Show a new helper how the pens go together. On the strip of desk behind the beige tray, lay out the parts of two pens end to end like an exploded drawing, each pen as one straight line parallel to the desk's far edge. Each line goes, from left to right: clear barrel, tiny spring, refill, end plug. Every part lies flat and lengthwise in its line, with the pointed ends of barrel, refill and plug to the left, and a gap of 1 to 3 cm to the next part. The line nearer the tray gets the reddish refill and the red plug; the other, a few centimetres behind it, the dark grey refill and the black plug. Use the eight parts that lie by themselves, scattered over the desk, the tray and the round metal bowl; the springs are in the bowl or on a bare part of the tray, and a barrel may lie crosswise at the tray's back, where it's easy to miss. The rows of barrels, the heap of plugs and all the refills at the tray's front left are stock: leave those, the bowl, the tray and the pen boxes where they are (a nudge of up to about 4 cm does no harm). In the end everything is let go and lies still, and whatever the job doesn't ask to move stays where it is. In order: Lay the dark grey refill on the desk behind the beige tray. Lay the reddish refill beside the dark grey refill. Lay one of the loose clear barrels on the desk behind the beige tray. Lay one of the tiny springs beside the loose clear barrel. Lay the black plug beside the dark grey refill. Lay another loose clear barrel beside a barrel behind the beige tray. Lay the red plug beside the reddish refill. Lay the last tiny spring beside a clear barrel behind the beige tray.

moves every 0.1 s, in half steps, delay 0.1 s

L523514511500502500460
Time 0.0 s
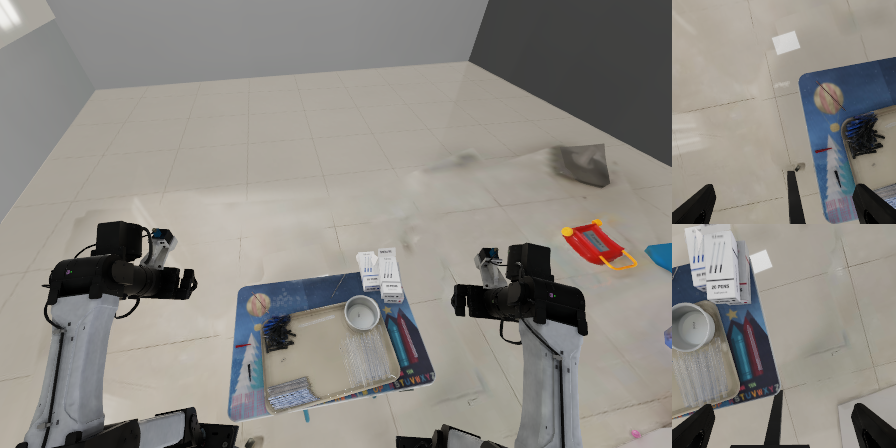C547 R586650329501589545600502493094 L407650339500588547600501497094

L549528522500506500460
L568538532500508500460
L567536538504506500471
L563532543508502499480
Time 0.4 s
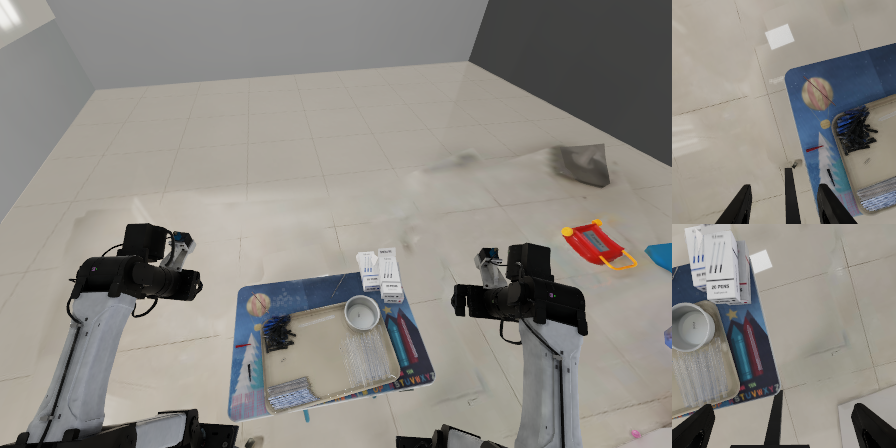C547 R586650329501589545600502493094 L418656341504590544599501489032

L562534547508500499495
L564534551506500499500
L565534553506500497500
L566536551506500497500
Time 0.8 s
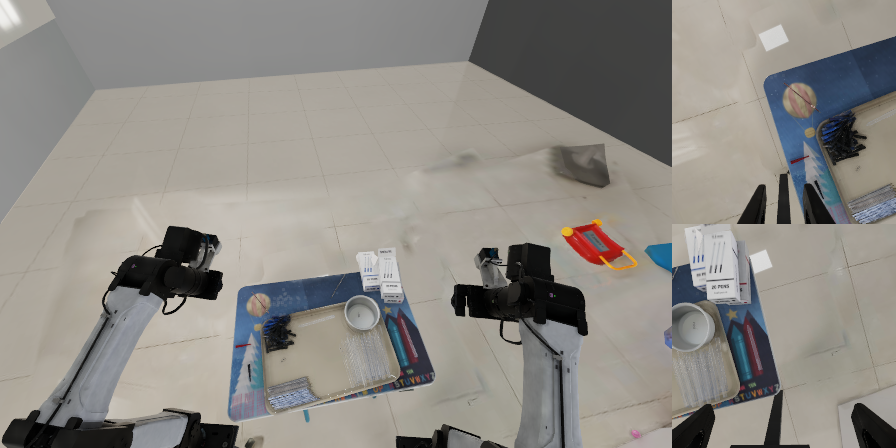C547 R586650329501589545600502493094 L429663347506590543599501485027

L566538549506500497500
L568536548506502499500
L568536548506502499500
L568536548506502499500
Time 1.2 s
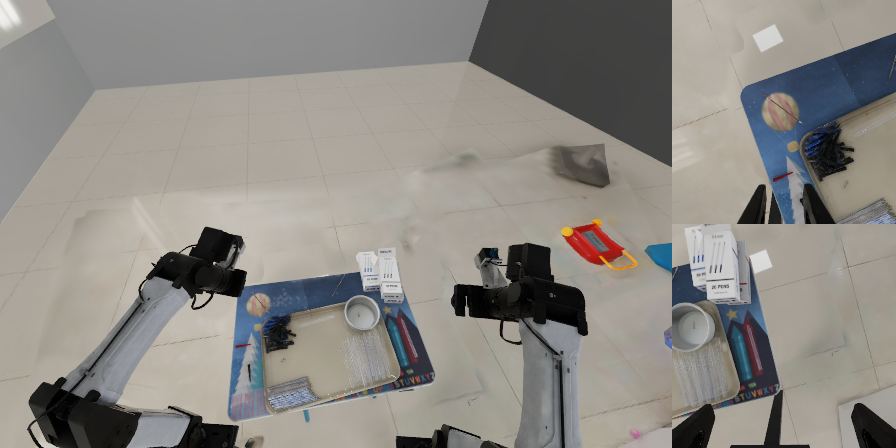C547 R586650329501589545600502493094 L442671353508590543598501480027

L570538546506502497500
L570538546506502497500
L570540546506502497500
L572540548504504500500
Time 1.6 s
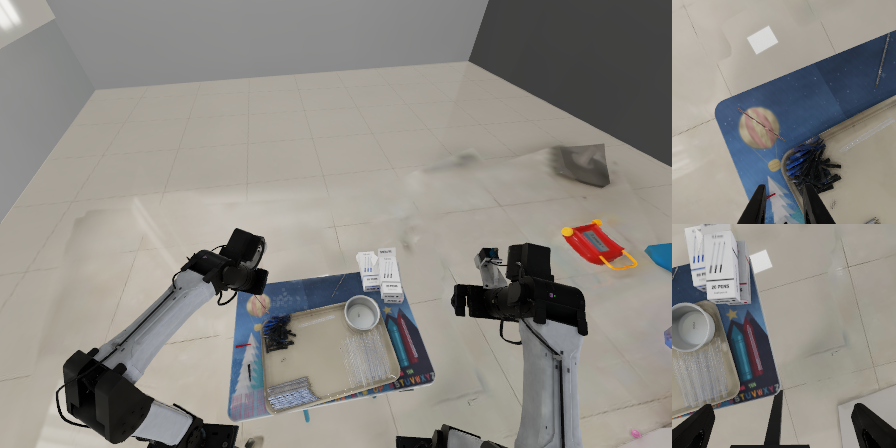C547 R586650329501589545600502493094 L452677357510590542597500476027

L572538548506504499500
L574532550506504497500
L577522553509504495500
L579516555511504495500
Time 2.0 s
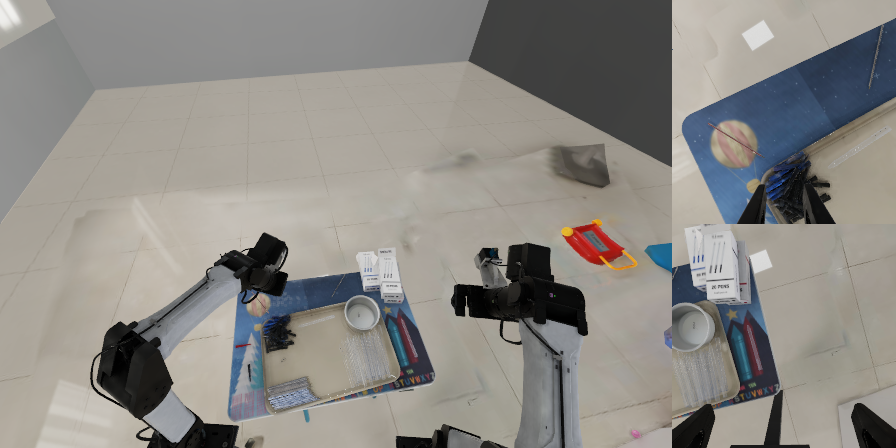C547 R586650329501589545600502493094 L463687362511591540596501472027

L579520555509506495500
L579524553507506495500
L579526551507506495500
L578526549508506497500
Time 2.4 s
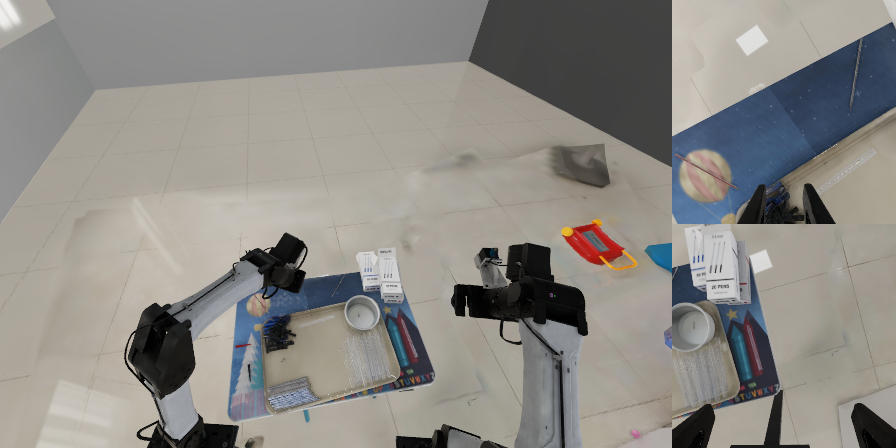C547 R586650329501589545600502493094 L475693368514591540594500467027

L580528547506506497500
L580528549506506497500
L580530547506506497500
L578532545506506497500
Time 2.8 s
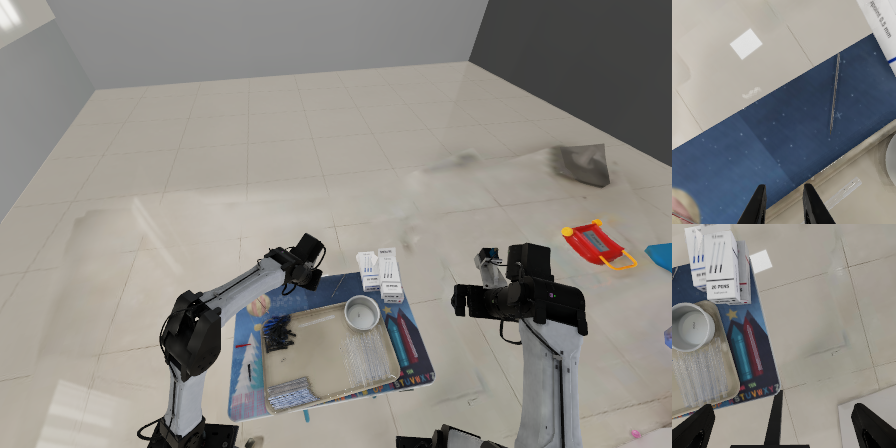C547 R586650329501589545600502493094 L488699374516590540593500463027

L578534543504506498500
L578536543504508498500
L571538540504506498500
L562538531502506500500
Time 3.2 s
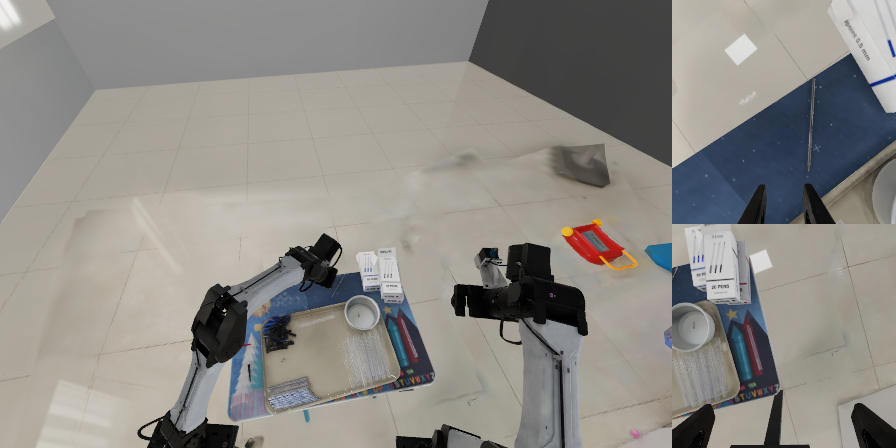C547 R586650329501589545600502493094 L500706381519590540591500459027

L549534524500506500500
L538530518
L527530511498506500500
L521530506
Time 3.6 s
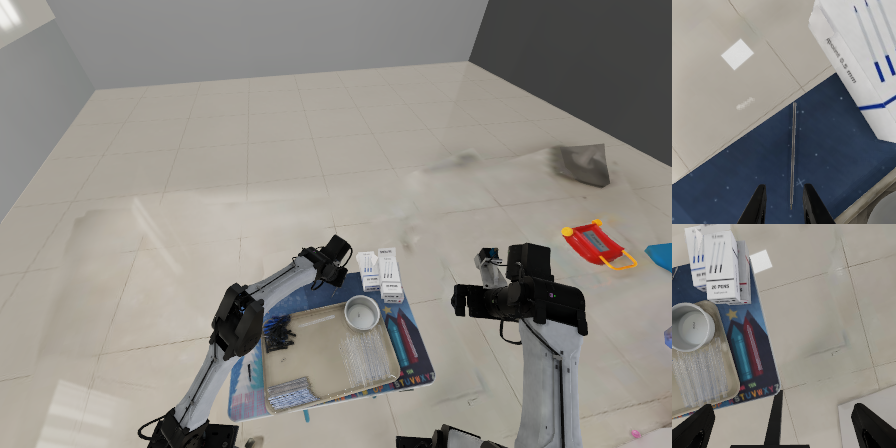C547 R586650329501589545600502493094 L506711384520589541590499457027

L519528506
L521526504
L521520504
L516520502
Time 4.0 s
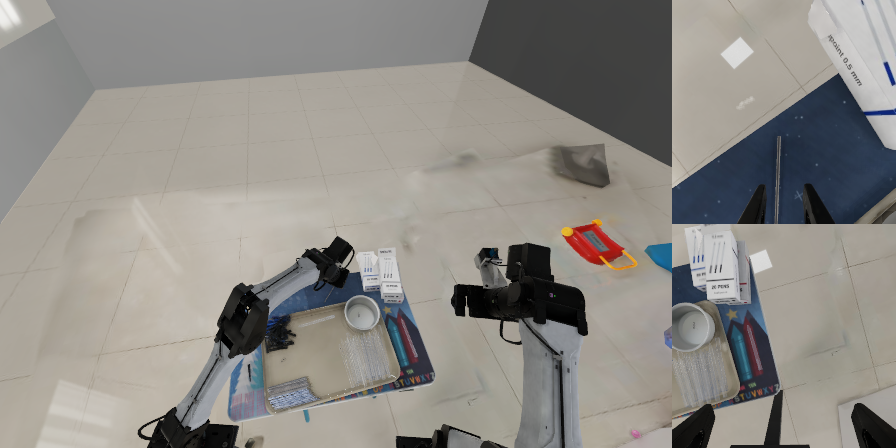C547 R586650329501589545600502493094 L507714385520590540590500457027

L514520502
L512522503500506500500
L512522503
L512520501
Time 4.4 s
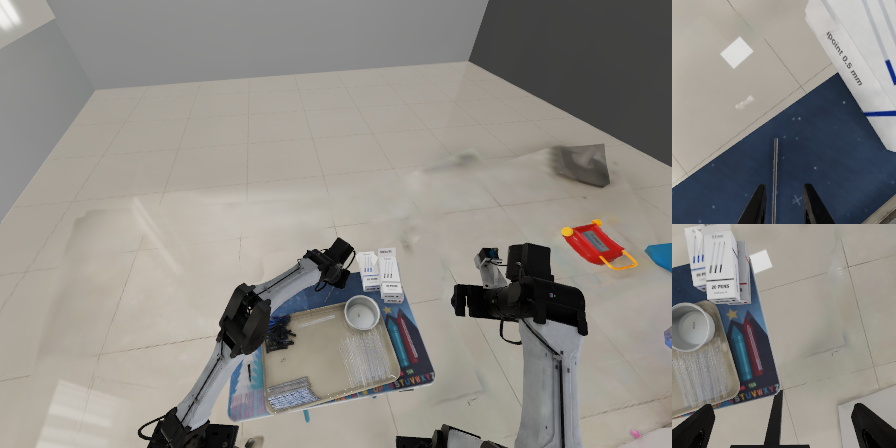C547 R586650329501589545600502493094 L508715385520589540590500456027

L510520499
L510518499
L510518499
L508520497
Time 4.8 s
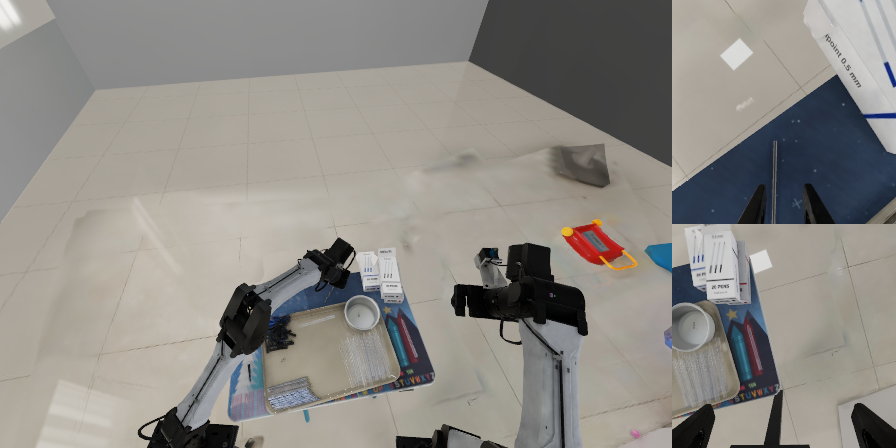C547 R586650329501589545600502493094 L508715386520589541590500456027

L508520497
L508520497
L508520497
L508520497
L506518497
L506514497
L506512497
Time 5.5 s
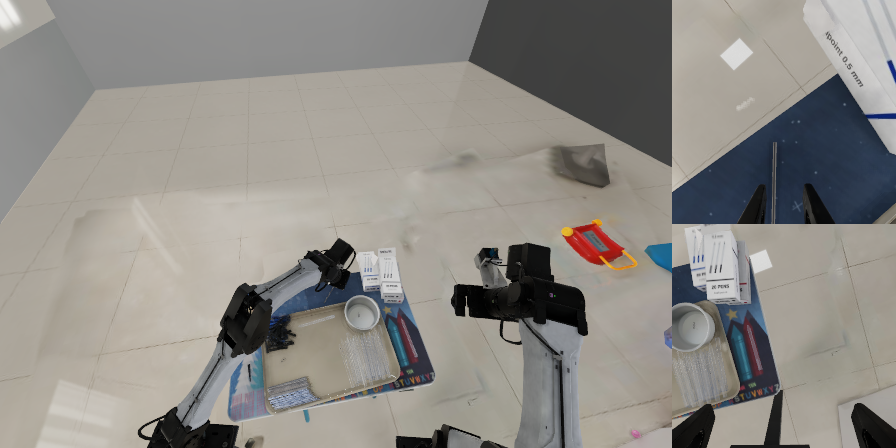C547 R586650329501589545600502493094 L508716386520589540589500455027

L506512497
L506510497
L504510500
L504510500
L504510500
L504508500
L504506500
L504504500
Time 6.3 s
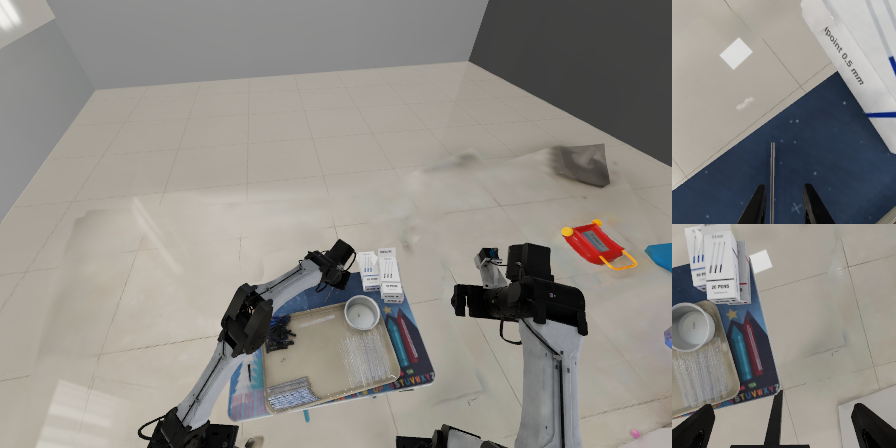C547 R586650329501589545600502493094 L509717385520590540589500455027

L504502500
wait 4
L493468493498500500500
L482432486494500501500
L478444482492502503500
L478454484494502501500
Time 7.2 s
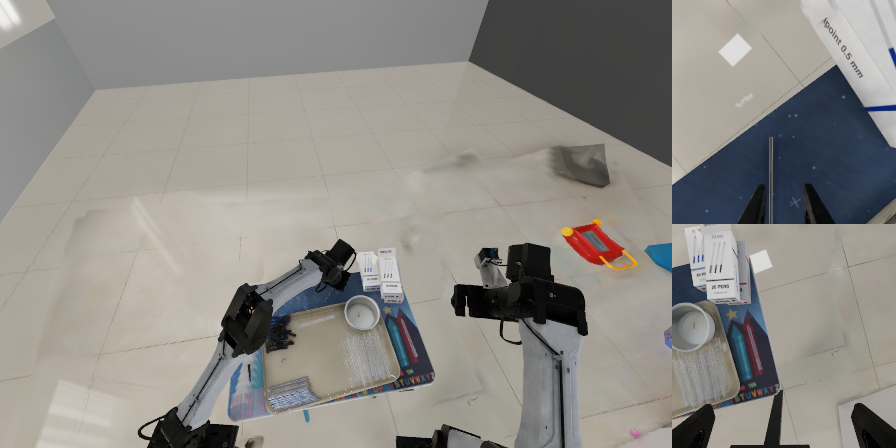C547 R586650329501589545600502493094 L508715384520591537589500454027

L476474483494500503500
L474478485
L477474489496500500500
L481470494
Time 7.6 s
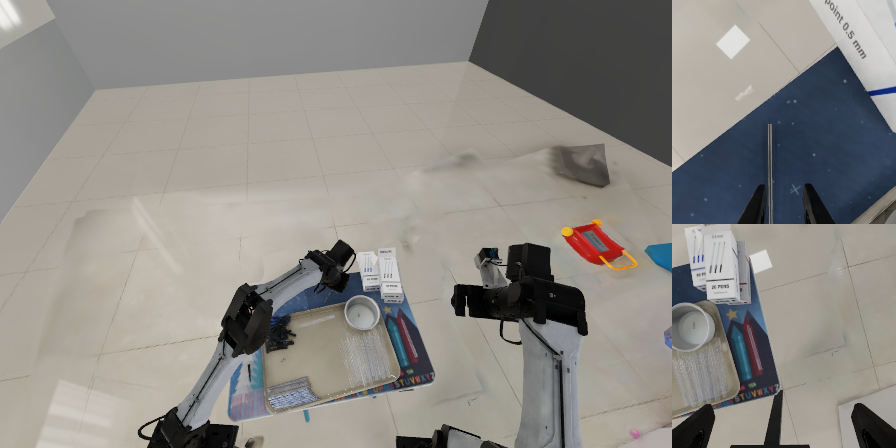C547 R586650329501589545600502493094 L507719381517593532588500453027

L486464502
L486470504
L489464505505498495500
L491454511507496495500
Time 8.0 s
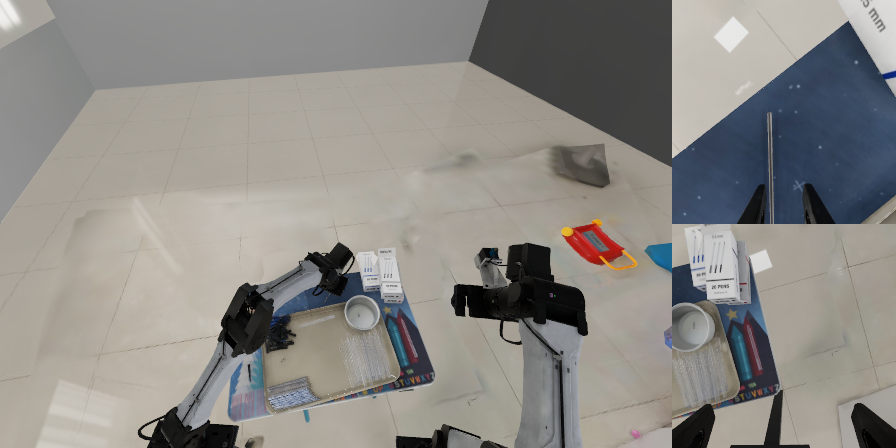C547 R586650329501589545600502493094 L506722380516594530588500452027

L493450511507496495500
L493448511507496495500
L495448511507498493500
L495448511507498493500
L495448511507498493500
L493448511507496495500
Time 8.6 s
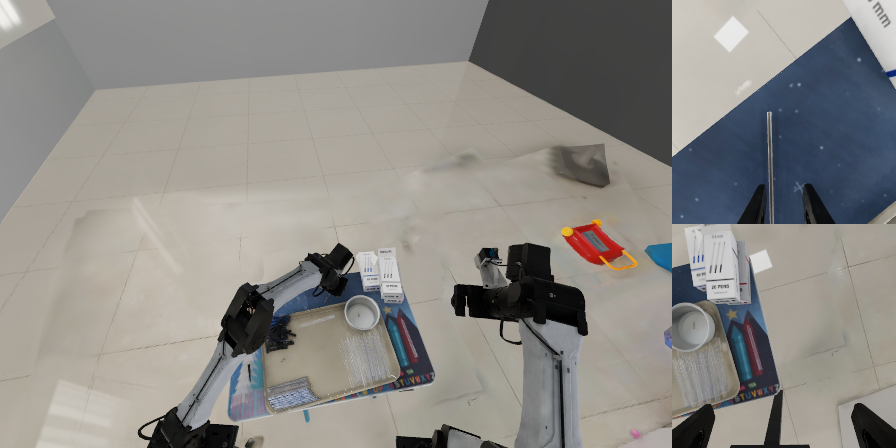C547 R586650329501589545600502493094 L506722380517594530588500452027

L493448511507496495500
L493448511507496495500
L493448511507498495500
L493448509505498495500
L493448509505498495500
L493448511507496495500
L493448511507496495500
L493448511507496495500
L493448509505498493500
L493448509505498493500
L493452509505498495500
L495456507505498495500
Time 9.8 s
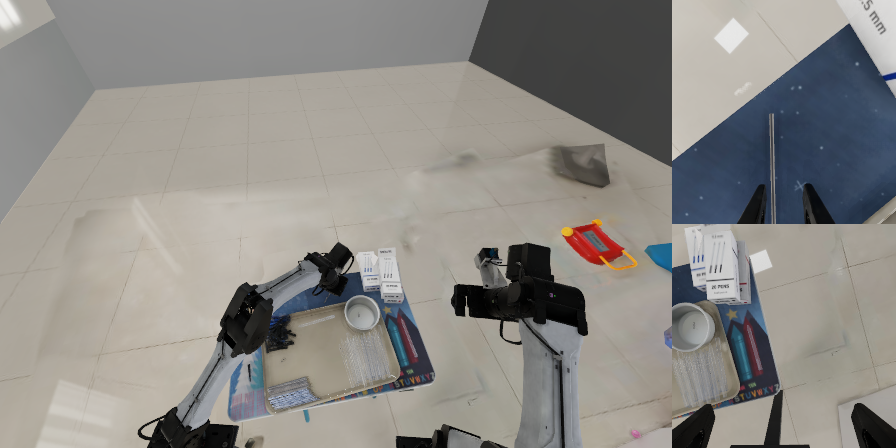C547 R586650329501589545600502493094 L505721380517593531588500452027

L495460505506498497500
L495462505506498497500
L496462504504498496500
L496462504504498496500
L496462504504498496500
L496462504504498496500
L493468505
L490472503502498498500
L488476503
L486480502502498500500
L486486500500498500500
L486486500
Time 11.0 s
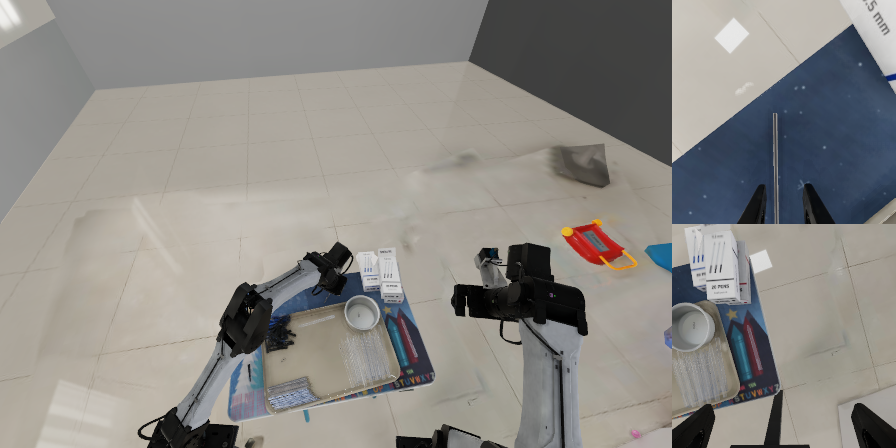C547 R586650329501589545600502493094 L505721380516594531588500453027

L486488502500498500500
L484490502
L486490502500498500500
L486494500498498502500
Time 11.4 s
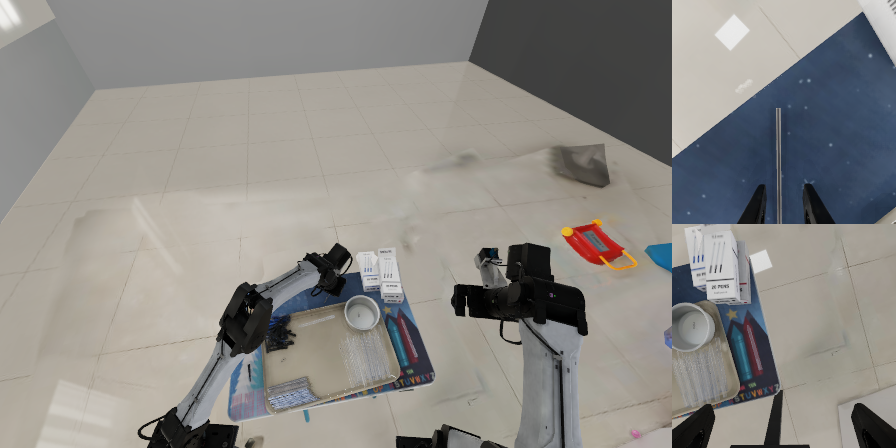C547 R586650329501589545600502493094 L503723380515594530588500453027

L488494501
L490496501
L488502499498498502500
L488508497
L488512497496498502500
L488516497495498505500
L490518497495498505500
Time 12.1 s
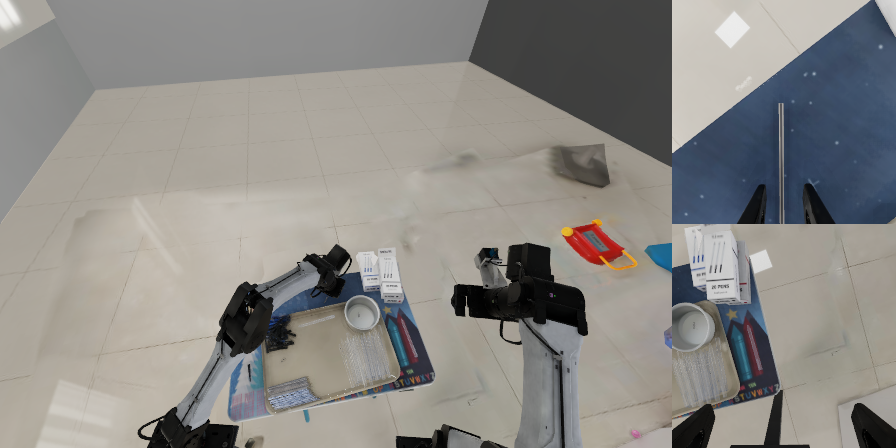C547 R586650329501589545600502493094 L503724379515594529588500453027

L488520497495498505500
L488526497495498505500
L487532495493498505500
L485534496493498507500
L485538494491498507500
L485538494491498507500
L485542494491498507500
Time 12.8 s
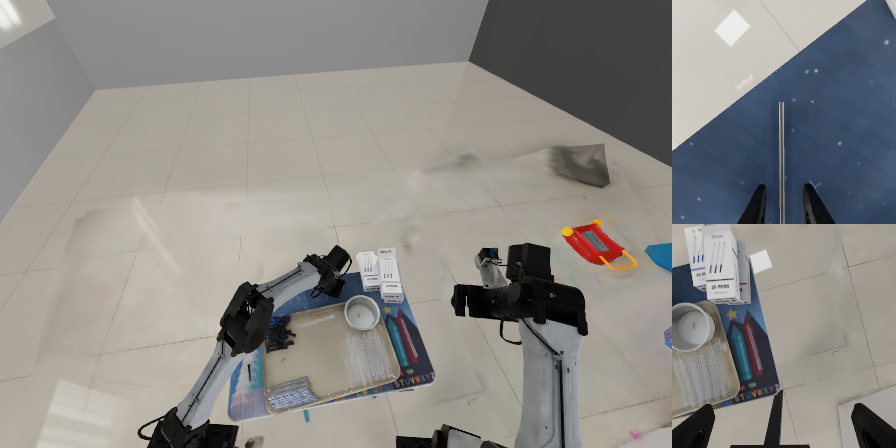C547 R586650329501589545600502493094 L503725379515595529588500453027

L483546492491498507500
L481552490489498509500
L500500500500500500500
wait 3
L498508500500500500495
L498516500500500500495
L498518498498500500492
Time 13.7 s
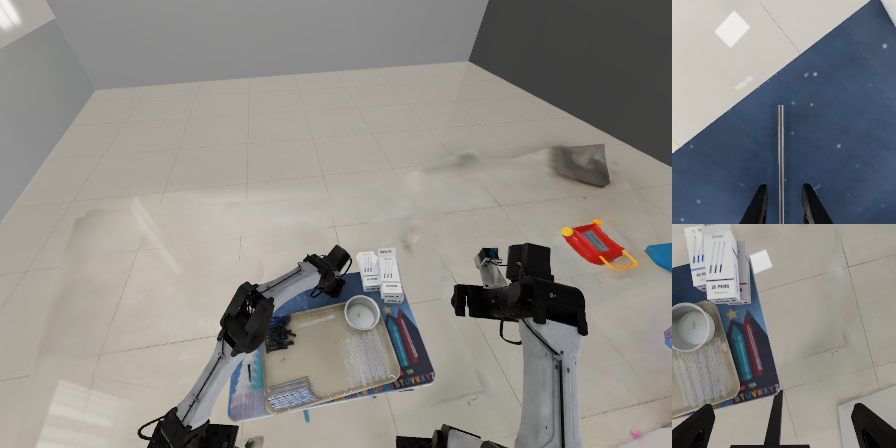C547 R586650329501589545600502493094 L503725380515594529588500453022

L496516496498500502492
L493516495496500502492
L493516495496500502493
L493516493496500502494
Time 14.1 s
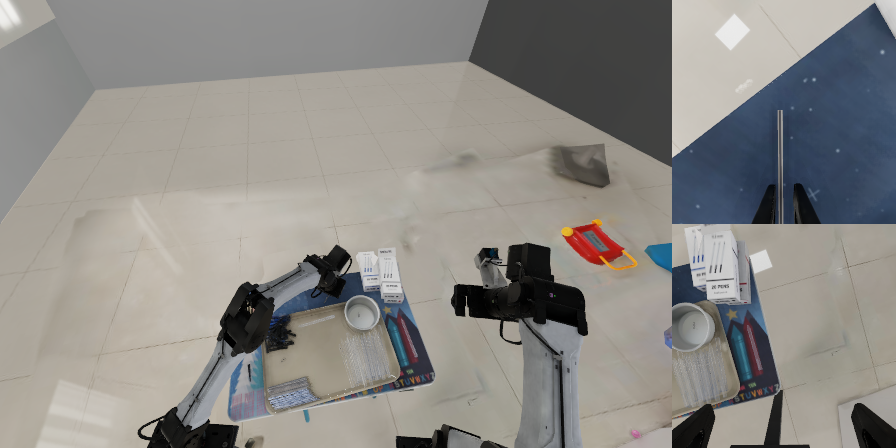C547 R586650329501589545600502493094 L504725380516594530588500453011

L493516495496500504495
L493516493496500504495
L493516493
L493516493
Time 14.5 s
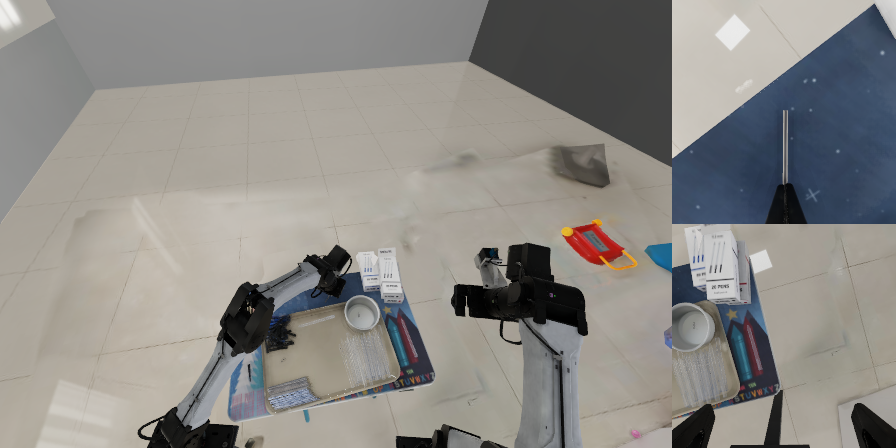C547 R586650329501589545600502493094 L504725380516594530588500453001

L493516493
L493516493
L493516493
L493516493
L493516493
L493516493
L493516493
L495516493
L495516493
L495514493
L493514495
L493514493
L493514493
L495516493
L493514493
L493514493
L493514493
L498470498502500498500
L502424504507500493500
L502410504507514495500
L501400506508526497500
L498396514512540497500
L495396525513548494500
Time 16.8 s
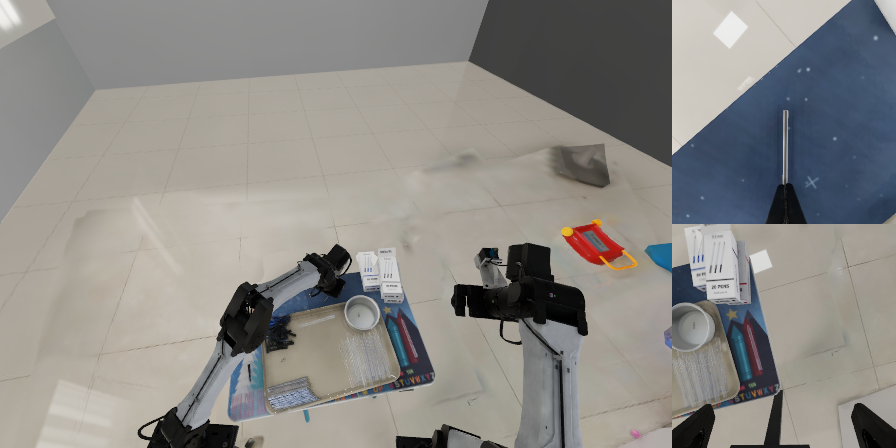C547 R586650329501589545600502493094 L503723379516595527583502445001

L487406530514552496500
L486412532516554496500
L489424529516556496500
L489440523514558496500
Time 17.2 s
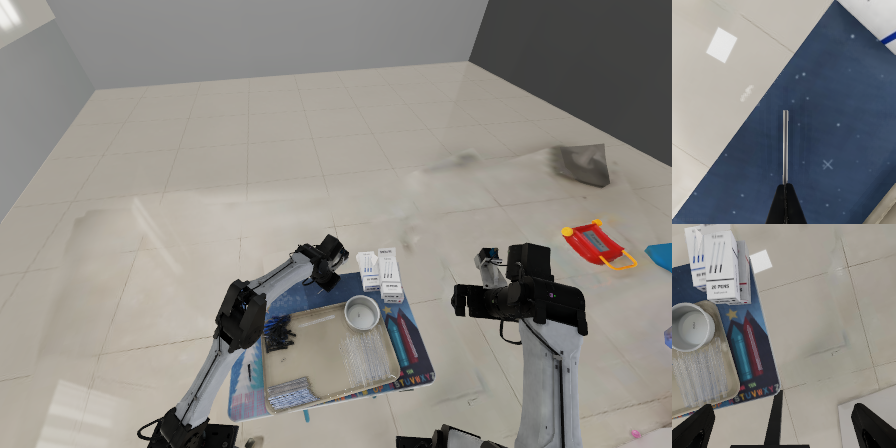C547 R586650329501589545600502493094 L499718383521595524568504426001

L492448521514560496500
L493458523514560496500
L494472521512560497500
L496486519510558497500
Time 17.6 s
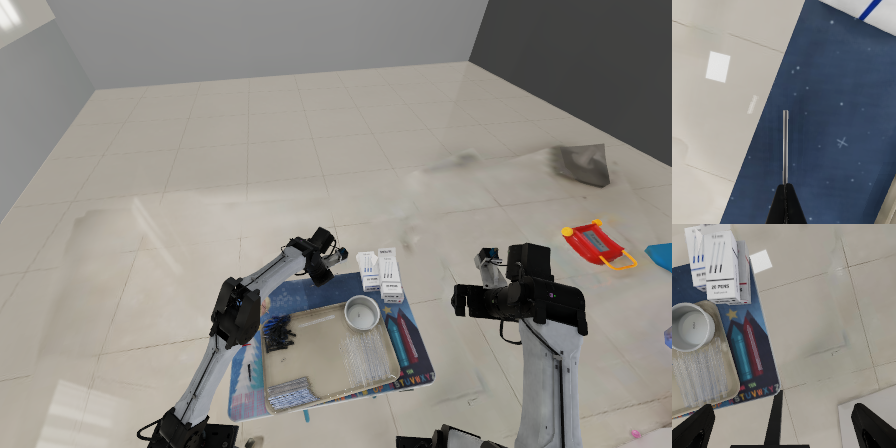C547 R586650329501589545600502493094 L496715386527594521542508410001

L501492510508544497500
L502498504506538497500
L508496503505534495500
L509496505505532495500
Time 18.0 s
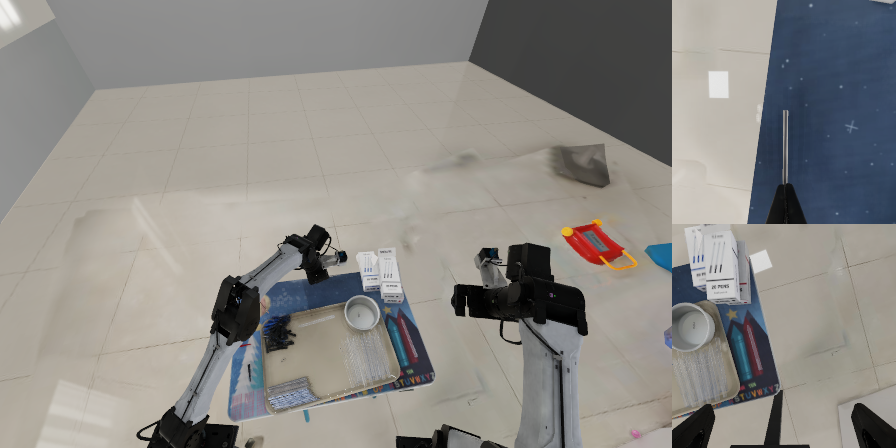C547 R586650329501589545600502493094 L495717386529594517526509404001

L507494507505524495500
L507490507505514493500
L507488509505508491500
L509492509505504491500
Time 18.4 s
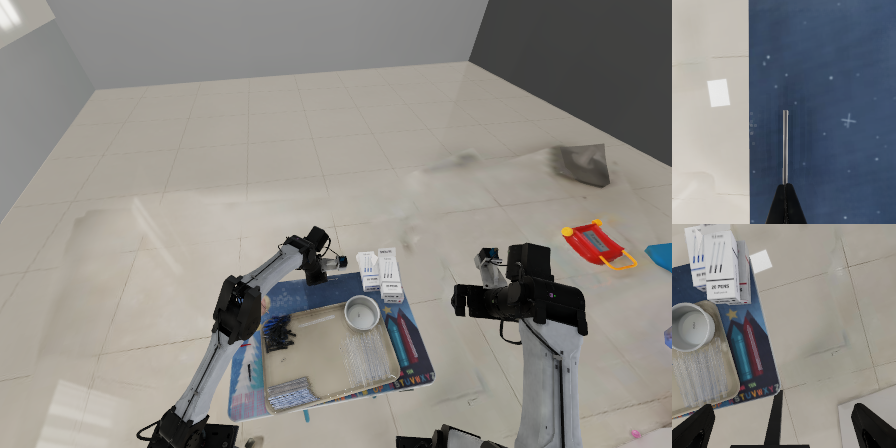C547 R586650329501589545600502493094 L495720386529595514517510402001

L509490509503502492500
L509484511505502491500
L510478513505502491500
L509478511505500491500
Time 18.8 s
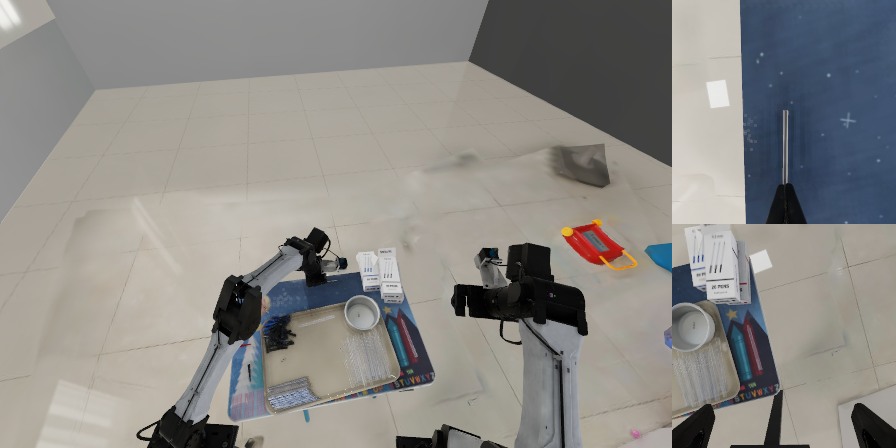C547 R586650329501589545600502493094 L494721386529595514516509402001

L509478511505500491500
L509478511505500491500
L509478511503500492500
L507478509503500492500
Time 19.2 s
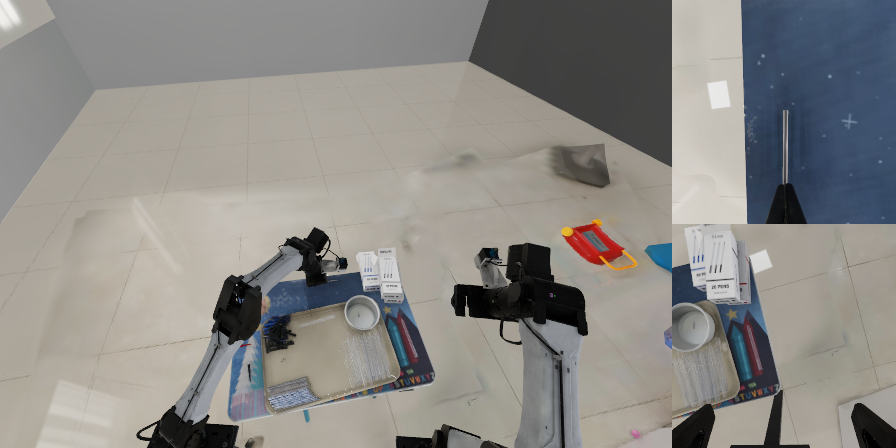C547 R586650329501589545600502493094 L495721386530594514516510402001

L507478509503500492500
L507478509503500492500
L507478509503500492500
L507478509503500492500
L507480509503500494500
L507480509505500493500
L509480509505500495500
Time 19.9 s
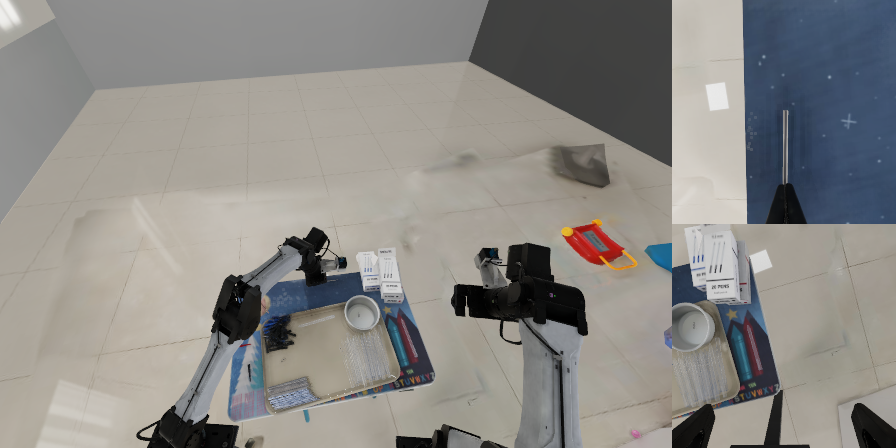C547 R586650329501589545600502493094 L495721386531594513516509402001

L507480509505500495500
L505482505
L505482505
L505482505
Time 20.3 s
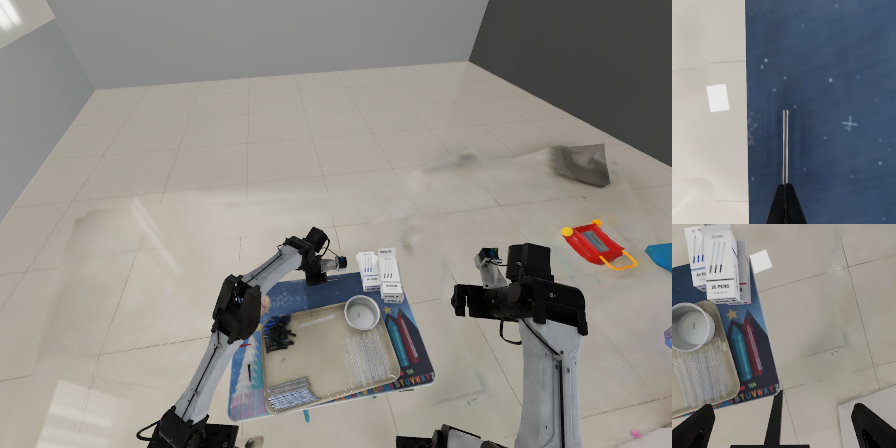C547 R586650329501589545600502493094 L495721386532594514516509402001

L505482505
L505484505
L505484505
L504484504
L504482504
L504484504
L502488504
L500494502502500500500
L500500500
L498506498498500500500
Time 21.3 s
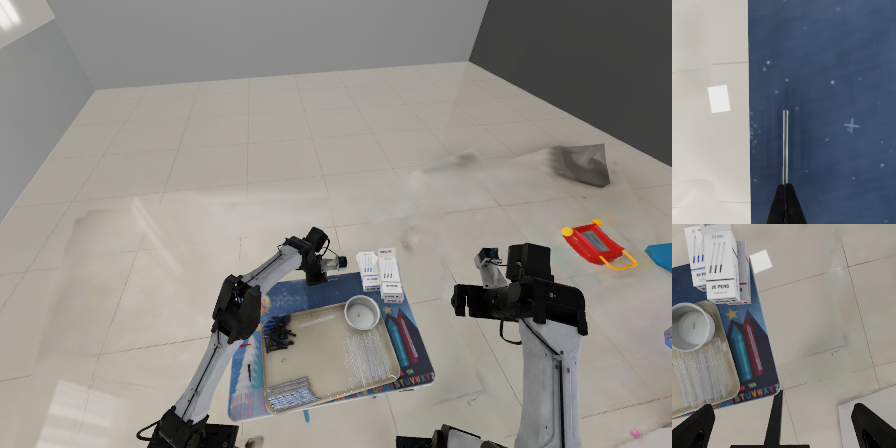C547 R586650329501589545600502493094 L495721387532594514516510402001

L496510496
L496514496496500502500
L496520496
L497522494
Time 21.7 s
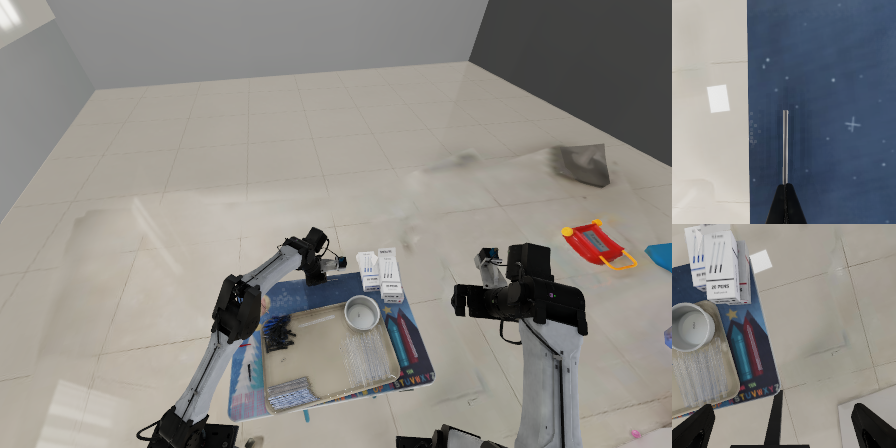C547 R586650329501589545600502493094 L495722387532594514516509402001

L497526494494500503500
L497530492495500505500
L497532492495500505500
L497528494495500505500
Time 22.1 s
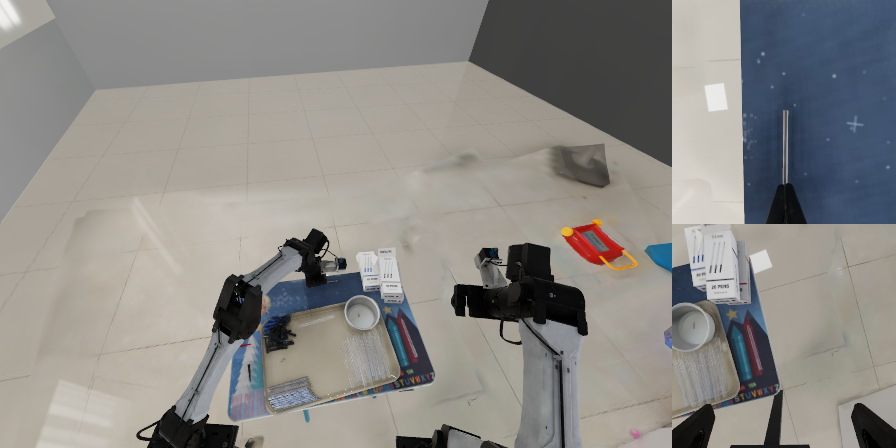C547 R586650329501589545600502493094 L494725386531594512516508402001

L497526494494500503500
L497530494495500505500
L497534492493500505500
L500500500500500500500
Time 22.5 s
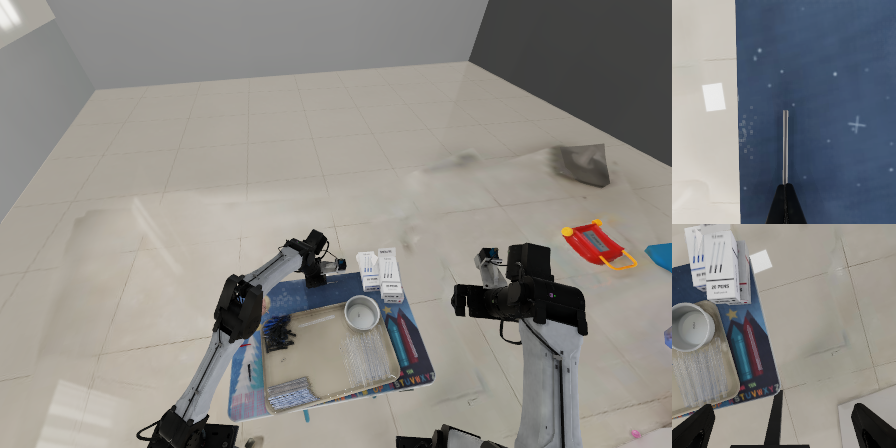C547 R586650329501589545600502493094 L495725386532594512516507402001

L500500500
hold
hold
L500502498500500500512
L500500498500500500512
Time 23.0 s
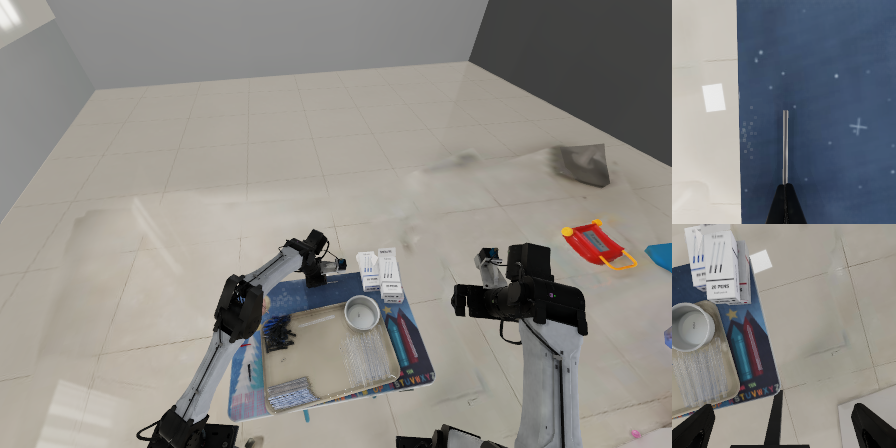C547 R586650329501589545600502493094 L495725386532594512516507402004

L502456504506500497509
L505412509511500493500
L496404504511484493500
L486396504509468493500
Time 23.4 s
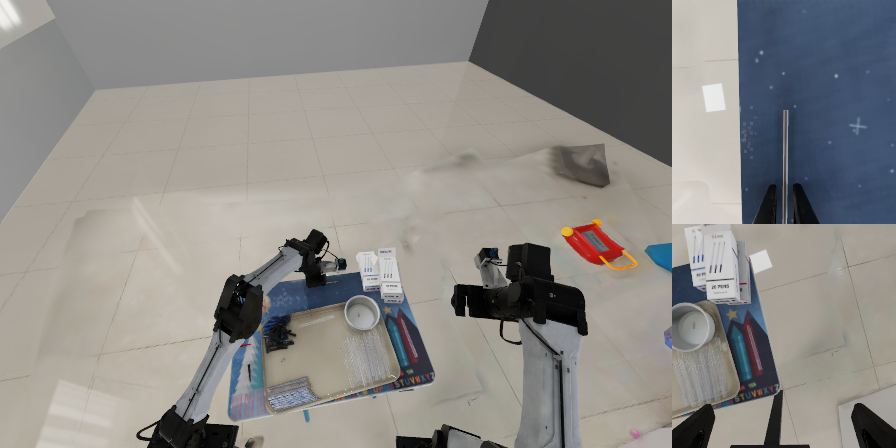C547 R586650329501589545600502493094 L495723386532594512517507402013

L471406497507456495513
L464424500508448497513
L456446499506442497507
L452458502506440497500
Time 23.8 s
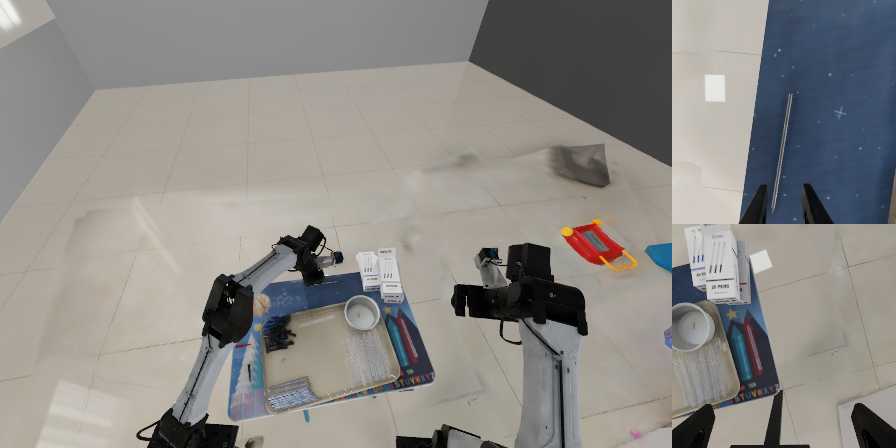C547 R586650329501589545600502493094 L490715383530594517536506407025

L452460506508438497500
L453454510510438497500
L455450509512438497500
L455452507511438495500
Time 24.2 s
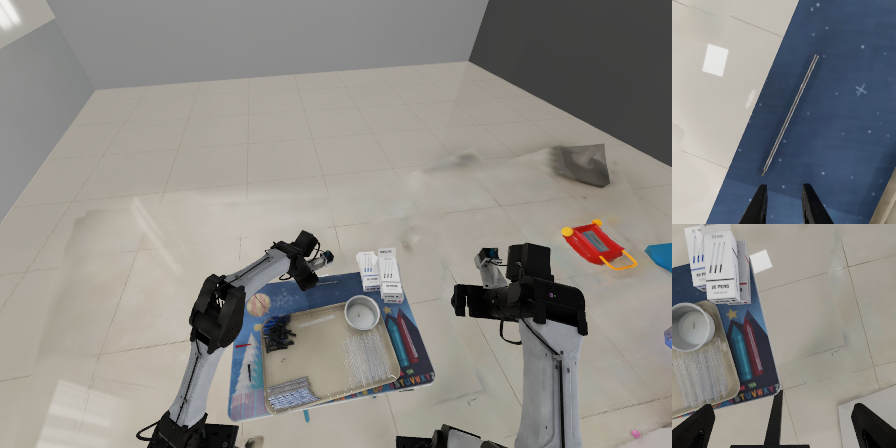C547 R586650329501589545600502493094 L482716380522595522562504422025

L452454506511438495500
L450458506511438495500
L450460506512438497500
L450460506512438497500
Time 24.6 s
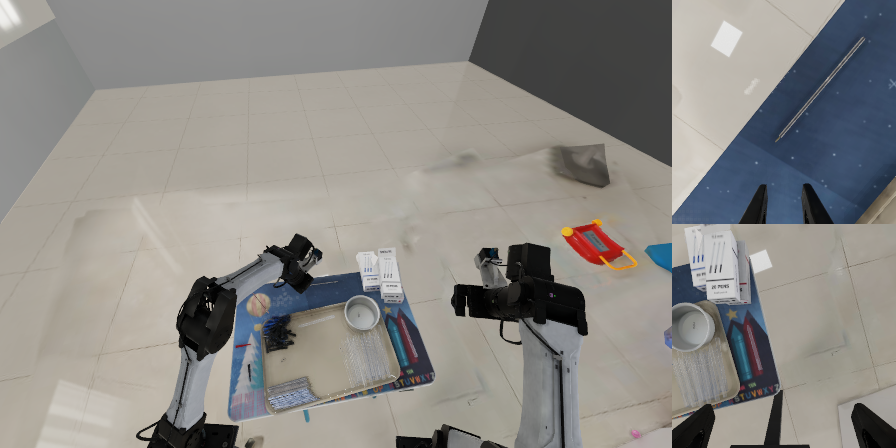C547 R586650329501589545600502493094 L476716378517595526579503439025

L450460504512438497500
L448460502512438497500
L446462500512438497500
L444462501512438497500
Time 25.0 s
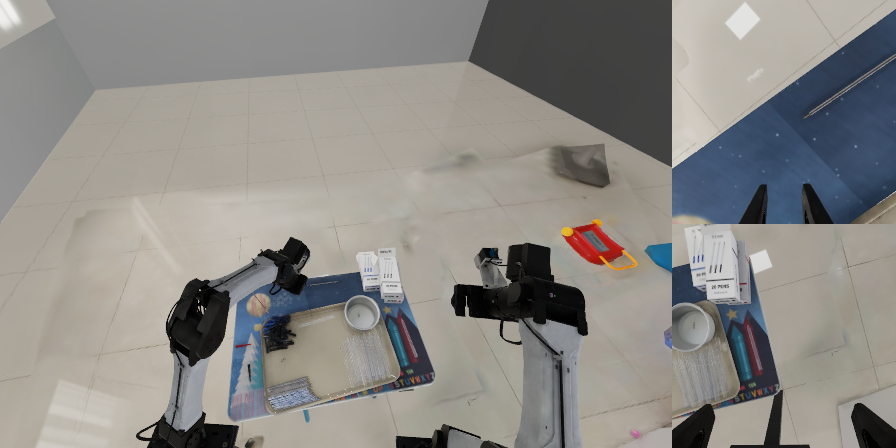C547 R586650329501589545600502493094 L469715376509595529593502462025

L444464501512438497500
L444464501512438497500
L443466499512438497500
L443466497514438498500
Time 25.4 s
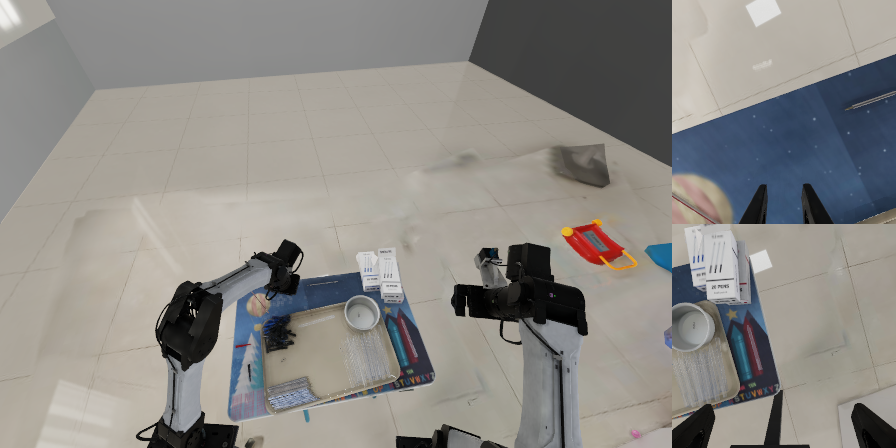C547 R586650329501589545600502493094 L462715374503595530599501488025

L443468495514438498500
L443468495514438498500
L443468495514438498500
L441470495514436500500
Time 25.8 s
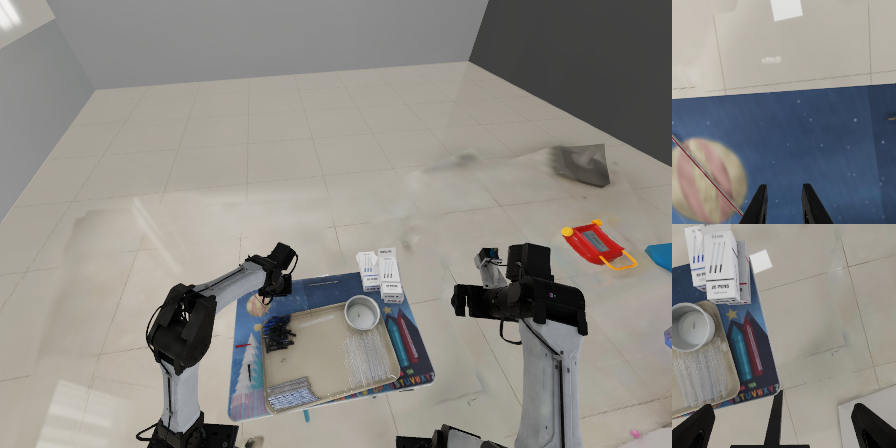C547 R586650329501589545600502493094 L455715371495595530598499519025

L439472493512436501500
L438476489512438501500
L436482485510438501500
L440484483510440503500
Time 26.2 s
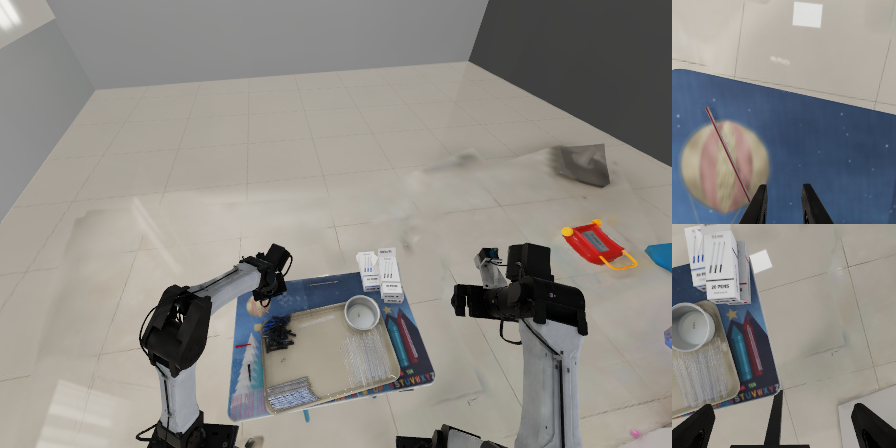C547 R586650329501589545600502493094 L448716370489595529589497545025

L452480490511454505500
L461484493509462505500
L467488494509466505500
L467492494509468507500
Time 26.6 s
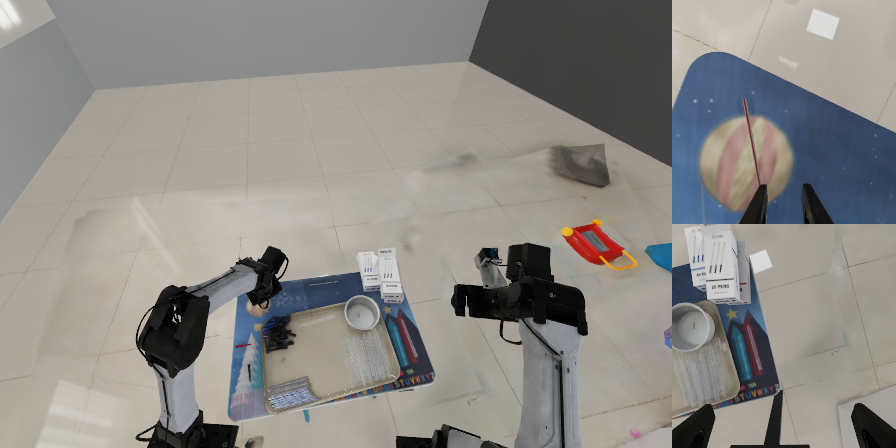C547 R586650329501589545600502493094 L445717369486595528581495559025

L469496492507472507500
L473498497507480509500
L478500501507486509500
L480502502507490509500
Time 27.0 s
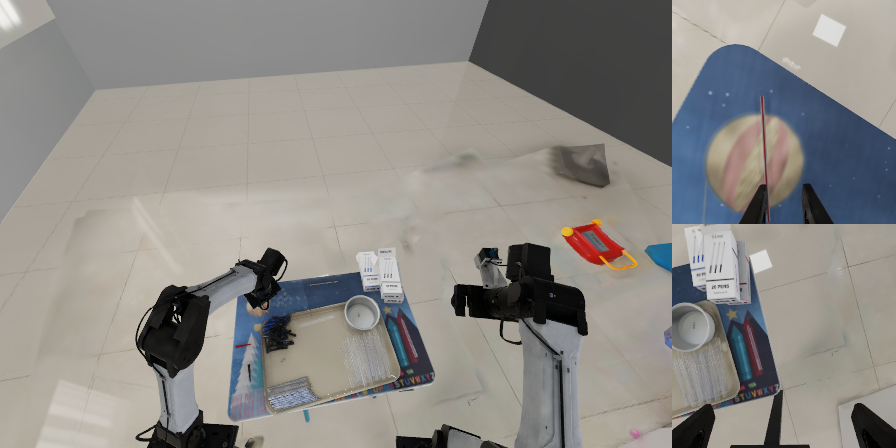C547 R586650329501589545600502493094 L443718368484595527575494565025

L480504500505492509500
L480502500505492509500
L480498500505494509500
L480498500503494510500
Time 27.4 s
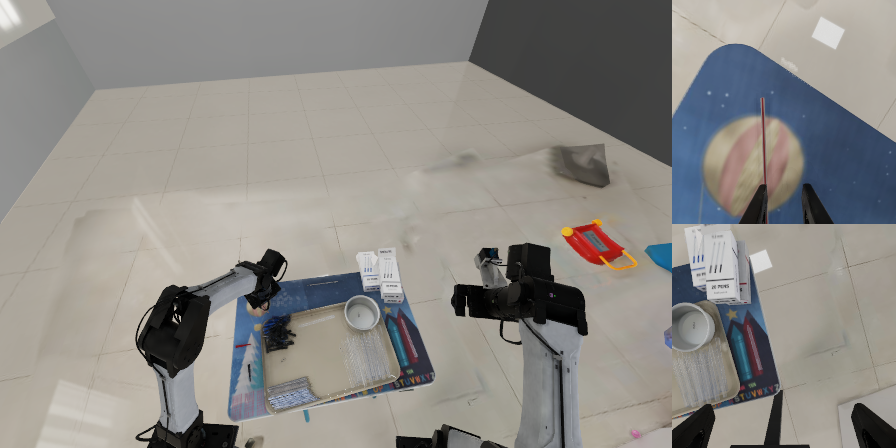C547 R586650329501589545600502493094 L443719368484595528575493566025

L480496500503494510500
L482496500503494510500
L482496500503494510500
L482496500503494510500
L482496500503494510500
L482496500503496510500
L482496500503496510500
L484496500503496510500
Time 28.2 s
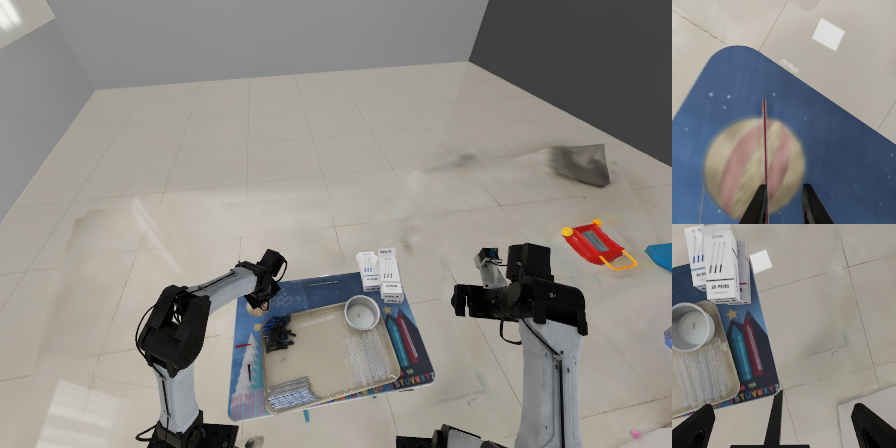C547 R586650329501589545600502493094 L443719368483594528574494567025

L486496498503496508500
L486496498503496508500
L488498497503496508500
L488496499503496508500
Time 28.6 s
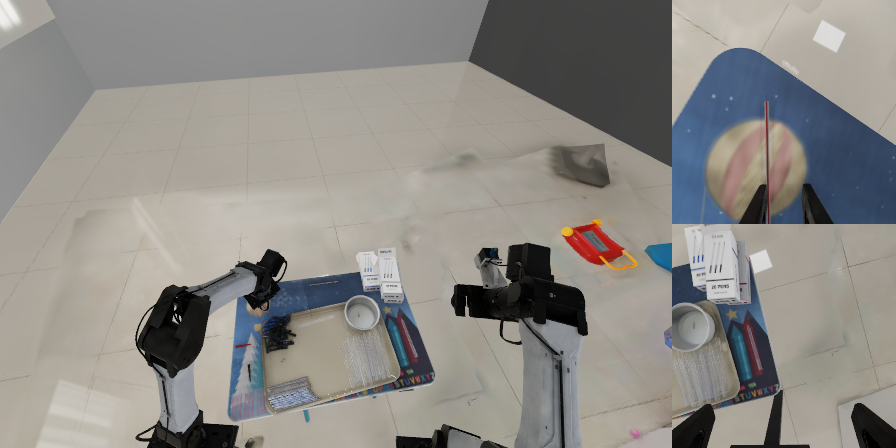C547 R586650329501589545600502493094 L442719368482594528574494567025

L488496499503498508500
L488496499503498506500
L490496499503498506500
L490496497501498506500
L490496497501498506500
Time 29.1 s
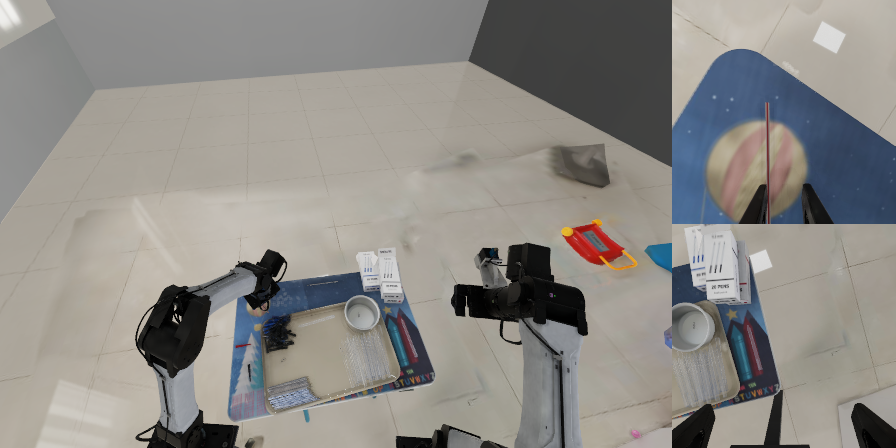C547 R586650329501589545600502493094 L442719368482594528574494567025

L490496499501498506500
L490496497501498506500
L490496497501498506500
L490496497501498506500
L490496497501498506500
L487500495501498508500
L487506493499498510500
L487510491497498508500
L489514491495498509500
L491520489493500509500
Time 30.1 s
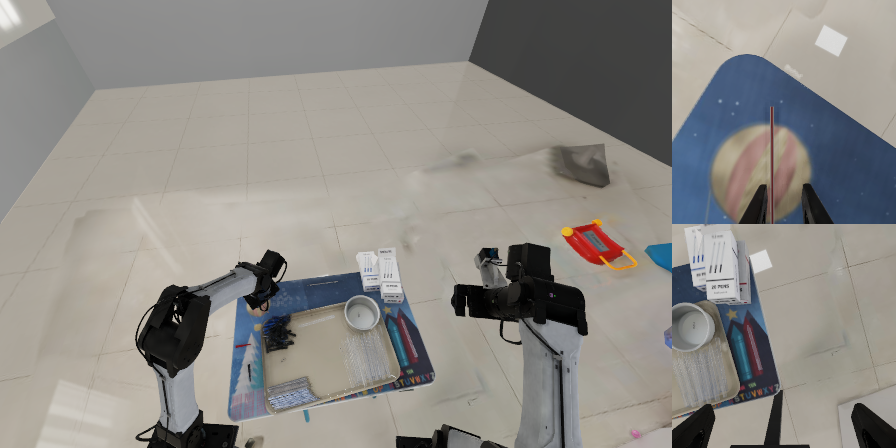C547 R586650329501589545600502493094 L441720368479594529574495568025

L490522487493500509500
L490522487493500509500
L492522485493500509500
L492522485493500509500
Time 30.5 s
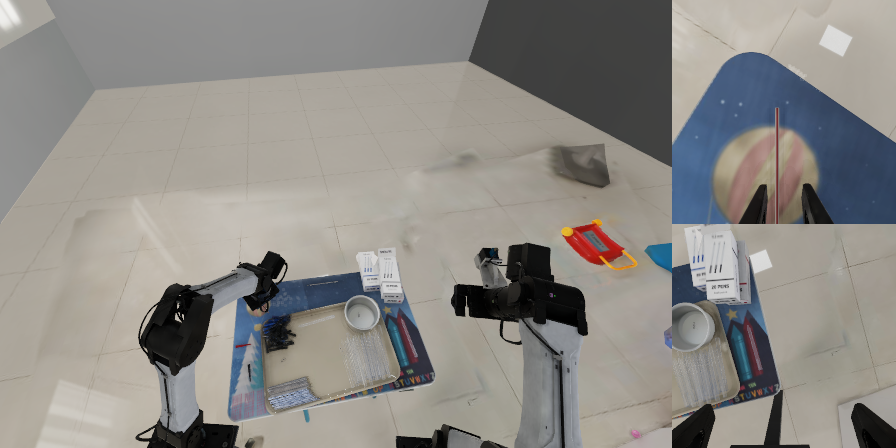C547 R586650329501589545600502493094 L440722368477594527573498568025

L492526485491500507500
L492526487491500507500
L494524487493500507500
L494522487493500507500
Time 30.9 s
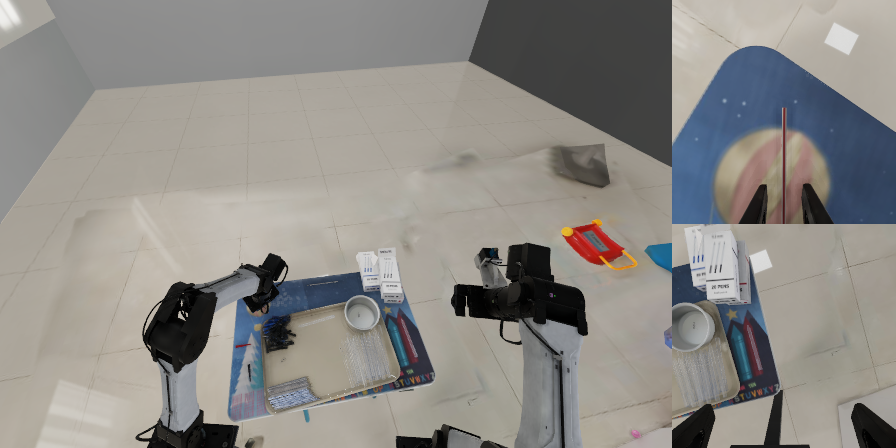C547 R586650329501589545600502493094 L439725366476594524573502568025

L494522487493500507500
L492524487493500507500
L494528485491500507500
L500500500500500500500
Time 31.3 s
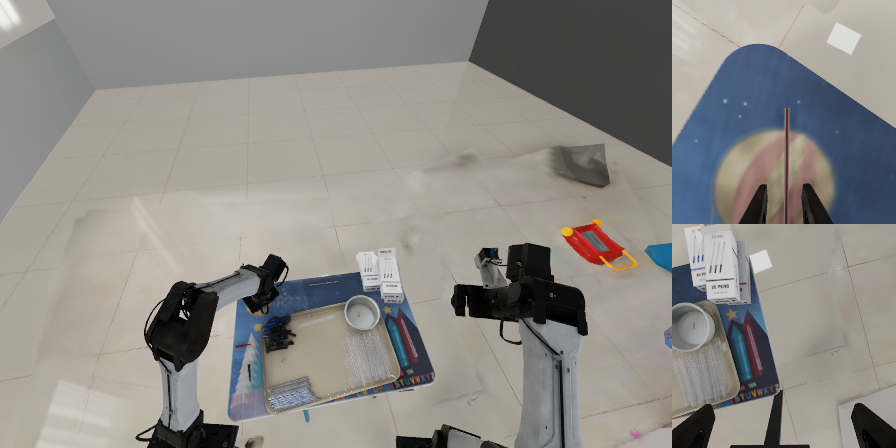C547 R586650329501589545600502493094 L439725366475594524573502568025

hold
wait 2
L502508500500500500495
L500514500500500500495
L500516498500500500492
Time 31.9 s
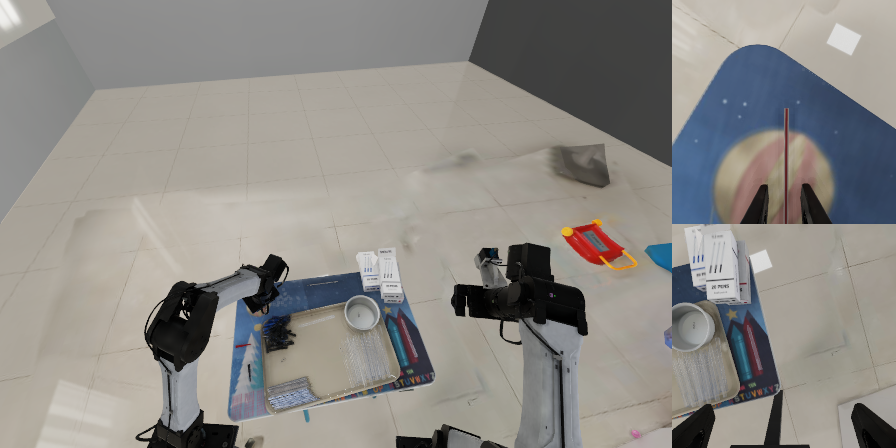C547 R586650329501589545600502493094 L439725367475594525573502568021

L500516496498500500492
L500516496498500500492
L501516494496500500494
L501516494496500498495
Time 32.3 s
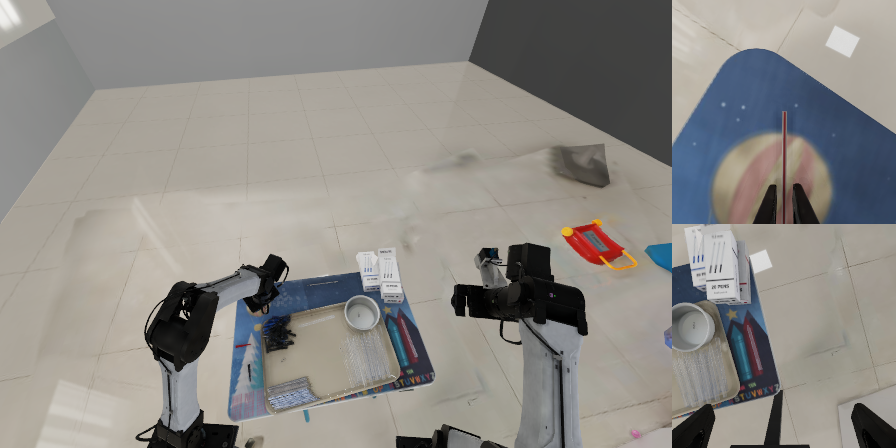C547 R586650329501589545600502493094 L439725367474593526573502568010

L501516494496500498495
L503516494496500498495
L503516494
L503516494
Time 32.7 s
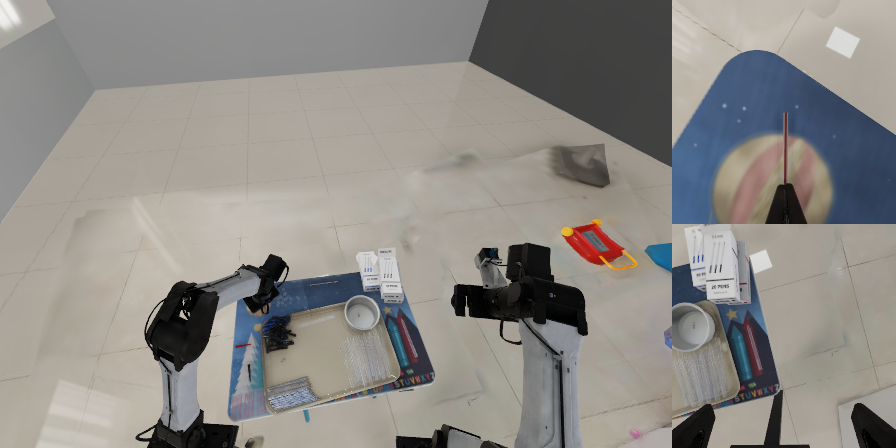C547 R586650329501589545600502493094 L439725367474593526573502568001

L503516494
L503516494
L503516494
L503514494
L506470503505500495500
L509424511515500490500
L518410514515514490500
L526396515515528492500
L534408518512542497500
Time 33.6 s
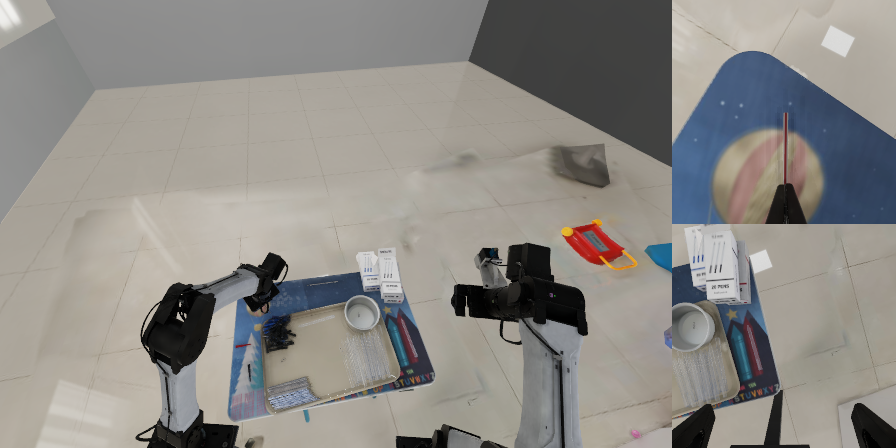C547 R586650329501589545600502493094 L441720368478593529576497565001

L544428517508550499500
L550442518506554501500
L558448517506558501500
L561446521508560499500
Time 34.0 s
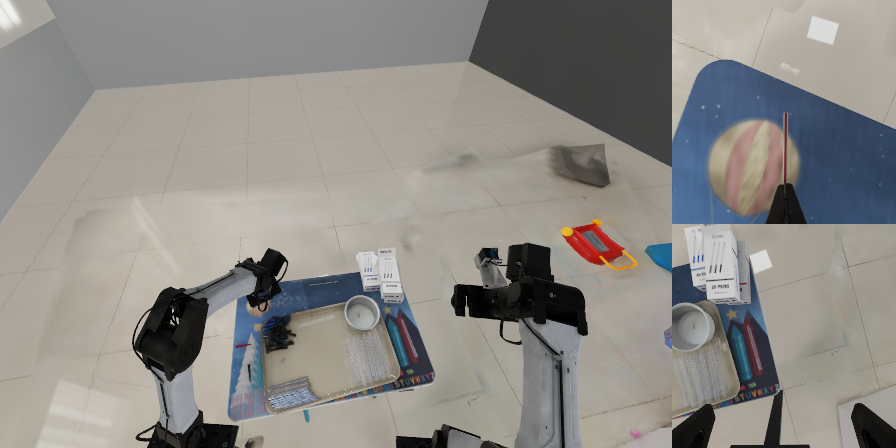C547 R586650329501589545600502493094 L446717368485594531588499547001

L561448525510560499500
L562452527510560499500
L564454529512560499500
L566458528512560499500
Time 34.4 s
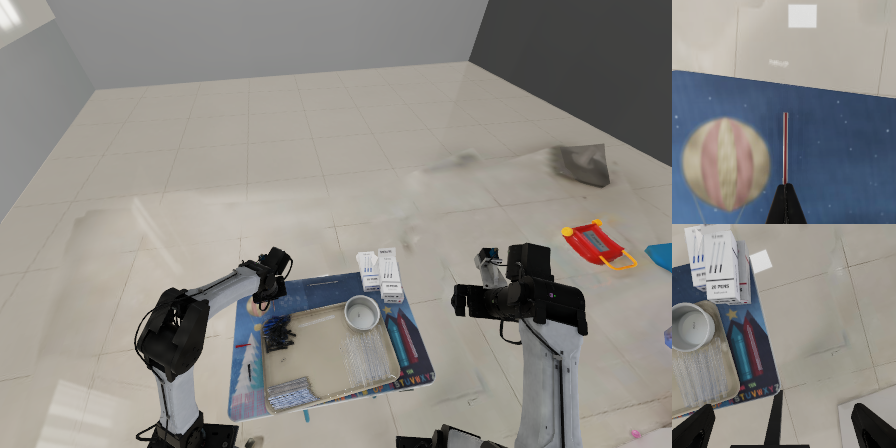C547 R586650329501589545600502493094 L453715369494594533598499521001

L566464526510560499500
L566470526510560499500
L565474524510560499500
L565474524510560499500
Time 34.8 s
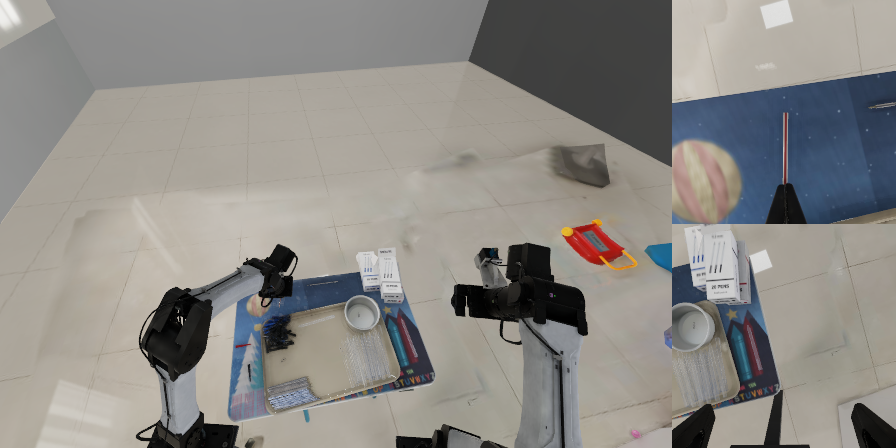C547 R586650329501589545600502493094 L461714371503594533600498495001

L567472524510562499500
L568470526512562499500
L567470522510562499500
L567470520510560499500
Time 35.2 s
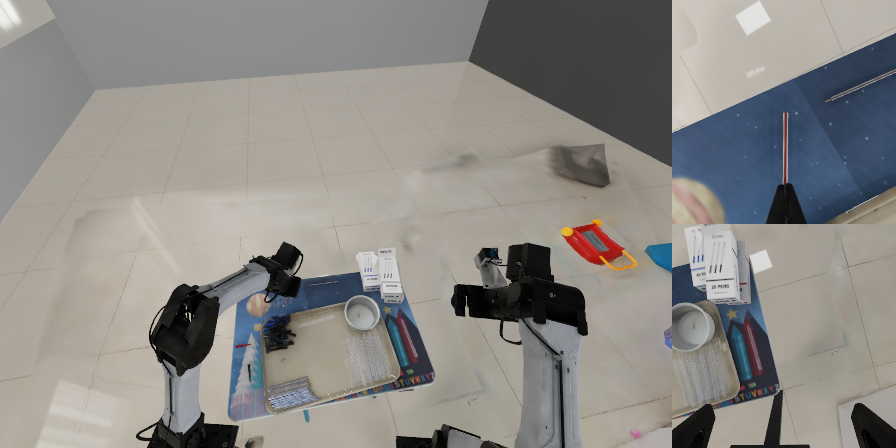C547 R586650329501589545600502493094 L468714373512594531595499468001

L567472518510560499500
L564474513508562499500
L564476511508562501500
L563476509506562499500
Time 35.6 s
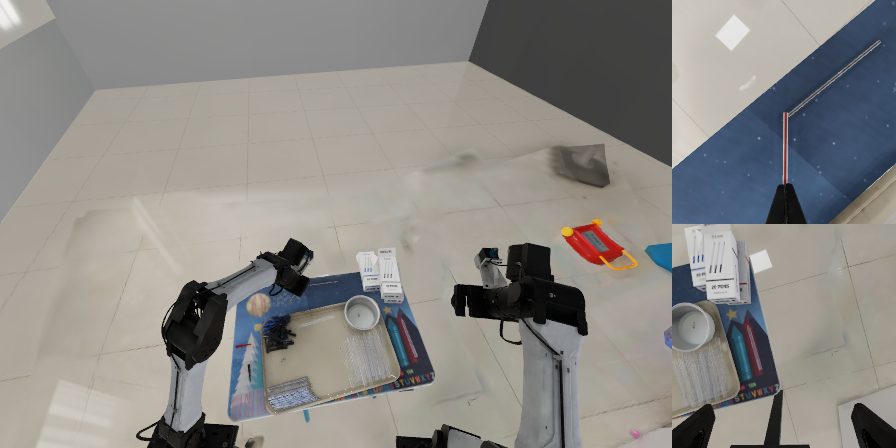C547 R586650329501589545600502493094 L477714376520594528583499444001

L563476507506562499500
L563476505506562499500
L561478503506562499500
L563480501506562499500
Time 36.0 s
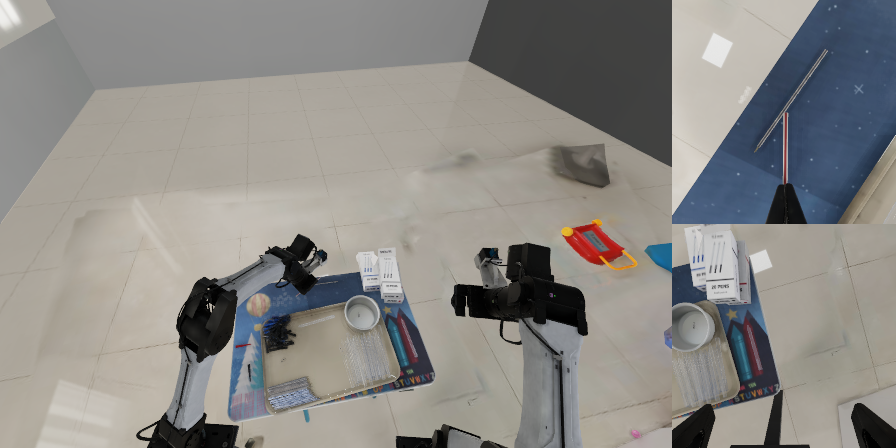C547 R586650329501589545600502493094 L485714377526594523564501424001

L561482501506562497500
L560486499506562497500
L556488497506558497500
L544488495504546498500
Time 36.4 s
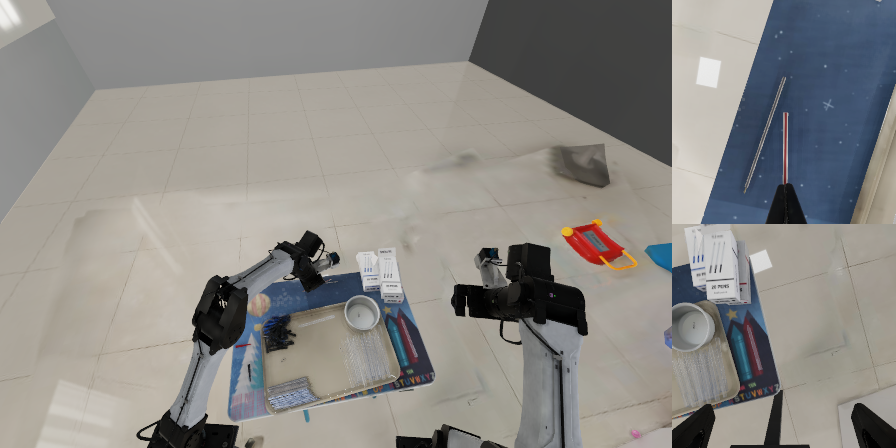C547 R586650329501589545600502493094 L492716379531594516542502409001

L533490492504540498500
L527492491504536496500
L526492495504532496500
L526492497504530496500
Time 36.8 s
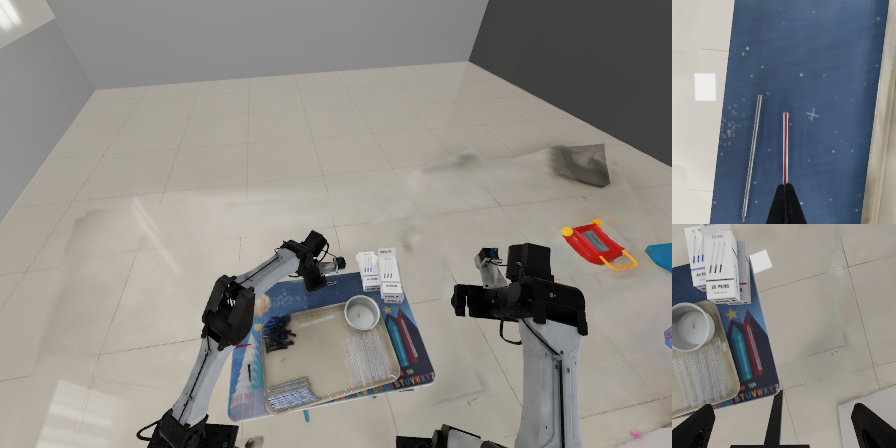C547 R586650329501589545600502493094 L495718378532594511527502404001

L524492497504522496500
L520492496503516494500
L518492496503510494500
L518490496503508494500
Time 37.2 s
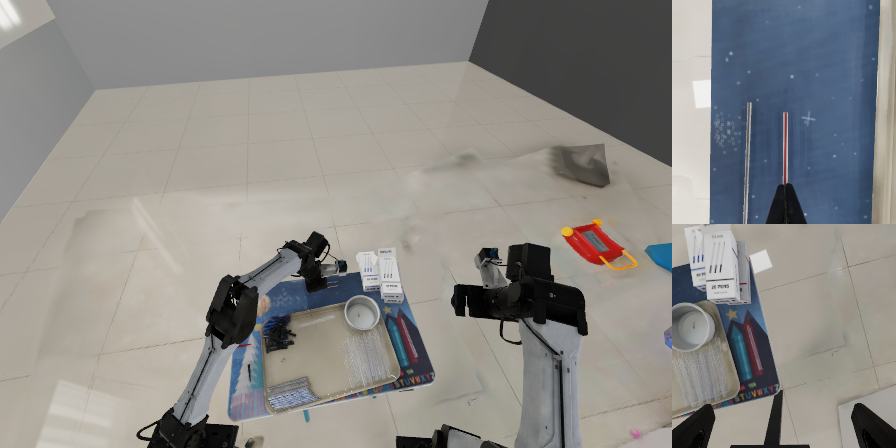C547 R586650329501589545600502493094 L495720379533594509521502402001

L518490496503508494500
L518488498503508494500
L518486498503506494500
L518486498503506494500
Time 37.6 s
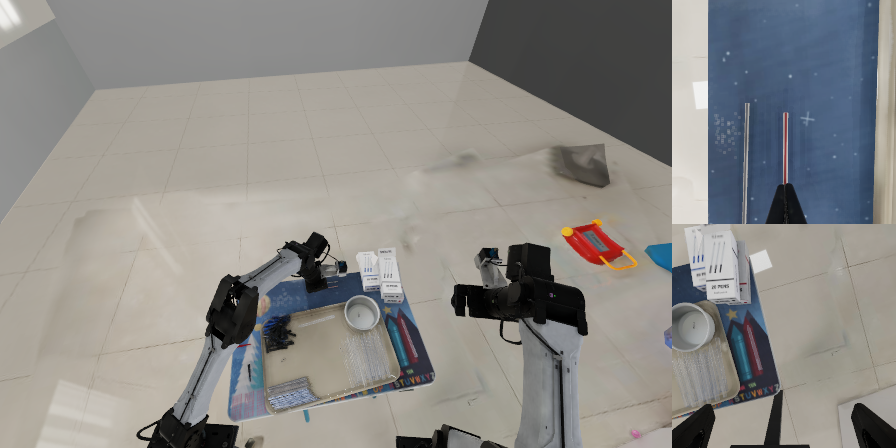C547 R586650329501589545600502493094 L495721378533594509520502402001

L518486498501506494500
L518486498501506494500
L516486496501506494500
L516482498503506494500
L516480498503506494500
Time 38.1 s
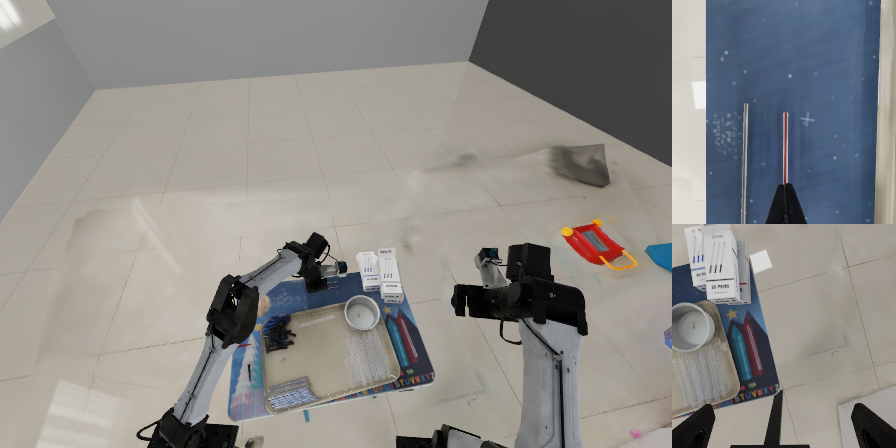C547 R586650329501589545600502493094 L495721378533594509520502402001

L516482498503506494500
L516482498503506494500
L516482498503506494500
L516482498503506494500
L516480498503506494500
L516482498503506494500
L514482500504504496500
L510482501
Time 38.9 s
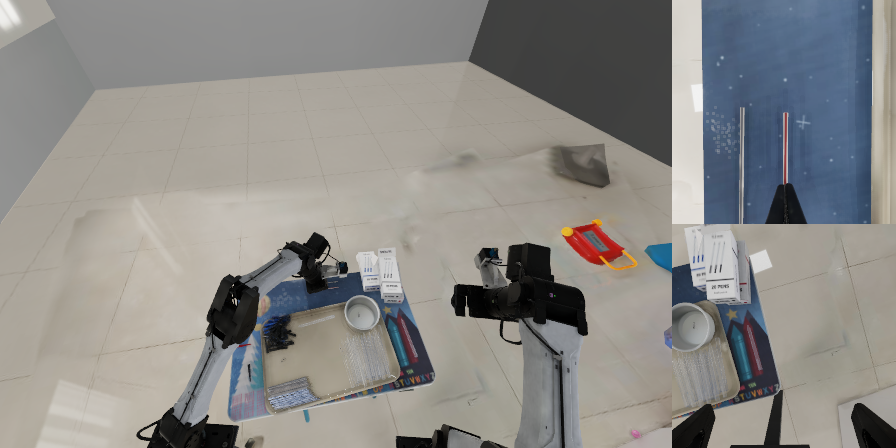C547 R586650329501589545600502493094 L496721378534594508518502402001

L508482503
L508482503
L508484503
L508484503
L508484503
L508484503
L508482503
L506490501
L506494499500502498500
L504500500
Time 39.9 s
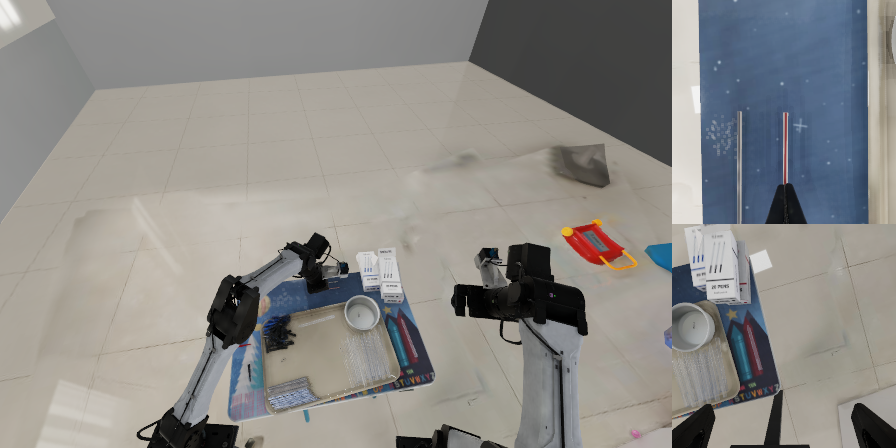C547 R586650329501589545600502493094 L497721378534594508518502402001

L502506496496502500500
L500512496
L499518494494502503500
L497522494495502505500
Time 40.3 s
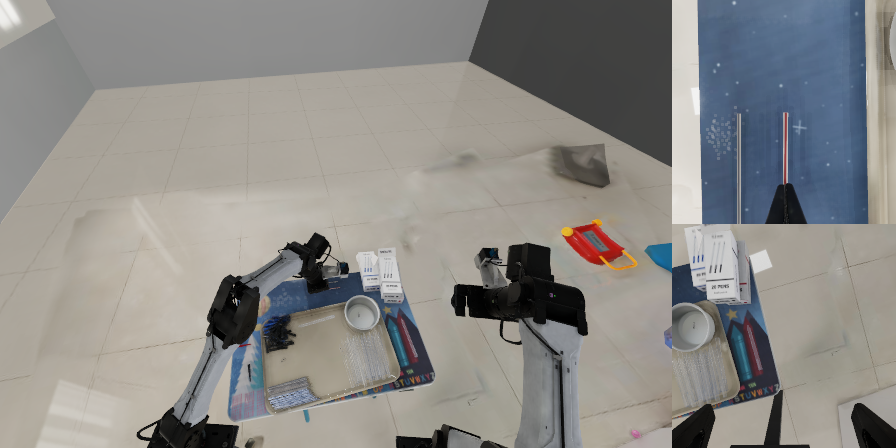C547 R586650329501589545600502493094 L497721377535593507517501402001

L497524494495502505500
L497522494495502505500
L497520494494500503500
L497520494494500503500
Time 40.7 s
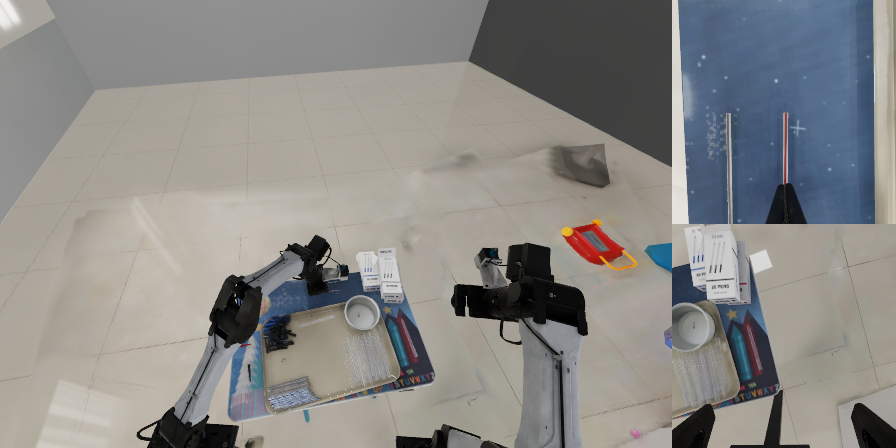C547 R586650329501589545600502493094 L497725377533594505517500401001

L497520494494500503500
L497526492493500505500
L500500500500500500500
L500500500
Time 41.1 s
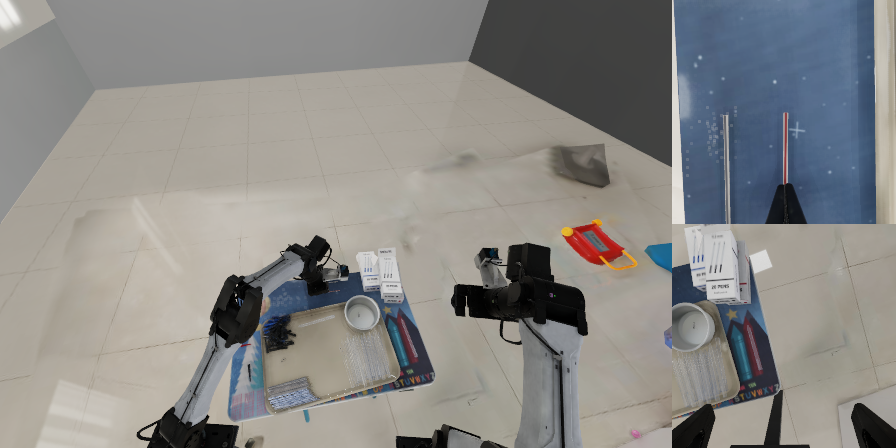C547 R586650329501589545600502493094 L497725377534594505516499401001

hold
hold
L498500498500500500512
L498500498500500500512
L502458504506500497509
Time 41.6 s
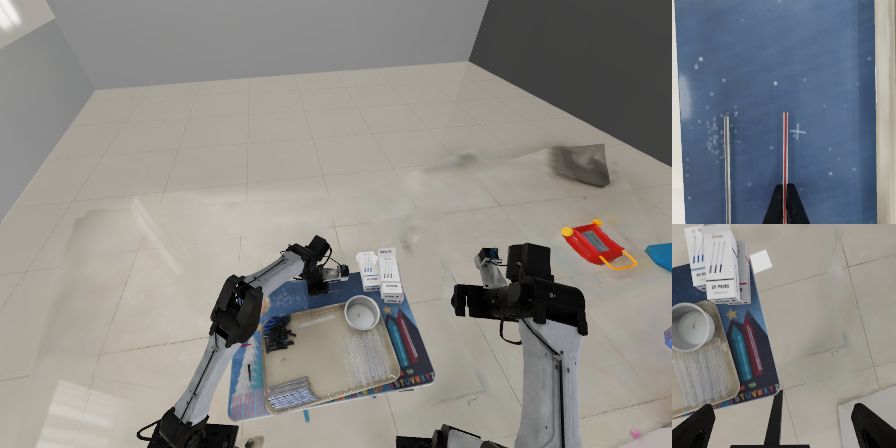C547 R586650329501589545600502493094 L497725377534594505516499401012

L505414509513500492500
L504372504511496495500
L502334498510494497500
L502350498510494497519
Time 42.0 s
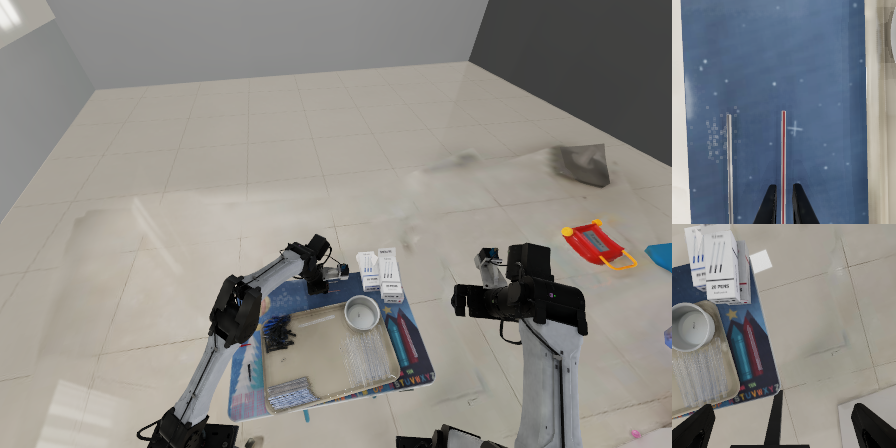C547 R586650329501589545600502493094 L498717377535593506516500401013

L488358467506490501519
L472380435499488508510
L466406413495486511500
L465426407497486510500
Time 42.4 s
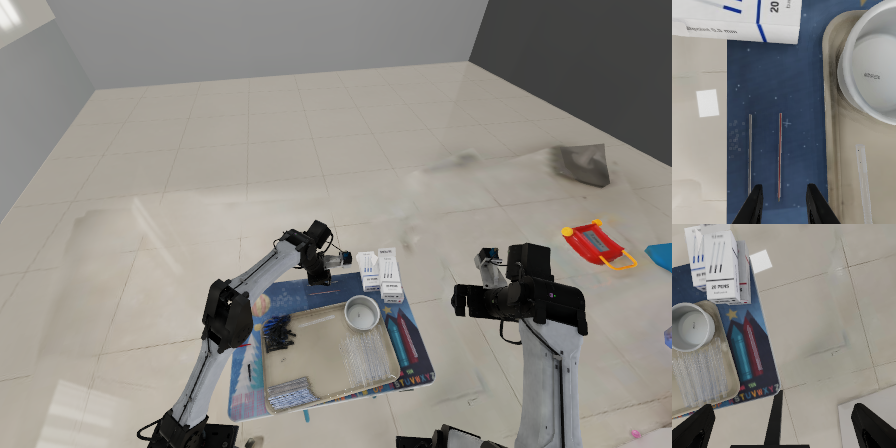C547 R586650329501589545600502493094 L498698369535593509519502402031

L465448411499486508500
L469484427501484508500
L473510441505484505500
L478526454506484503500
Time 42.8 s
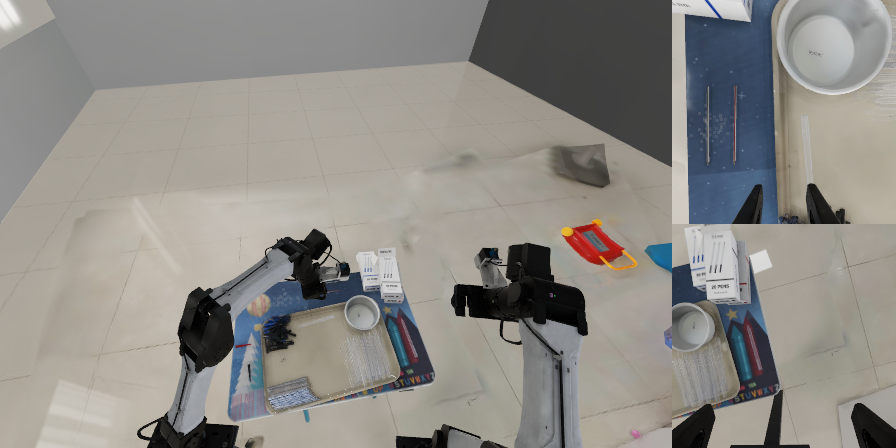C547 R586650329501589545600502493094 L494698355530595505522499402031

L487538475508484501500
L496538496512486499500
L501536510514486498500
L502522514514488498500
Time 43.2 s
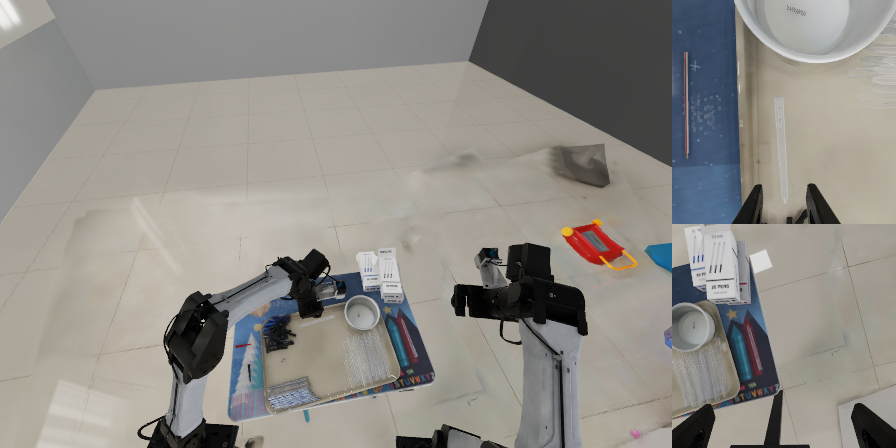C547 R586650329501589545600502493094 L491710349526597504526497403031

L504514516514490496500
L502510518512490497500
L500512514510490499500
L500508514508492499500
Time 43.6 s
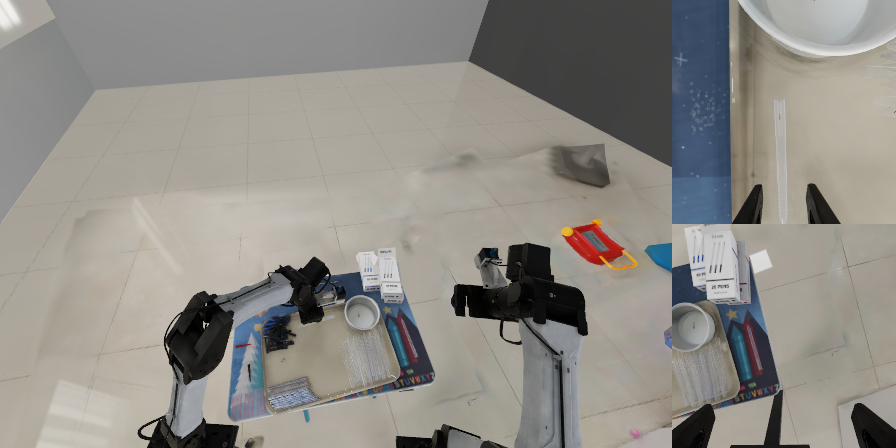C547 R586650329501589545600502493094 L492715349527596507528499404031

L497510512506492501500
L497510510506494501500
L495514509504494504500
L493520507502494504500
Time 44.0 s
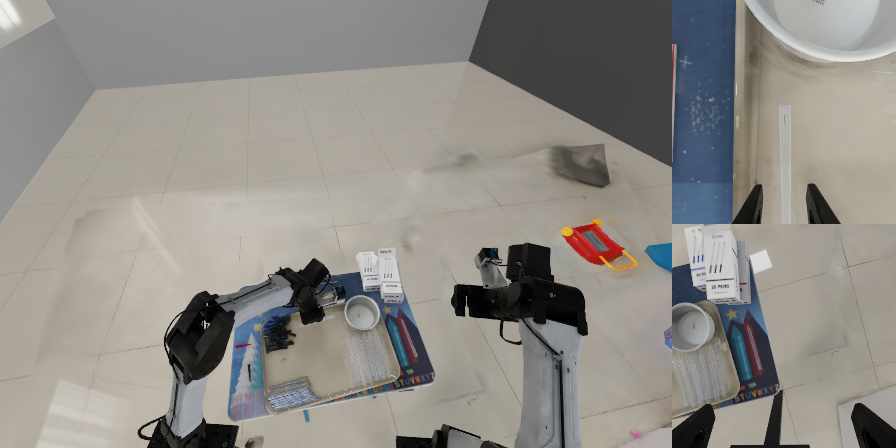C547 R586650329501589545600502493094 L492716350528596509529500404031

L495522507502494504500
L493520505502494504500
L493518505502496504500
L493512505502496504500
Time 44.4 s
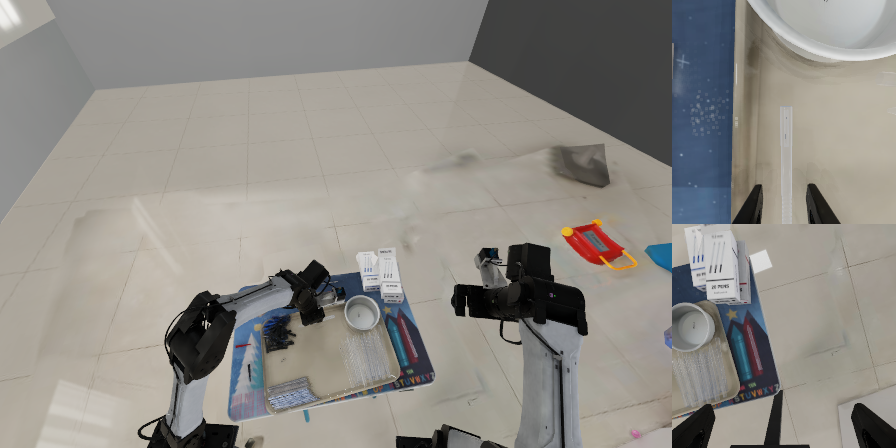C547 R586650329501589545600502493094 L492717350528596510530501405031

L495510505502496504500
L493510505500496504500
L492510503501496506500
L492510503501496506500
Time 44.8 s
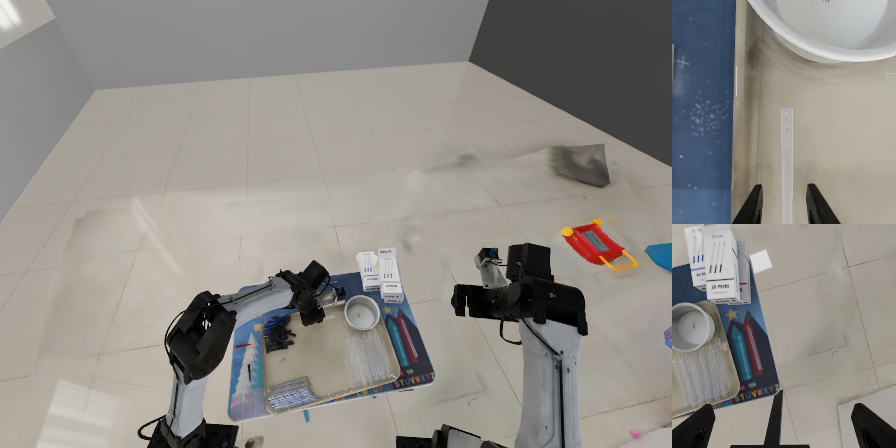C547 R586650329501589545600502493094 L493717350528595510530501405031

L492510503501496506500
L492508503501496506500
L492508503500496504500
L492506503
L492506503
L492506503
L492506503
L492506503
L492506503
L494506503
L496504502
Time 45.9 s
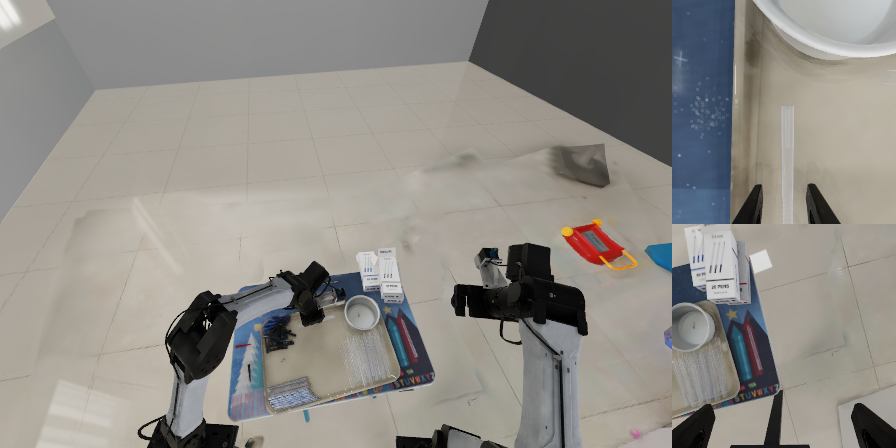C547 R586650329501589545600502493094 L492718350527596510530502405031

hold
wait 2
L498508500498500502500
L498512498
L498514498498500504500
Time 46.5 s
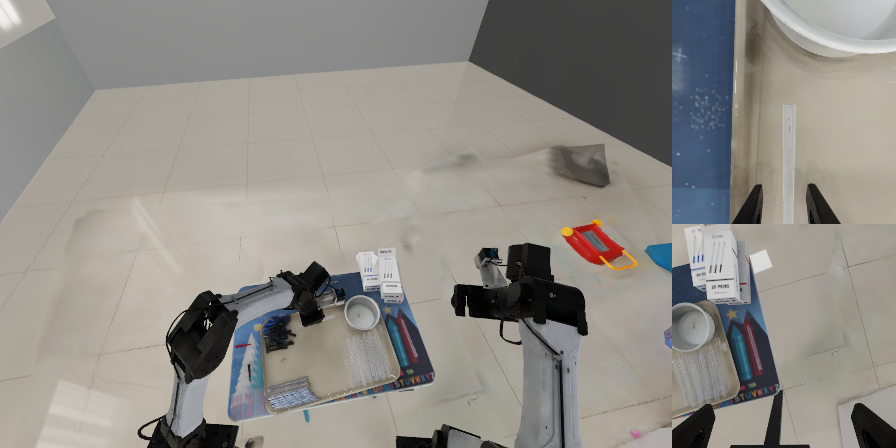C547 R586650329501589545600502493094 L492719350526596510531501405031

L498514498
L496516498496500504500
L496516498
L496516496
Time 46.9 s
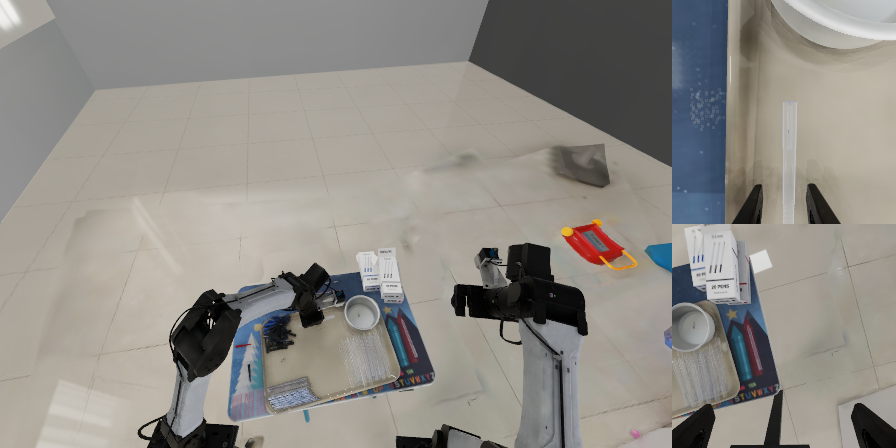C547 R586650329501589545600502493094 L491722350524597508531501405031

L496514496496500502500
L498512496
L498516496496502504500
L498516496
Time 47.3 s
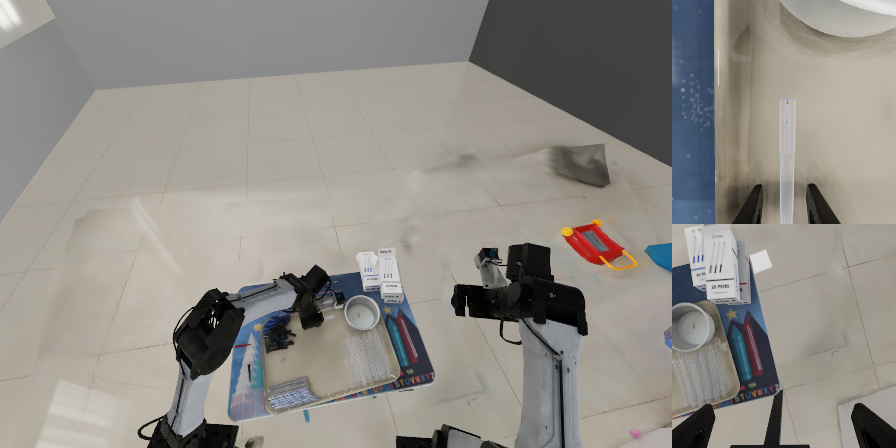C547 R586650329501589545600502493094 L491724349523597507531500405031

L498514496496502502500
L496520496495500505500
L500500500500500500500
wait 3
L498506500500500500495
L500510500500500500495
L500510500500500500492
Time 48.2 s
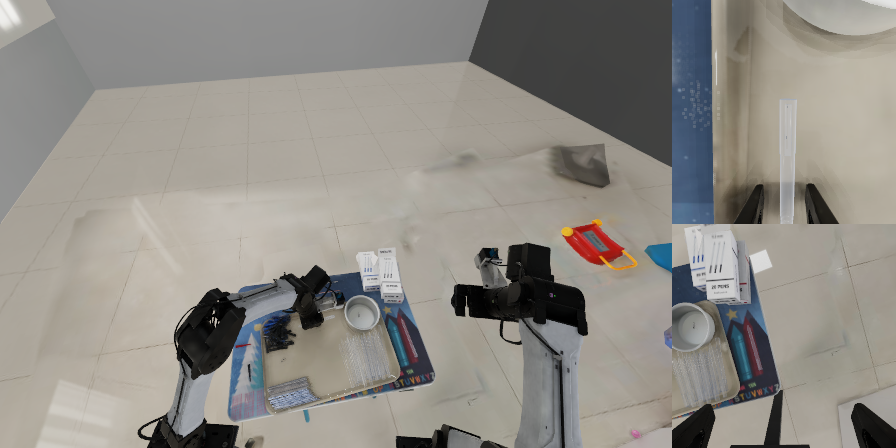C547 R586650329501589545600502493094 L491724349523597508531500405027

L498510496498500500492
L497510494498500500492
L497510492496500502492
L497510490494500503492
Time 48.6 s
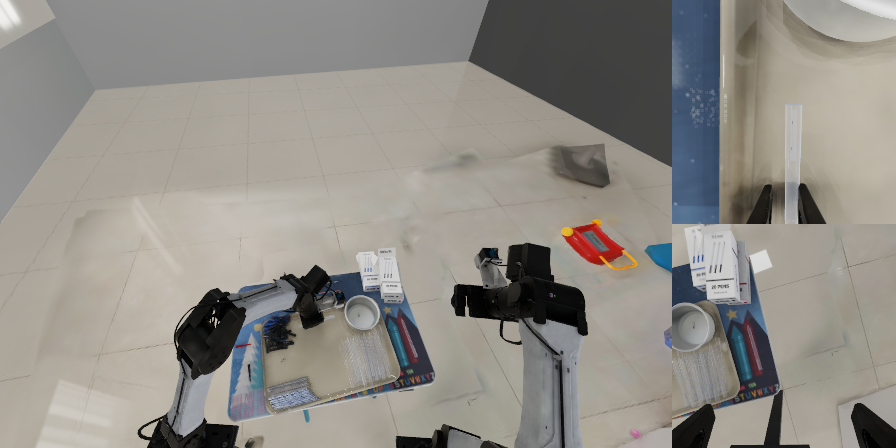C547 R586650329501589545600502493094 L491724350524597510531502405016

L495510491494500503493
L495510489494500503495
L494510487494500503495
L494510487494500503495
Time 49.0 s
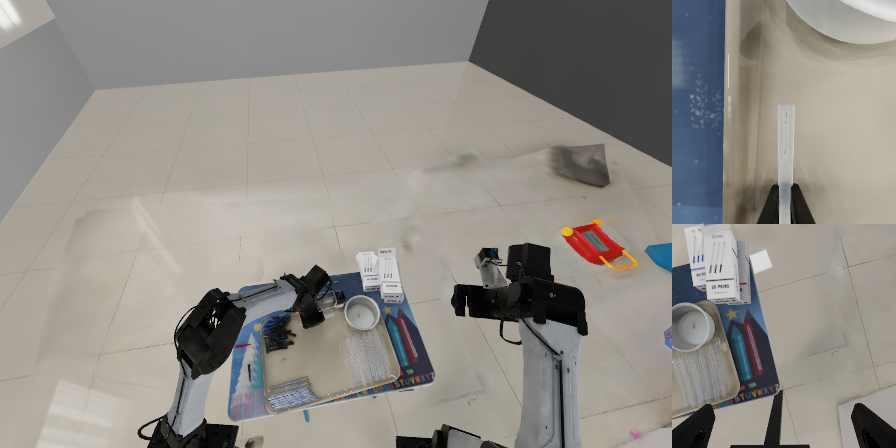C547 R586650329501589545600502493094 L491724351524597510531502405009

L495510489492500503495
L495510489492500503506
L495510489492502503500
L494510487494502503500
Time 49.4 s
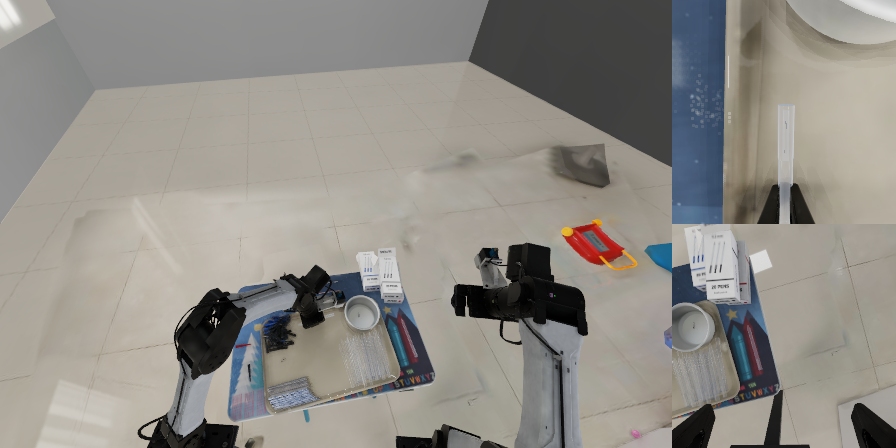C547 R586650329501589545600502493094 L491724351524597510532502405009

L494510487494502503500
L494510487494502503500
L495510489494500503500
L495510489494502503500
L495510489494500503500
L495510489494500503500
L495510489494500503500
L493510489494500503500
L495510489494502503500
L495510489494500503500
L499466494502500496500
L504422502509502489500
L482396516507504491500
L462370535507508491500
L444386553507510491500
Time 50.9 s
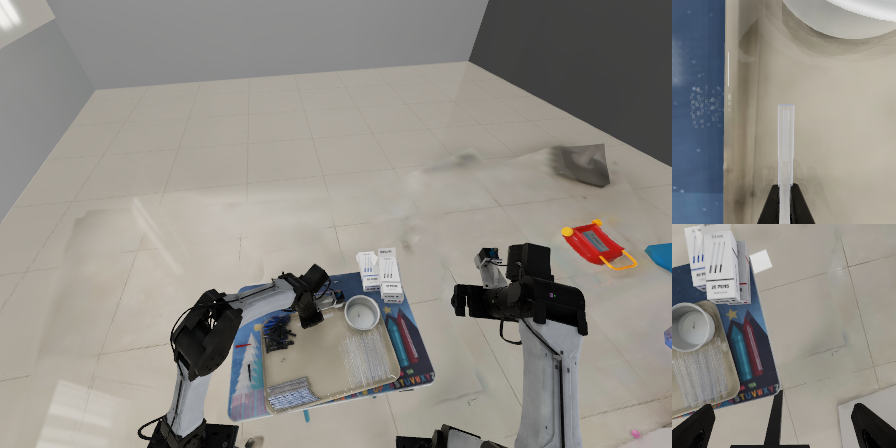C547 R586650329501589545600502493094 L489719351523597509531501405009

L433412562507510493500
L427444551505514495500
L432460542504516498500
L439468545504518496500
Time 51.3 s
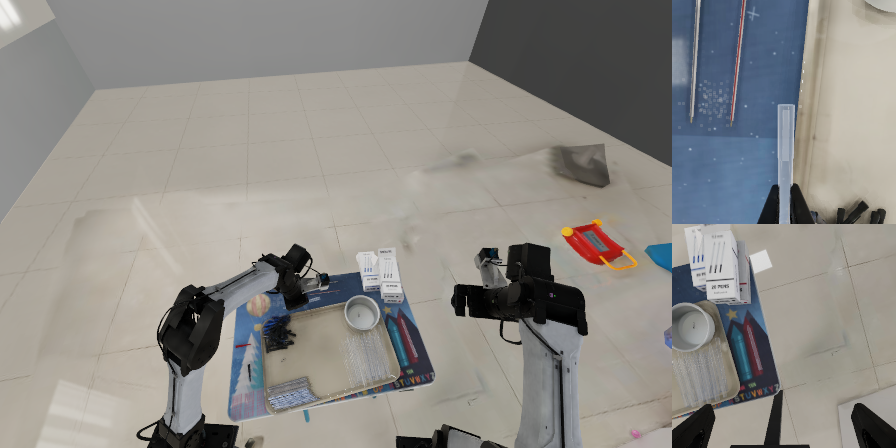C547 R586650329501589545600502493094 L476713361524597510530502405009

L440472551505518495500
L440484553504518496500
L435494550502518498500
L437494550500518498500
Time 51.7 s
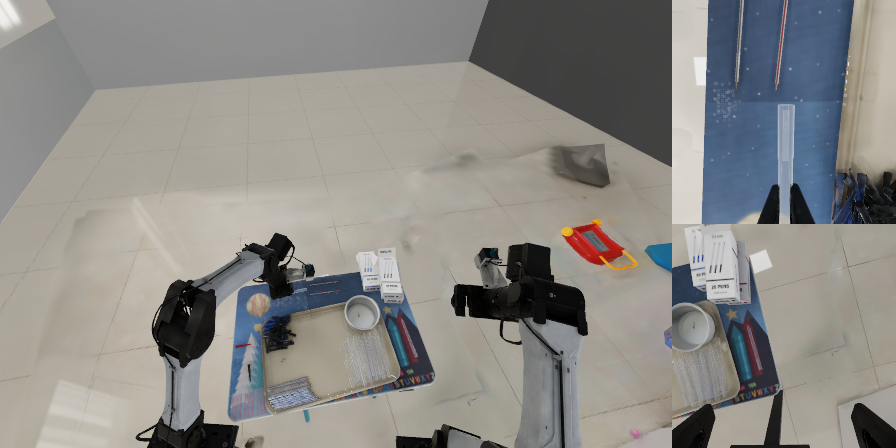C547 R586650329501589545600502493094 L464712370524597509527503404009

L443496545502516498500
L453496542502516498500
L461498531502514496500
L471496528502514496500
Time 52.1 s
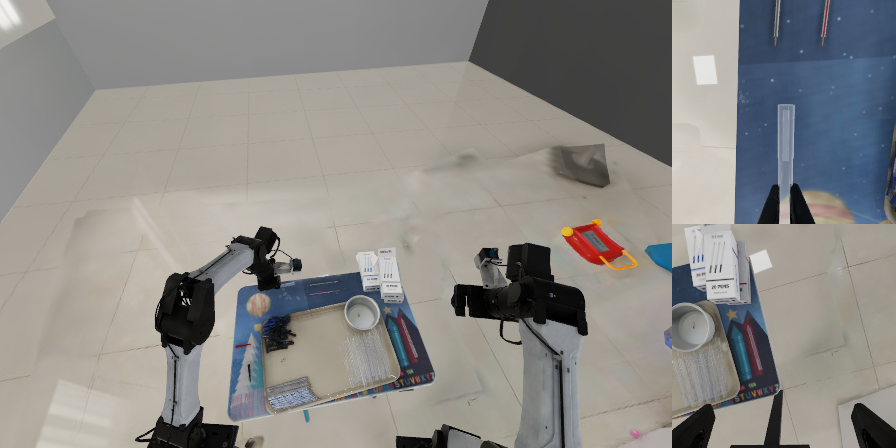C547 R586650329501589545600502493094 L454715376523597508523502403009

L486490516504512496500
L496492515504510496500
L503494510503508494500
L503500510503506494500
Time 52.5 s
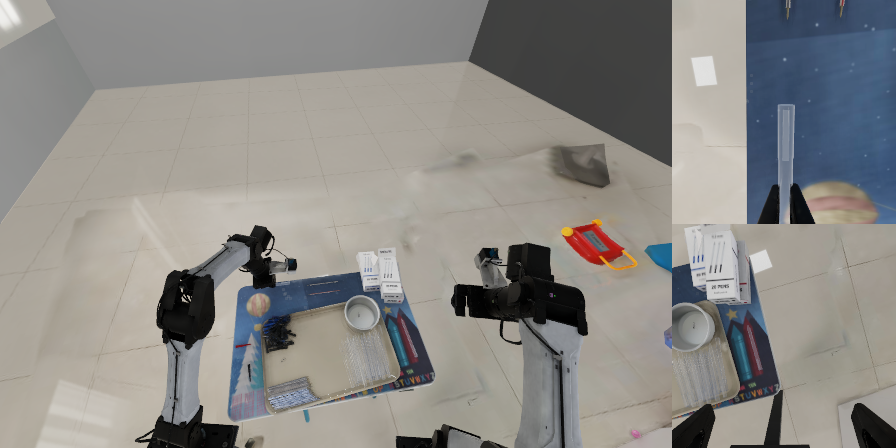C547 R586650329501589545600502493094 L451718378522597506519502402009

L501502512503506494500
L499500512503504494500
L501504510503504494500
L503506508503504494500
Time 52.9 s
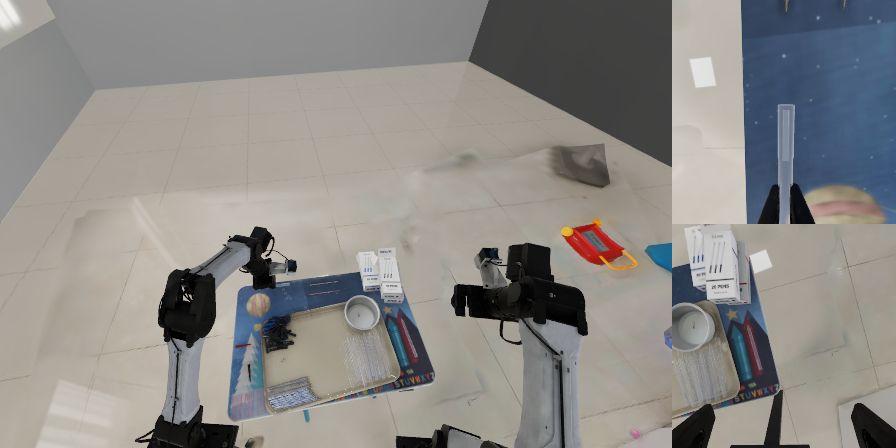C547 R586650329501589545600502493094 L450720379523597506518502402009

L505506505503504494500
L505504505501502494500
L505500505502502496500
L505494505501502494500
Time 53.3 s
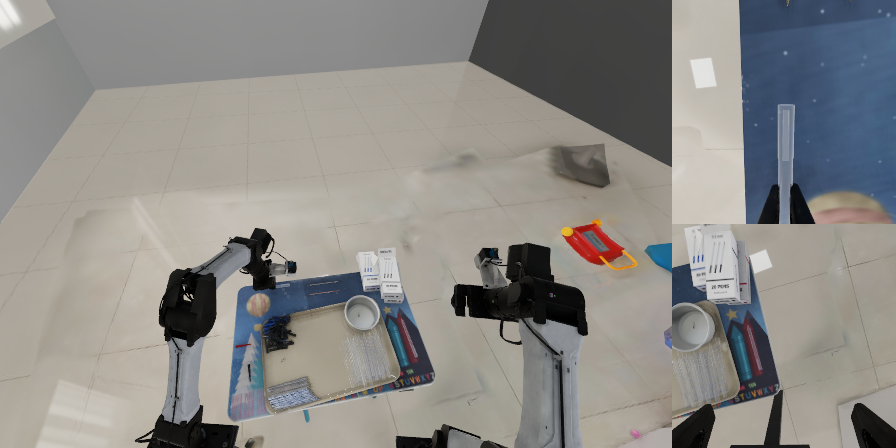C547 R586650329501589545600502493094 L450721379523597506518502402009

L505490505503502494500
L505490505503502494500
L505490505503502494500
L504488504504502496500
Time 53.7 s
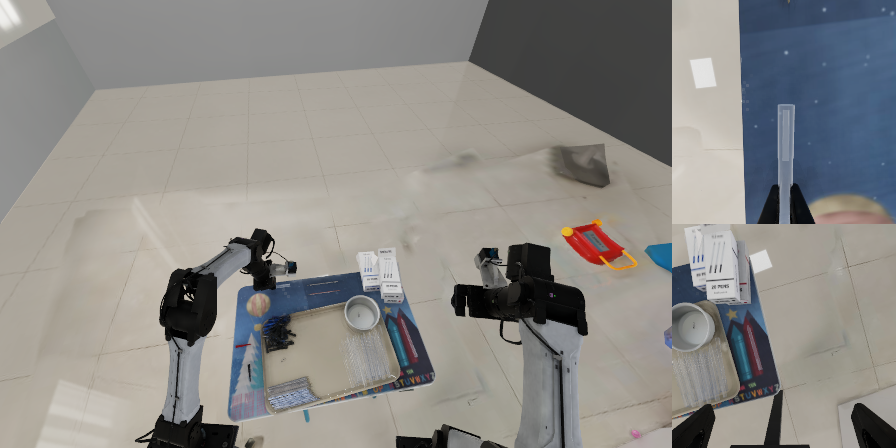C547 R586650329501589545600502493094 L450722379523597506518502402009

L504490504502502496500
L504488504
L504488504502502496500
L504488504502502496500
L504488504502502496500
L504488504502502496500
L504488504502502496500
L502488504
L502488504
L503488506
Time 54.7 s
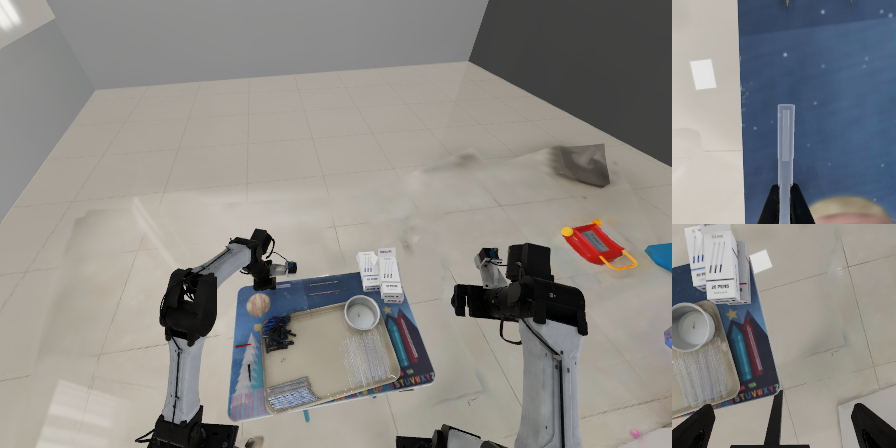C547 R586650329501589545600502493094 L451722379524597506517502402009

L501488506
L501488506
L501488506
L501488508
L501488508
L501490506
L498492504
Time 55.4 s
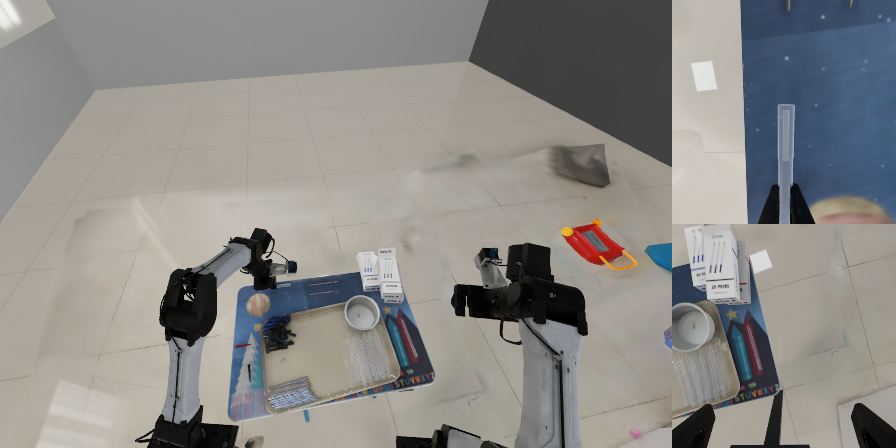C547 R586650329501589545600502493094 L451721379524597507517502402009

L498494502
L498494502
L500494502
L500494502
L498498502
L496504500498502498500
L494510501
L494514499496502498500
L496518498
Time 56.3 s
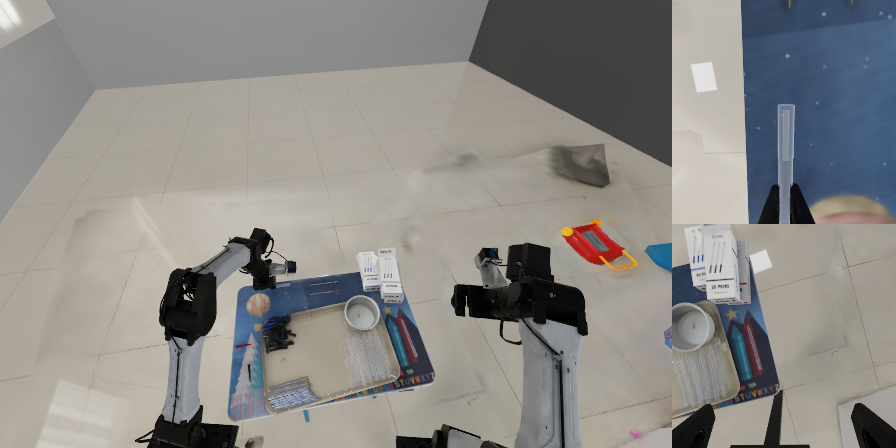C547 R586650329501589545600502493094 L450722379525597506517501401009

L498518498494500499500
L500518496
L500518496494500501500
L498518496
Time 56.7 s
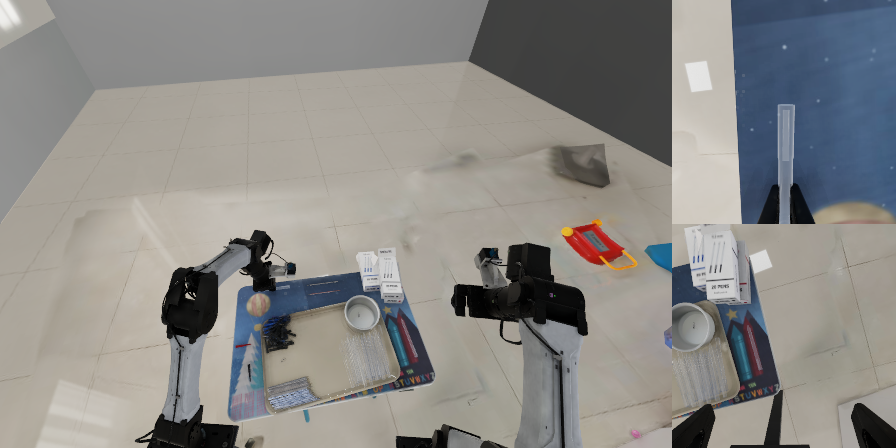C547 R586650329501589545600502493094 L450725379525597503517499401009

L498518496494500501500
L497520494494500501500
L497526494492500501500
L500500500500500500500
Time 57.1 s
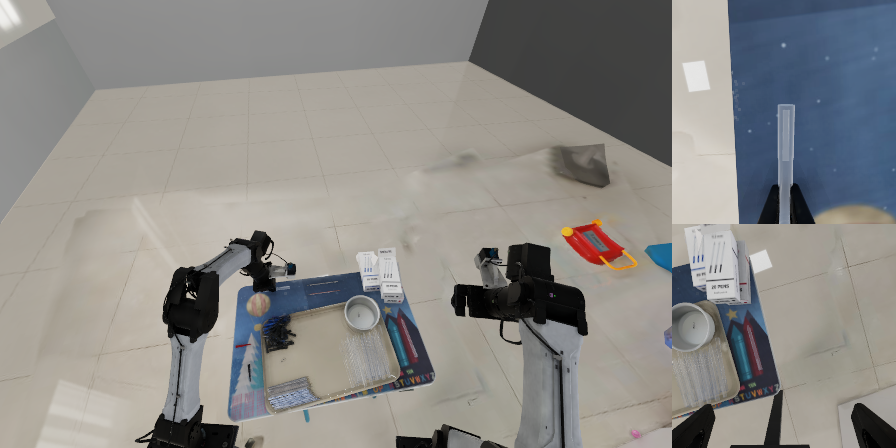C547 R586650329501589545600502493094 L450725379525597503517498401009

hold
hold
hold
L500502498500500500516
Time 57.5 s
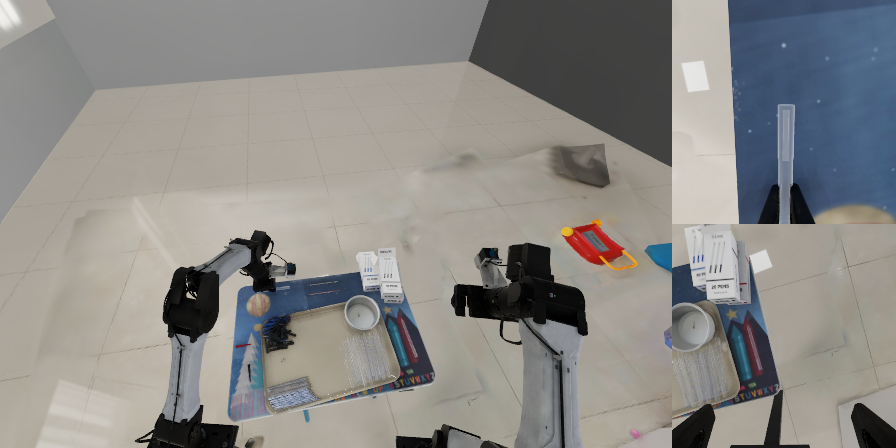C547 R586650329501589545600502493094 L450725379525597502517498401009

L500500498500500500516
L501458506510500499510
L502416516518500498500
L512392482518490496500
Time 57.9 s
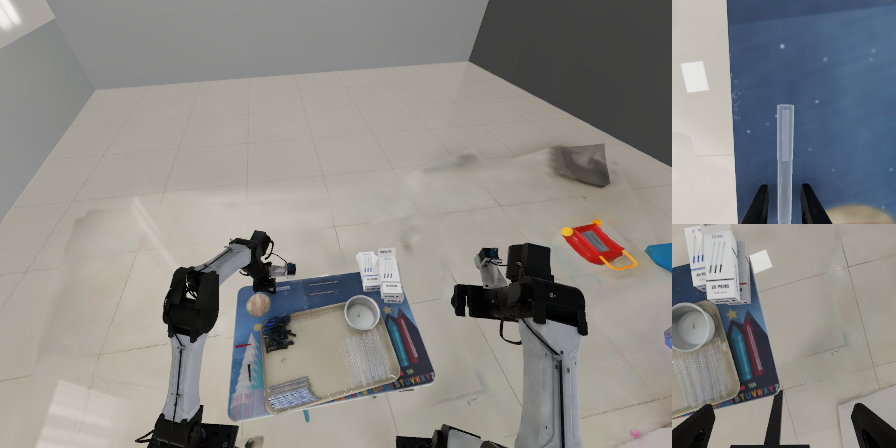C547 R586650329501589545600502493094 L450724378526597503517498401024

L523370453516480496500
L528384428512474497500
L533414422508474497500
L529448420502474500500
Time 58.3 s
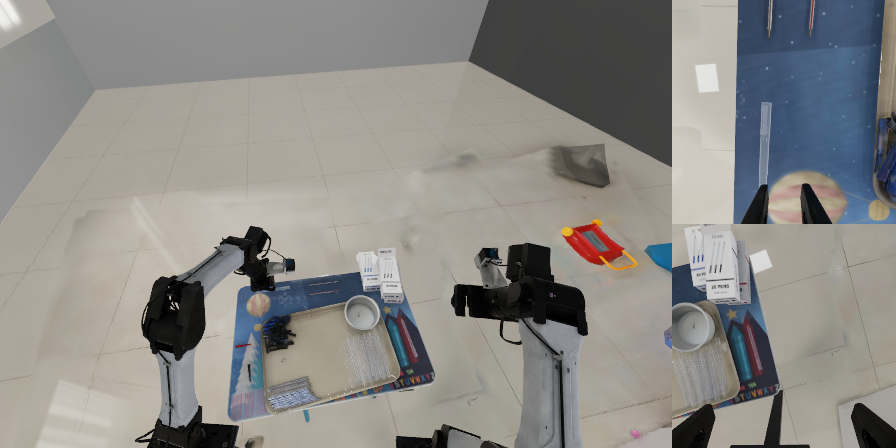C547 R586650329501589545600502493094 L454708369528595510524503403024

L521464425500472500500
L520460431502470500500
L520452433506470499500
L523448435510470499500
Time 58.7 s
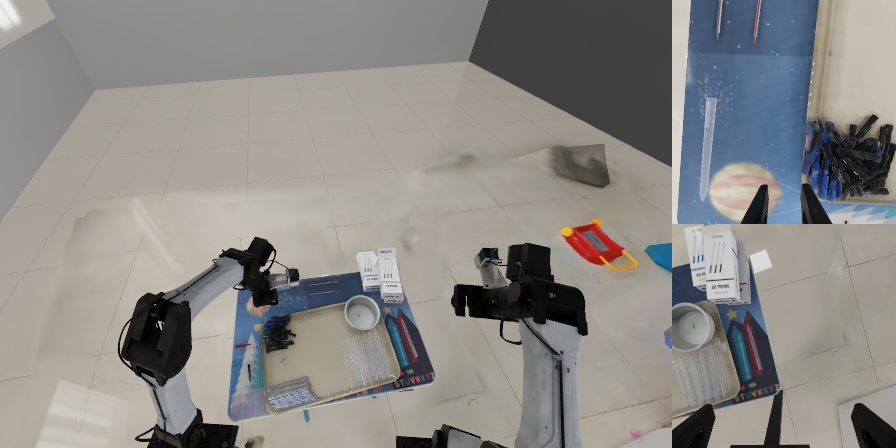C547 R586650329501589545600502493094 L459704353526596509535499406024

L522452433510470499500
L522456433508470499500
L520460433506468497500
L520462431506468497500
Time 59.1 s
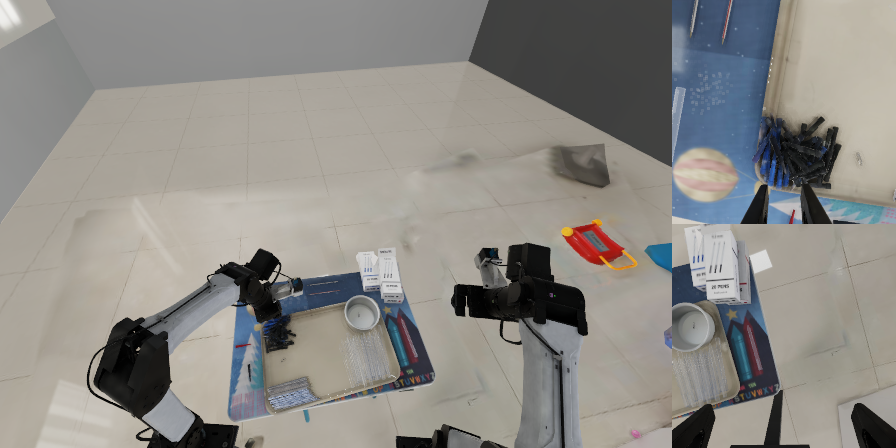C547 R586650329501589545600502493094 L463699342526596512543500410024

L518464429506466497500
L516486430506466499500
L512510432504466500500
L509526441504466500500
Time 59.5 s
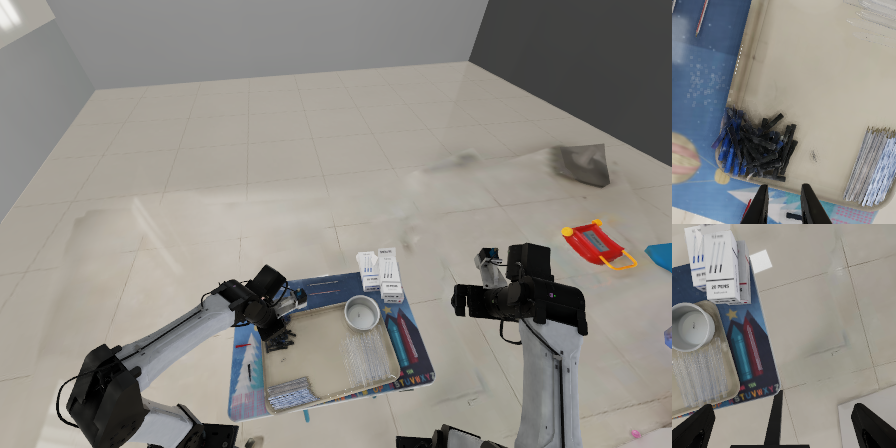C547 R586650329501589545600502493094 L467699326524596514554498416024

L508544465508466497500
L509550487511466495500
L508550503513468492500
L512534513515472492500
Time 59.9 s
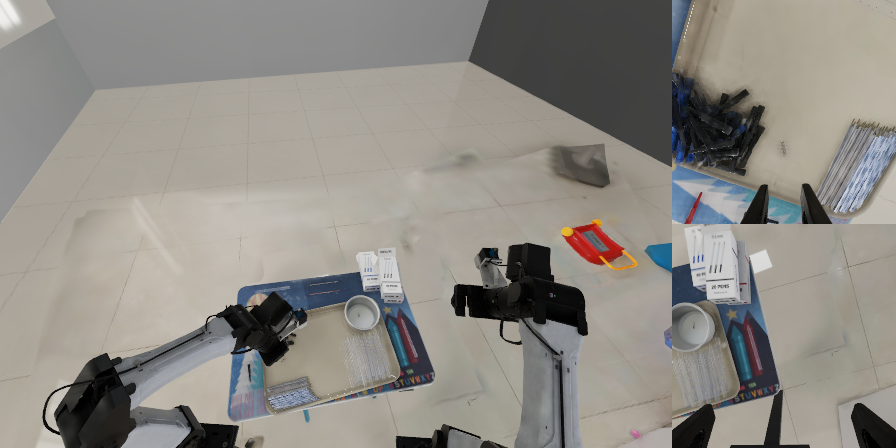C547 R586650329501589545600502493094 L467708319521597513563497422024

L515524520517478490500
L513520525515480492500
L509522521513484492500
L508520519511486495500
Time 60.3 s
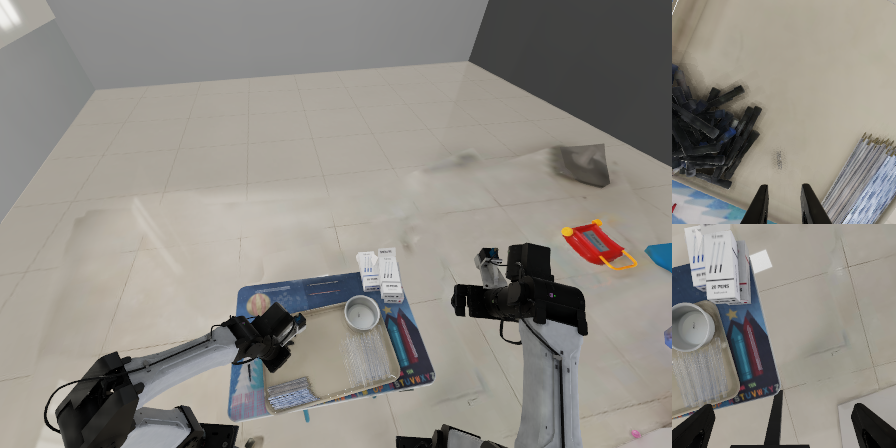C547 R586650329501589545600502493094 L468713319522596517569497427024

L506518515512488497500
L506514515512490497500
L504514516510492499500
L504514516510494499500
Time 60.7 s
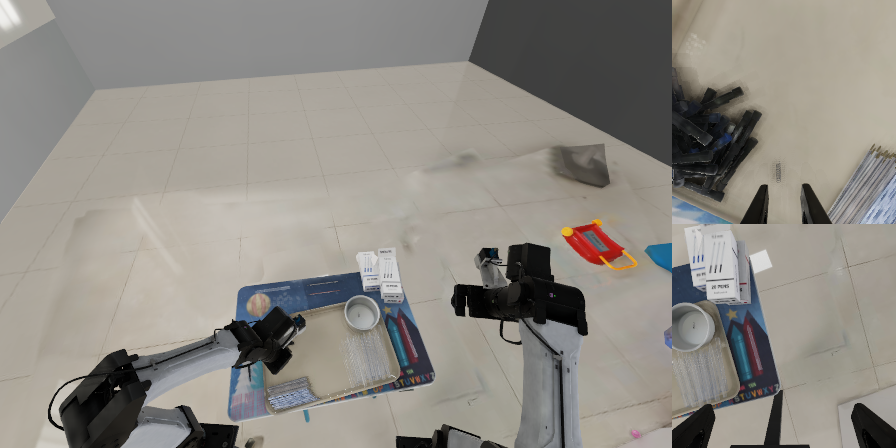C547 R586650329501589545600502493094 L468717319523595519571497430024

L504516516510494499500
L502512514510494499500
L502504514510496499500
L502498514510496499500
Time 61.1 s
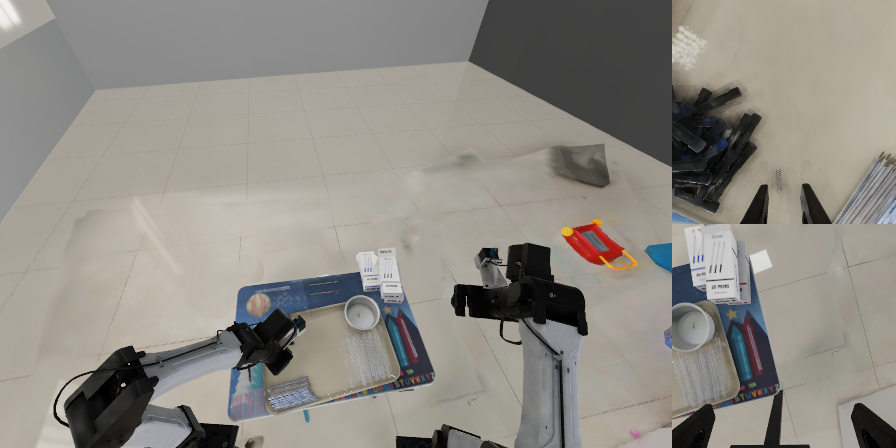C547 R586650329501589545600502493094 L469719320523595519571497430024

L501498512508496501500
L499498512508496501500
L499498512508496501500
L499498512508496501500
L499498512508496501500
L499498512508496501500
L499498512508496501500
L499496512508496501500
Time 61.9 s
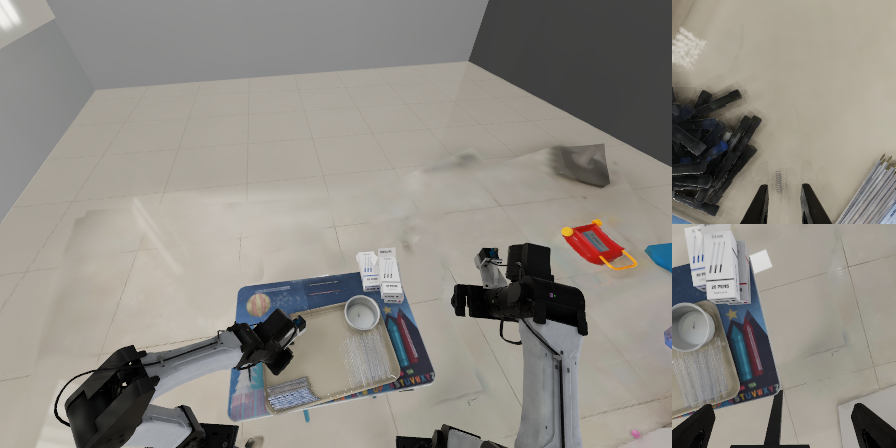C547 R586650329501589545600502493094 L469719320523595520572497430024

L501498508506498501500
L501498506
L500498504
L500498504
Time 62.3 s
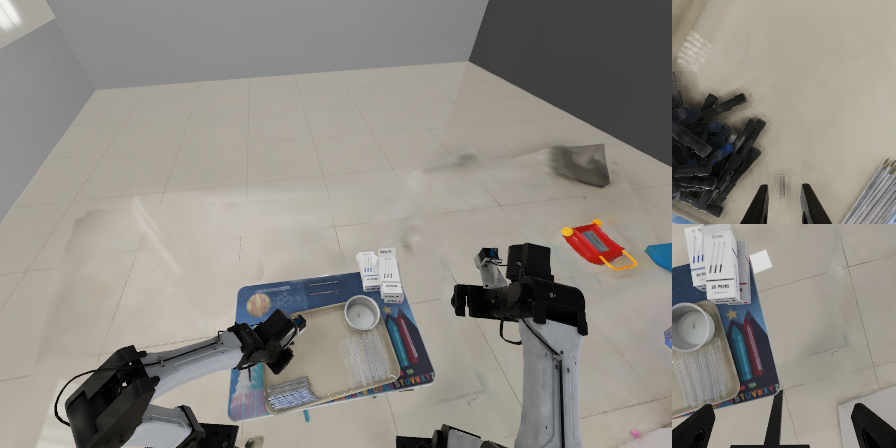C547 R586650329501589545600502493094 L469719321522595522572499431024

L500498504
L500498504
L500498504
hold
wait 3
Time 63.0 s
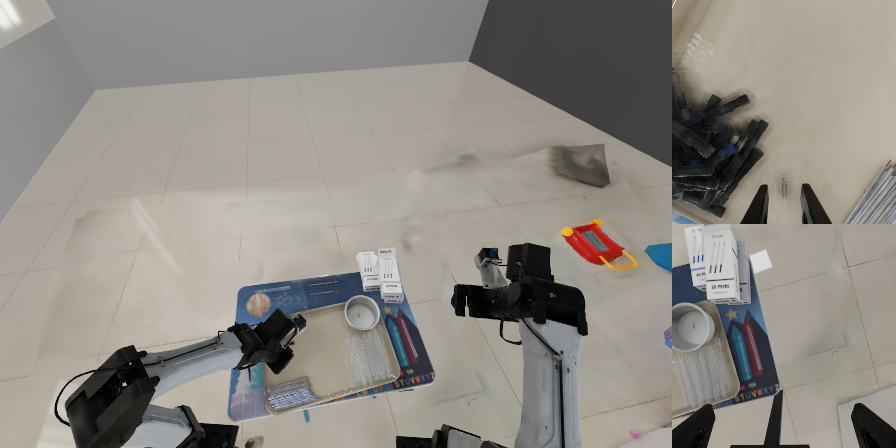C547 R586650329501589545600502493094 L469719321522595523572500431024

hold
L500506498
L498510496498498502500
L495514495
L493518491495498505500
L493522491495500507500
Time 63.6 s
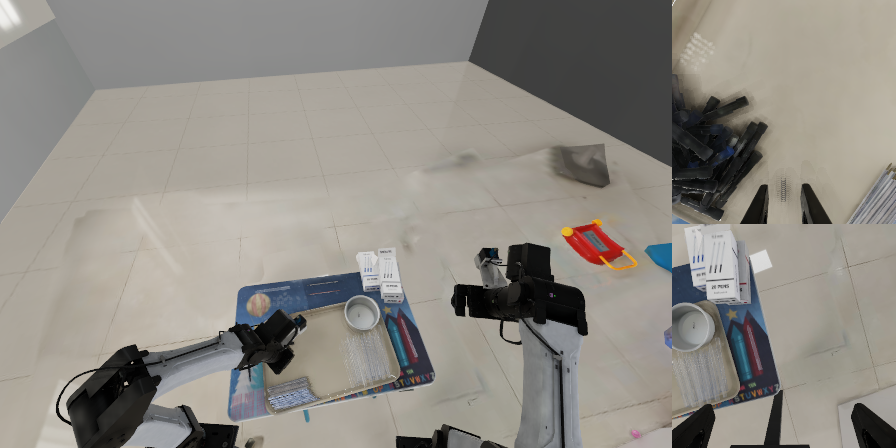C547 R586650329501589545600502493094 L469720321522595523573500431024

L493520491495500507500
L493520491495500507500
L491518491495498505500
L491518493495498505500
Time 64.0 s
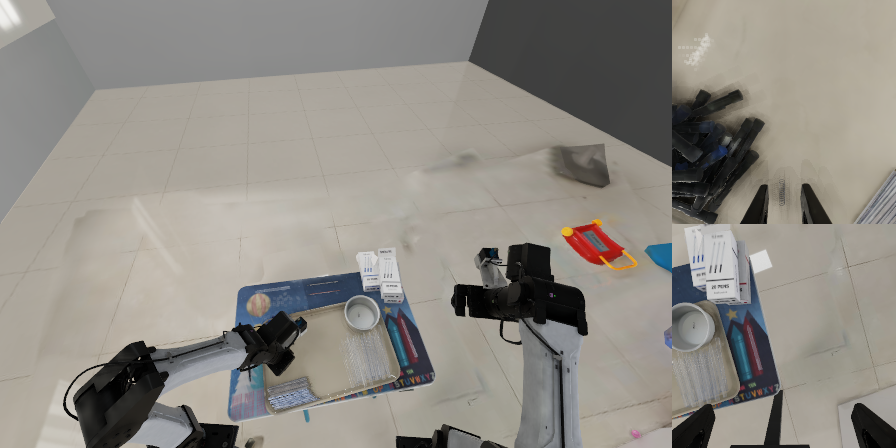C547 R586650329501589545600502493094 L468722320519596520573500431024

L489520491495500505500
L489522491493500507500
L489520491493500507500
L489520491493500507500
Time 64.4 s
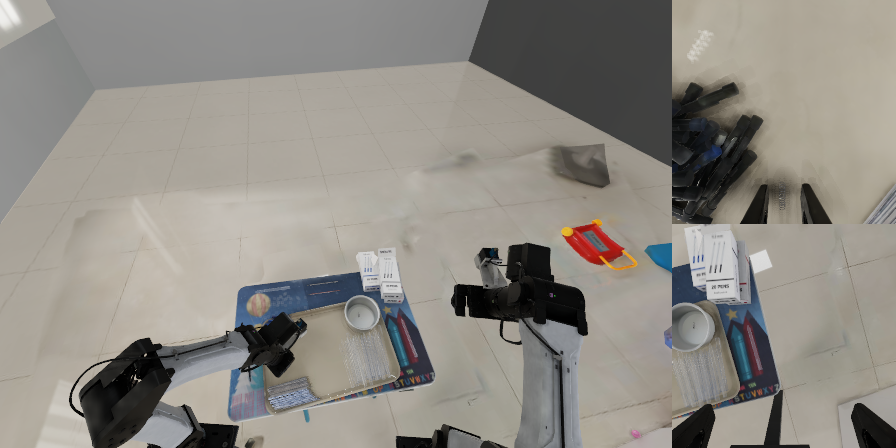C547 R586650329501589545600502493094 L468724320517597519573500432024

L500500500500500500500
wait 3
L498504500500500500495
L498510498500500500495
L498510498498500500492
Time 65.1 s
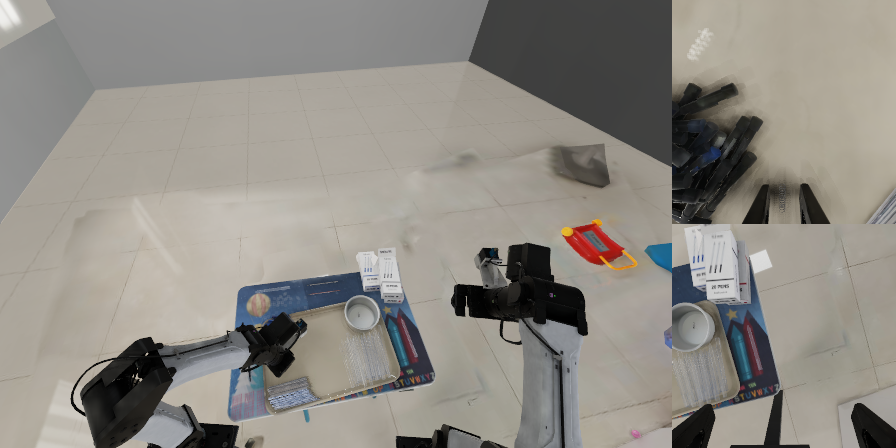C547 R586650329501589545600502493094 L468724320518596519573500432019

L496510496498500502492
L495508495498500502493
L495508495496500502494
L495508493496500502495
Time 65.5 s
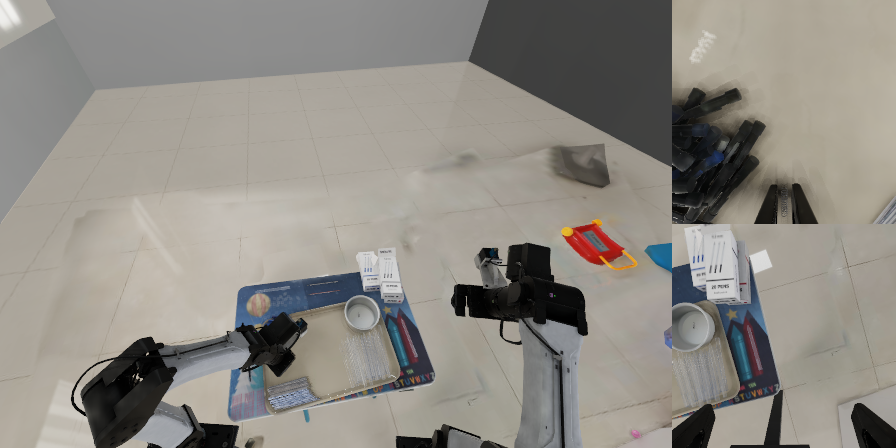C547 R586650329501589545600502493094 L468724321518596521573501432008

L497508492496500500495
L497508492
L497508490
L497508490
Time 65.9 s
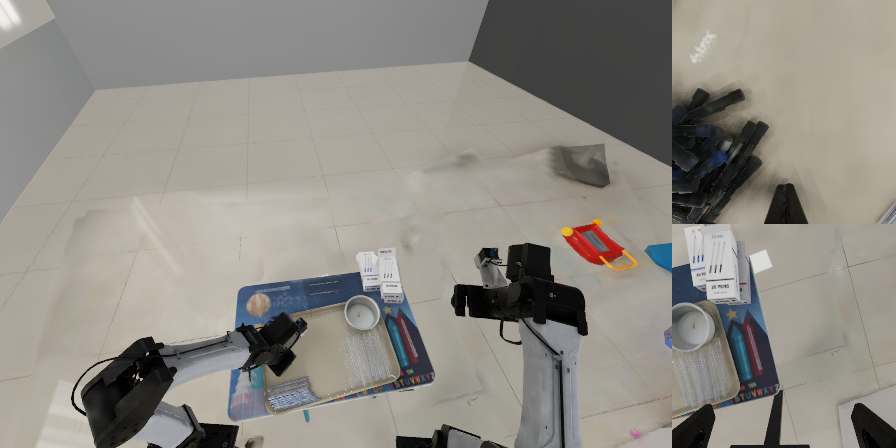C547 R586650329501589545600502493094 L468724321517596521573502432003

L497508490
L497508490494502501506
L497508490
L497508490
L497508490
L497508490
L497508490
L497508490
L499508490
L508464499505502491500
L517420508516502480500
L517382528514512482500
L516356548514522486500
L513386575508528497500
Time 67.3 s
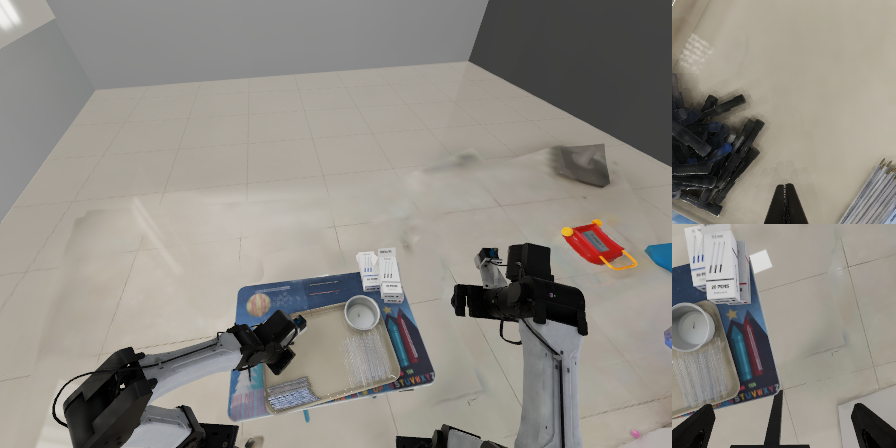C547 R586650329501589545600502493094 L471713323526594524571499429003

L506428582504532504500
L499472577499534508500
L495492547497528508500
L502488554501528506500
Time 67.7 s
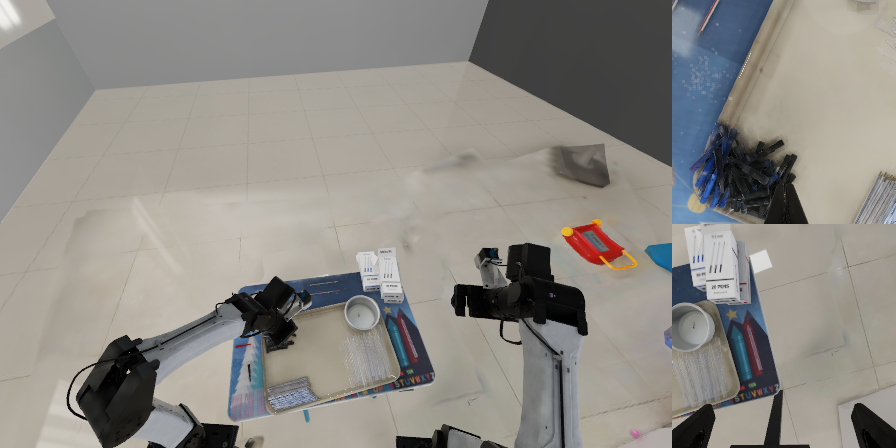C547 R586650329501589545600502493094 L471707337527595519561499421003

L508484568504528502500
L511484591506530501500
L506486570506522501500
L506488566506524501500
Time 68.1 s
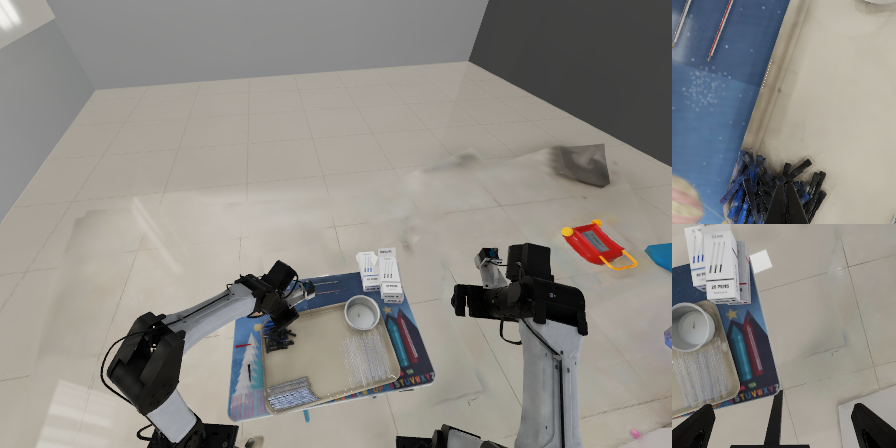C547 R586650329501589545600502493094 L472708348527595516553499415003

L508488570506528501500
L511490589506530501500
L504490570504522502500
L502490564504524504500
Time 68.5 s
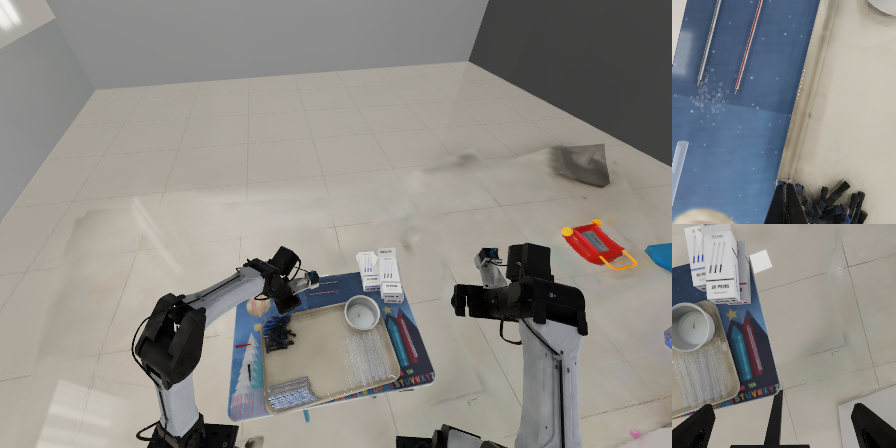C547 R586650329501589545600502493094 L473710360528595513543500410003

L504490566502526504500
L508492584502528504500
L502494564502522502500
L496502553500522504500
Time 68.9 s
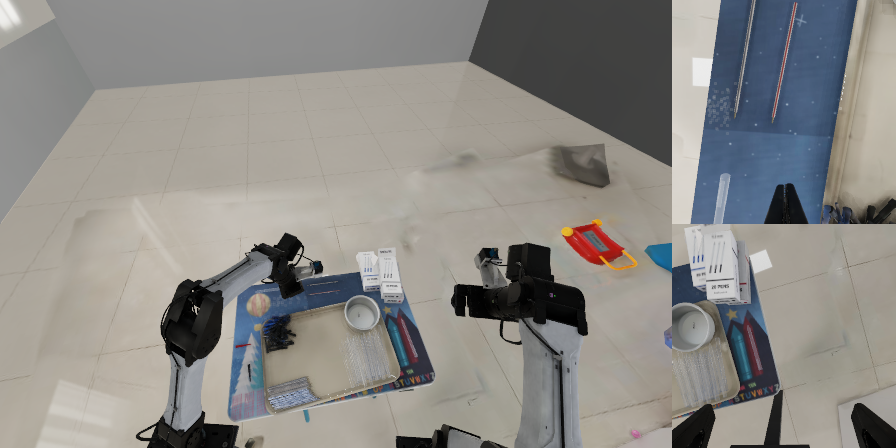C547 R586650329501589545600502493094 L475712372528595511533502406003

L497502545498522504500
L503502556502522502500
L500504548500520502500
L495498525498514502500
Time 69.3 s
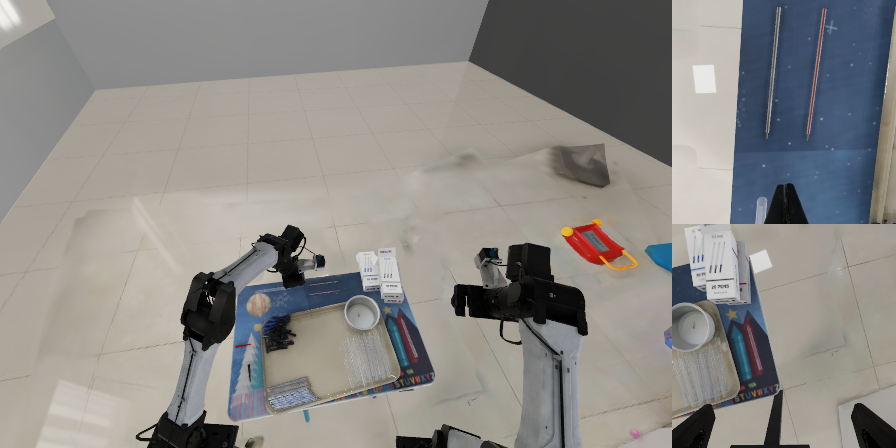C547 R586650329501589545600502493094 L476715380527596508524502403003

L495500513500512502500
L496502504500510502500
L497506508500508500500
L497510512500506500500
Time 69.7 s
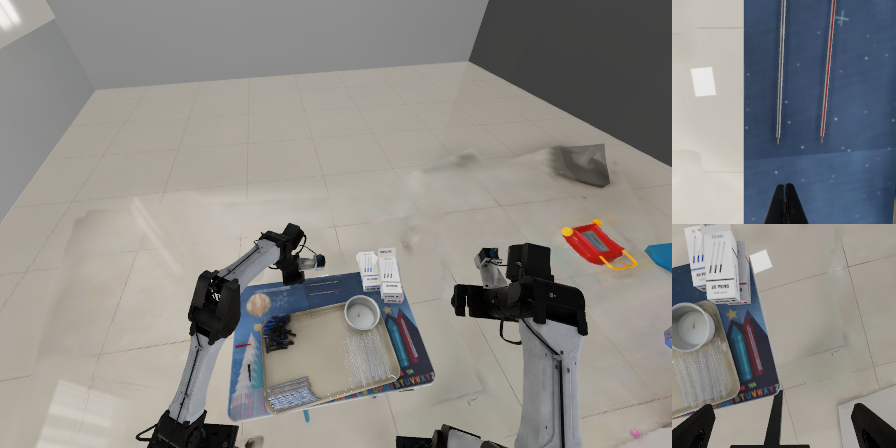C547 R586650329501589545600502493094 L475718381526596506519501402003

L497508512
L499502512
L499498512
L499502512
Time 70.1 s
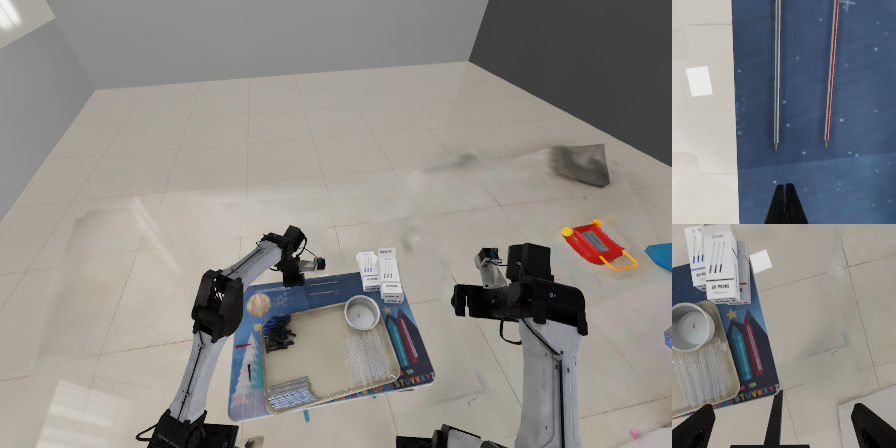C547 R586650329501589545600502493094 L475720381526597504518500402003

L499502512
L499502510
L499500506
L497500506
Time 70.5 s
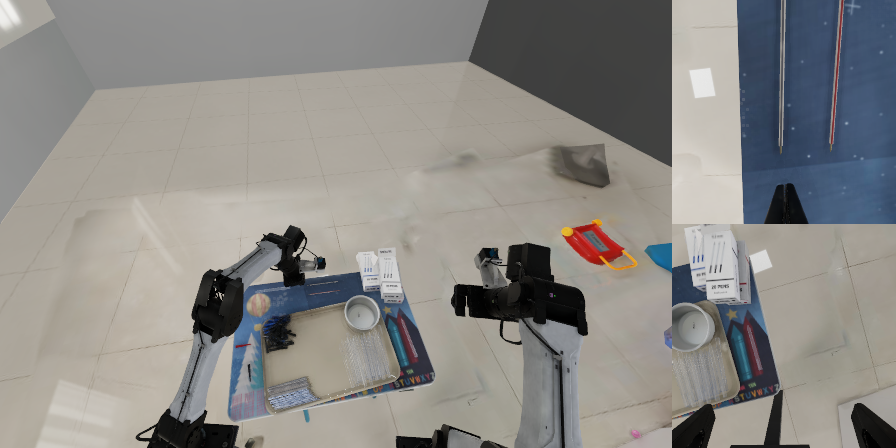C547 R586650329501589545600502493094 L475721382526596506517501402003

L497498506
L497498506
L496498504
L497498506
L496498504
L496498504
L496498504
L496498504
L496498504
L496498504
L498498504
L498498504
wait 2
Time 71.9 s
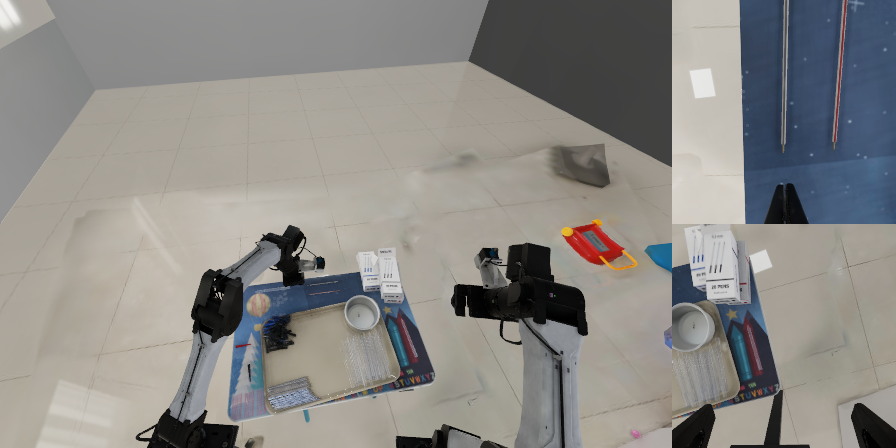C547 R586650329501589545600502493094 L475721382527596506517501402003

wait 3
L502496502
L502494502
L502494504
L502494502
L502494502
L500500502500502500500
L496506502
L494510503498502502500
L494512503
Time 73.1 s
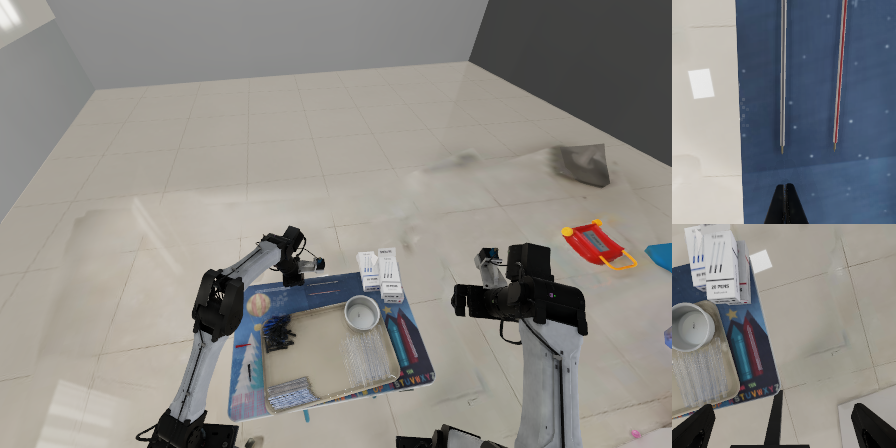C547 R586650329501589545600502493094 L474722382526596505517500401003

L496512502498502504500
L498510500498502504500
L498510500498500504500
L498510496496500504500
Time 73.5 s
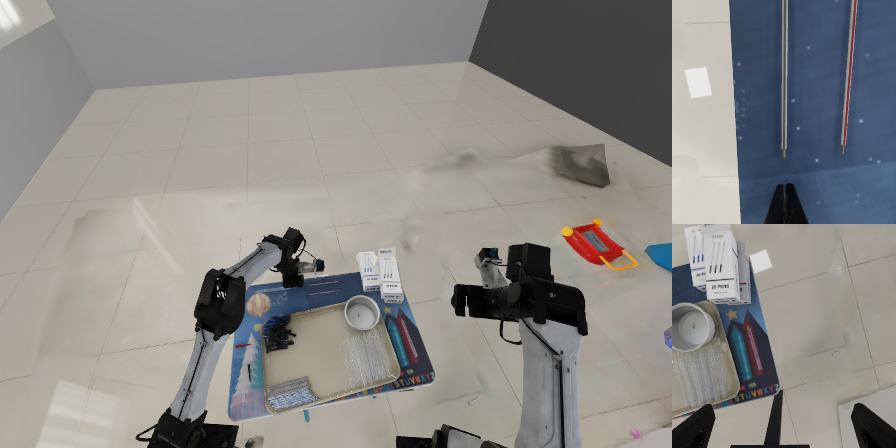C547 R586650329501589545600502493094 L474725383526597503516499401003

L496512496
L495516495495500505500
L495522493495500505500
L500500500500500500500
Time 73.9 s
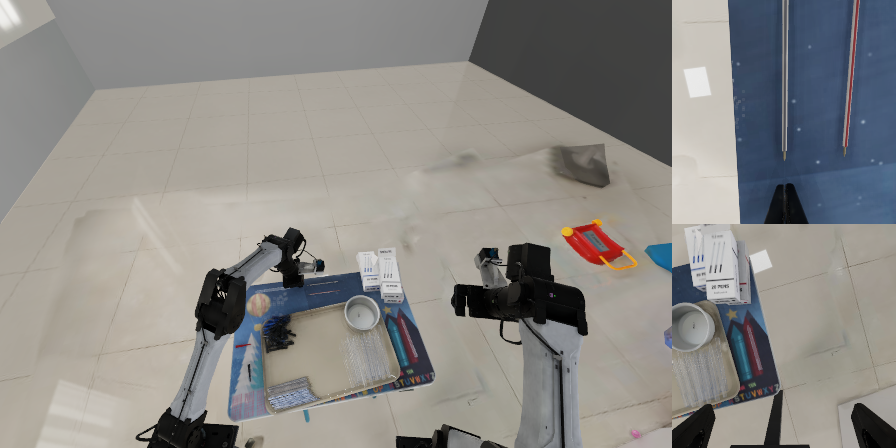C547 R586650329501589545600502493094 L474725383526597503516499401003

hold
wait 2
L500500500500500500514
L500500498500500500512
L503456506508500497507
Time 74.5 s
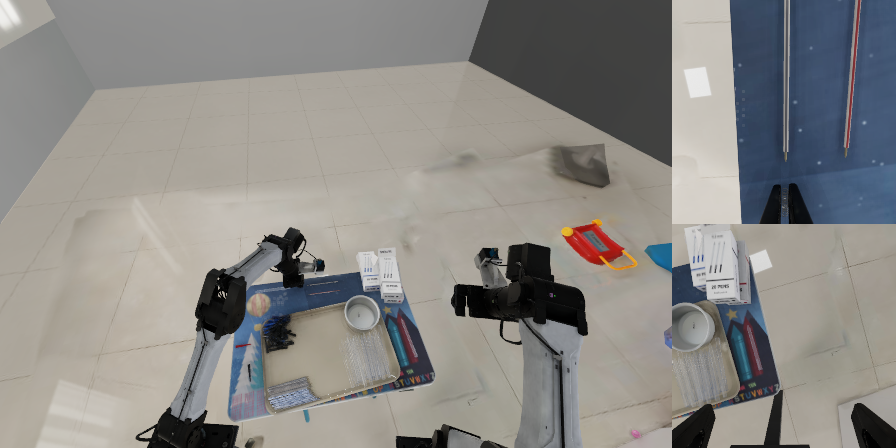C547 R586650329501589545600502493094 L474725383526597503516499401015

L503412512515500494500
L495396491513484492500
L489378471513470488500
L478382446511456487513
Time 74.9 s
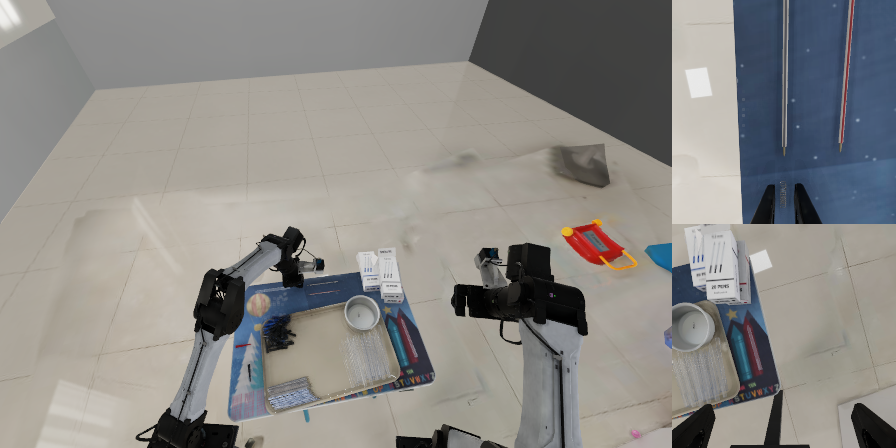C547 R586650329501589545600502493094 L473720380526596504520499402015

L477398442510450485513
L486430465511460487508
L486446467509458487500
L485452459511454487500
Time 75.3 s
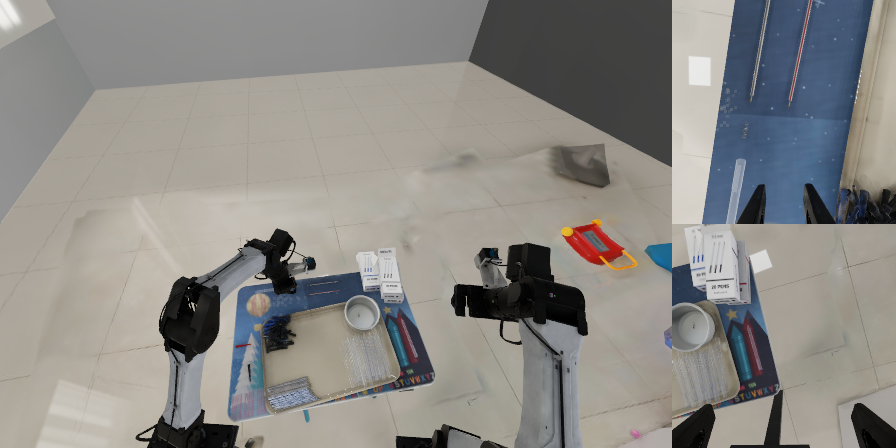C547 R586650329501589545600502493094 L469711369529595511541498409028

L486456463509462489500
L486442463513460488500
L484438466517456488500
L484452468513464490500
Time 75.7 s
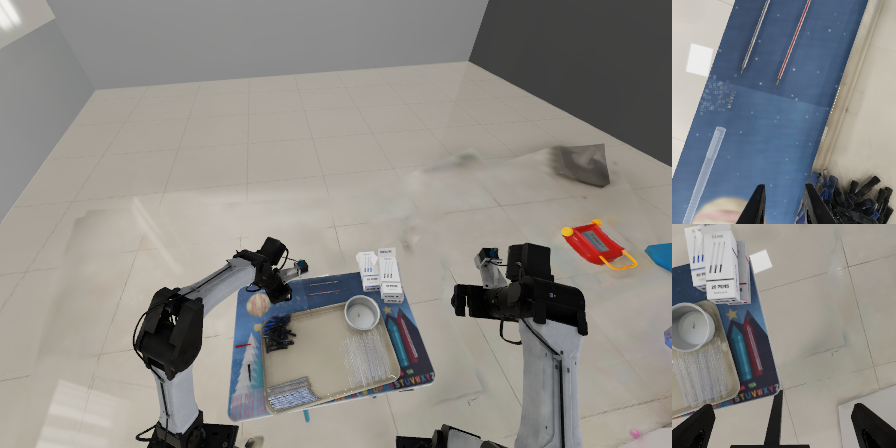C547 R586650329501589545600502493094 L465708361531594516555496417028

L481450462513460492500
L483450460515456490500
L484460464513464492500
L479456460513460492500
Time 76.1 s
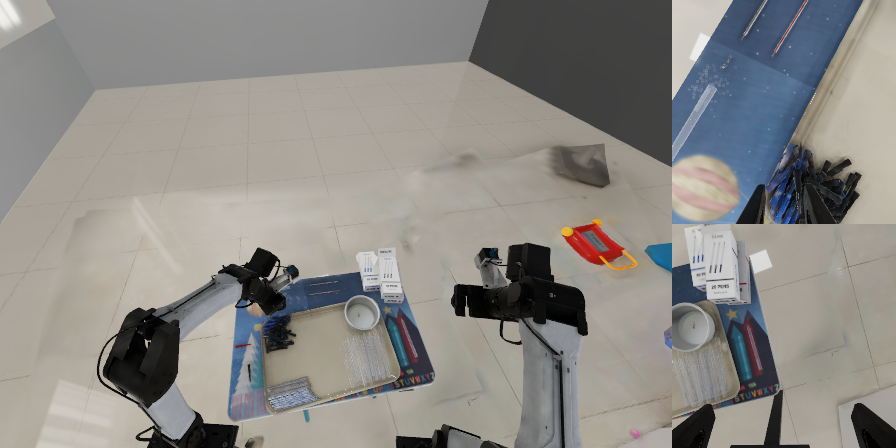C547 R586650329501589545600502493094 L462705351530593521569494428028

L477454460517454492500
L480464464513462494500
L477458458513458492500
L473458459515454492500
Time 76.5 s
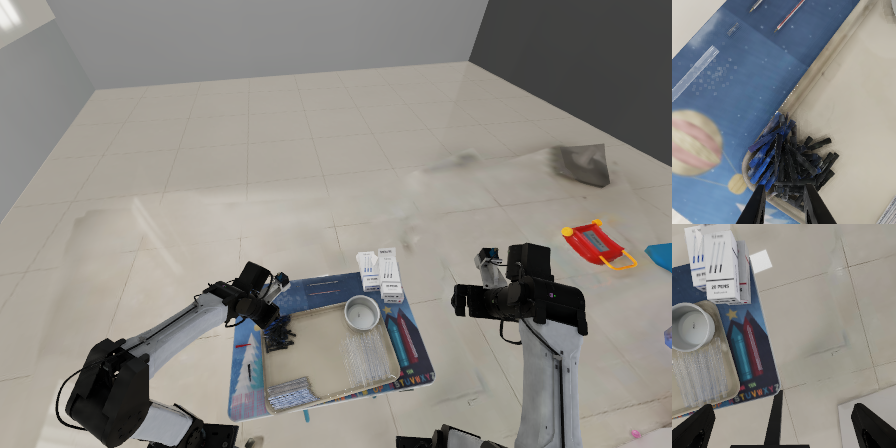C547 R586650329501589545600502493094 L459701344529591529580494440028

L475470463511462495500
L473464457513458494500
L468464451513452494500
L469474457512460497500
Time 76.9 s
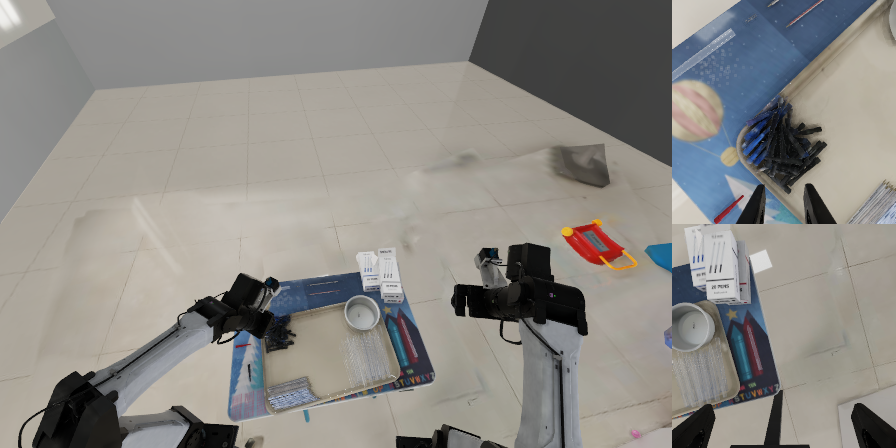C547 R586650329501589545600502493094 L457697335527589536588492454028

L464474452511456495500
L458478449511450495500
L463486456508458499500
L460498452510454497500
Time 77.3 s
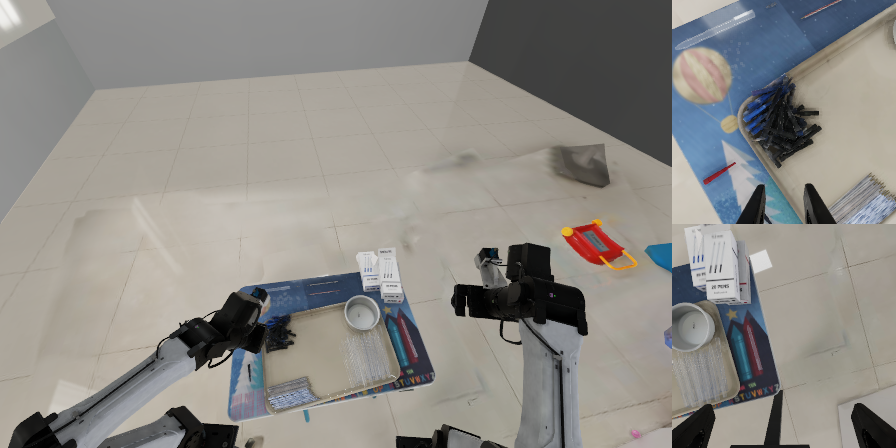C547 R586650329501589545600502493094 L454694326524587543594490468028

L456514451512448497500
L451544445512440499500
L455552457516436496500
L458560483518432496500
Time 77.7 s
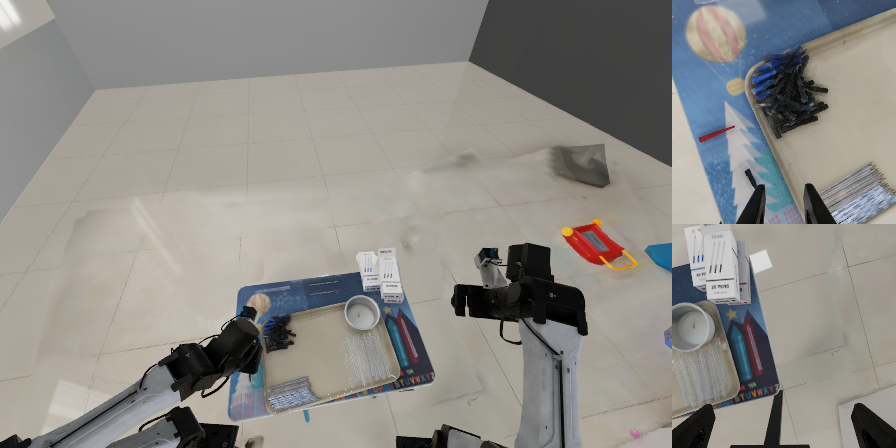C547 R586650329501589545600502493094 L449703314514587548599491489028

L466556500521434493500
L476534517525444491500
L487522524527452491500
L491512527525460489500
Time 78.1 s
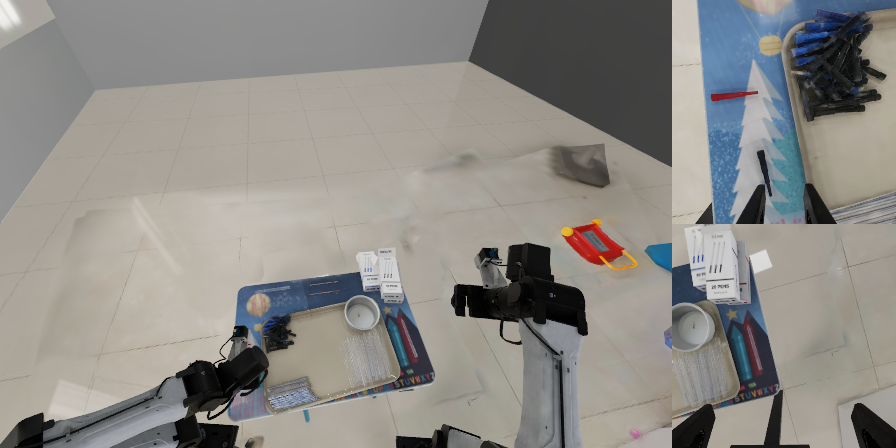C547 R586650329501589545600502493094 L446713312502586551599492509028

L495512525523466491500
L493508523521472493500
L494504521521478493500
L494500519520482496500
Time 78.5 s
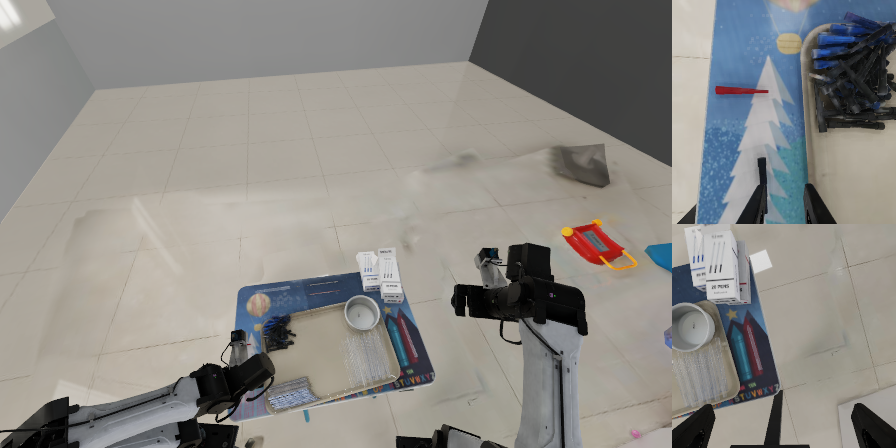C547 R586650329501589545600502493094 L446717313498584554597489520028

L494498517520486496500
L494500517518488498500
L492502515516490500500
L492498515514492500500
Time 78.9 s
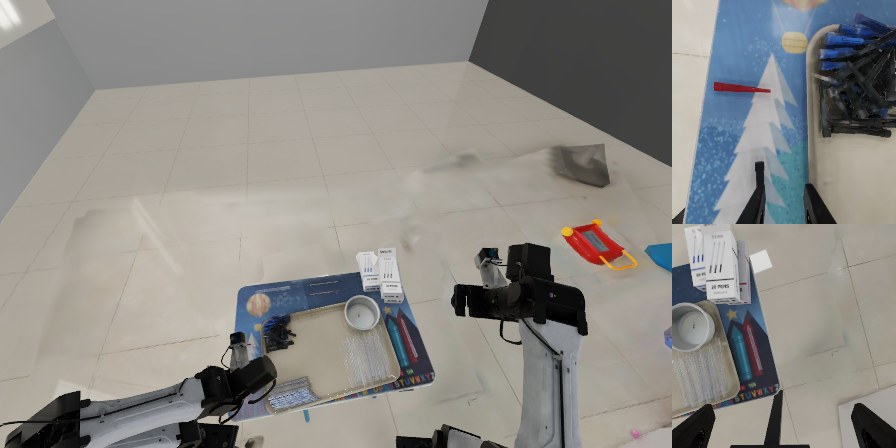C547 R586650329501589545600502493094 L446720313497583555596488524028

L494492515514494500500
L493488513514494500500
L491488513514494500500
L489488511514494502500
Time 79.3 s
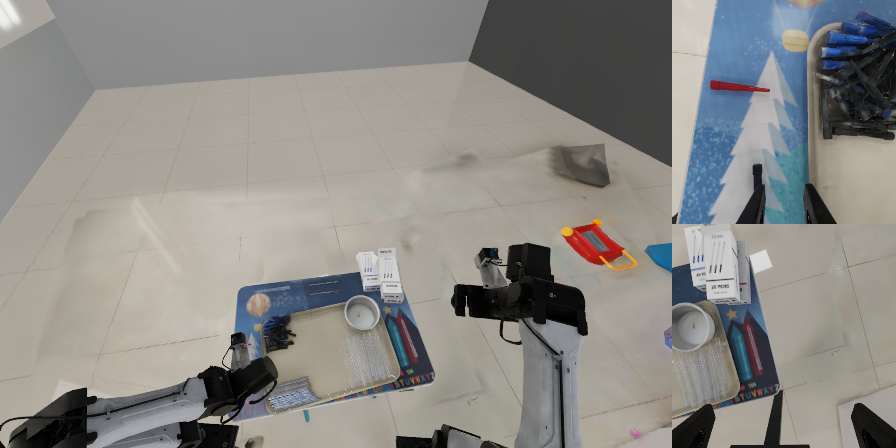C547 R586650329501589545600502493094 L446720314498583556596487524028

L489488511514496502500
L487488512512496503500
L487488512512496503500
L489486511512496503500
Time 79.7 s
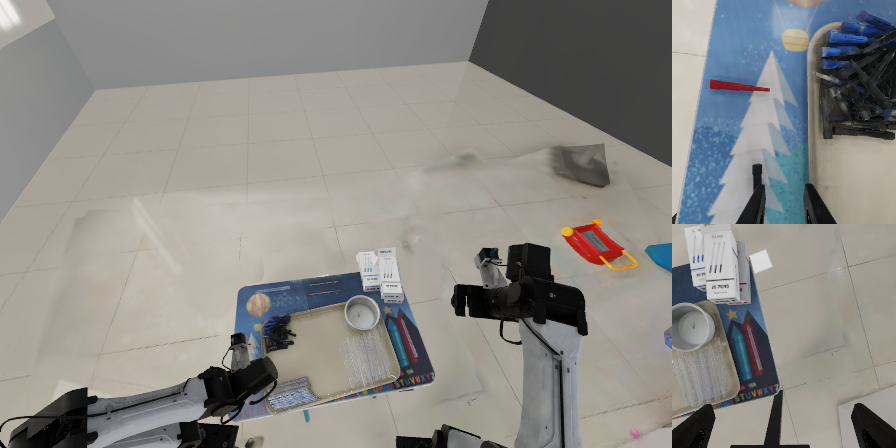C547 R586650329501589545600502493094 L446720314498583556596487524028

L491486511512496503500
L489486511512496503500
L489486511512496503500
L489486511512496503500
L489486511512496503500
L489486511512496503500
L489486511512496503500
L489486511512496503500
L489486511512496503500
L491488511512496503500
L493492507508496501500
L495496505506498501500
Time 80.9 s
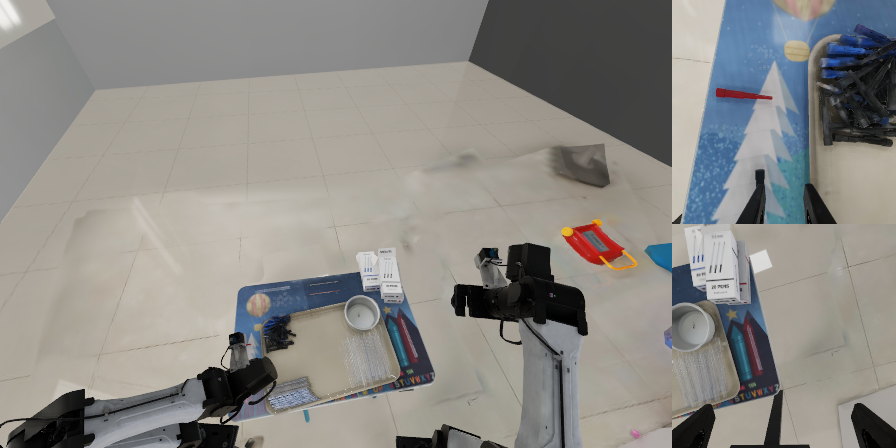C547 R586650329501589545600502493094 L445719315496581559596487525028

L498496502
hold
hold
hold
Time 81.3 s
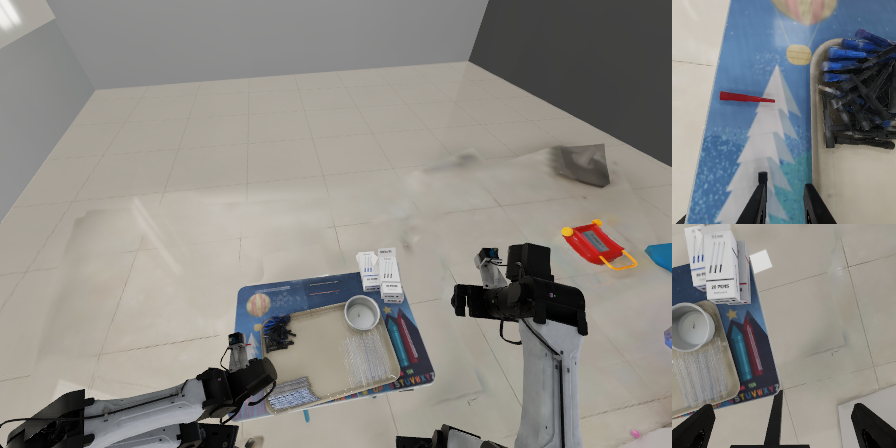C547 R586650329501589545600502493094 L445719315495580560596487525028

hold
hold
hold
hold
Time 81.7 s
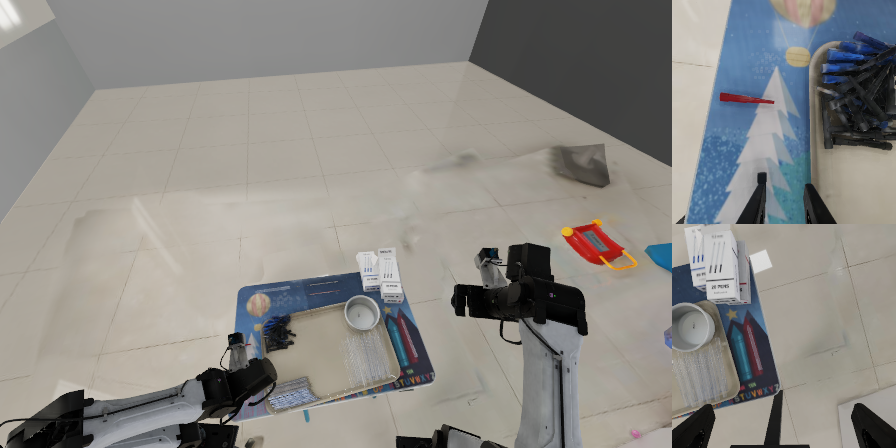C547 R586650329501589545600502493094 L445719315496579561596486525028

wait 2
L498506498498500502500
L495512495497500506500
L495514493495500507500
L493518491493500509500
L493518489493498511500
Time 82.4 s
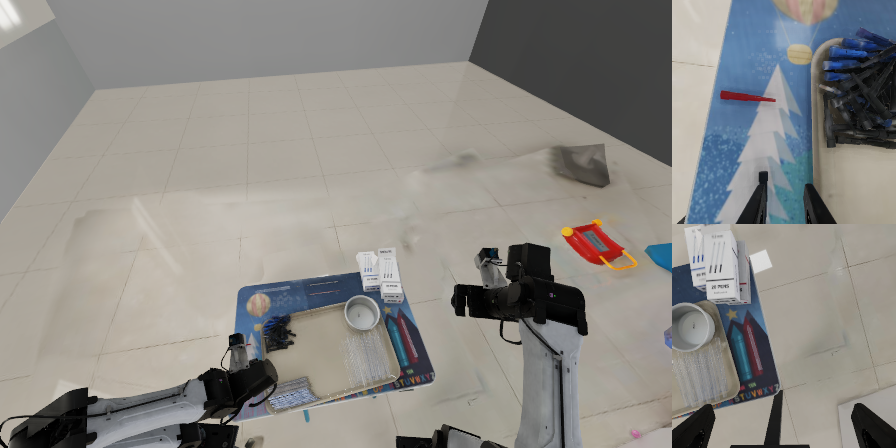C547 R586650329501589545600502493094 L445720315494580560596488525028

L493518489493500511500
L491518489493500511500
L489514491493498511500
L489516489493498513500
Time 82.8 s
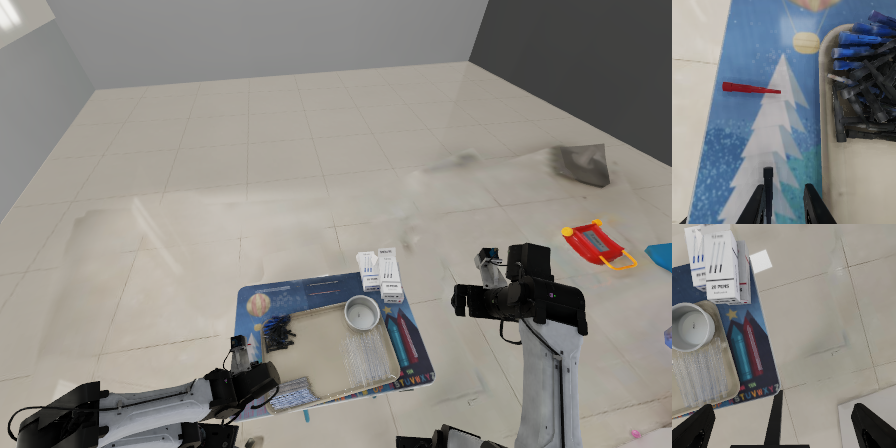C547 R586650329501589545600502493094 L444722313490581558597493525028

L487516489493498513500
L487514491493498513500
L487512493493498513500
L485514494493500513500
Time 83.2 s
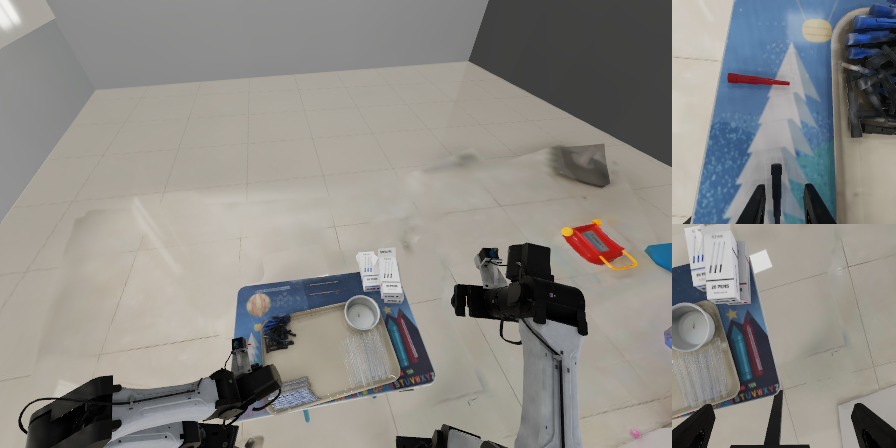C547 R586650329501589545600502493094 L443724312487582556597498526028

L500500500500500500500
L500500500500500500500
hold
hold
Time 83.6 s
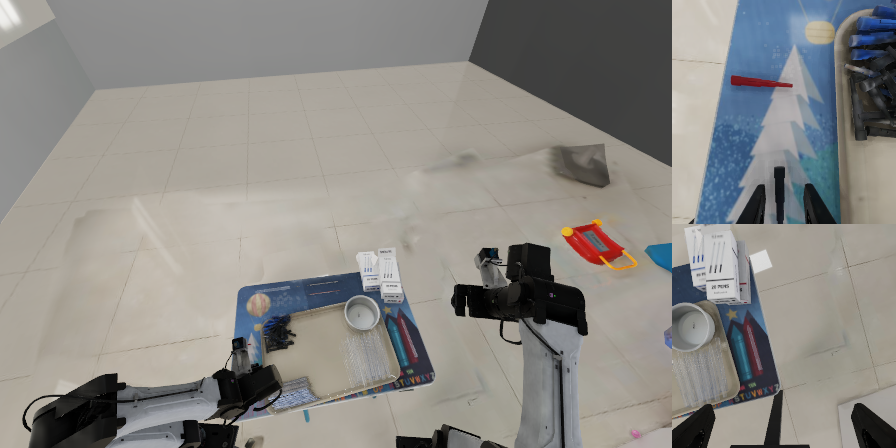C547 R586650329501589545600502493094 L443724312486581557597498526028

L498506498498500502495
L498512498498500502495
L498512498498500502492
L496510496498500502492
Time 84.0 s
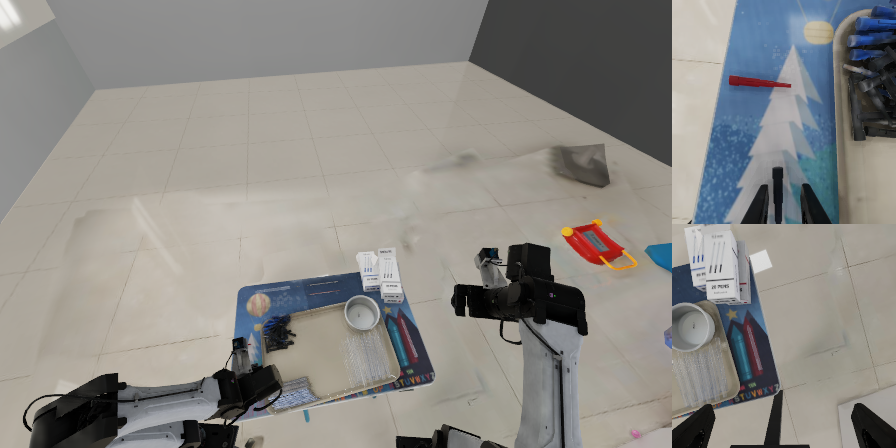C547 R586650329501589545600502493094 L443724313486581558597498526021

L495510495496500502492
L497510494496500502492
L497510494494500501494
L497510492494500501495
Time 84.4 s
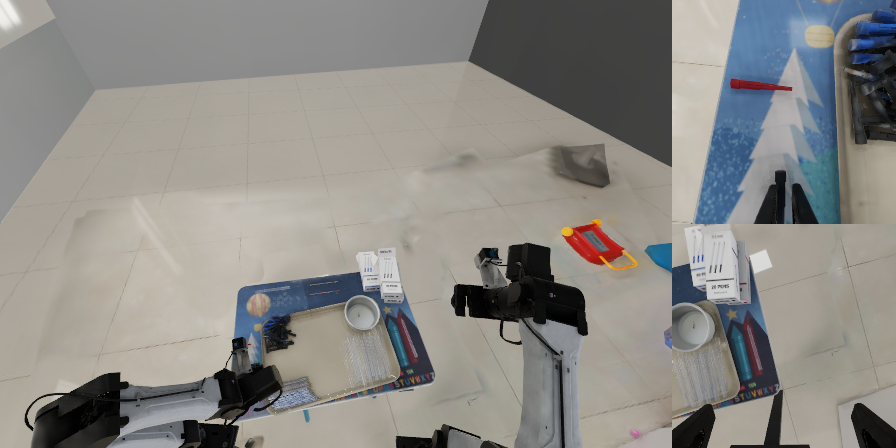C547 R586650329501589545600502493094 L443724313486580558596498526009

L497510492494500501495
L499510492494502501495
L497510492494500501500
L497510492494500501500
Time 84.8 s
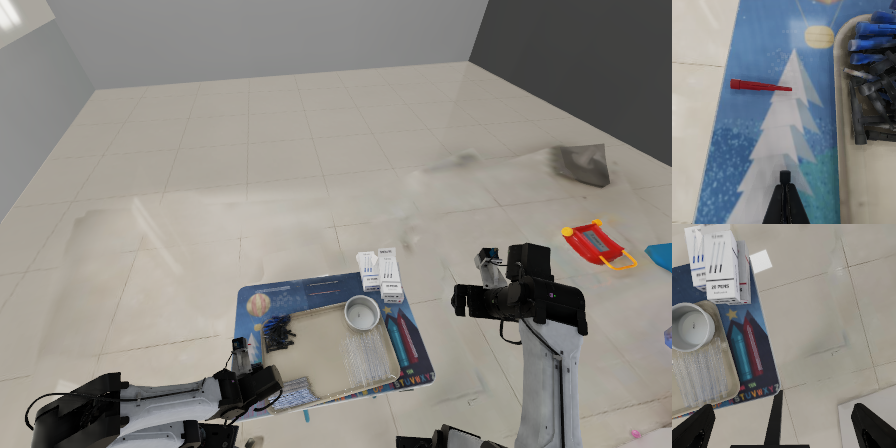C547 R586650329501589545600502493094 L443724313486580558596498526004

L497510492494500501500
L497510492494500501506
L497510492494502501500
L497510492494502501500
L512484499503502488500
L525460507509502473500
L534424512512506466500
L534402516512510468500
L542412529505524487500
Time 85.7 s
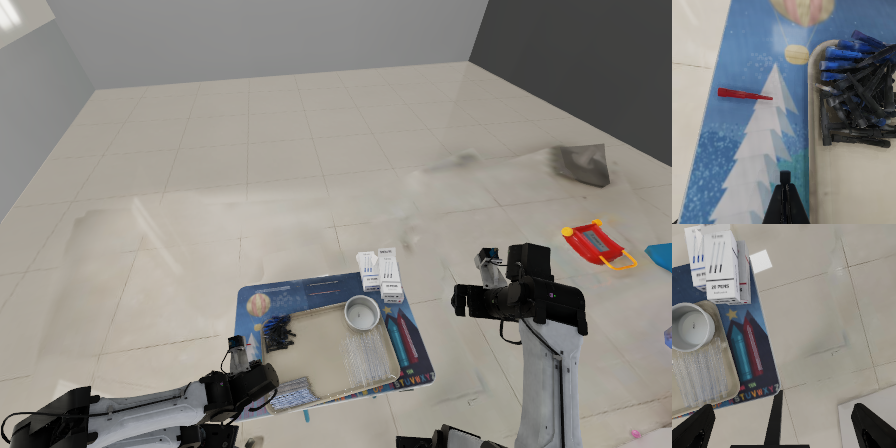C547 R586650329501589545600502493094 L447716315500577564595480524004

L554424546498538504500
L563454559496546515500
L574474562496552517500
L569484552497548510500
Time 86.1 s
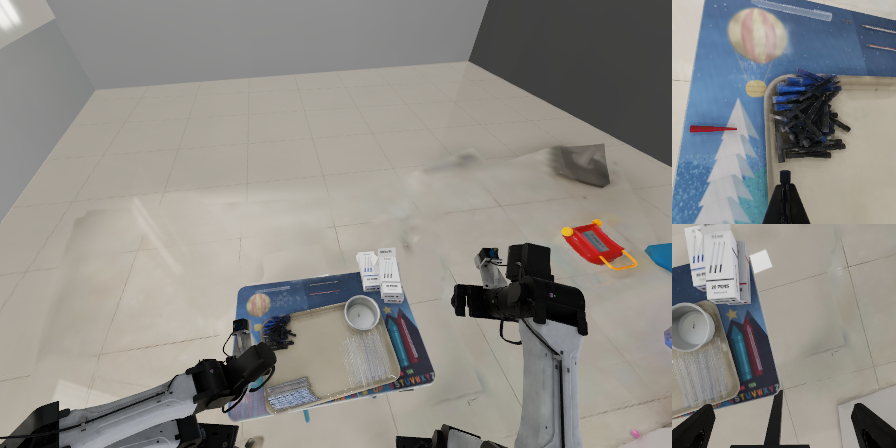C547 R586650329501589545600502493094 L453709323505579562598485512004

L577478557503550506500
L586472566506550503500
L580474563506544501500
L582474567508544501500
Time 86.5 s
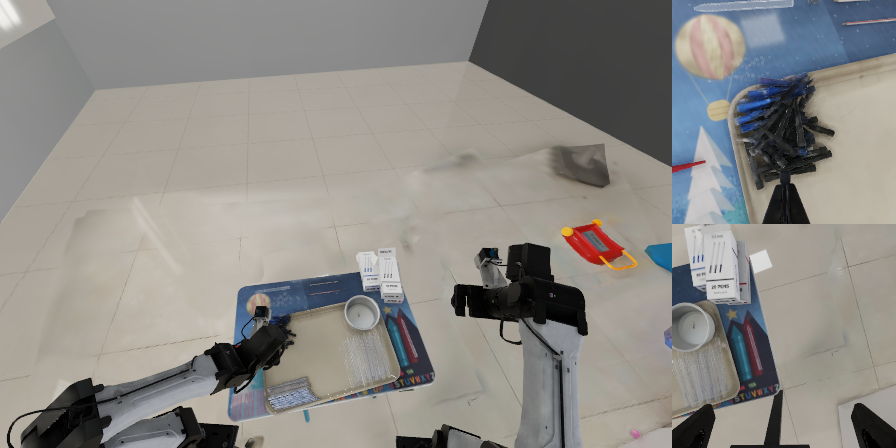C547 R586650329501589545600502493094 L462710331512581557599492490004

L583474571508546501500
L576476565508542499500
L581476569510544499500
L583476571510546501500
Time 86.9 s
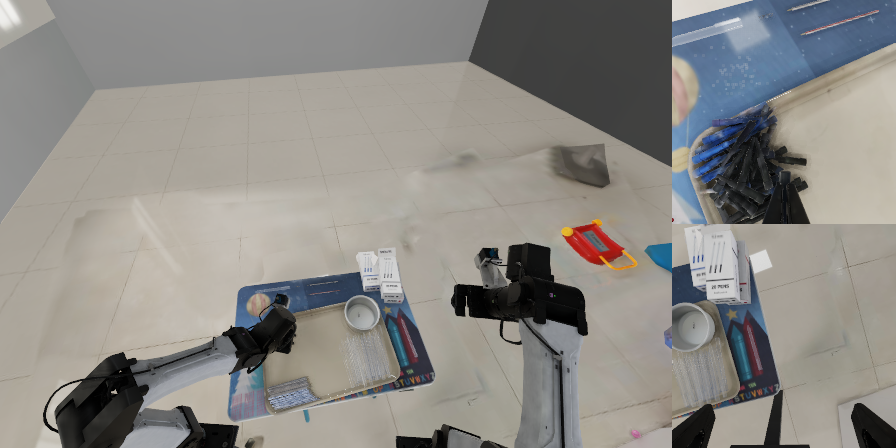C547 R586650329501589545600502493094 L469710338518582554597496475004

L576476565510542501500
L579474569512542501500
L579476569512544501500
L572478566512540501500
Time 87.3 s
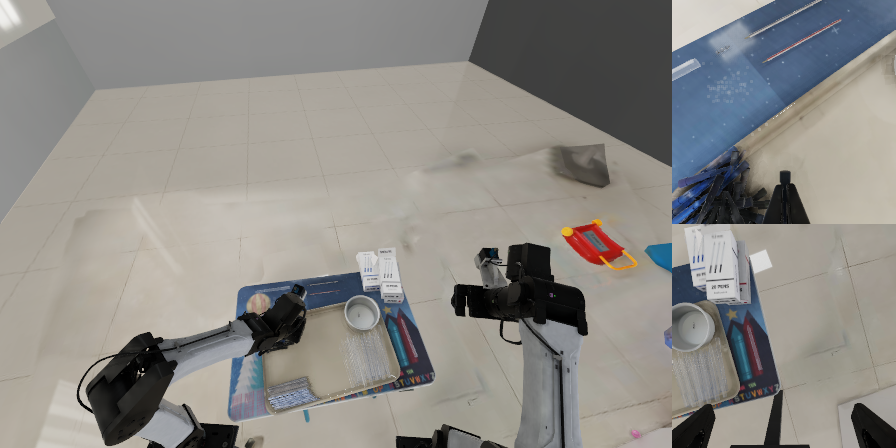C547 R586650329501589545600502493094 L478710346524583551591500458004

L574478568512542501500
L575480570512546501500
L570480564512540501500
L570482564512542501500
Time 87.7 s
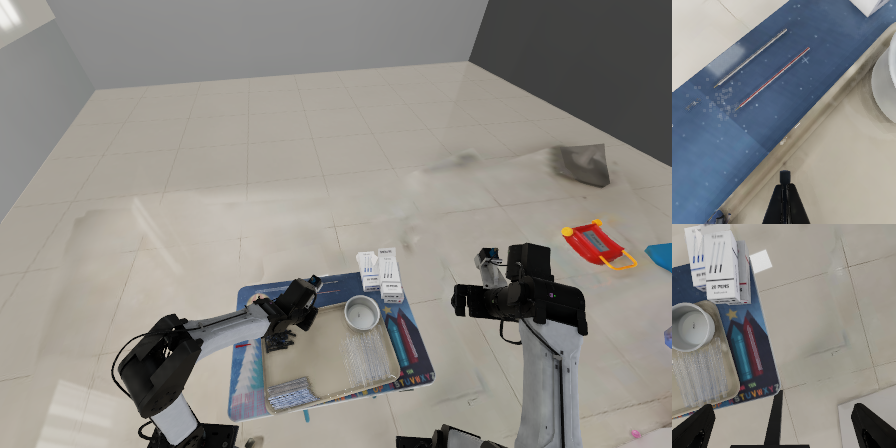C547 R586650329501589545600502493094 L488710357531582549581505441004

L572484564510546503500
L565486559510540501500
L566488561510542503500
L565492557509544505500
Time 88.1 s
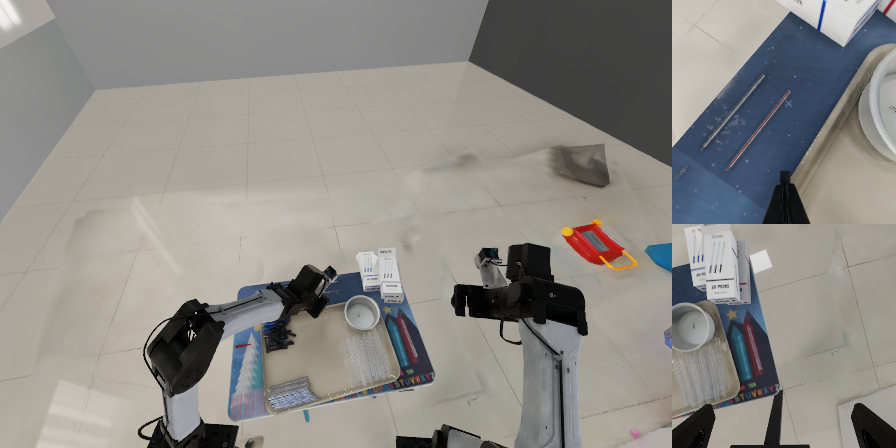C547 R586650329501589545600502493094 L496710364536581546571509430004

L561492553508540503500
L563494555508542503500
L563496555508546503500
L558496551508542503500
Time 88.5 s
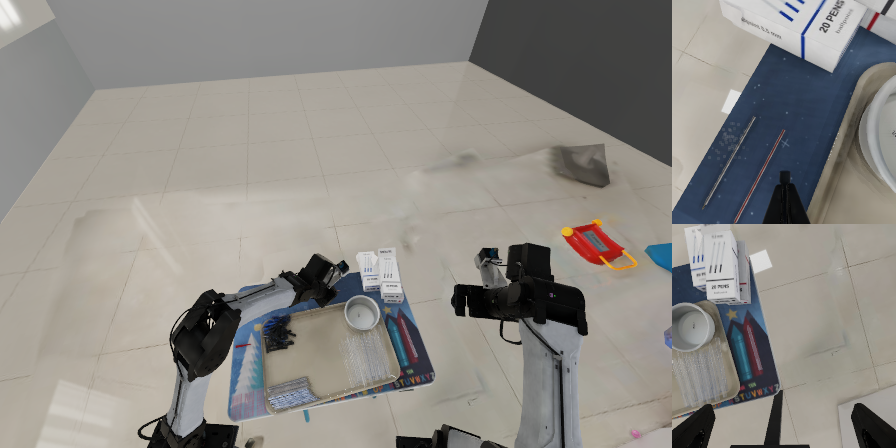C547 R586650329501589545600502493094 L505710374541580543556514419004

L558498551508542503500
L560502549508546503500
L556502546508540501500
L551510542506540501500
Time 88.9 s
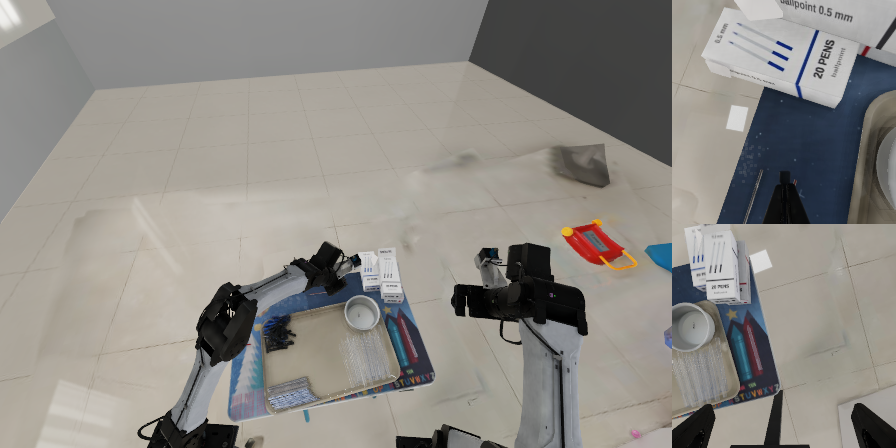C547 R586650329501589545600502493094 L515710383547579539541520411004

L544514535504538502500
L544514535506538501500
L535514524504532500500
L524520513502526500500
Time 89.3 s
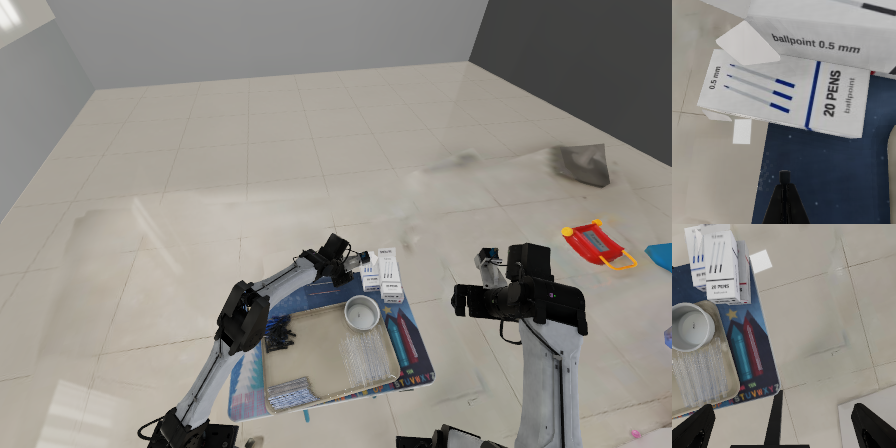C547 R586650329501589545600502493094 L521712389550579535527524407004

L517524506500522498500
L513524505500518498500
L513522507502516496500
L513516511501514494500
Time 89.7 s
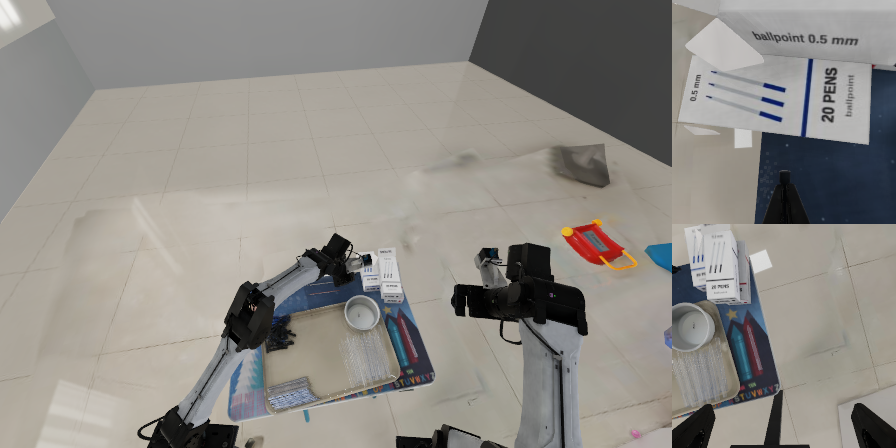C547 R586650329501589545600502493094 L522716389550580531520524405004

L513510511501512494500
L513510511503510492500
L511512507501508492500
L511510507501508492500
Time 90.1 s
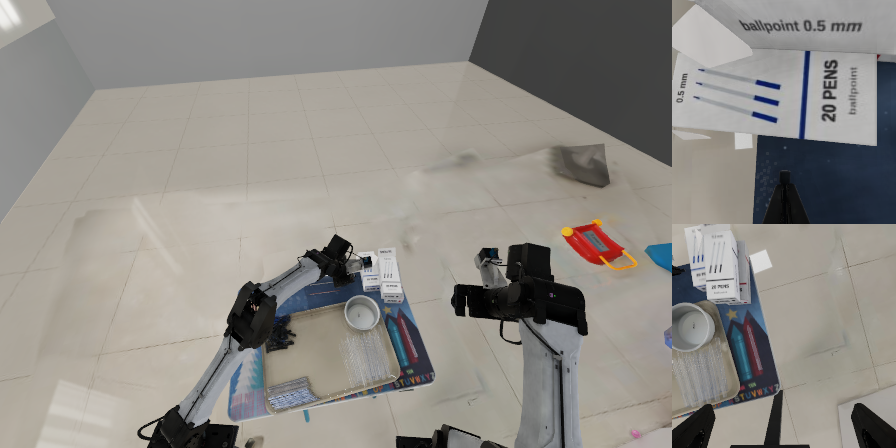C547 R586650329501589545600502493094 L522718390551580531518525405004

L511510507501506492500
L509510507501506492500
L509510505501506492500
L509508505499506494500
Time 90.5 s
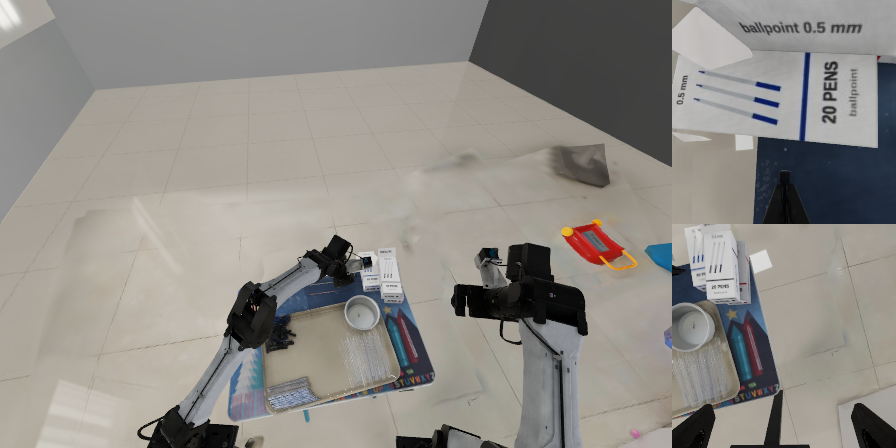C547 R586650329501589545600502493094 L522719390551580531518525405004

L509504507501506494500
L509502507501506492500
L509502507501506492500
L509502507501506492500
L509502507501506492500
L509502507501506492500
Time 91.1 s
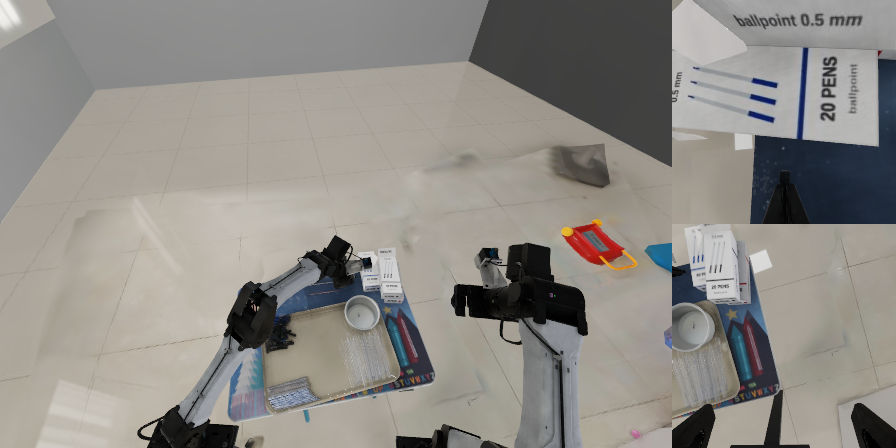C547 R586650329501589545600502493094 L522719390552580530518525405004

L509502507501506494500
L506504503
L506504501
L506498501
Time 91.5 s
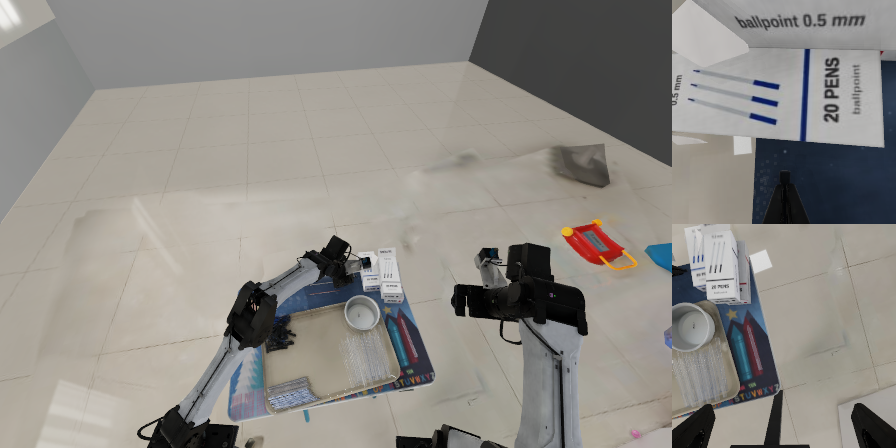C547 R586650329501589545600502493094 L522720390554579529517524404004

L506494501
L506494501
L506496501
L506496501
L504496502
L504496502
L504496502
L504496502
L504496502
L504496502
L504502500
L502506500500500500500
L500514498
L497520494498500504500
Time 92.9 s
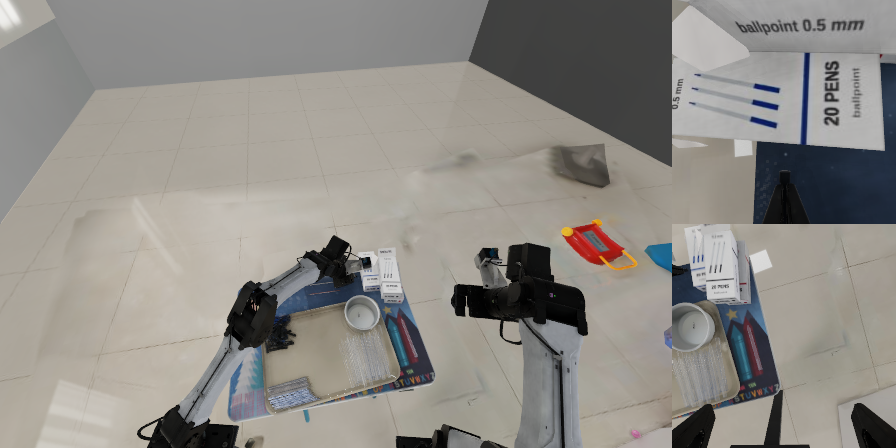C547 R586650329501589545600502493094 L523720391555578530516525405004

L497526492
L495526495497500506500
L495528493497500506500
L495528493497500506500
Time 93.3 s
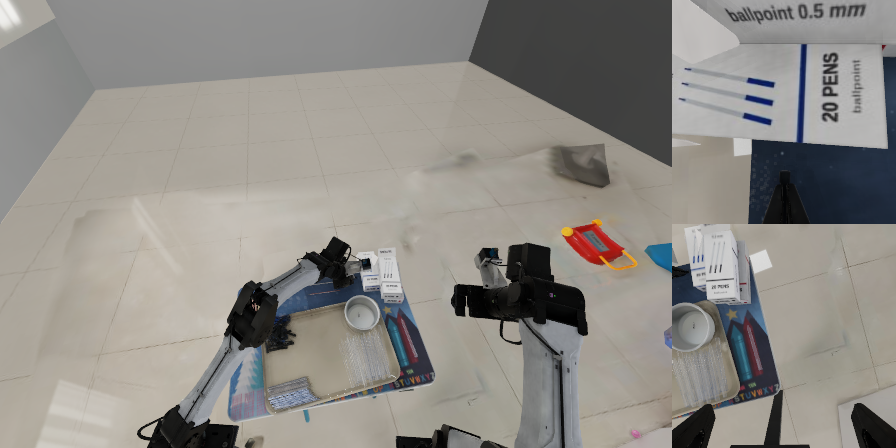C547 R586650329501589545600502493094 L522722390554579529516524404004

L495526493497500506500
L495526493497500506500
L495530493497500506500
L495532493497500506500
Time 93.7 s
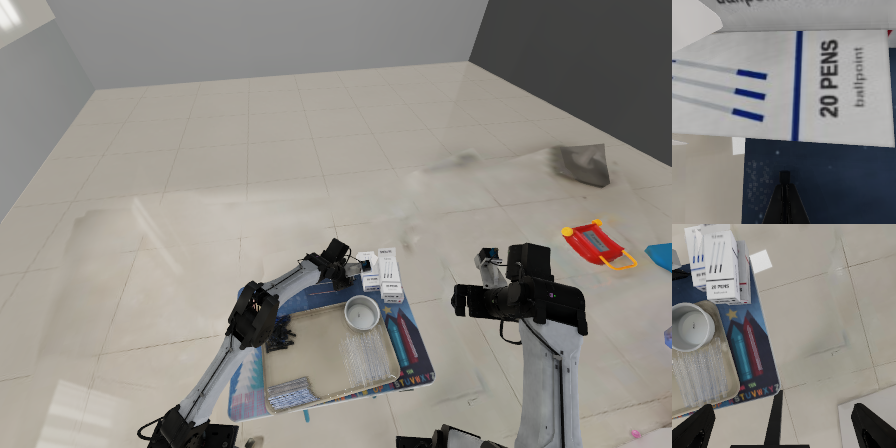C547 R586650329501589545600502493094 L522724390553580528515523404004

L495532493497500506500
L493538491495500507500
L493542489493498509500
L490548487493498509500
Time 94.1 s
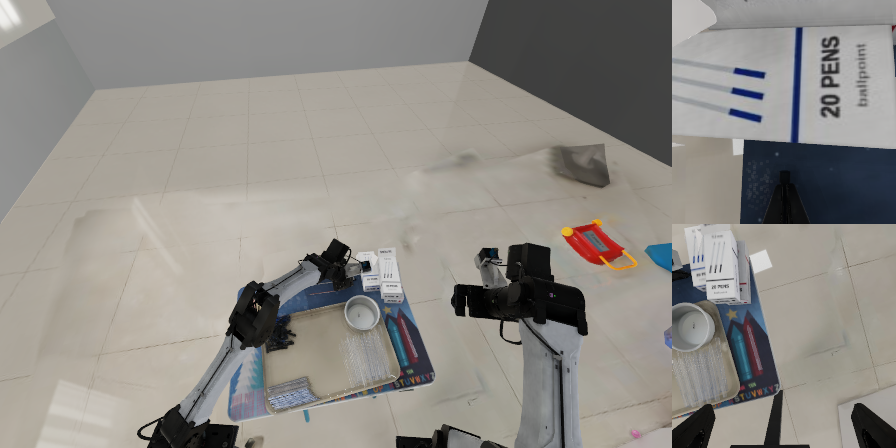C547 R586650329501589545600502493094 L523724390554579528515524404004

L488554485491498509500
L500500500500500500500
L500500500
hold
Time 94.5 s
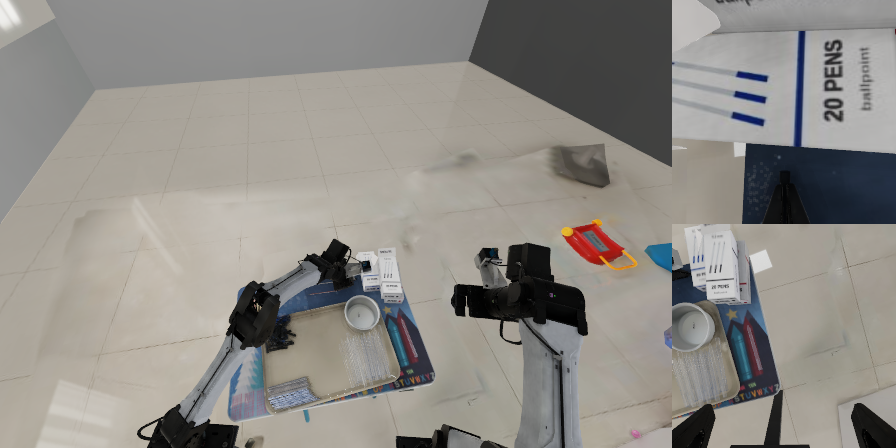C547 R586650329501589545600502493094 L523724391554579529515525404004

hold
R491528505502496500460 L500502498498500500515
R481556508504492500460 L500502498498500500515
R473578513506490497460 L500502498498500500510
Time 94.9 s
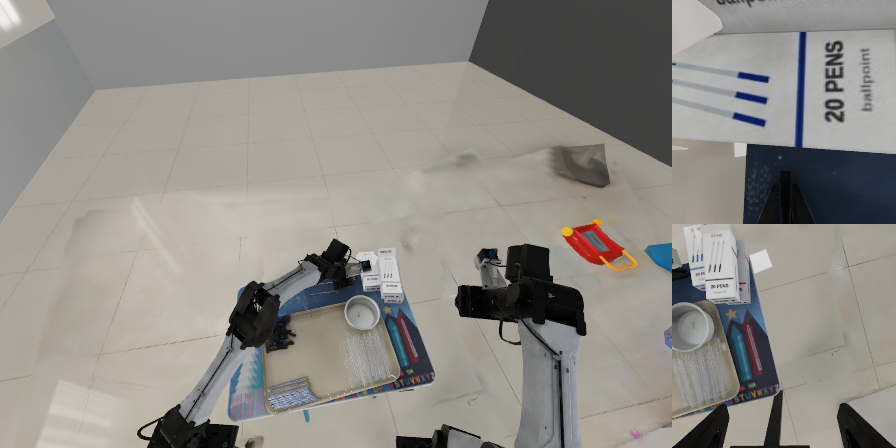C547 R585655328500590543600503494055 L523724391555578530516525404018

R478552519510492497476 L499504494
R481544528516492496486 L500476496500500500500
R484548532518494496500 L502448500504500498500
R477566529518492496500 L504420502507500495500
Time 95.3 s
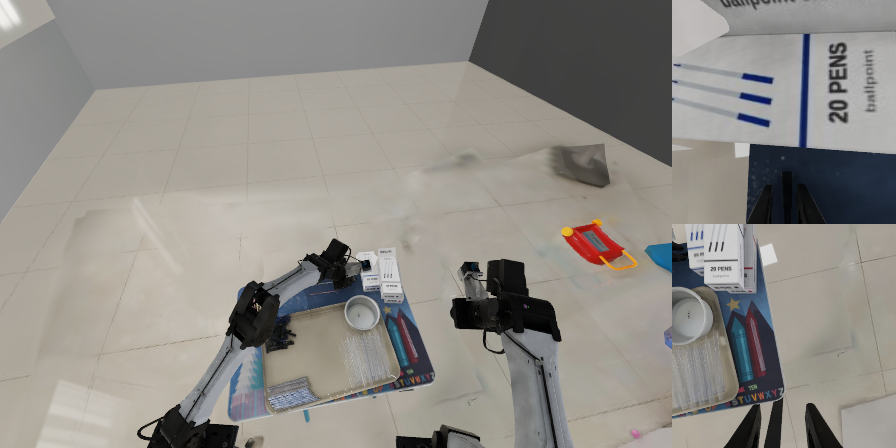C547 R581667329498590544600503500032 L523724391555578530516525404018

R483548526516494496500 L504418504507500495500
R483544530518494496500 L485404494507492495500
R482546534520494496500 L464390488507482495500
R475564531518492496500 L447382480506474497500
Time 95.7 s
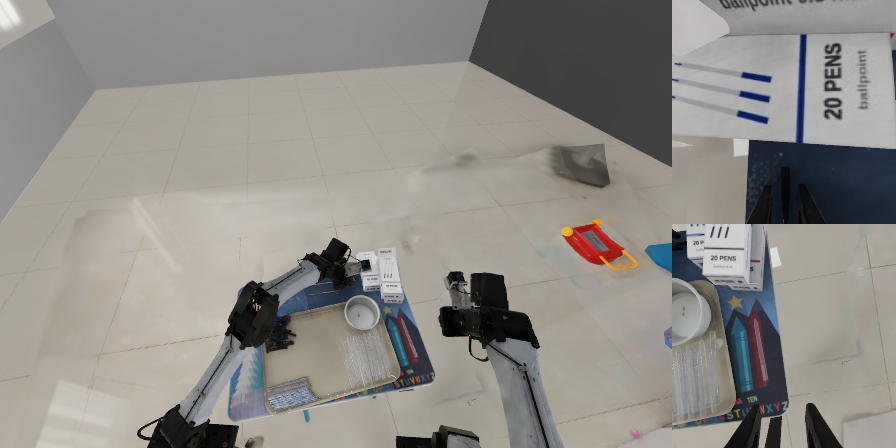C547 R577678330496588547600502505032 L521722388553580528516523404018

R483548526514496496500 L459388497511476495500
R483544530516496496500 L452402502511472495513
R482546534520494498500 L439426493510470497513
R475566531518492498500 L419442481504466502507
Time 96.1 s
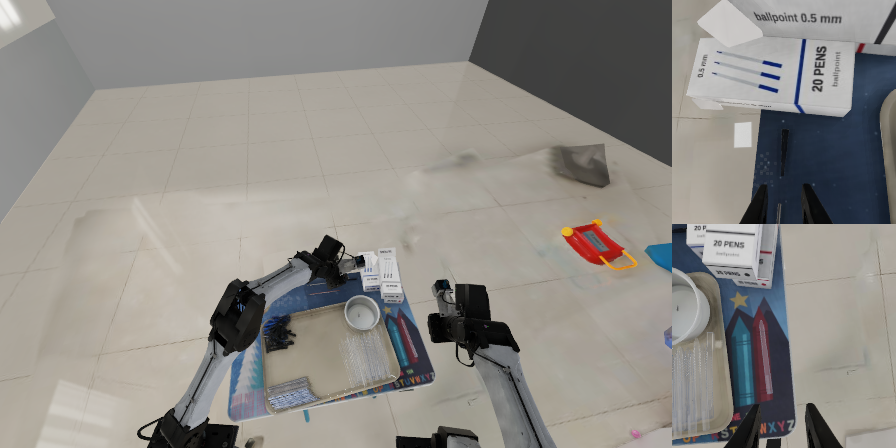C547 R573689332494587549599501510032 L513713385549580534526523406031

R481548526516494498500 L439438491508472499500
R482544532518494498500 L441428497510470497500
R480548537518494498500 L437426495511470495500
R476570533516492498500 L423432483508466497500
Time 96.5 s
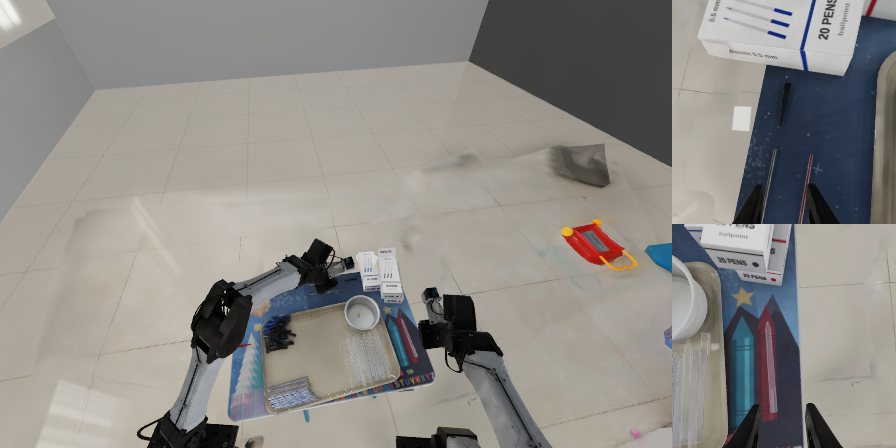C547 R569699334492585552599500515032 L503711380543582537536522410031

R481554526512494499500 L439436491510472497500
R487542528516496498500 L437436491510470497495
R490530533518496500500 L432440486510468497495
R487542528516494498500 L417444476506464499495
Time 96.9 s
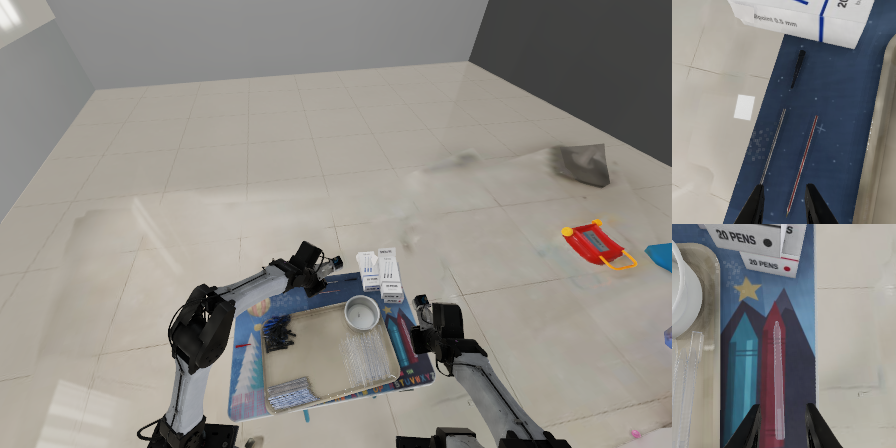C547 R567710335490584553598500519032 L491708375536583542548522415026

R490532521512496499500 L436444487508472499500
R494520519512496499500 L436442489508472499500
R496508521512498499500 L427450482506470499500
R498514514508498499500 L412456468502466502500
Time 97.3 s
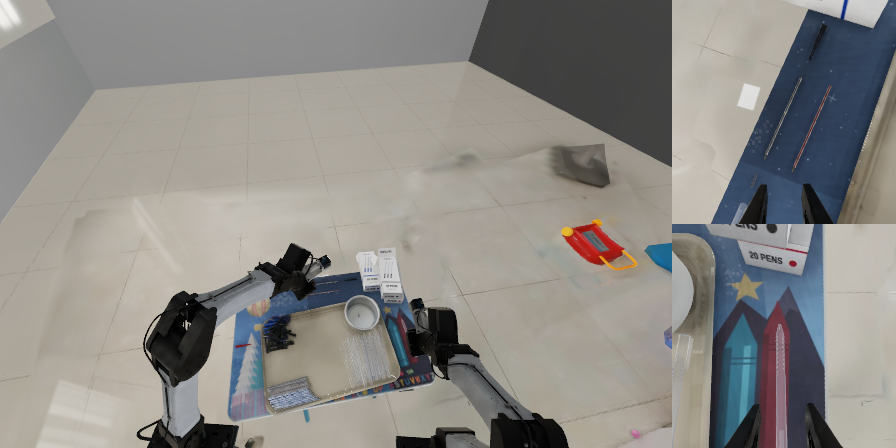C547 R566714337489582556598499520032 L483704373531583546557522421025

R499514508 L431458478502472502500
R498510504 L431454478504470502500
R498504504 L424460471502470502500
R498504504 L406464459498466502500
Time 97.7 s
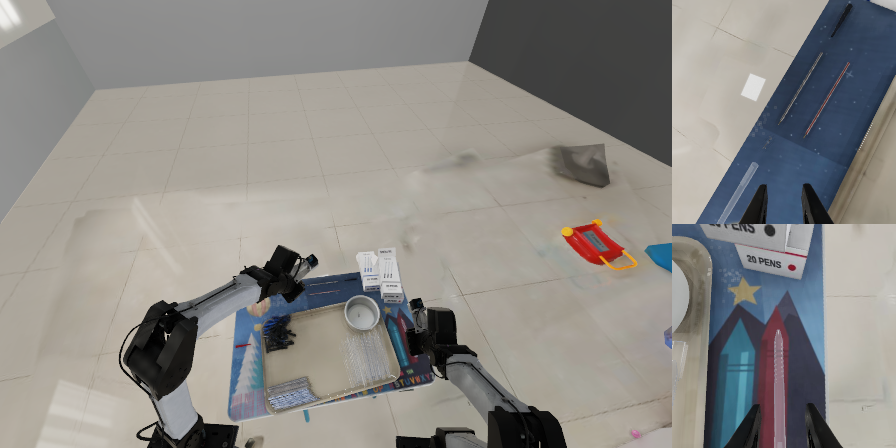C547 R566715337489582556598499520032 L473701369526584548566521428025

R498504502 L426464470500472502500
R498506500 L426462470500470502500
R498506500 L423468465500470502500
R498506500 L408472454496466504500
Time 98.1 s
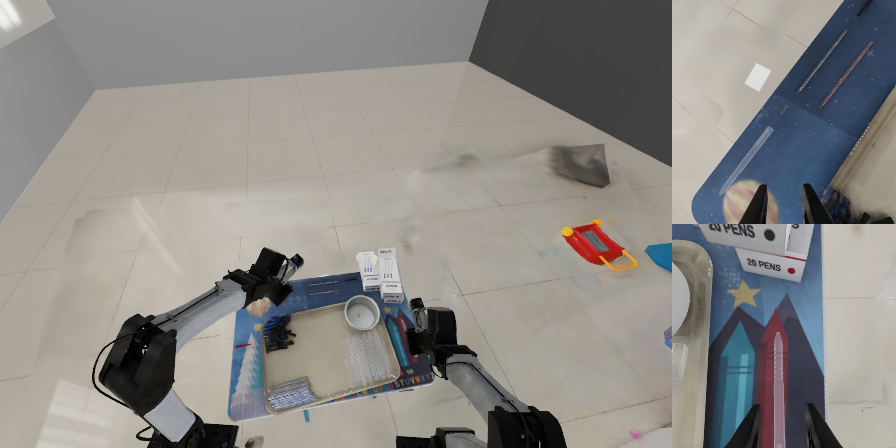C547 R566715338489582557598499520032 L463698365520585550574520436025

R498506500 L425472465498472504500
R498506500 L428470466498472504500
R498506500 L423474461498472504500
L406474451496466504500
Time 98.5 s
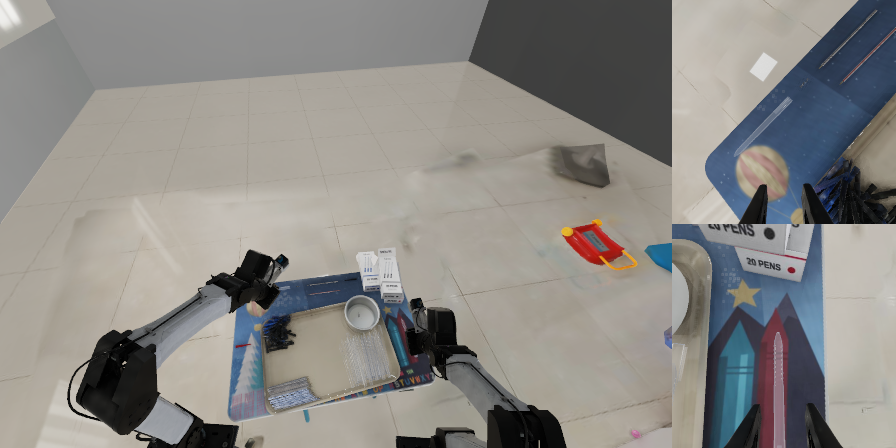C547 R566716338489582557598499520032 L452695361513586550581519445025

L425476461498474504500
L427474460498472502500
L422478457496472502500
L407478449495468505500
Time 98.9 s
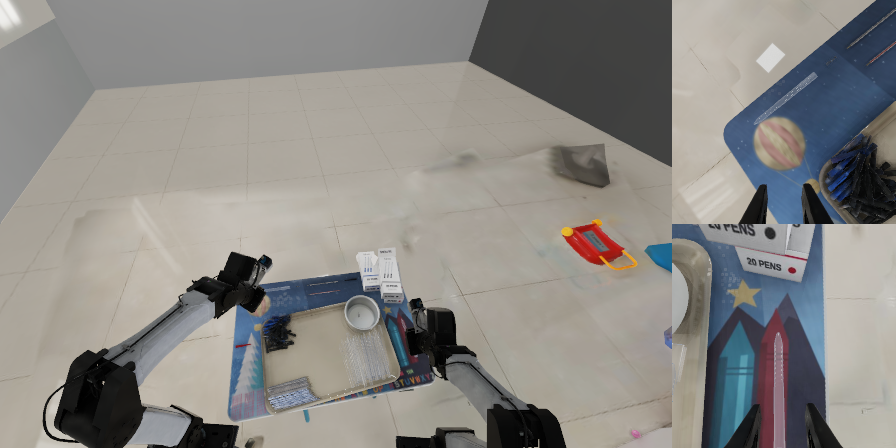C547 R566716338489581557598499520032 L442693357507586550588518456025

L429478458496474504500
L432478456496474504500
L426482452494474503500
L409482444492468503500
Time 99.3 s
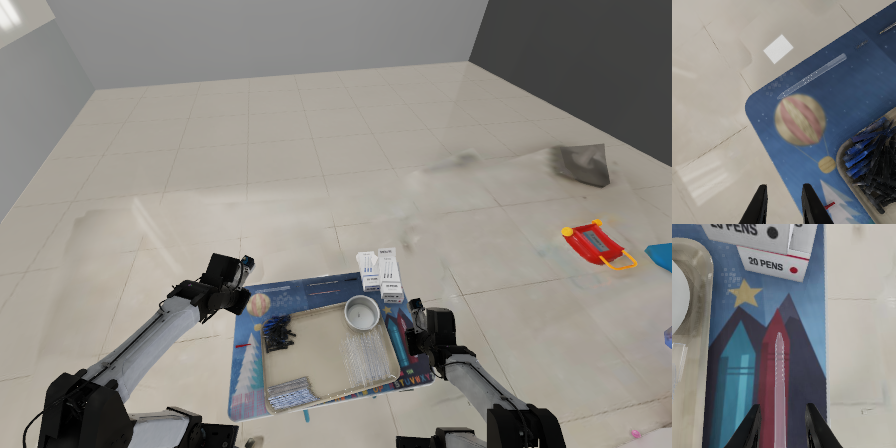C547 R566716338489581557598499521032 L431690353501587549593517466025

L430482454494476503500
L438482451494476503500
L434486449494476503500
L417480443494470503500
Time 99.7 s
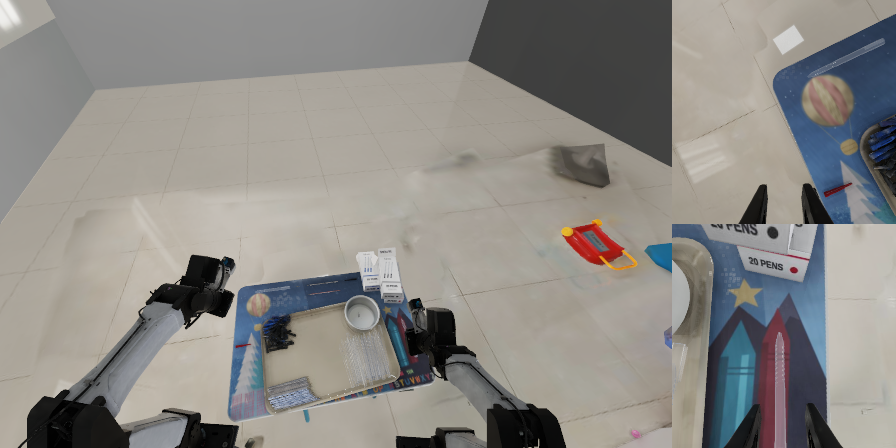C547 R566716338489581557598499521032 L420688348495589546596517478025

L438482453496478502500
L442484450494480501500
L438484449492478501500
L423480445494474499500
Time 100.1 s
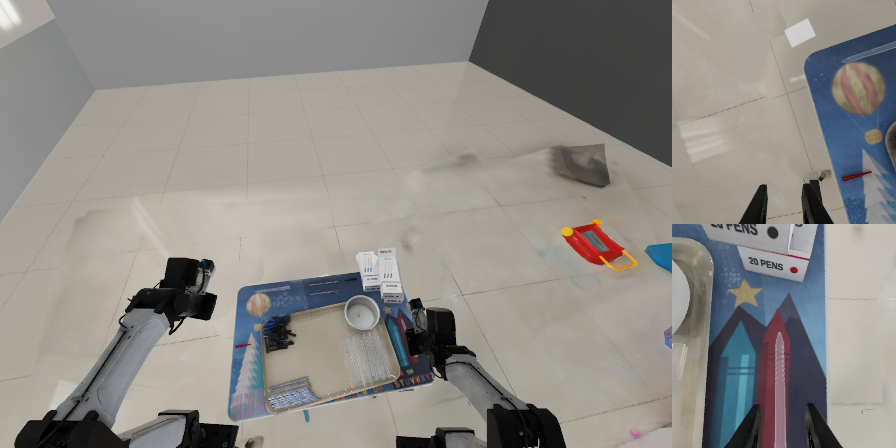C547 R566716338489581557598499521032 L409686343489590543598516492025

L444476456496482502500
L451470458498484500500
L445466458498482500500
L428462452498476500500
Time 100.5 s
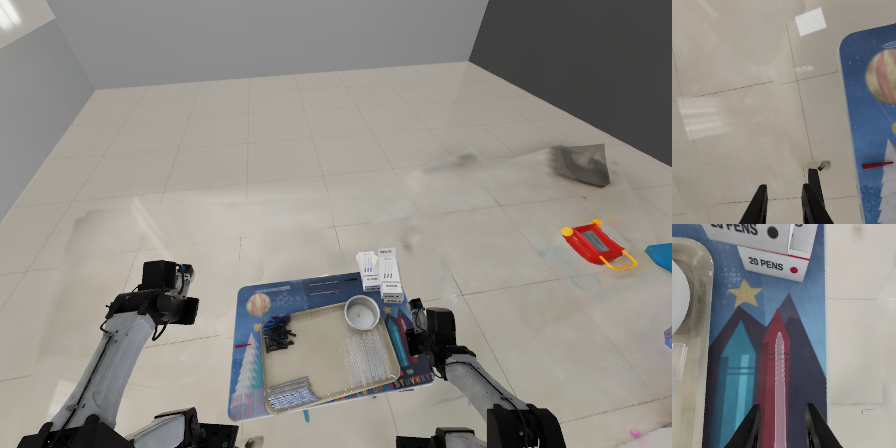C547 R566716338489581557598499521032 L398686337486592537599514504025

L449466462500484502500
L453468461500486502500
L451470459500486500500
L441468459500482500500
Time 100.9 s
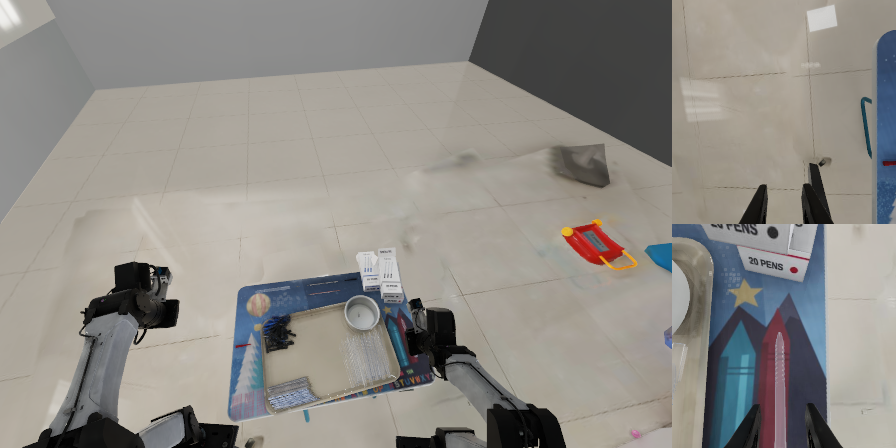C547 R566716338489581557598499521032 L387683332482592534598513516025

L451470463498484502500
L466484472498490500500
L475498475496492500500
L477506477496492500500
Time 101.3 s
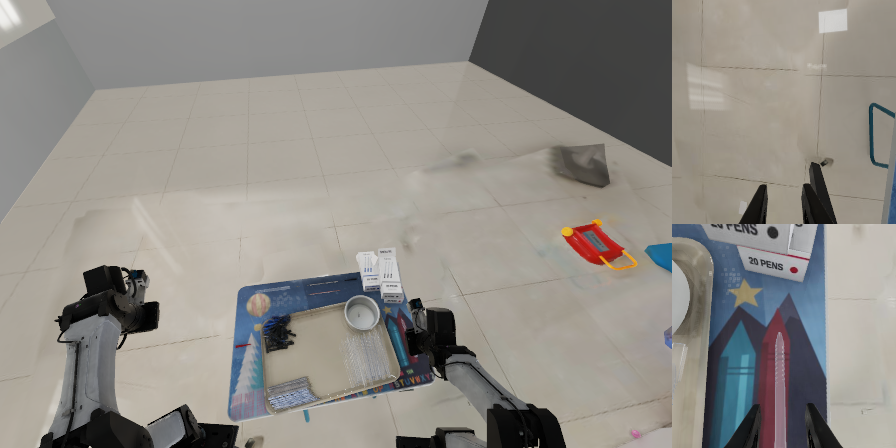C547 R566716338489581557598499521032 L379681328479592532596513525025

L484506480498494500500
L486506484498494500500
L488508485
L488510485498496500500
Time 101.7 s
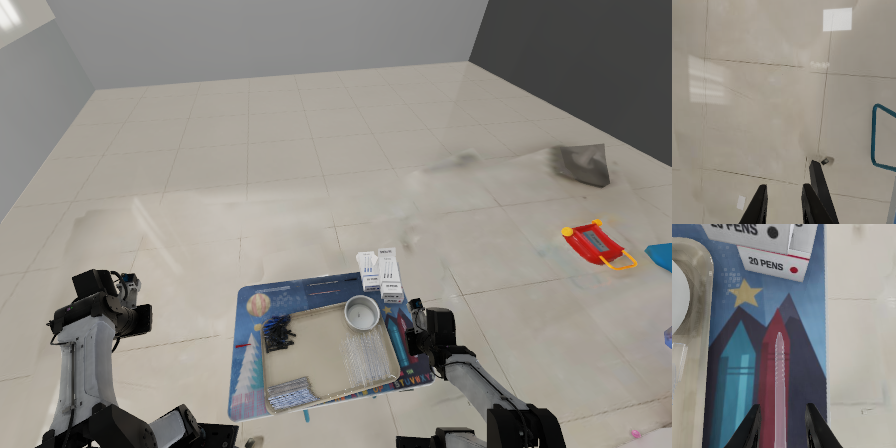C547 R566716338489581557598499521032 L376682327479593531595512529025

L488510485498496500500
L488508485498494500500
L493506489
L499504492
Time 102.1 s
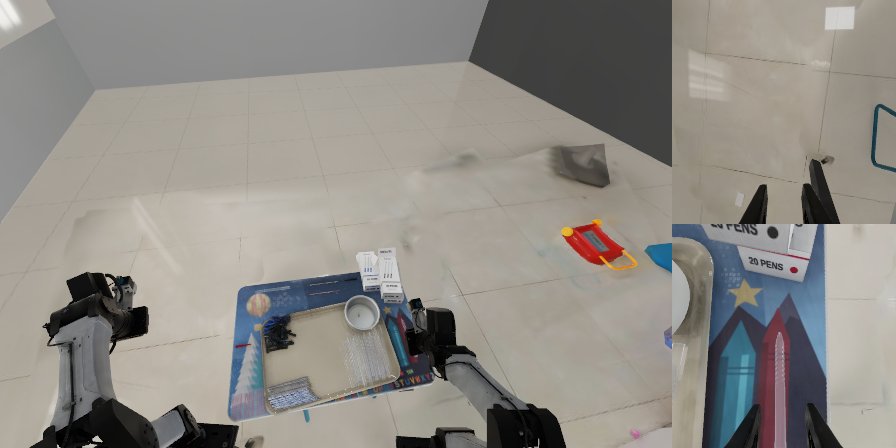C547 R566716338489581557598499521032 L374683325478593529594512531025

L501502494
L501500494
L503500494
L503500492
L503500492
L503500492
L503500494
L503500492
L503500492
L503500492
L503500492
L503500492
L501498494
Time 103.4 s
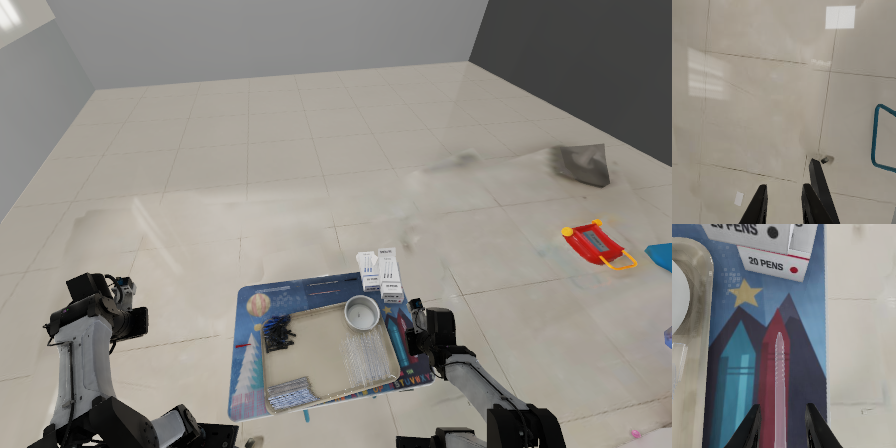C547 R566716338489581557598499521032 L374685325479593529594511531025

L502494496
L500494496
L500494496
L500494496
L500494496
L500494496
L500494496
L500496496
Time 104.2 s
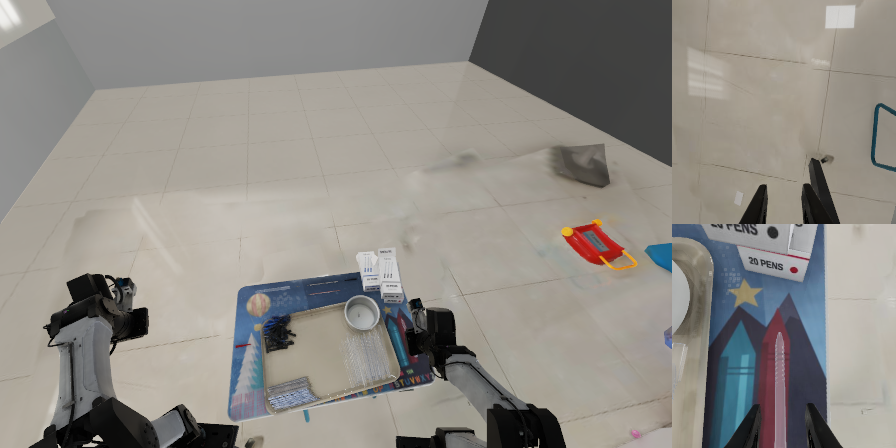C547 R566716338489581557598499521032 L374684325479593529594512531025

L500496496
L500496496
L500496496
L500498496
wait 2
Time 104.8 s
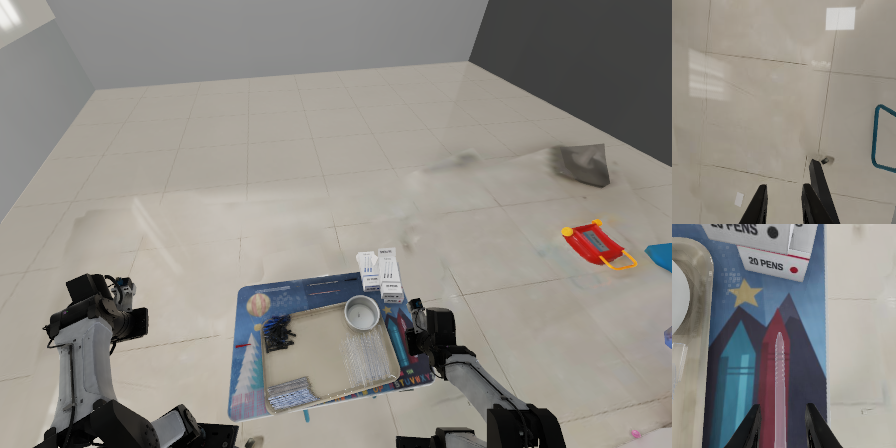C547 R566716338489581557598499521032 L374684325478593530594512531025

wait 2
R502504496
R501510494496500498500
R501512494
R502514496496500498500
R499514494494500499500
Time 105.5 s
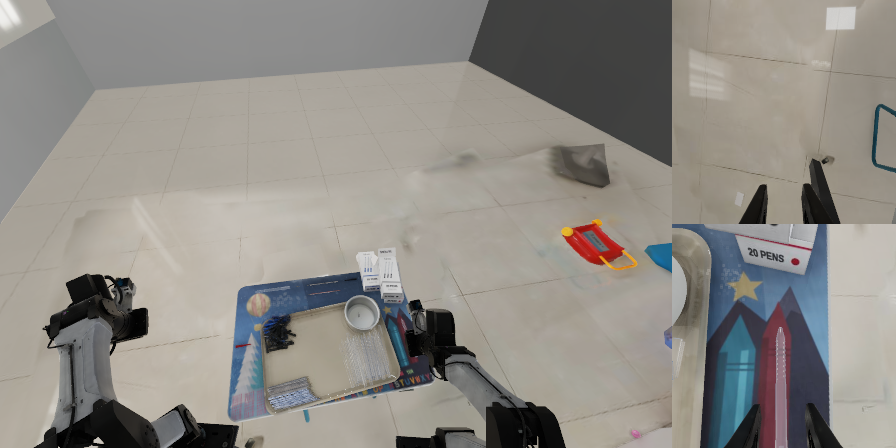C547 R566718337489583555598499521032 L374684325478593530594512532025

R499514494
R499514494496500500500
R501514494494500501500
R502512496
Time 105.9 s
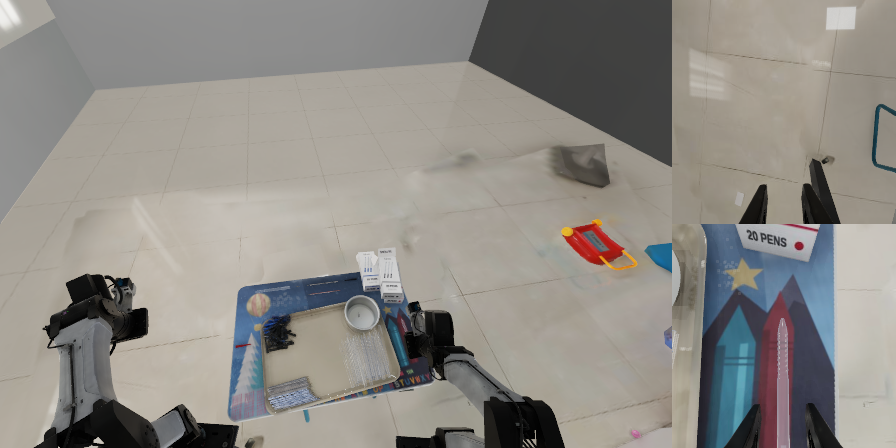C547 R565721335489585552598500521032 L374684325478593530594512532025

R502512496496500498500
R502512496496502498500
R503512494494502499500
R501514494494500501500
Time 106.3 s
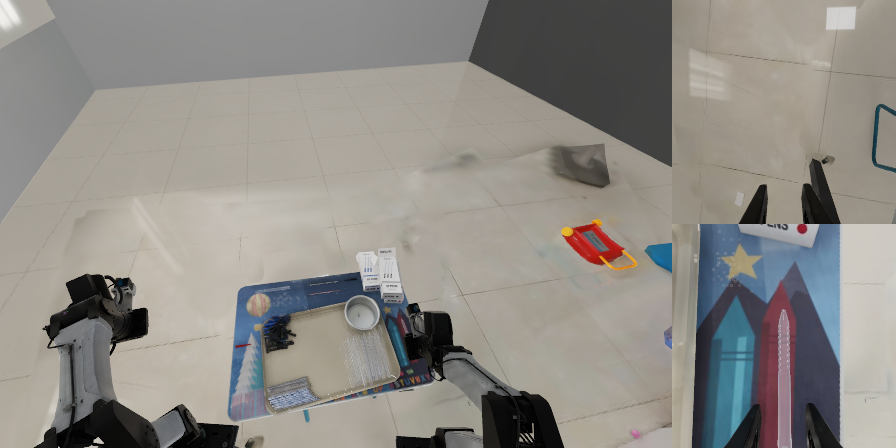C547 R565722334489586550598500521032 L374684325478593530594512532025

R501516494494500501500
R501514494494500501500
R503514494494502499500
R503516492494502499500
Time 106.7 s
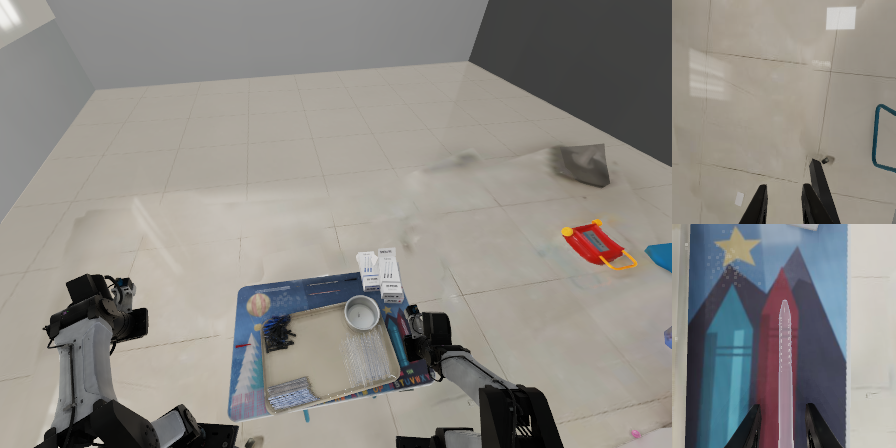C547 R565724334489587548598500521032 L374684325478593529594512532025

R503518490492502499500
R500500500500500500500
R500500500
hold
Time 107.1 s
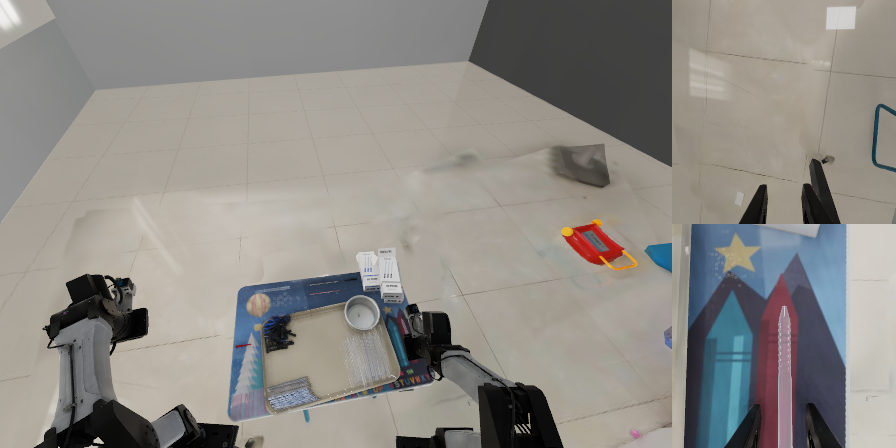C547 R565724335489586549598500521032 L374684325478593529594512532025

hold
R500506498500500500495
R500510498500500500495
R500510498500500500492
R502510496498500500492
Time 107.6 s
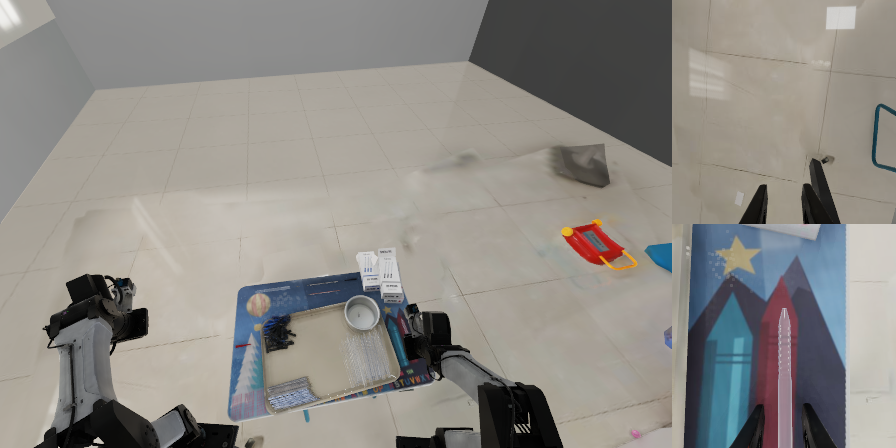C547 R565724336489586550598500521024 L374684325478593529594512532025

R501510494496500500492
R501510492496500498492
R503510492496502498492
R503510490496502498493
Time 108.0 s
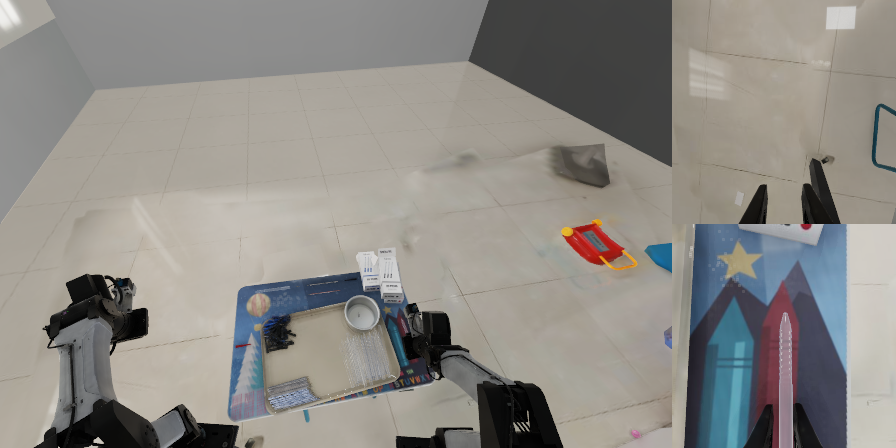C547 R565724336489585551598500522012 L374684325478593529594512532025

R503510490494502499495
R503510490494502499495
R503510490494500499495
R503510490494502499495
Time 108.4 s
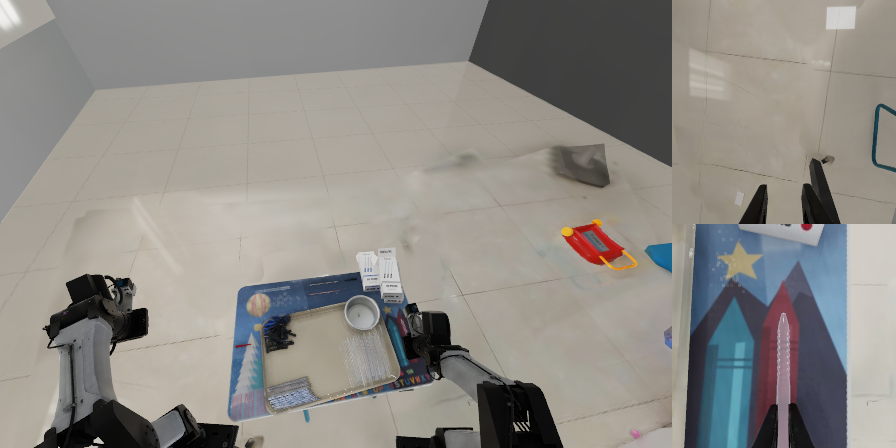C547 R565724336489585551598500522009 L374684325478593529594512532025

R503510490494502499506
R503510490
R503510490
R503510490
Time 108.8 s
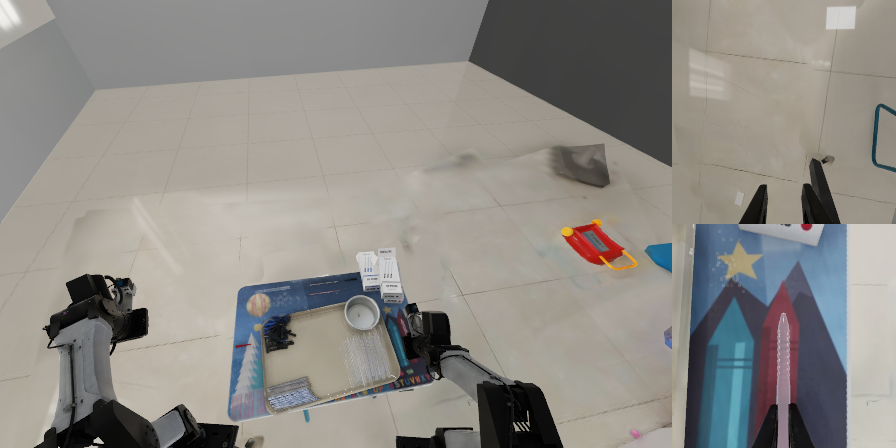C547 R565724336489585551598500522009 L374684325478593529594512532025

R504464504508500499500
R504418516524502499500
R486376522524486497500
R469350528522472495500
R443382529509464493500
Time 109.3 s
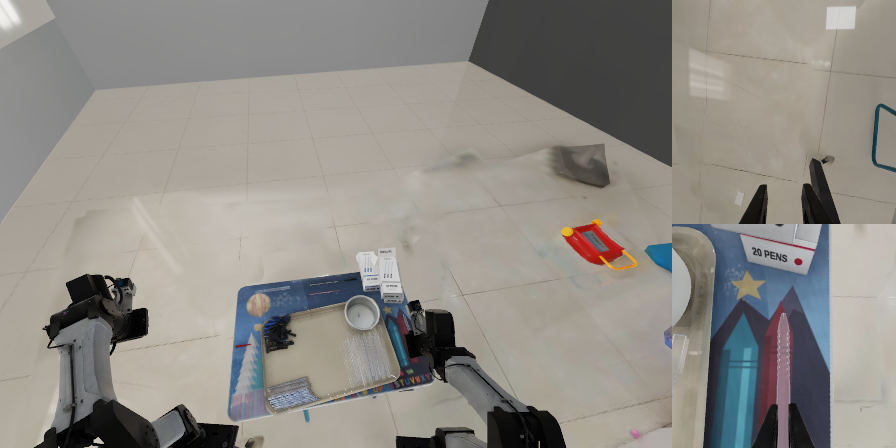C547 R564710338489580558597496525009 L374684325478593529594512532025

R426424521503462492500
R414462508495462493500
R442482503495474495500
R443480515499478494500
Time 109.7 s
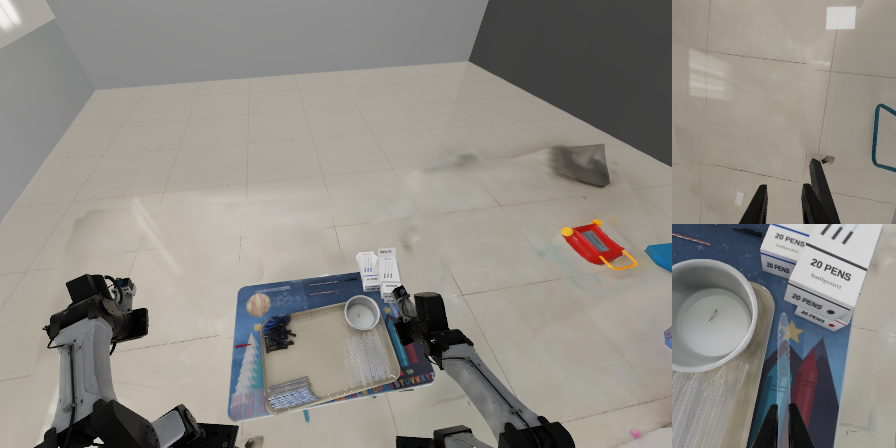C547 R551702341480581555590493543009 L374684325478593529594512532025

R437476526505476495500
R417474534507470495500
R435472532510478497500
R436470534512478497500
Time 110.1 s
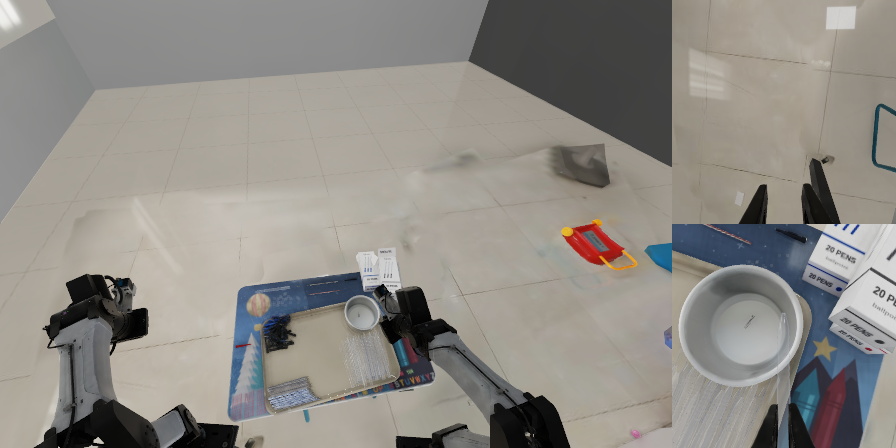C547 R541703343476583550583491555009 L374684325478593529594512532025

R430470537512476497500
R414470542514470496500
R432470538512476499500
R432468536514476498500
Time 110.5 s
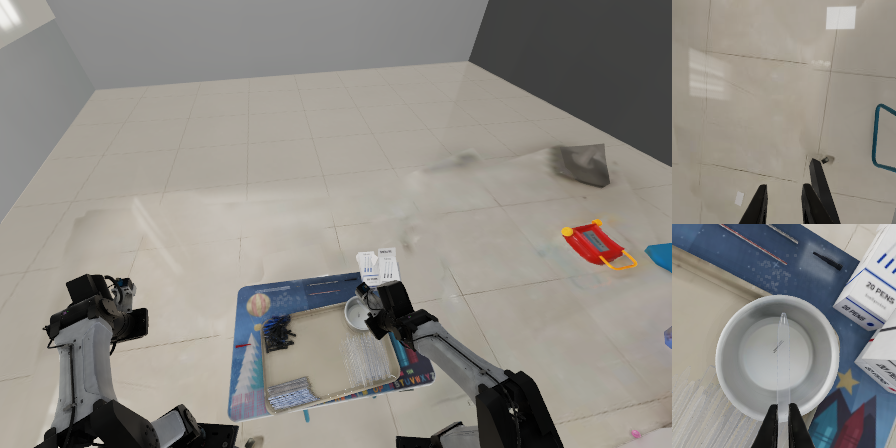C547 R530703346472584547575488566009 L374684325478593529594512532025

R424466539514474500500
R408468543514470500500
R428472537512476501500
R428472535512476501500
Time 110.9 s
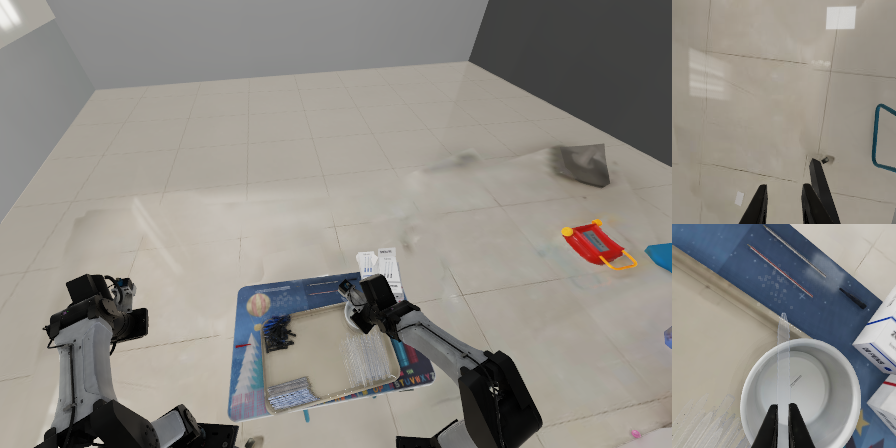C547 R519703350469584545565484574009 L374684325478593529594512532025

R422470535512472501500
R406470537512468501500
R425474529510474501500
R428478523508474501500
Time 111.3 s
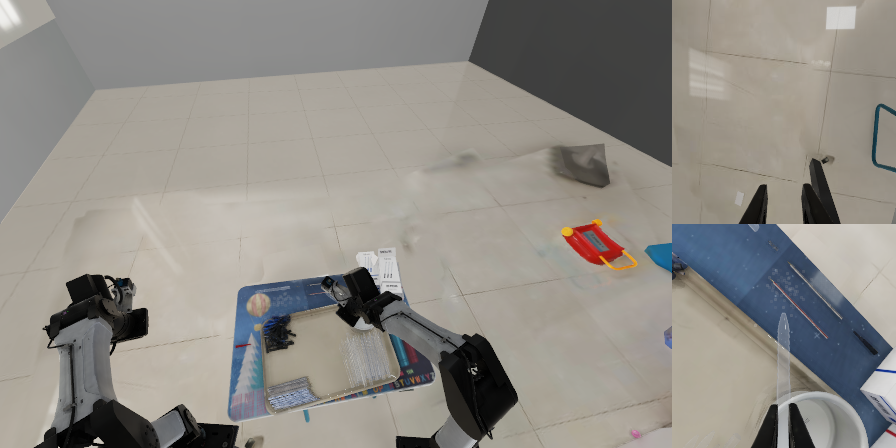C547 R507702355465583544555480581009 L374684325478593529594512532025

R424480523508472499500
R407478529508466499500
R424478521506472501500
R425480517506472501500
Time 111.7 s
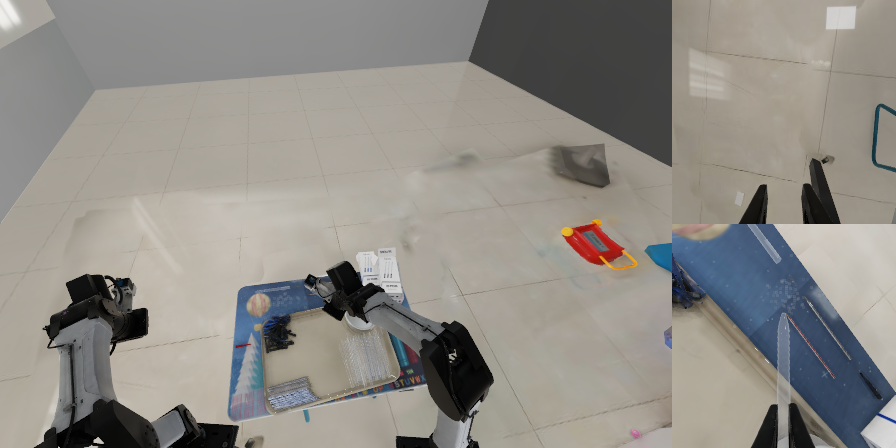C547 R495702359462582542544476587009 L374684325478593529594512532025

R423482517506470501500
R408482523506466501500
R423484517504470502500
R427484513504470502500
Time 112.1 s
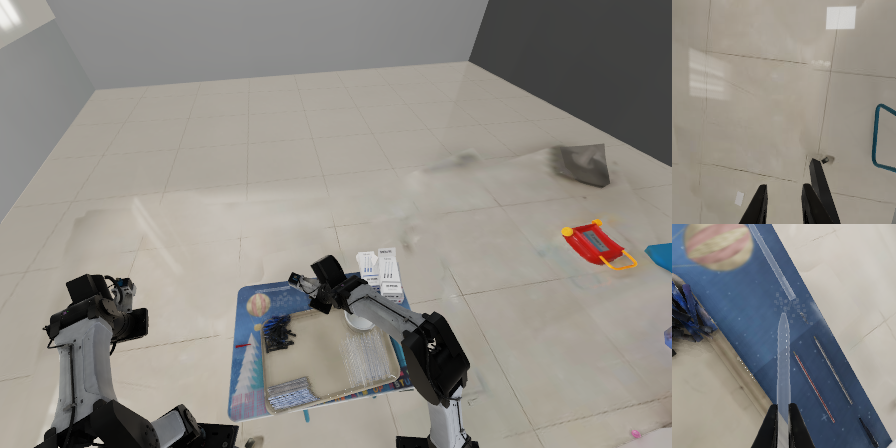C547 R484702362458582539532473591009 L374684325478593529594512532025

R423484513504468500500
R410482521506466501500
R425486511504470502500
R430496506502470500500
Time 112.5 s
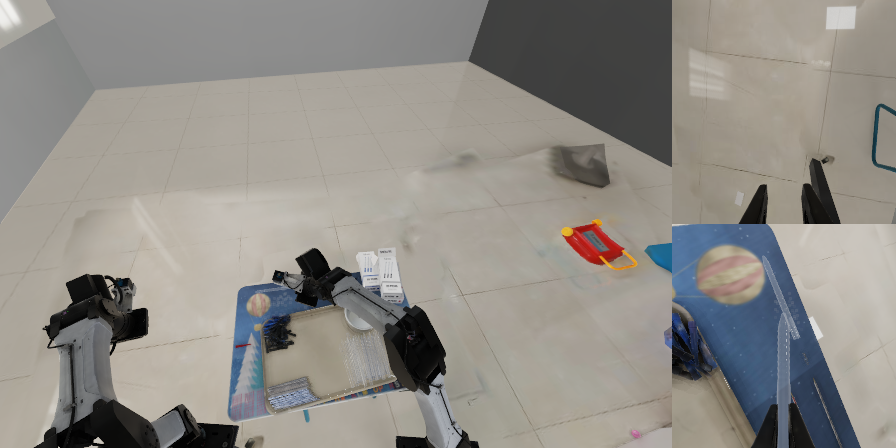C547 R472701366454581536520470593009 L374684325478593529594512532025

R428502508502468500500
R413504516504464502500
R432504506502470500500
R445526498502470500500
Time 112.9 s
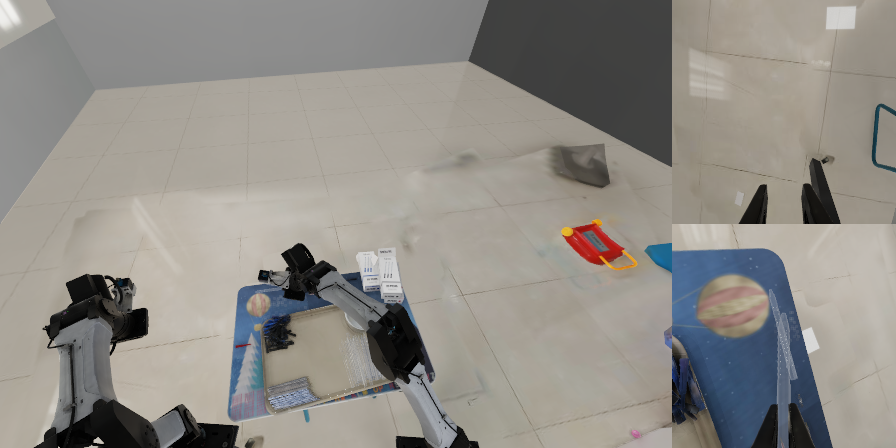C547 R460703370450581532507467594009 L374684325478593529594512532025

R457538495502470500500
R458544501502470502500
R462538500502472502500
R470530498502476504500
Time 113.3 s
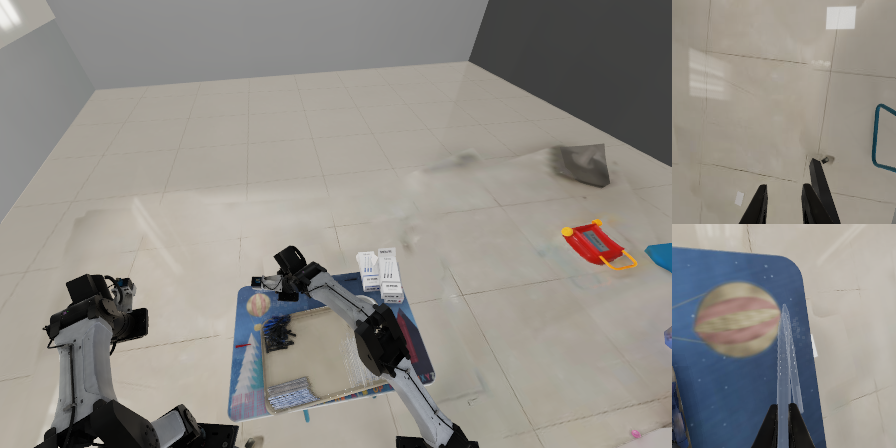C547 R456712371450582527495466594009 L374684325478593529594512532025

R477516495503480506500
R481508494503482508500
R482508498503486508500
R484514498501486508500
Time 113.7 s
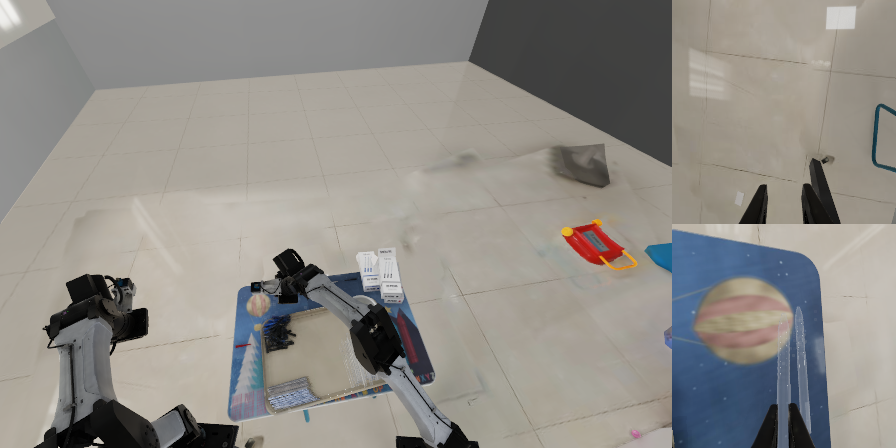C547 R454714370448582525489465593009 L374684325478593529594512532025

R486514498501490506500
R488518497499492506500
R490520497499492506500
R490522497499494506500
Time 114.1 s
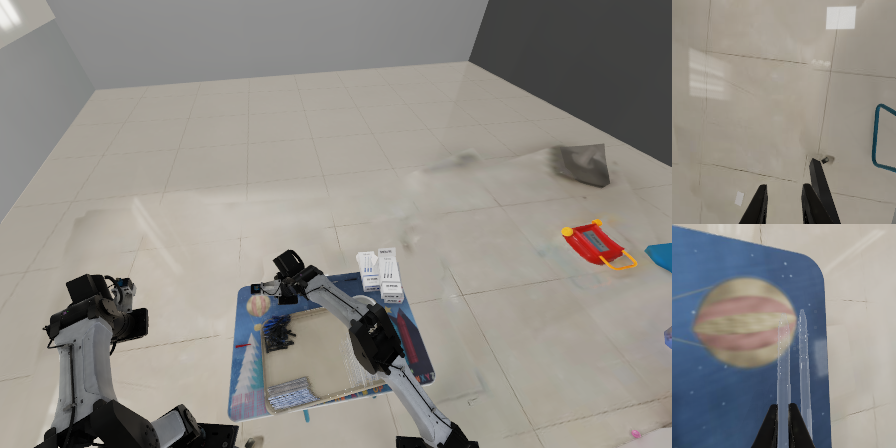C547 R454716370448582524487464593009 L374684325478593529594512532025

R490520499499494506500
R490512499499494506500
R488504499499494506500
R488502499499494506500
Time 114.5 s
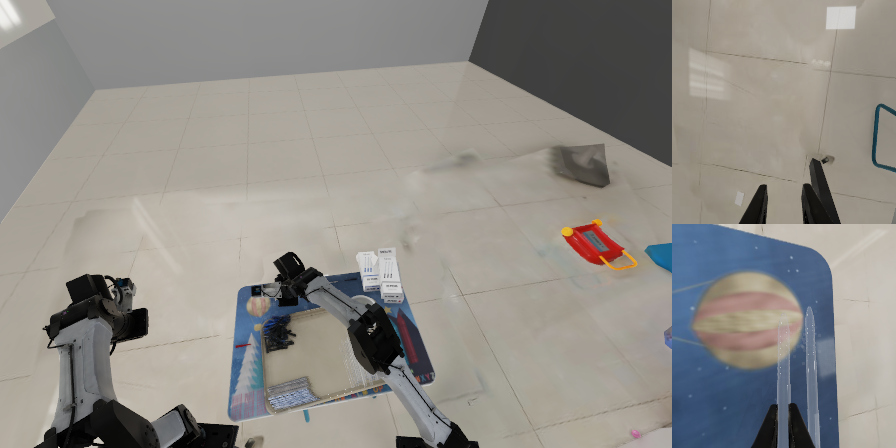C547 R454719370448582524487465593009 L374684325478593529594512532025

R490502499499494506500
R488500499499494508500
R488498499499494508500
R488498499499494508500
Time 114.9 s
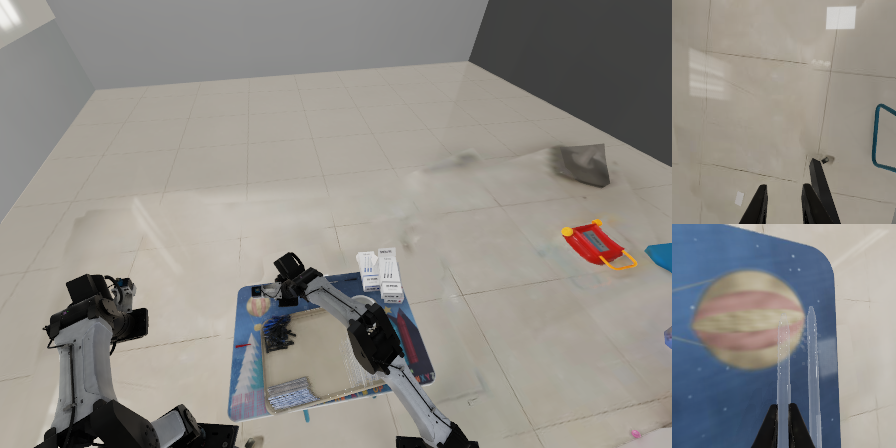C547 R454719370448582524487465593009 L374684325478593529594512532025

R490498499499496506500
R490498499499496506500
R492500499499496506500
R490500499499496506500
R490500499499496506500
R492498499499494506500
R490498499499494506500
R490498499499496506500
R490500499499496506500
R490498499499496506500
R492498499499496506500
R490498499499494506500
R492498499499494506500
R490498499499496506500
R490498499499496506500
R490498499499496506500
R492498499499496506500
R490498499499496506500
R488504497499494506500
R485510496497494506500
R485508496497494506500
R485512494497494506500
R481510494497494506500
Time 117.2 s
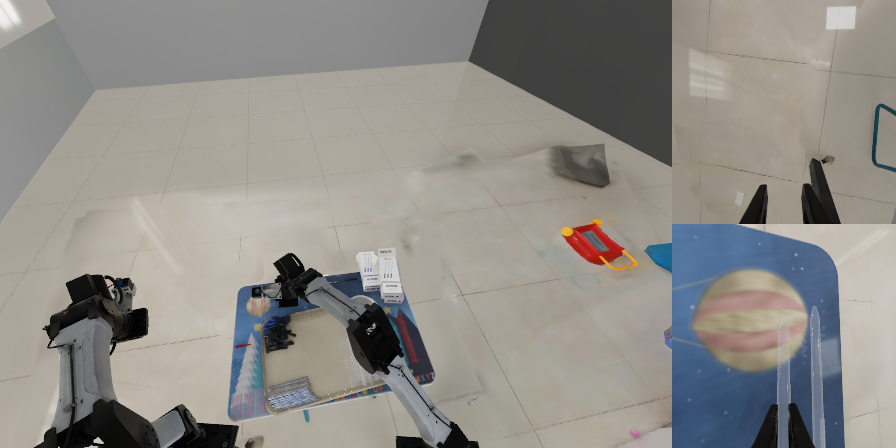C547 R454721370448582523486466593009 L374684325478593529594512532025

R481510494497494508500
R481512492497492506500
R481512494497494506500
R483512496497494506500
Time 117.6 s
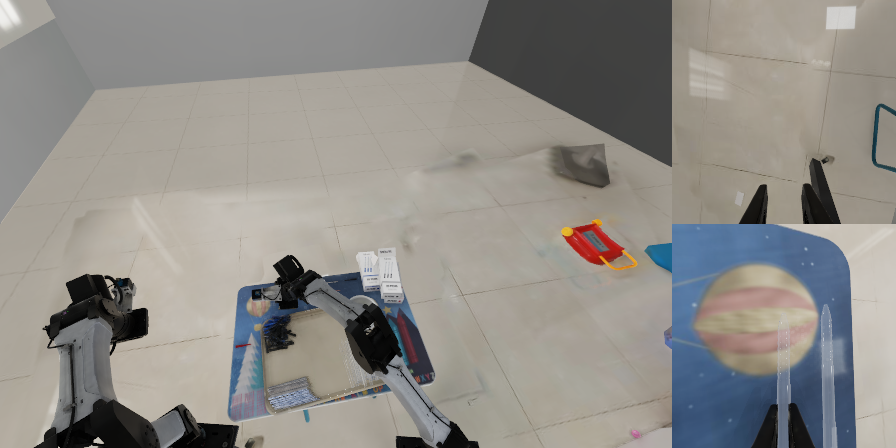C547 R454724369449583521485467593009 L374684325478593529594512532025

R485510496497494506500
R487516495495494505500
R489520493494494503500
R500500500500500500500
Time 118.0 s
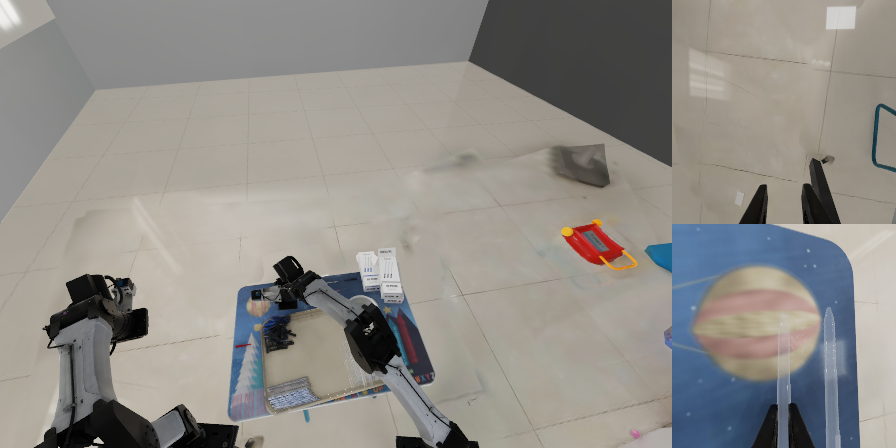C547 R452724369447582521485466593009 L374684325478593529594512532025

R500500500
hold
hold
R500500498500500500515
R500500498500500500515
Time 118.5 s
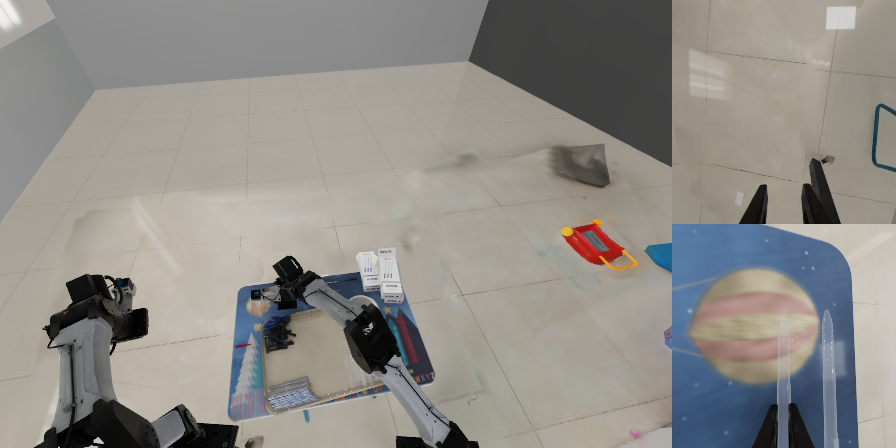C547 R452724370447582522486466593013 L374684325478593529594512532025

R498460500502498504510
R498420498505498507500
R487388479501496510500
R477356462497496512500
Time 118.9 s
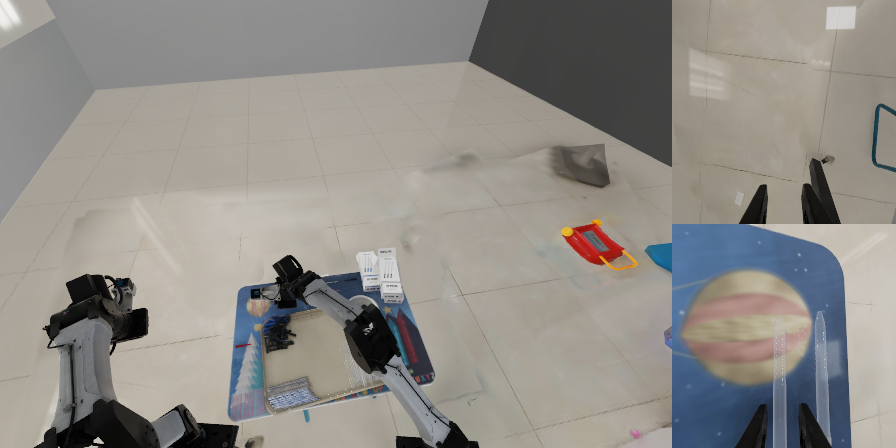C547 R453723370448582522486466593023 L374684325478593529594512532025

R472360471502496514510
R463364456500496516510
R463384442494496515506
R464402432489498511500
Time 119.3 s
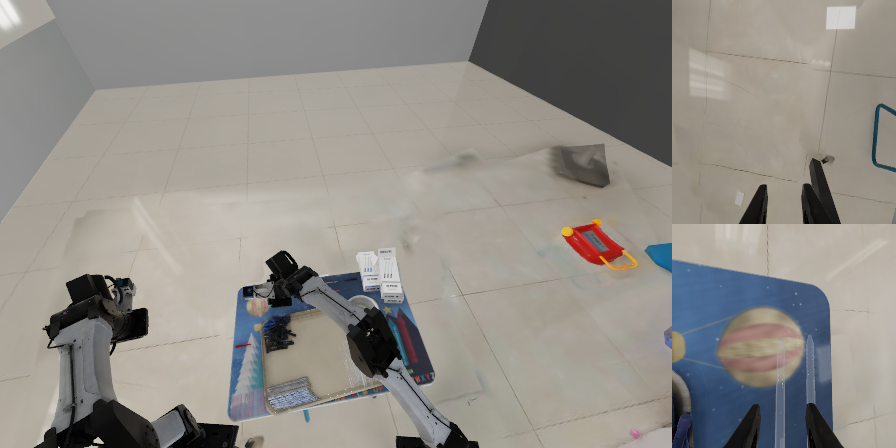C547 R448711364446582521484466593033 L374684325478593529594512532025

R459406424488498514500
R456402421490498515500
R459400424490498517500
R459402424490498517495
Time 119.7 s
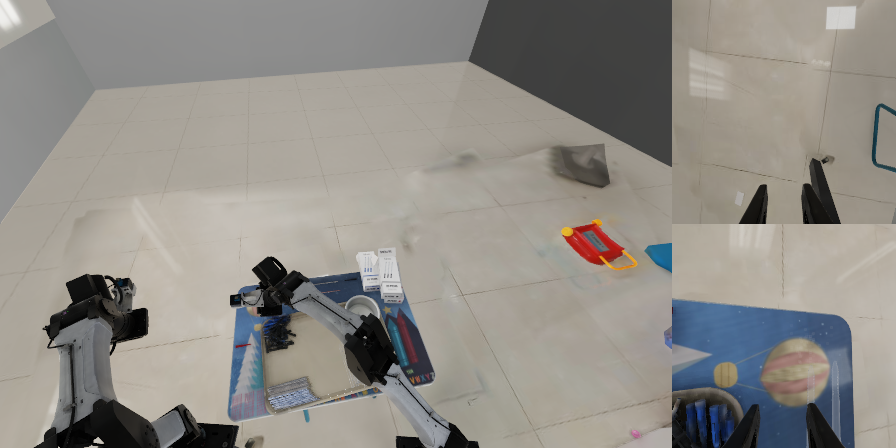C547 R442706352445582515483471594033 L374684325478593529594512532025

R461412422488498516495
R463422424486500514495
R463446426483500512500
R461464428481500510500
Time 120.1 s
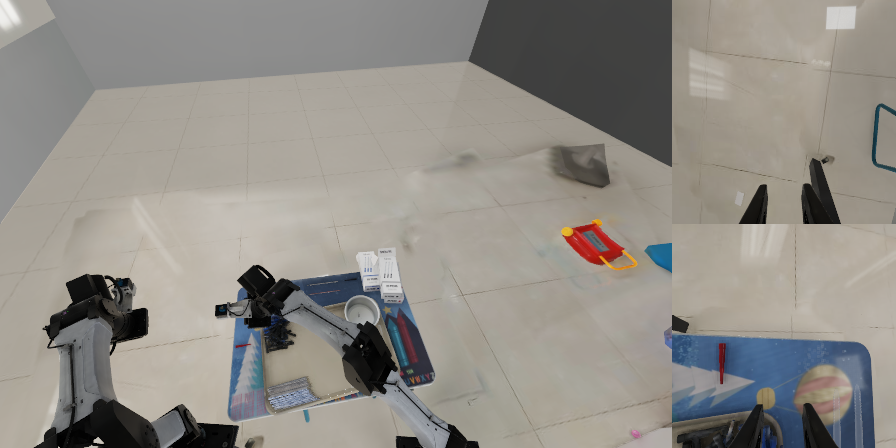C547 R436703340445583510482477596027 L374684325478593529594512532025

R466476438483500508500
R473504455483500508500
R480526470483500510500
R486544482483500510500
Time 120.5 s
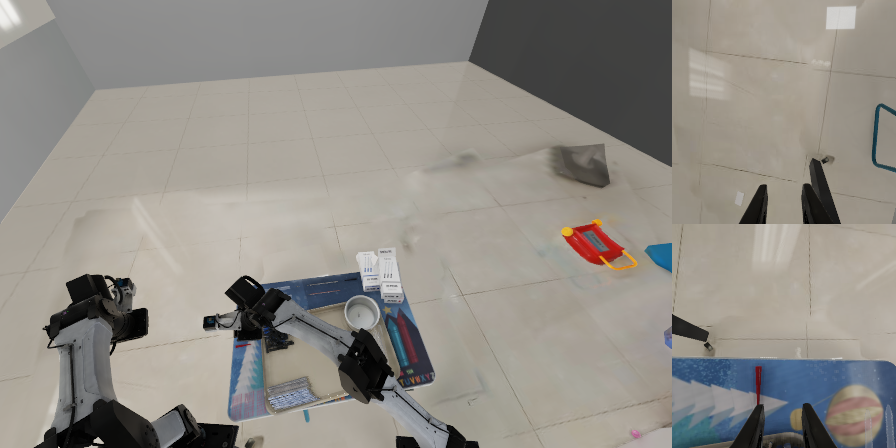C547 R432705332444583504482483597027 L374684325478593529594512532025

R488538487487500510500
R479514496492498515500
R476504501494498517500
R480506500494498515500
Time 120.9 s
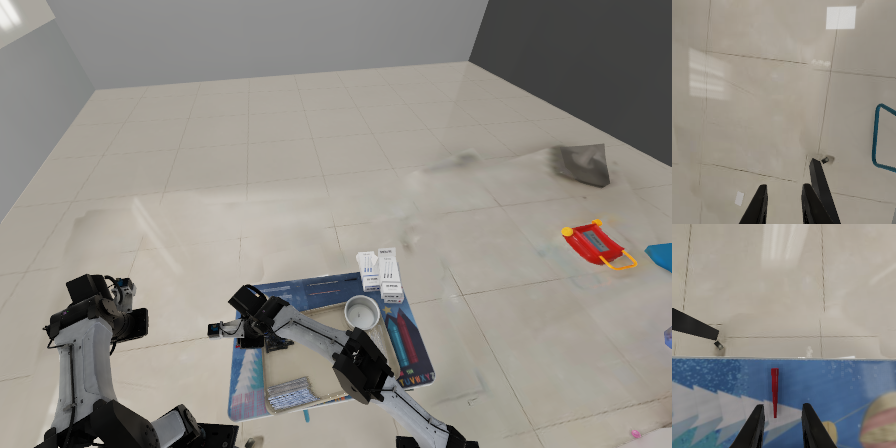C547 R433713330445584501482487597027 L374684325478593529594512532025

R484512500493498511500
R488514499493498509500
R488514501493498509500
R490518501493500507500
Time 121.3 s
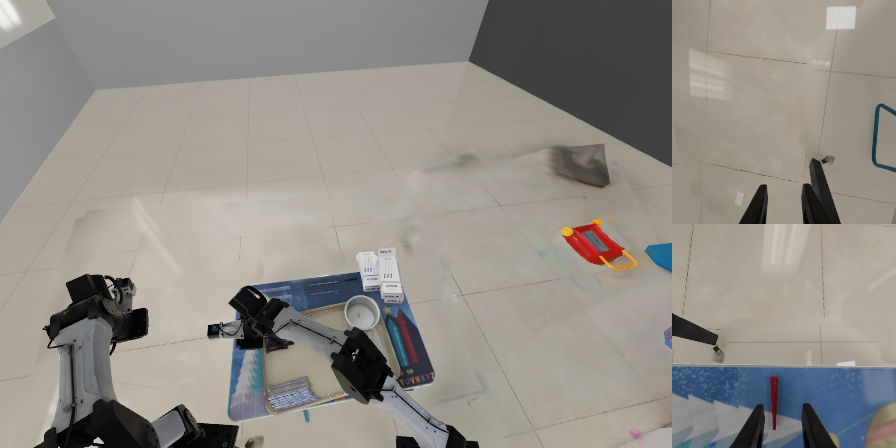C547 R432715330444583500481487597027 L374684325478593529594512532025

R492520501493500507500
R494522501493500507500
R494516501493500507500
R492508501493500507500
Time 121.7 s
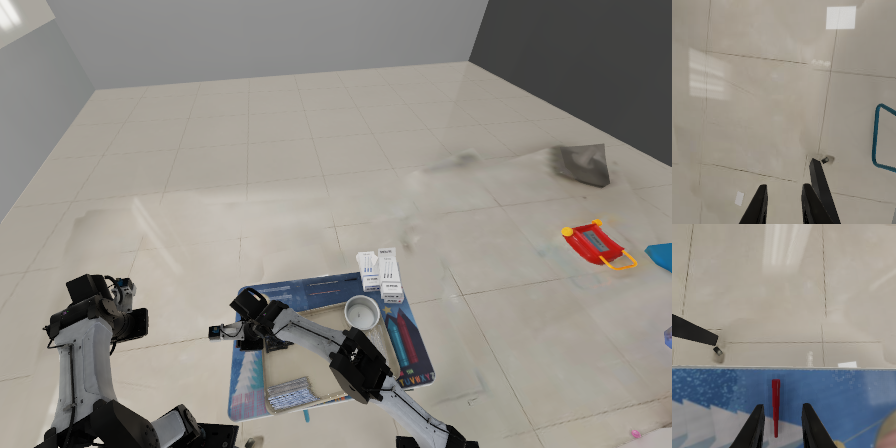C547 R432718329444583499481488598027 L374684325478593529594512532025

R490502501495498509500
R492500503495498509500
R492500503495498507500
R494500501495498507500
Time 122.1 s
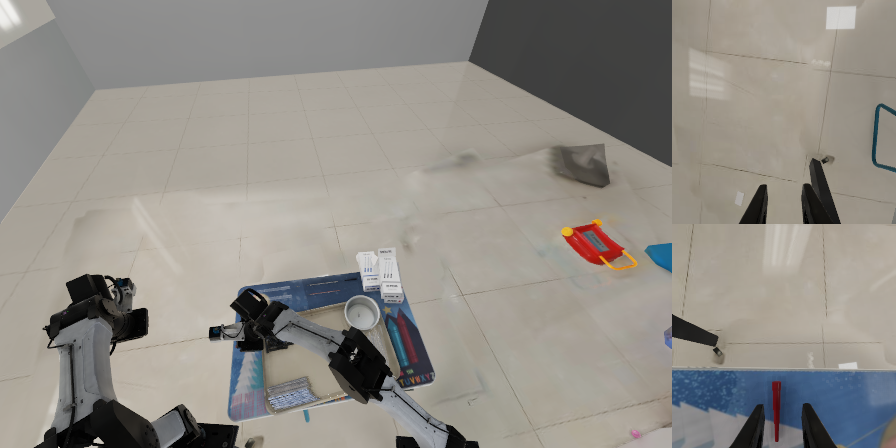C547 R431718330443582499481488598027 L374684325478593529594512532025

R494500501495498507500
R494498501495498507500
R494498501495498507500
R494498501495498507500
R494498501495498507500
R494498501495498507500
R494500499496500504500
R496502498
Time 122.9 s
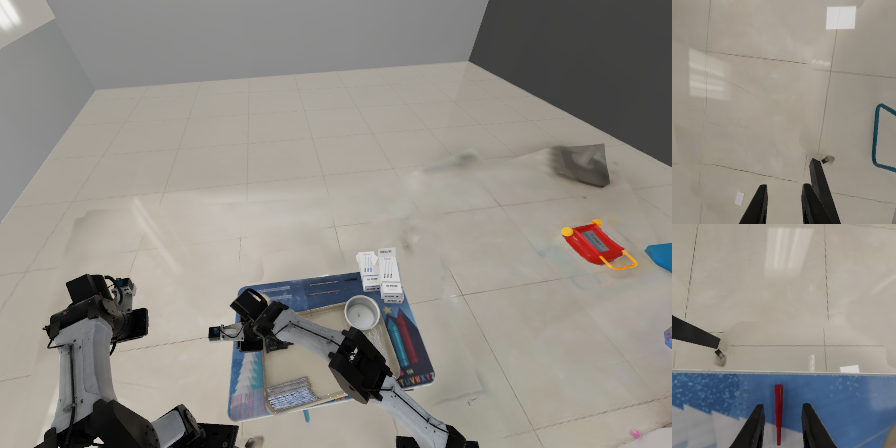C547 R430718329442581498480489597027 L374684325478593529594512532025

R498504500
R500504500
R500504500
R500504500
R500506502
R500504502
R500504502
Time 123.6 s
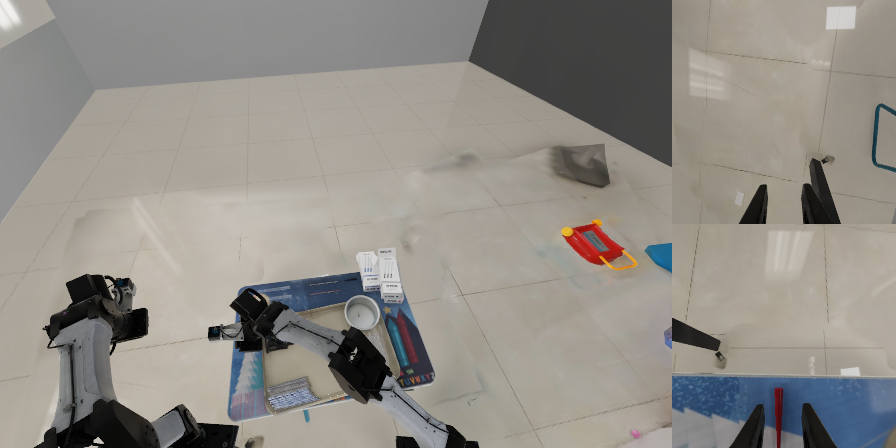C547 R430718329441581497481489598027 L374684325478593529594512532025

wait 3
R502506502498500500500
R504512502498498500500
R504514502
R508520503498498498500
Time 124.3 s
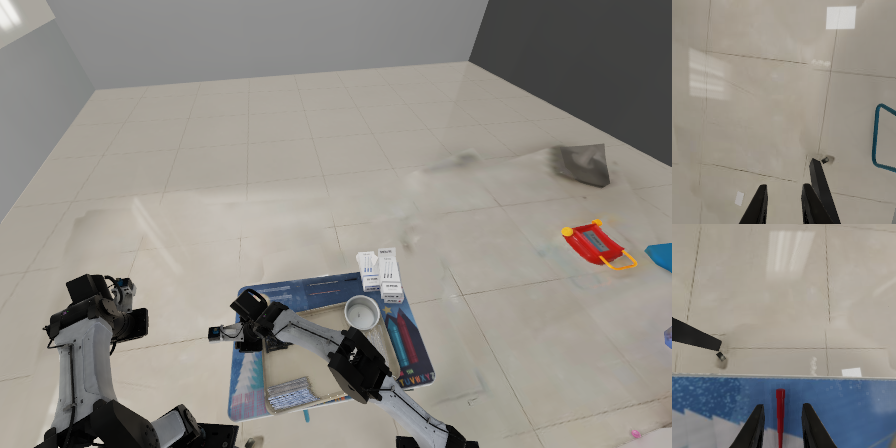C547 R430719328441581496480490598027 L374684325478593529594512532025

R511522505498496496500
R511520507
R511520507
R509516505498496496500
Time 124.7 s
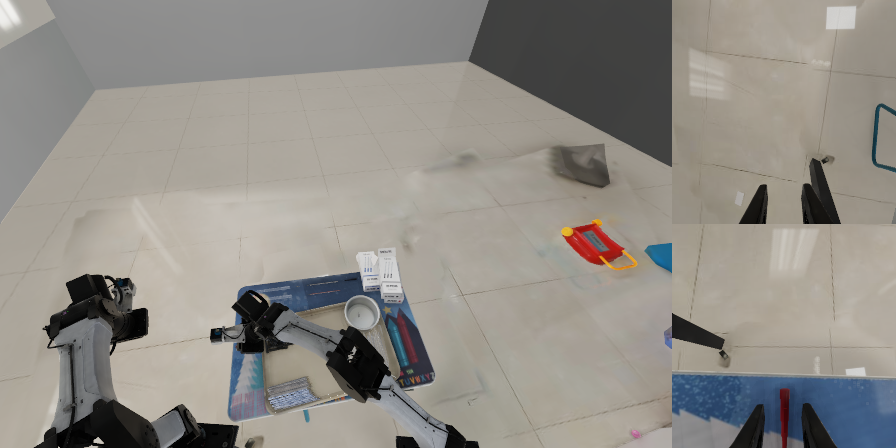C547 R431722329442582495480492598027 L374684325478593529594512532025

R508512503
R508516503
R508514503500498496500
R508514503
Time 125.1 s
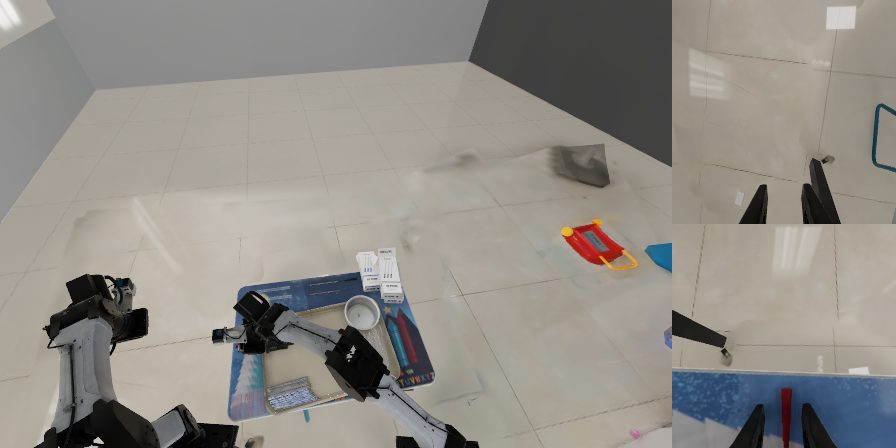C547 R431724328443582493479494598027 L374684325478593529594512532025

R508520503
R510524501499498494500
R510528501499498494500
R500500500500500500500
hold
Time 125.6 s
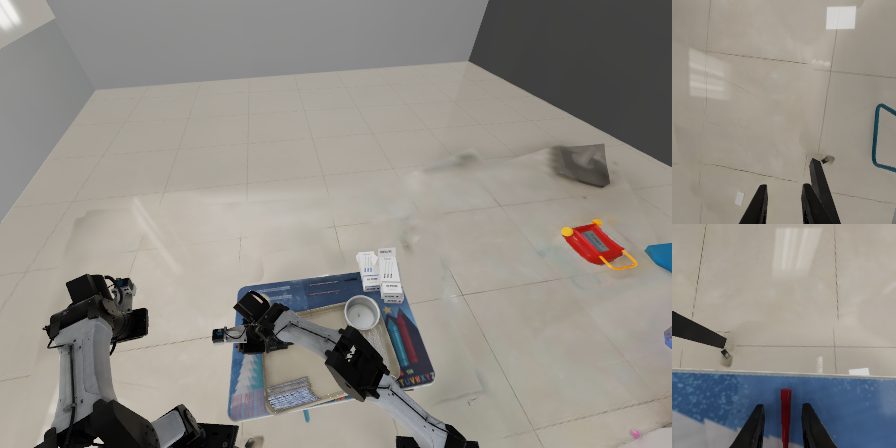C547 R431724328442581493479494598027 L374684325478593529594512532025

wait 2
R502506502500500500495
R502512502500500500495
R502512500500500500492
R502512500500500498492
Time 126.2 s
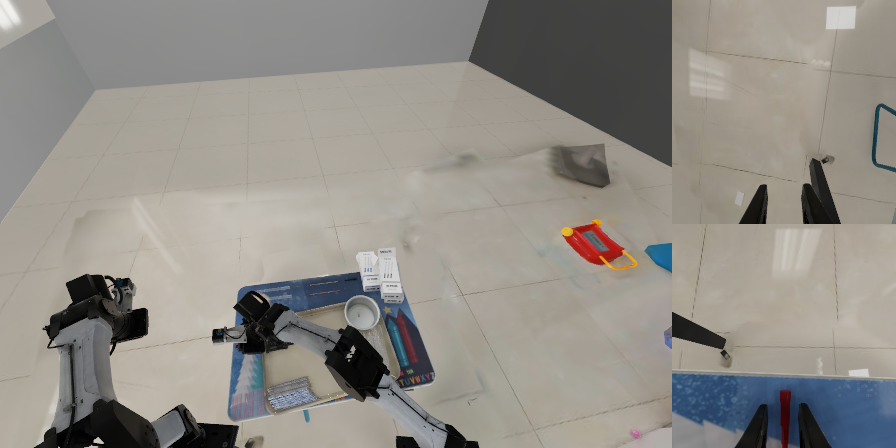C547 R431724329441581493479493598020 L374684325478593529594512532025

R504512500500500498492
R506510499500500496493
R506510499500500496494
R504510500500500496495
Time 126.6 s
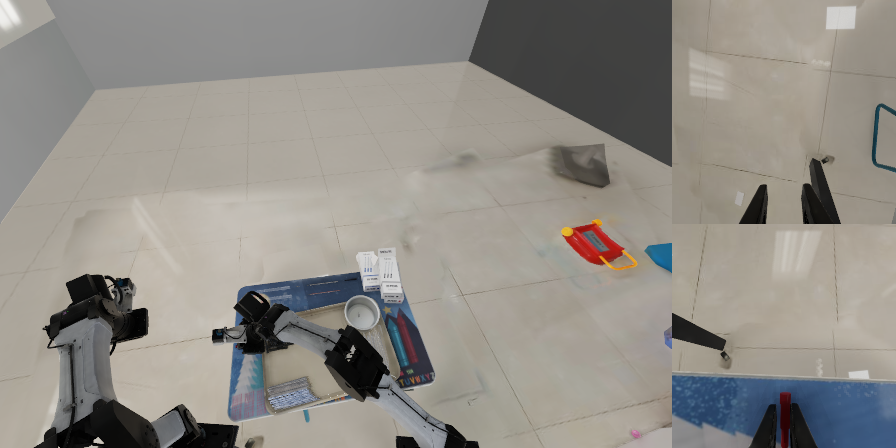C547 R431724328441581493479493598008 L374684325478593529594512532025

R506510501500500496495
R506510501500500496495
R504510502
R504510502
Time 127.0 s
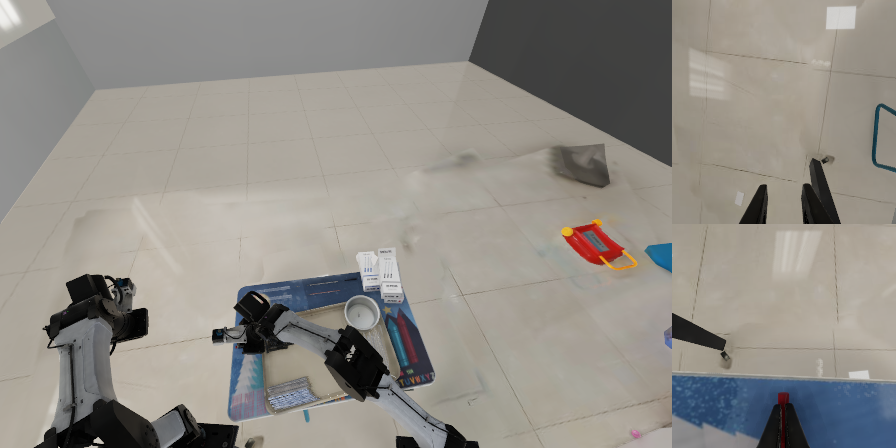C547 R430724328441581493479493598004 L374684325478593529594512532025

R506510501
R506510501500500496506
R506510501
R506510501
R506510501
R506510501
R506510501
R506510501
R506510501
R506510499
R506510501
R506510499
R506510499
R506510499
R506510501
R500462504504502504500
R495414507507502509500
R501398510505516507500
R508382513505532505500
R519376524505546505500
R530382533502554504500
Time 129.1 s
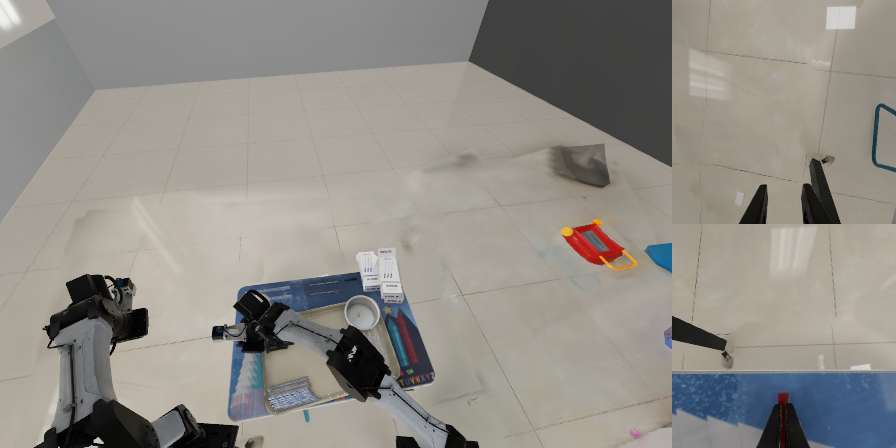C547 R433719330442582498489495599004 L374684325478593529594512532025

R539404538500558504500
R543424541500560504500
R549440542500562504500
R548438547503562508500
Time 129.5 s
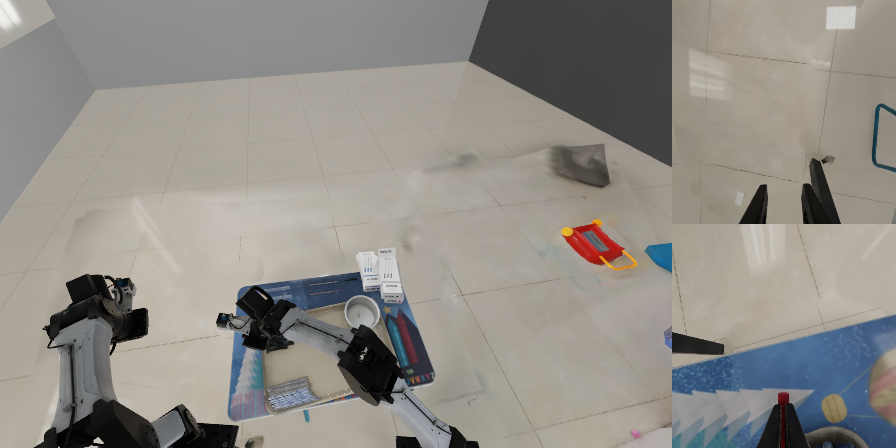C547 R440715332448585509514498599004 L374684325478593529594512532025

R545432553505564509500
R545428559506564513500
R543426559508564515500
R547432557506564513500
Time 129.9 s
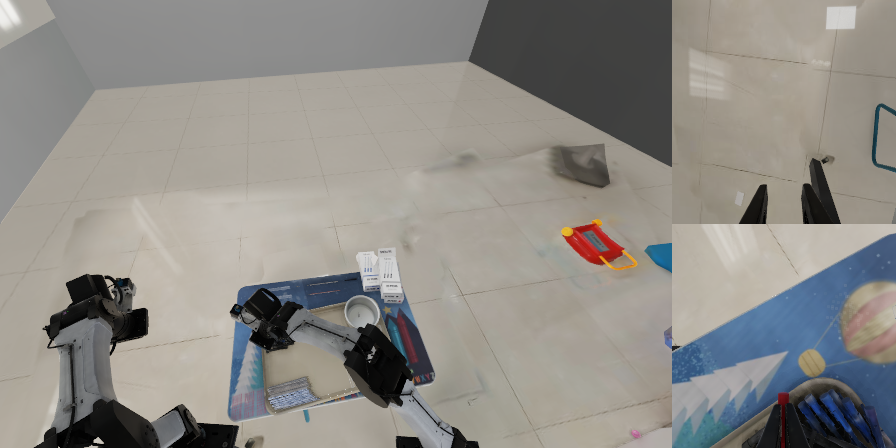C547 R448715336454587520541500591004 L374684325478593529594512532025

R547434555506564513500
R547436555506564513500
R553438554506564513500
R555436554508564513500
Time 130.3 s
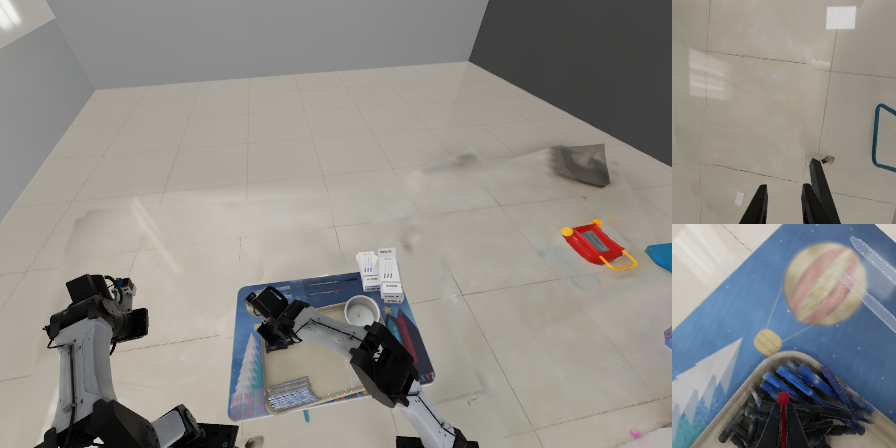C547 R455715342462587530565502576004 L374684325478593529594512532025

R556438552508564513500
R556438550508564513500
R558440548508564513500
R564444547505564511500
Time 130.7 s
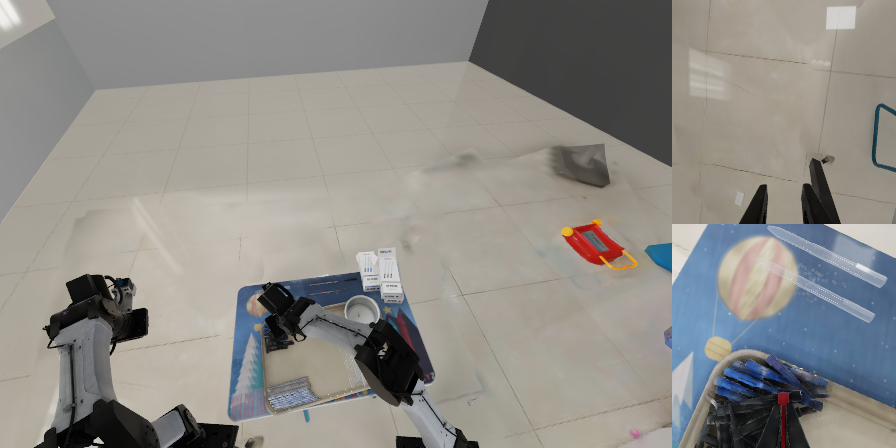C547 R464715348471587539585505552004 L374684325478593529594512532025

R568446544505564511500
R570446544505564511500
R569446542507564511500
R569446542507564511500
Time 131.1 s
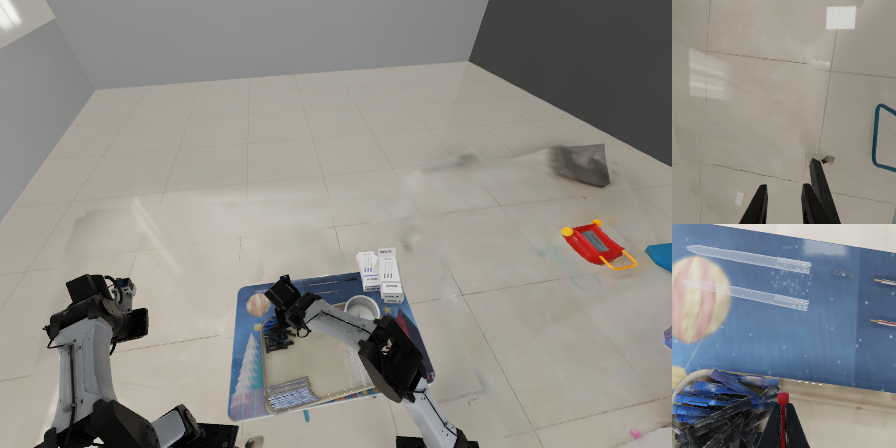C547 R471715353480588543595507529004 L374684325478593529594512532025

R569446540507564509500
R569446540507564509500
R569444542509564511500
R566444547511564511500
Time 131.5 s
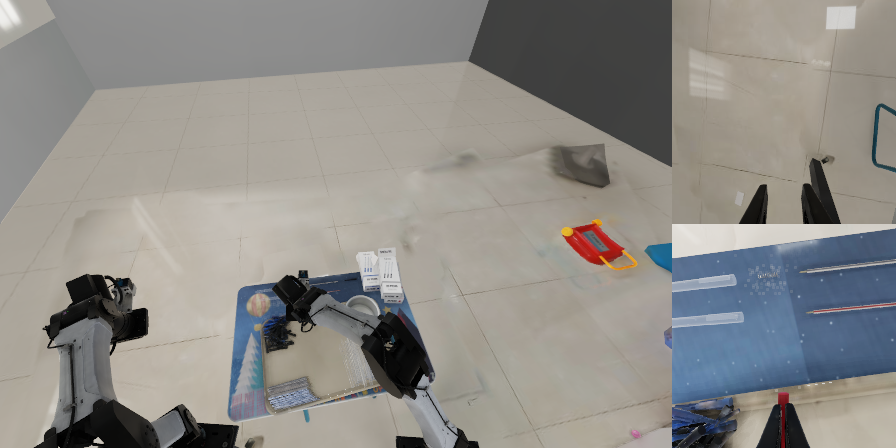C547 R481715357491589545600509501004 L374684325478593529594512532025

R564446547513564511500
R564446547513564511500
R566456545511564509500
R567464542511564507500
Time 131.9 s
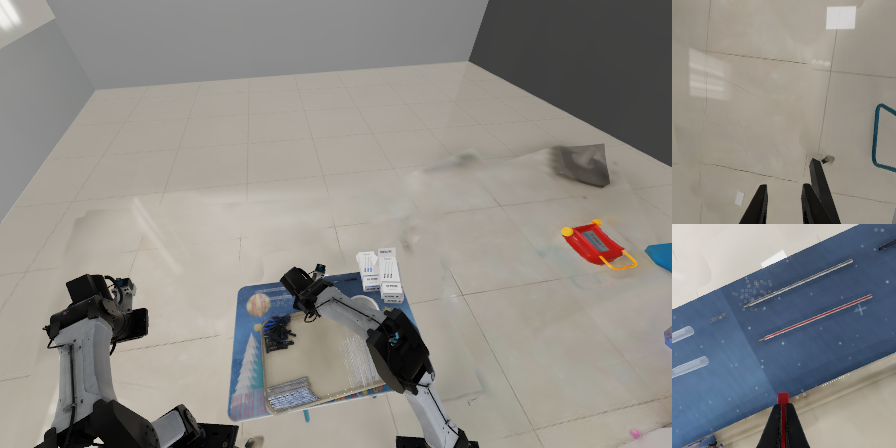C547 R489712363500588547595514473004 L374684325478593529594512532025

R571472540509562505500
R573482538508562503500
R575484535508562503500
R573482536508562503500
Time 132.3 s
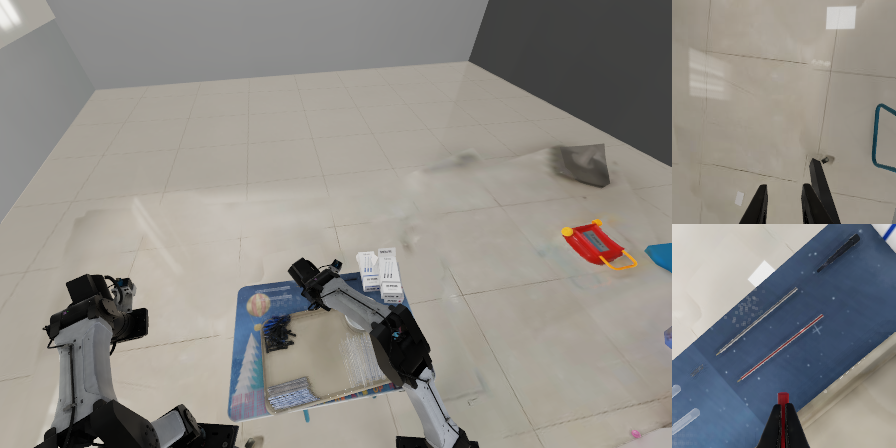C547 R497712368509589546583518447004 L374684325478593529594512532025

R573480536510562501500
R573478536510562501500
R574480531510562501500
R576482529510562499500
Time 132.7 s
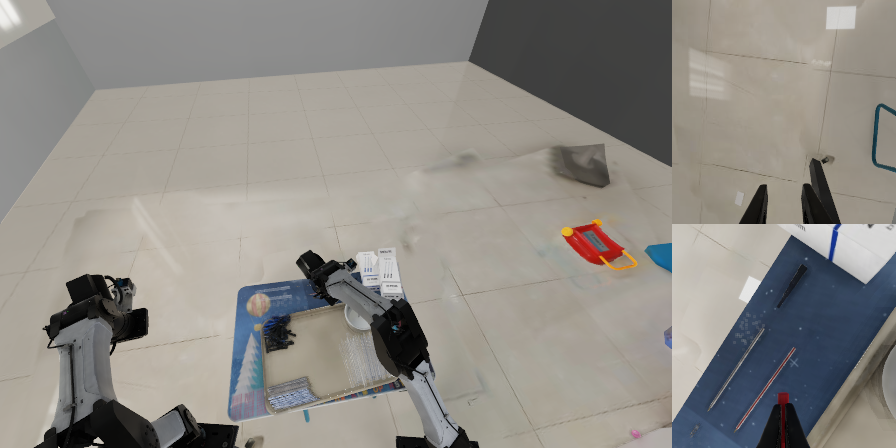C547 R505713374518589542564522426004 L374684325478593529594512532025

R578482529510562499500
R578484529510562497500
R575490525510560497500
R571492520509556495500
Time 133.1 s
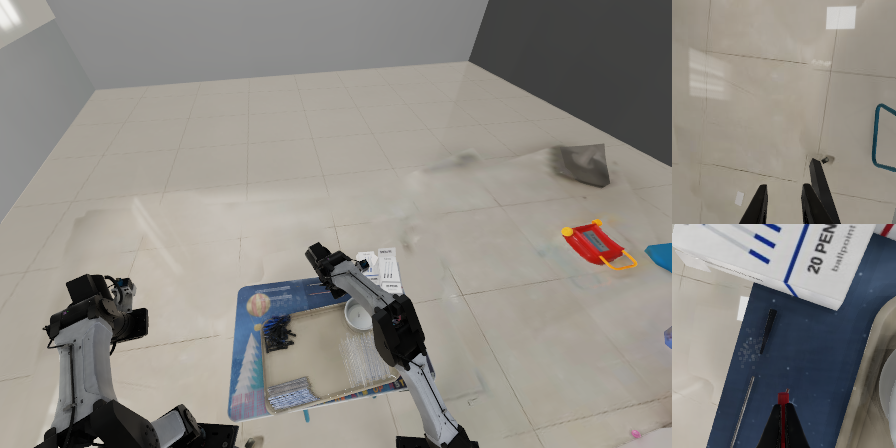C547 R514714379527589537539525411004 L374684325478593529594512532025

R560492511509544493500
R547494507509534491500
R537496504507526491500
R531496504507522491500
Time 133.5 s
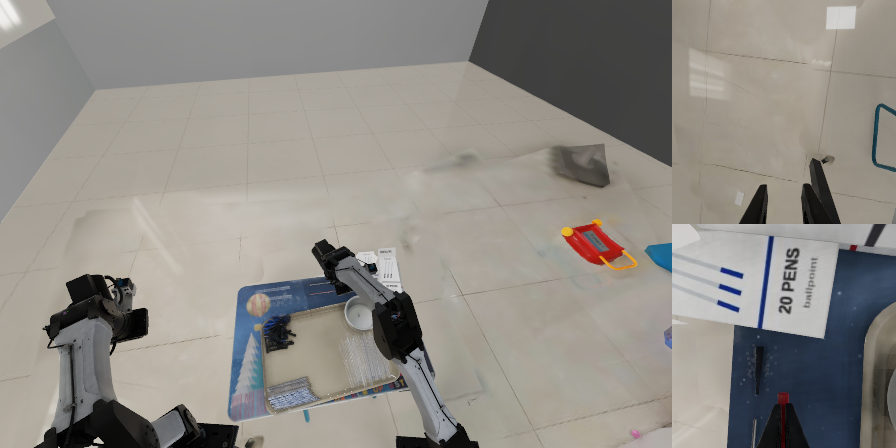C547 R518717381532589533522527406004 L374684325478593529594512532025

R529496505507520491500
R529492505507516491500
R527488505507512491500
R523490505509508491500
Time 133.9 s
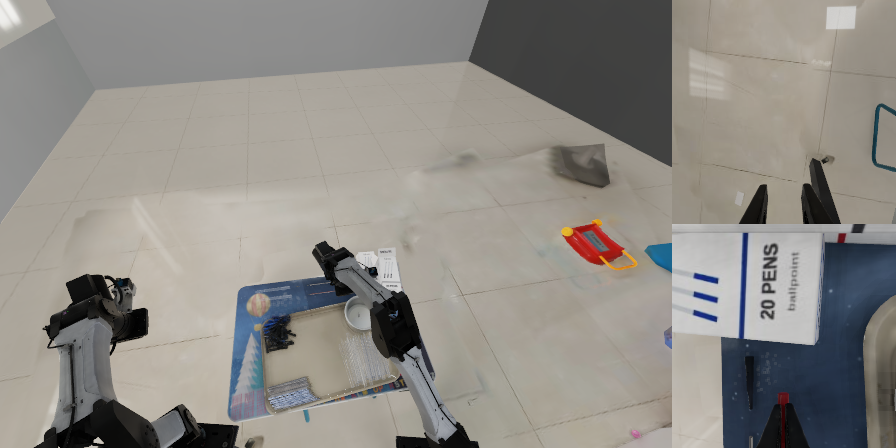C547 R519720381534589531515527405004 L374684325478593529594512532025

R523494505507506489500
R523494503507504489500
R523490503507504489500
R523488503505504489500
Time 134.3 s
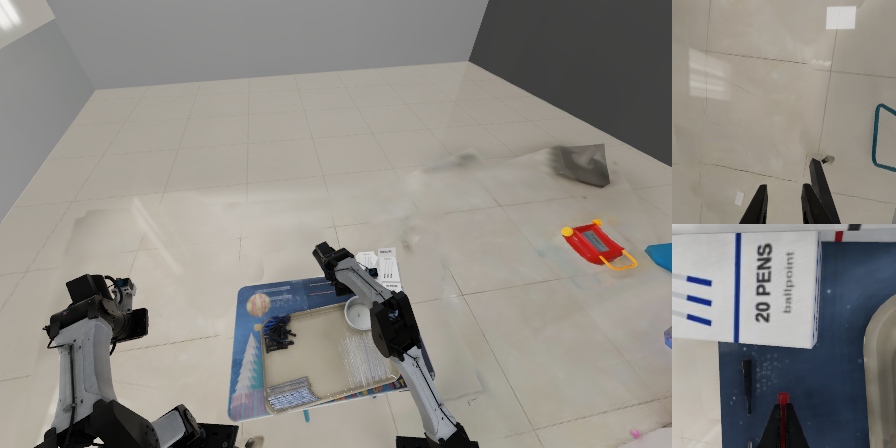C547 R520721381534589531514527405004 L374684325478593529594512532025

R521484504507504489500
R521482506507504489500
R521482506507504489500
R521482504507504489500
R521482504507504489500
R521482504505504489500
R521482504505502489500
R521482504505502489500
R519482506507502489500
R519482506507502489500
R519482506507502489500
R521482504505502489500
R521482504505502489500
R521482504505502489500
R521482504507502489500
R521482506507502489500
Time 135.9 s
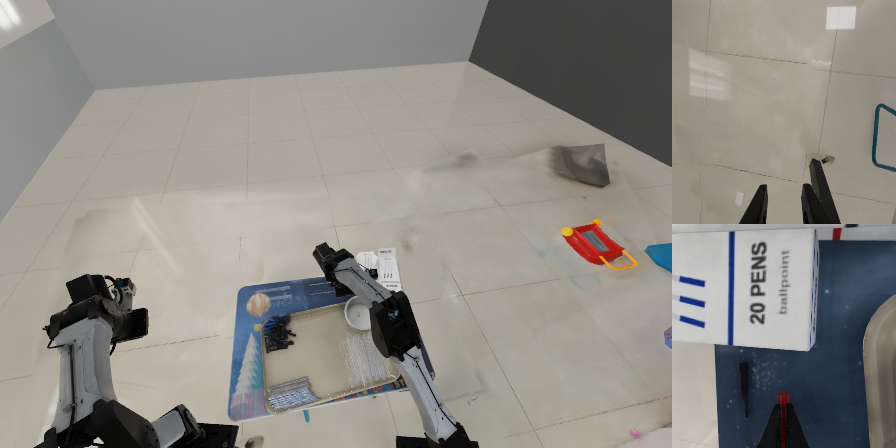C547 R520721381535589531514528405004 L374684325478593529594512532025

R519482504505502491500
R516482502505502493500
R514484502503502494500
R514484502503502494500
R514482502503502494500
R513482505505502493500
R513482505505502493500
R514488502503502492500
R518492500503502492500
R520498498501500490500
R520502496501500490500
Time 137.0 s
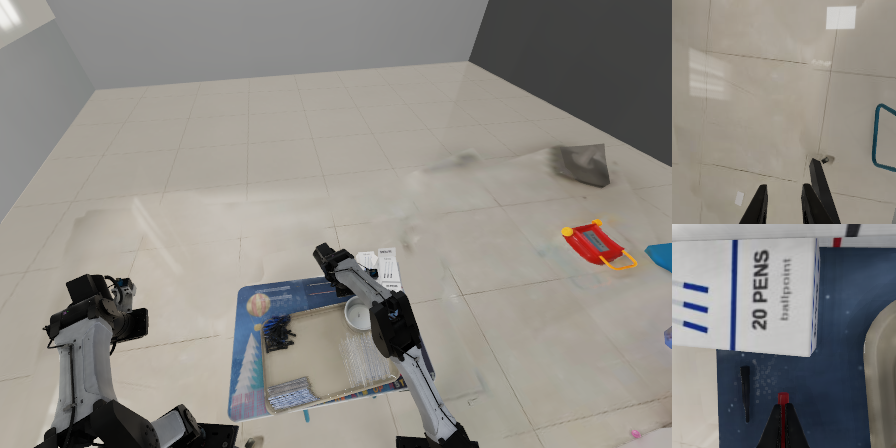C547 R521721381536588531514528405004 L374684325478593529594512532025

R521506493499500488500
R522506495499500488500
R522506497501500488500
R522510495499500488500
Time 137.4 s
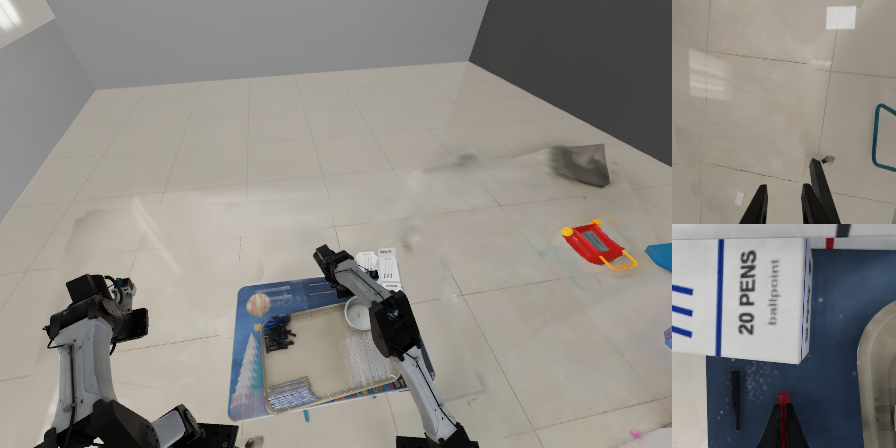C547 R522723380537588530514526405004 L374684325478593529594512532025

R522514495499500488500
R520516496497500488500
R519520494497500488500
R519526492495500489500
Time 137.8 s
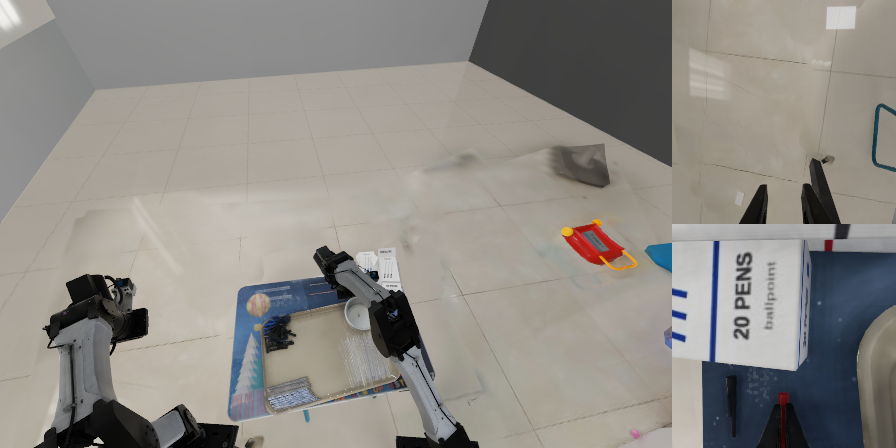C547 R522724380539587530515526405004 L374684325478593529594512532025

R517530490493500489500
R500500500500500500500
R500500500
hold
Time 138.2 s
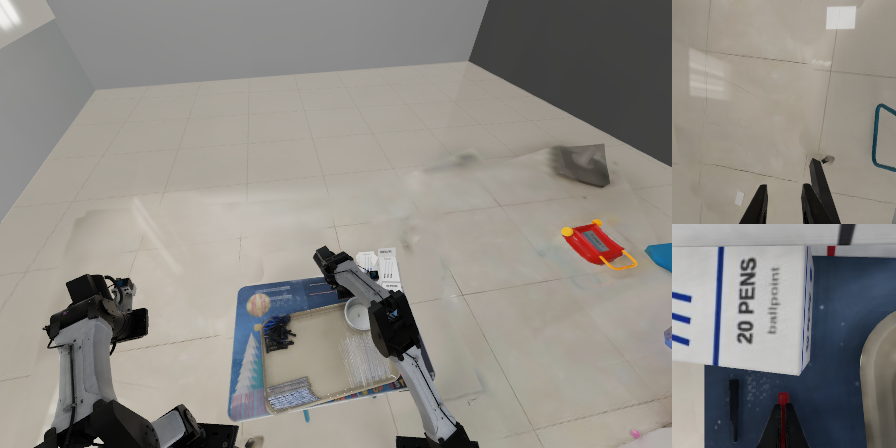C547 R523724381540586531515527405004 L374684325478593529594512532025

hold
R502502498498500500515
R502500496498500500515
R498456502506500503509
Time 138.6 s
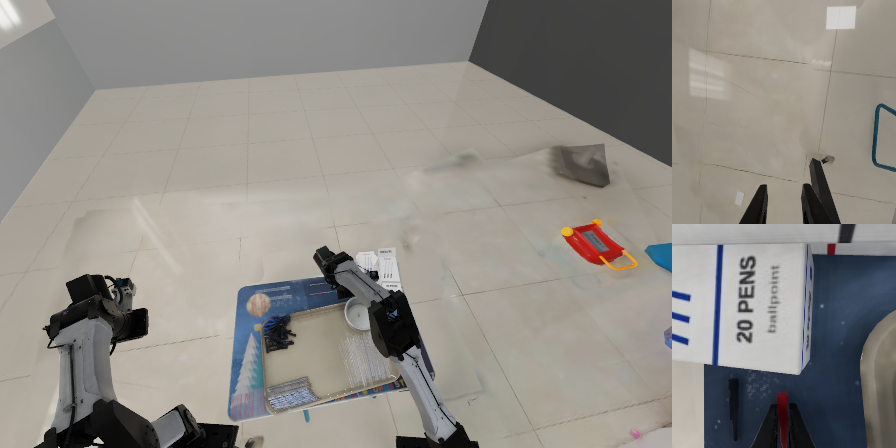C547 R522724381539587531515527405018 L374684325478593529594512532025

R495410509513500507500
R496398504509484507500
R496386498507470507500
R499386488503456506500
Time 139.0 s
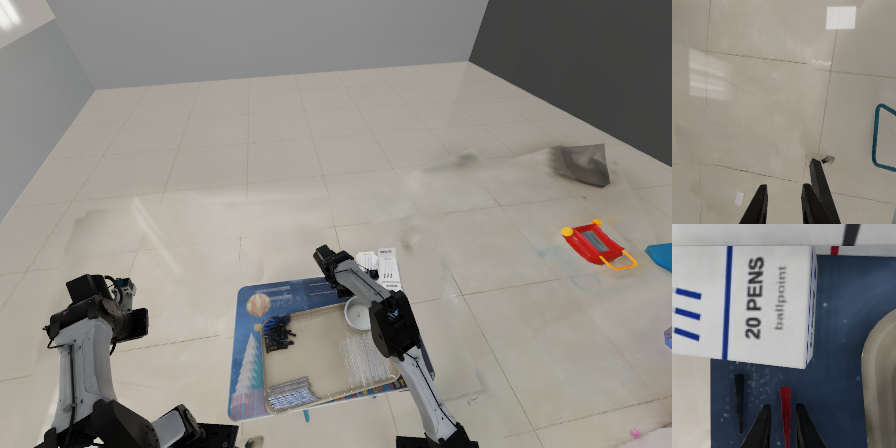C547 R522719380536587532519527406018 L374684325478593529594512532025

R500398482500450504500
R500418480498446502500
R497428478496444500500
R497432476496444500500
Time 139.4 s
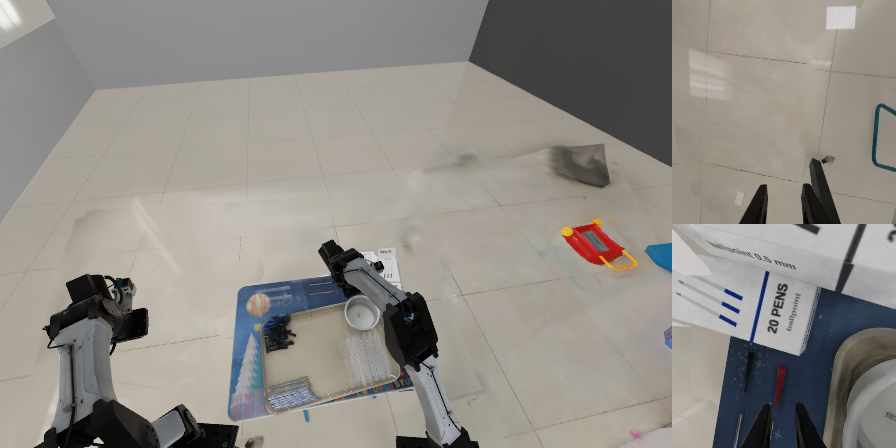C547 R523710375528589535540522411018 L374684325478593529594512532025

R495428476498442500500
R497426472498442500500
R497426472500442500500
R498430470500442500500
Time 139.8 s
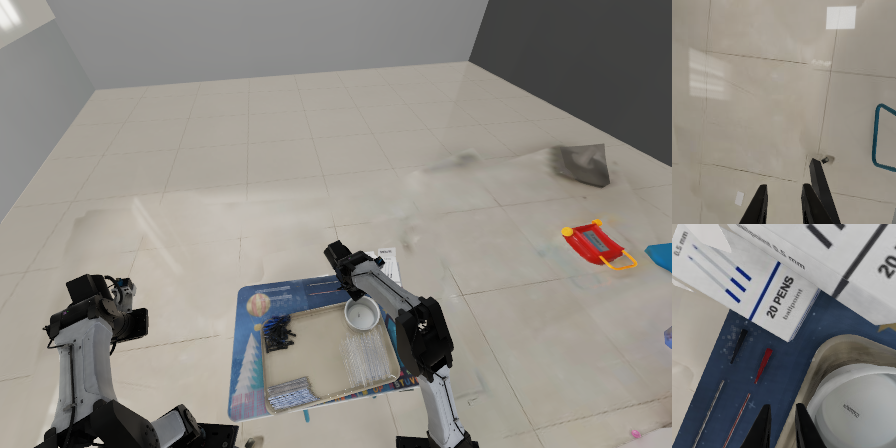C547 R523705370519592536562517424018 L374684325478593529594512532025

R498434468500442498500
R500442464500442498500
R500446462502442498500
R500464462502442496500
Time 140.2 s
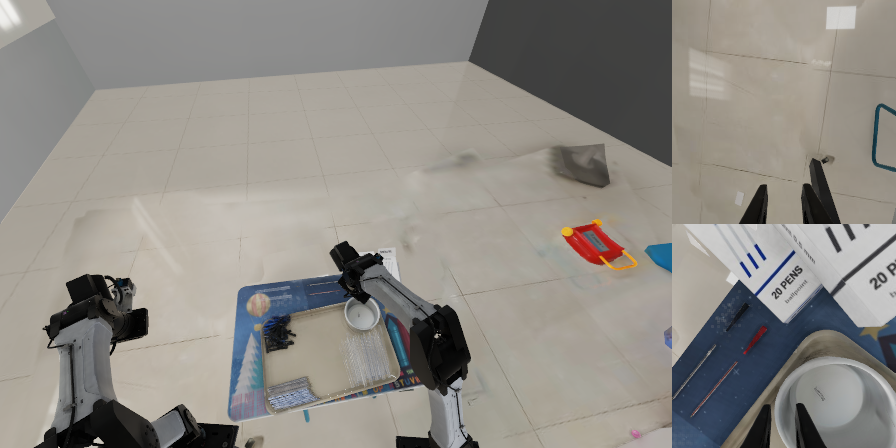C547 R524700363511593534581512442018 L374684325478593529594512532025

R498474466502442498500
R495492476504442498500
R494504485504442498500
R493508495506442497500
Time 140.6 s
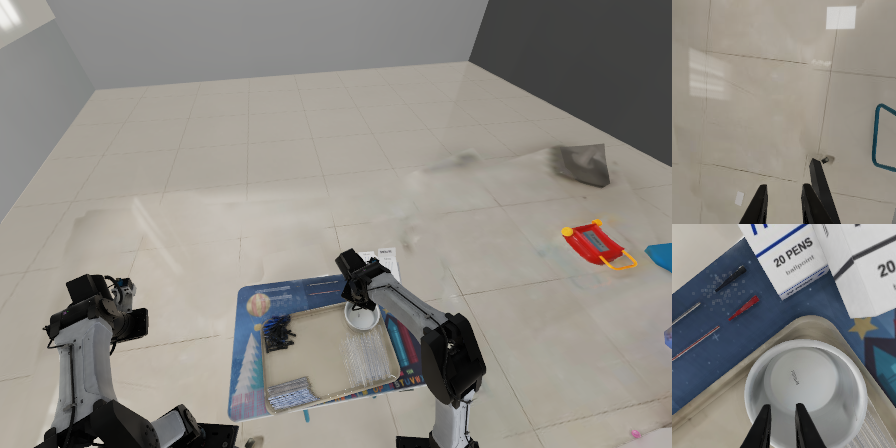C547 R525704357506595531593506465018 L374684325478593529594512532025

R491506505508444499500
R489490511512456501500
R488486514514466502500
R488486514515476504500
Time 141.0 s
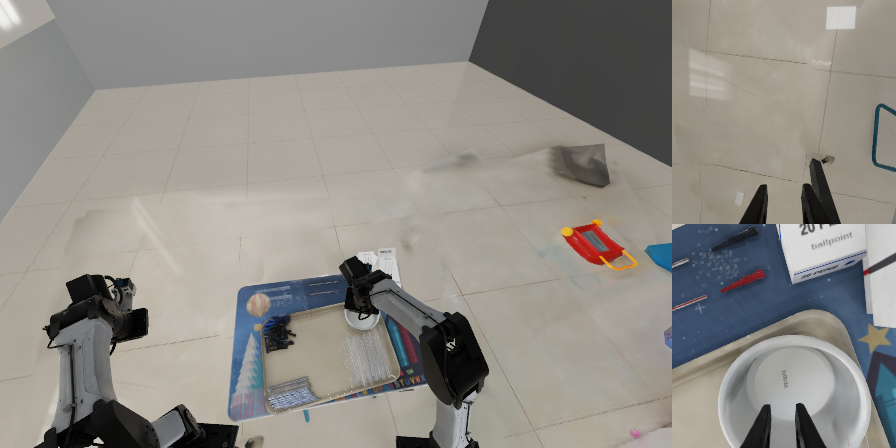C547 R525710355502596529599502485018 L374684325478593529594512532025

R489490511513480505500
R491488511513484505500
R491484513511488505500
R493486513511492505500
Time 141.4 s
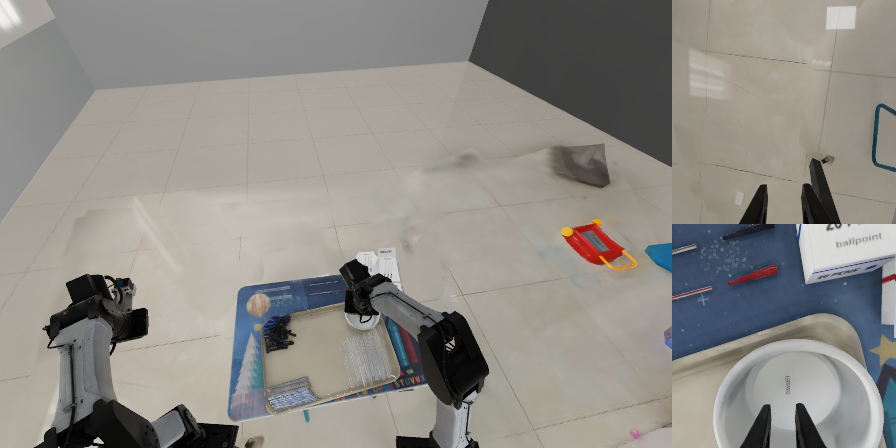C547 R525712355500595530600502493018 L374684325478593529594512532025

R495488511511494505500
R495494509509496505500
R497494508509496505500
R495488511509496505500
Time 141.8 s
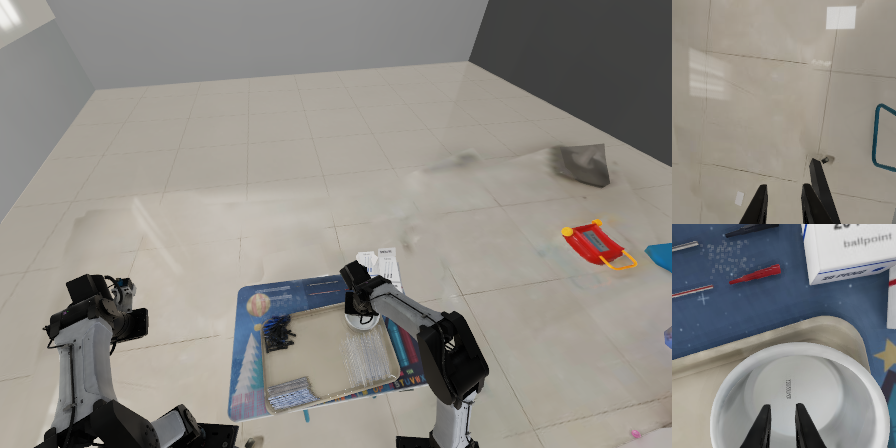C547 R525714356499595531600503494018 L374684325478593529594512532025

R495486511509496505500
R495484509509498505500
R497484506506498503500
R497484506506498503500
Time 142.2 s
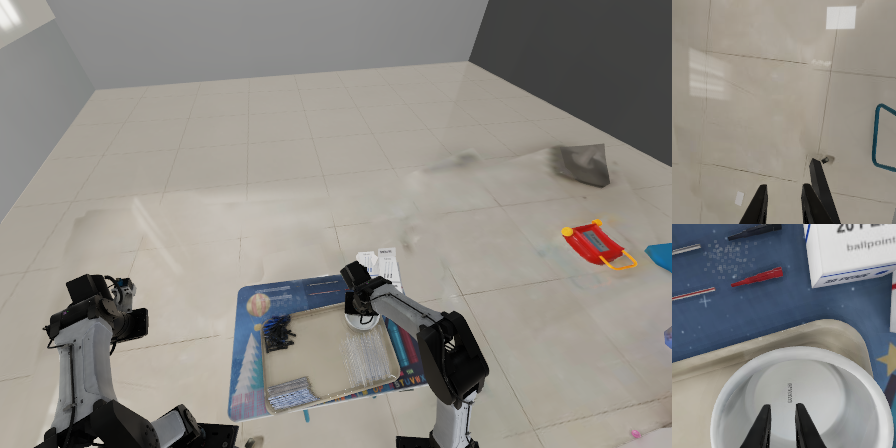C547 R525714356499595532600503495018 L374684325478593529594512532025

R497484506506498503500
R497484506506498503500
R497484506506498503500
R497484506506498503500
R497484506506498503500
R496484504506498503500
R496484504506498503500
R498484502
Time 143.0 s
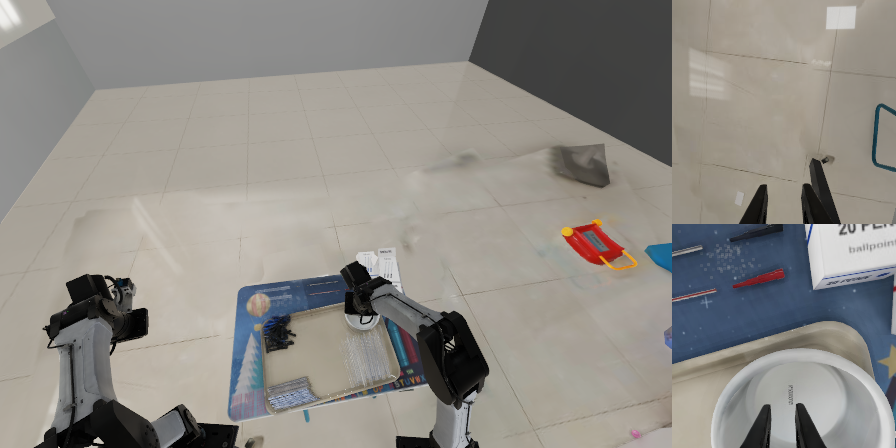C547 R524714356498595532600503495018 L374684325478593529594512532025

R498482504
R498482504
R498482504
R498482504
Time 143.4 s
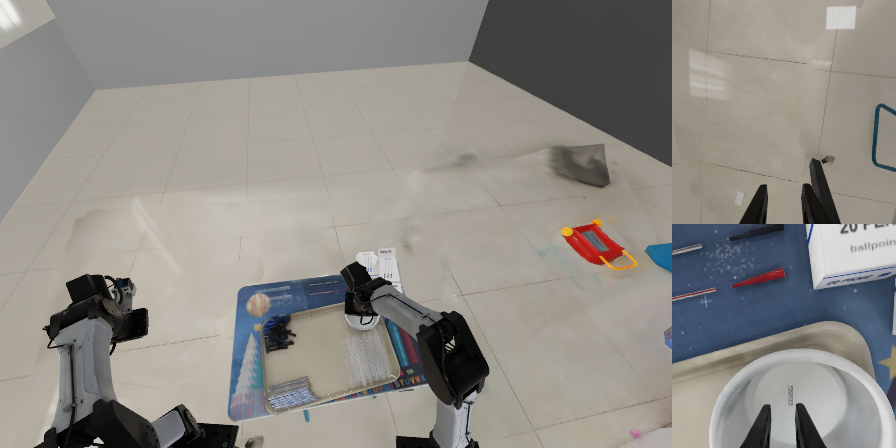C547 R524714356498595533600503496018 L374684325478593529594512532025

R498482502
R498482502
R498482502
R498482502
R498480502
R498484502
R498490502
hold
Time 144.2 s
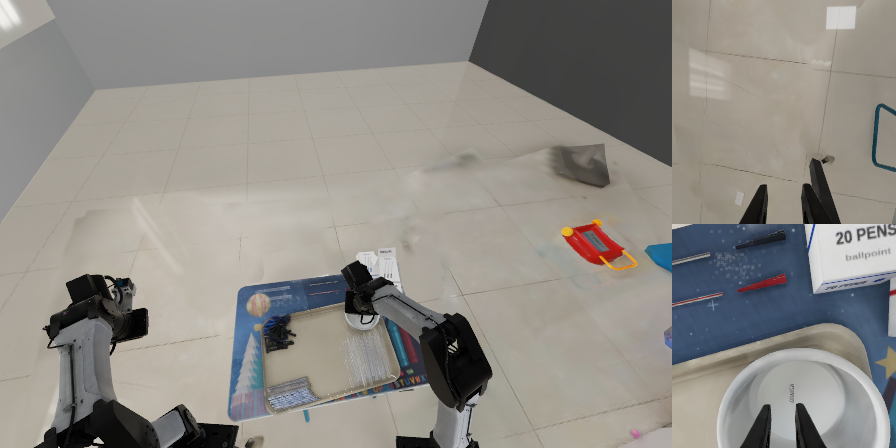C547 R524712357497594534600505496018 L374684325478593529594512532025

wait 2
R500504500498500500500
R500510498496500498500
R502514498
R502518498494500497500
R504524496494500497500
R504528496491500495500
R503532494491500495500
R505538493489500495500
R505538493489500495500
R505540491489500493500
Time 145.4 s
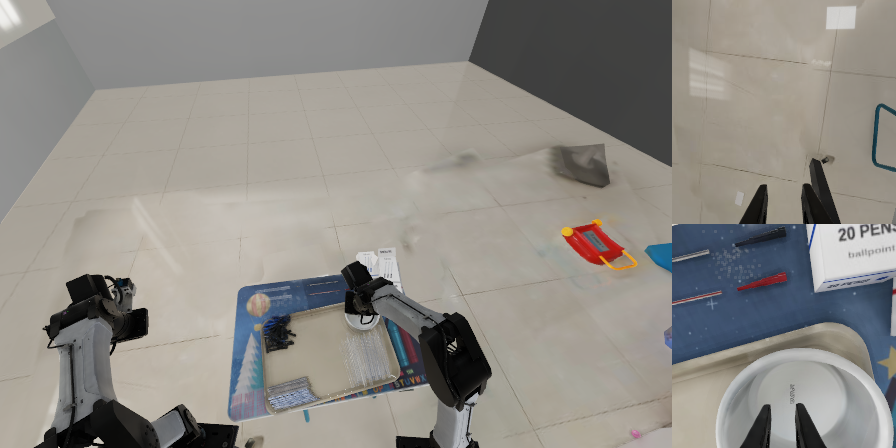C547 R524714356497594533600504496018 L374684325478593529594512532025

R505542491489500493500
R505542491489500493500
R505542491487500493500
R505542489487500493500
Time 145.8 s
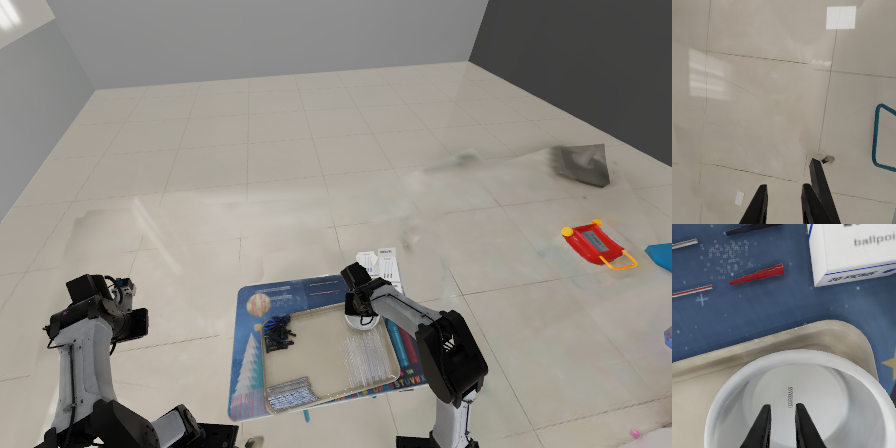C547 R525716356498595531600503496018 L374684325478593529594512532025

R505538491489500493500
R507538491489500493500
R507538491489500493500
R507538489489500493500
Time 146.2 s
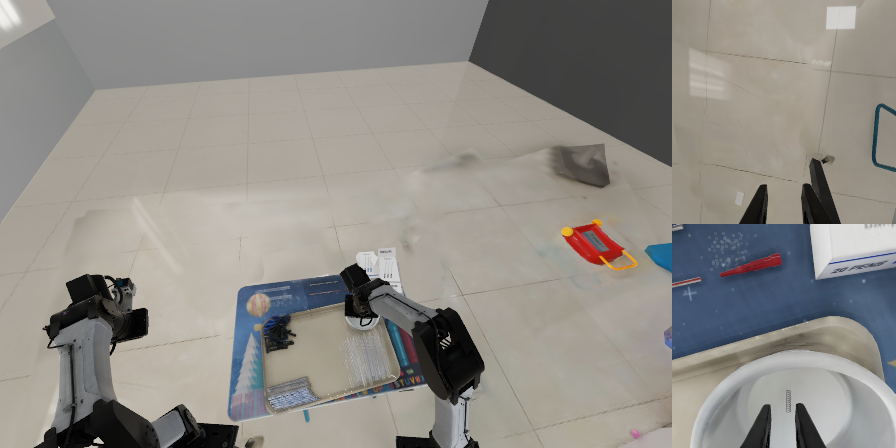C547 R525719355500596528600502496018 L374684325478593529594512532025

R507540489489500493500
R507540489489500493500
R507540489489500493500
R507542489487500493500
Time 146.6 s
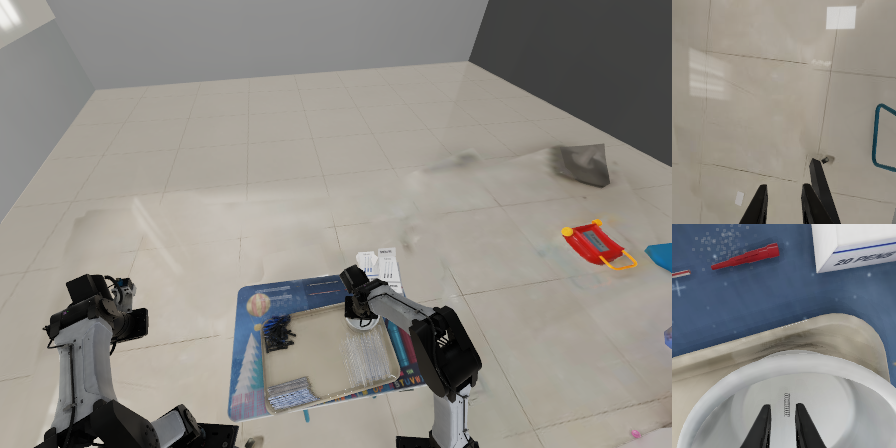C547 R525721355500596527600501496018 L374684325478593529594512532025

R507542489487500493500
R507540489489500493500
R507538489489500493500
R500500500500500500500
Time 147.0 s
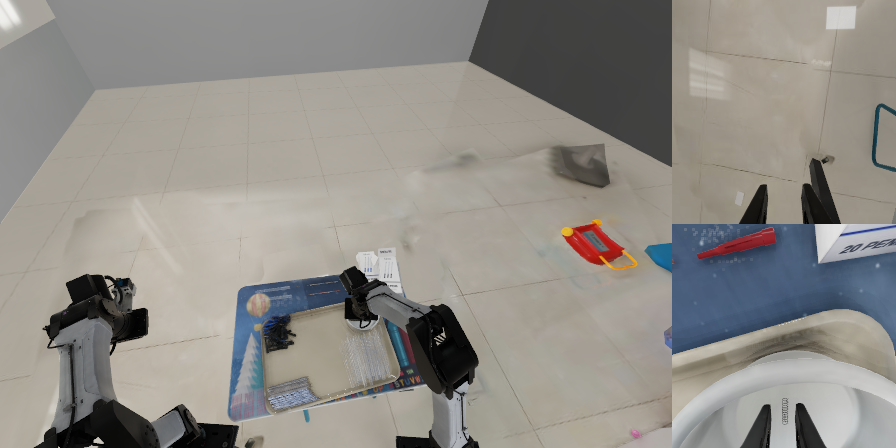C547 R525723355501597526600500496017 L374684325478593529594512532025

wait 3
R502506498498500500495
R502510498498500500495
R500510498500500500493
R502510498500500498494
R504510496498500498495
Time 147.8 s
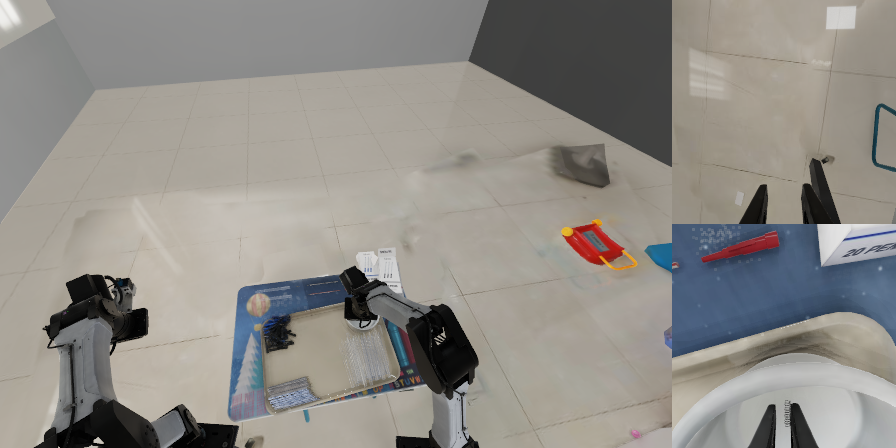C547 R525723355500596526600501496008 L374684325478593529594512532025

R505510493498500496495
R505510493496500496495
R505510493
R505510493
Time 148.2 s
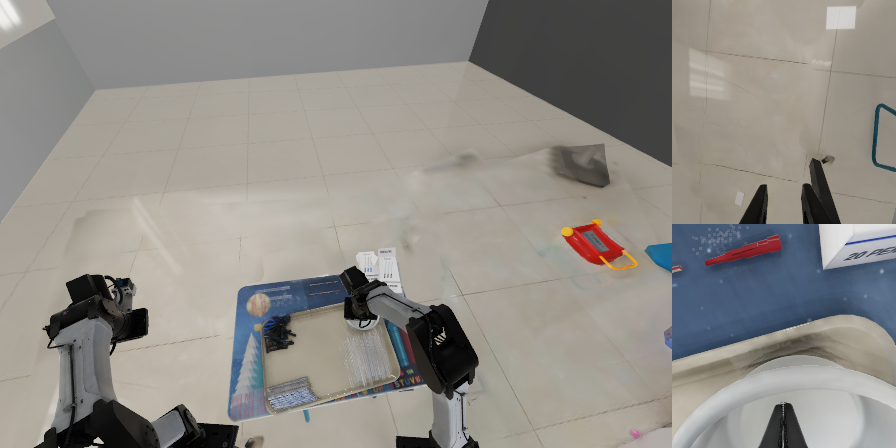C547 R525723355500596527600501496003 L374684325478593529594512532025

R505510493
R505510493496500496506
R505510493
R505510493
R505508493
R505508493
R505508493
R505508493
R505508493
R505508493
R505508493
R505508493
R504508496
R504508496
R504506498
R504506498
R504506498
R504508498
R498460504506500501500
R495414509513500507500
R493378513515496506500
R486346522521490510500
R472350534523474509500
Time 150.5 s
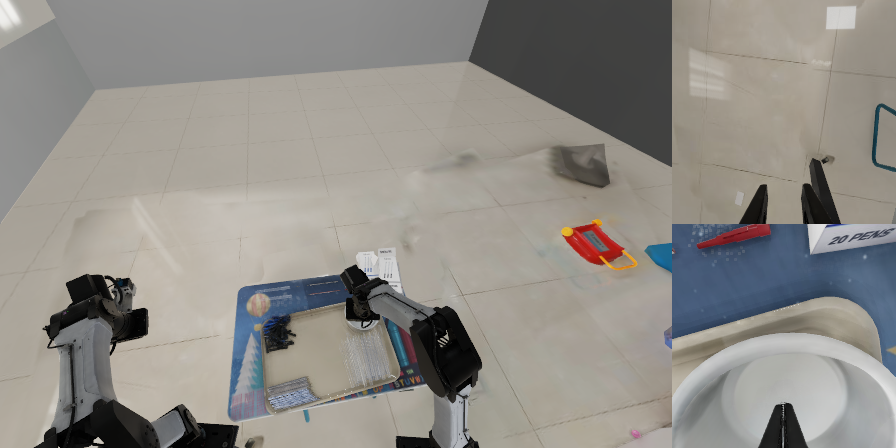C547 R526715354501597525600500498003 L374684325478593529594512532025

R467376528519462504500
R456418521512452499500
R444444519510446497500
R434464522510444497500
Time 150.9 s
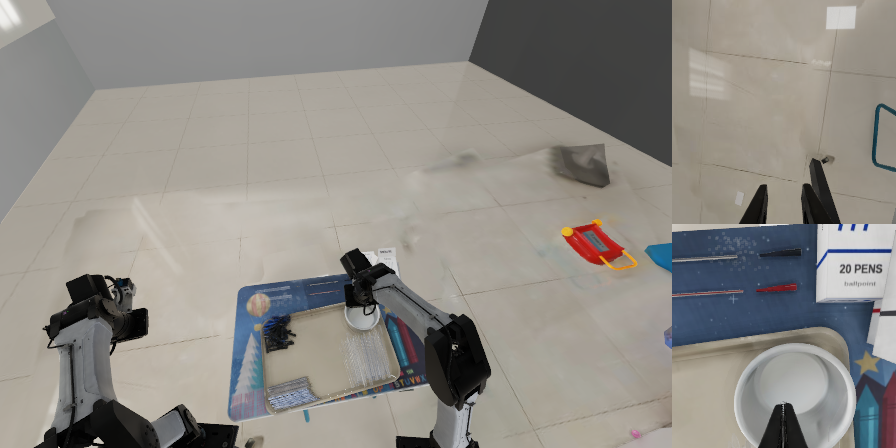C547 R523701358497595530599498515003 L374684325478593529594512532025

R422482521508440497500
R418490522508440499500
R418490526510440501500
R419488528512440503500
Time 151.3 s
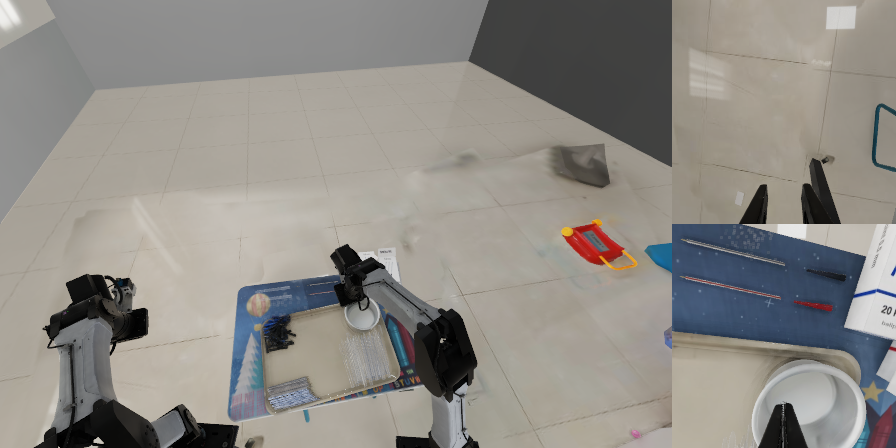C547 R515703360494596528591493542003 L374684325478593529594512532025

R417486528515440504500
R413486528517440504500
R411486529517440506500
R409486531517440506500
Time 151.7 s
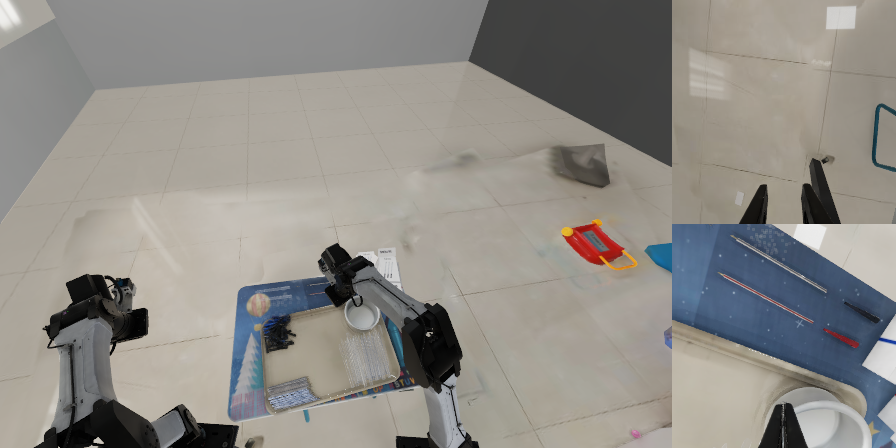C547 R507705363491596527575489565003 L374684325478593529594512532025

R409486533519440508500
R409486531519440510500
R409486529519438510500
R405484531520438512500
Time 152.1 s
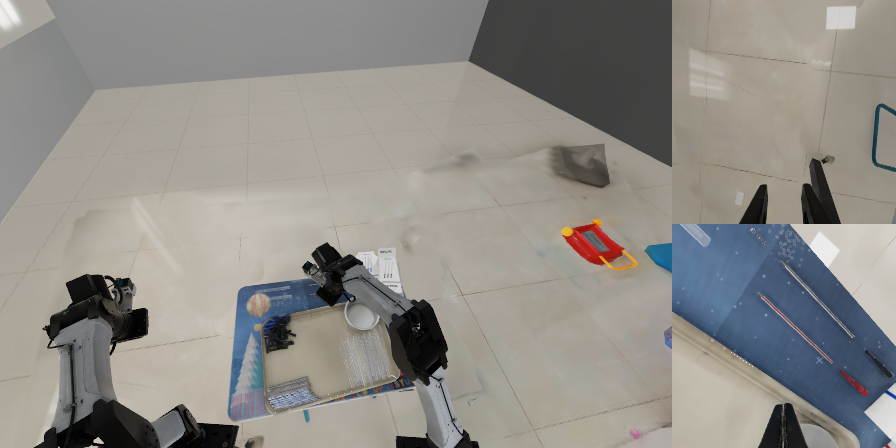C547 R499709366486596525555486583003 L374684325478593529594512532025

R403484534520438512500
R403484530520438514500
R406488525518438514500
R408490521518438512500
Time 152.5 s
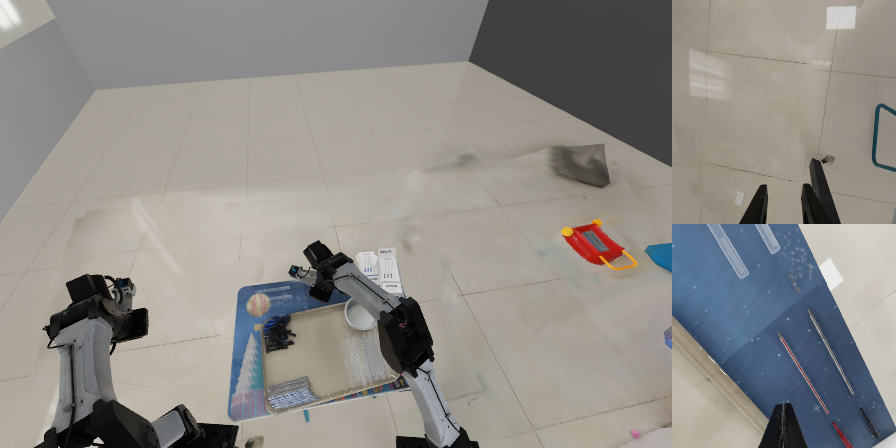C547 R488711371478594524527482595003 L374684325478593529594512532025

R408492521518438514500
R413496516516438512500
R421498509514442512500
R434494506512454513500
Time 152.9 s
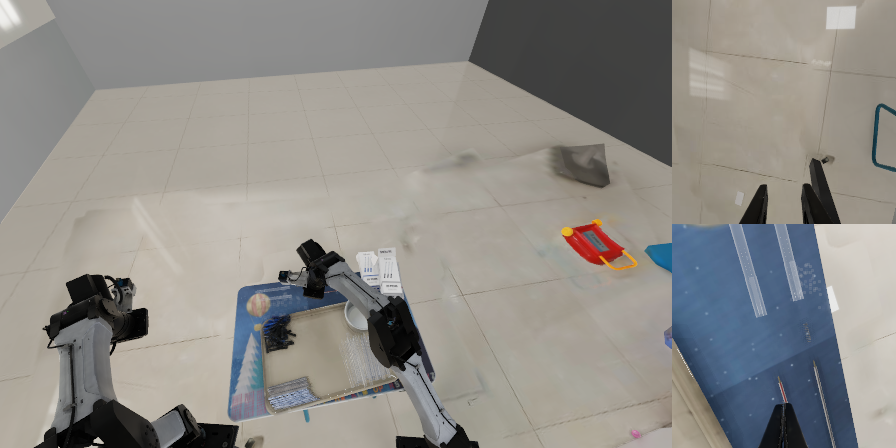C547 R481715374472593522504478597003 L374684325478593529594512532025

R446496500510464513500
R451494498508470513500
R454494501508476515500
R454492503508478515500
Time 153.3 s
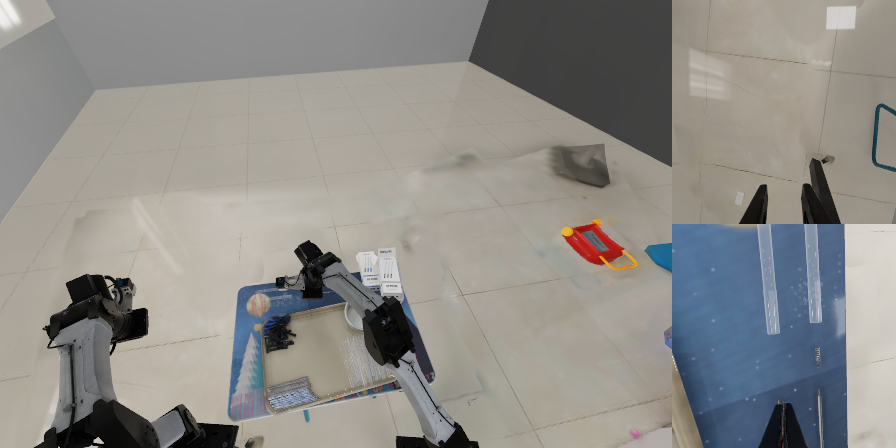C547 R479719373470594519491478597003 L374684325478593529594512532025

R456488505508482517500
R457488507510488517500
R459488509510492517500
R461494509508494517500
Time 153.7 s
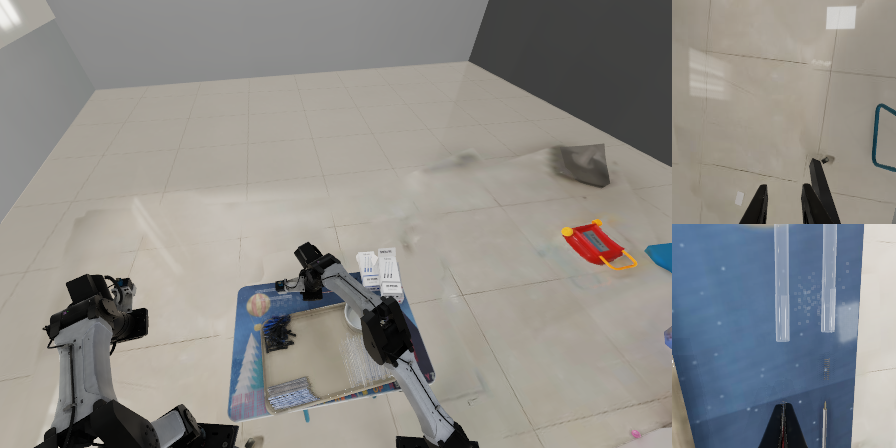C547 R478721373468593518486477596003 L374684325478593529594512532025

R464490504506494515500
R464486504506494515500
R464484504506494515500
R466484504506494513500
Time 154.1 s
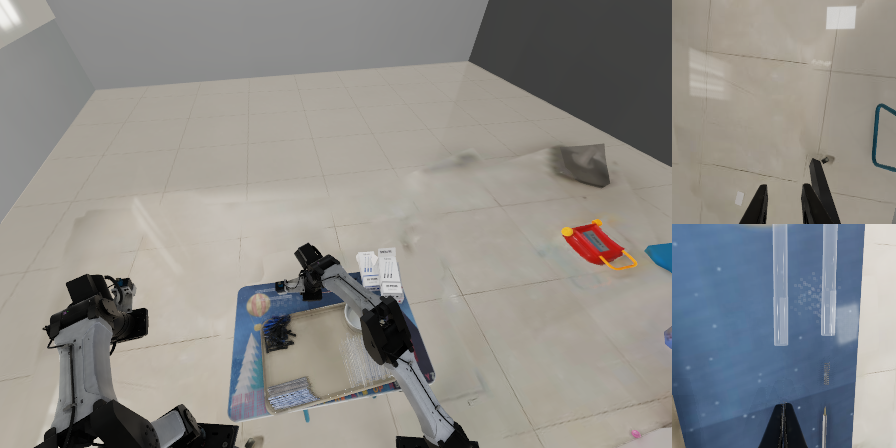C547 R477721374468593518486476596003 L374684325478593529594512532025

R466484504506494513500
R466484502506496513500
R466484502506496513500
R466486502506496513500
R468486502506496513500
R468484502504496514500
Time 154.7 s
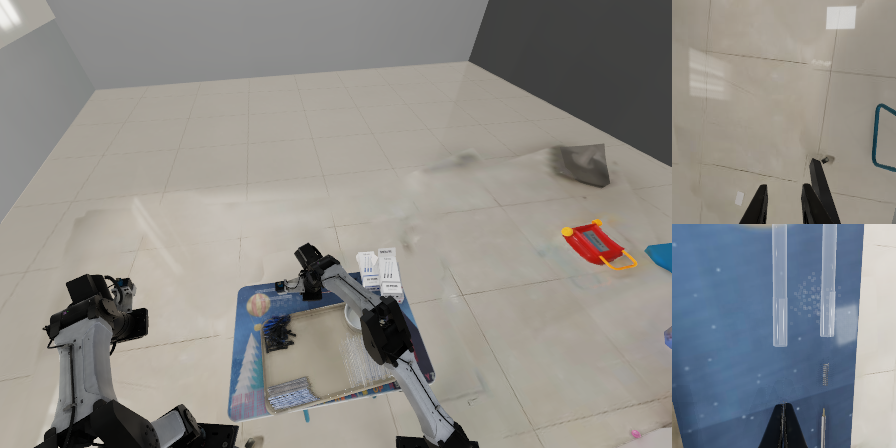C547 R477722374468593518485476596003 L374684325478593529594512532025

R466482502506496513500
R466480504506496513500
R466480504506496513500
R466480504506496513500
R466480504506496513500
R466480504506496513500
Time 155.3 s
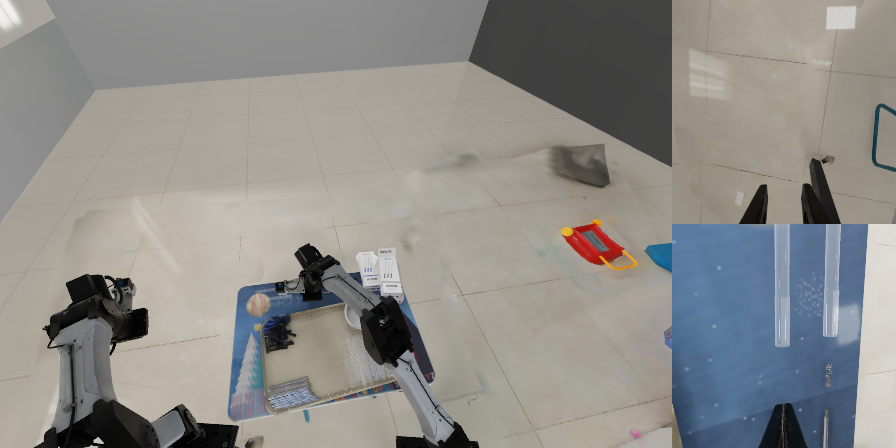C547 R477722374468593518485476596003 L374684325478593529594512532025

R468480504506496513500
R474482503503496512500
R484486504503498508500
R490488503
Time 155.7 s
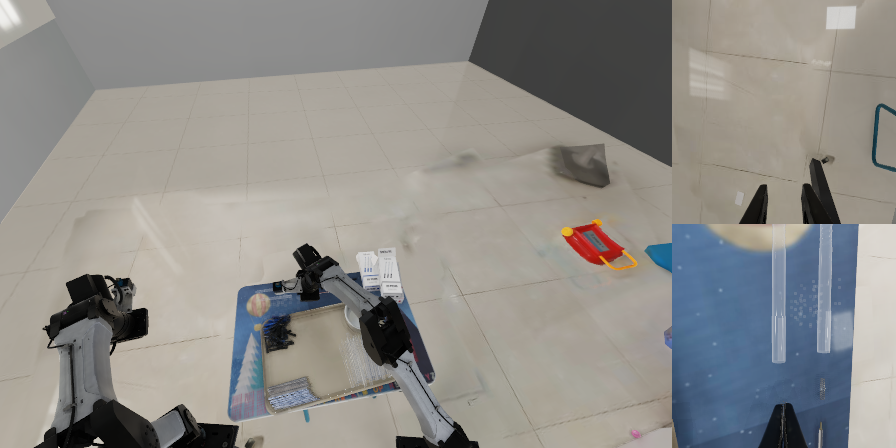C547 R474721373464591518484475595003 L374684325478593529594512532025

R493488505
R495490505
R495490505
R495490505
R494490503
R494490503
R494496503
R494502501
R496508498498500502500
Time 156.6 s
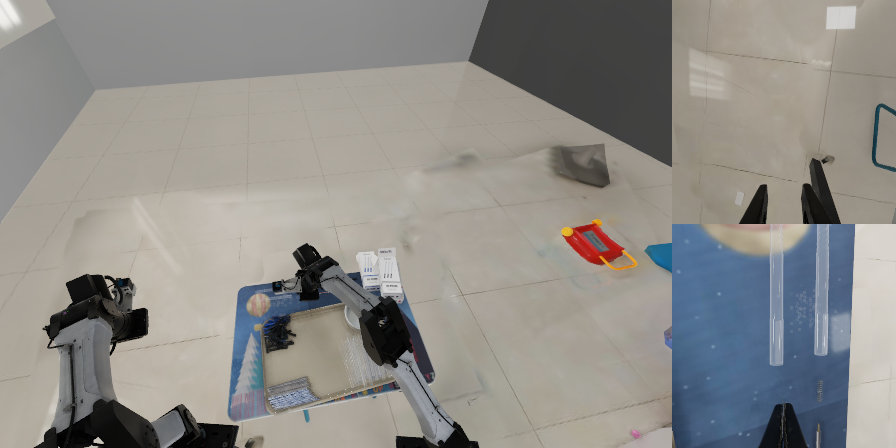C547 R473721374463591519485473595003 L374684325478593529594512532025

R497514494
R497512494
R499520494496500498500
R499524494
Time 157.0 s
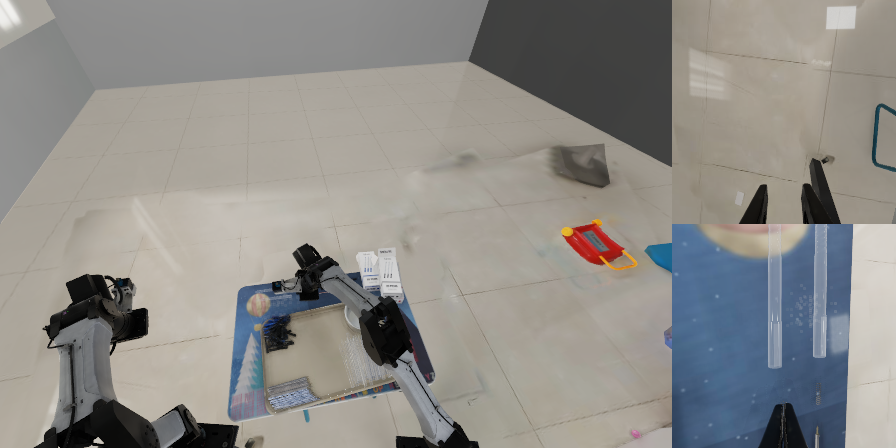C547 R473721374462591519485474595003 L374684325478593529594512532025

R501528494496502496500
R501526494
R501522494496502498500
R501524494
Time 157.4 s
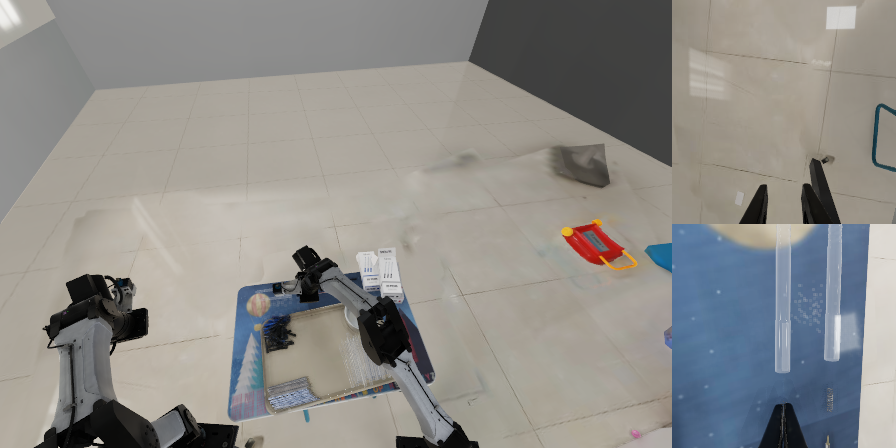C547 R473724373463591518484475596003 L374684325478593529594512532025

R501522494
R503524494496502496500
R507530491493502495500
R507536489491502495500
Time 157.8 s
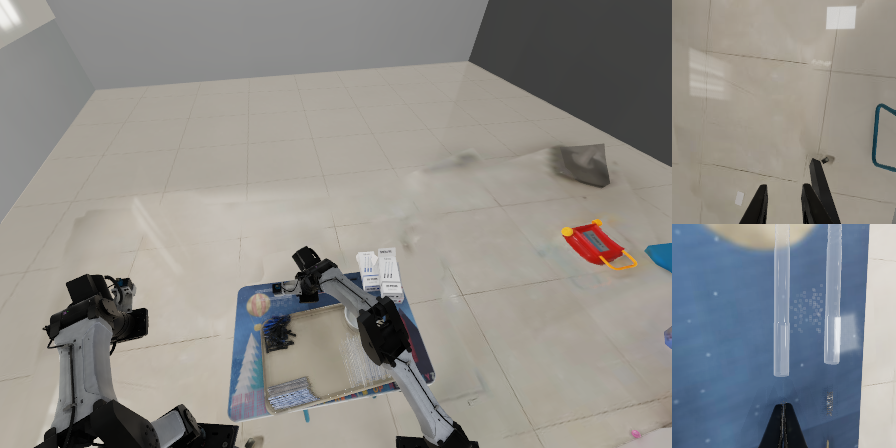C547 R473724374463591518484474595003 L374684325478593529594512532025

R500500500500500500500
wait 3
R500502500500500500514
R500500500500500500511
R498458502504500504506
R498418502507500505500
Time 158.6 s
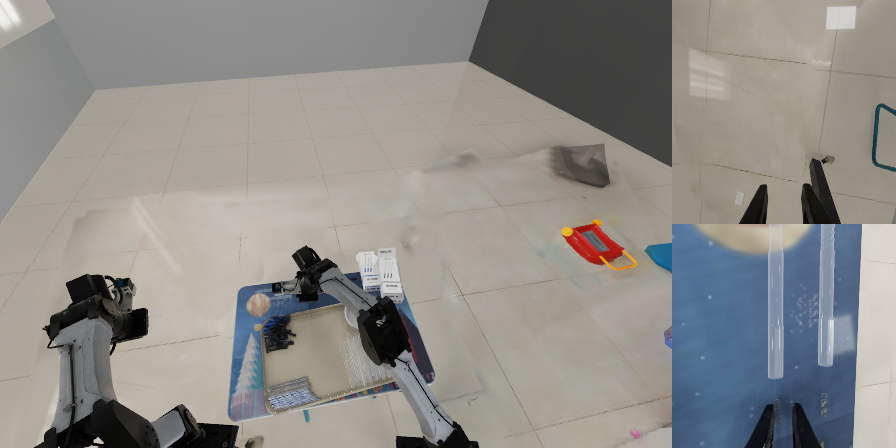C547 R473724375462590519485473595014 L374684325478593529594512532025

R525390493507512505500
R550366482507526505500
R574368475507534505526
R582384482509538505526
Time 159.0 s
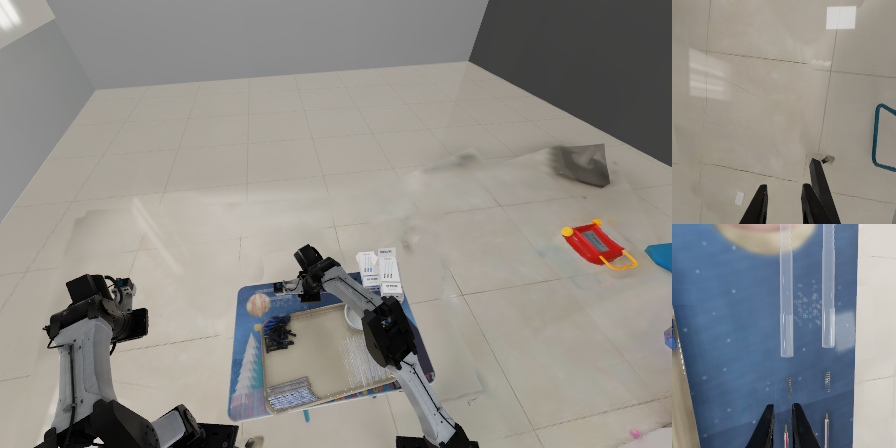C547 R478714369464591519489475596026 L374684325478593529594512532025

R583412488509540505514
R592440491506542503500
R596448491504542502500
R594444491506542503500
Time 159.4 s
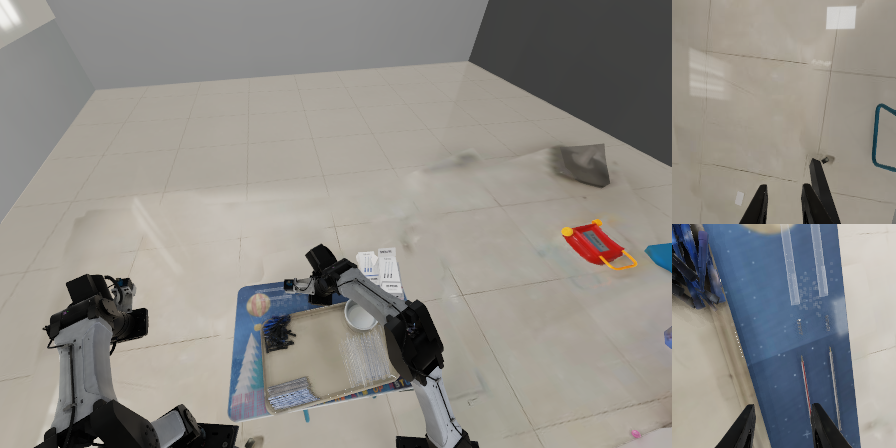C547 R490708363468592523505477597039 L374684325478593529594512532025

R590434491509540505500
R589432489511540505500
R591434489511540505500
R593440487508540503500
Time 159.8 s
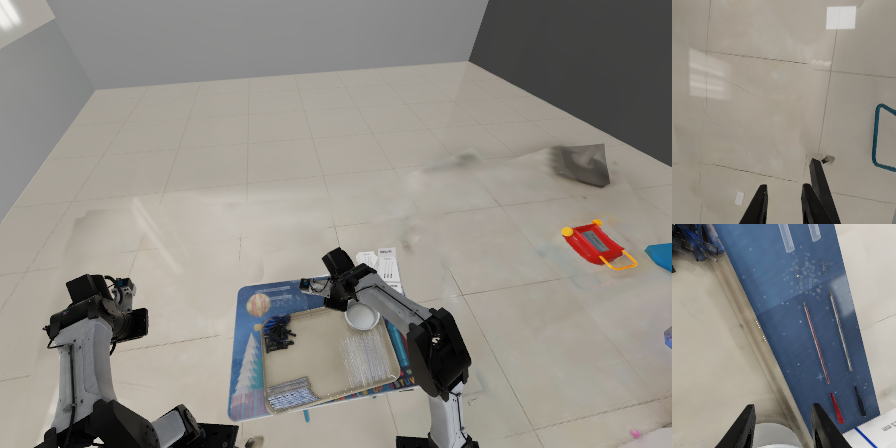C547 R503702358472592528520477595039 L374684325478593529594512532025

R595446483506540503500
R594448481506540501500
R596450477504540502500
R597452472504540502500
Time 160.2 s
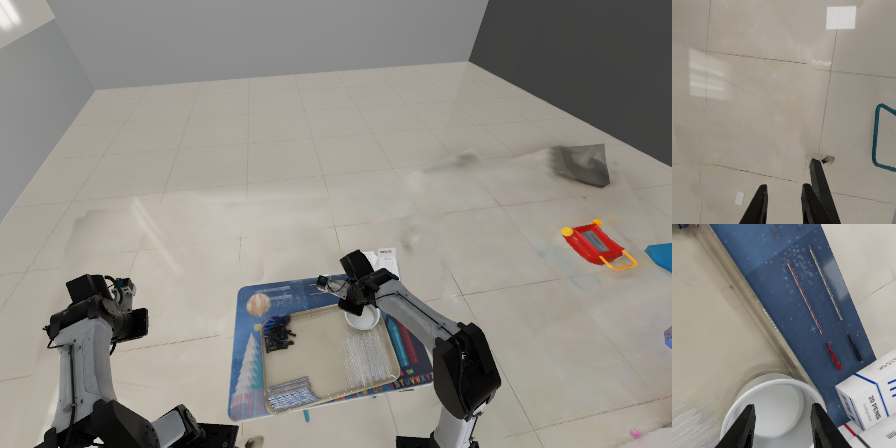C547 R516697355476591533536477590039 L374684325478593529594512532025

R599456468502540500500
R600458464500540500500
R600460464500540498500
R600462462500540498500
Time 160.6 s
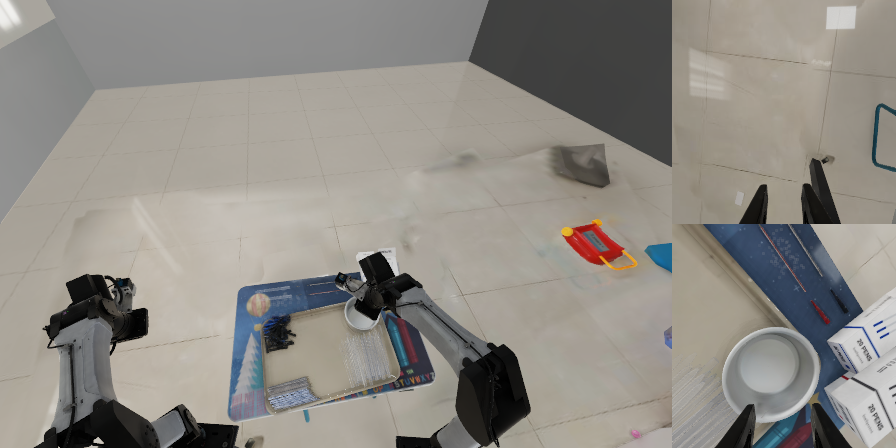C547 R529691350481591536551477583039 L374684325478593529594512532025

R600464460498540498500
R600466456498538498500
R600468456498538498500
R599468452498538498500
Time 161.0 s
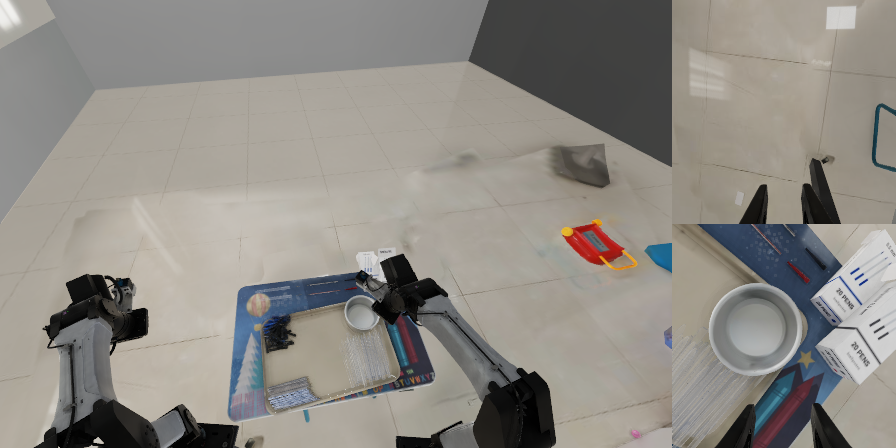C547 R542687345486592538565479573039 L374684325478593529594512532025

R599468452498538498500
R597470450498538498500
R597472450496536498500
R591476449496534498500
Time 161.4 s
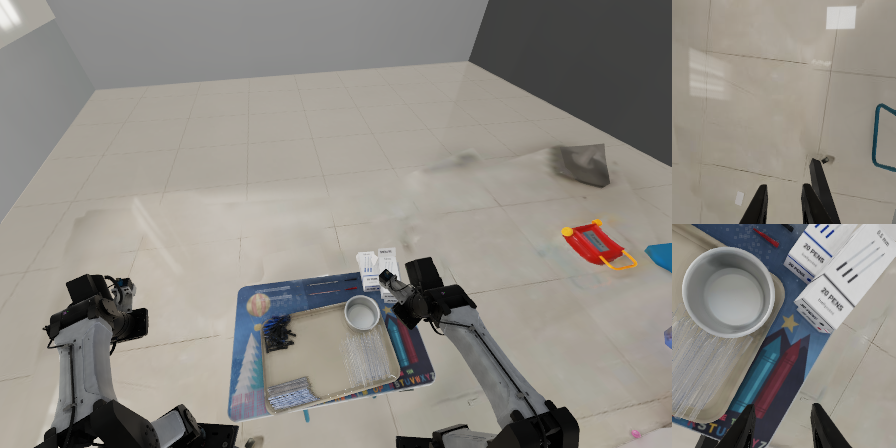C547 R557682340493592539578480560039 L374684325478593529594512532025

R583480452496532498500
R565484456496526498500
R554496461498522498500
R544506467498520498500
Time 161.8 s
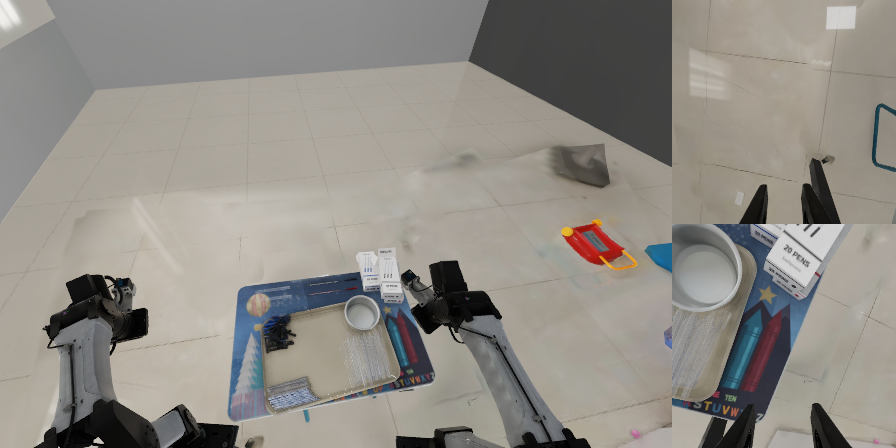C547 R567680335498592538584481551039 L374684325478593529594512532025

R539510469498518500500
R533508476500516500500
R530504478502514500500
R526500481504512500500
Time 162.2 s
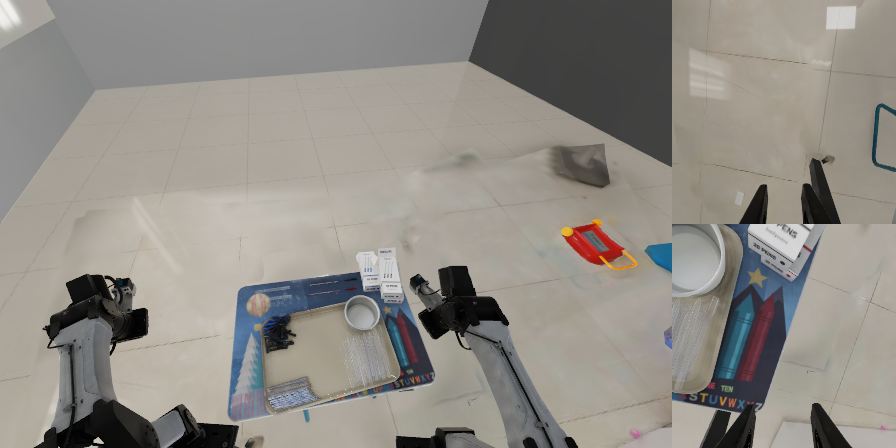C547 R571683333500593536587483547039 L374684325478593529594512532025

R524498485504512500500
R523498487504512500500
R523498487504510500500
R517496490506508499500
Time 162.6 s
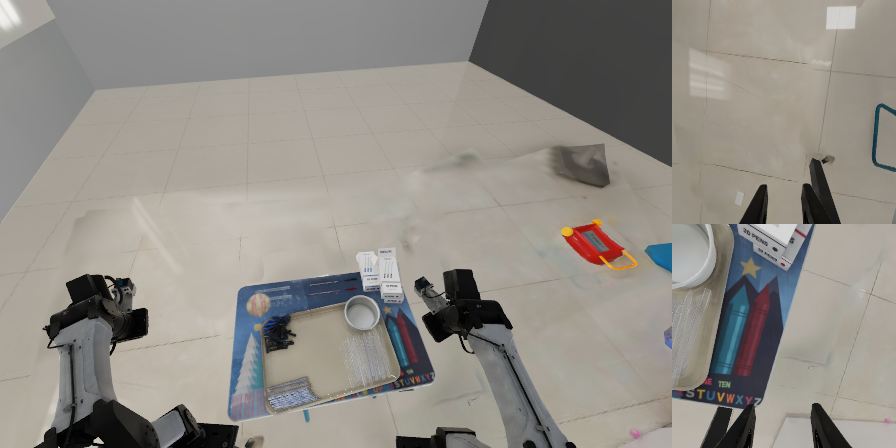C547 R573684331501594535588483544039 L374684325478593529594512532025

R513492492506508499500
R507490495508506499500
R508490497508506499500
R508490497508506499500
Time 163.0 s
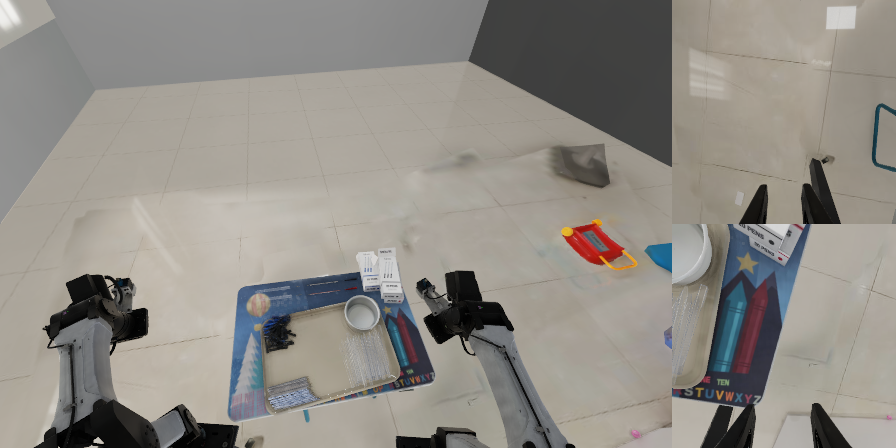C547 R574684331501594535589483543039 L374684325478593529594512532025

R508490497506506499500
R508490497506506499500
R508490497506506499500
R508490497506504499500
R508490497506506499500
R508492497506504499500
R508492497506504499500
R508494497506504499500
R508494497504504500500
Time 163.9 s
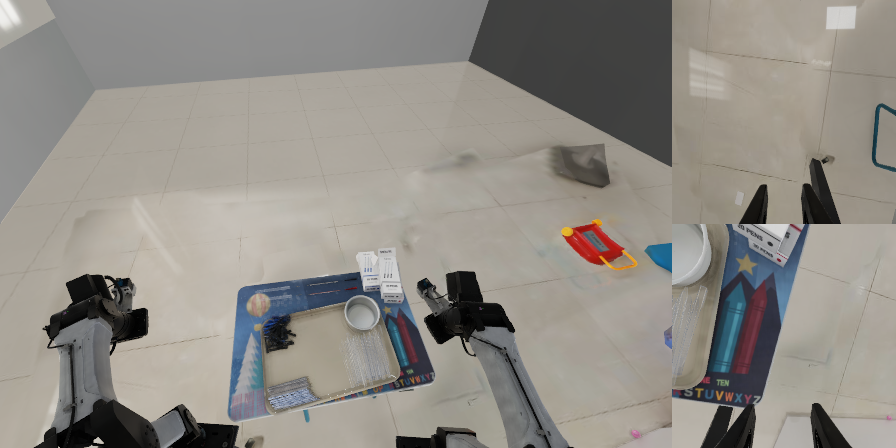C547 R574684330501593536589483542039 L374684325478593529594512532025

R506494497
R506494497
R506494499
R506494497
R506494497
R506494497
R506494499
R506494497
R506494497
R506494497
R506494497
R504496498
R504496498
R504496500
hold
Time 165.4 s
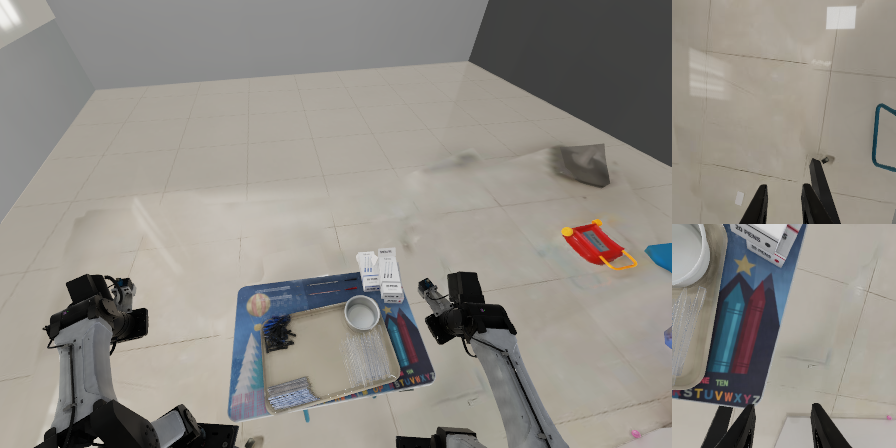C547 R574683330502593537589482541039 L374684325478593529594512532025

hold
hold
hold
hold
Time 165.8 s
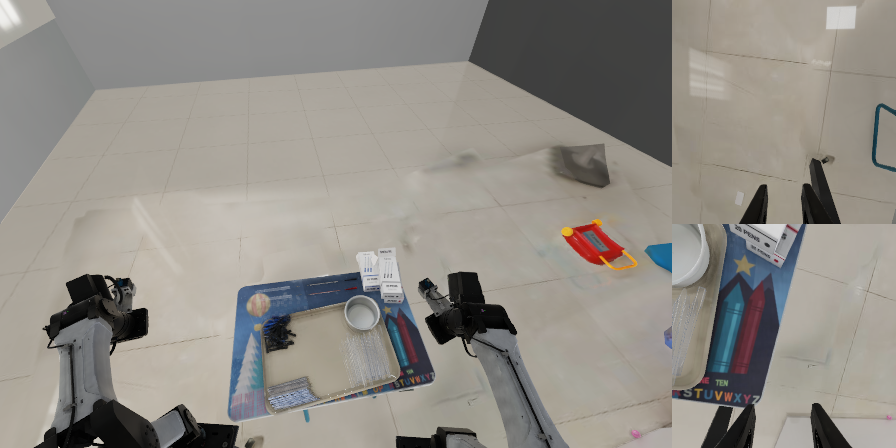C547 R574683330502593537589482541039 L374684325478593529594512532025

hold
hold
hold
hold
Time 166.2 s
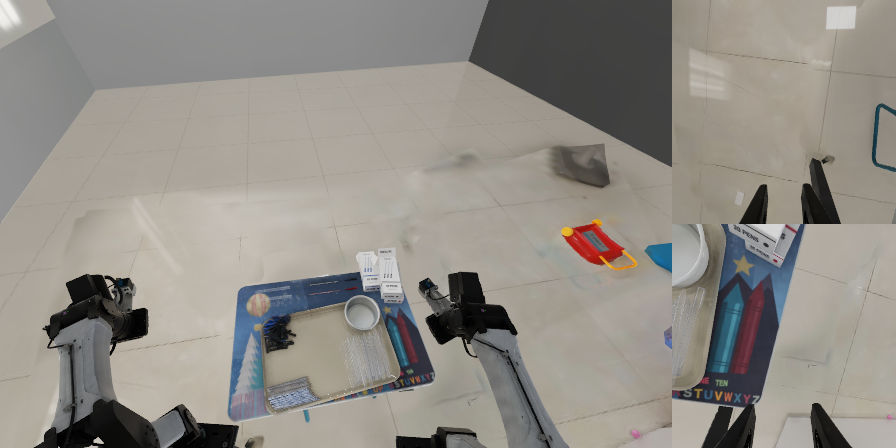C547 R575683330502593537590482541039 L374684325478593529594512532025

done
